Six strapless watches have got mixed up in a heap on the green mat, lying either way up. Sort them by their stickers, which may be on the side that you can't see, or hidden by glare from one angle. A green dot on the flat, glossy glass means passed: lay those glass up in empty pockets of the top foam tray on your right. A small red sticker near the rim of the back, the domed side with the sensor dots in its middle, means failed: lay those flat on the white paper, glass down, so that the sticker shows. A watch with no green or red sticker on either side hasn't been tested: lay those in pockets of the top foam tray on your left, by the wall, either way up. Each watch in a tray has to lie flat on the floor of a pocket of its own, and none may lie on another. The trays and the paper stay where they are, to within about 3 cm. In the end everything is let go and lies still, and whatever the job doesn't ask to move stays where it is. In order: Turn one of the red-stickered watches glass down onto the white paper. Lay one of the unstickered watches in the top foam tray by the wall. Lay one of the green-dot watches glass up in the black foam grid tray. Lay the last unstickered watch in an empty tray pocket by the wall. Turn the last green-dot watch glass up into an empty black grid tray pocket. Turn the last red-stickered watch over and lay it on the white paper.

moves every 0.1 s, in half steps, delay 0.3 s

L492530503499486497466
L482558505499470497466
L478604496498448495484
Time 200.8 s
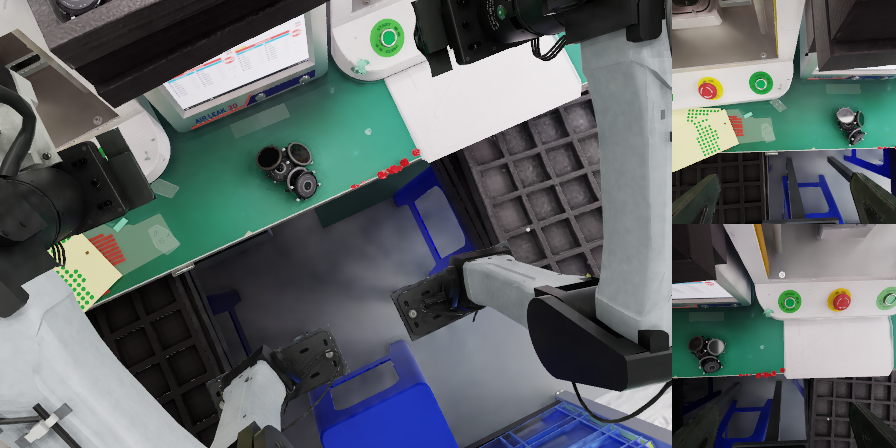C580 R534617320481589541592501540092 L439617280482589543591499541092

L479626488498432495500
L487640476501422494500
L489642473504416497500
L509638486507424499500
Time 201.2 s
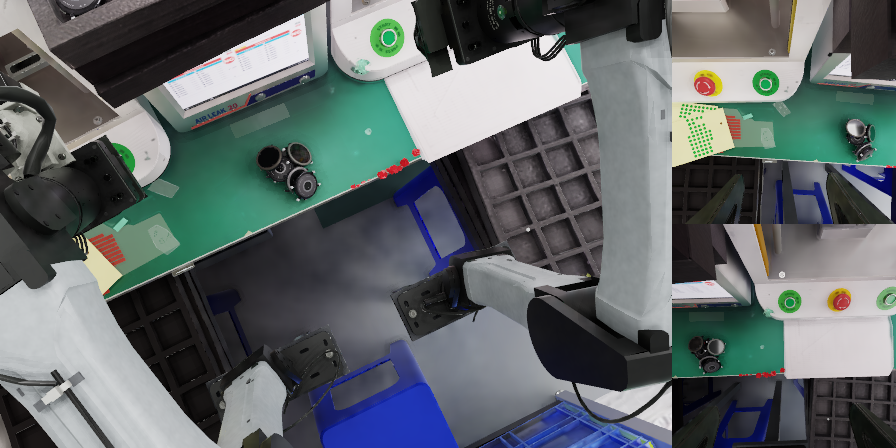C580 R534617320481589541592501540092 L435632282476589539583498556059

L524630505513432501500
L553598538514456502500
L571572560512474503500
L585548577512492503500
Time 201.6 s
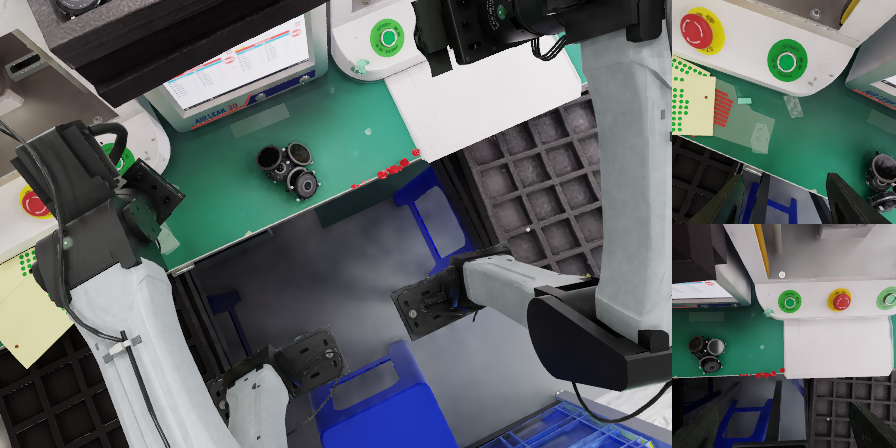C580 R534617320481589541592501540092 L437658283466588532561495579059

L593540579510502502500
L601532572508508502500
L606528565508510502500
L584516552508508502500
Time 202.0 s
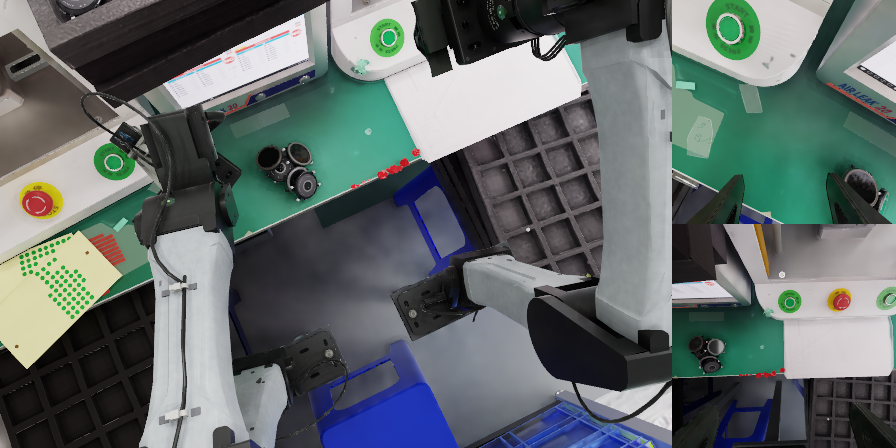C580 R534617320481589541592501540092 L456669298466586539562489578059

L562502542510504502500
L528488531512498503500
L509482524510494502500
L496480518507492503500
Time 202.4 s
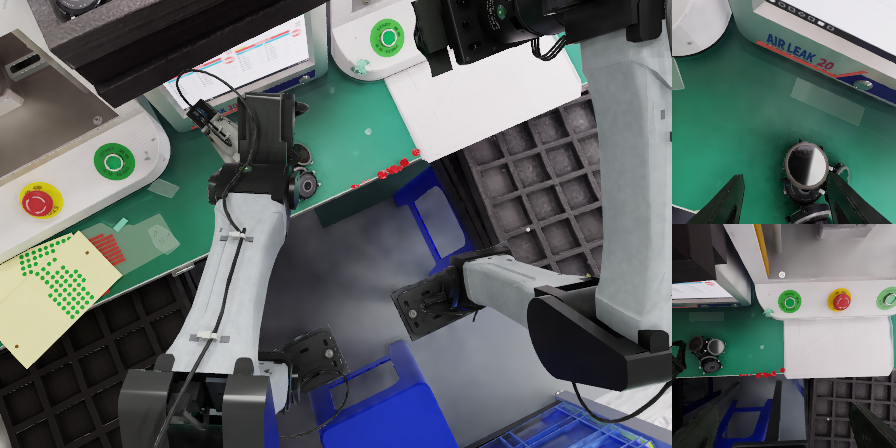C580 R534617320481589541592501540092 L470675304470586542569489572059

L496482518507494503500
L498482514507496503500
L498484514505496503500
L497486512505498503500
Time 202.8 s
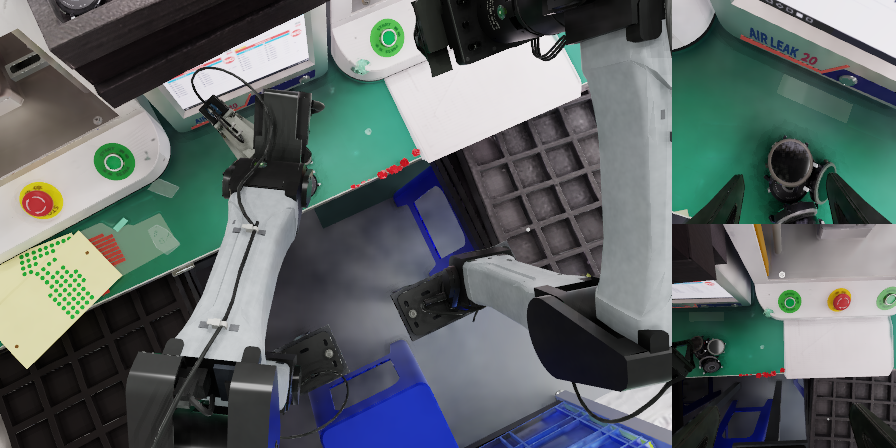C580 R534617320481589541592501540092 L471674305470585543568488572059

L498492508
hold
hold
hold
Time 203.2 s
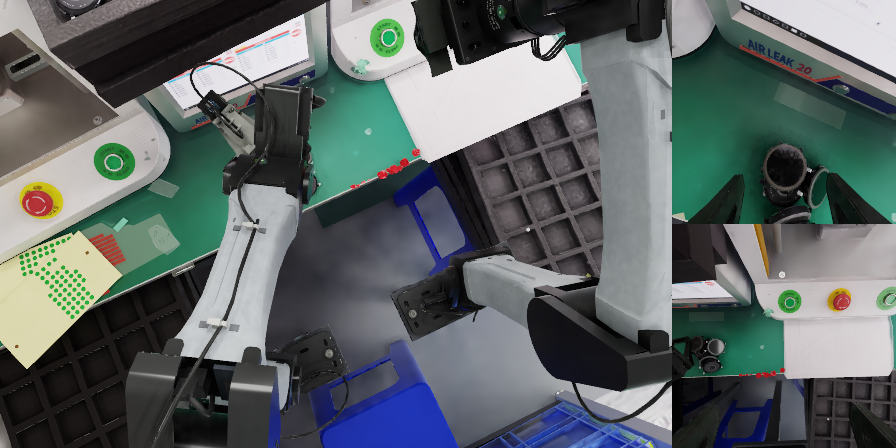C580 R534617320481589541592501540092 L471673307468584545567487573059

hold
hold
hold
L498512504496502498500
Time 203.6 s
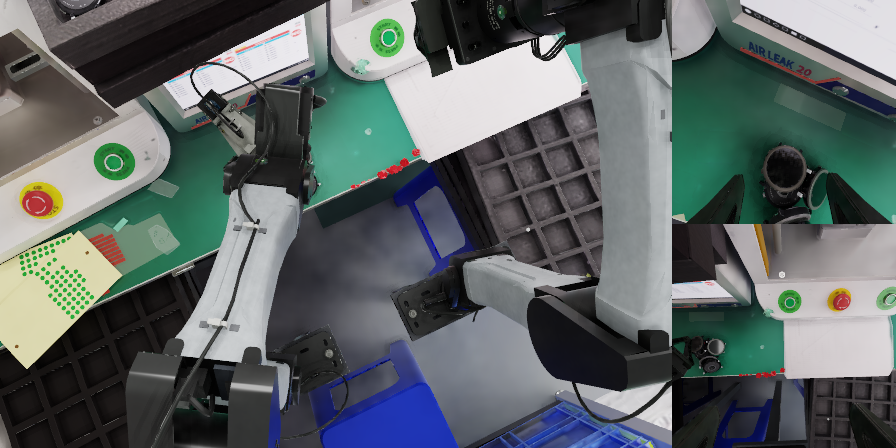C580 R534617320481589541592501540092 L471672307468583545567487573059

L498526510495504497500
L496546514489508495500
L497558516485512493500
L498556510483510494500
L502546505485510495500
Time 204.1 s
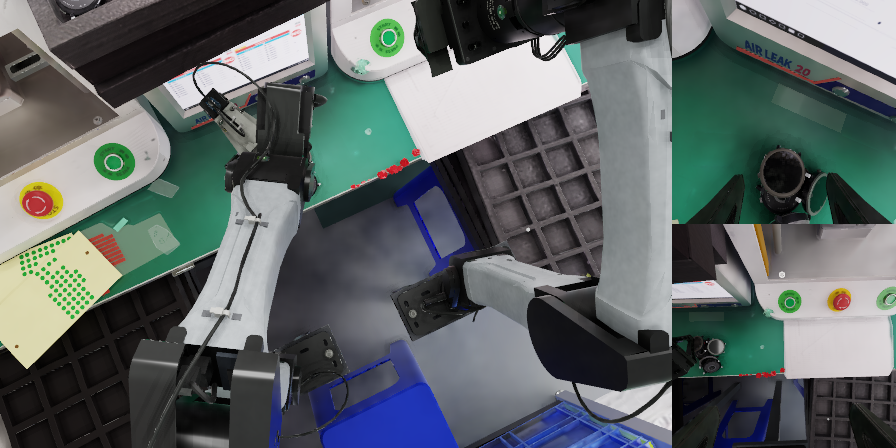C580 R534617320481589541592501540092 L471677309468584543568488572059

L505530504489508495500
L503522504491506496500
L501514503495504496500
L499508502495502496500
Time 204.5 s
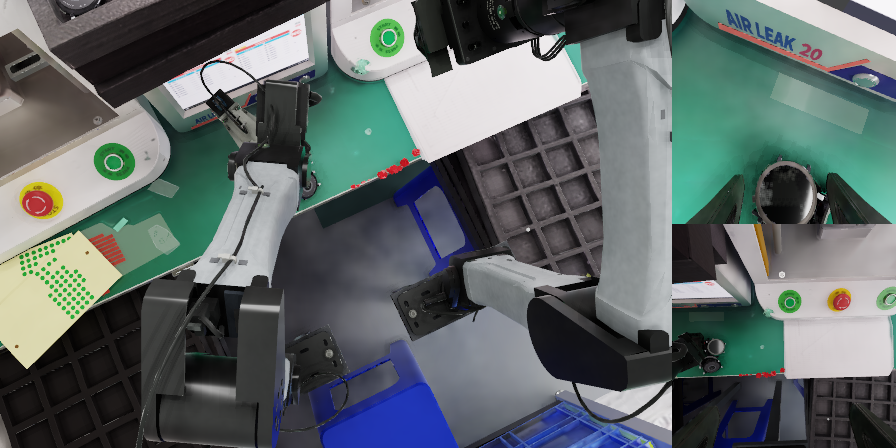C580 R534617320481589541592501540092 L471684310470588538570494571059

L500504500
L500504500
L500506496
L500506496497502496500
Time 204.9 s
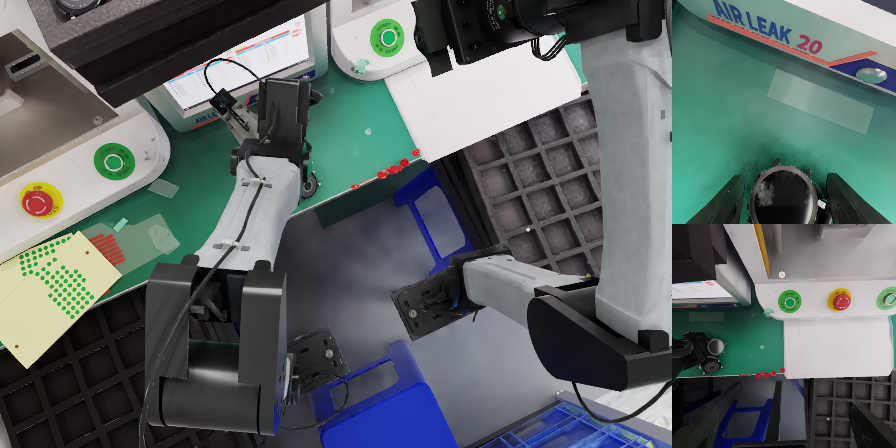C580 R534617320481589541592501540092 L471685311470588537570494571059

L500506496
L500504496
L500504496
L500504496
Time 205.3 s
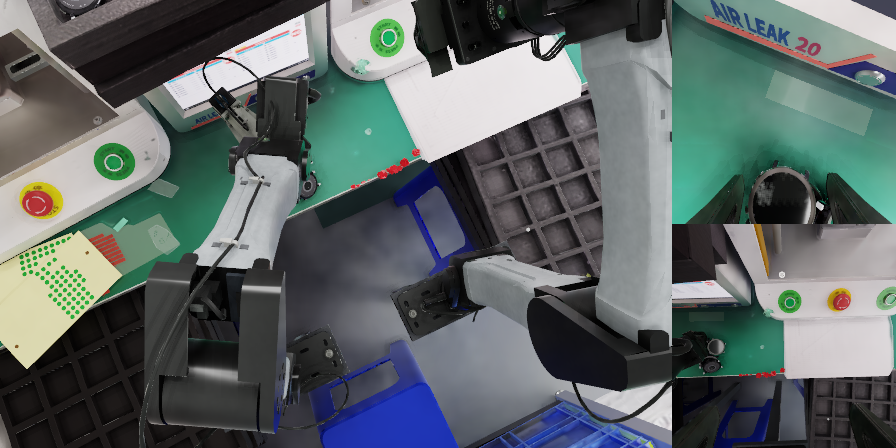C580 R534617320481589541592501540092 L471685311471588537570493571059

L499502497
L499502497
L499502497
L499506493
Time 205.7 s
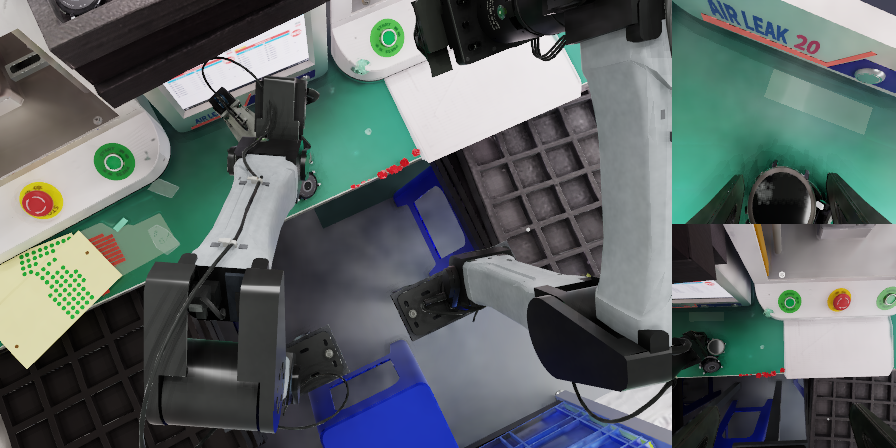C580 R534617320481589541592501540092 L471686310472589537571493570059

L500508491
L500508491
L500508491
L499506493
L499506493
L499504493
L499502497
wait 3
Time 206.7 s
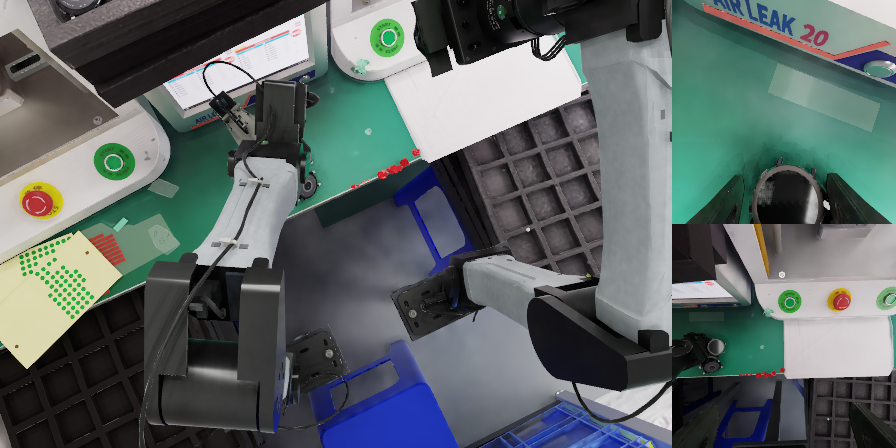C580 R534617320481589541592501540092 L471687309472589536571494570059

hold
L500498500500500500479
L500498500500500500479
L500498500500500500491
L500498500500500500493
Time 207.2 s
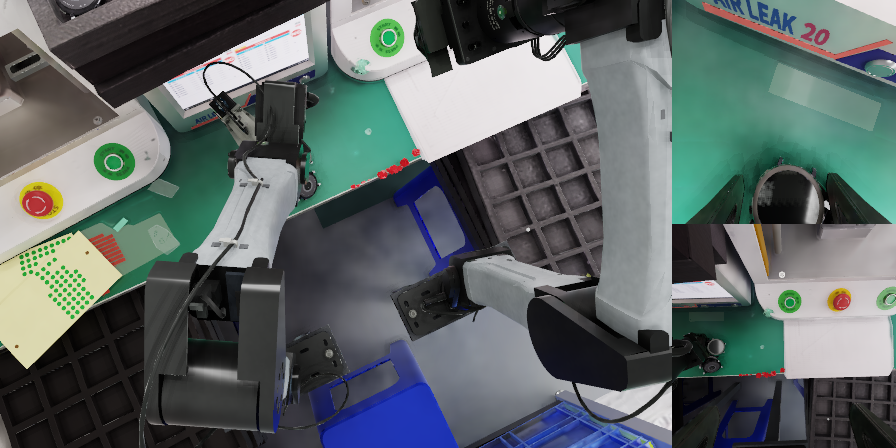C580 R534617320481589541592501540092 L471687309472589536571494570048

L500498500500500500493
L500498500500500500493
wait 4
R487518500492510516466 L500478500507500499490
R471534500487520532466 L499460502514500498490
R452556493474534556483 L510432502529502485490
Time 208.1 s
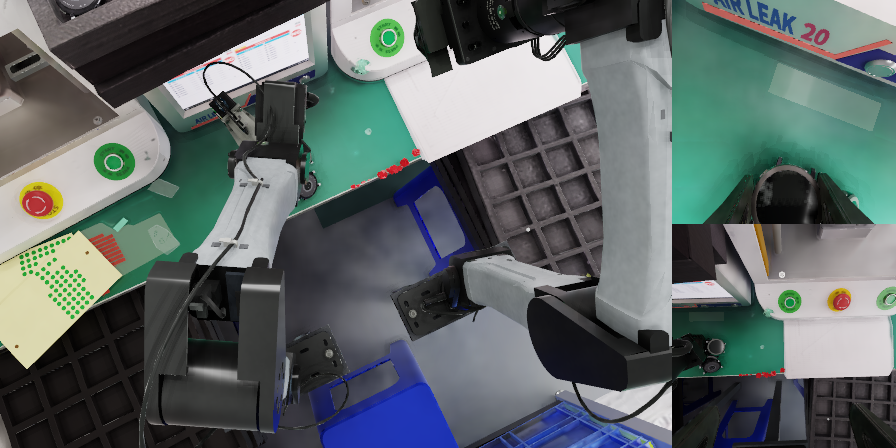C580 R534617320481589541592501540092 L471687309472589536571494570045

R440564483464546572500 L520420500540504470504
R434560471455554583500 L538428498550508446500
R430556465450556587500 L557442496553514425490
R432550462444556587500 L571458489550520413490
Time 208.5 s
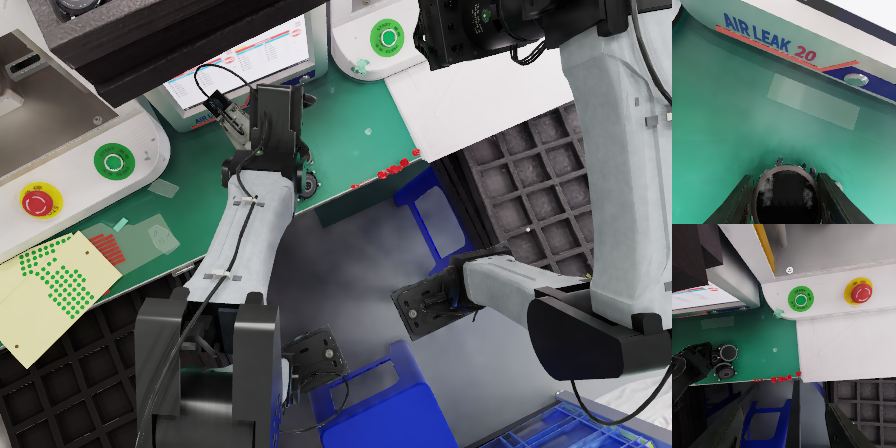C580 R529627321470589535594522526058 L471677309476585548570481569045

R433544455438554586500 L584462486547524405504
R436538453432552583500 L591460485547528405500
R441534452430550584500 L590458482545530404490
R444528454424546582500 L583464477536530413490
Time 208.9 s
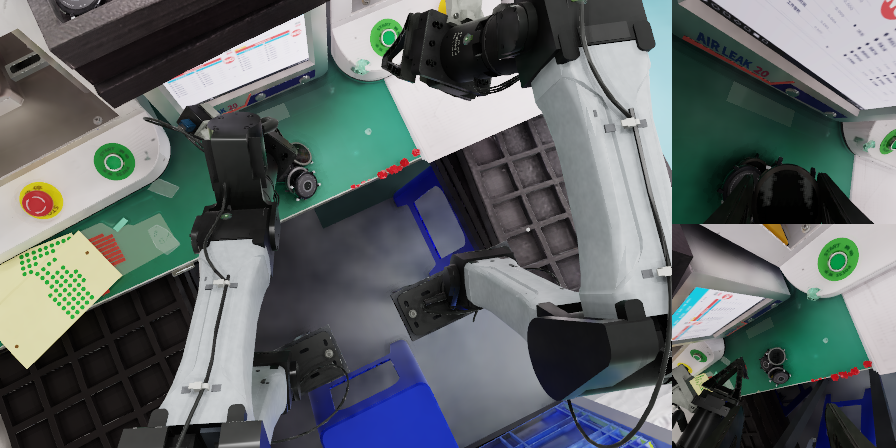C580 R519639317445580525580559489058 L476668310506566575558436551045

R449524452421542580500 L574474473524528421504
R453518458415538577500 L565488475514526432500
R457514460413536574500 L553498476509522438490
R463510465408530570500 L540506481501518450490
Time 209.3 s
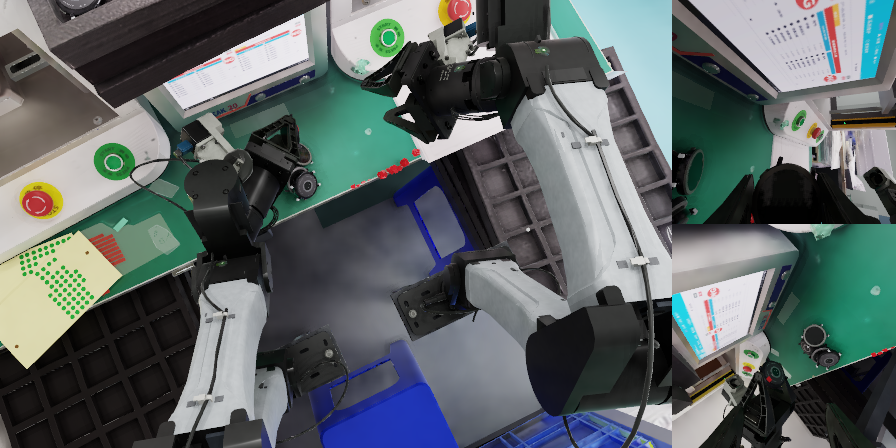C580 R512649312423562518547572449058 L485658310535528589530406518045

R467512467403526567500 L532514484493516459504
R476506471415518555500 L524514487490512473500
R482502467422510545500 L518510491492510485490
R489494475446504530500 L515508492493508490490
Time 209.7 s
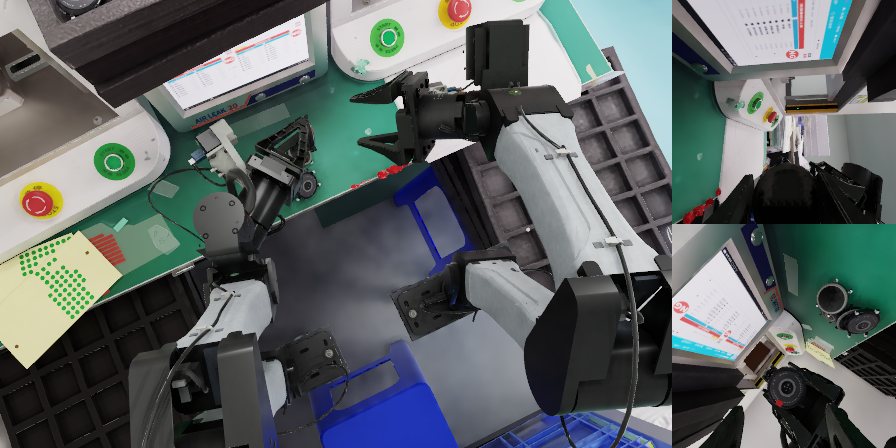C580 R506654309409539514513557419058 L490656308546509588507400506045

R494490484468502521500 L514506493496508494504
R498488490483500512500 L511506494497506496500
R499490493489500508500 L511508494497506496490
R501492494494498508500 L509506495496506498490
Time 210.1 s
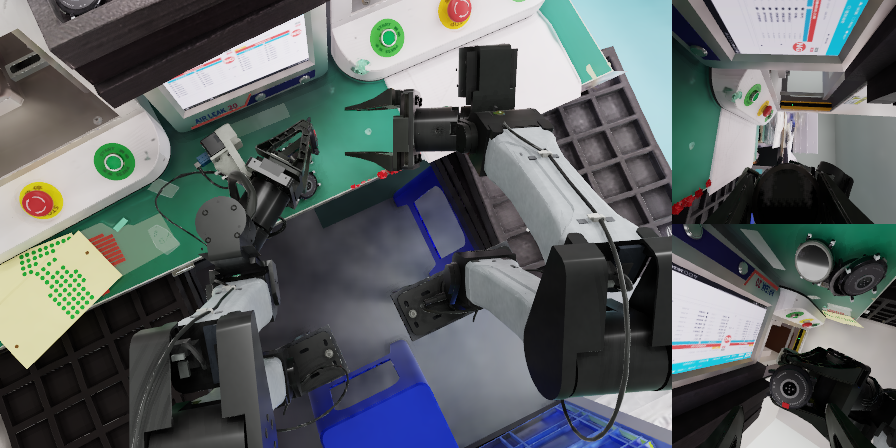C580 R504655306404528509500532405058 L491656308547508588501400509045

R501492494497498507500 L508504497498504499504
R500494496 L505502498
R500498496 L503498499500502500490
hold
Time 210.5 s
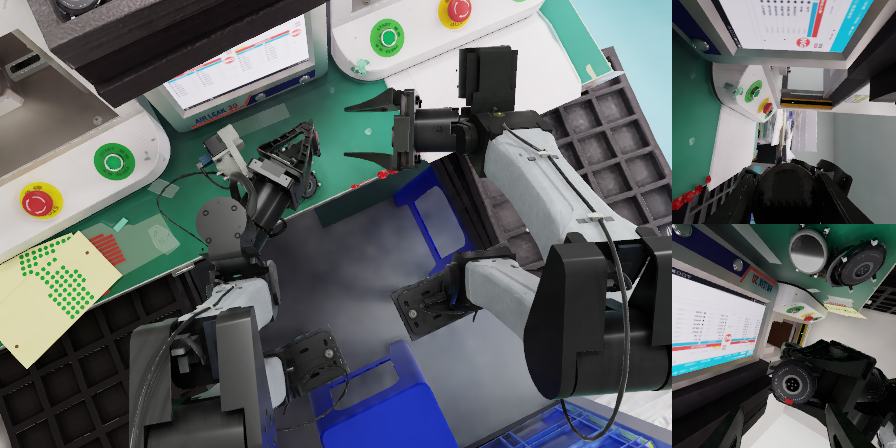C580 R504654306404526508500529404058 L492657307549509587500401510045

L500500500500500500504
hold
L499498502500498500490
hold
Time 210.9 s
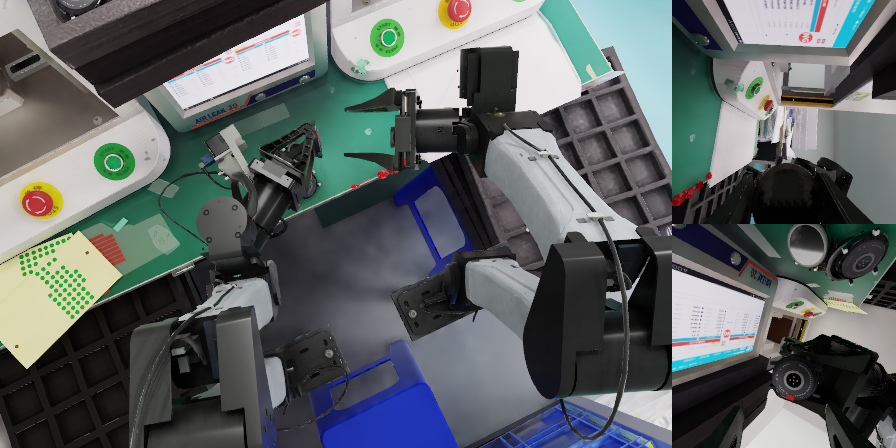C580 R504654305403524507500529404058 L492657307550509586500401510045

R481504498494490495500 L499498502500498500504
R463508494488478492500
R447504500495470491500 L497498501502498501490
R441494508508466493500 L497498501
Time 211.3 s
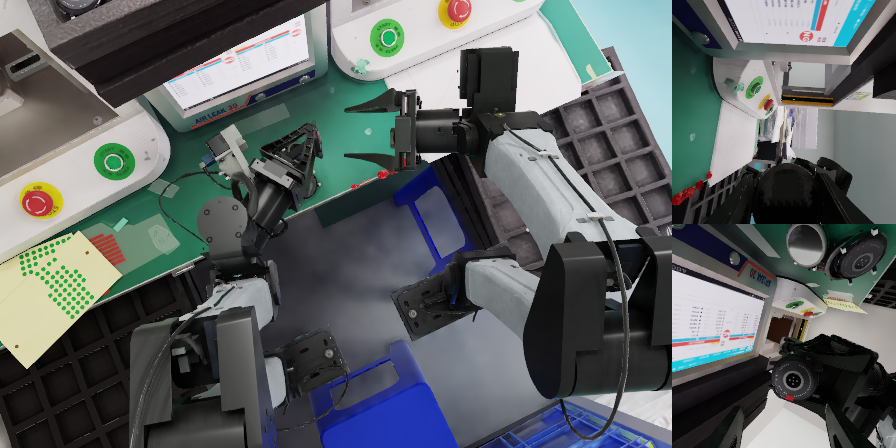C580 R504655305403525506500525403058 L493657307550509586500401511045

R450494508511474494500 L497498501502500501504
R461496508513480495500
R475494511514488498500 L497498501502500501490
R483492512514492498500
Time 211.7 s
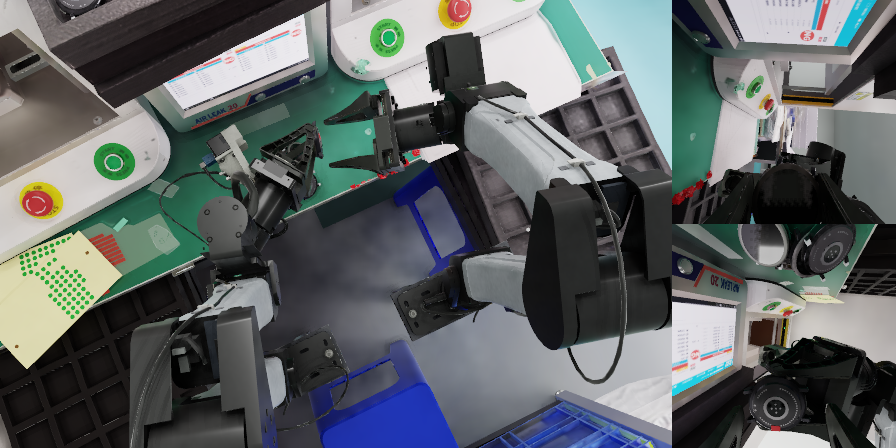C580 R496657302405527487517513402058 L493657307550509586500401511045

R487492509512494497500 L505498498502502501504
R488492507512496499500 L505498498
R488492507512496499500 L505500498500504500490
R488494507510496498500 L505500498
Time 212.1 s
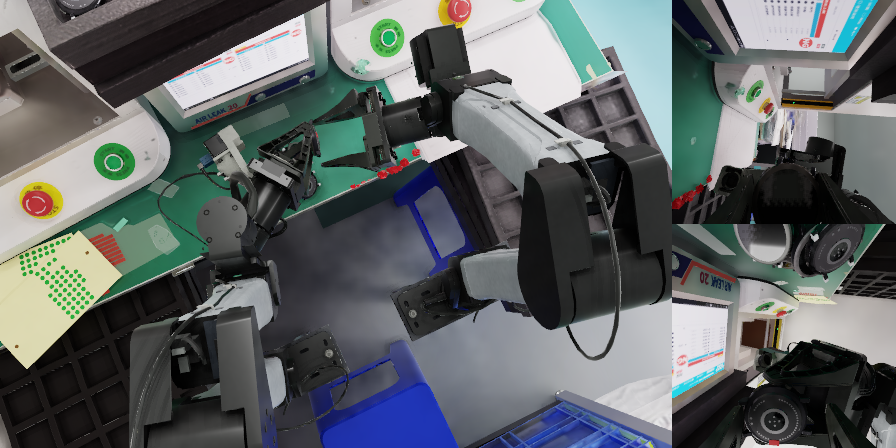C580 R494657303405527485520515403058 L492657308548509587500401510045

R490494507508496497500 L505500498500504500504
R493494506507496499500 L508500497
R494494504 L511500496500506500490
L503502499
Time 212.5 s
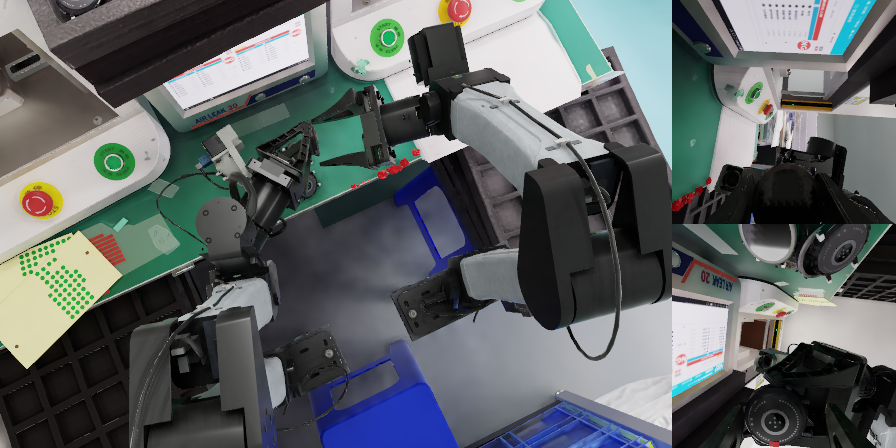C580 R493657303406529484521518404058 L491657308548509587500400510045

L495502502500496500504
R504500502 L491502505
L491504505497494501490
L491504505
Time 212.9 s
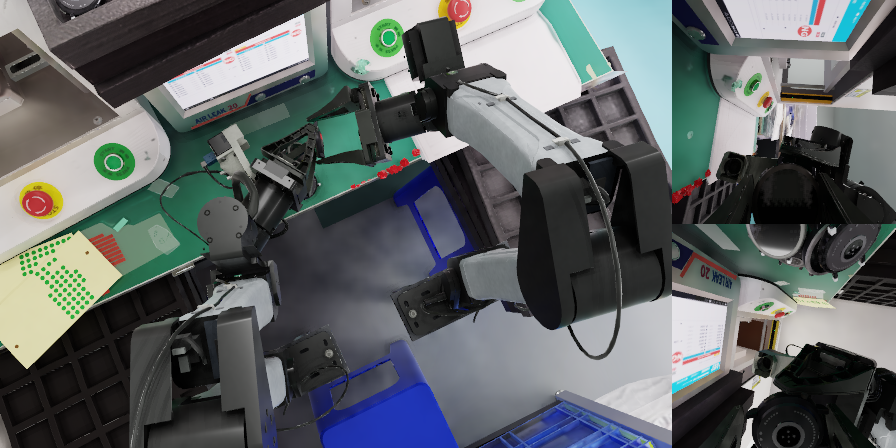C580 R493656303406529484522519404058 L493657307552508585500400509045

L492502503500496500504
L494496504
L494498504502496501490
L496504503
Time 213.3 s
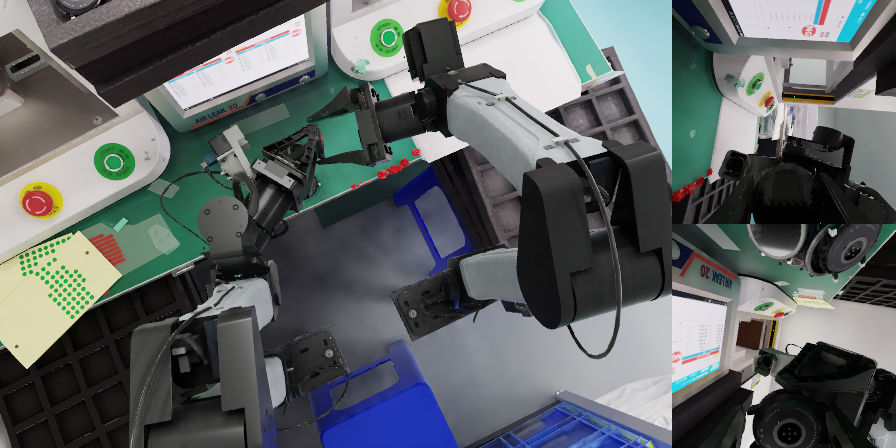C580 R493657303406529484523520405058 L493657307552509585500401510045

L497504501498498499504
hold
L500502500498500499490
hold
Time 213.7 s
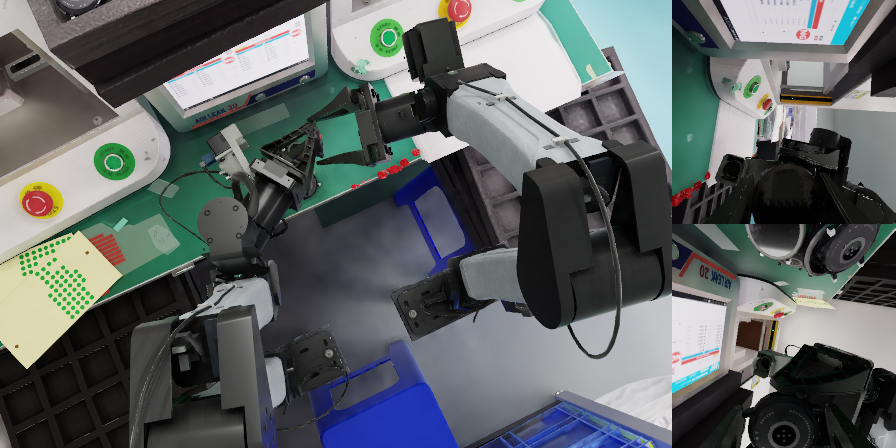C580 R493657303406529483523519405058 L493657307550508586500400509045

R503494504 L500502500500500500504
R505490504
R505492504 L500500500500500500490
R501496503
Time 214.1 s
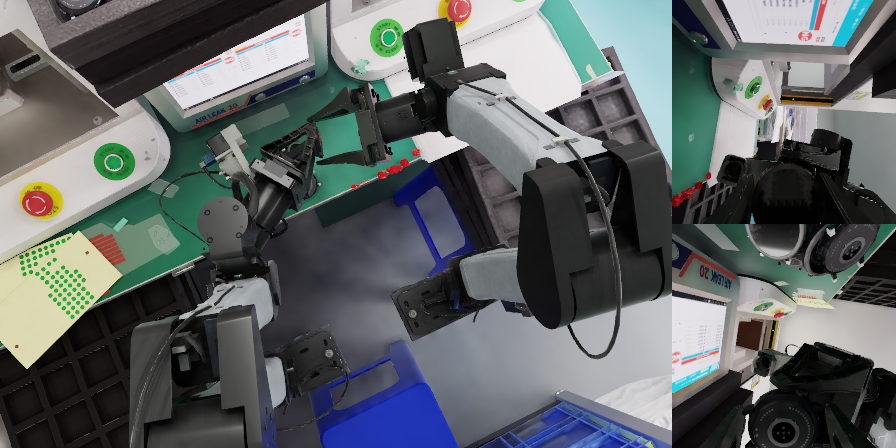C580 R493656303406529483523518404058 L493657307550509586500400510045

L500498500500500500504
hold
L500498500500500500490
R500500500500500500480
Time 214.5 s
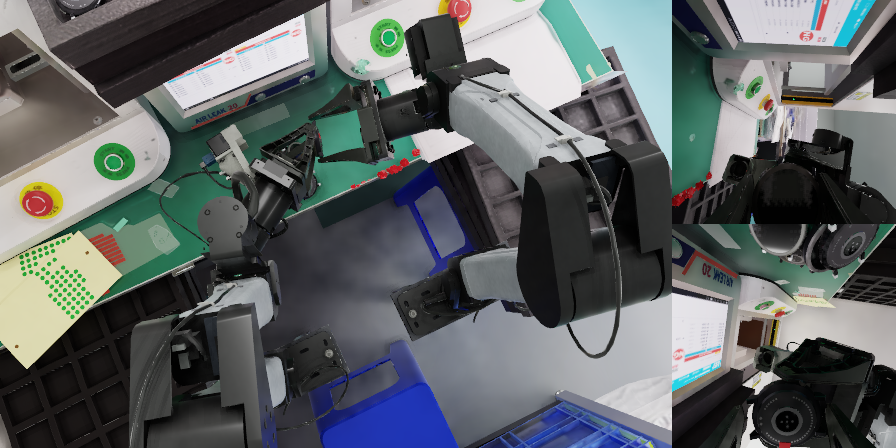C580 R493655303406529484523519404058 L493657307550509586500401510045

R500500500500500500480 L500496500500500500504
R500500500500500500490 L500496500
R502500501500500500492 L500496500502500501490
R502500501500500500492
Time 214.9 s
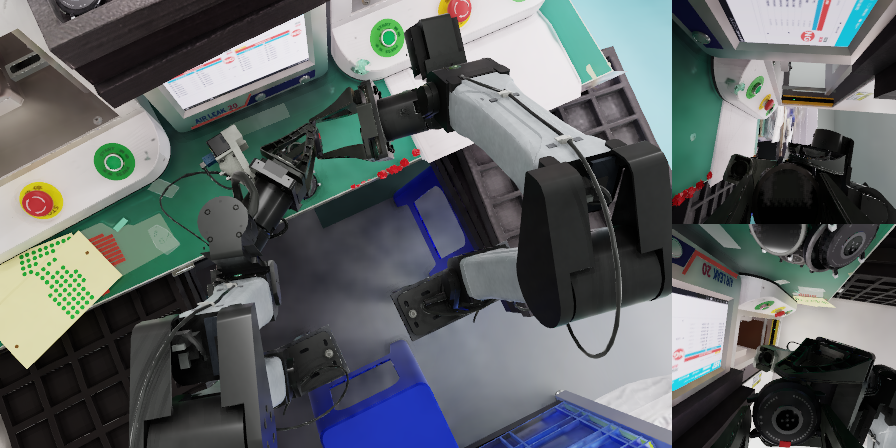C580 R493655303406529483523519404046 L493658307550509586500401511045

R502500501502500501492 L500496500502500501504
hold
L500496500502500501490
hold
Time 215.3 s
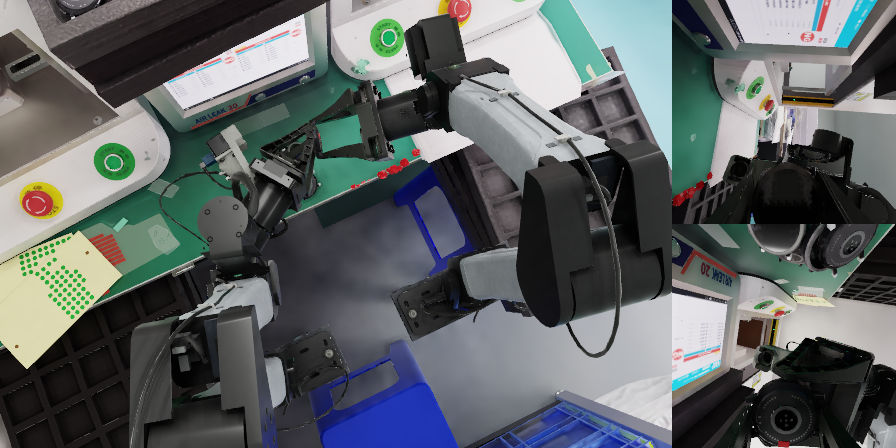C580 R493655303406529483523519404046 L493657307550509586500401511045

L501498498500500500504
L501498498501500498514
L500500500501500498513
L500502500499500497508
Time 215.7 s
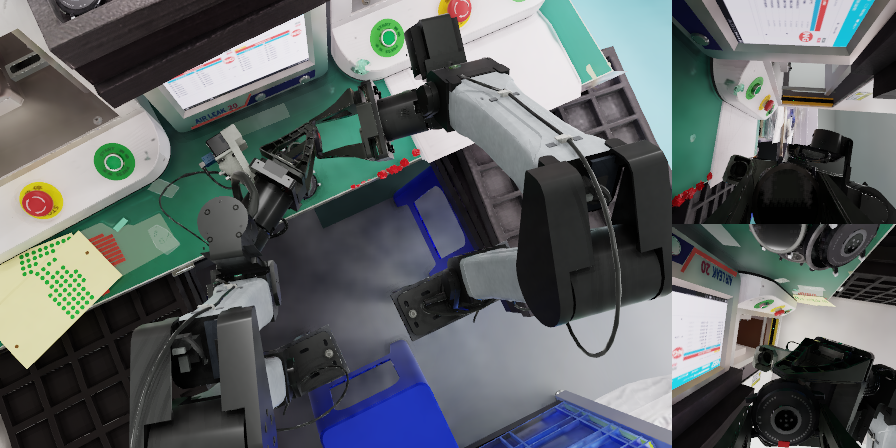C580 R493655303406528483523519405046 L493657307550509586501401510045

R497502496 L501508498
R497502496 L501508498
R497502496 L500508500
R511502501 L485512495496498509500
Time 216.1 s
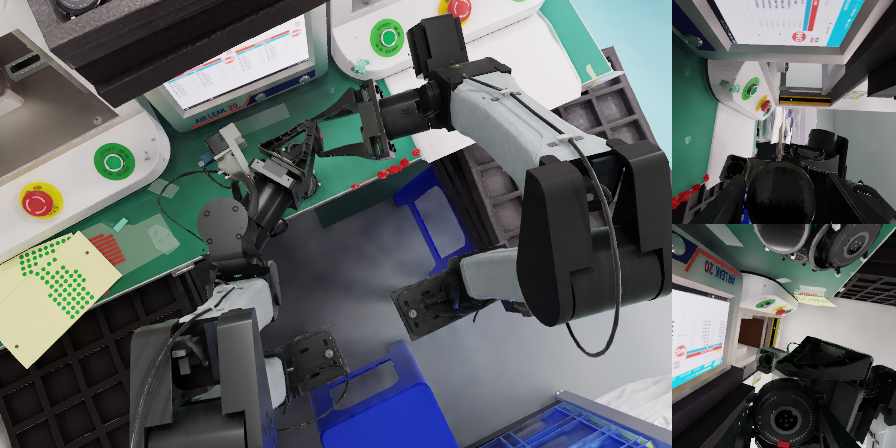C580 R494655304405528484522520405046 L493656307550507586500400508057

R526500506497502496490 L467518491496496518500
R552510522512496479490 L450518499502496547500
R572516540529490465490 L445518505506498571500
R587536556553480443490 L450510508512508594500
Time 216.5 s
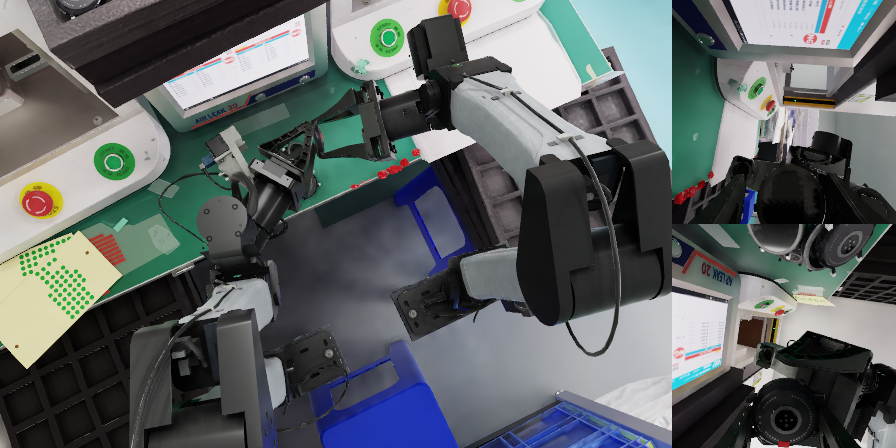C580 R495656303406529483522513403046 L490660307548514587501401515057

R596556560562472423490 L448494513517514605500
R602568556558470408490 L446490501516524613500
R612576554549474399490 L443490493510530615500
R620578554545478395490 L441484479508540614500
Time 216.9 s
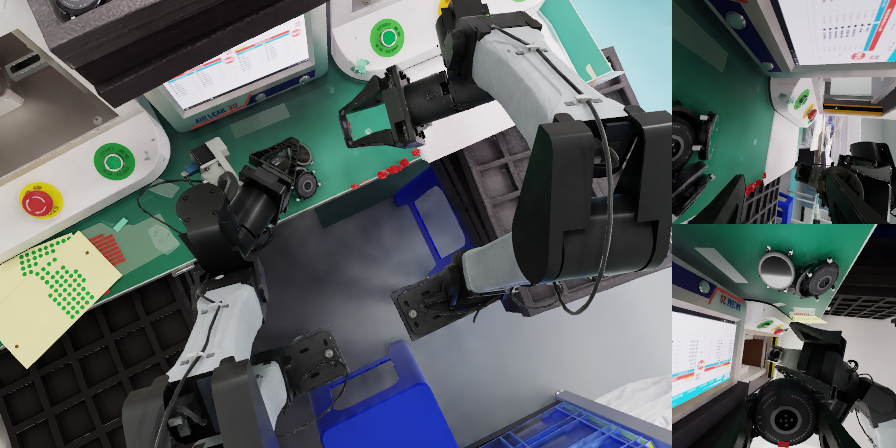C580 R507658310416552485529520406046 L483669304541539583532409527057

R625574554541478393490 L440478472505548613500
R627566559542480391490 L435472461498556609500
R626560561543478390490 L430466456491562604500
R624566556541480393490 L414458458486566597500
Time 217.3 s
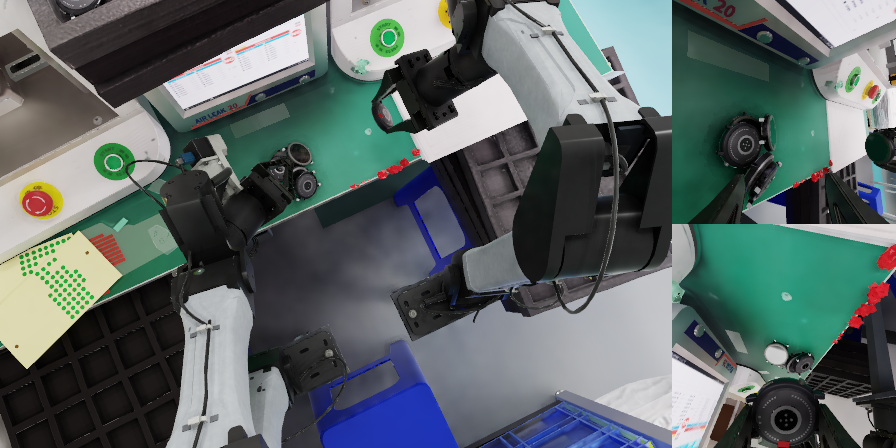C580 R523670319457590496552522418046 L476673294529567568578443523057

R626578543534484394490 L400454460480568590500
R601588512516490419490 L410456471484562572500
R571586494505494443490 L427464477485554557500
R545564484496498465490 L454476490493538539500
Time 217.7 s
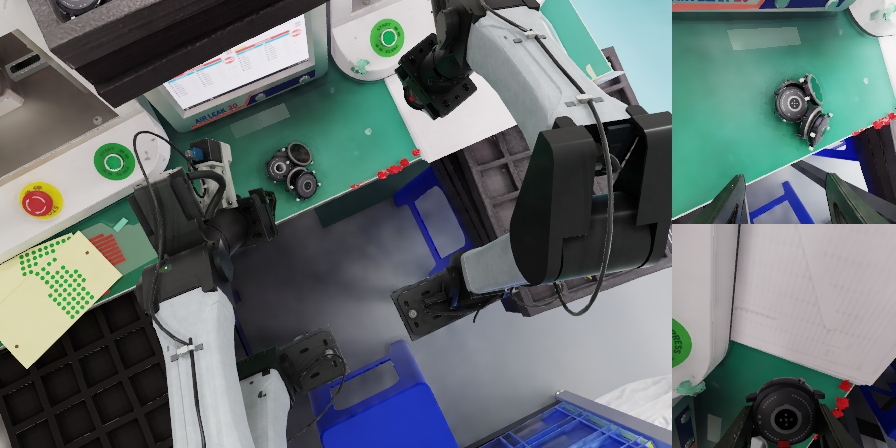C580 R538681331501598520568514428046 L466669284516586548598480503057

R528544482495498478490 L470480504500524524500
R518524486497498483490 L481484507502512514500
R513516486497498488490 L487484509503506508500
R511514485497498488490 L489484508504504506500
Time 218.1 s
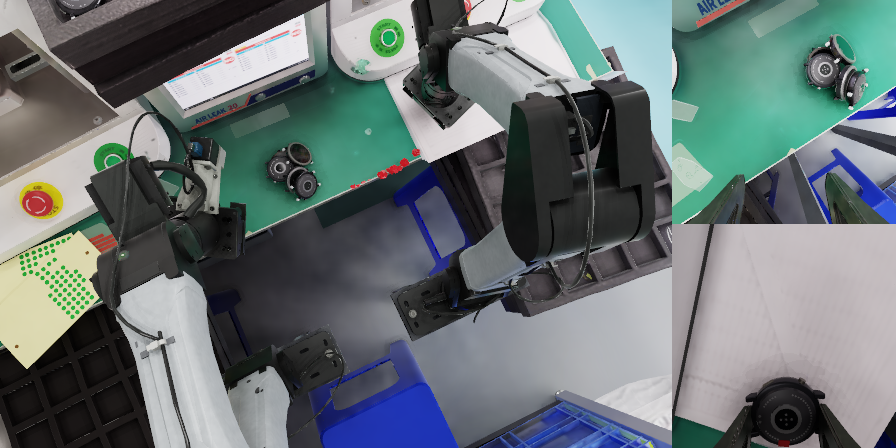C580 R543690331515597521569505428046 L460667281509591540599496486057

R509514485498498490490 L489484508505504504500
R509514485496496489490 L492488507
R509512485496498489490 L496494505
R507508490497498492490
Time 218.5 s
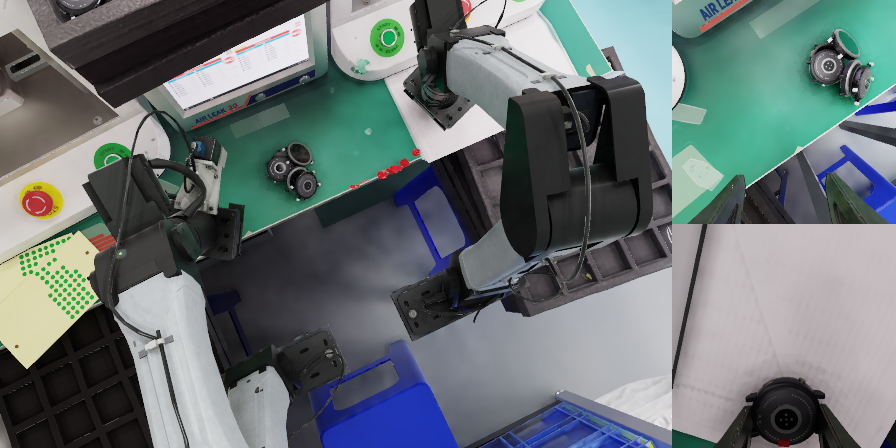C580 R544691331516596521570504428046 L459666281507591541599500484057

R506506492
R504504495
hold
hold
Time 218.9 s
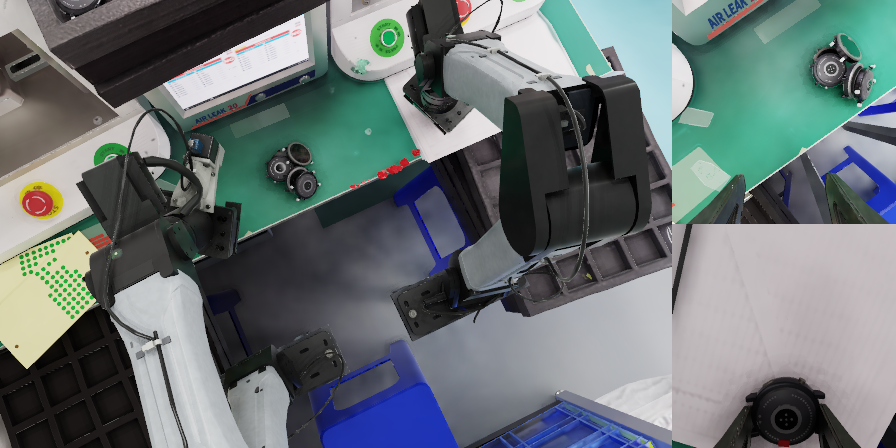C580 R545692330520596520570501429046 L458665282507591541599501483057

hold
hold
R498500499500500500517 L515504507505490503500
R498500499500500500517 L527510513513482506500
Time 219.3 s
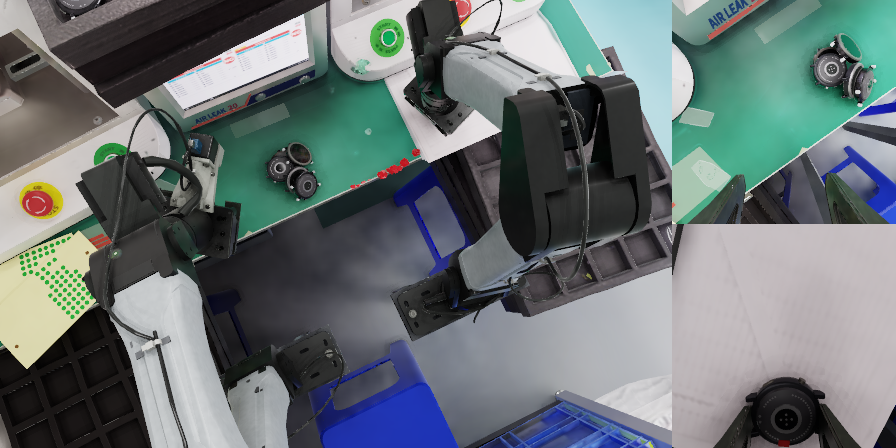C580 R545692329520596520570500429046 L458665282507591541599501483057

R500500500500500500511 L551524515519468511500
L565542506519454511500
R499482506505500503500 L565550504519440511500
R497466512514500504500 L554554503520430514500
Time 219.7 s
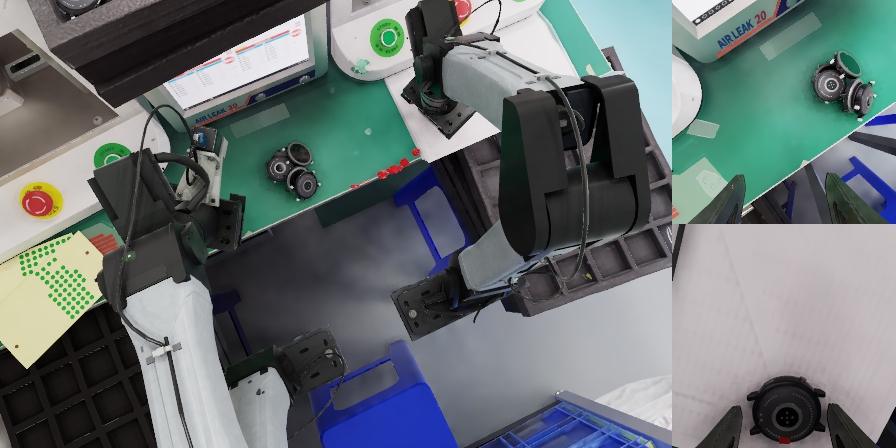C580 R545692329520596520571500429061 L465665287500585553599508487057

R494438517522500506500 L542552504524422515500
R493412523530500507500 L531550505528418520500
R490410517523500507500 L522548506534416522500
R489420504514500504500 L518538508539416525500
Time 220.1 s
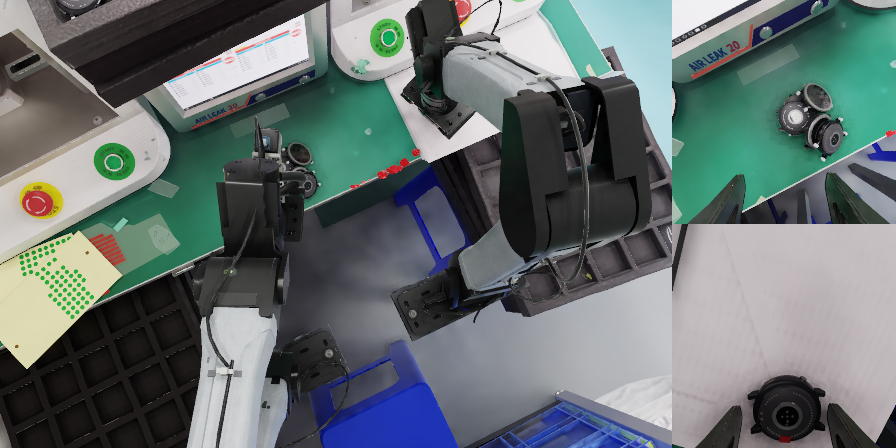C580 R545690330520595523571502429061 L480670291488578561599513503057

R489442508510500502500 L515524509542422524500
R490450522514502504500 L521500525552428522500
R494460522514504504500 L516484527552444516500
R495464520512504503500 L511480523549456509500
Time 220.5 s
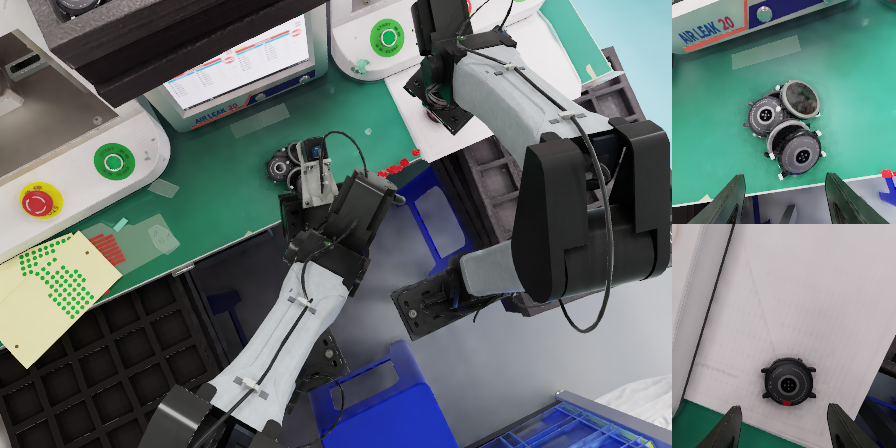C580 R544681329518594528572507431061 L490682293455569557589527537057

R495464520512504503500 L499476513538472504500
R495464520512504503500 L497480507530484503500
R494468517512502503500 L493482501520492505500
R498480510505502503500 L494486499513496506500
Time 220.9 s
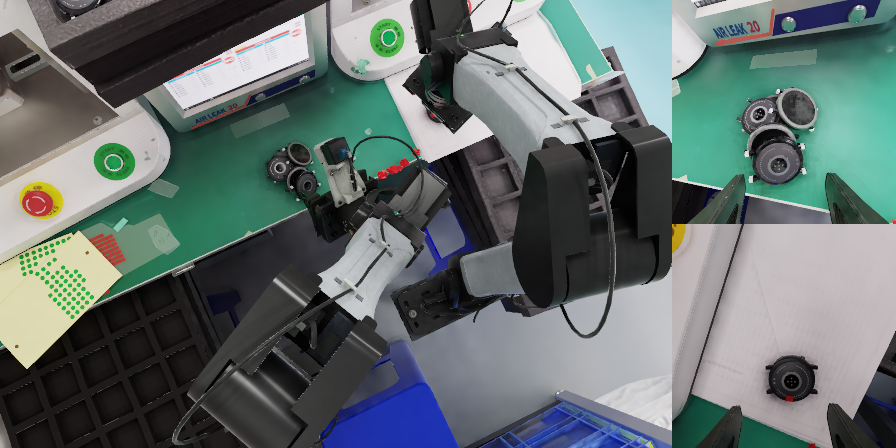C580 R544680330518594530571508431061 L493682296441558557578522558057

R498492504 L495490497510498507500
L496490498507498508500
L495494497506498507500
L496496498
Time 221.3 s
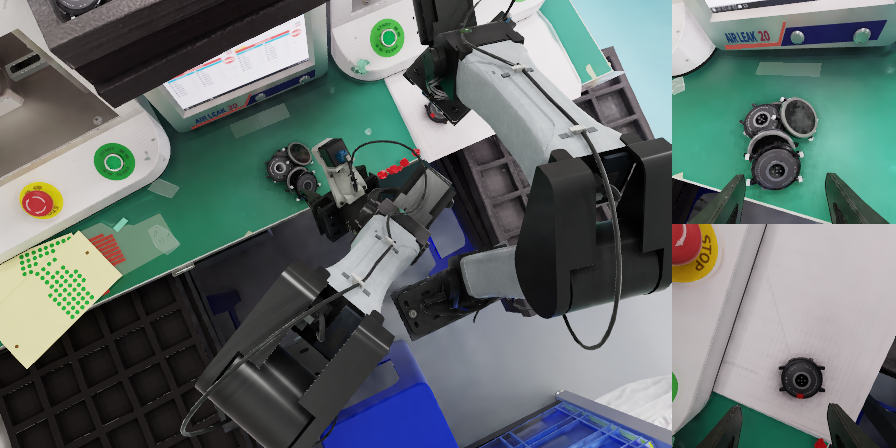C580 R543676332517593533571512430061 L493680296440555558577520561057

hold
hold
hold
L499504497
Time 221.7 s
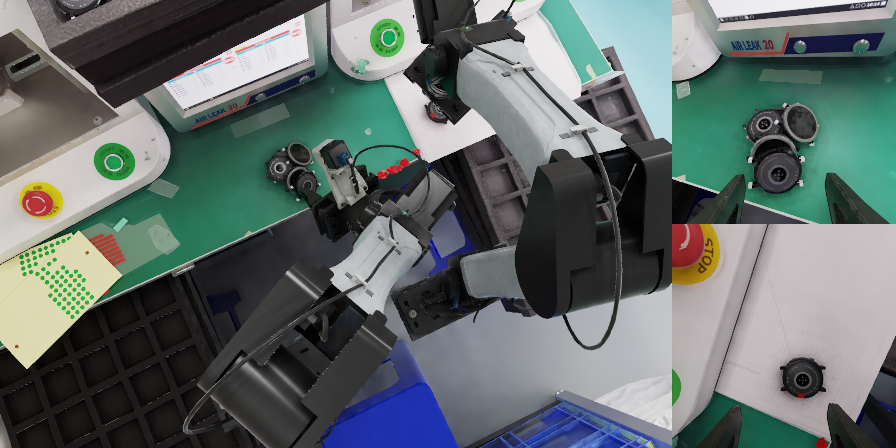C580 R543676332517593533570512430061 L493679296438552559576519562057

L499504497
R501504498 L499504497
R501504498
R501504498
hold
L489516499494498504500
L479528501490498507500
L474538503487494509500
L469542505484492510500
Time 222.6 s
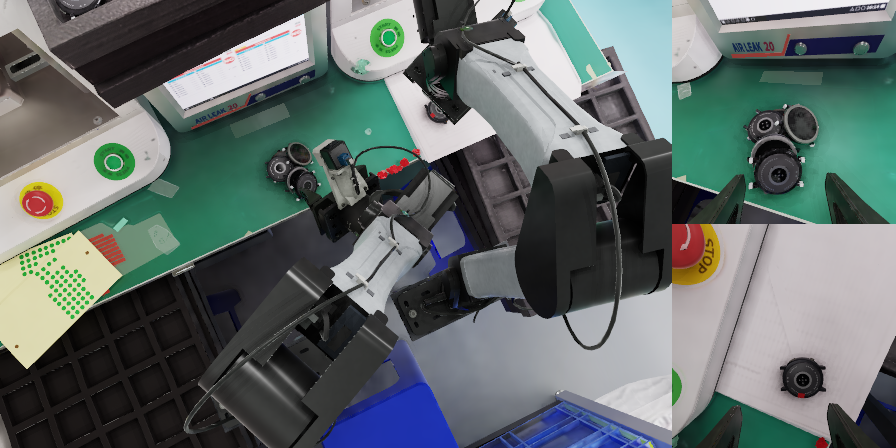C580 R543676332517593533570512430061 L493680296438552559576520562057

L474536508488492507500
L483524512494494504500
L495508515
L501500516
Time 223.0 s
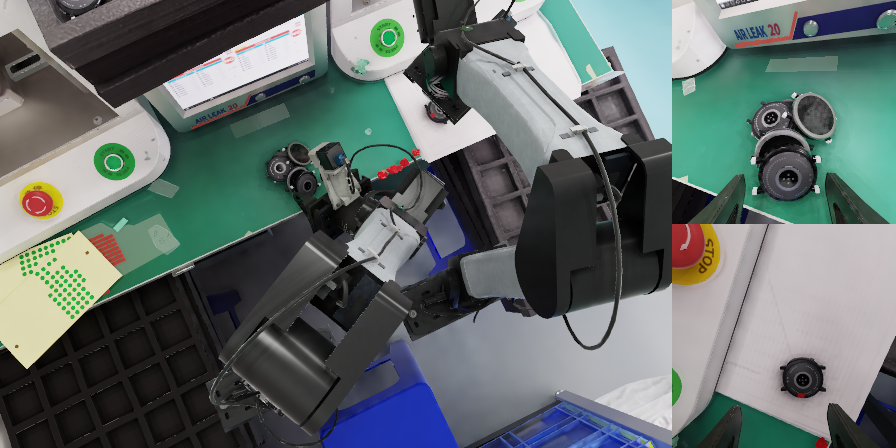C580 R543676332517593533570512430061 L488687295432552552572531562057

L502496514
L502496514
L502496514
L500496513
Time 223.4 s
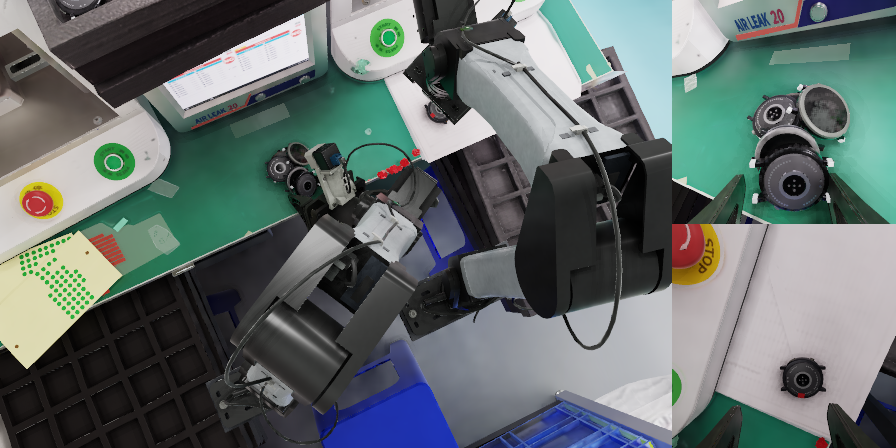C580 R543676332517593533570512430061 L487688296431552551571532563057

L501496512
L500498504
hold
hold
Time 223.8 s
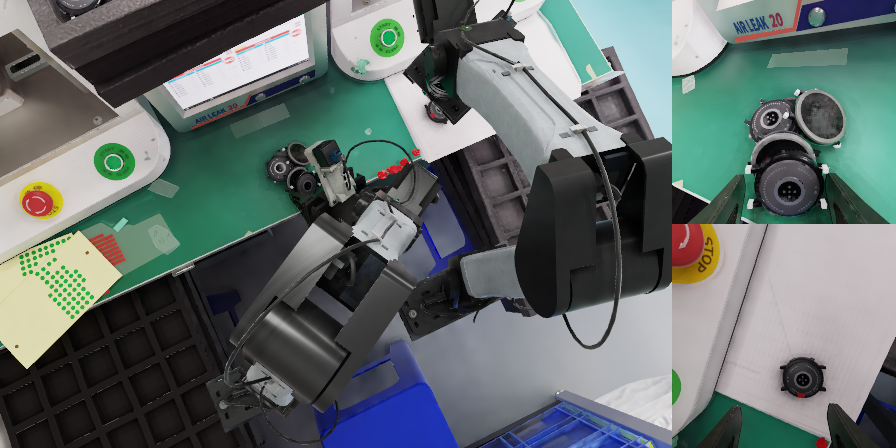C580 R543676332517593533570512430061 L487688297431552551571531563057

hold
L502500501498500499481
L502500501498500499481
L500500500498500499490
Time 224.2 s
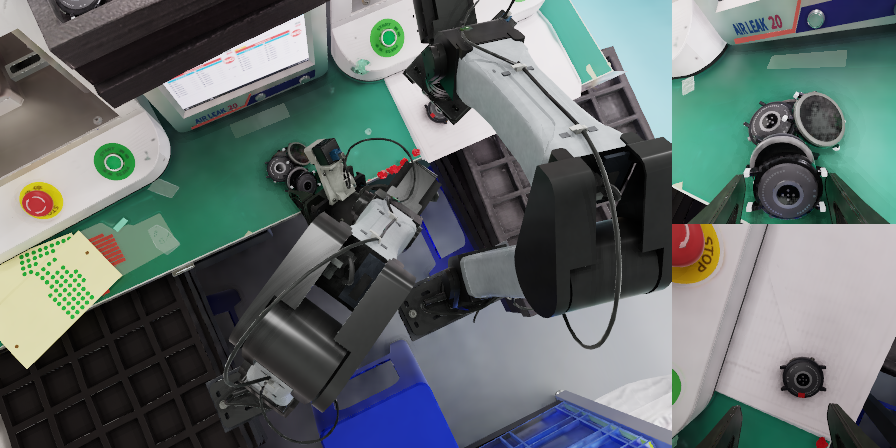C580 R543676332517593533571512430061 L487688297431552551571531563057

L499502497500500500493
L499500497500500500493
L499500497500500500493
hold
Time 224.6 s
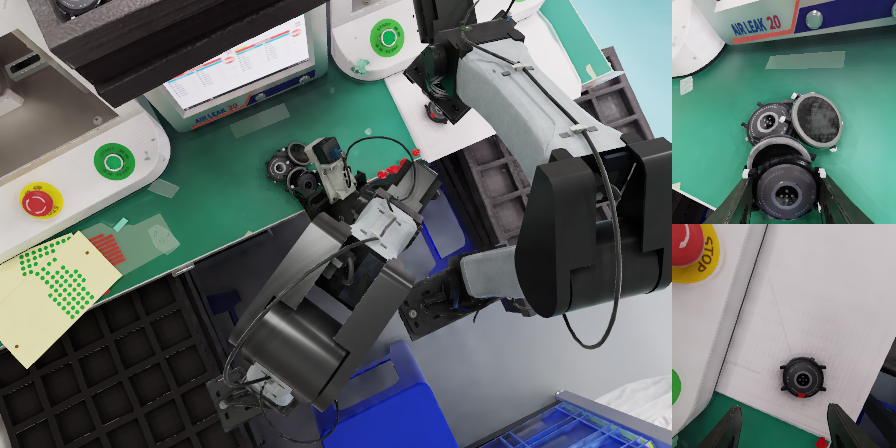C580 R543676332517593533571512430061 L488688298432552551571531563046

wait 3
R484494488490504517500 L499482497506500496490
R469488477480510533500 L498462499513500491490
R441472470470520559500 L502438501519506469490
R422450479468530578500 L502424505522512448490
R405442478464534591500 L506432507515524430490
R395442473460536596500 L515454507506538421490
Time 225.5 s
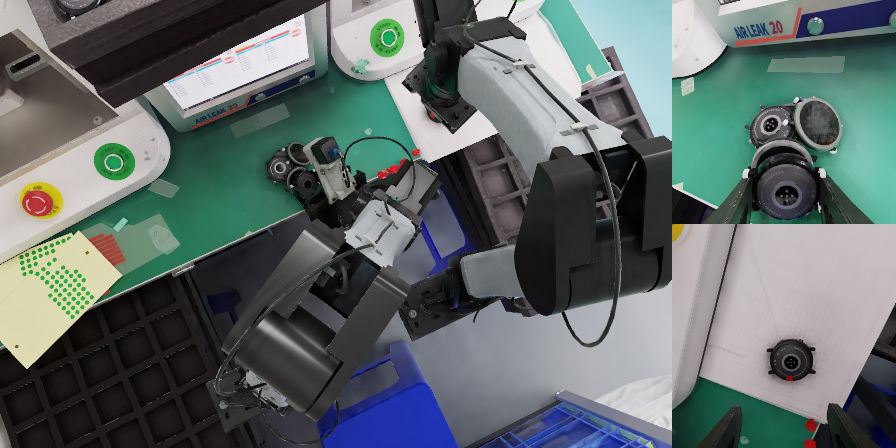C580 R539676325504599516566509425061 L488681298438554556574517565046

R391440469458536600500 L524478505496550419490
R391436469457536601500 L536490503494558418490
R391430469455536601500 L547490502495560416490
R394426468453536602500 L557486500499562413490
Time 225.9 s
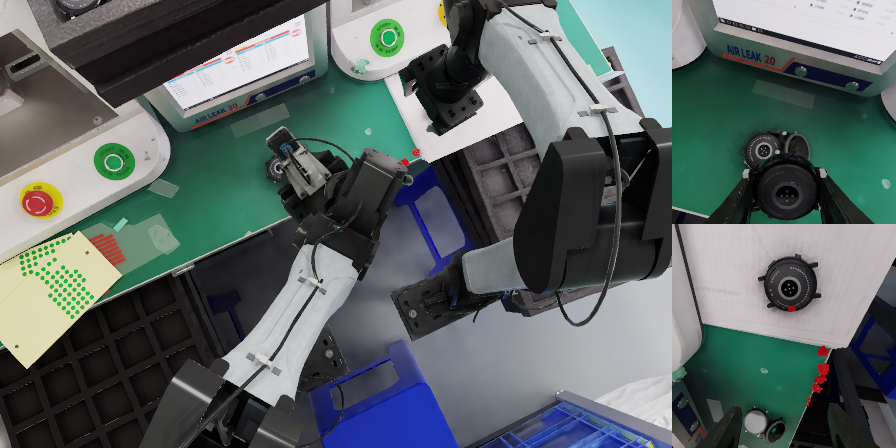C580 R527670317463593494545513412061 L485670301470566568578476557046

R399428462451536601500 L564478501504562411490
R404432455446534601500 L566470500507562409490
R421436465454530584500 L570462497509564405490
R439440480463526569500 L569458495509566400490
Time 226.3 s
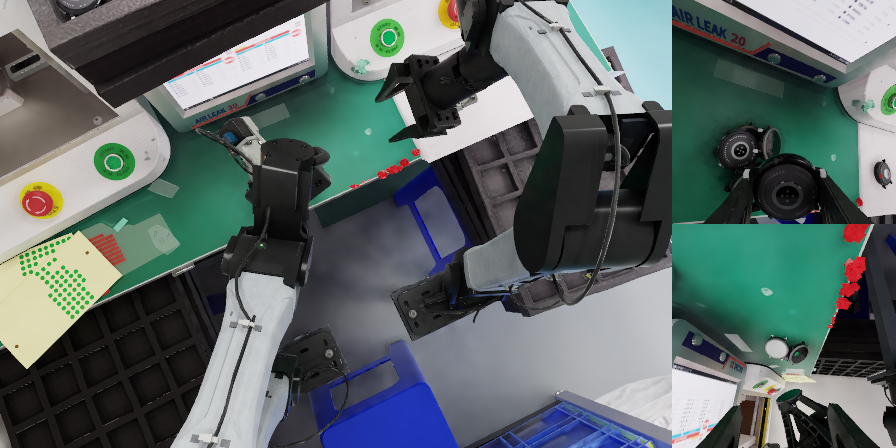C580 R513663311424563484525506403061 L484667304511569572571444543046

R460450495476518546500 L566446496513566396490
R475458497484510530500 L563426498518564391490
R485468500493506519500 L554422497516556408490
R489476499497502512500 L546430486509546425490
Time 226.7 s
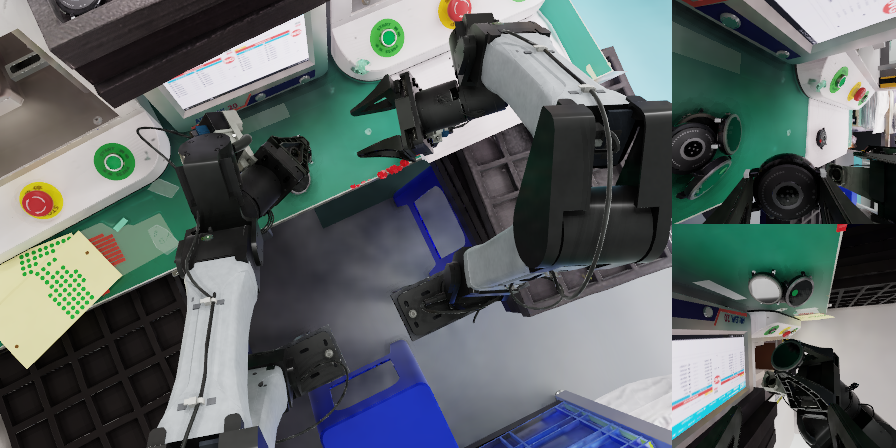C580 R506658307407535487512495401061 L488666306555550567545415526046

R490480498498502510500 L533446482503534451490
R492482498498502508500 L523464480497524468490
R494484499499500506500 L516476485498516481490
R496488498 L510478493501512487490
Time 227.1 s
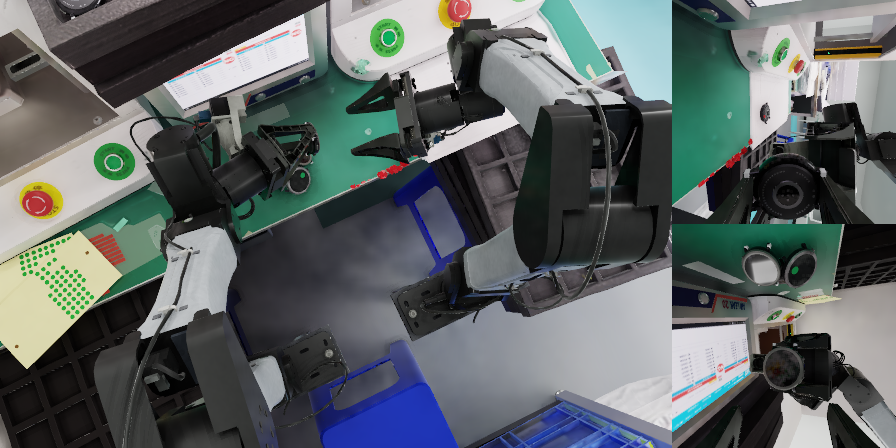C580 R505657308406531487511493401061 L493660307577525559520403514046

R498492499 L506480496502508490490
R498494499 L505482498503508493490
R500496500 L503486499503506495490
L503490499
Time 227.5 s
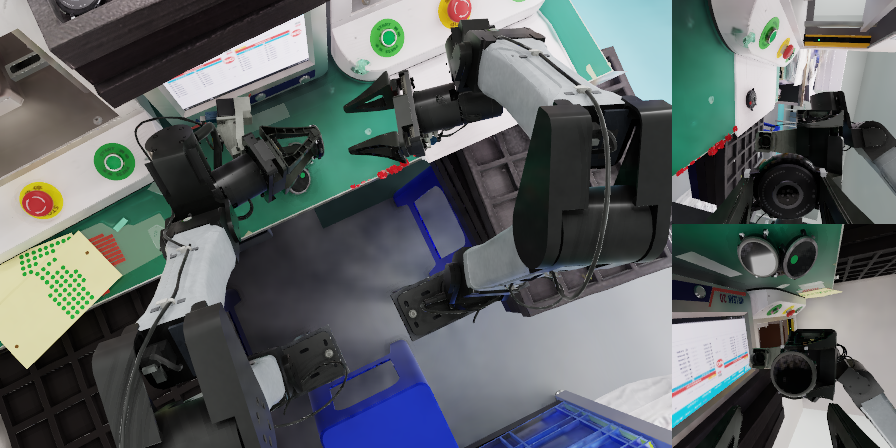C580 R505655307405528488511492401061 L494659306581521555515402516046

hold
hold
hold
hold
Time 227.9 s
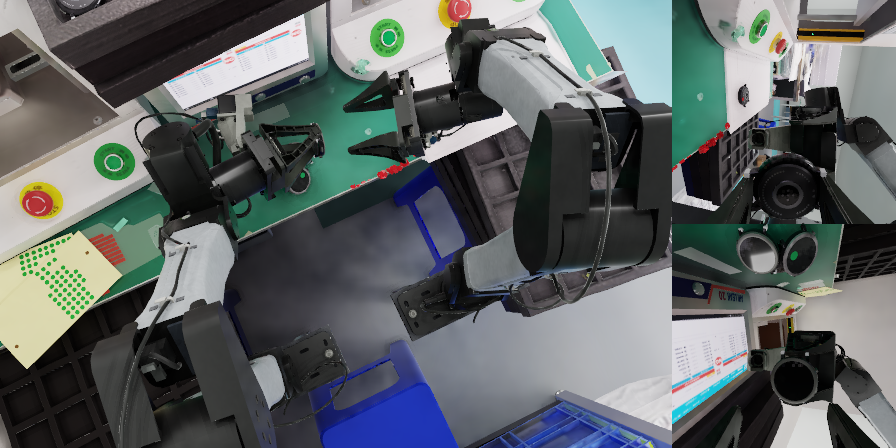C580 R504655307405528487511493401061 L495657306583519553513402514046

L486508487494492504490
L473514472488486507490
L453520449481476518490
L440524435480470528490
L422534422480462539490
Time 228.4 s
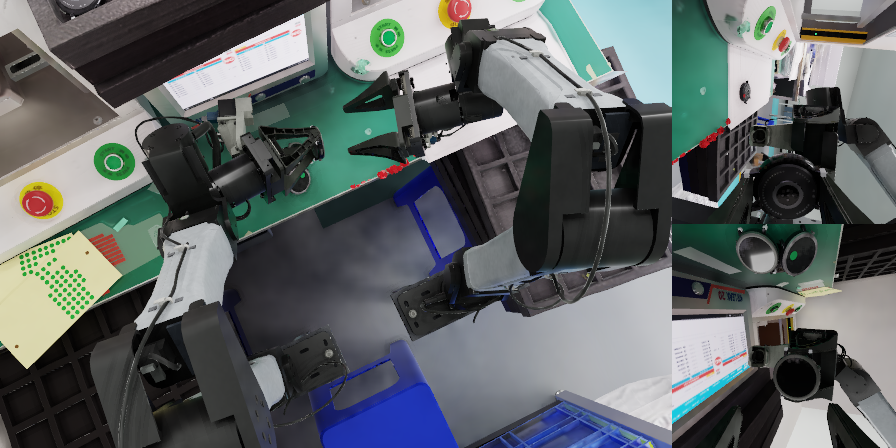C580 R504655307405528487511493401061 L493659303582521553509403524046

L413548413474460545490
L406562399466458548490
L402572388457458550490
L400578383450460550490
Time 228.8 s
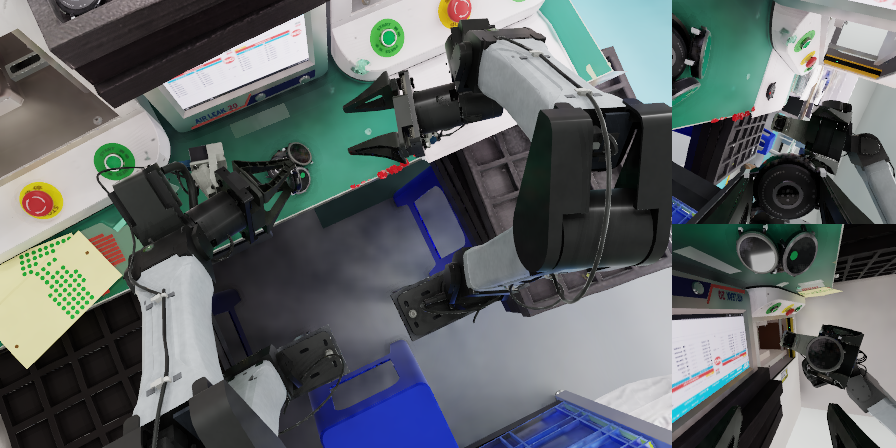C580 R504655307405528487511493401061 L482661290568539562508412546046

L398580378446462550490
L398580373440462547490
L401578368438462544490
L403576362433460539490
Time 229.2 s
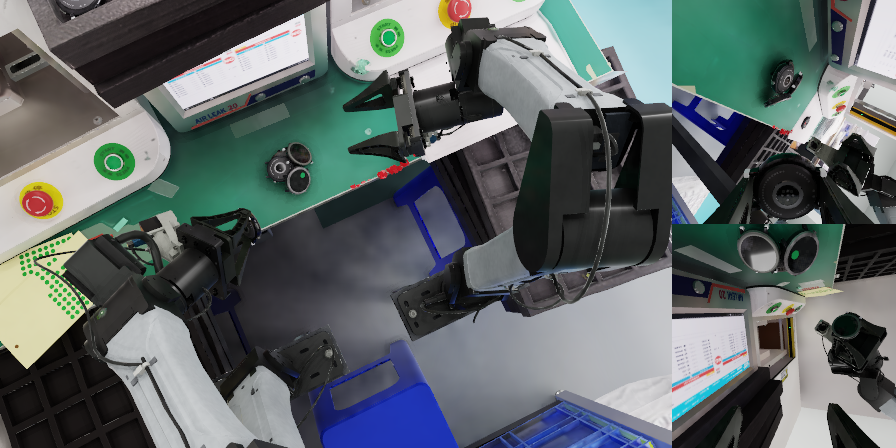C580 R504655307405528488511494401061 L465669272540565565505428569046

L408574358428458535490
L412574353426456532490
L413572351425454529490
L419574347425450523490
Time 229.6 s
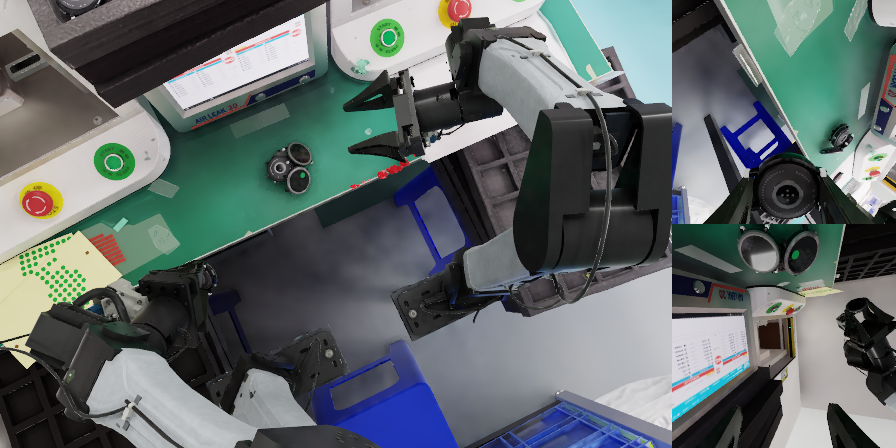C580 R504655307405528488511494401061 L445678251506588547493454588046

L427574345425446518490
L438578350430446514490
L448582356433448511490
L483580395448462502490
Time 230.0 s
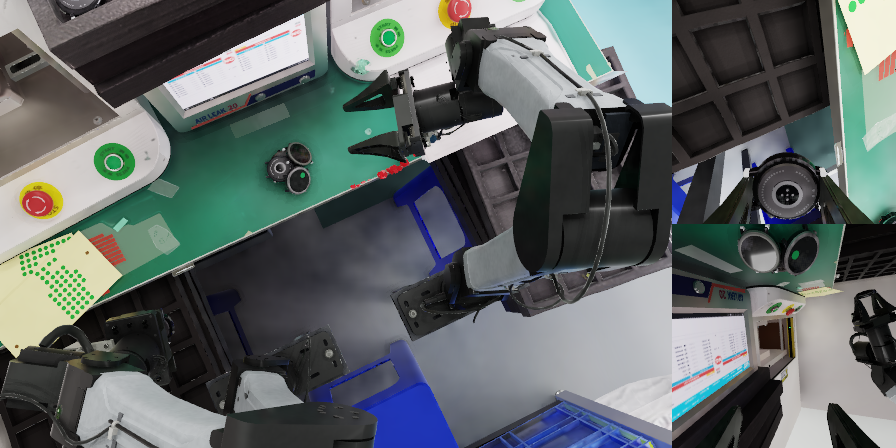C580 R504655307405528487511494401061 L426687231479596517474478594046

L513572429463476494490
L529548456476486491490
L526528468483492494490
L523514473486494496490
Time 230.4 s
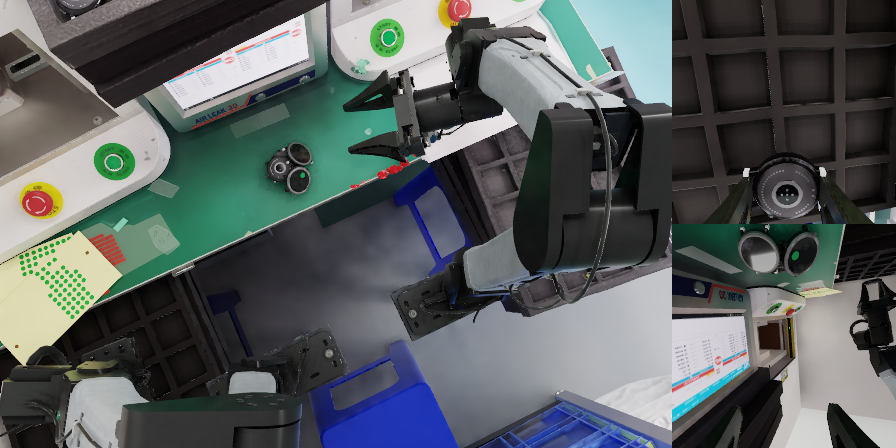C580 R504655307405529487511494401061 L418697219474596494459494591046

L522512477486494496490
L524512478487496494490
L523512480487496494490
L518510484491498496490
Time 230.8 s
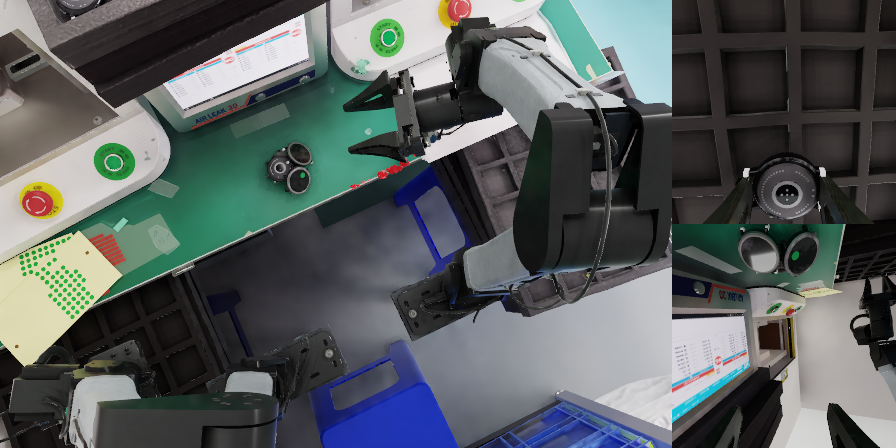C580 R504655307405529487511494401061 L418698218474596492458496590046

L511506490495498497490
L505502494
hold
hold
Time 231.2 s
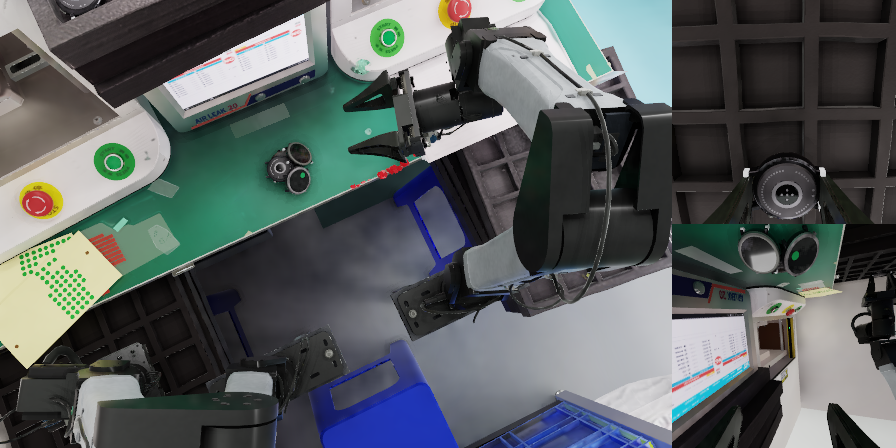C580 R504655307405529487511494401061 L421700216476596487456501590046

hold
hold
L495508496
L493516490501502498490
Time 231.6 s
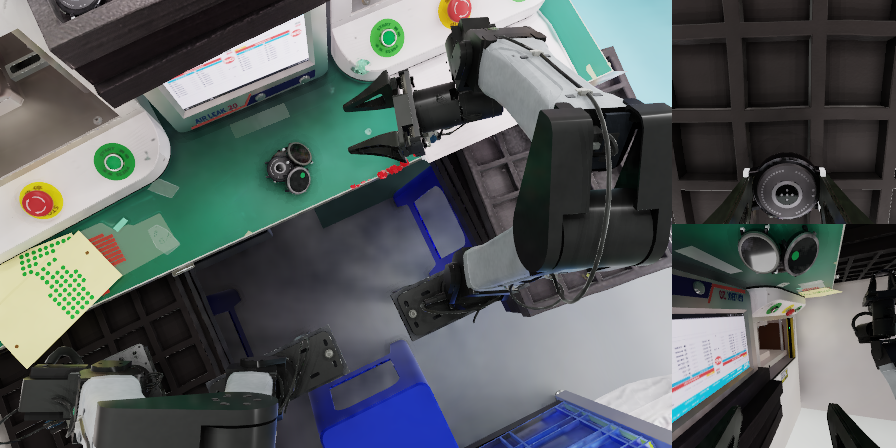C580 R504655307405529487511494401061 L421700215476596486456502590046

L495528487
L497534488501506494490
L498530495501508494490
L504524502503508495490
L502514505504506497490
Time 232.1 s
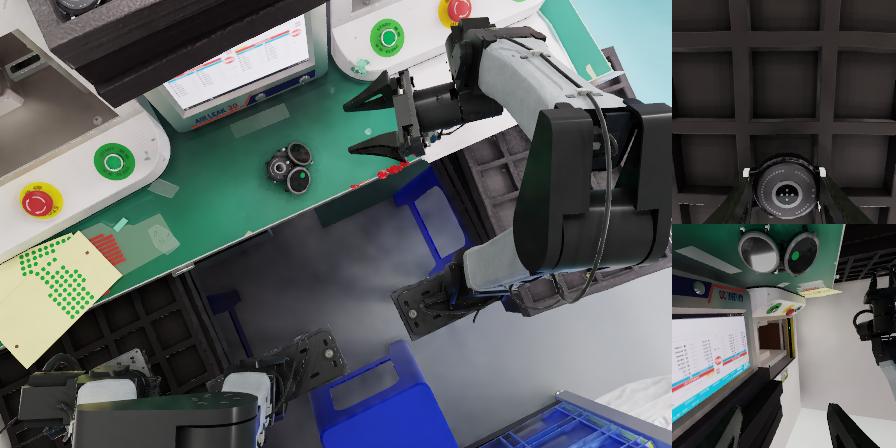C580 R504655307405529487511494401061 L419703212476596485454502589046

L504508506504506497490
L503504508504506497490
L503504508
L503504508
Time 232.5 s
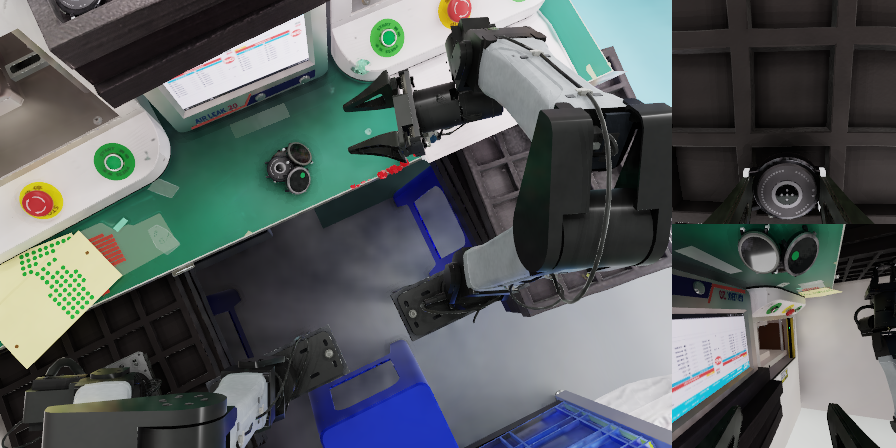C580 R504655307405529487511494401061 L419705211477596485455503589046

L503504508
L501504507
L502502505
L500502504
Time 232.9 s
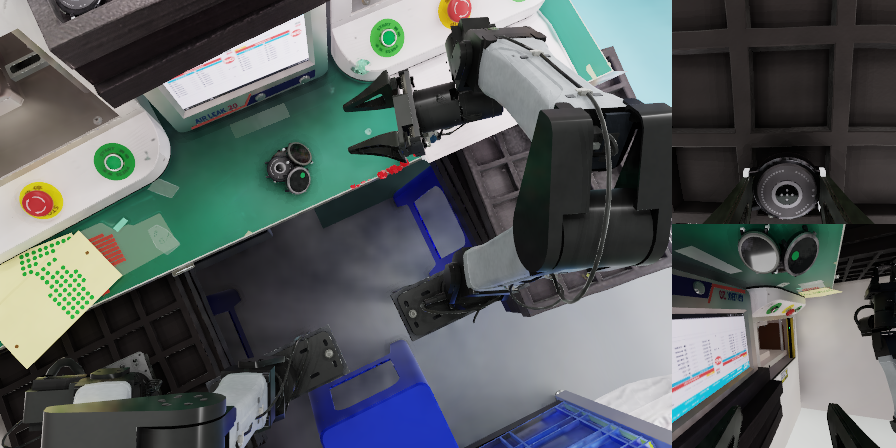C580 R504655307405529487511494401061 L420706211478596485456504590046

hold
hold
hold
hold
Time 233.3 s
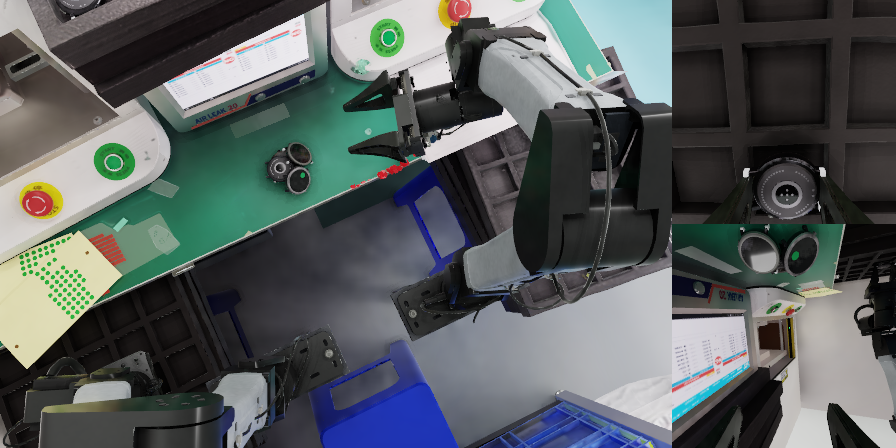C580 R504655307405529487511494401061 L420706212478597487457503590046

R497506496518494500500 L500500500499498502514
R493512492536488499500 L500500500499498502506
R490520484564476501500
R487526472581468500500
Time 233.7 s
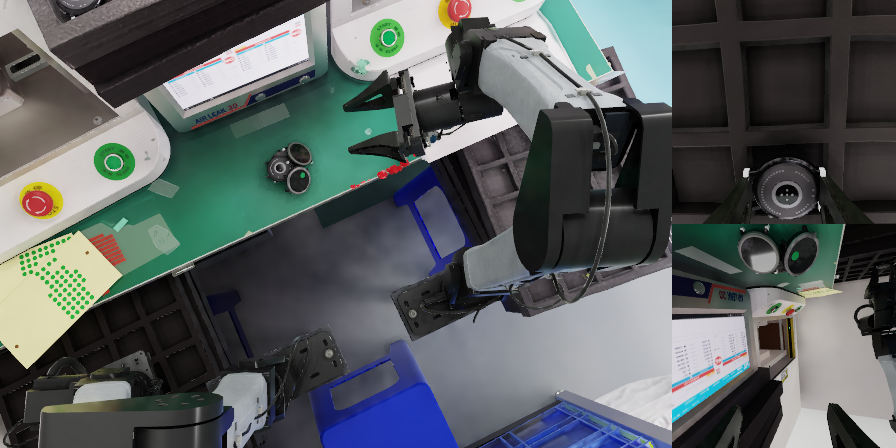C580 R504655307405529487511494401061 L420706212478597487457503590049

R487528465593462499500 L488484501499500506500
R487528465599460500500 L479470501500500513500
R489528466601458501500 L490438502500498509500
R489530466601458501500 L509412504499498502500
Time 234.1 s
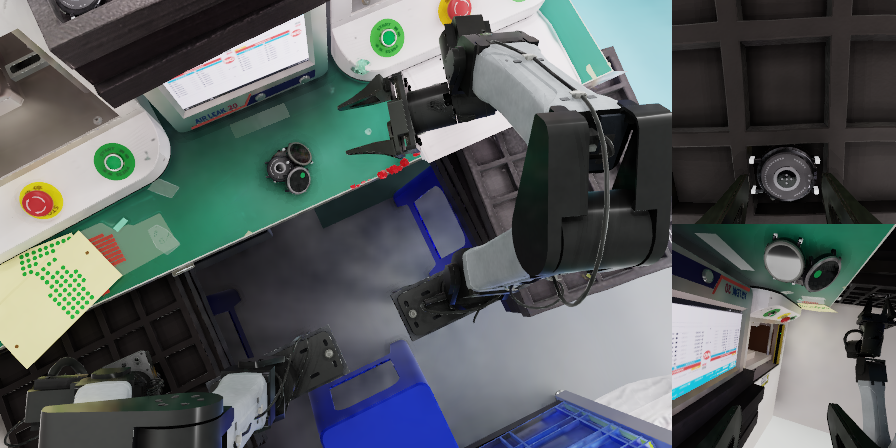C580 R503658307407533487523529407061 L420706212478597487457503590051

R490528469603456502500 L500412504501498503500
R489526471603454502500 L476420504499500511500
R490526473603454502500 L476448504500500509500
R490526473603454502500 L479468503499500506500
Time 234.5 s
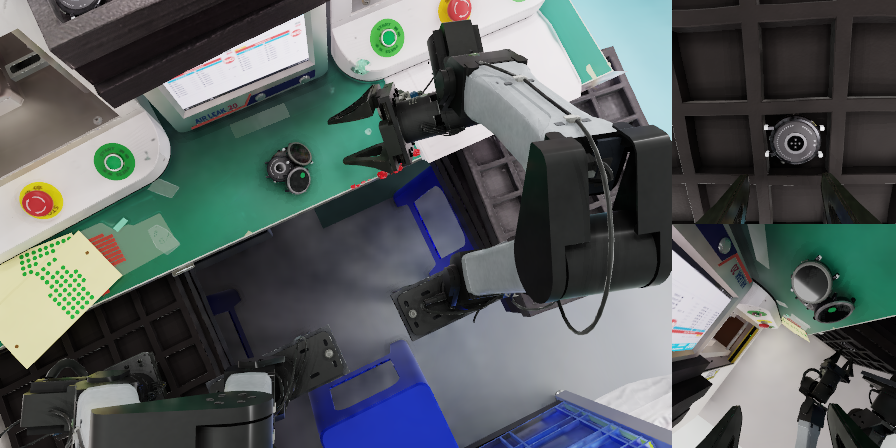C580 R501662304409539487539569439061 L425697212481597487457504590051

R490524473603454502500 L479478501499500506500
R492524474603452502500 L479480503498500508500
R491524476601452501500 L481482502499500506500
R492524479602452499500 L481482502499500506500
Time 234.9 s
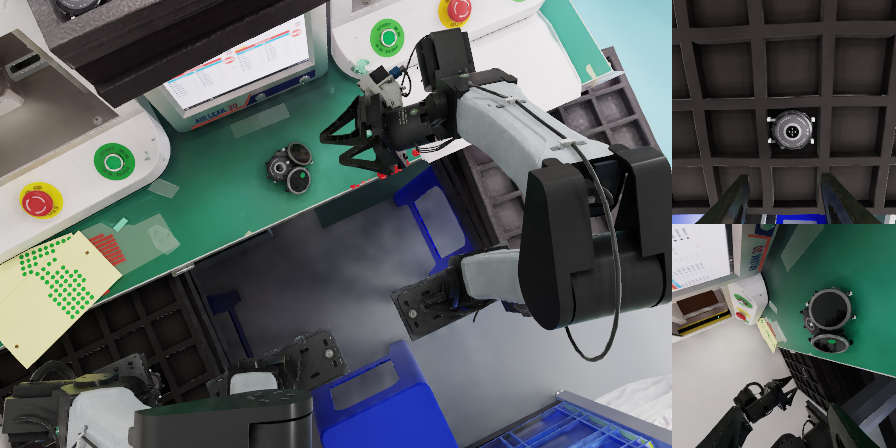C580 R499666302411544489545589491061 L424693213481597487457504590051

R492522479602452499500 L483484499499498506500
R492520479602452499500 L489488499
R491520481602452499500 L496494500
R491520481602452499500 L498496499
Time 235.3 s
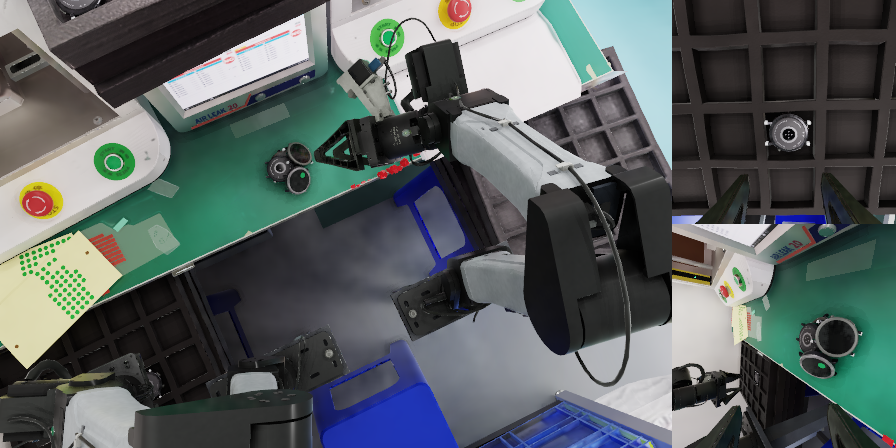C580 R497670301413549493539576552061 L422691213479597487457503590051

R493520481602454499500
R494520480600454498500
R494522480601454496500
R492522479602454495500
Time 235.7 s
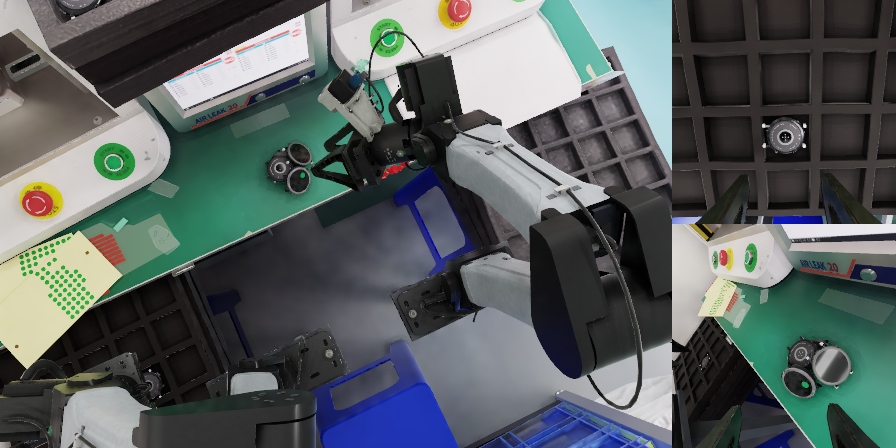C580 R495672301414550498524544586061 L422691213478597487457502590051

R494524480602456495500
R495526478600458494500
R498526477598460493500
R498526475596460492500
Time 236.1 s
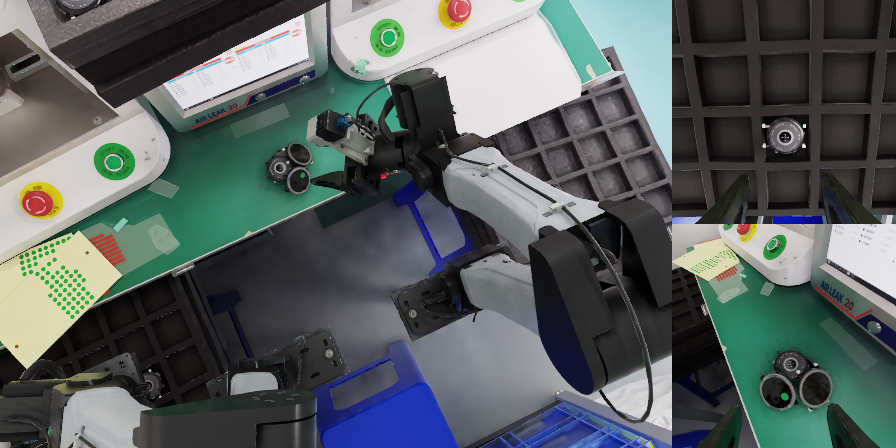C580 R493674301413549505503494600061 L422690213478597487457502590051

R501520478581468492500
R503518479565474493500
R504516482540484494500
R506514483522490495500
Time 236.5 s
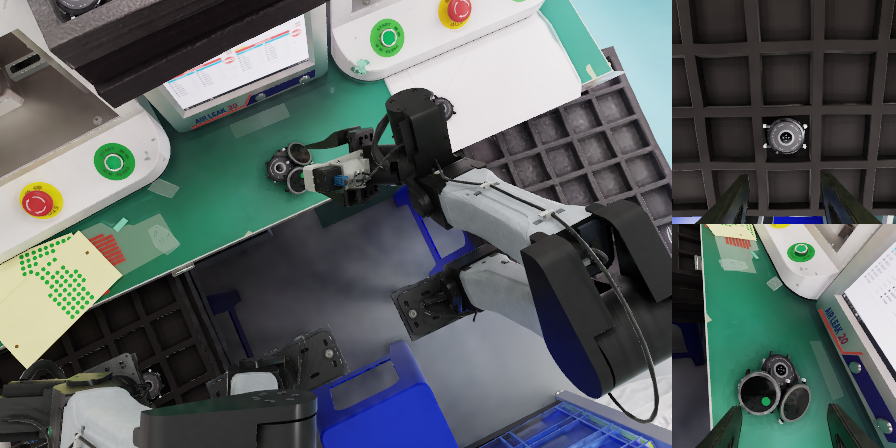C580 R491676300412546512484448584061 L422690213478597487456503590051

R506514483511496496500
R505512485506498496500
R505512485
R505510485
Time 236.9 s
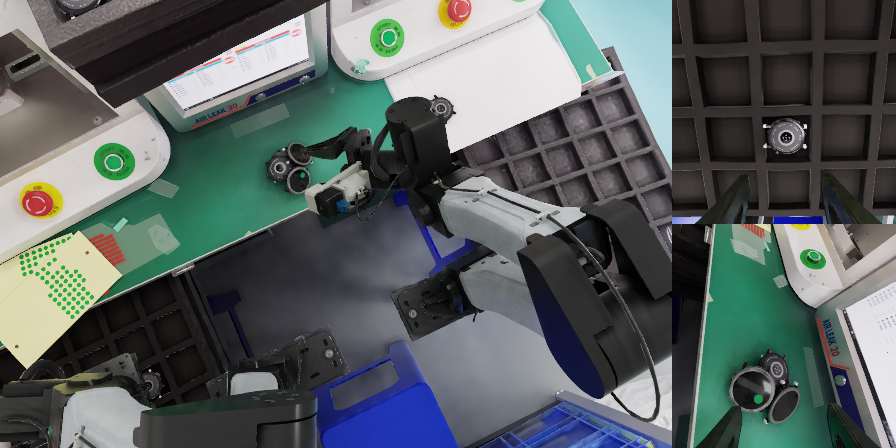C580 R491676300412545514478435573061 L422690213478597487456503590051

R503504488
R501500494
hold
hold
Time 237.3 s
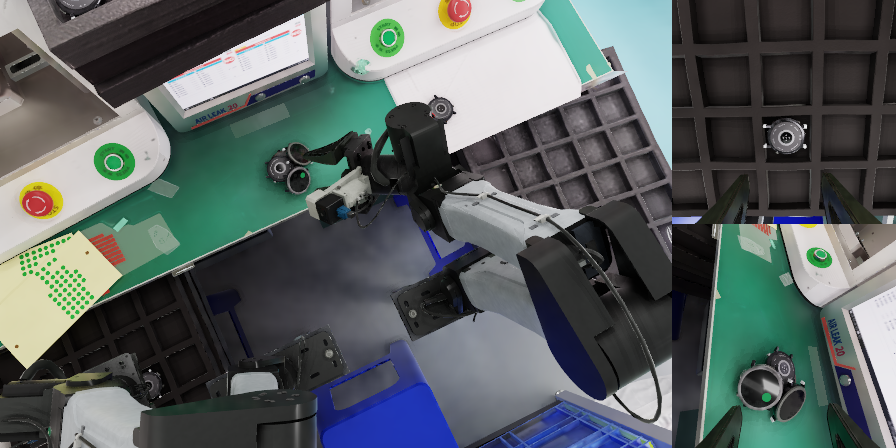C580 R492677298413547514477435572061 L422690213478597487456503590051

hold
hold
hold
R488516501487502500500
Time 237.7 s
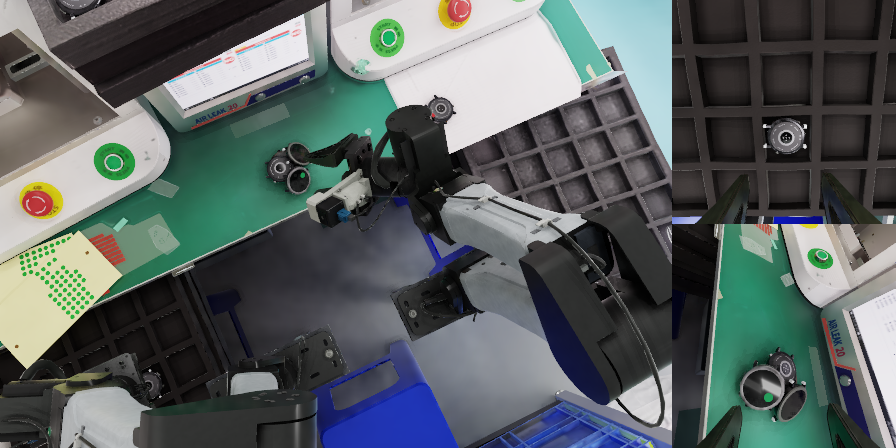C580 R492677298413546514477434572061 L422690213478597487456503590051

R477534502474502499500
R473556501460504495500
R468556507460504492500
R470534517469504495500
R473520520480502495500
R480506519489502499500
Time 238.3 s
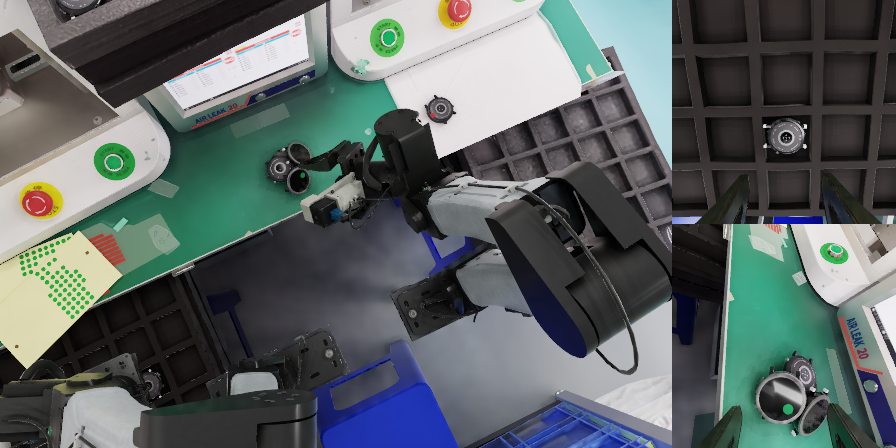C580 R489686296414550507474445580061 L422690213478597487456503590051

R486502516493502501500
R491500514
R491496514
R491496514
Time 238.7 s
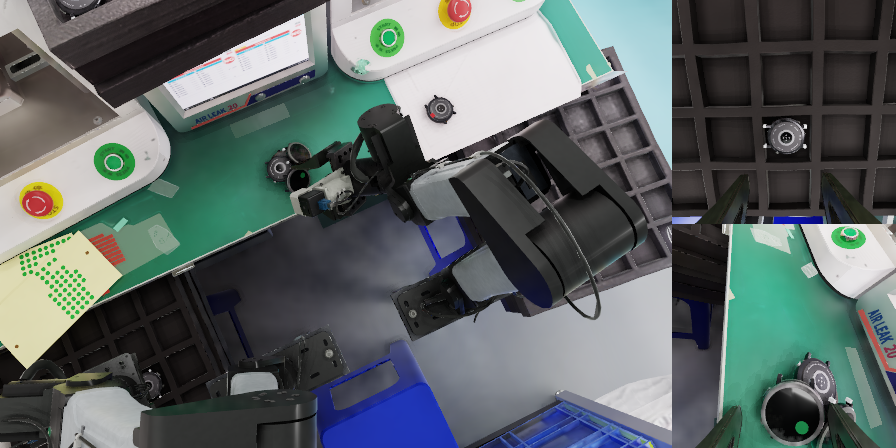C580 R486689297415553503473452583061 L422690213478597487456503590051

R491496514
R493496510
R495496506
R496498503
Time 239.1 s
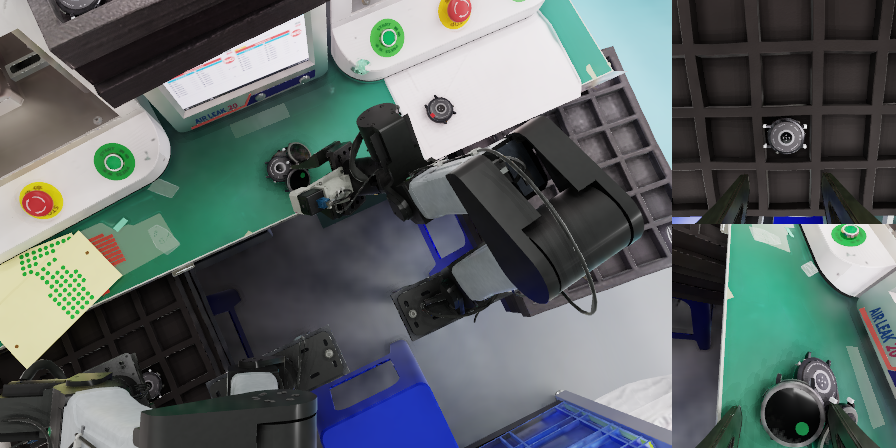C580 R486689298415553503474452584061 L422690213478597487456503590051

hold
hold
hold
hold
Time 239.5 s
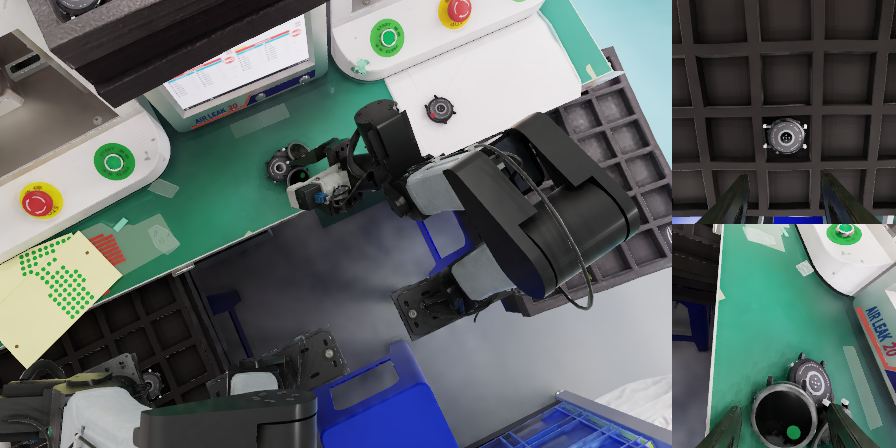C580 R485689299415552503475453585061 L422690213478597487456503590051

R500498500500500500476
R500498500500500500477
R500498500500500500489
R500498500500500500493
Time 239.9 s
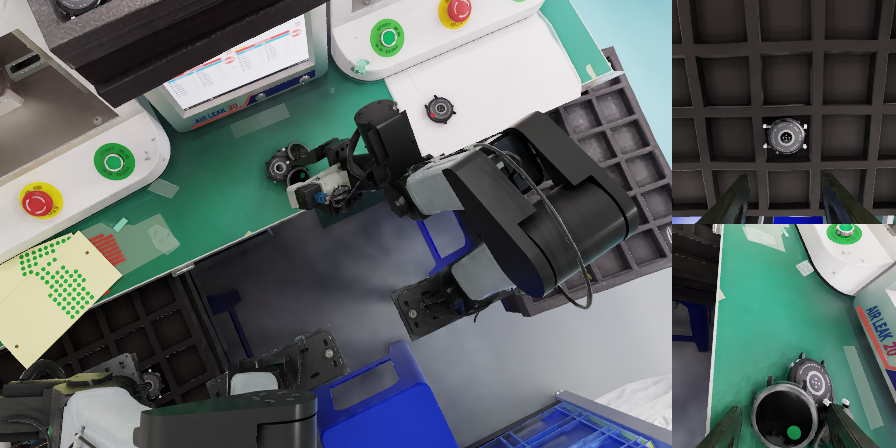C580 R485689299415552503475453585049 L422690213478597487456503590051

R500498500500500500493
R500498500500500500493
hold
hold
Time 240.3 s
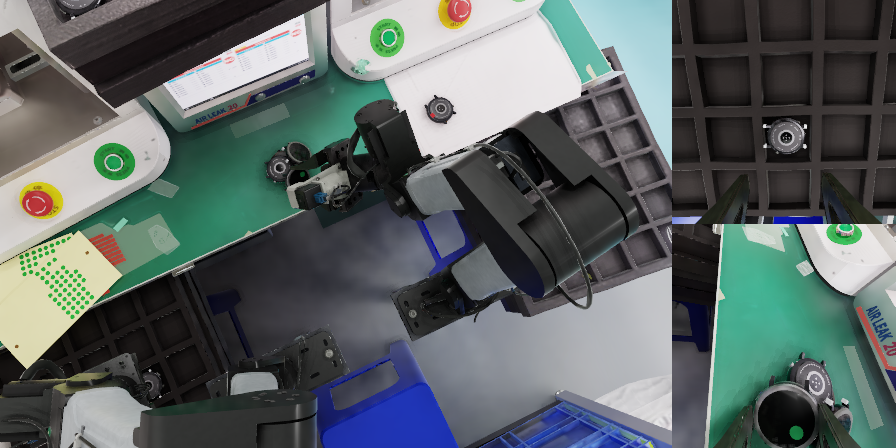C580 R485689298415552503474453585046 L422690213478597487456503590051

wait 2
R500478500509500504490
R499460502515500509490
R519446516520508509490
R543452522518516504490
R588482539504532491490
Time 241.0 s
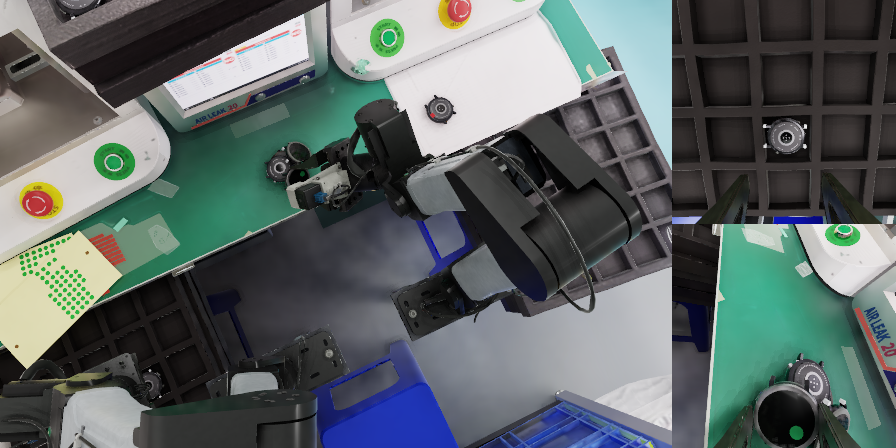C580 R485685300414550505476449583046 L422690213478597487456503590051

R623510553496544480490
R645526548489552475490
R652524538490552473490
R656518520489554475490
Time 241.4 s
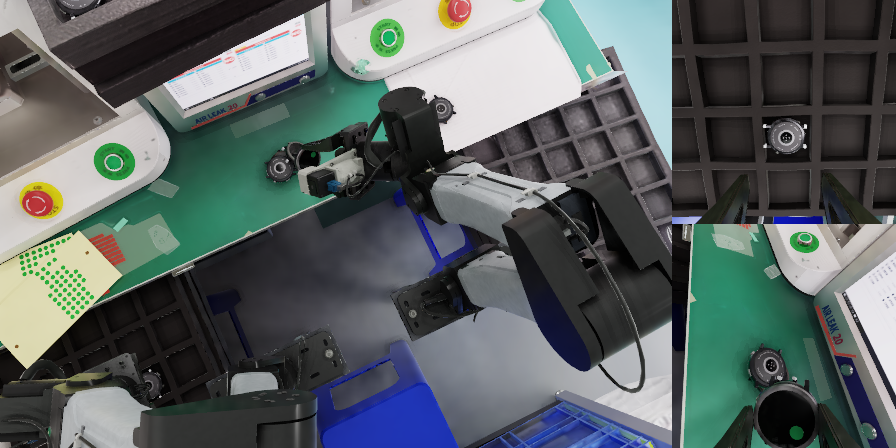C580 R496679306416551519489450586045 L422690213478597487456503590051

R658514507488556474490
R656508498482558476490
R658506492478560476490
R663502496474562481490
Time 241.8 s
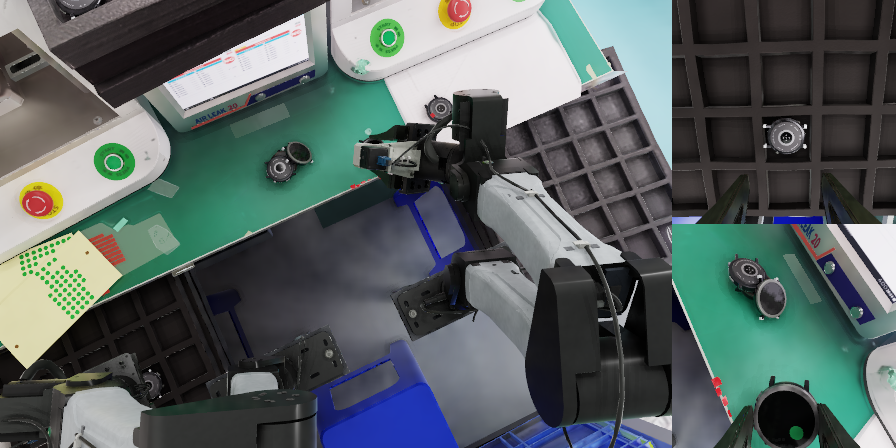C580 R522682308433565536515465592045 L422690213478597487456503590051

R665502497468564483490
R665514502465560490490
R664526499462556496490
R660544493462550500490
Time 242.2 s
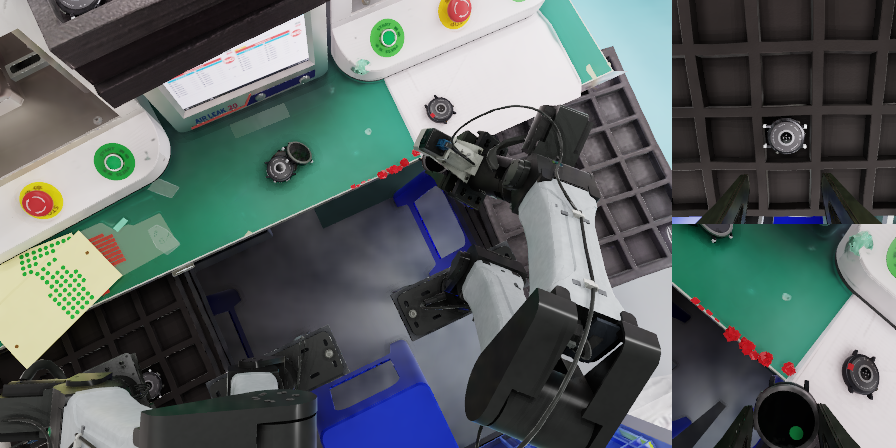C580 R548681305453576544551482584045 L422690213478597487456503590051

R654554488463546503490
R646568475464542505490
R640576464466542506490
R619588452470538508490
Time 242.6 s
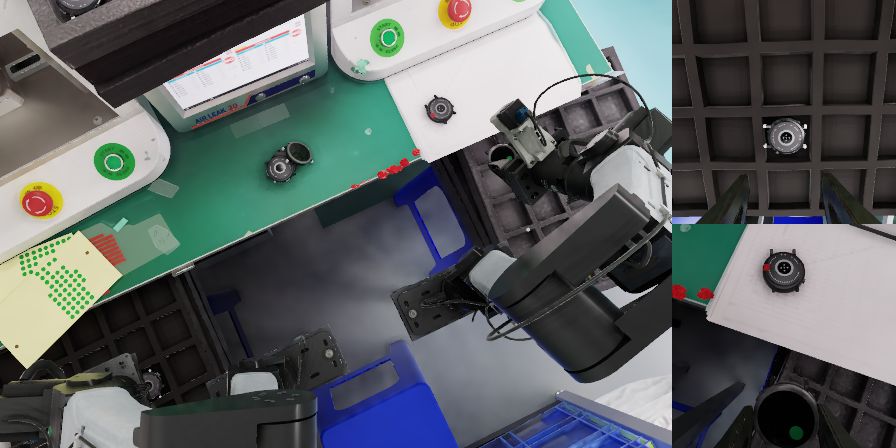C580 R575686306465584542577499564045 L422690213478597487456503590051

R603596449472532509490
R561588458479520508490
R534576470485512504490
R511546481489504499490
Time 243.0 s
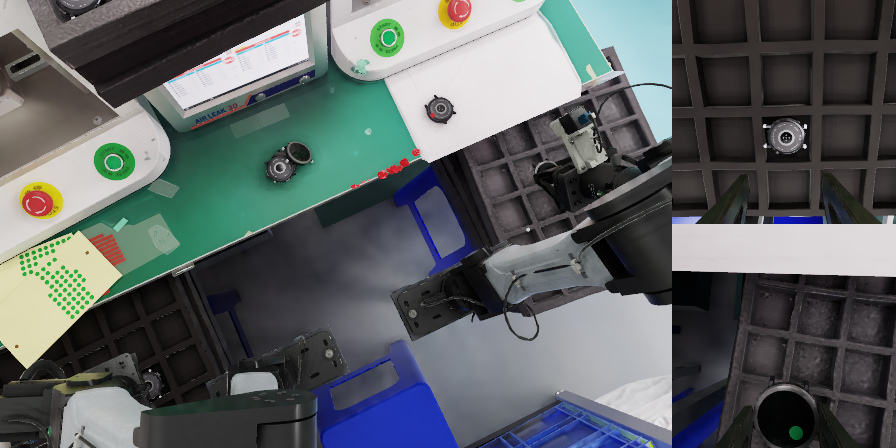C580 R597700300469588537589514543045 L422690213478597487456503590051

R503528484491502500490
R500516485493502501490
R500516487493500501490
R500516487493500501490
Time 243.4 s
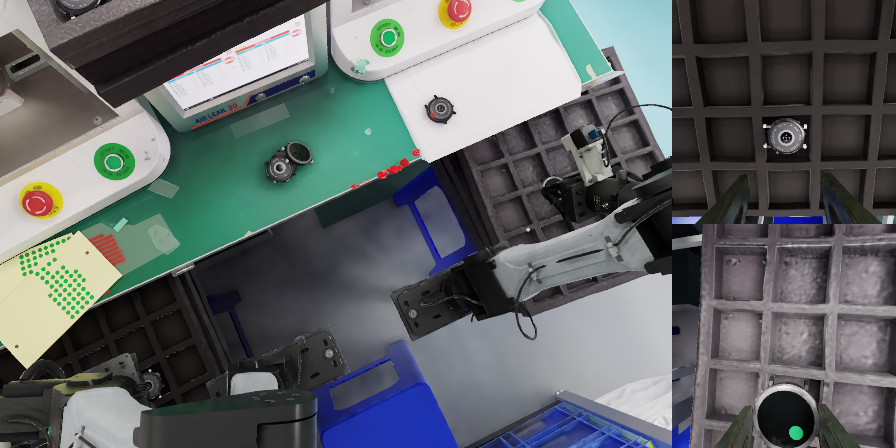C580 R600705299470589535591515540045 L422690213478597487456503590051

R500516487
R501512489
R501508494
R502504496
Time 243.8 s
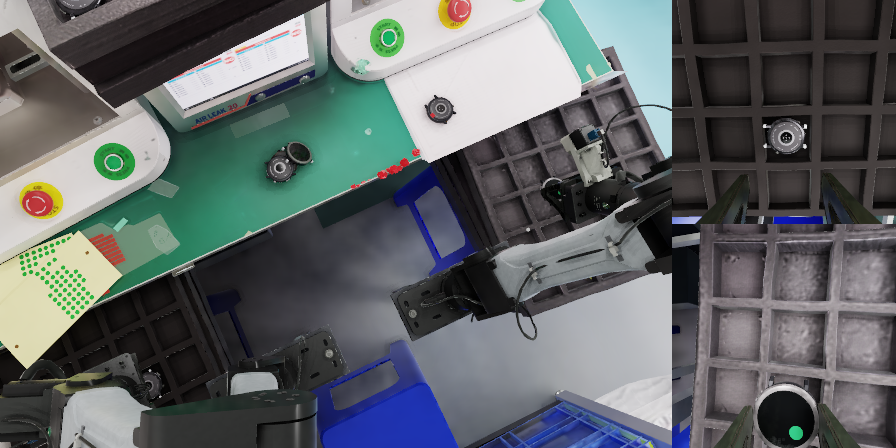C580 R600706298469589534591516539045 L422690213478597487456503590051

hold
hold
hold
hold
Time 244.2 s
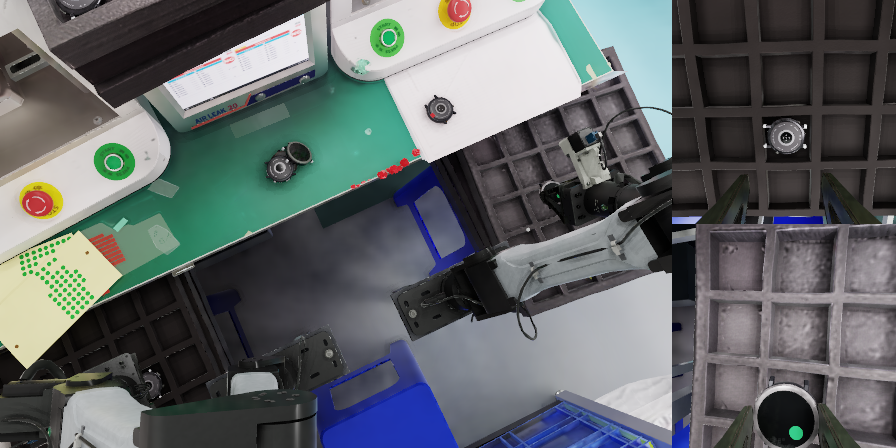C580 R600707297469590532591517539045 L422690213478597487456503590051

R503510499
R506522496
R508534493
R509538491
R505532494
R502522496
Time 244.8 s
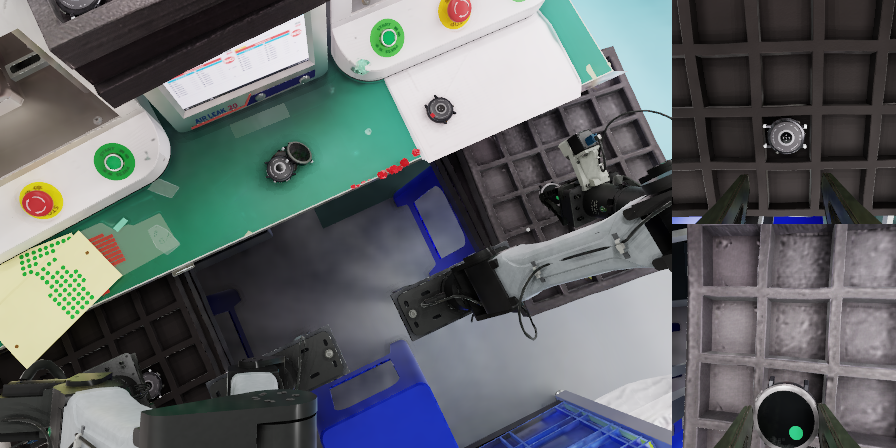C580 R601711296470590533591517537045 L422690213478597487456503590051

R500510500501494498490
hold
hold
hold
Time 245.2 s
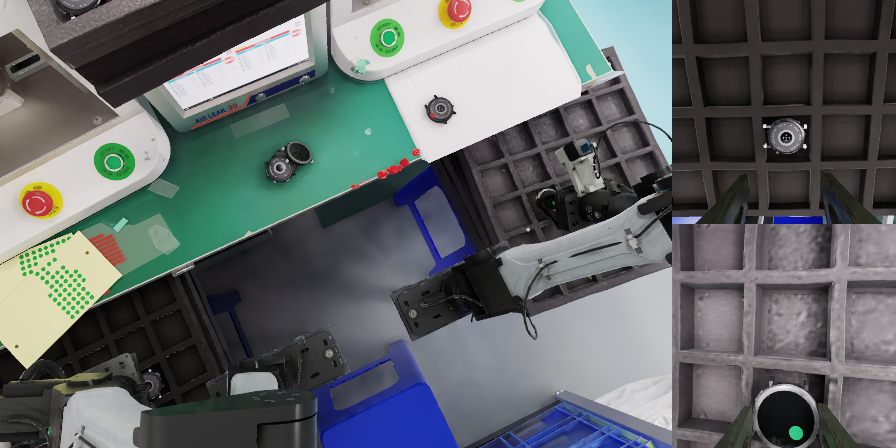C580 R602715295469589532591518537045 L422690213478597487456503590051

R500500500503496499514 L507498532498512499507
R500500500503496499506 L514498564495524496507
L533494604491540496500
L550492620488546497500
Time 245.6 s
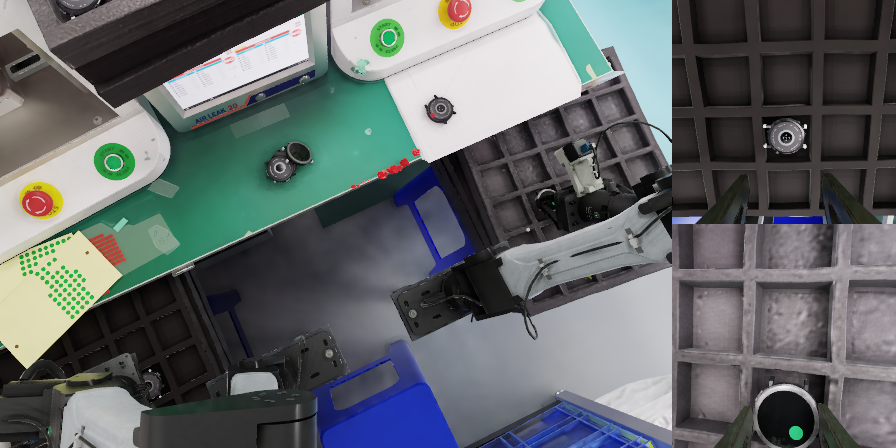C580 R602715295469590532591517538049 L422690214478597487458503591054

R509488504503500495500 L568488620486550502500
R518474508504502491500 L580486612484550506500
R513440500503502495500 L590482601482554514500
R508408493502502496500 L594478597484560519500
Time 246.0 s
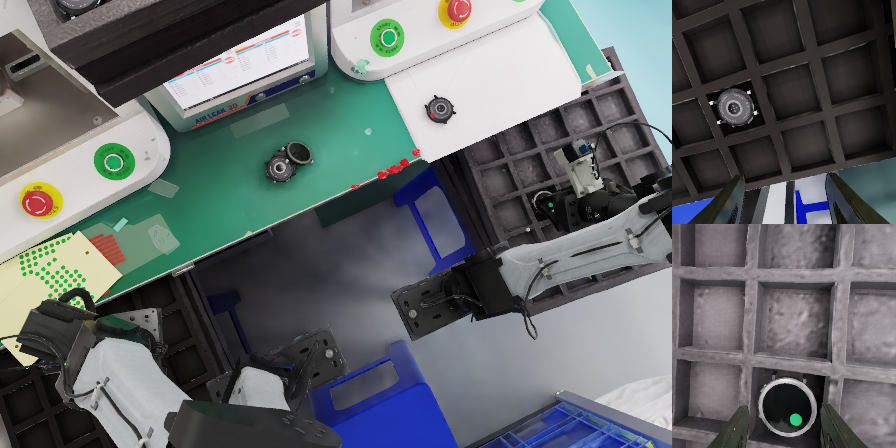C580 R602715296469590532590517540051 L430689236477597490492508599058

R511404492502502496500 L585468601490564526500
R511422494 L577460609495568529500
R508456497 L571460617498566528500
R505474498 L568464620497566525500
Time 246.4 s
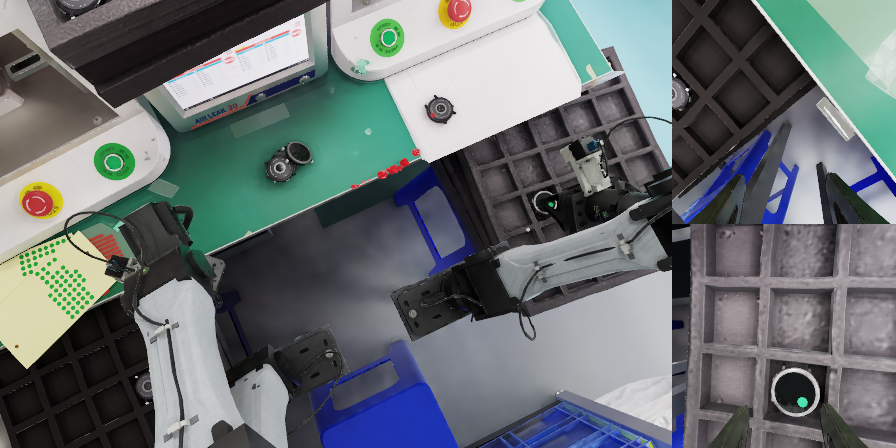C580 R602705294468589532590518539051 L448686255469595494535518592058

R504482500 L563470624495564524500
R504482500 L561476630495564524500
R504482500 L565484630494564526500
R504482500 L571490632495566524500
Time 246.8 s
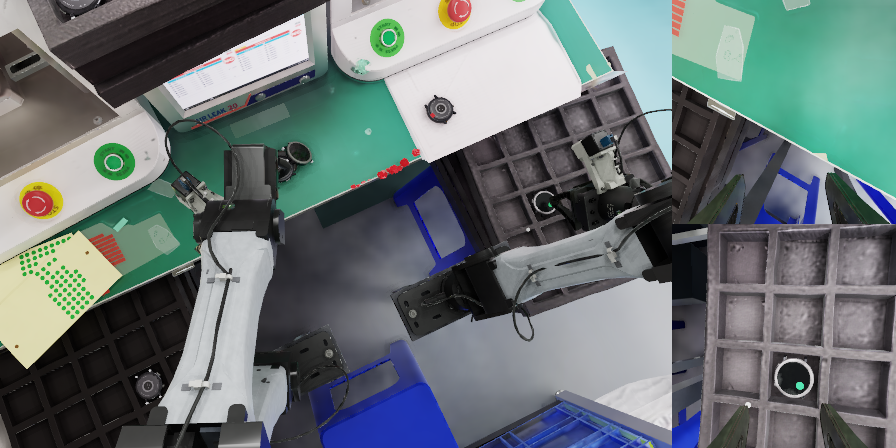C580 R602702294469589533590517539051 L462679277459591509567523571058

R506486501 L579498623494564526500
R504492500 L585504615494564526500
L572508587493552523500
L555508563495540520500
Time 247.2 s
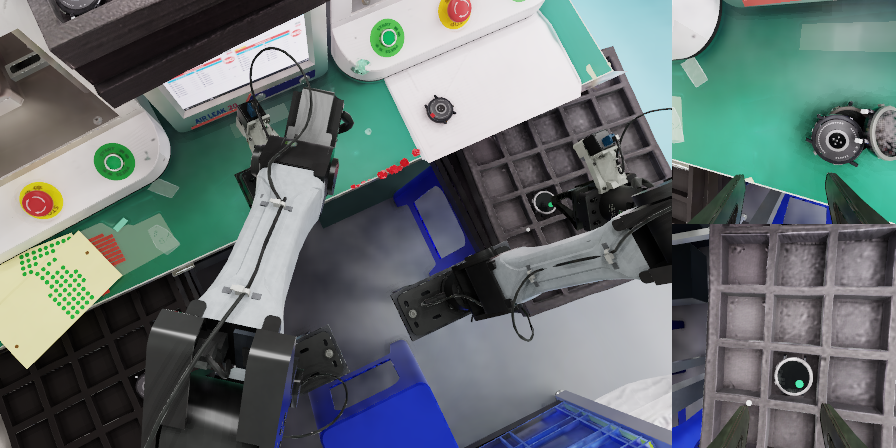C580 R603700294470589533591516539051 L476677300457587524585530544058

L526506534495522515500
L509506519497512512500
L498506508498506508500
L498508504498502508500
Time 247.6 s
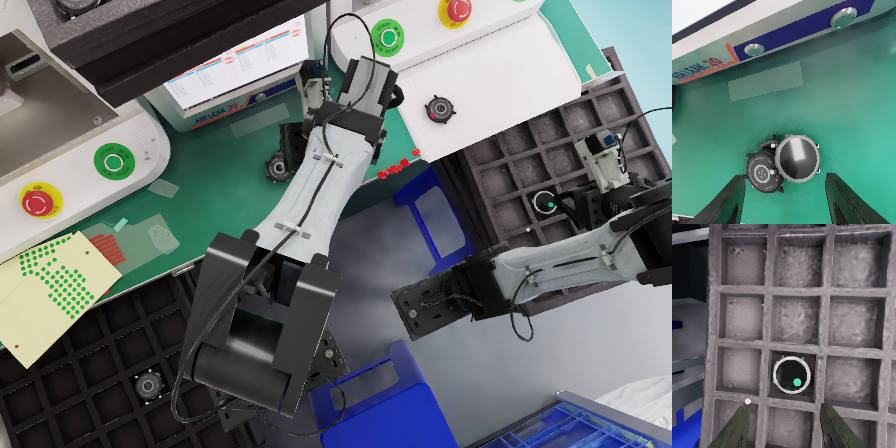C580 R603700294470590533591516539051 L488677312457584533590537522058

L498508504499502506500
L498508504
L498508504
L499504502
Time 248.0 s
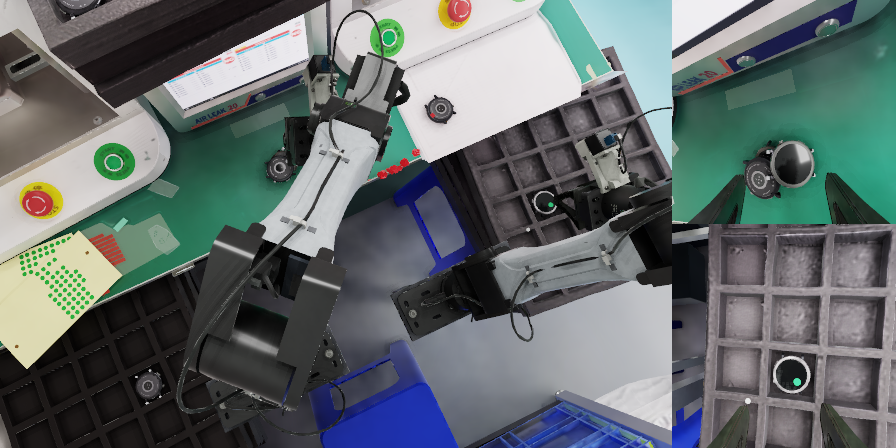C580 R603700294470590533591516539051 L488677313456583534590540520058

hold
hold
hold
L497518501494500499500
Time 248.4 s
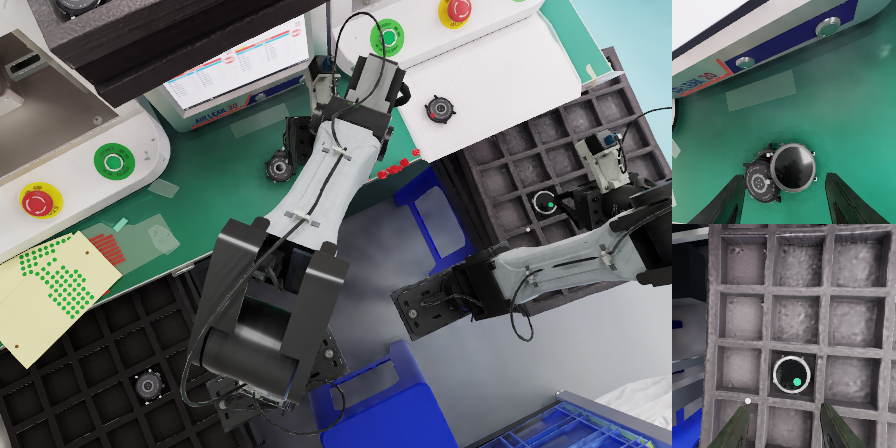C580 R603700294470590533591516539051 L488678313455582534589541519058

L492536503488498501500
L488550501484498501500
L487552500484498501500
L485538500487496500500
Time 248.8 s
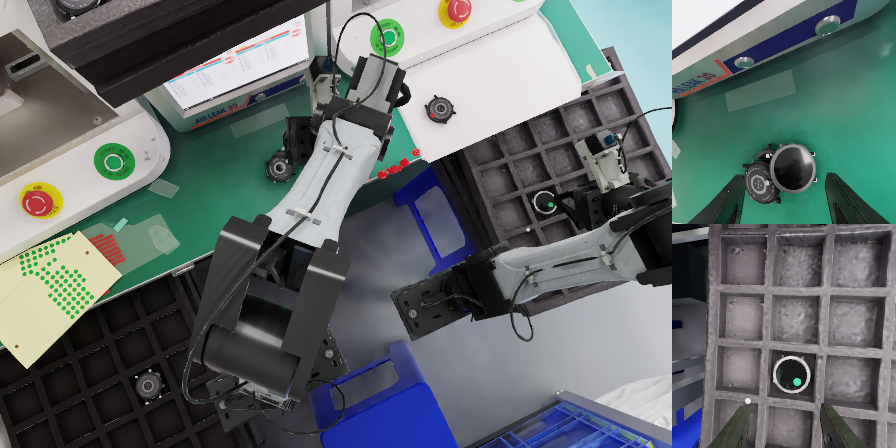C580 R603700294470590533591516539051 L488680314454583532589542518058

L488528501492496498500
L493514501495496497500
L496506500
L496502500
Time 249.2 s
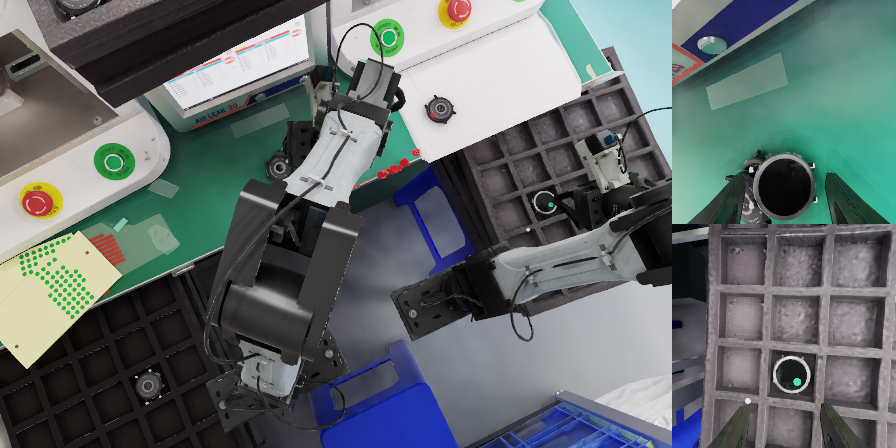C580 R603700294470590533591516539051 L486688313451584525587546515058

L495502497
L495502497
L495502497
L496502498
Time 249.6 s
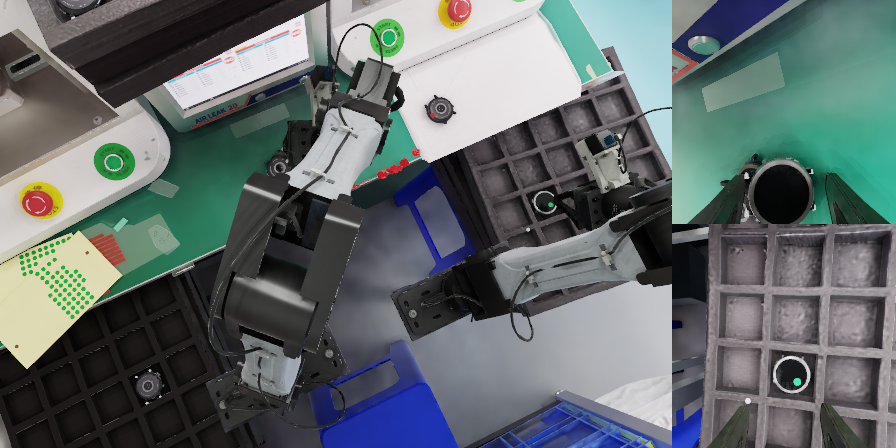C580 R603700294470590533591516539051 L486688314451584525587546515058

hold
L502502496
hold
hold
hold
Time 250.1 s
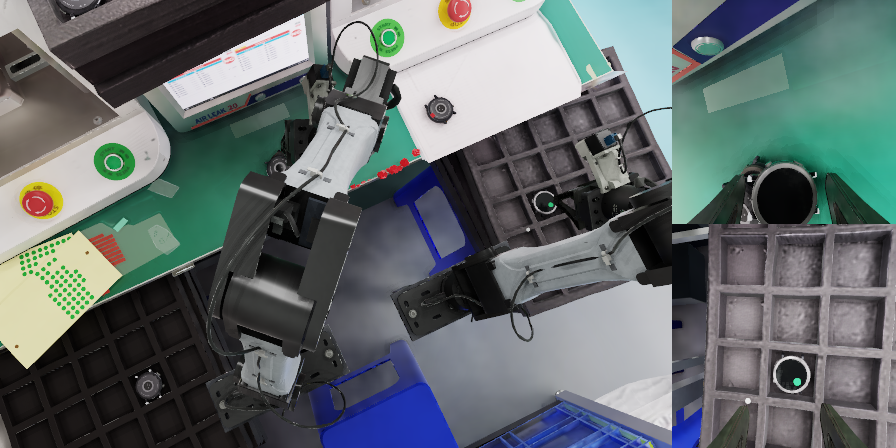C580 R603700294470590533591516539051 L485689314452584524588545516058

hold
L497500496
L496500494
L496500494
L495500491
L495500491
L495500491
L495500491
L495500491
L495500491
L497500492
L499498493
L498500495
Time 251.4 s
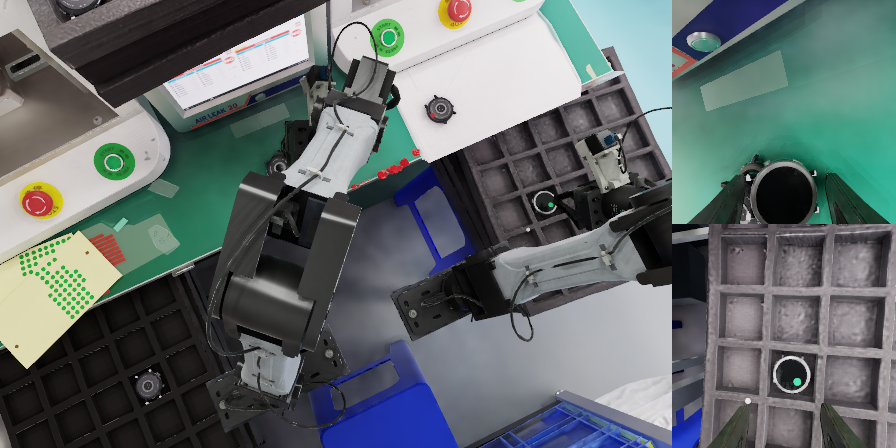C580 R603700294470590533591516539051 L485689313452585523588545516058

hold
hold
hold
hold
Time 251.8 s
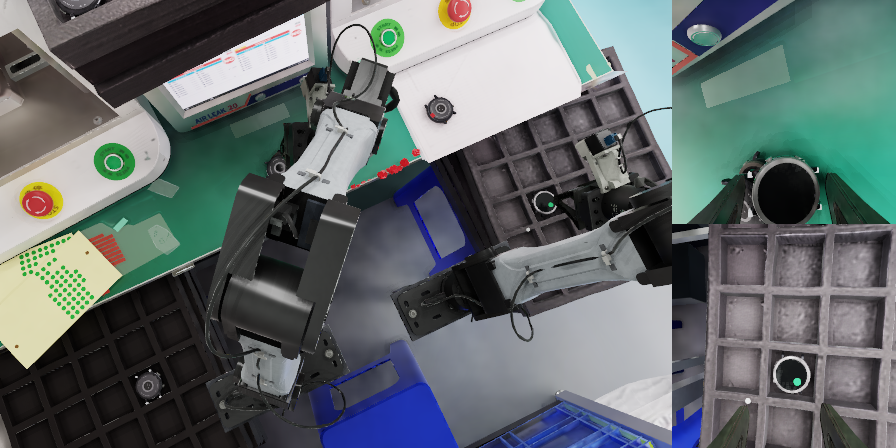C580 R603700294470590533591516539051 L485689313452585523588545516058

R500500500499500502507 L500500500500500500480
R500500500499500502507 L500500500500500500480
L501498503503500499491
L501496503503500499493
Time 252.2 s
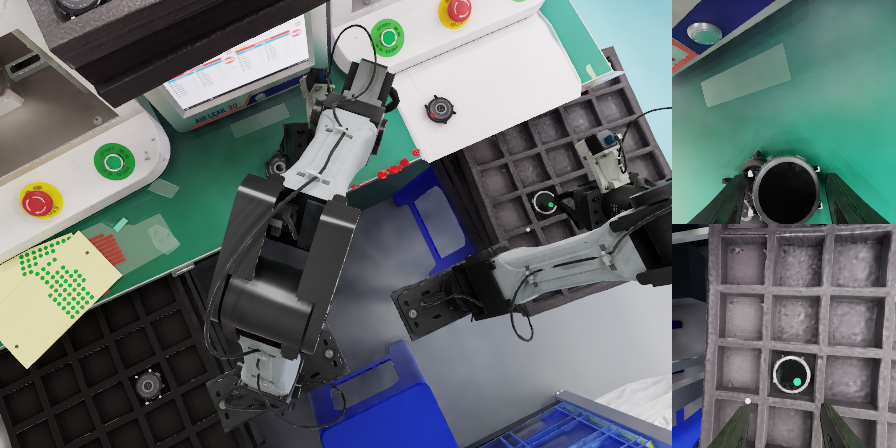C580 R603700294470590533591516539056 L485689312452585523588546515047

L501496503503500499493
L501496503502500501493
R472492503488510507500 L501480503507500499490
R445480505474520514500 L502460505512500497490
R407462510456536524500 L503448504524492478490
R377454509441548532500 L505446504533484462490
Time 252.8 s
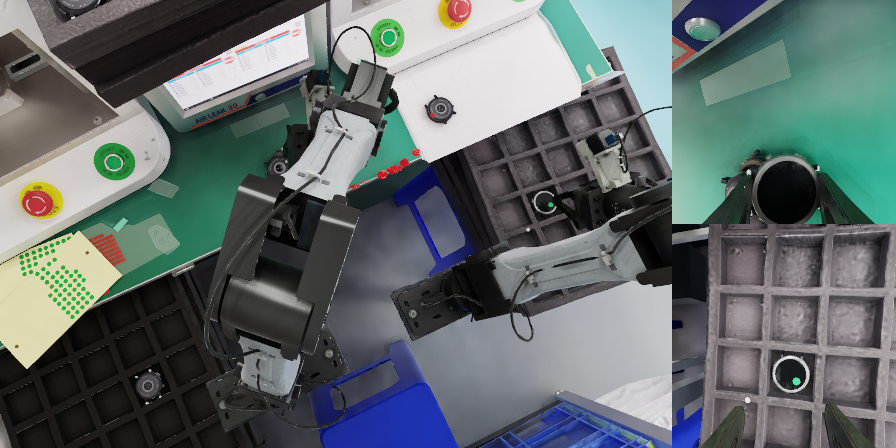C580 R603699294470590532591517538058 L485689312452585523588545515046

R361456506429560538500 L507468499534474441490
R360458503423566537500 L513490495533468425490
R359454505420572535500 L522500490530470412490
R363448511419574533500 L533498487529472405490
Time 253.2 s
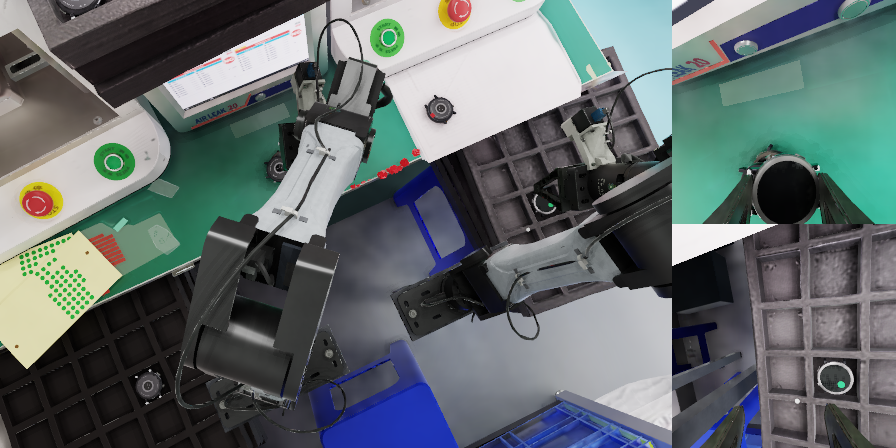C580 R585690296459590514591538518058 L484680313463586536592527529046

R364440523419576531500 L544484492530478402490
R361436532421578532500 L550472492530482397490
R354434534420580533500 L552462493531492395490
R348434533419580537500 L554452494532498394490
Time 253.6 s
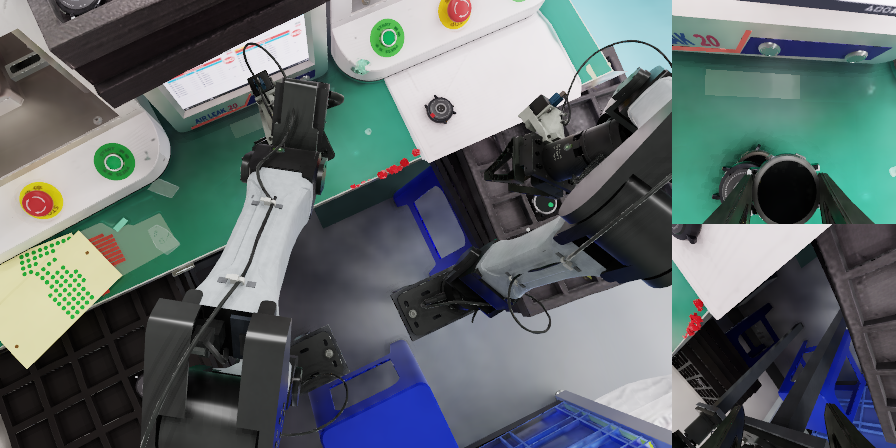C580 R561681295443581488580553472058 L483679312494585552586478546046

R345432534420580540500 L557442491532510394490
R344428536419580542500 L557434487531520395490
R354428529421574542500 L555428468529534401490
R364432523423568541500 L551428451526544406490
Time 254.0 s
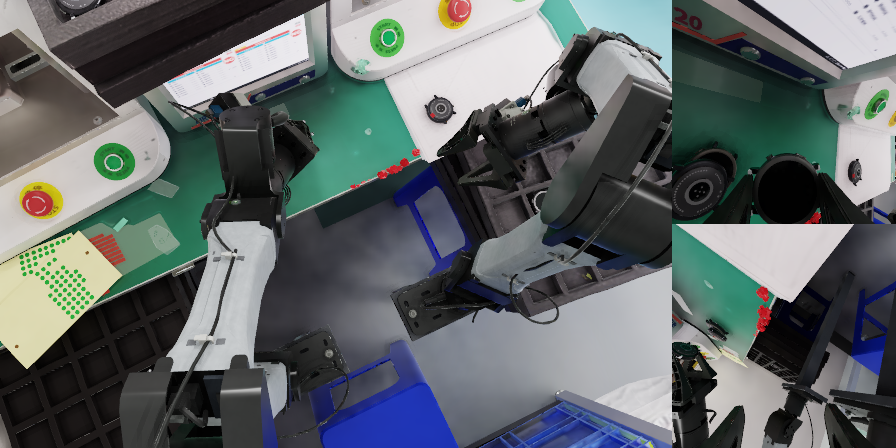C580 R536670300424563481552541425058 L486670314530559575555425537046

R384440512429558540500 L549446441517548426490
R401446504432550537500 L547470438502548444490
R420452496436542532500 L538494452493536464490
R432460490437534530500 L527498471493526477490
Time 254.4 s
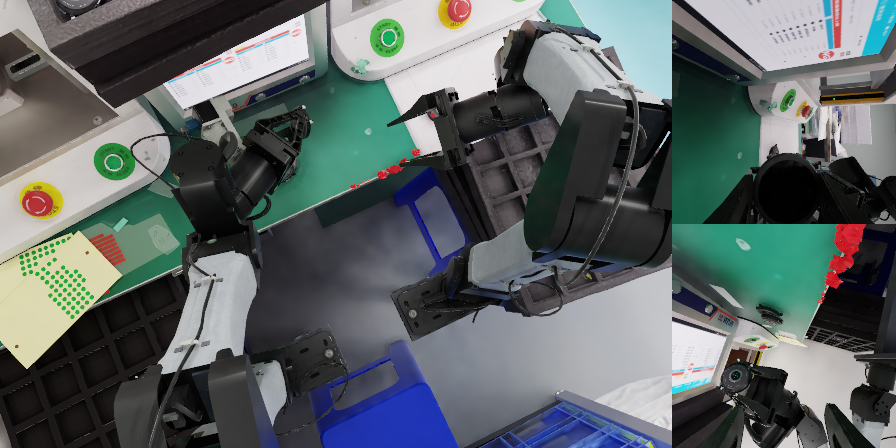C580 R516661306411546491522525406058 L489657311558523578523403511046

R449470483442526524500 L519504482493516488490
R461480480446518521500 L513508491494512493490
R475490477456510515500 L510508493495508496490
R484498477466504511500 L507508494497508496490
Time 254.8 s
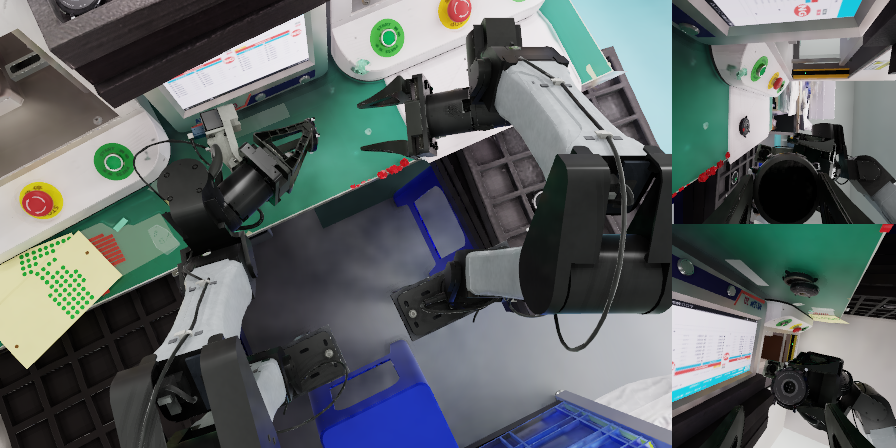C580 R507656309406535500505514401058 L492656307567517572513401511046

R489502477477502507500 L506506496497506496490
R490504480486498507500 L503504499
R490504480489498506500
R490504480493496506500
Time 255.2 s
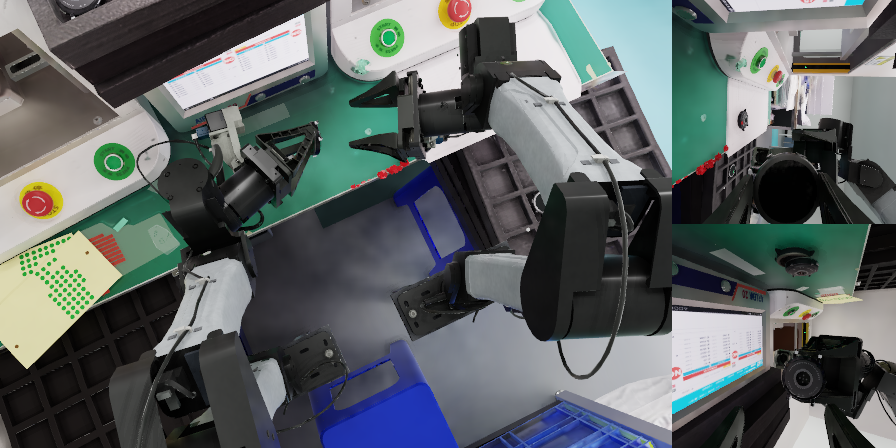C580 R506654309405532501499500400058 L493657306570517570512401513046

R492504485493498506500 L498496504
R495500491 L498496504
R498498495 L498496504
L498498504
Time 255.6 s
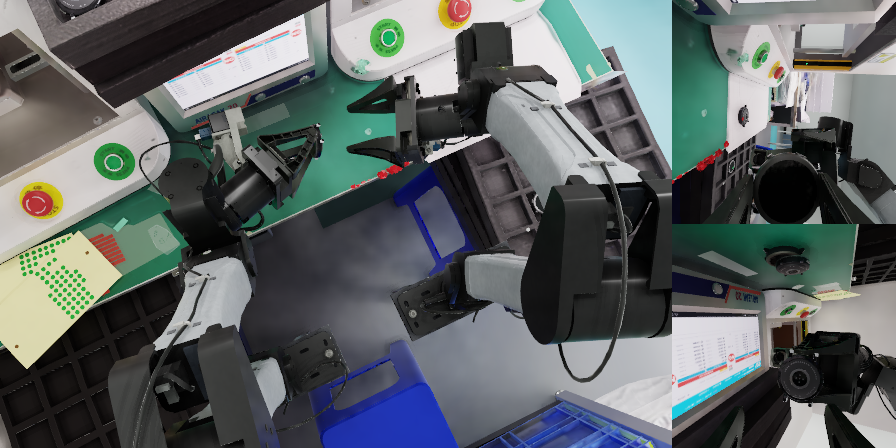C580 R504655307405530499500496400058 L493657305571517569511401513046

L498498504
hold
L499496502
hold
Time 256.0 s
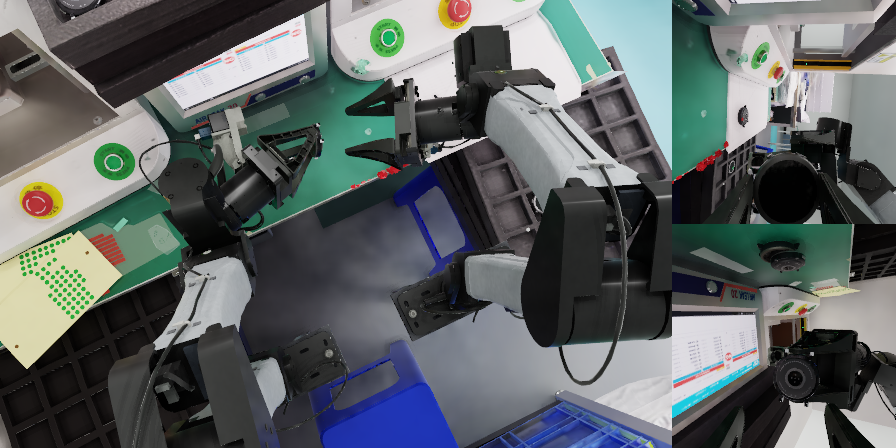C580 R504654306404529499500495400058 L493657305571517569511401513046

L485502489496494505490
L472508476489488508490
L456508457489480515490
L446510446492476523490
L437522435486472529490
L434532429483472532490
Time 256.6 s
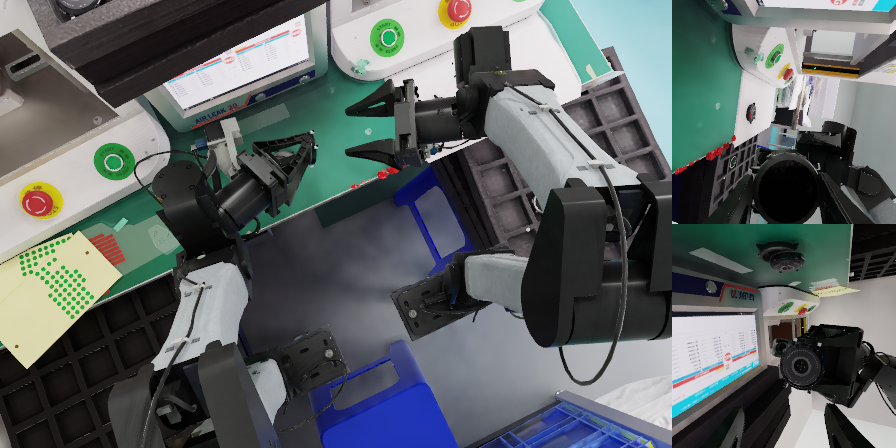C580 R504654306404529499500495400058 L489659302567524570509404525046

L425536425481472535490
L416536424479470541490
L404534418476468546490
L393530413473468554490
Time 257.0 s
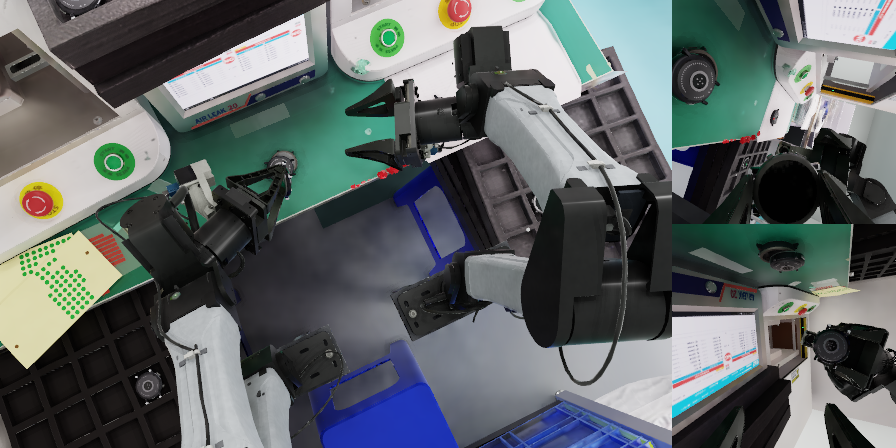C580 R504654306404529499500495400058 L479664288552542574508411544046

L386534405466468555490
L384538399461470555490
L384542393456472552490
L388546386449472547490
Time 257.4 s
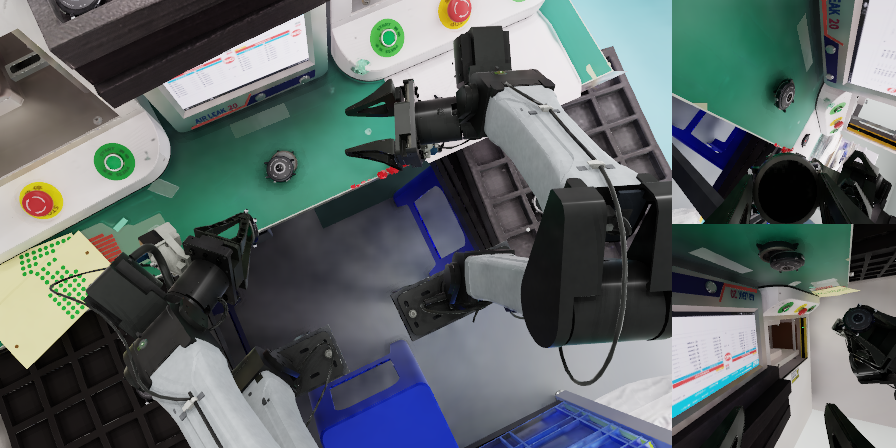C580 R504654306404529499500495400058 L464670271527563573505424564046

L390548380445470543490
L395550376443466537490
L394550373440464534490
L400550369440462529490
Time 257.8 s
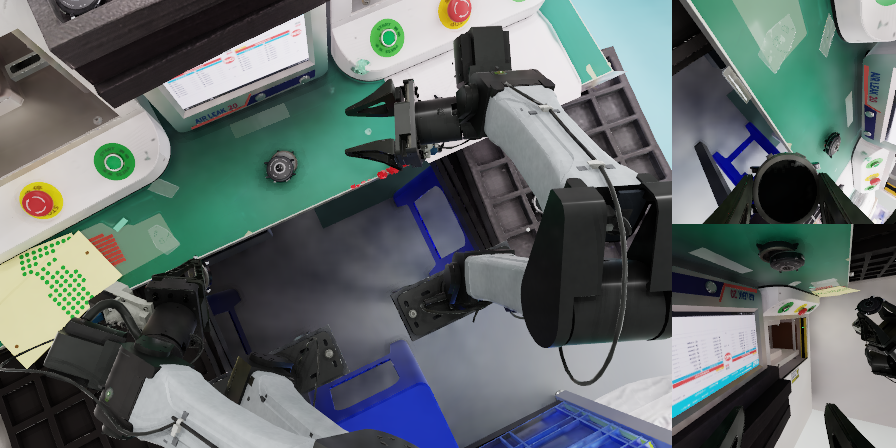C580 R504654306404529499500495400058 L445677254496581559503441581046

L408554367438458524490
L413556365440456520490
L425564363440452514490
L433568360442448511490
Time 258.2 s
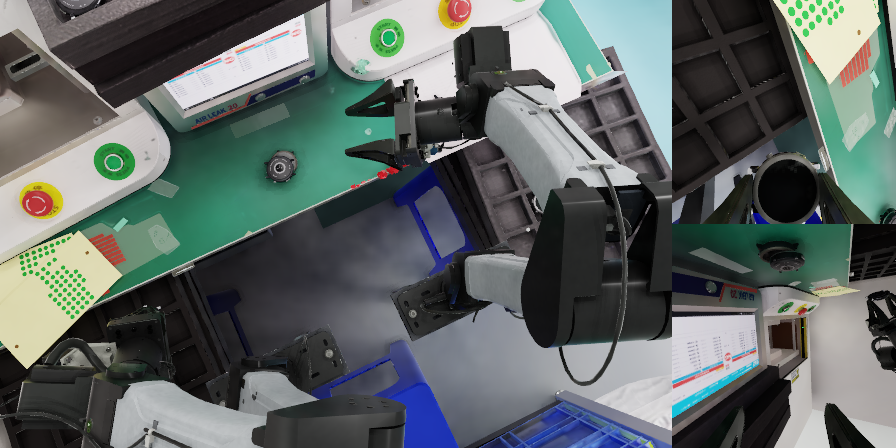C580 R504654306404529499500495400058 L422683233463589529491466594046

L444572370445448510490
L452576376448450507490
L489576411461462497490
L516572441476474491490
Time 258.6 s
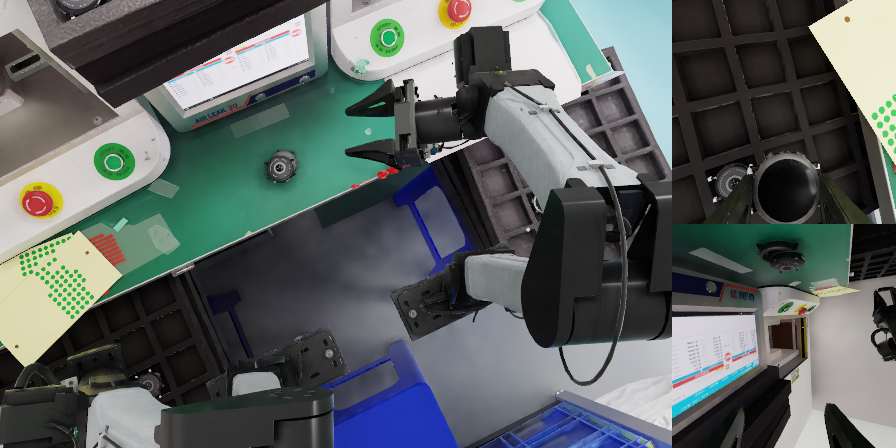C580 R504654306404529499500495400058 L405689217448585500474485595046

L527546466485484491490
L525528479490490493490
L523514484492492494490
L524512487494494495490
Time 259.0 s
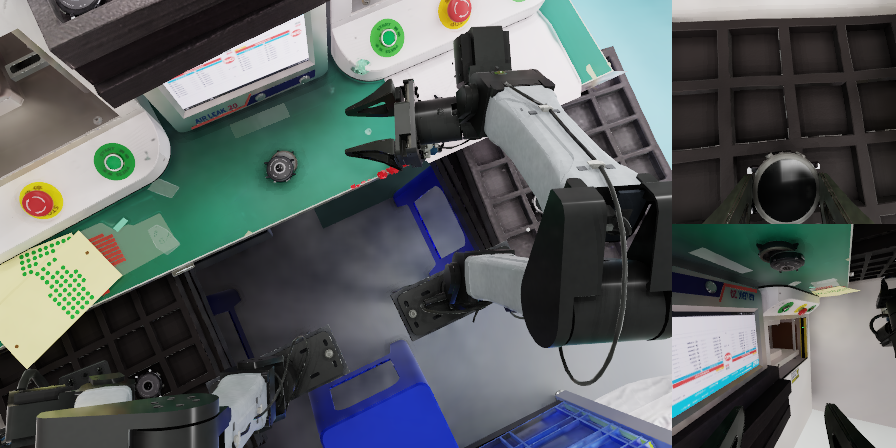C580 R504654306404529499500495400058 L401699208448583481461496592046

L523512489494494493490
L523512489494494493490
L518508491494496495490
L514508493495498496490
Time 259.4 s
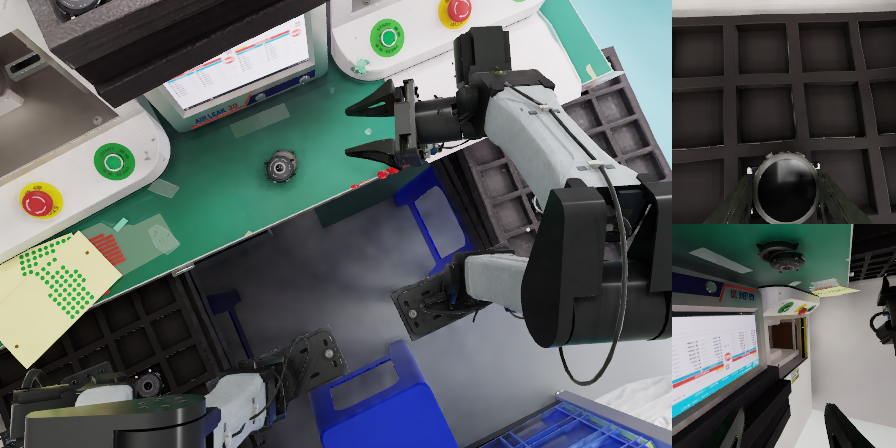C580 R504654306404529499500495400058 L401700207448583480460498592046

L508504497
L504502500
hold
hold
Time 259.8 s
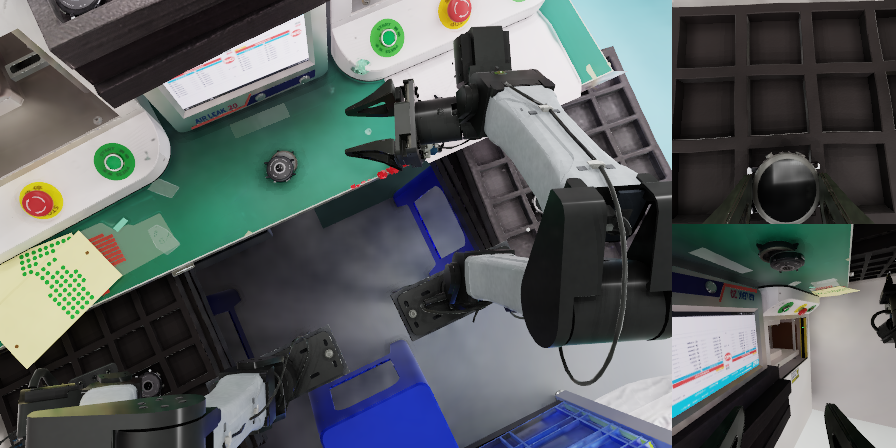C580 R504654306404529499500495400058 L403701205450583476458501591046

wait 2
L504508502509500504490
L505516503519500507490
L505520504517502506490
L501520512514504502490
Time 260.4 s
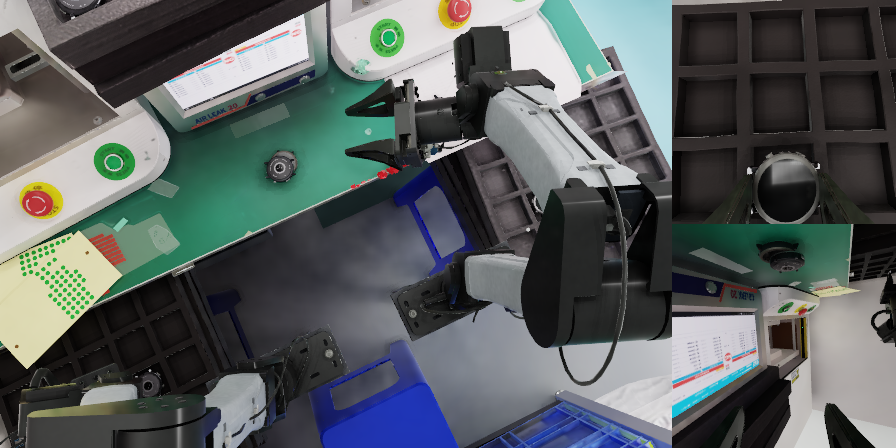C580 R504654306404529499500495400058 L404702205450583476457500590046

L498512514510506502490
L495504511507504503490
L494500508507504503490
L492500507505504503490
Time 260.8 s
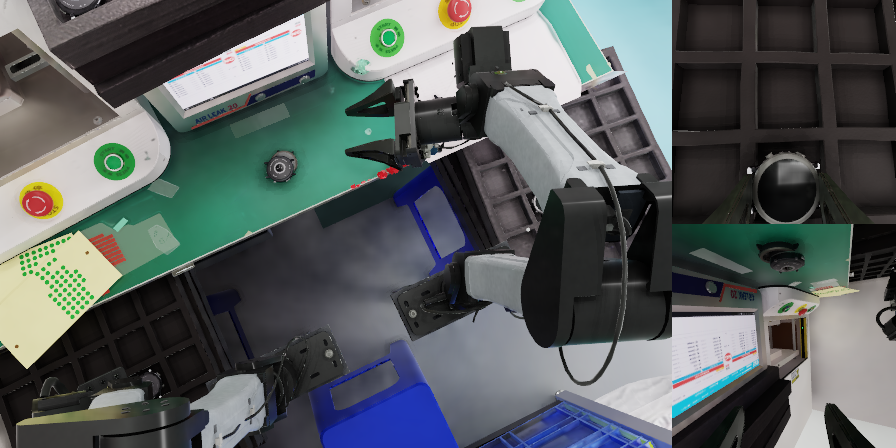C580 R504654306404529499500495400058 L405704204449584479456496590046

L493500506505504503490
L493498506505504503490
L493498506
L493498506
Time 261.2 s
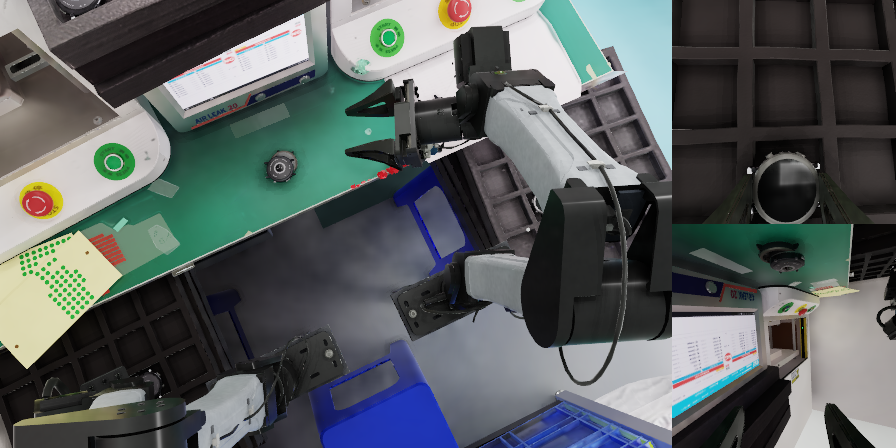C580 R504654306404529499500495400058 L405705205449584481457494590046

L495498502
hold
hold
hold
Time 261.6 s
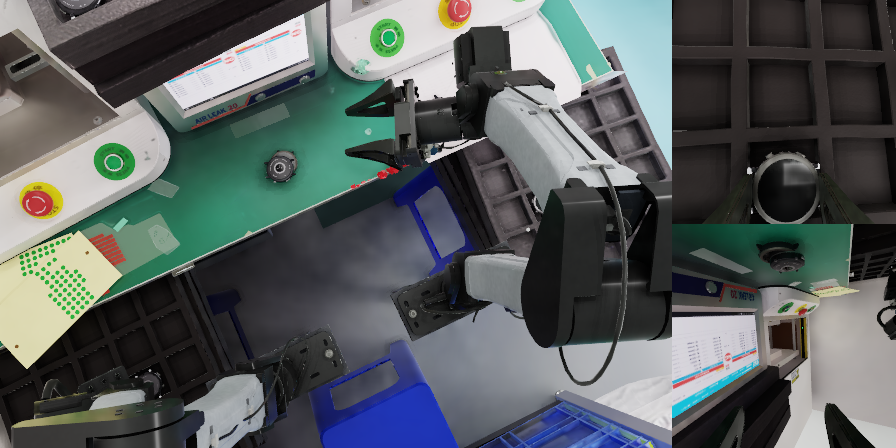C580 R504654306404529499500495400058 L405705206448584483458492590046

hold
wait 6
L498498499499498502514
L498498499499500502506
hold
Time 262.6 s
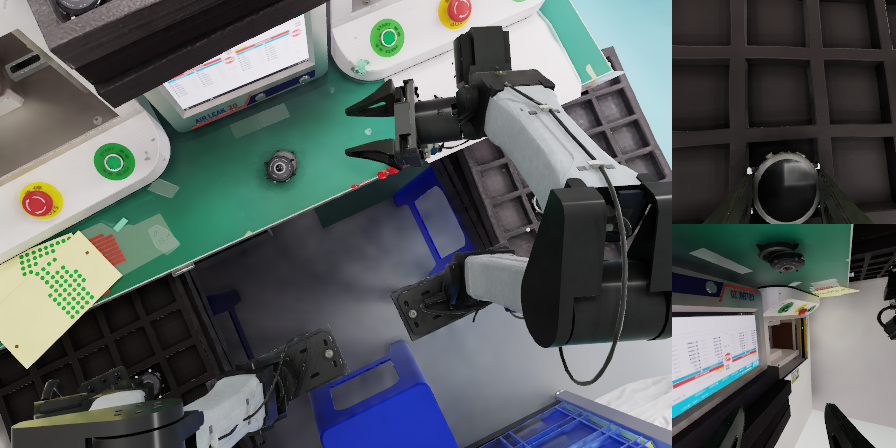C580 R504654306404529499500495400058 L405705205448584483458492591047

hold
hold
hold
hold
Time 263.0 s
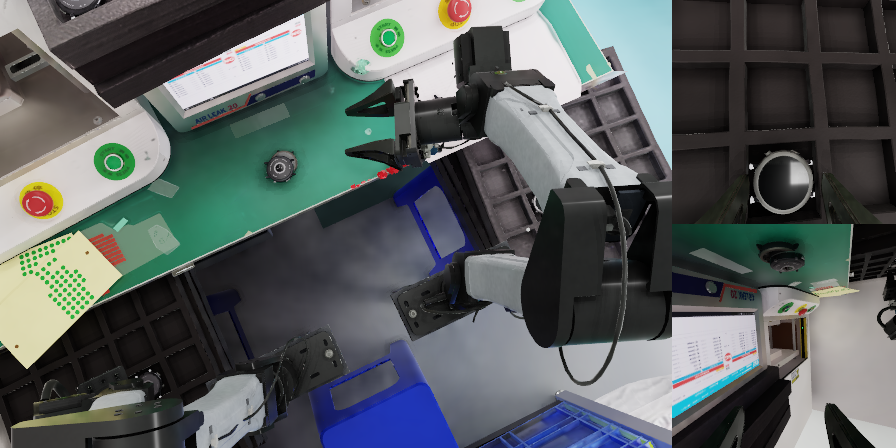C580 R504654306404529499500495400058 L404704205447583483458492591052

L495484502500500504500
L487466500498500508500
L496436503499500506500
L504410506499500502500
L497410505
L488420503498498508500
L490454502
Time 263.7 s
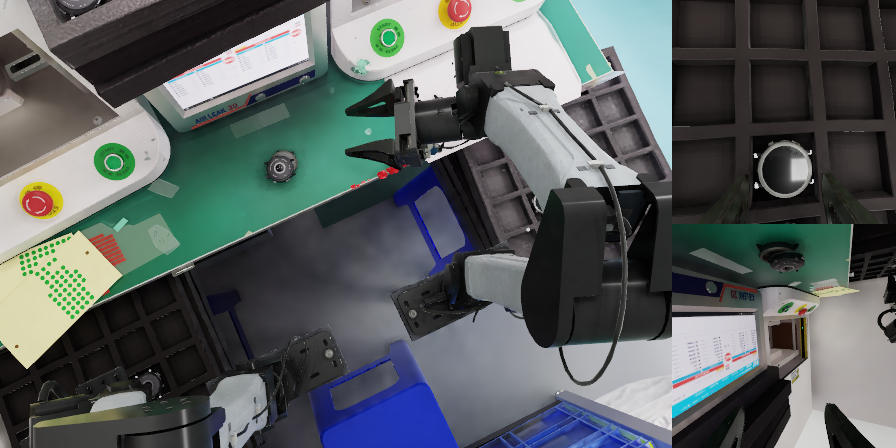C580 R504654306404529499500495400058 L408699206451586484458493590052

L492474503
L491484500
L493486501
L491486500
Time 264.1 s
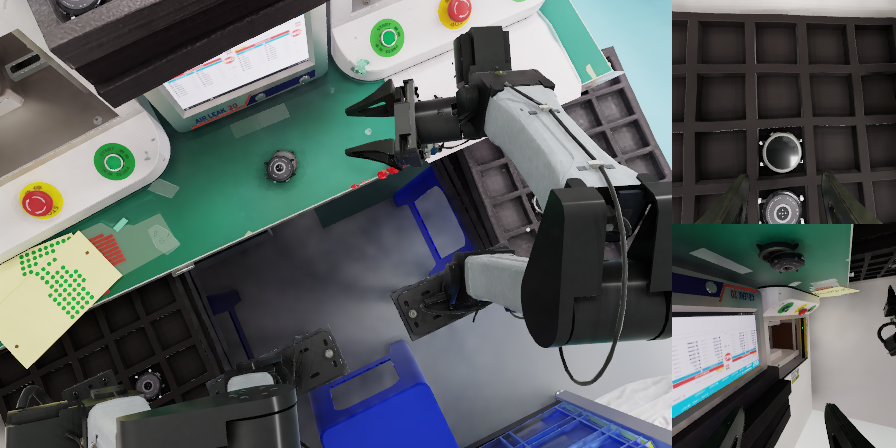C580 R504654306404529499500495400058 L407691206449585484458492591052

L491484500
L492486498
L495490497
L498496499
hold
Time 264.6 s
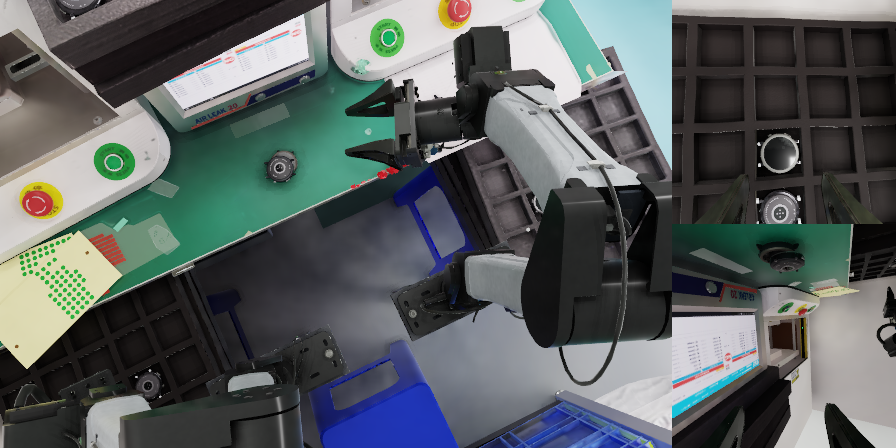C580 R504654306404529499500495400058 L406689206448584483458492590052

hold
hold
hold
L519498526498516499506
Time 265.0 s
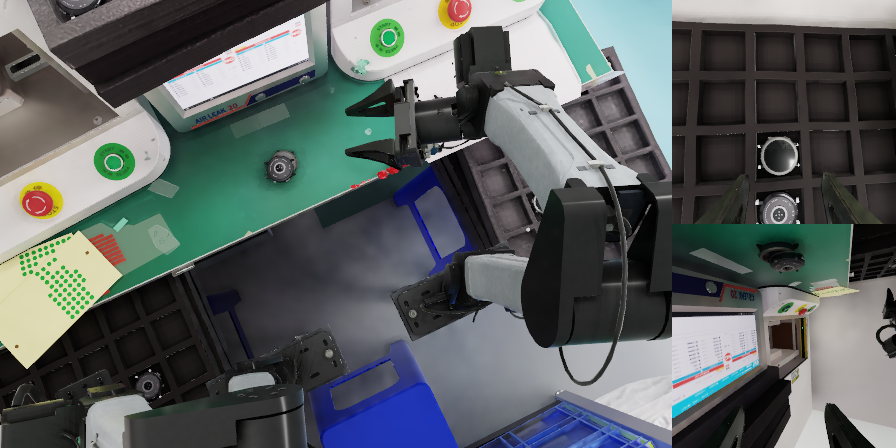C580 R504654306404529499500495400058 L406689206448584483457492590052

L538494551498530499506
L567494589495550496500
L595508613493564490500
L605510626492572489500
L604508623492574489500
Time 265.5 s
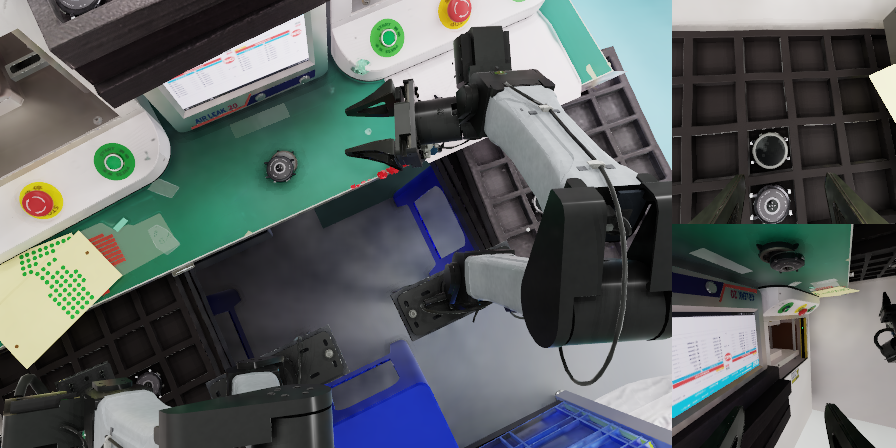C580 R504654306404529499500495400058 L412685216445583490473494596057

L602510618491572491500
L602512612489568490500
L602512607489564490500
L597508605488560492500
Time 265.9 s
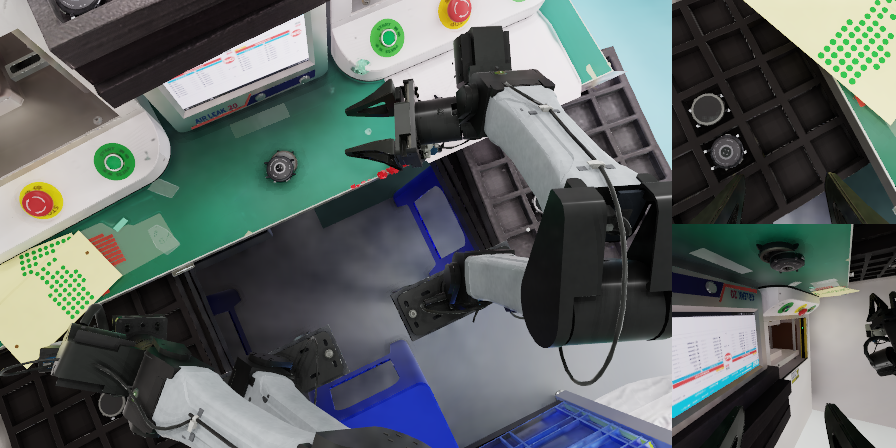C580 R504654306404529499500495400058 L426682238447584510514497599057

L588498609492556494500
L584490614492556494500
L585490615492556494500
L586490618491560496500
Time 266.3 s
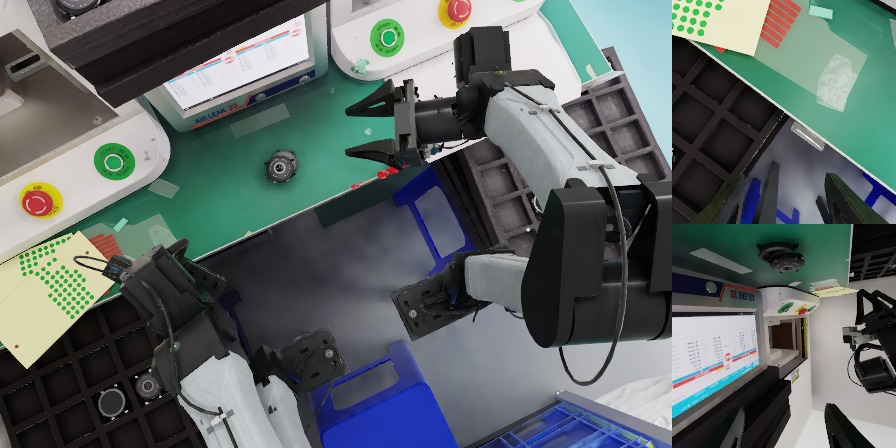C580 R504654306404529499500495400058 L444682259459587527555500583057

L590492619493562497500
L591492622494566495500
L595496619491570491500
L598498616489574490500
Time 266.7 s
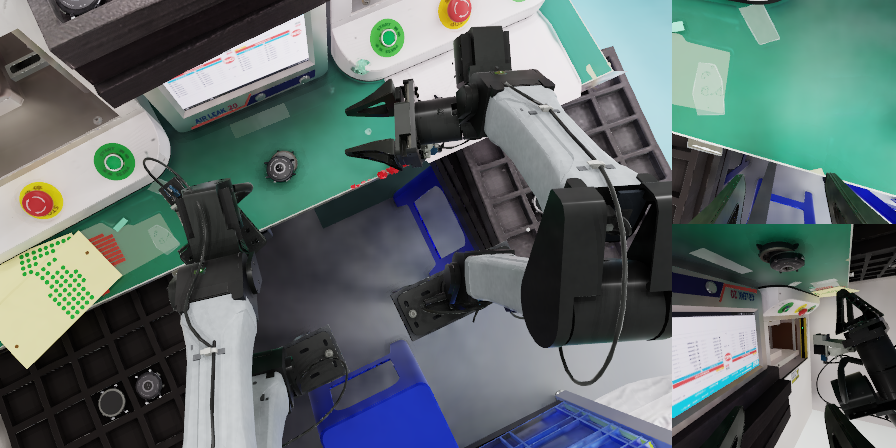C580 R504654306404529499500495400058 L461680282473590535583503556057

L584500594491564491500
L569504570493554492500
L542510533494534493500
L526514510494522495500
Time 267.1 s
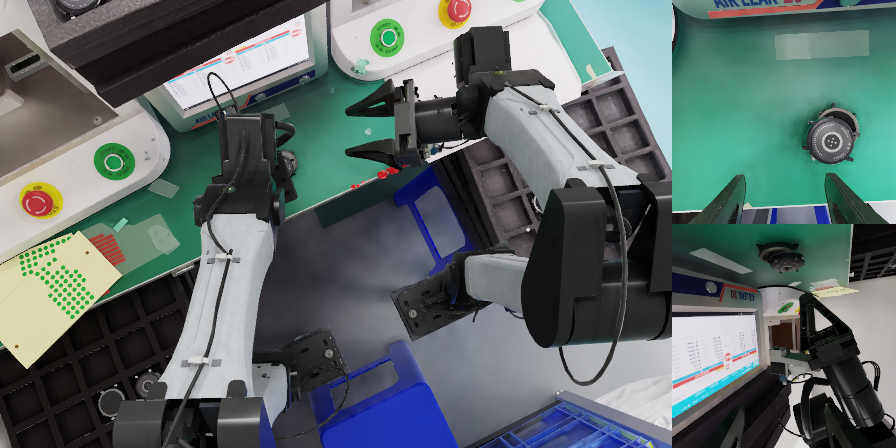C580 R504654306404529499500495400058 L472678300486591538596503529057

L516516499494512495500
L512514497494510495500
L511514496494508495500
L510514498495508496500
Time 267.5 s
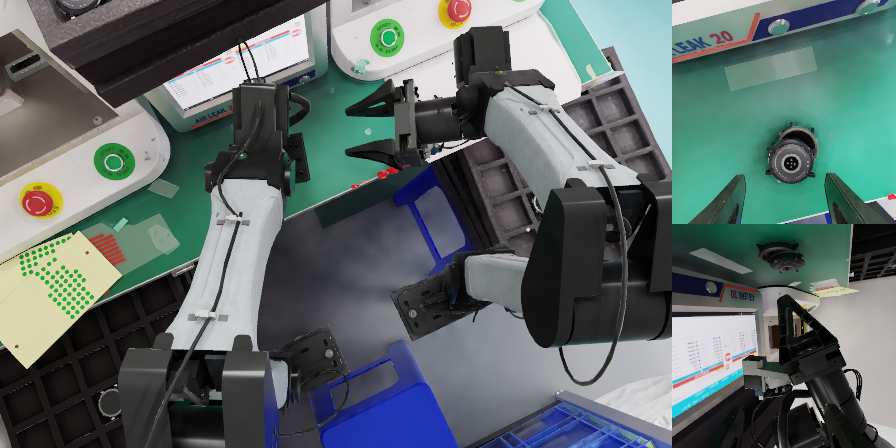C580 R504654306404529499500495400058 L476677305491592539598502518057

L507512499497506496500
L504508500
L503504499
hold
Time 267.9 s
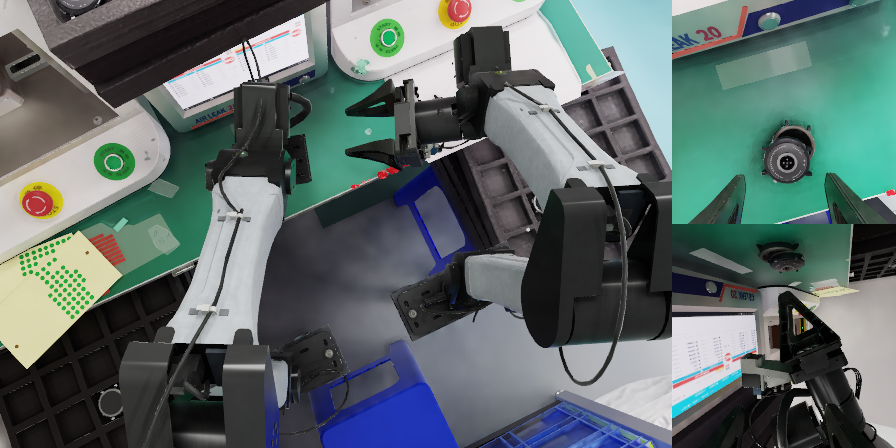C580 R504654306404529499500495400058 L478678305494593537599501515057

hold
hold
L499504497
L499504497
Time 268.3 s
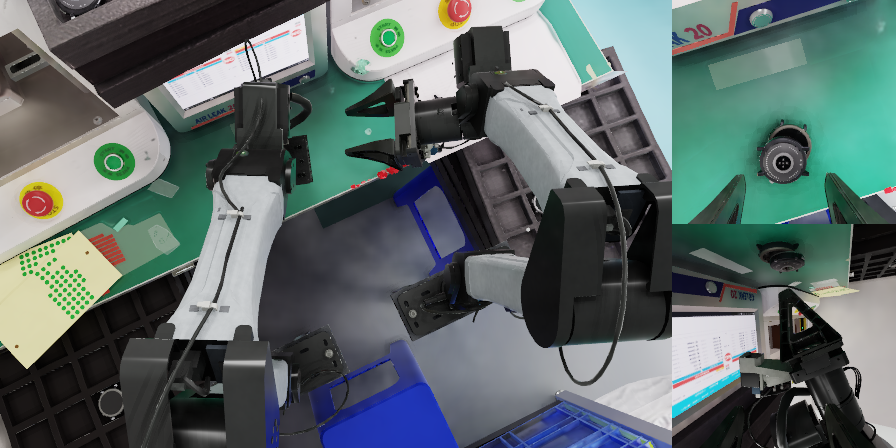C580 R504654306404529499500495400058 L478678305495593538599500514057

L497504496
L498504495
L500504496
L500504496
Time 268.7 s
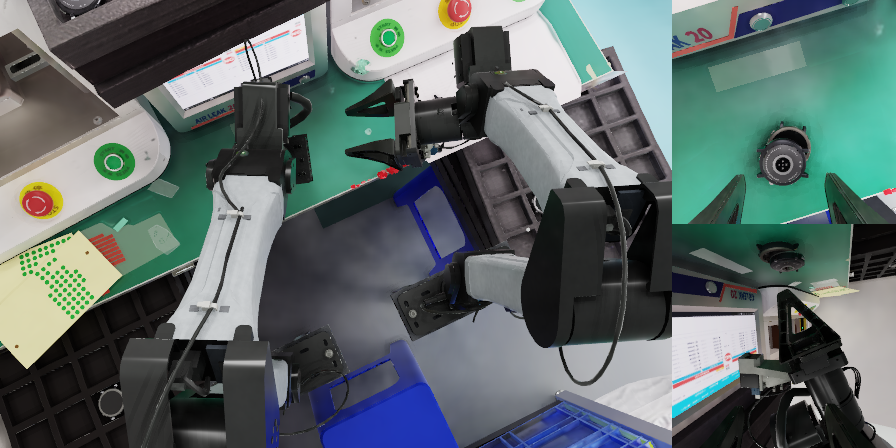C580 R504654306404529499500495400058 L478678305495592538599500514057

L497520496491500500500
L495538496487500499500
L496550498483502499500
L496548503484502497500
L497534507487500499500
L498518514494500499500
L500498520
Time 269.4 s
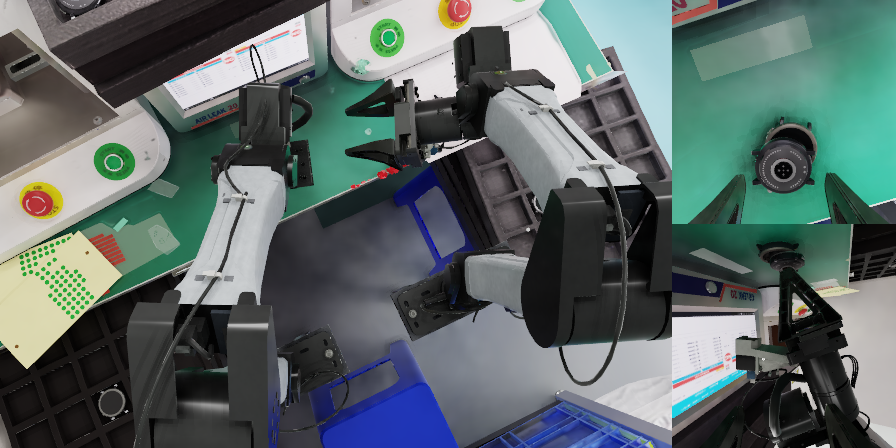C580 R504654306404529499500495400058 L478688303495596527599501513057

L497490521
L498488519
L498486519
L498488519
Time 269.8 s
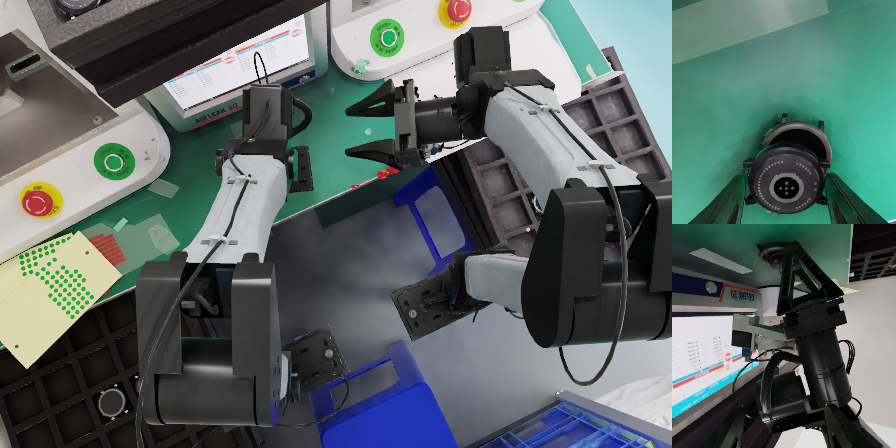C580 R504654306404529499500495400058 L478691302495597523599502513057

L498486519
L500490515
L498494508
hold
hold
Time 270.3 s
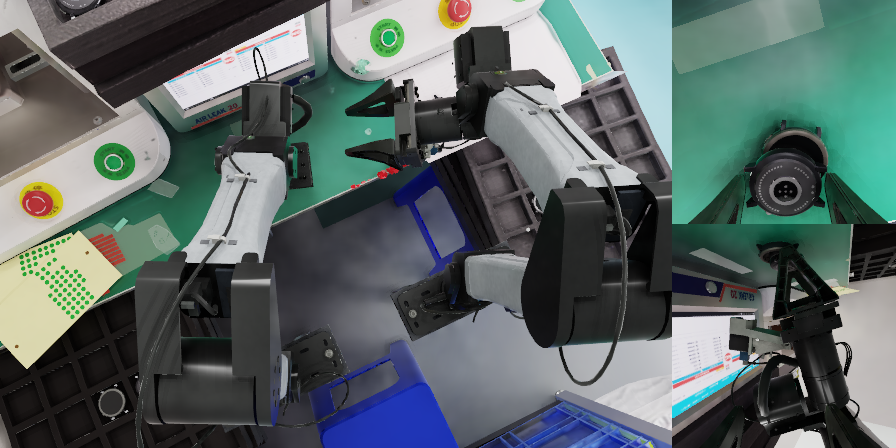C580 R504654306404529499500495400058 L478689304495597525599501513057

hold
hold
L500500500500500500481
L500500500500500500481
L500502500500500500491
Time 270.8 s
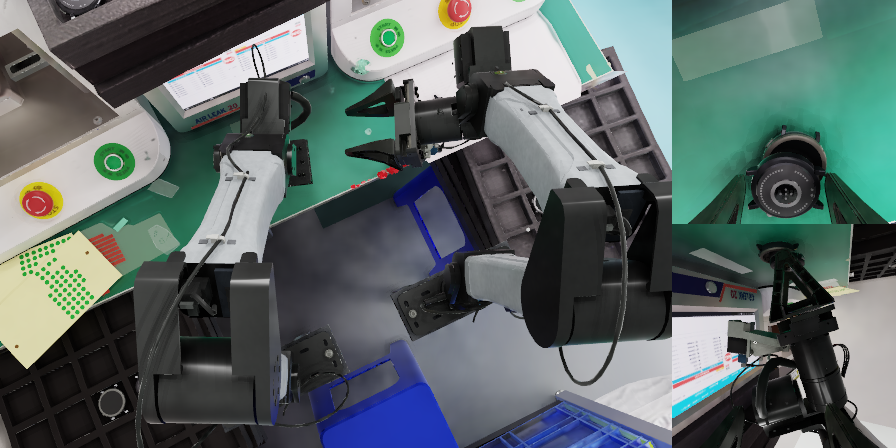C580 R504654306404529499500495400058 L478689305496597526599501513052

L500500500500500500493
L500500500500500500493
L500500500500500500493
R501500503500496500500 L500480500507500499490
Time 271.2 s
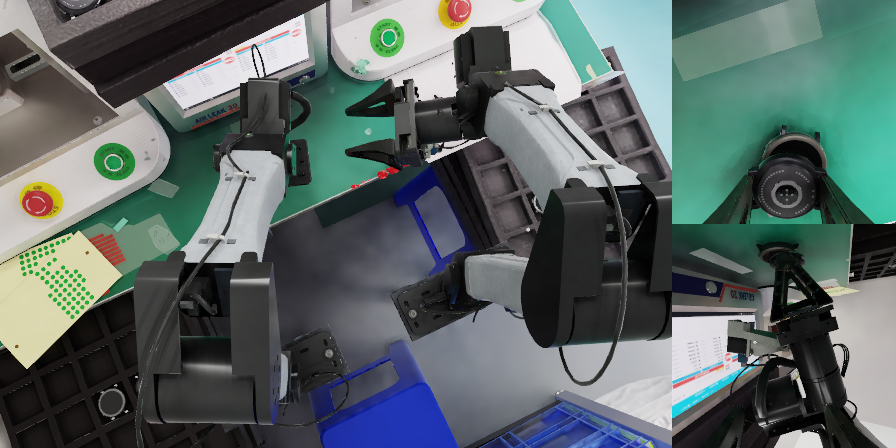C580 R504654306404529498500495400058 L478689305496597526599501513046

R500500504500492500500 L500462500513500500490
R499500511502484501500 L511438501525492481490
R500496520505480503500 L520422496535484463490
R501496522514480504500 L535432486534476436490
R501498522520484505500 L550446477527472413490
R500496518520490505500 L564450472521476397490
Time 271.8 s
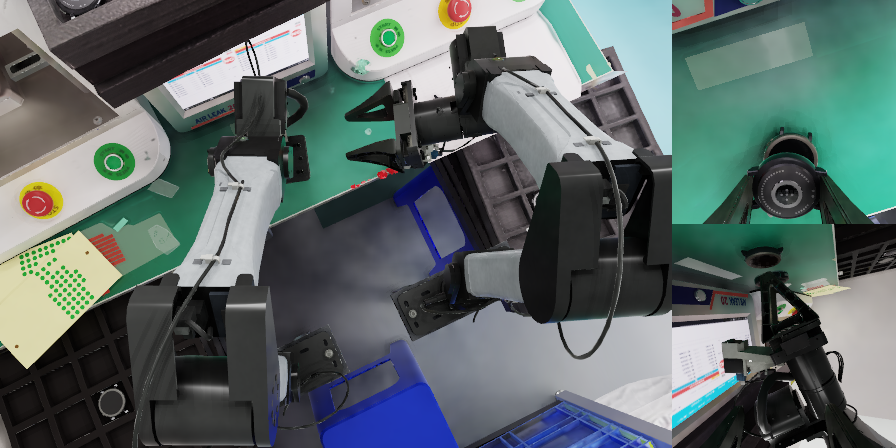C580 R504655305405529489507485401058 L478679307503592540598489517046

R500498513514494502500 L573444472518480389490
R501498512508498502500 L577432481517490384490
R501498512 L577426485515500379490
R501498512 L574430484507514380490
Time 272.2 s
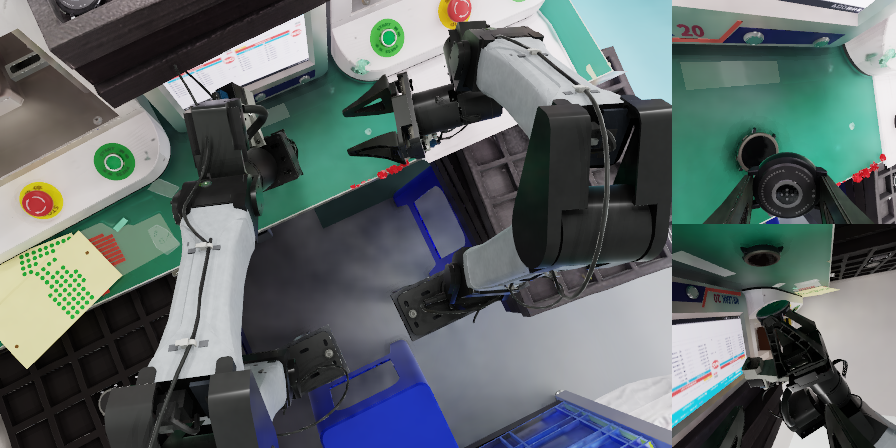C580 R504655306405528486512492401058 L482672306530577556583450524046

R501498507 L572438478499528380490
R500498504 L563462465487534399490
L552476449479536417490
L539486450480528444490
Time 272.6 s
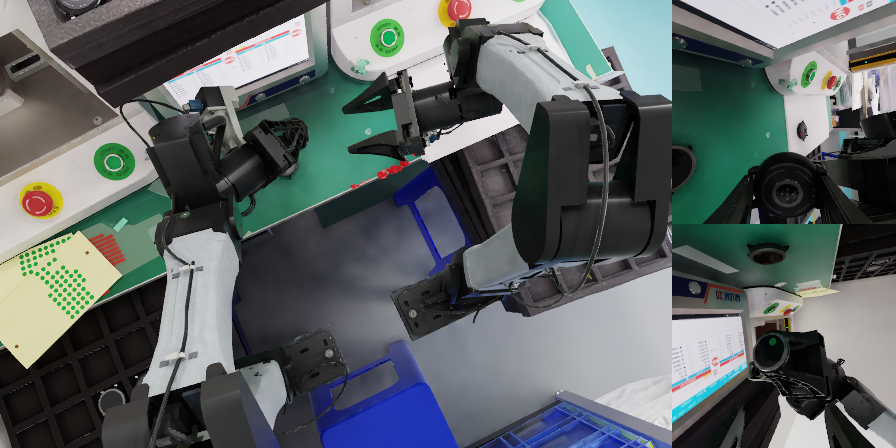C580 R504655307405528486513494401058 L489659311566536566540409509046

L528494460481520465490
L520502467485512480490
L514506475491508487490
L509508480491504491490
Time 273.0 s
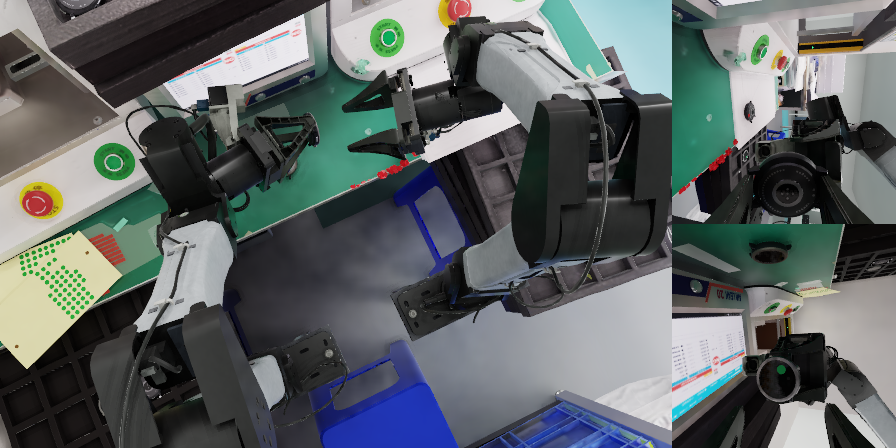C580 R504655308405528486513494401058 L493656308580520557517402510046

L508510482493504492490
L507508485494502495490
L504504491
L502502496
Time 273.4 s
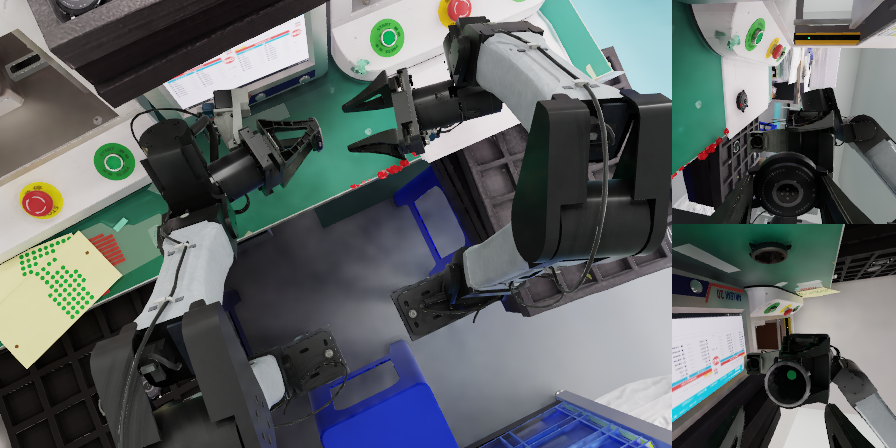C580 R504655308405528486513494401058 L494656306582518554513402513046

hold
hold
hold
R484504492499490497500
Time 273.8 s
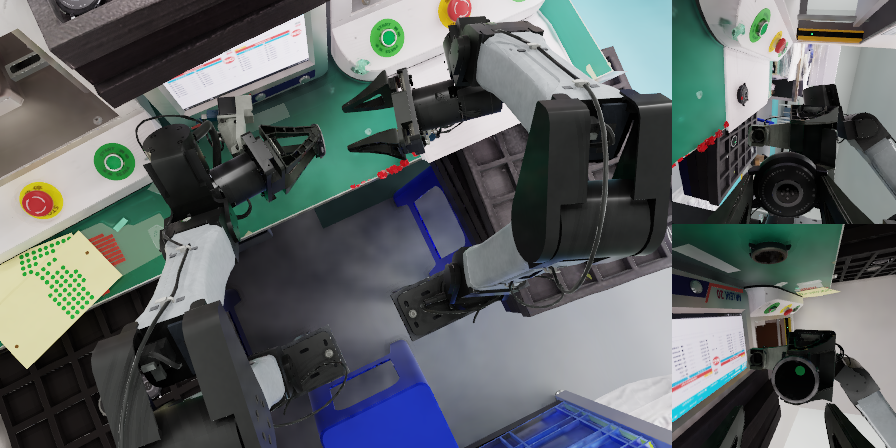C580 R504655308405528486513493401058 L495657305583518553512402515046

R469508486500478496500
R456512477498472495500
R452516475502470496500
R462512478504476497500
R473510483505480498500
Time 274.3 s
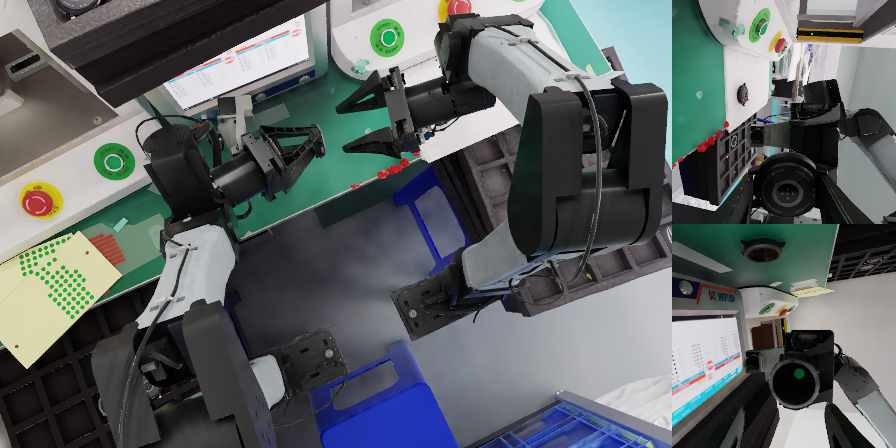C580 R500655306407529478520490403058 L495657305583518553512402515046

R485506489505488498500
R493506492505492498500
R496506494504494500500
R498504495504496500500
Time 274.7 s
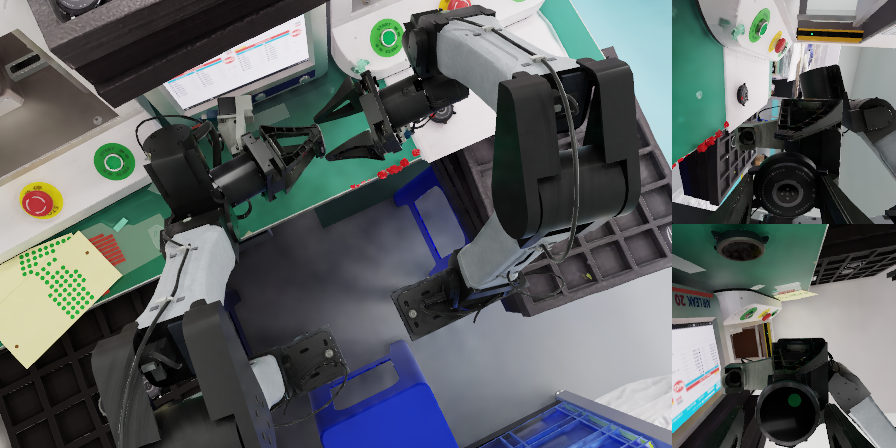C580 R495656304410529468530489405058 L495657305583518553512402515046

R498504495504496500500
R498504495504496500500
R498504495504496500500
R500502496
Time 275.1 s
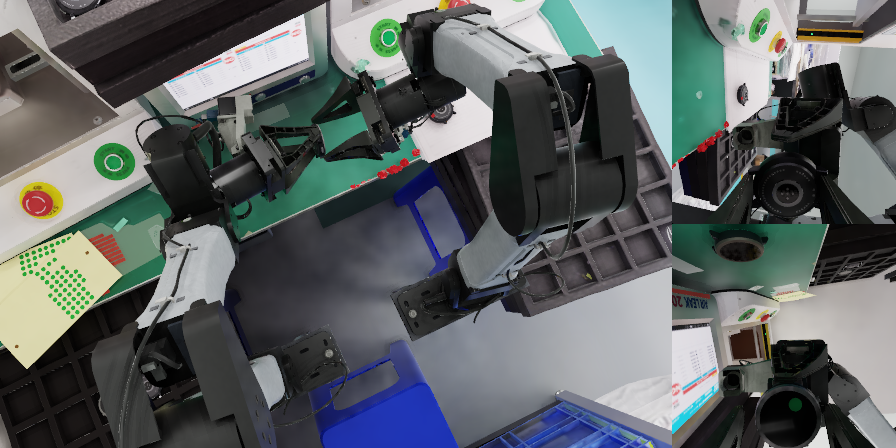C580 R495657304410530467531489405058 L495657305583518553512402515046

hold
hold
hold
hold
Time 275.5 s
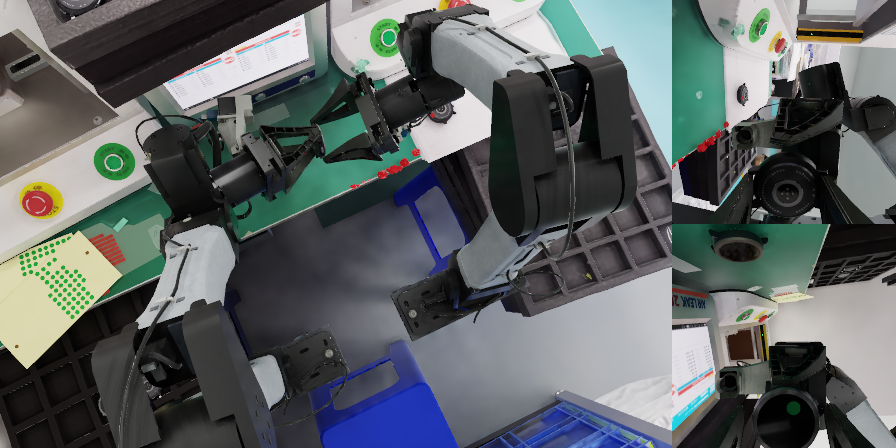C580 R494657303411530467532491406058 L495657305583518553512402515046

R498500499498500499480
R498500499500500500480
R500500500500500500490
R500500500498500499494
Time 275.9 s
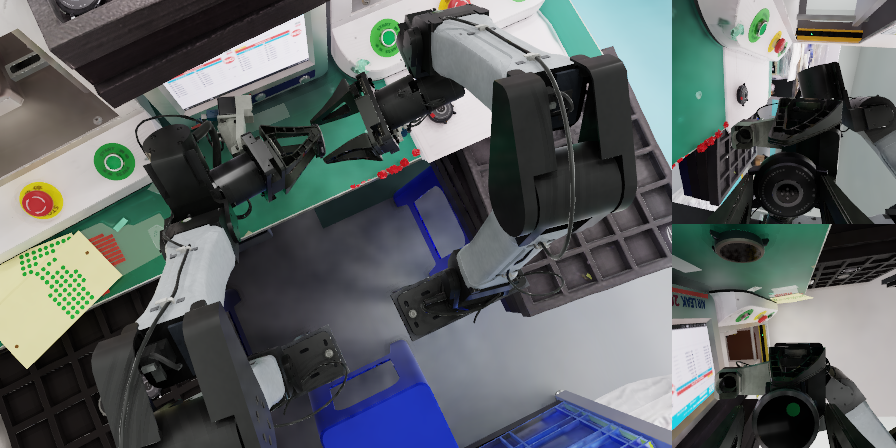C580 R494657303411530467532492406048 L495657305583518553512402515046

R500500500498500499494
R500500500498500499494
R500500500498500499504
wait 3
L500500500500500500514
L500500500500500500513
L500500500500500500509
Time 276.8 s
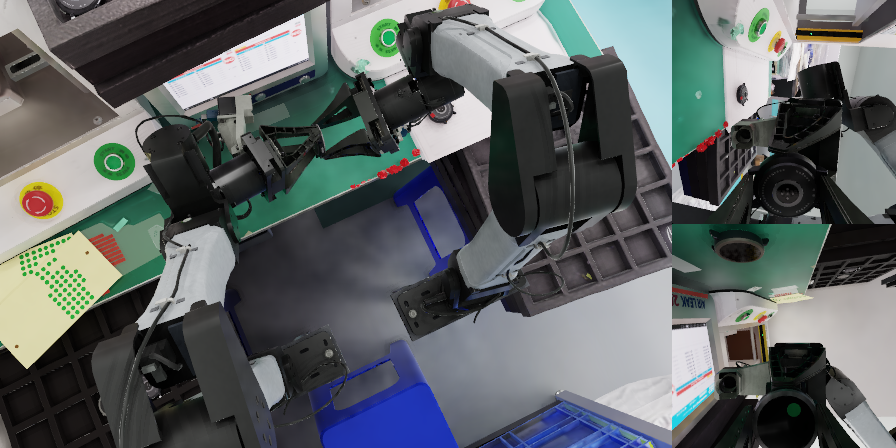C580 R494657303411530467532492406045 L495657305583518553512402515046

hold
hold
hold
R516498508 L485498495503498504500
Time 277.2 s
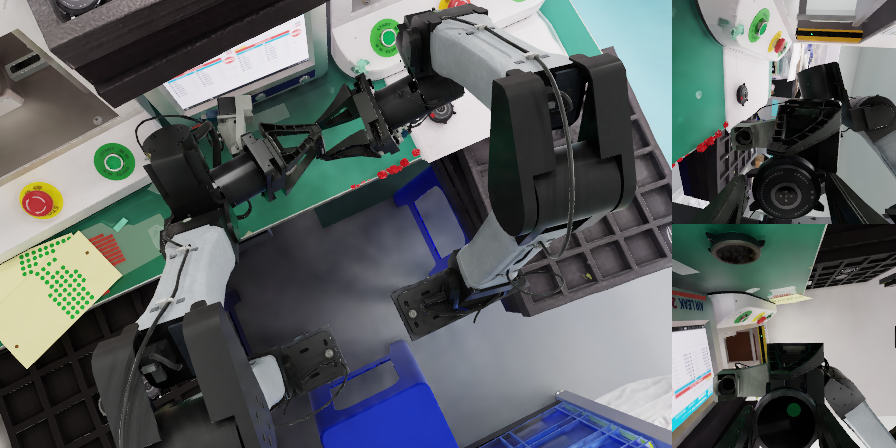C580 R495657303411531466533490406045 L495657305583518553512402515057

R533498513504500502500 L469498490503496508500
R574516508524488496500 L444500487514490535500
R606530505548478492500 L425498491530484563500
R629552488571460485500 L417496490546490594500
R641568473581446478500 L415502484544496613500
R648574461582438472500 L414516475534508622500
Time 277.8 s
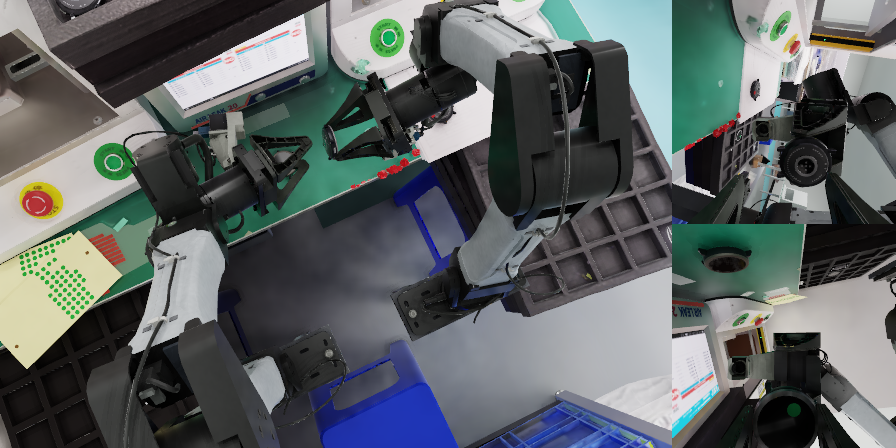C580 R503657303413533464533488407045 L489660300578528556518404523058

R656574449579436468500 L411526469521516625500
R657572443578434466500 L407528468511526624500
R659570442576434465500 L406528465501534622500
R658570441572432463500 L404520464492540616500
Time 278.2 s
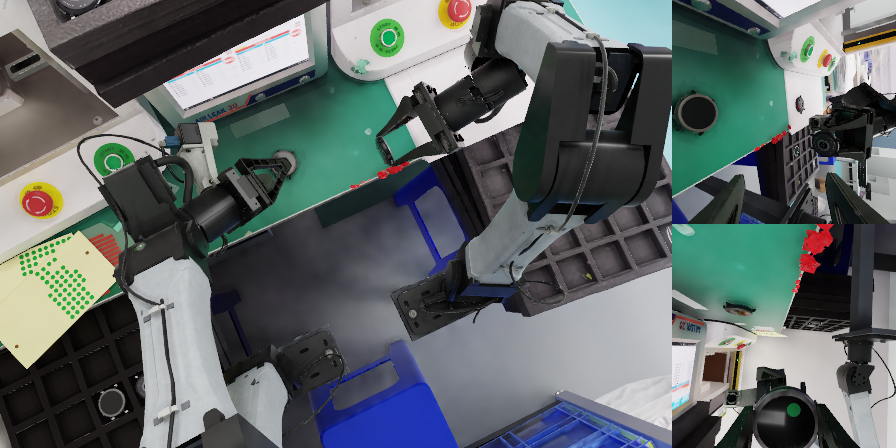C580 R525668301426557464553516417045 L478661293555556561564424511058

R658568441570432464500 L404514460484544610500
R653566441566432462500 L417504466482540591500
R648562439563430463500 L429496472483536574500
R636558440558430465500 L453492487489524548500
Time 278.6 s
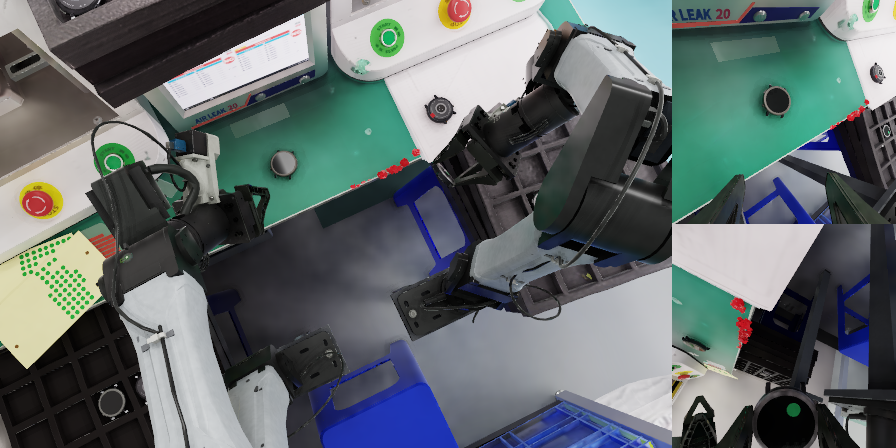C580 R549679296447581478575534443045 L467666285527582550595470498058

R626554442555430468500 L470488497495514529500
R616552446552432469500 L485486504500508515500
R606550448551434471500 L490486507501504507500
R600550452551434471500 L494486508
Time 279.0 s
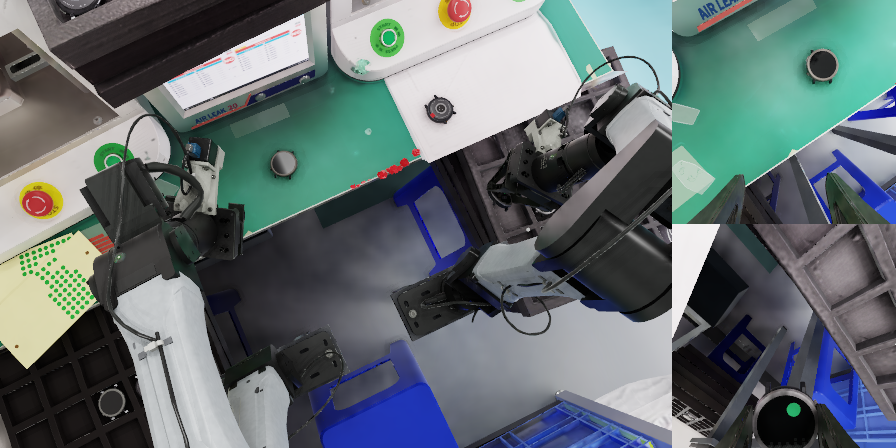C580 R574690290468595499592531475045 L459667281509591541599497486058

R594554455551432475500 L496486509
R577562463551434480500 L497490507
R573566477553436481500 L500496504
R549556494543452483500
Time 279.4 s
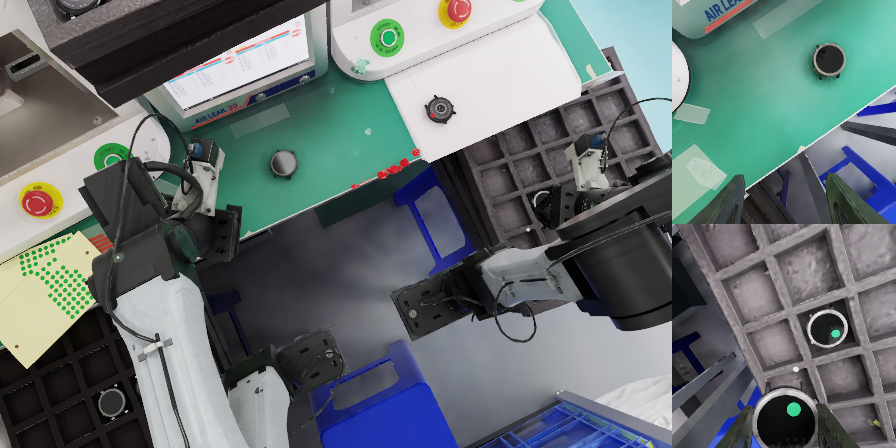C580 R599700282484596521599515507045 L458665281506591542599500484058

R529544505531464486500
R505520509519478491500
R501506507513488495500
R505496504509494495500
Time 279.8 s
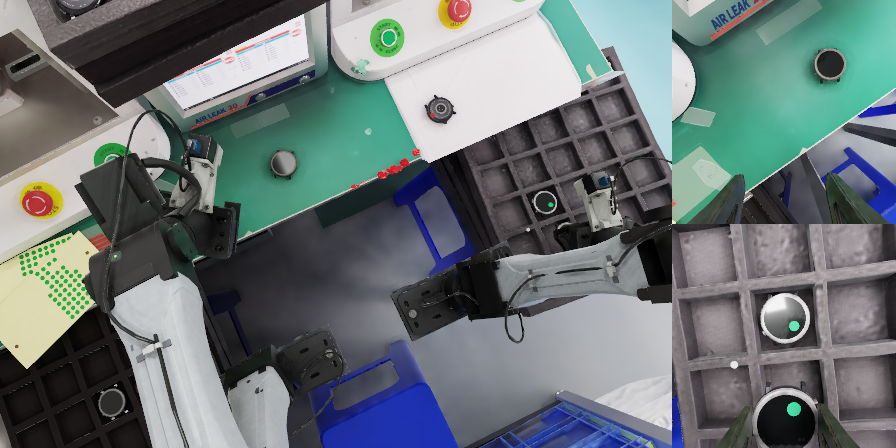C580 R607711279484592534595506529045 L458665282506591542599501484058

R504498502506498496500
R504498502506500496500
R504498502505500498500
hold
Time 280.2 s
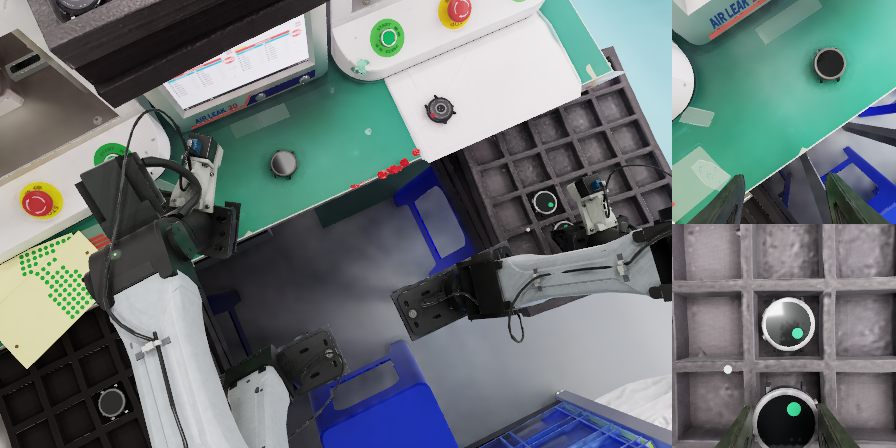C580 R606712280483592536594505533045 L458665282507591541599500484058

hold
hold
hold
hold
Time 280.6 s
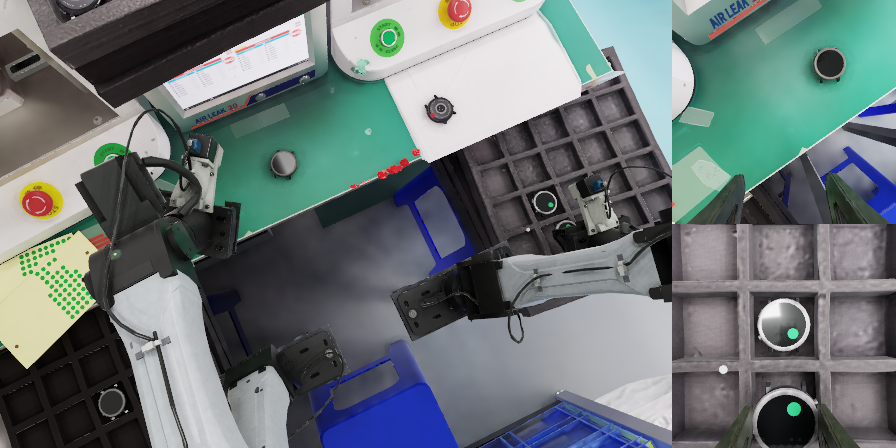C580 R607712280484591538594503533045 L458665282507591541599500484058

hold
R499512497
R501524494
R498528495498500499500
R497526496
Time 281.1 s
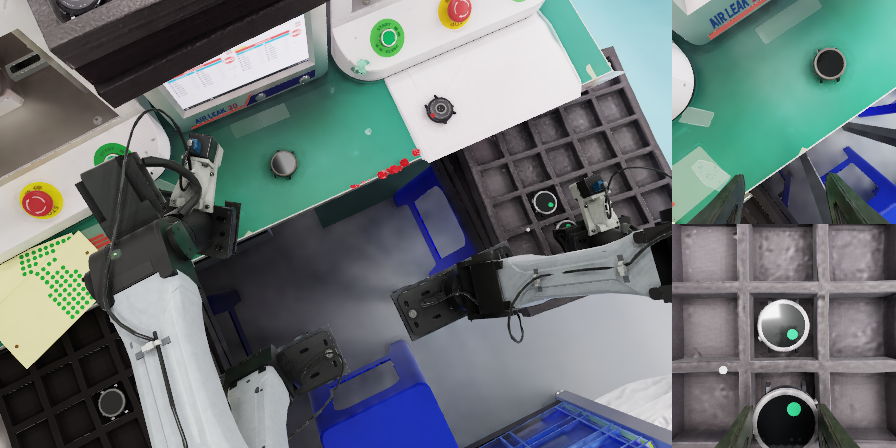C580 R608712280485591538594502533045 L458665282507591541599500484058

R493516497
R486512498
R488508497
R488506497
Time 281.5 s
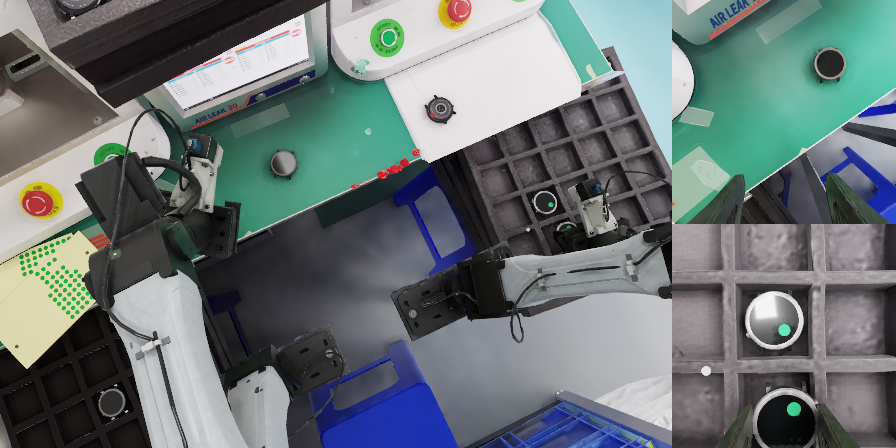C580 R609715280486591539595501533045 L458665282507591541599500484058

R486506496
R488506497
R488506497
R492504498
R495502497
hold
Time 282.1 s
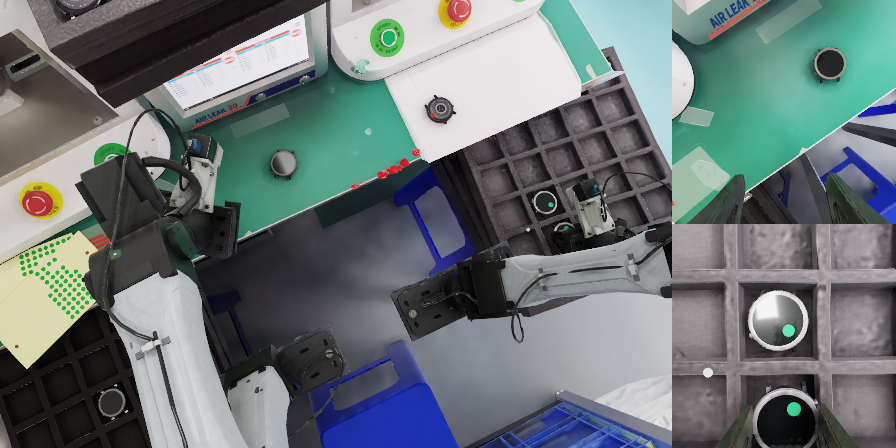C580 R608716280485591538595502533045 L458665282507591541599500484058

hold
hold
R501502498498500499514 L518512519502498501500
R501500498498500499507 L534524540506496501500
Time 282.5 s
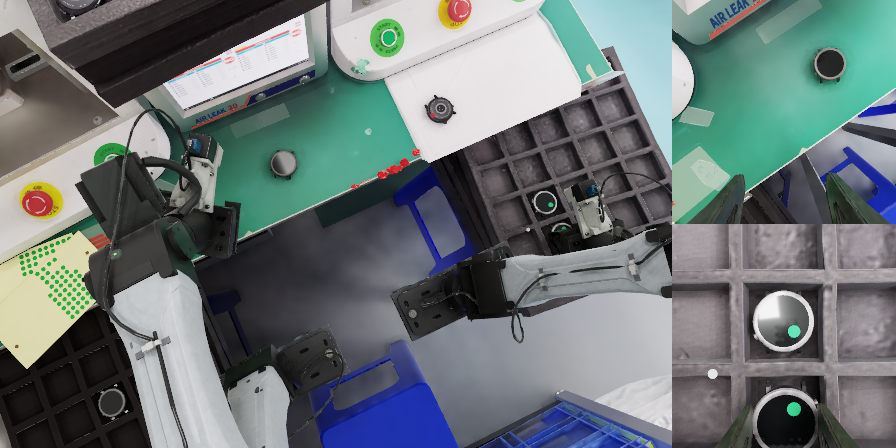C580 R607716280485591538595502533045 L458665282507591541599500484058

L557546566509492500500
L572572569506484496500
R511488501500500496500 L577588567501480494500
R521474503502500490500 L572588562500474496500
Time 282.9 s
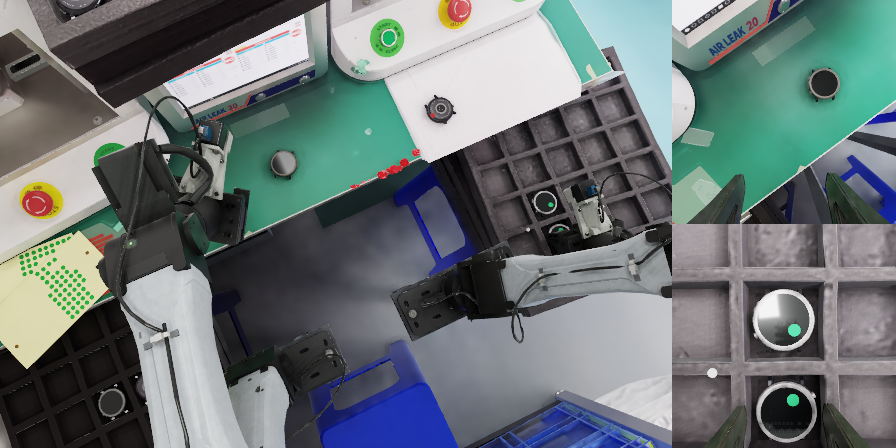C580 R607716279485591538595502533052 L464665292506587550598504481058

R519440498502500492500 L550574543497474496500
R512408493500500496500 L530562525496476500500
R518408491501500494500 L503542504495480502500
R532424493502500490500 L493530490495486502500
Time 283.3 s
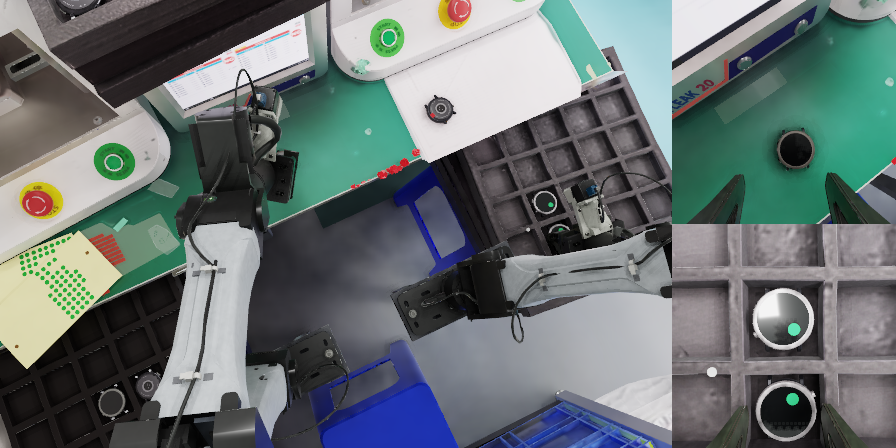C580 R606714279484591537594503533052 L479675307508583555599502483058

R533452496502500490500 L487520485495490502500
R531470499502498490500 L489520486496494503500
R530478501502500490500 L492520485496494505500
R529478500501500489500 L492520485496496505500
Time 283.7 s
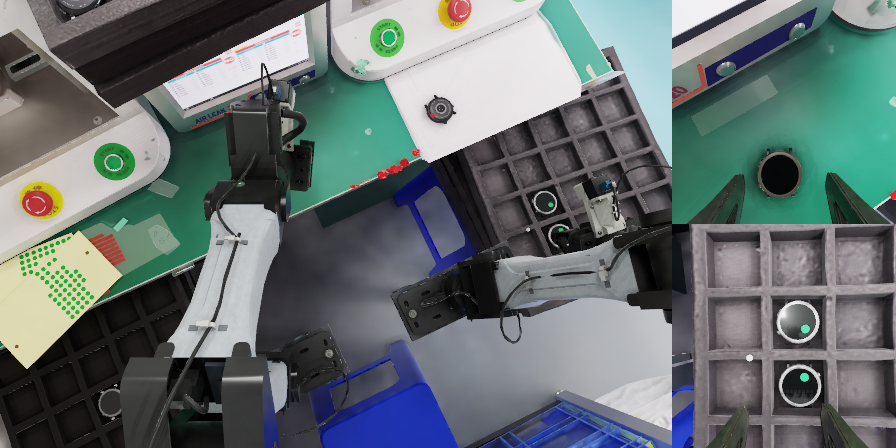C580 R605704278481591537594507533052 L481678309505583555599501490058

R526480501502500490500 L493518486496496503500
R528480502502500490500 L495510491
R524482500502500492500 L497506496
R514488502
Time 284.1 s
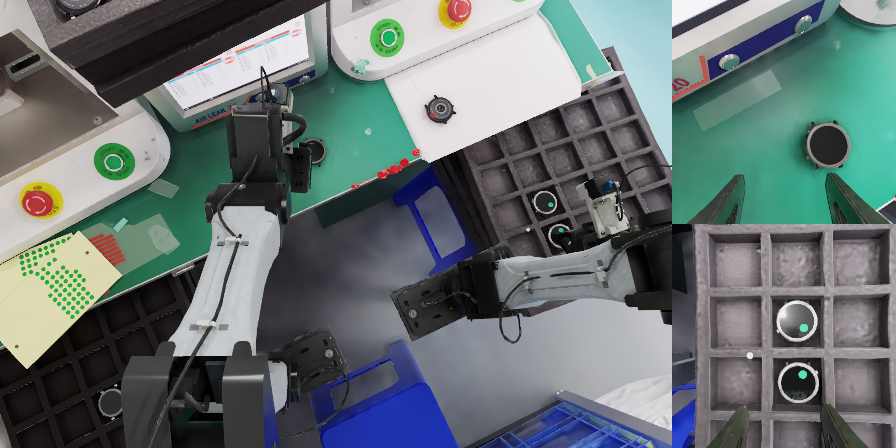C580 R605703278481591537594506533052 L480680308503584555600502492058

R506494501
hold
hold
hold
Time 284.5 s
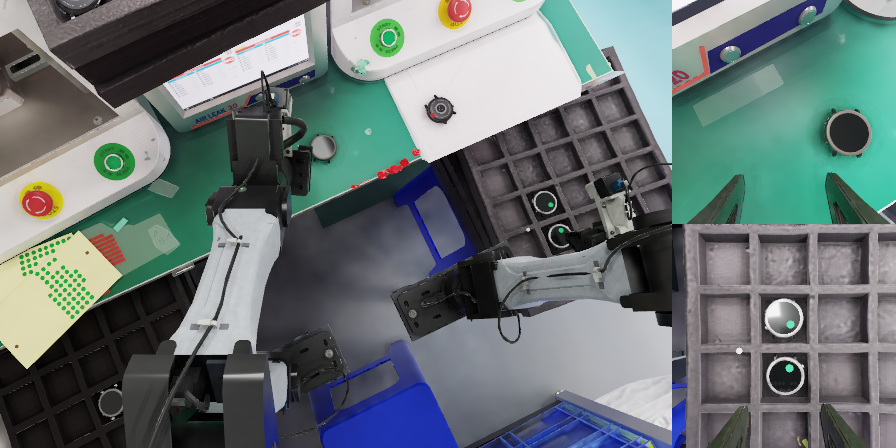C580 R608701278485591537594502533052 L480680308502584554600503492058

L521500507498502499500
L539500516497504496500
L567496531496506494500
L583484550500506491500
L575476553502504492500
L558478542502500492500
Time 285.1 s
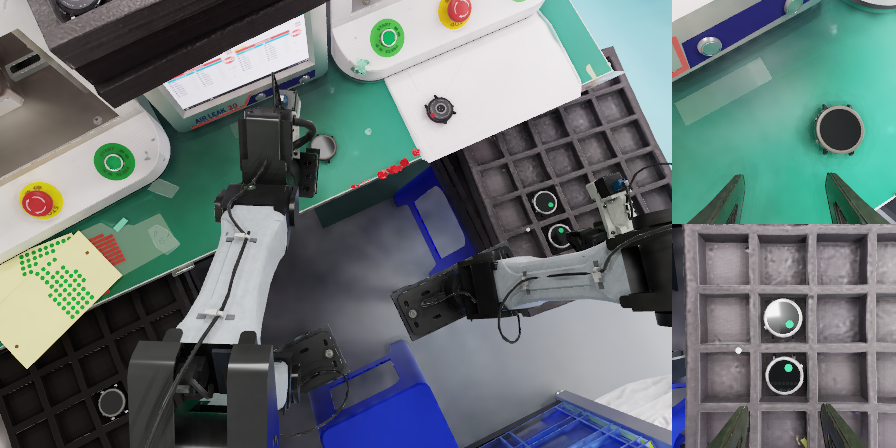C580 R609701278485591537594502533052 L487683308505586551599501488058

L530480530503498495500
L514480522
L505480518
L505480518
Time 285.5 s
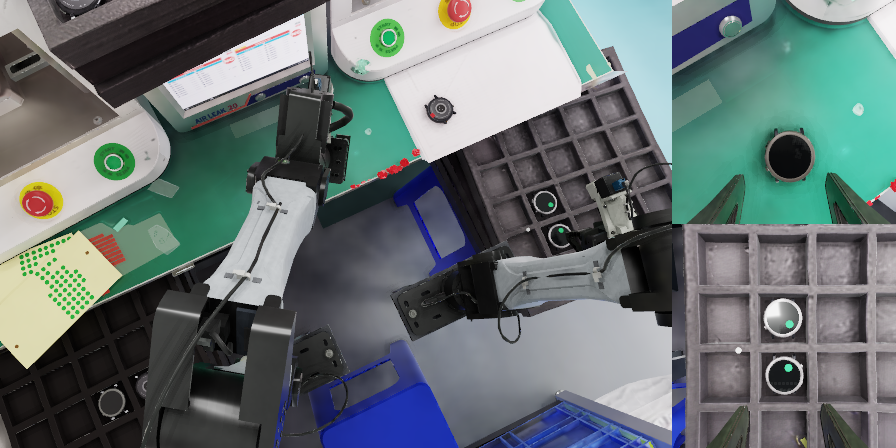C580 R609701278485591537594502533052 L495683313509586549599497486058

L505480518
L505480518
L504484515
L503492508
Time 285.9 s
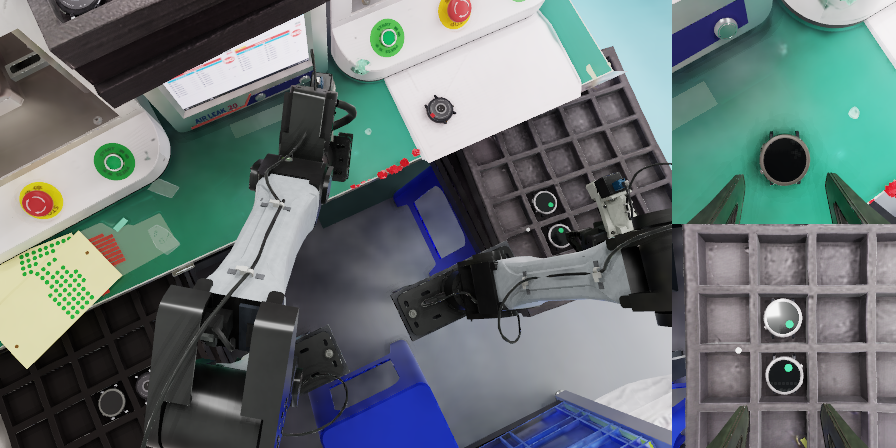C580 R609701278485591537594502533052 L496682314509586550599497487058

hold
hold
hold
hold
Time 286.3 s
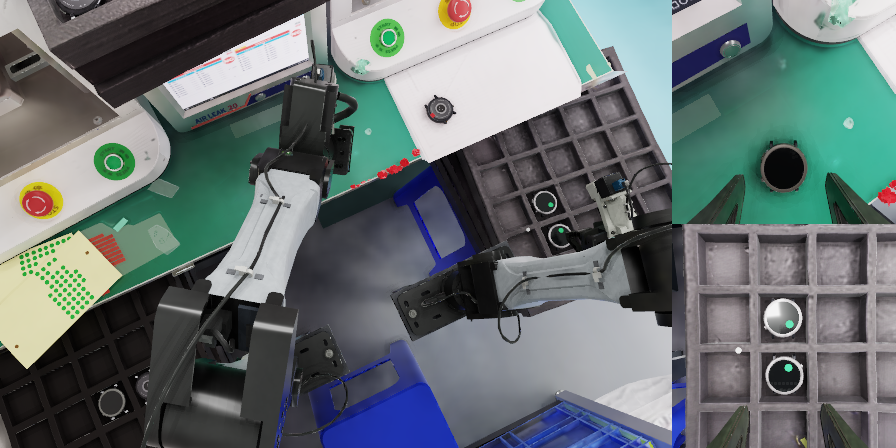C580 R609701278485591537594502533052 L496681315509586551599497487058

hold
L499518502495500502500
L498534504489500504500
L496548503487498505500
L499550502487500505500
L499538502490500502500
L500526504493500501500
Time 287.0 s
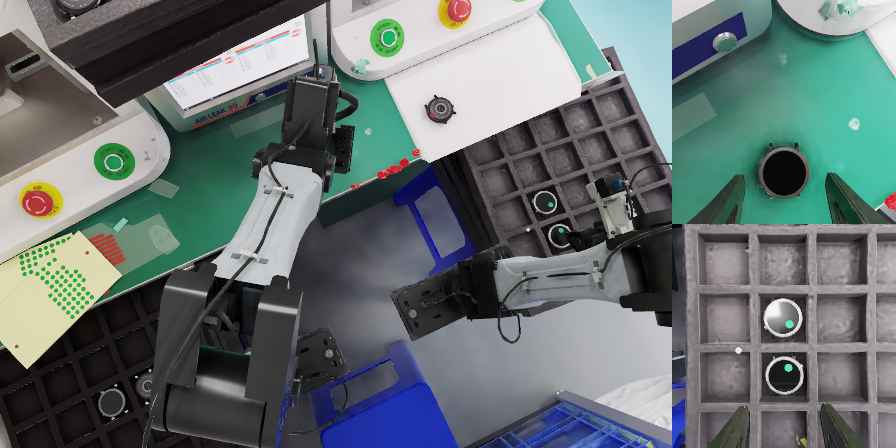C580 R609701278485591537594502533052 L496685315508588546599498487058

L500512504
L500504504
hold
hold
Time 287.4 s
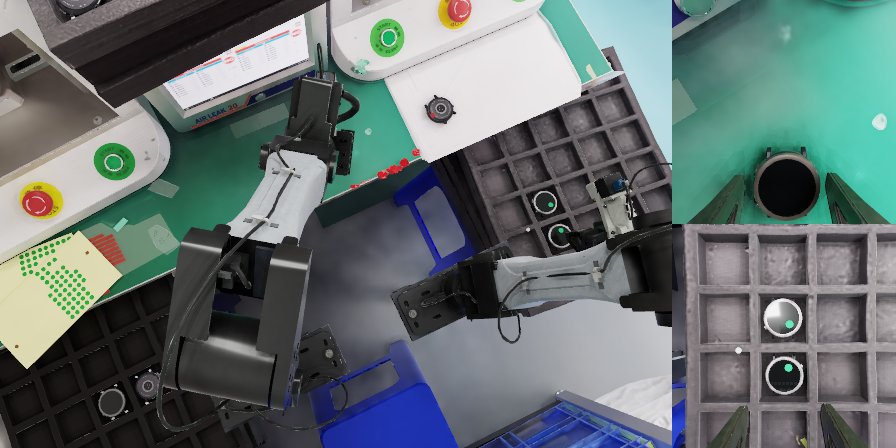C580 R609701278485591537594502533052 L496691316507591541599498488058

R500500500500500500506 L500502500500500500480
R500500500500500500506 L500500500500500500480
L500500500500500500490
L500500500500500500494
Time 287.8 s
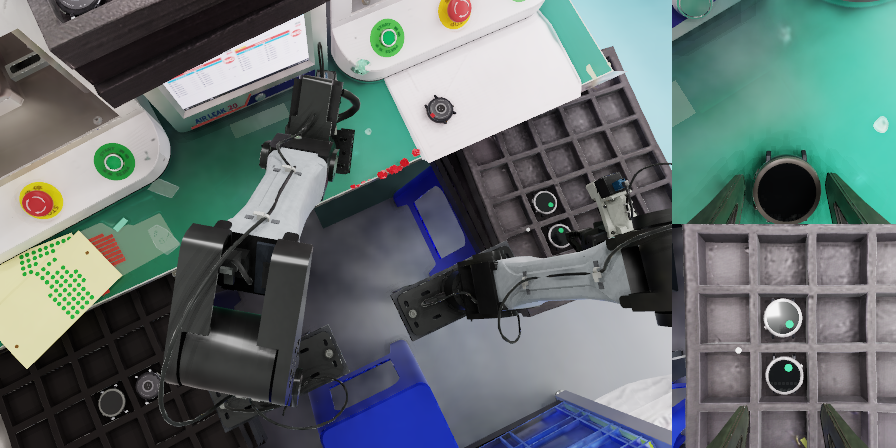C580 R609701278485591537594502533054 L496691316507591541599498488048

L500500500500500500494
L500500500500500500494
R475492506490510507500 L499482502507500499504
R453482511479518512500 L499462502512500499500
R416470518463532522500 L499442502520490481500
R385470519449544534500 L498422504529480463500
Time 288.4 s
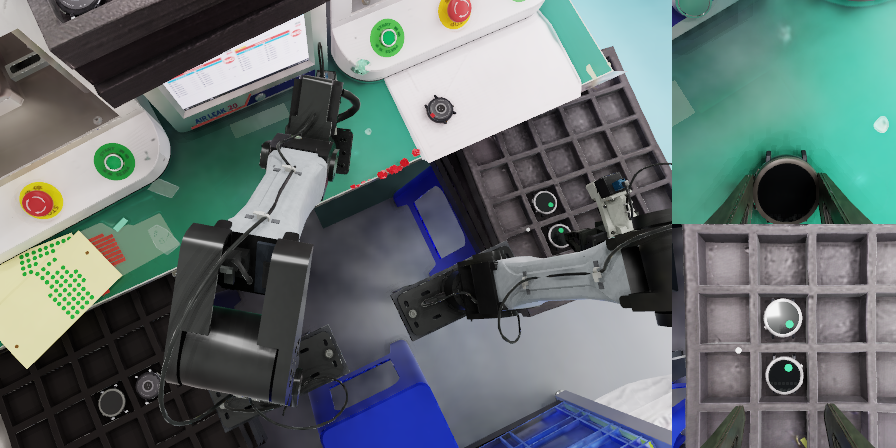C580 R608699278485592537595503532057 L496691316507591542599498488045

R373472516440554538500 L501432494527468438500
R378472511435562536500 L500452485519464416500
R379472510431566534500 L507464470511466401500
R384468512430568531500 L511462461506472392500
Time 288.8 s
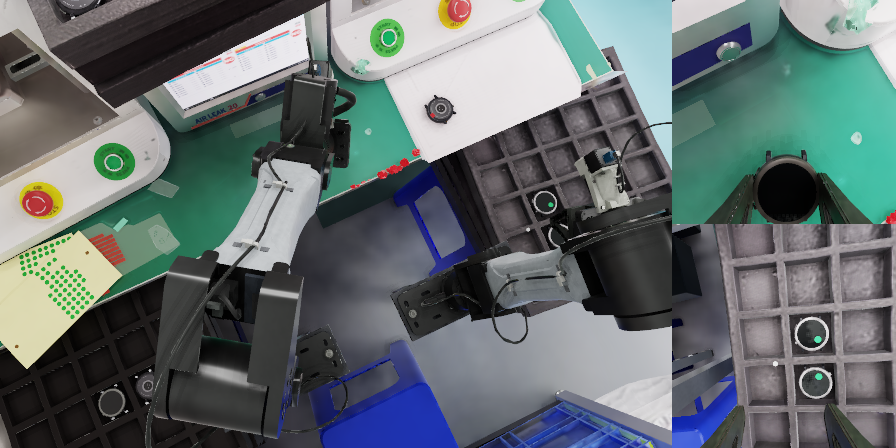C580 R591690284474595519596523517057 L495679320516579559598482497045

R390462519429570529500 L519448458504480387500
R391454531431570525500 L522438457501488384500
R381452537429572529500 L525432452496500381500
R370452543428576532500 L525430446492512379500
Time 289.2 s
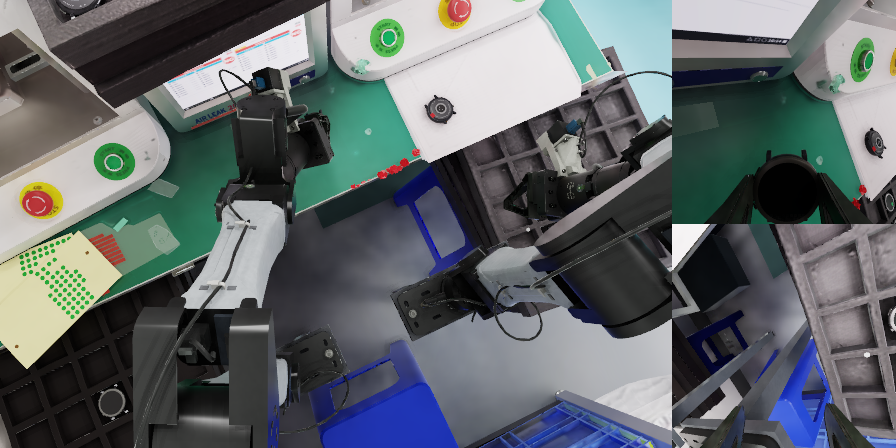C580 R571684286458591496590541486057 L492674319535561571581442509045

R363452544426576536500 L524434434486528383500
R357448546425576538500 L524452421473542388500
R354444549423576541500 L525480414464546411500
R351440550421576542500 L526494415461546433500
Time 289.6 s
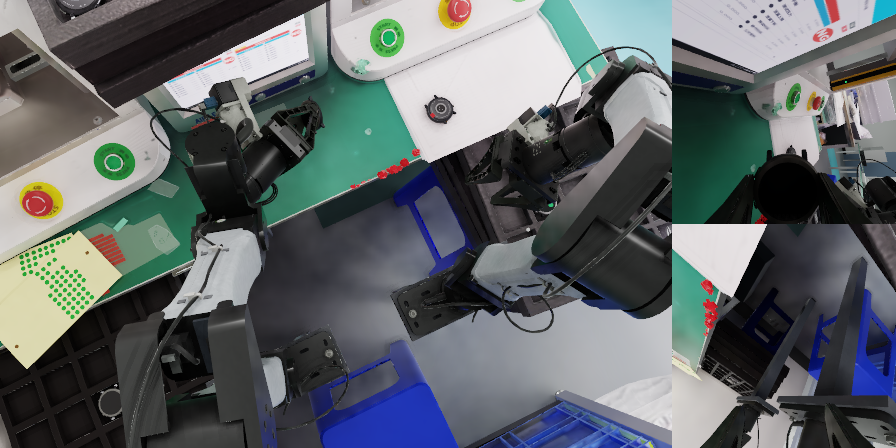C580 R551674291441579481574542447057 L491660318557524578538408501045

R354438549422574543500 L525502432467536458500
R359436547422570543500 L521504450477524474500
R376444544429562540500 L515506463486516487500
R393446532432554537500 L509510471489510490500
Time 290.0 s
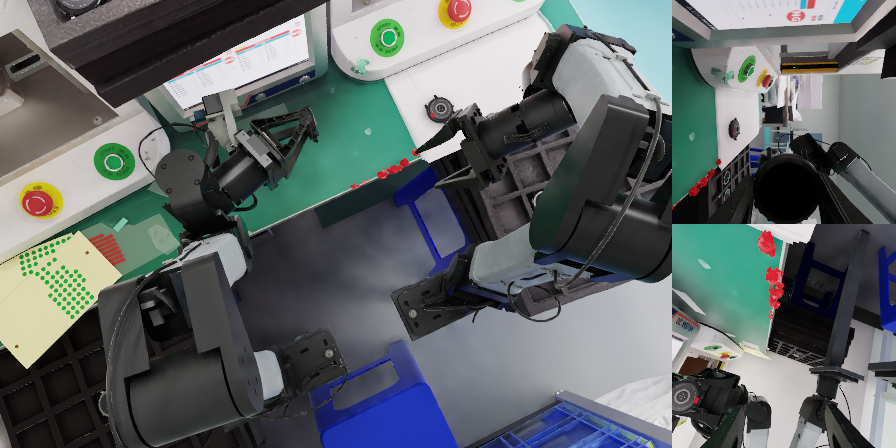C580 R526664299419556480540528413057 L492656310576507564502400508045

R413452517436544532500 L507512477494508495500
R427460501438536529500 L504510478495506497500
R446474493443528522500 L504508482496504498500
R461484484446520517500 L503502488
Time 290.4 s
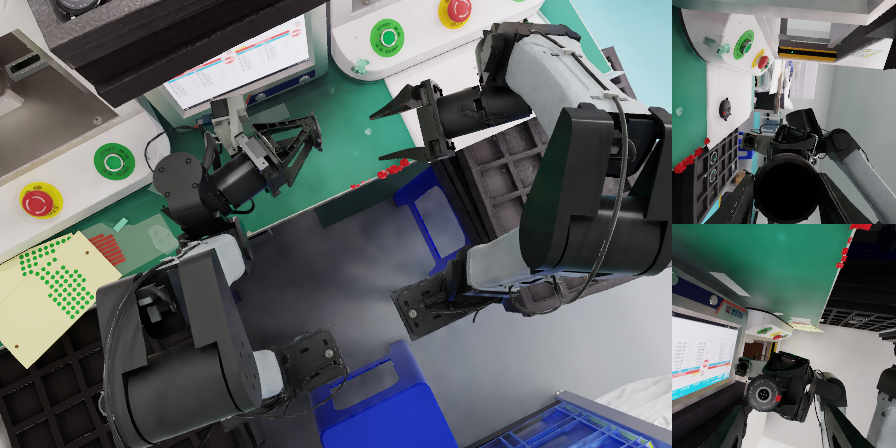C580 R511657307409541491517517403057 L493656308579506561498401511045

R476496480453512511500 L503496495
R485504480464506507500 L500496500
R491508482476502504500 L500496500
R491510482485500504500 L499496502
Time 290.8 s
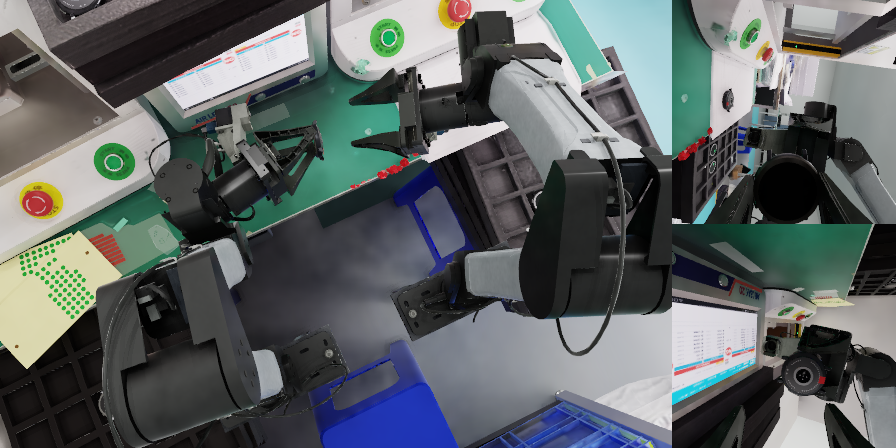C580 R505653309405531497504502400057 L494657306580506560497401514045

R492510483488498503500 L499496502
R493508486490498502500 L499496502
R497504492
R498506495
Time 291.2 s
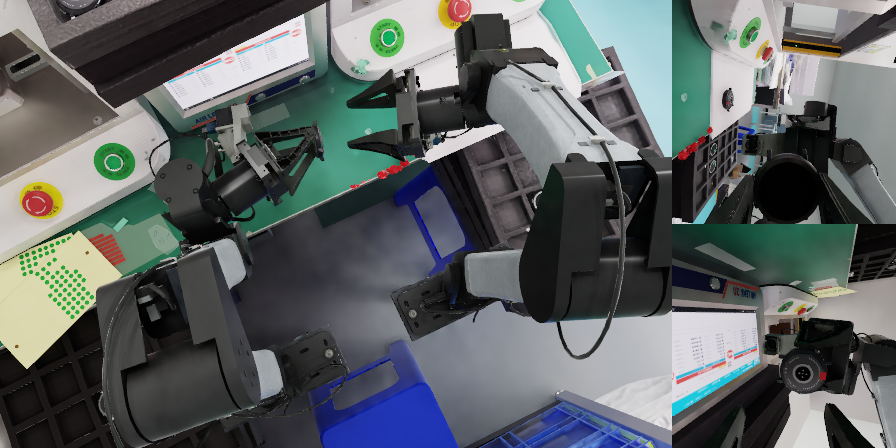C580 R504653308405530496503494400057 L494657306580506559497401514045

R499504497
hold
hold
hold
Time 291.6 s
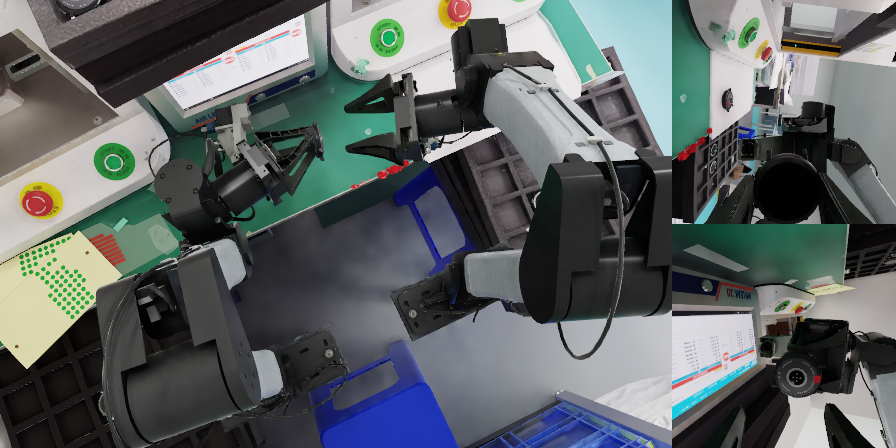C580 R504653307404529495503492400057 L494657306580506559498401513045

R484508492501492503500
R467510485502482505500
R456514482500476504500
R451512486500476504500
R460504497505480503500
R469496505507486503500
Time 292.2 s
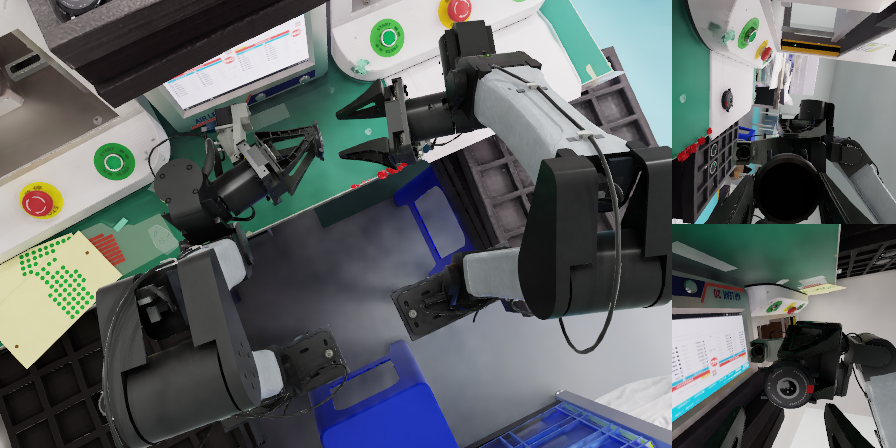C580 R500655303405527486511489401057 L494657306580506559498401513045

R482492511508492502500
R486492511508494502500
R489490510508496502500 L505500498
R489490508508496502500 L506500496
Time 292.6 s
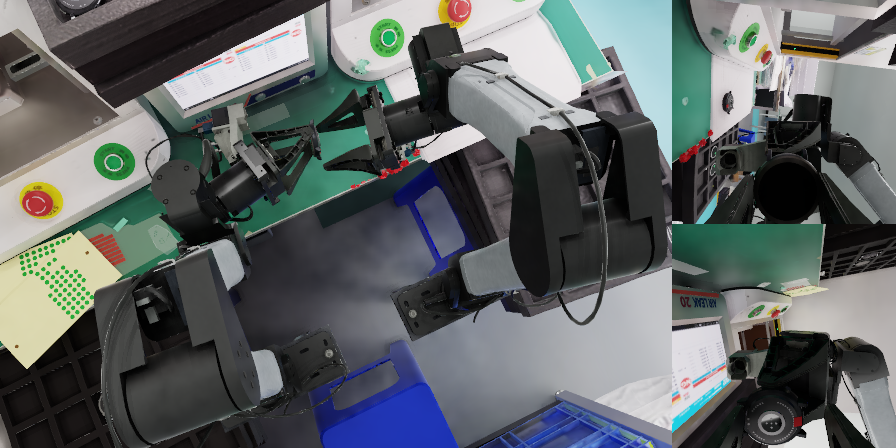C580 R495657302406527478519488403057 L492657306579506561498401513045

R489490508505496503500 L506498496
R489490508505496503500 L506498496
R490492507505496503500 L506500496
R494492504505496503500 L510502493498506499500
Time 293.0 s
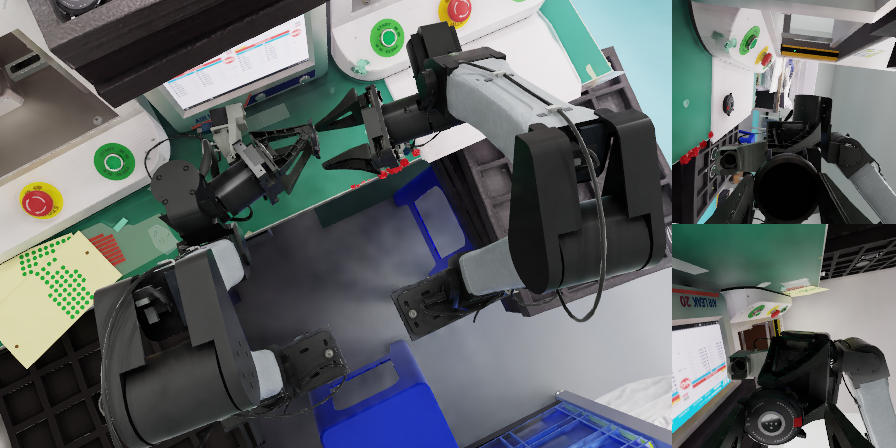C580 R495657302406527478520489403057 L492657306578506562498401513045

R495492502 L511502492498508499500
R496492503 L511500490499508497500
R497492501 L511500490499510497500
R497494501 L511502490497510496500
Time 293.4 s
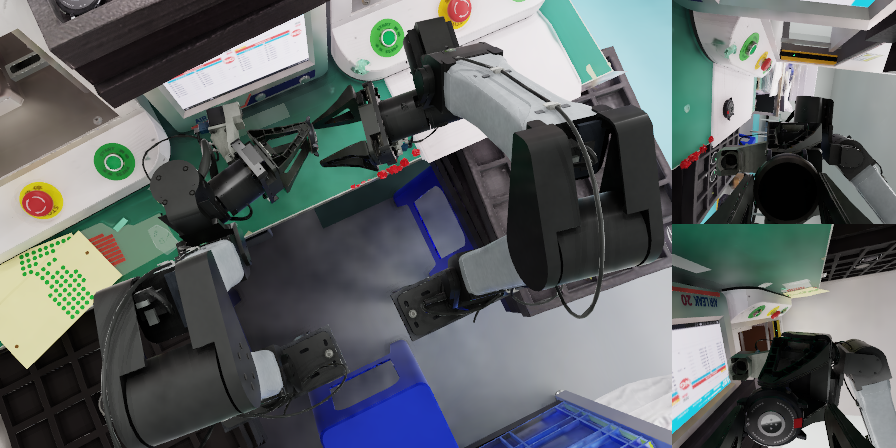C580 R494657303407528477521490403057 L492657307577507564498401512045

R497496501 L512504488495510496500
R497496501 L512504488495510496500
R498496499 L511504490495510496500
R498496499 L511504490495510497500
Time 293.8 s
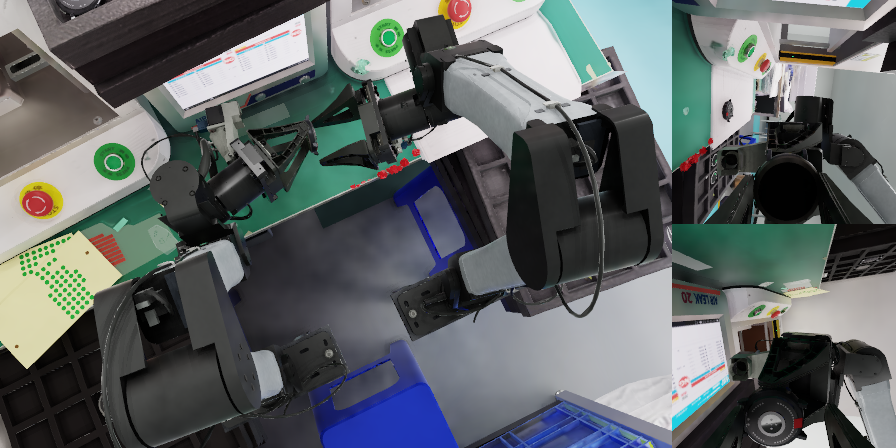C580 R494657303407528477521492403057 L491656307577506564499401511045

R498496499 L511504490495510497500
R498494499 L511502490497510496500
R497490501 L511500490501510498500
R498490499 L511500490499508497500
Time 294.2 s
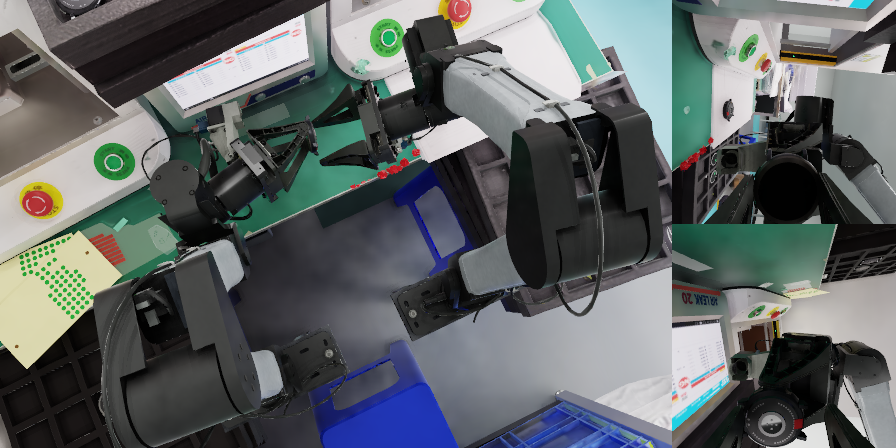C580 R494657303407528477521491403057 L492657307577507564498401513045

R498494499 L512502488497510496500
R498494499 L512502488497510496500
R510492502501506503509 L511502490499510497500
R520490505501512503509 L511502490499510497500
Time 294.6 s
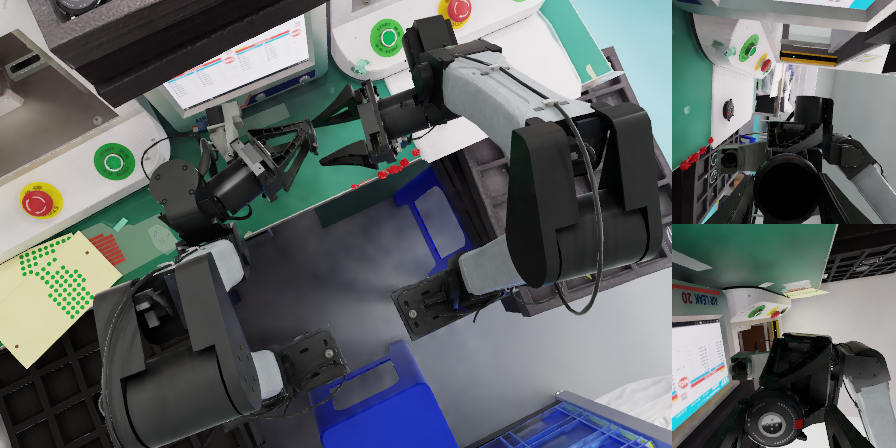C580 R494657303407528477521492403059 L492656307577506564498401512045

R528490506501514503500 L511504490496508498500
R537496506500518500500 L488508507496492500500
R535506505497516496500 L479506517497486501500
R528510502497514496500 L479504517501486503500
R522510499498510495500 L482504516501486503500
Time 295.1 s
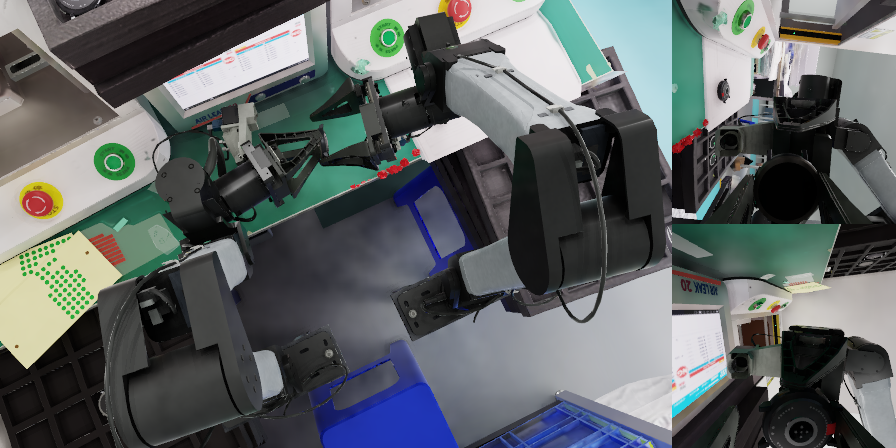C580 R495654304405525479520495402066 L496656304583505555498401514045

R521510499496510494500 L484504515501488503500
R522510499496510494500 L489502510501490503500
R522512499496510494500 L493502506500494500500
R516512499496508494500 L496500503
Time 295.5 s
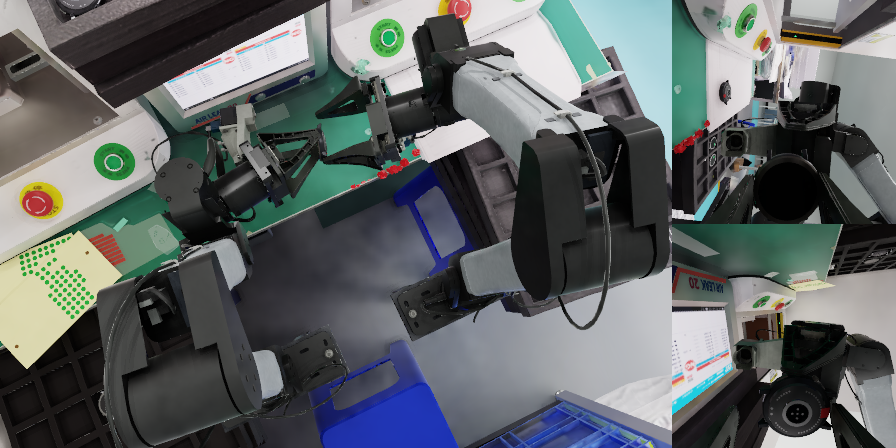C580 R496654304405524481518495402066 L495657305582506557498401513045

R510512498496504494500
R504508500498502495500
R504506502
R502506501
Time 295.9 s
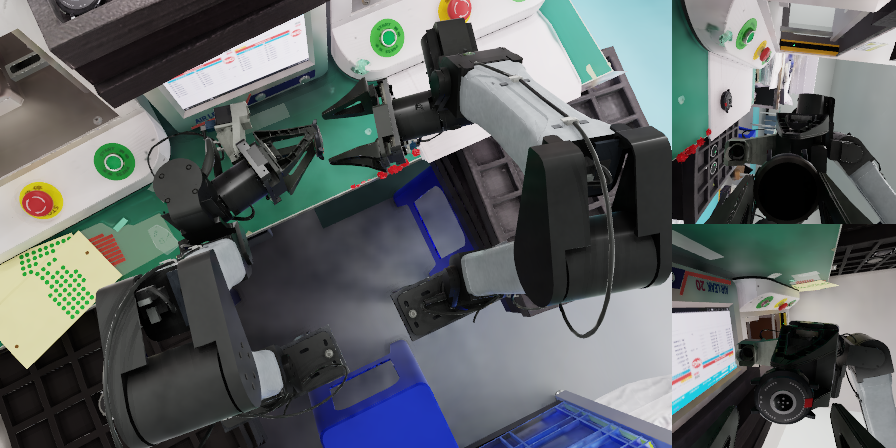C580 R498654304404525484515494401066 L494656306580506560498401512045

hold
hold
hold
hold
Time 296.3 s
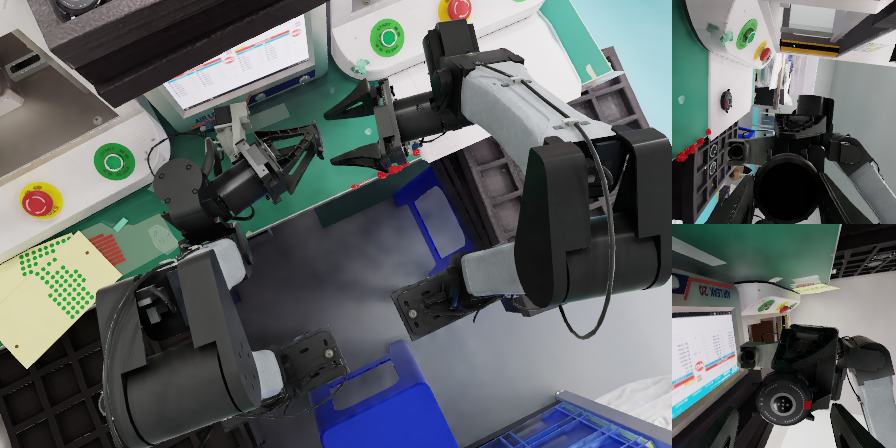C580 R498655304405526485514494401066 L494656306580506560498401513045

hold
R494500499498498499500
R488500497498494499500
R481500498498490499500
R474502499498488499500
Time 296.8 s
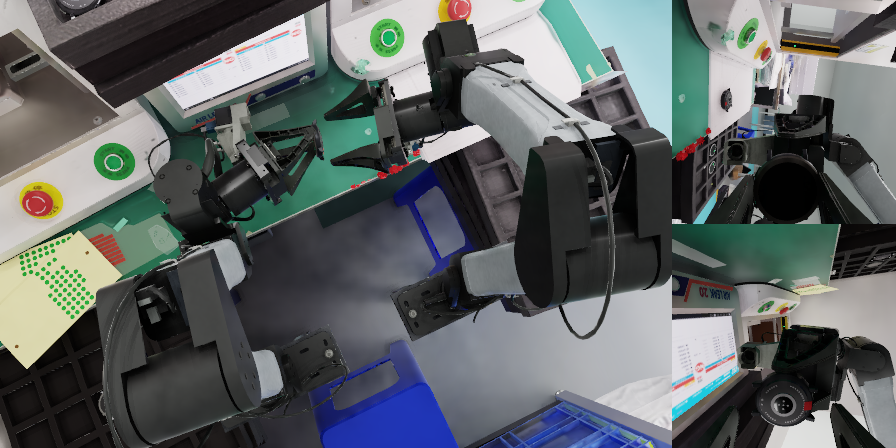C580 R498655304405527485514493401066 L494657306580506560497401513045

R472500503500486500500
R475498506502488501500
R482496509504492502500
R487496509505494503500
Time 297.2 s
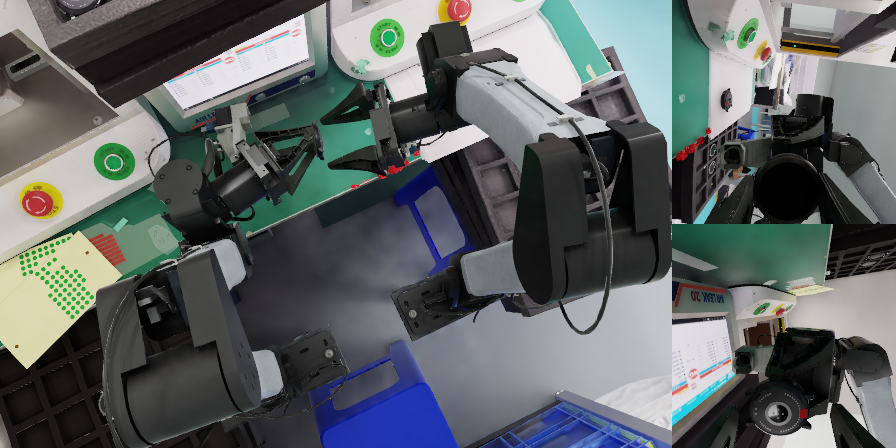C580 R496656302406527480518490402066 L494657306580506560497401513045

R489494510505494503500
R489494510505494503500
R489494510505494503500
R489494508505494503500
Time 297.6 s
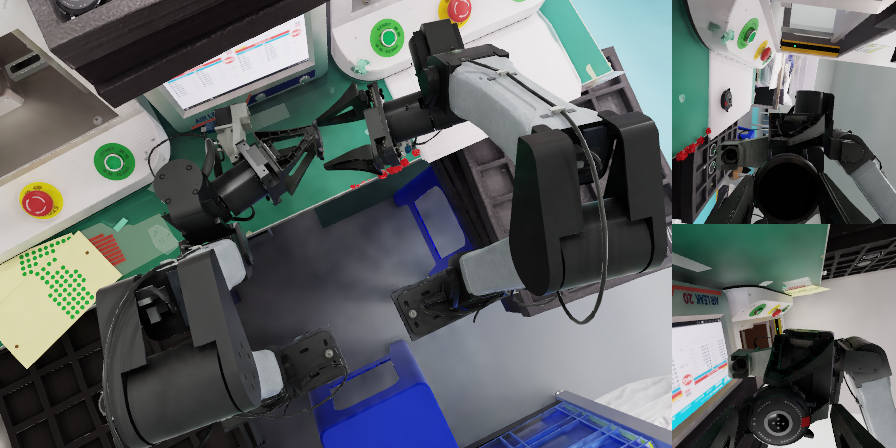C580 R495656302406527479519489402066 L494657306580506560497401513045

R491496505505496503500
R495498502
R496498503
R498498504
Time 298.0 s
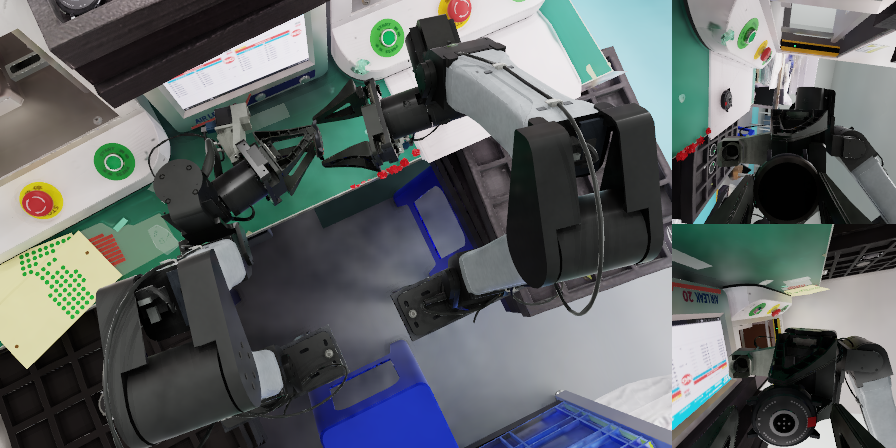C580 R494656303406527477521490403066 L494657306580506560497401513045

hold
hold
hold
R500498500500500500472
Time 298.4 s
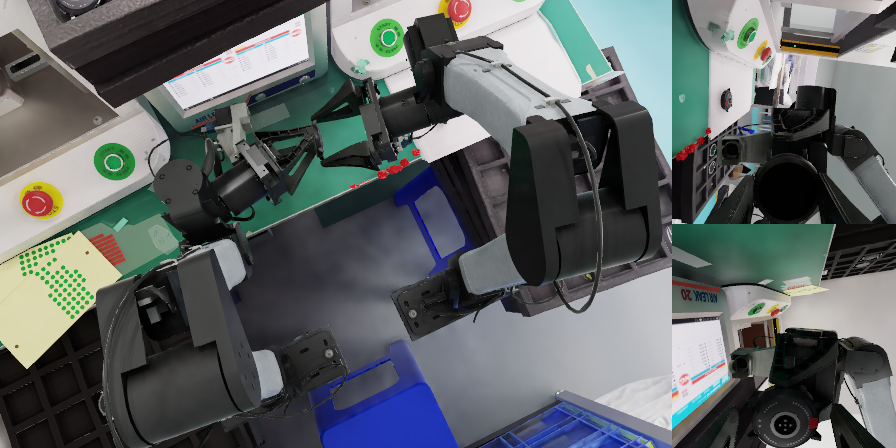C580 R494656303406527477521491403066 L494657306580506560497401513045

R500498500500500500472
R500498500500500500486
R500498500500500500493
R498498499500500500493
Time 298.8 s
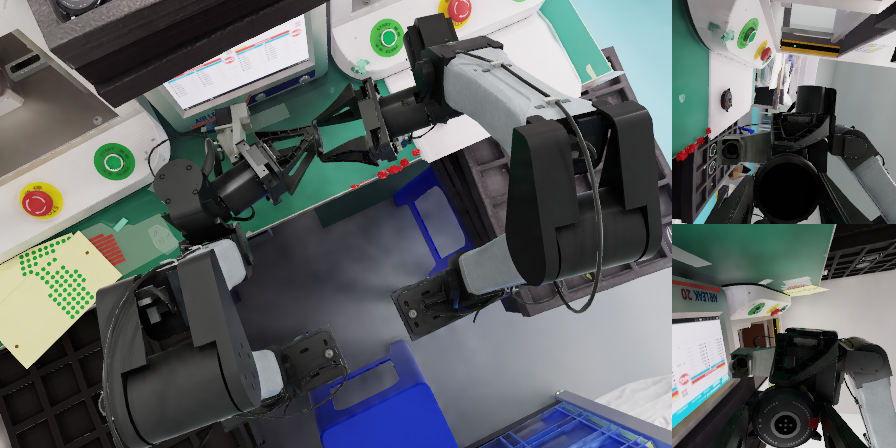C580 R494656303406527477521491403046 L494657306580506560497401513045

R498498499500500500493
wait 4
L500500500500500500514
L500500500500500500514
L500500500500500500509
hold
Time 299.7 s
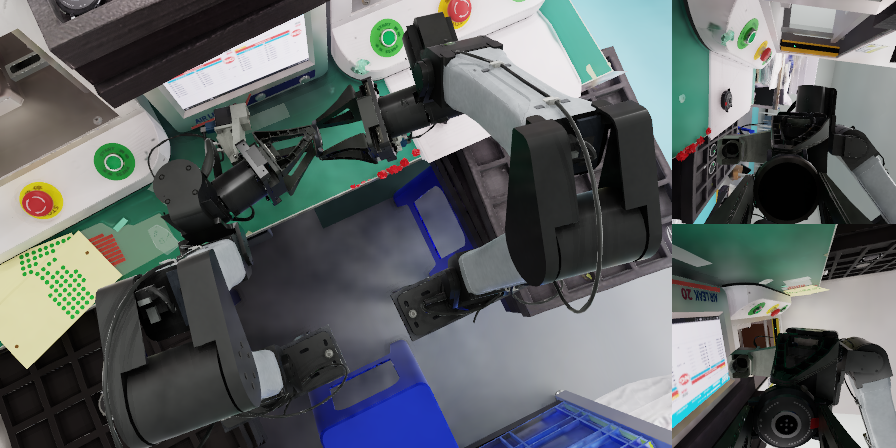C580 R494656303407527477522492403046 L494657306580506560497401513049

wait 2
R517498506 L485500493
R532498508 L470500484
R565512530519492482490 L449500467
R593530552538484465490 L444494450505506503500
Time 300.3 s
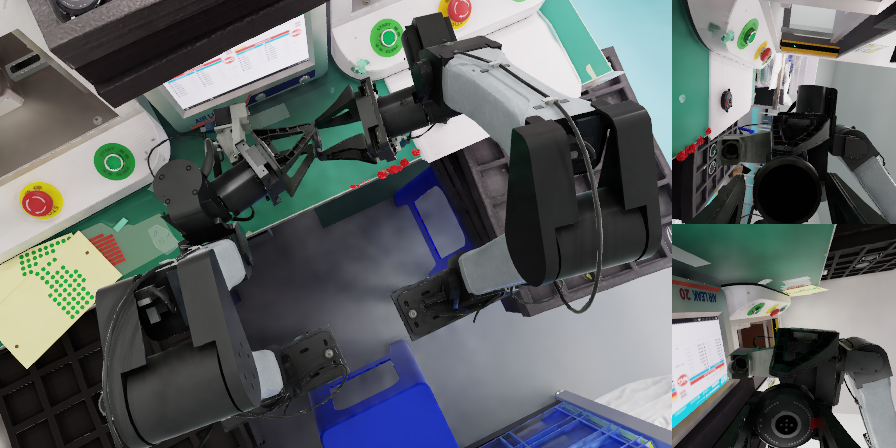C580 R495655302407527476522487403046 L492657306579506561497401514057

R617554570560470442490 L457482449513510506500
R633574569569460424490 L475468460526512510500
R646586566562456410490 L485460480537514515500
R656590559555456402490 L488462492531512514500
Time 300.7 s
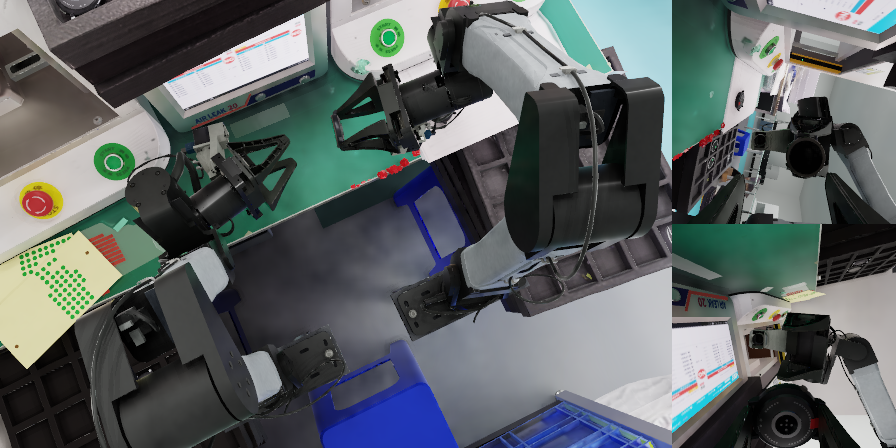C580 R507655311414546478523497403045 L483662299577510563490404527057

R664590561550458398490 L493466497525510512500
R668586565549460395490 L493462501531508514500
R674578566545464393490 L494462504530506512500
R677570565545466393490 L496466503523506508500
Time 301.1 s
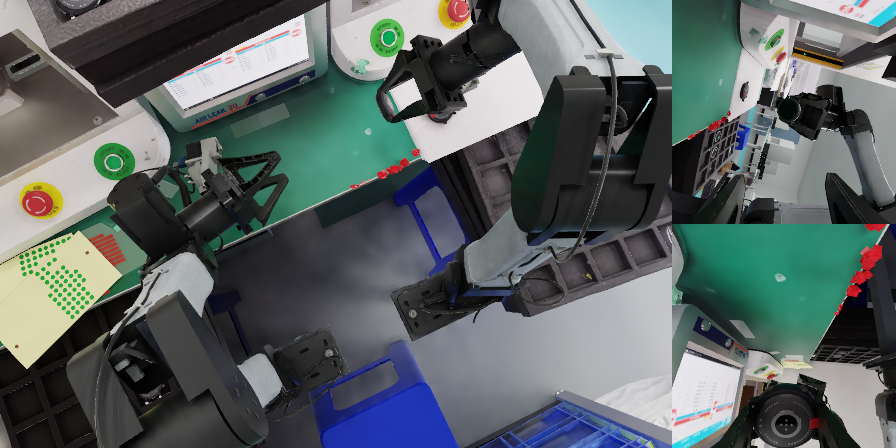C580 R524664321441580486541514410045 L482662296579510561492404526057

R675572555540468395490 L497470501516506503500
R670576537535470397490 L497472501513504501500
R631580508517480422490 L496474503511504501500
R594582484499488445490 L499482502506502501500
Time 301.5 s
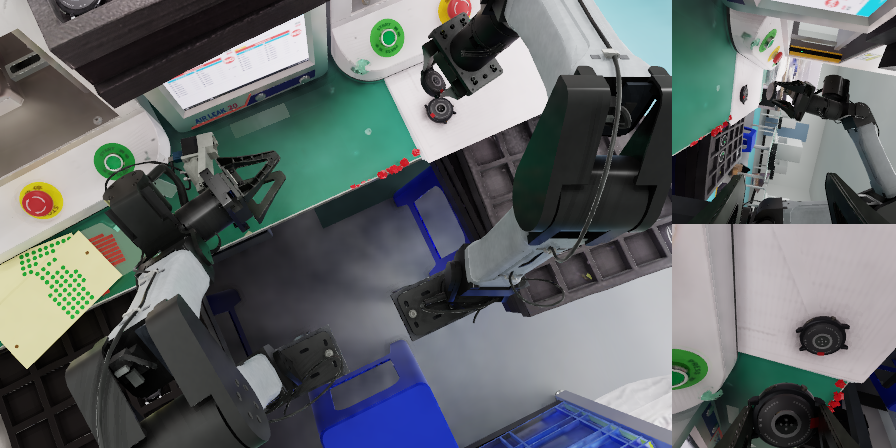C580 R545676337485598512561519423045 L482660297579508561497402518057

R561566473490494464490 L500492500
R544558472487496476490
R534546470486498482490
R531536472487500485490
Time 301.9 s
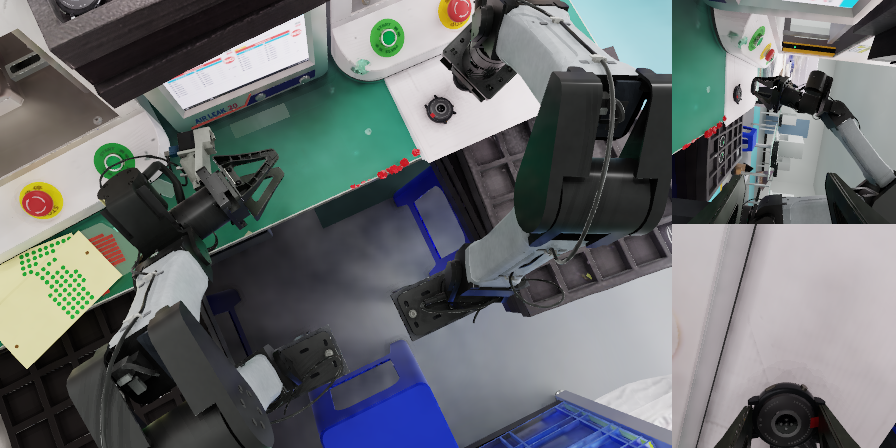C580 R557686342511596526571511430045 L481657297580506560498401512057

R529530471486500487490
R528530473486500487490
R528530473488500488490
R528530473487502490490
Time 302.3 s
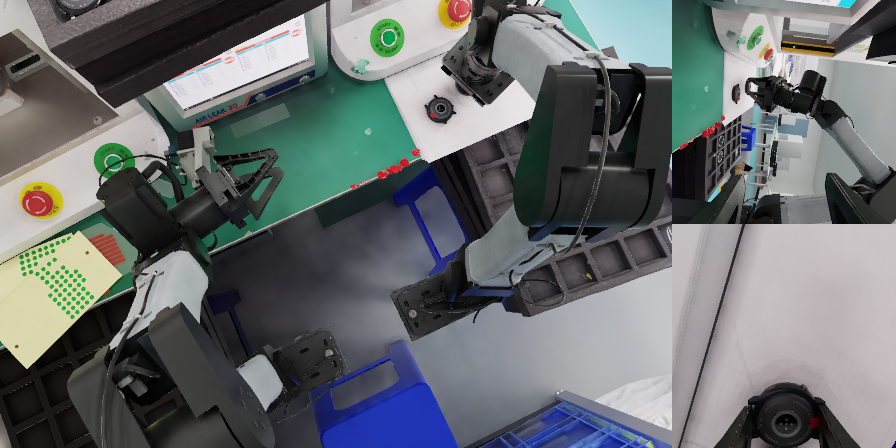C580 R558688341513596525572509431045 L481657297580506560498401513057

R522522477489502490490
R512512488494500493490
R505504494
R502502496
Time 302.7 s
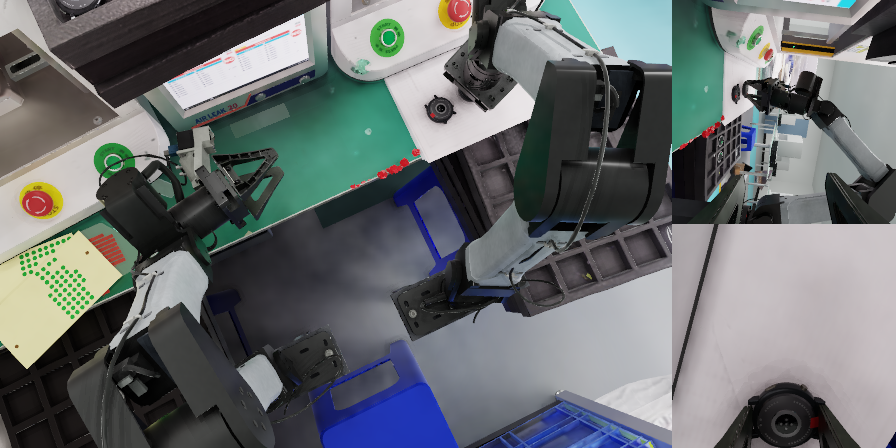C580 R561691339516596521572503431045 L481656297580506560498401513057

hold
hold
hold
R498502499499500502517
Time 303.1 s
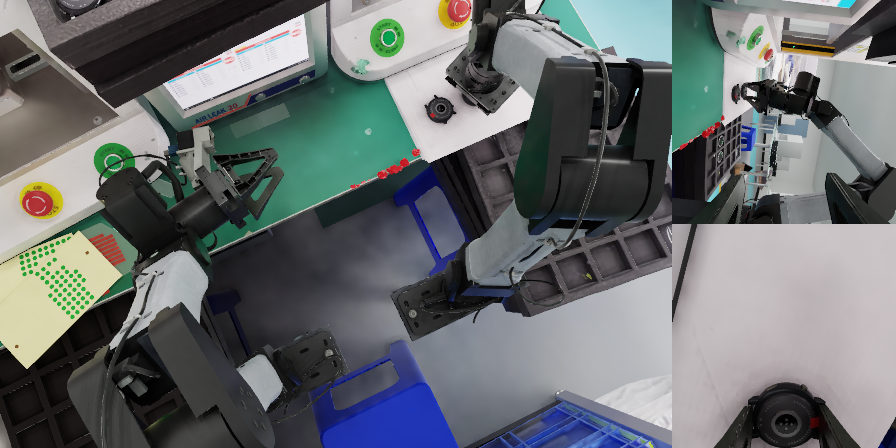C580 R562691338518596520572501431045 L481656297580506560498401513057

R498500499499500502517
R498500499499500502512
hold
hold
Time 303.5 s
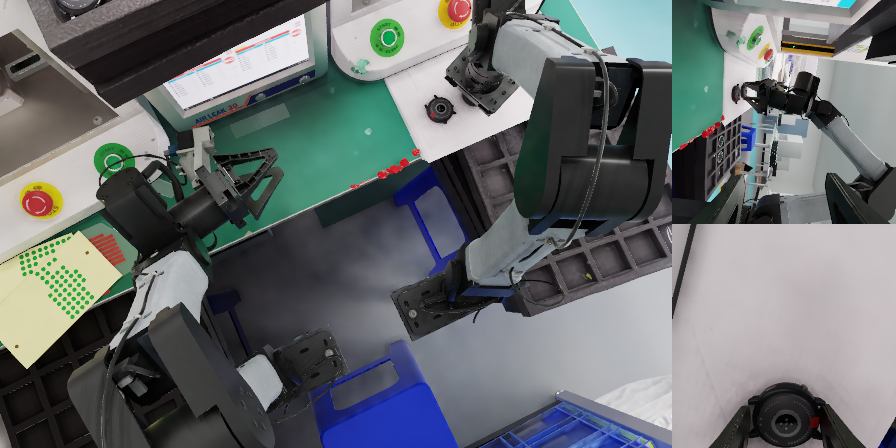C580 R562692338518596520572501431061 L481656297580506560498401513057

hold
R499482506506500501500
R499466513513500501500
R499438517520500500500
R498410523527500499500
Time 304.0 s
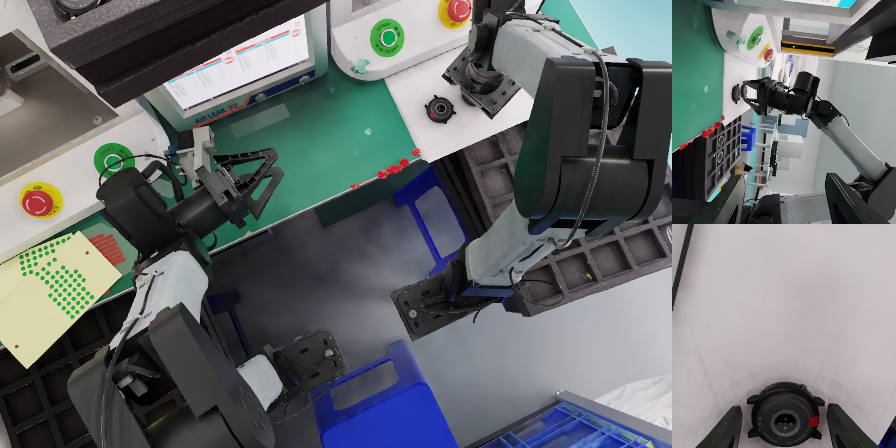C580 R562691338518596521572501431061 L481657297580506560498401513057

R494404517524500500500
R491412514518500500500
R492434516515500500500
R494448526517502501500
R495458524515502500500
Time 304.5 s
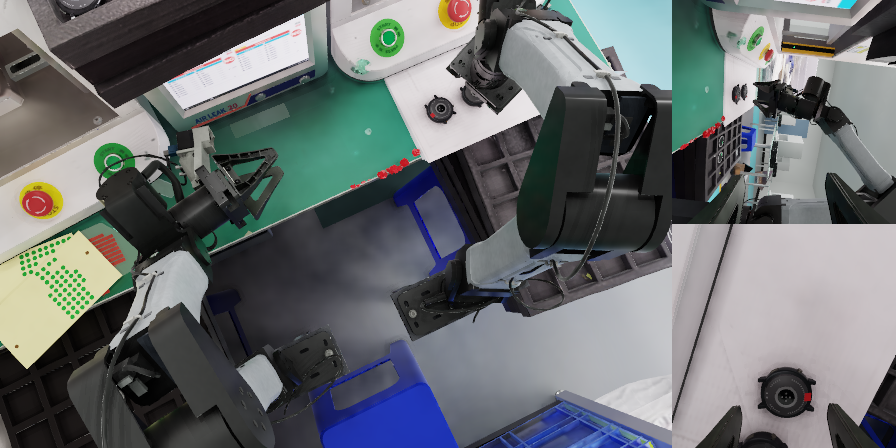C580 R562683337518595525572504431061 L481657297580506560498401513057

R495460524515502500500
R495460524515502500500
R495460524515502500500
R495466520513500501500
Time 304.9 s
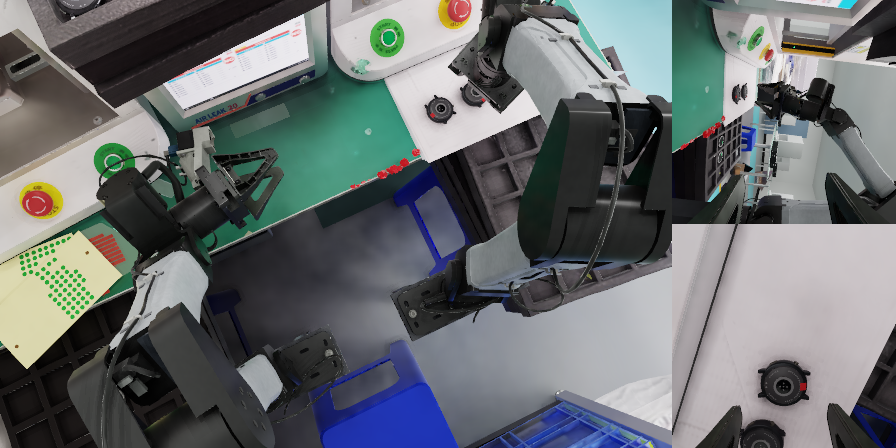C580 R562681337519595525572504431061 L481657297580506560498401513057

R495480511506500501500
R496492505
R495500502
hold
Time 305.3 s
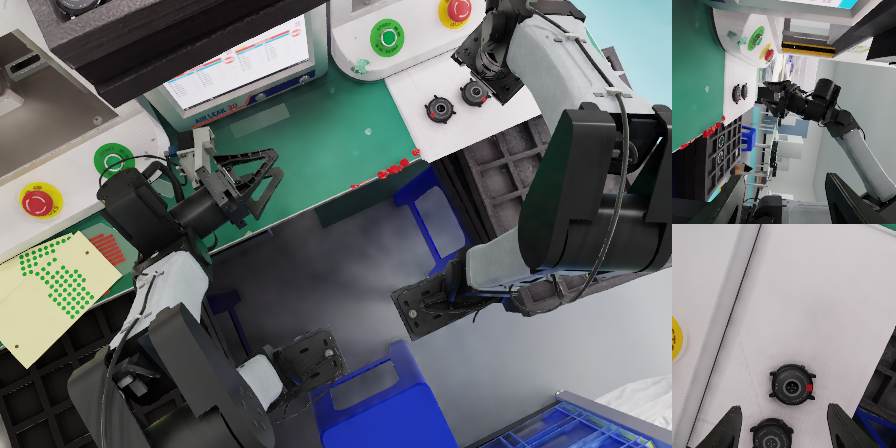C580 R562676340519593531572509431061 L481657297580506560498401513057

hold
hold
hold
hold
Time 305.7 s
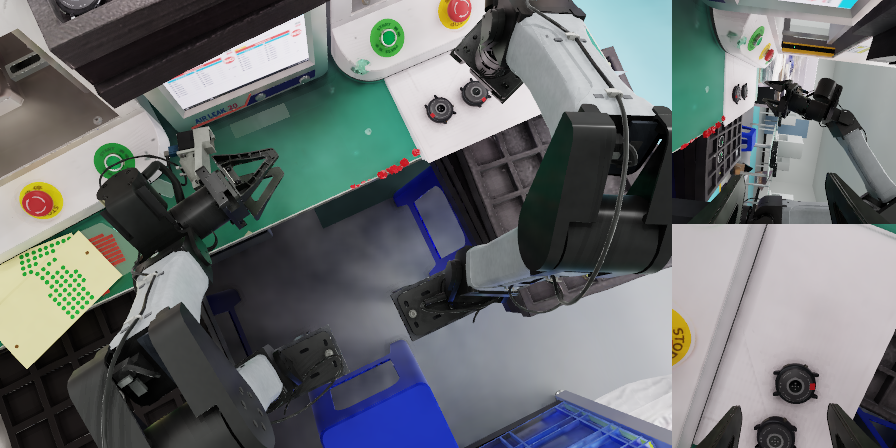C580 R561676340518593531572509431061 L481657297580506560498401513057

hold
hold
hold
hold
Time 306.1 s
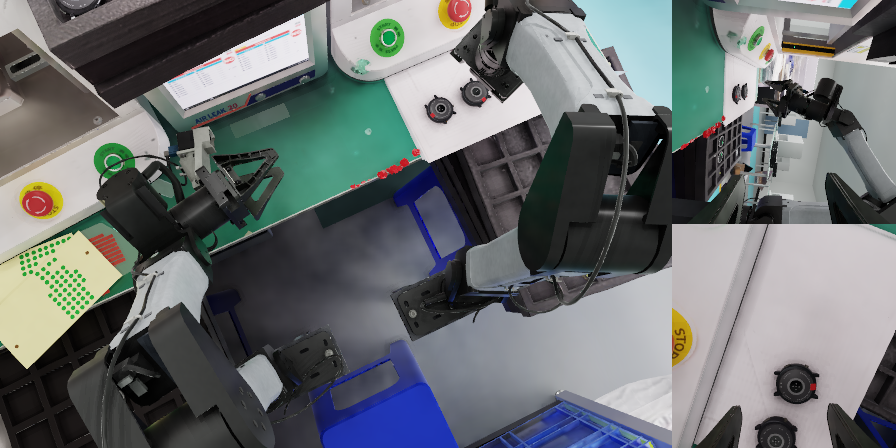C580 R561676340518593531572509431061 L481657297580506560498401513057

hold
hold
hold
hold
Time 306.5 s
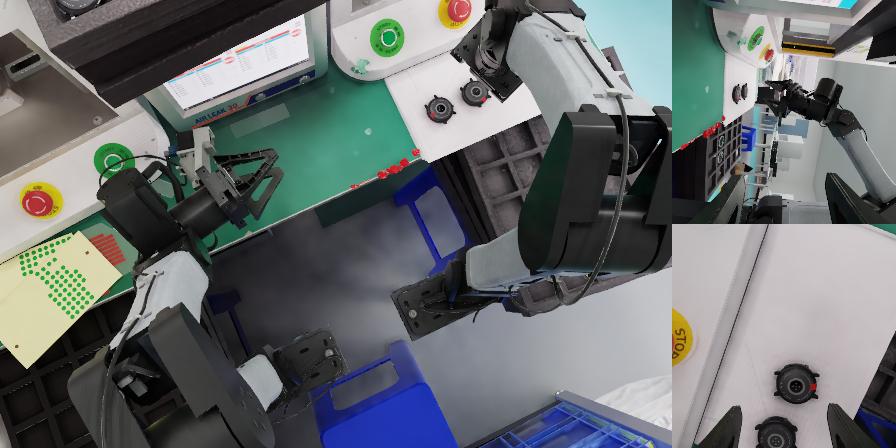C580 R561676340518593531572509431061 L481657297580506560498401513057

hold
hold
hold
hold
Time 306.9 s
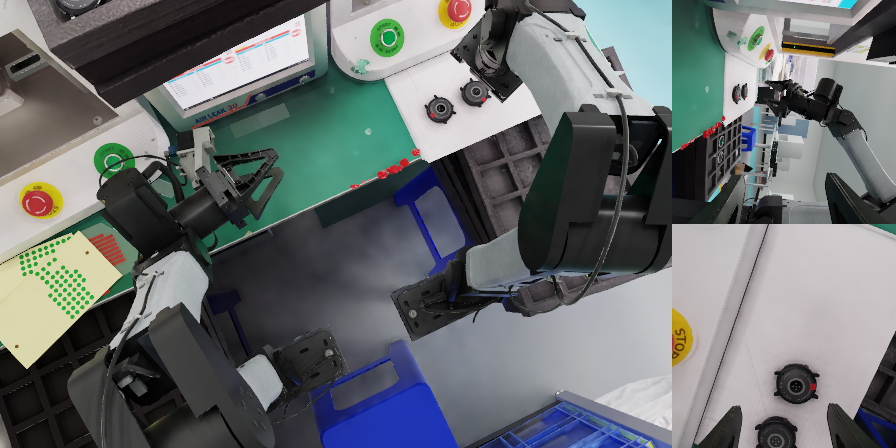C580 R561676340518593531572509431061 L481657297580506560498401513057

done
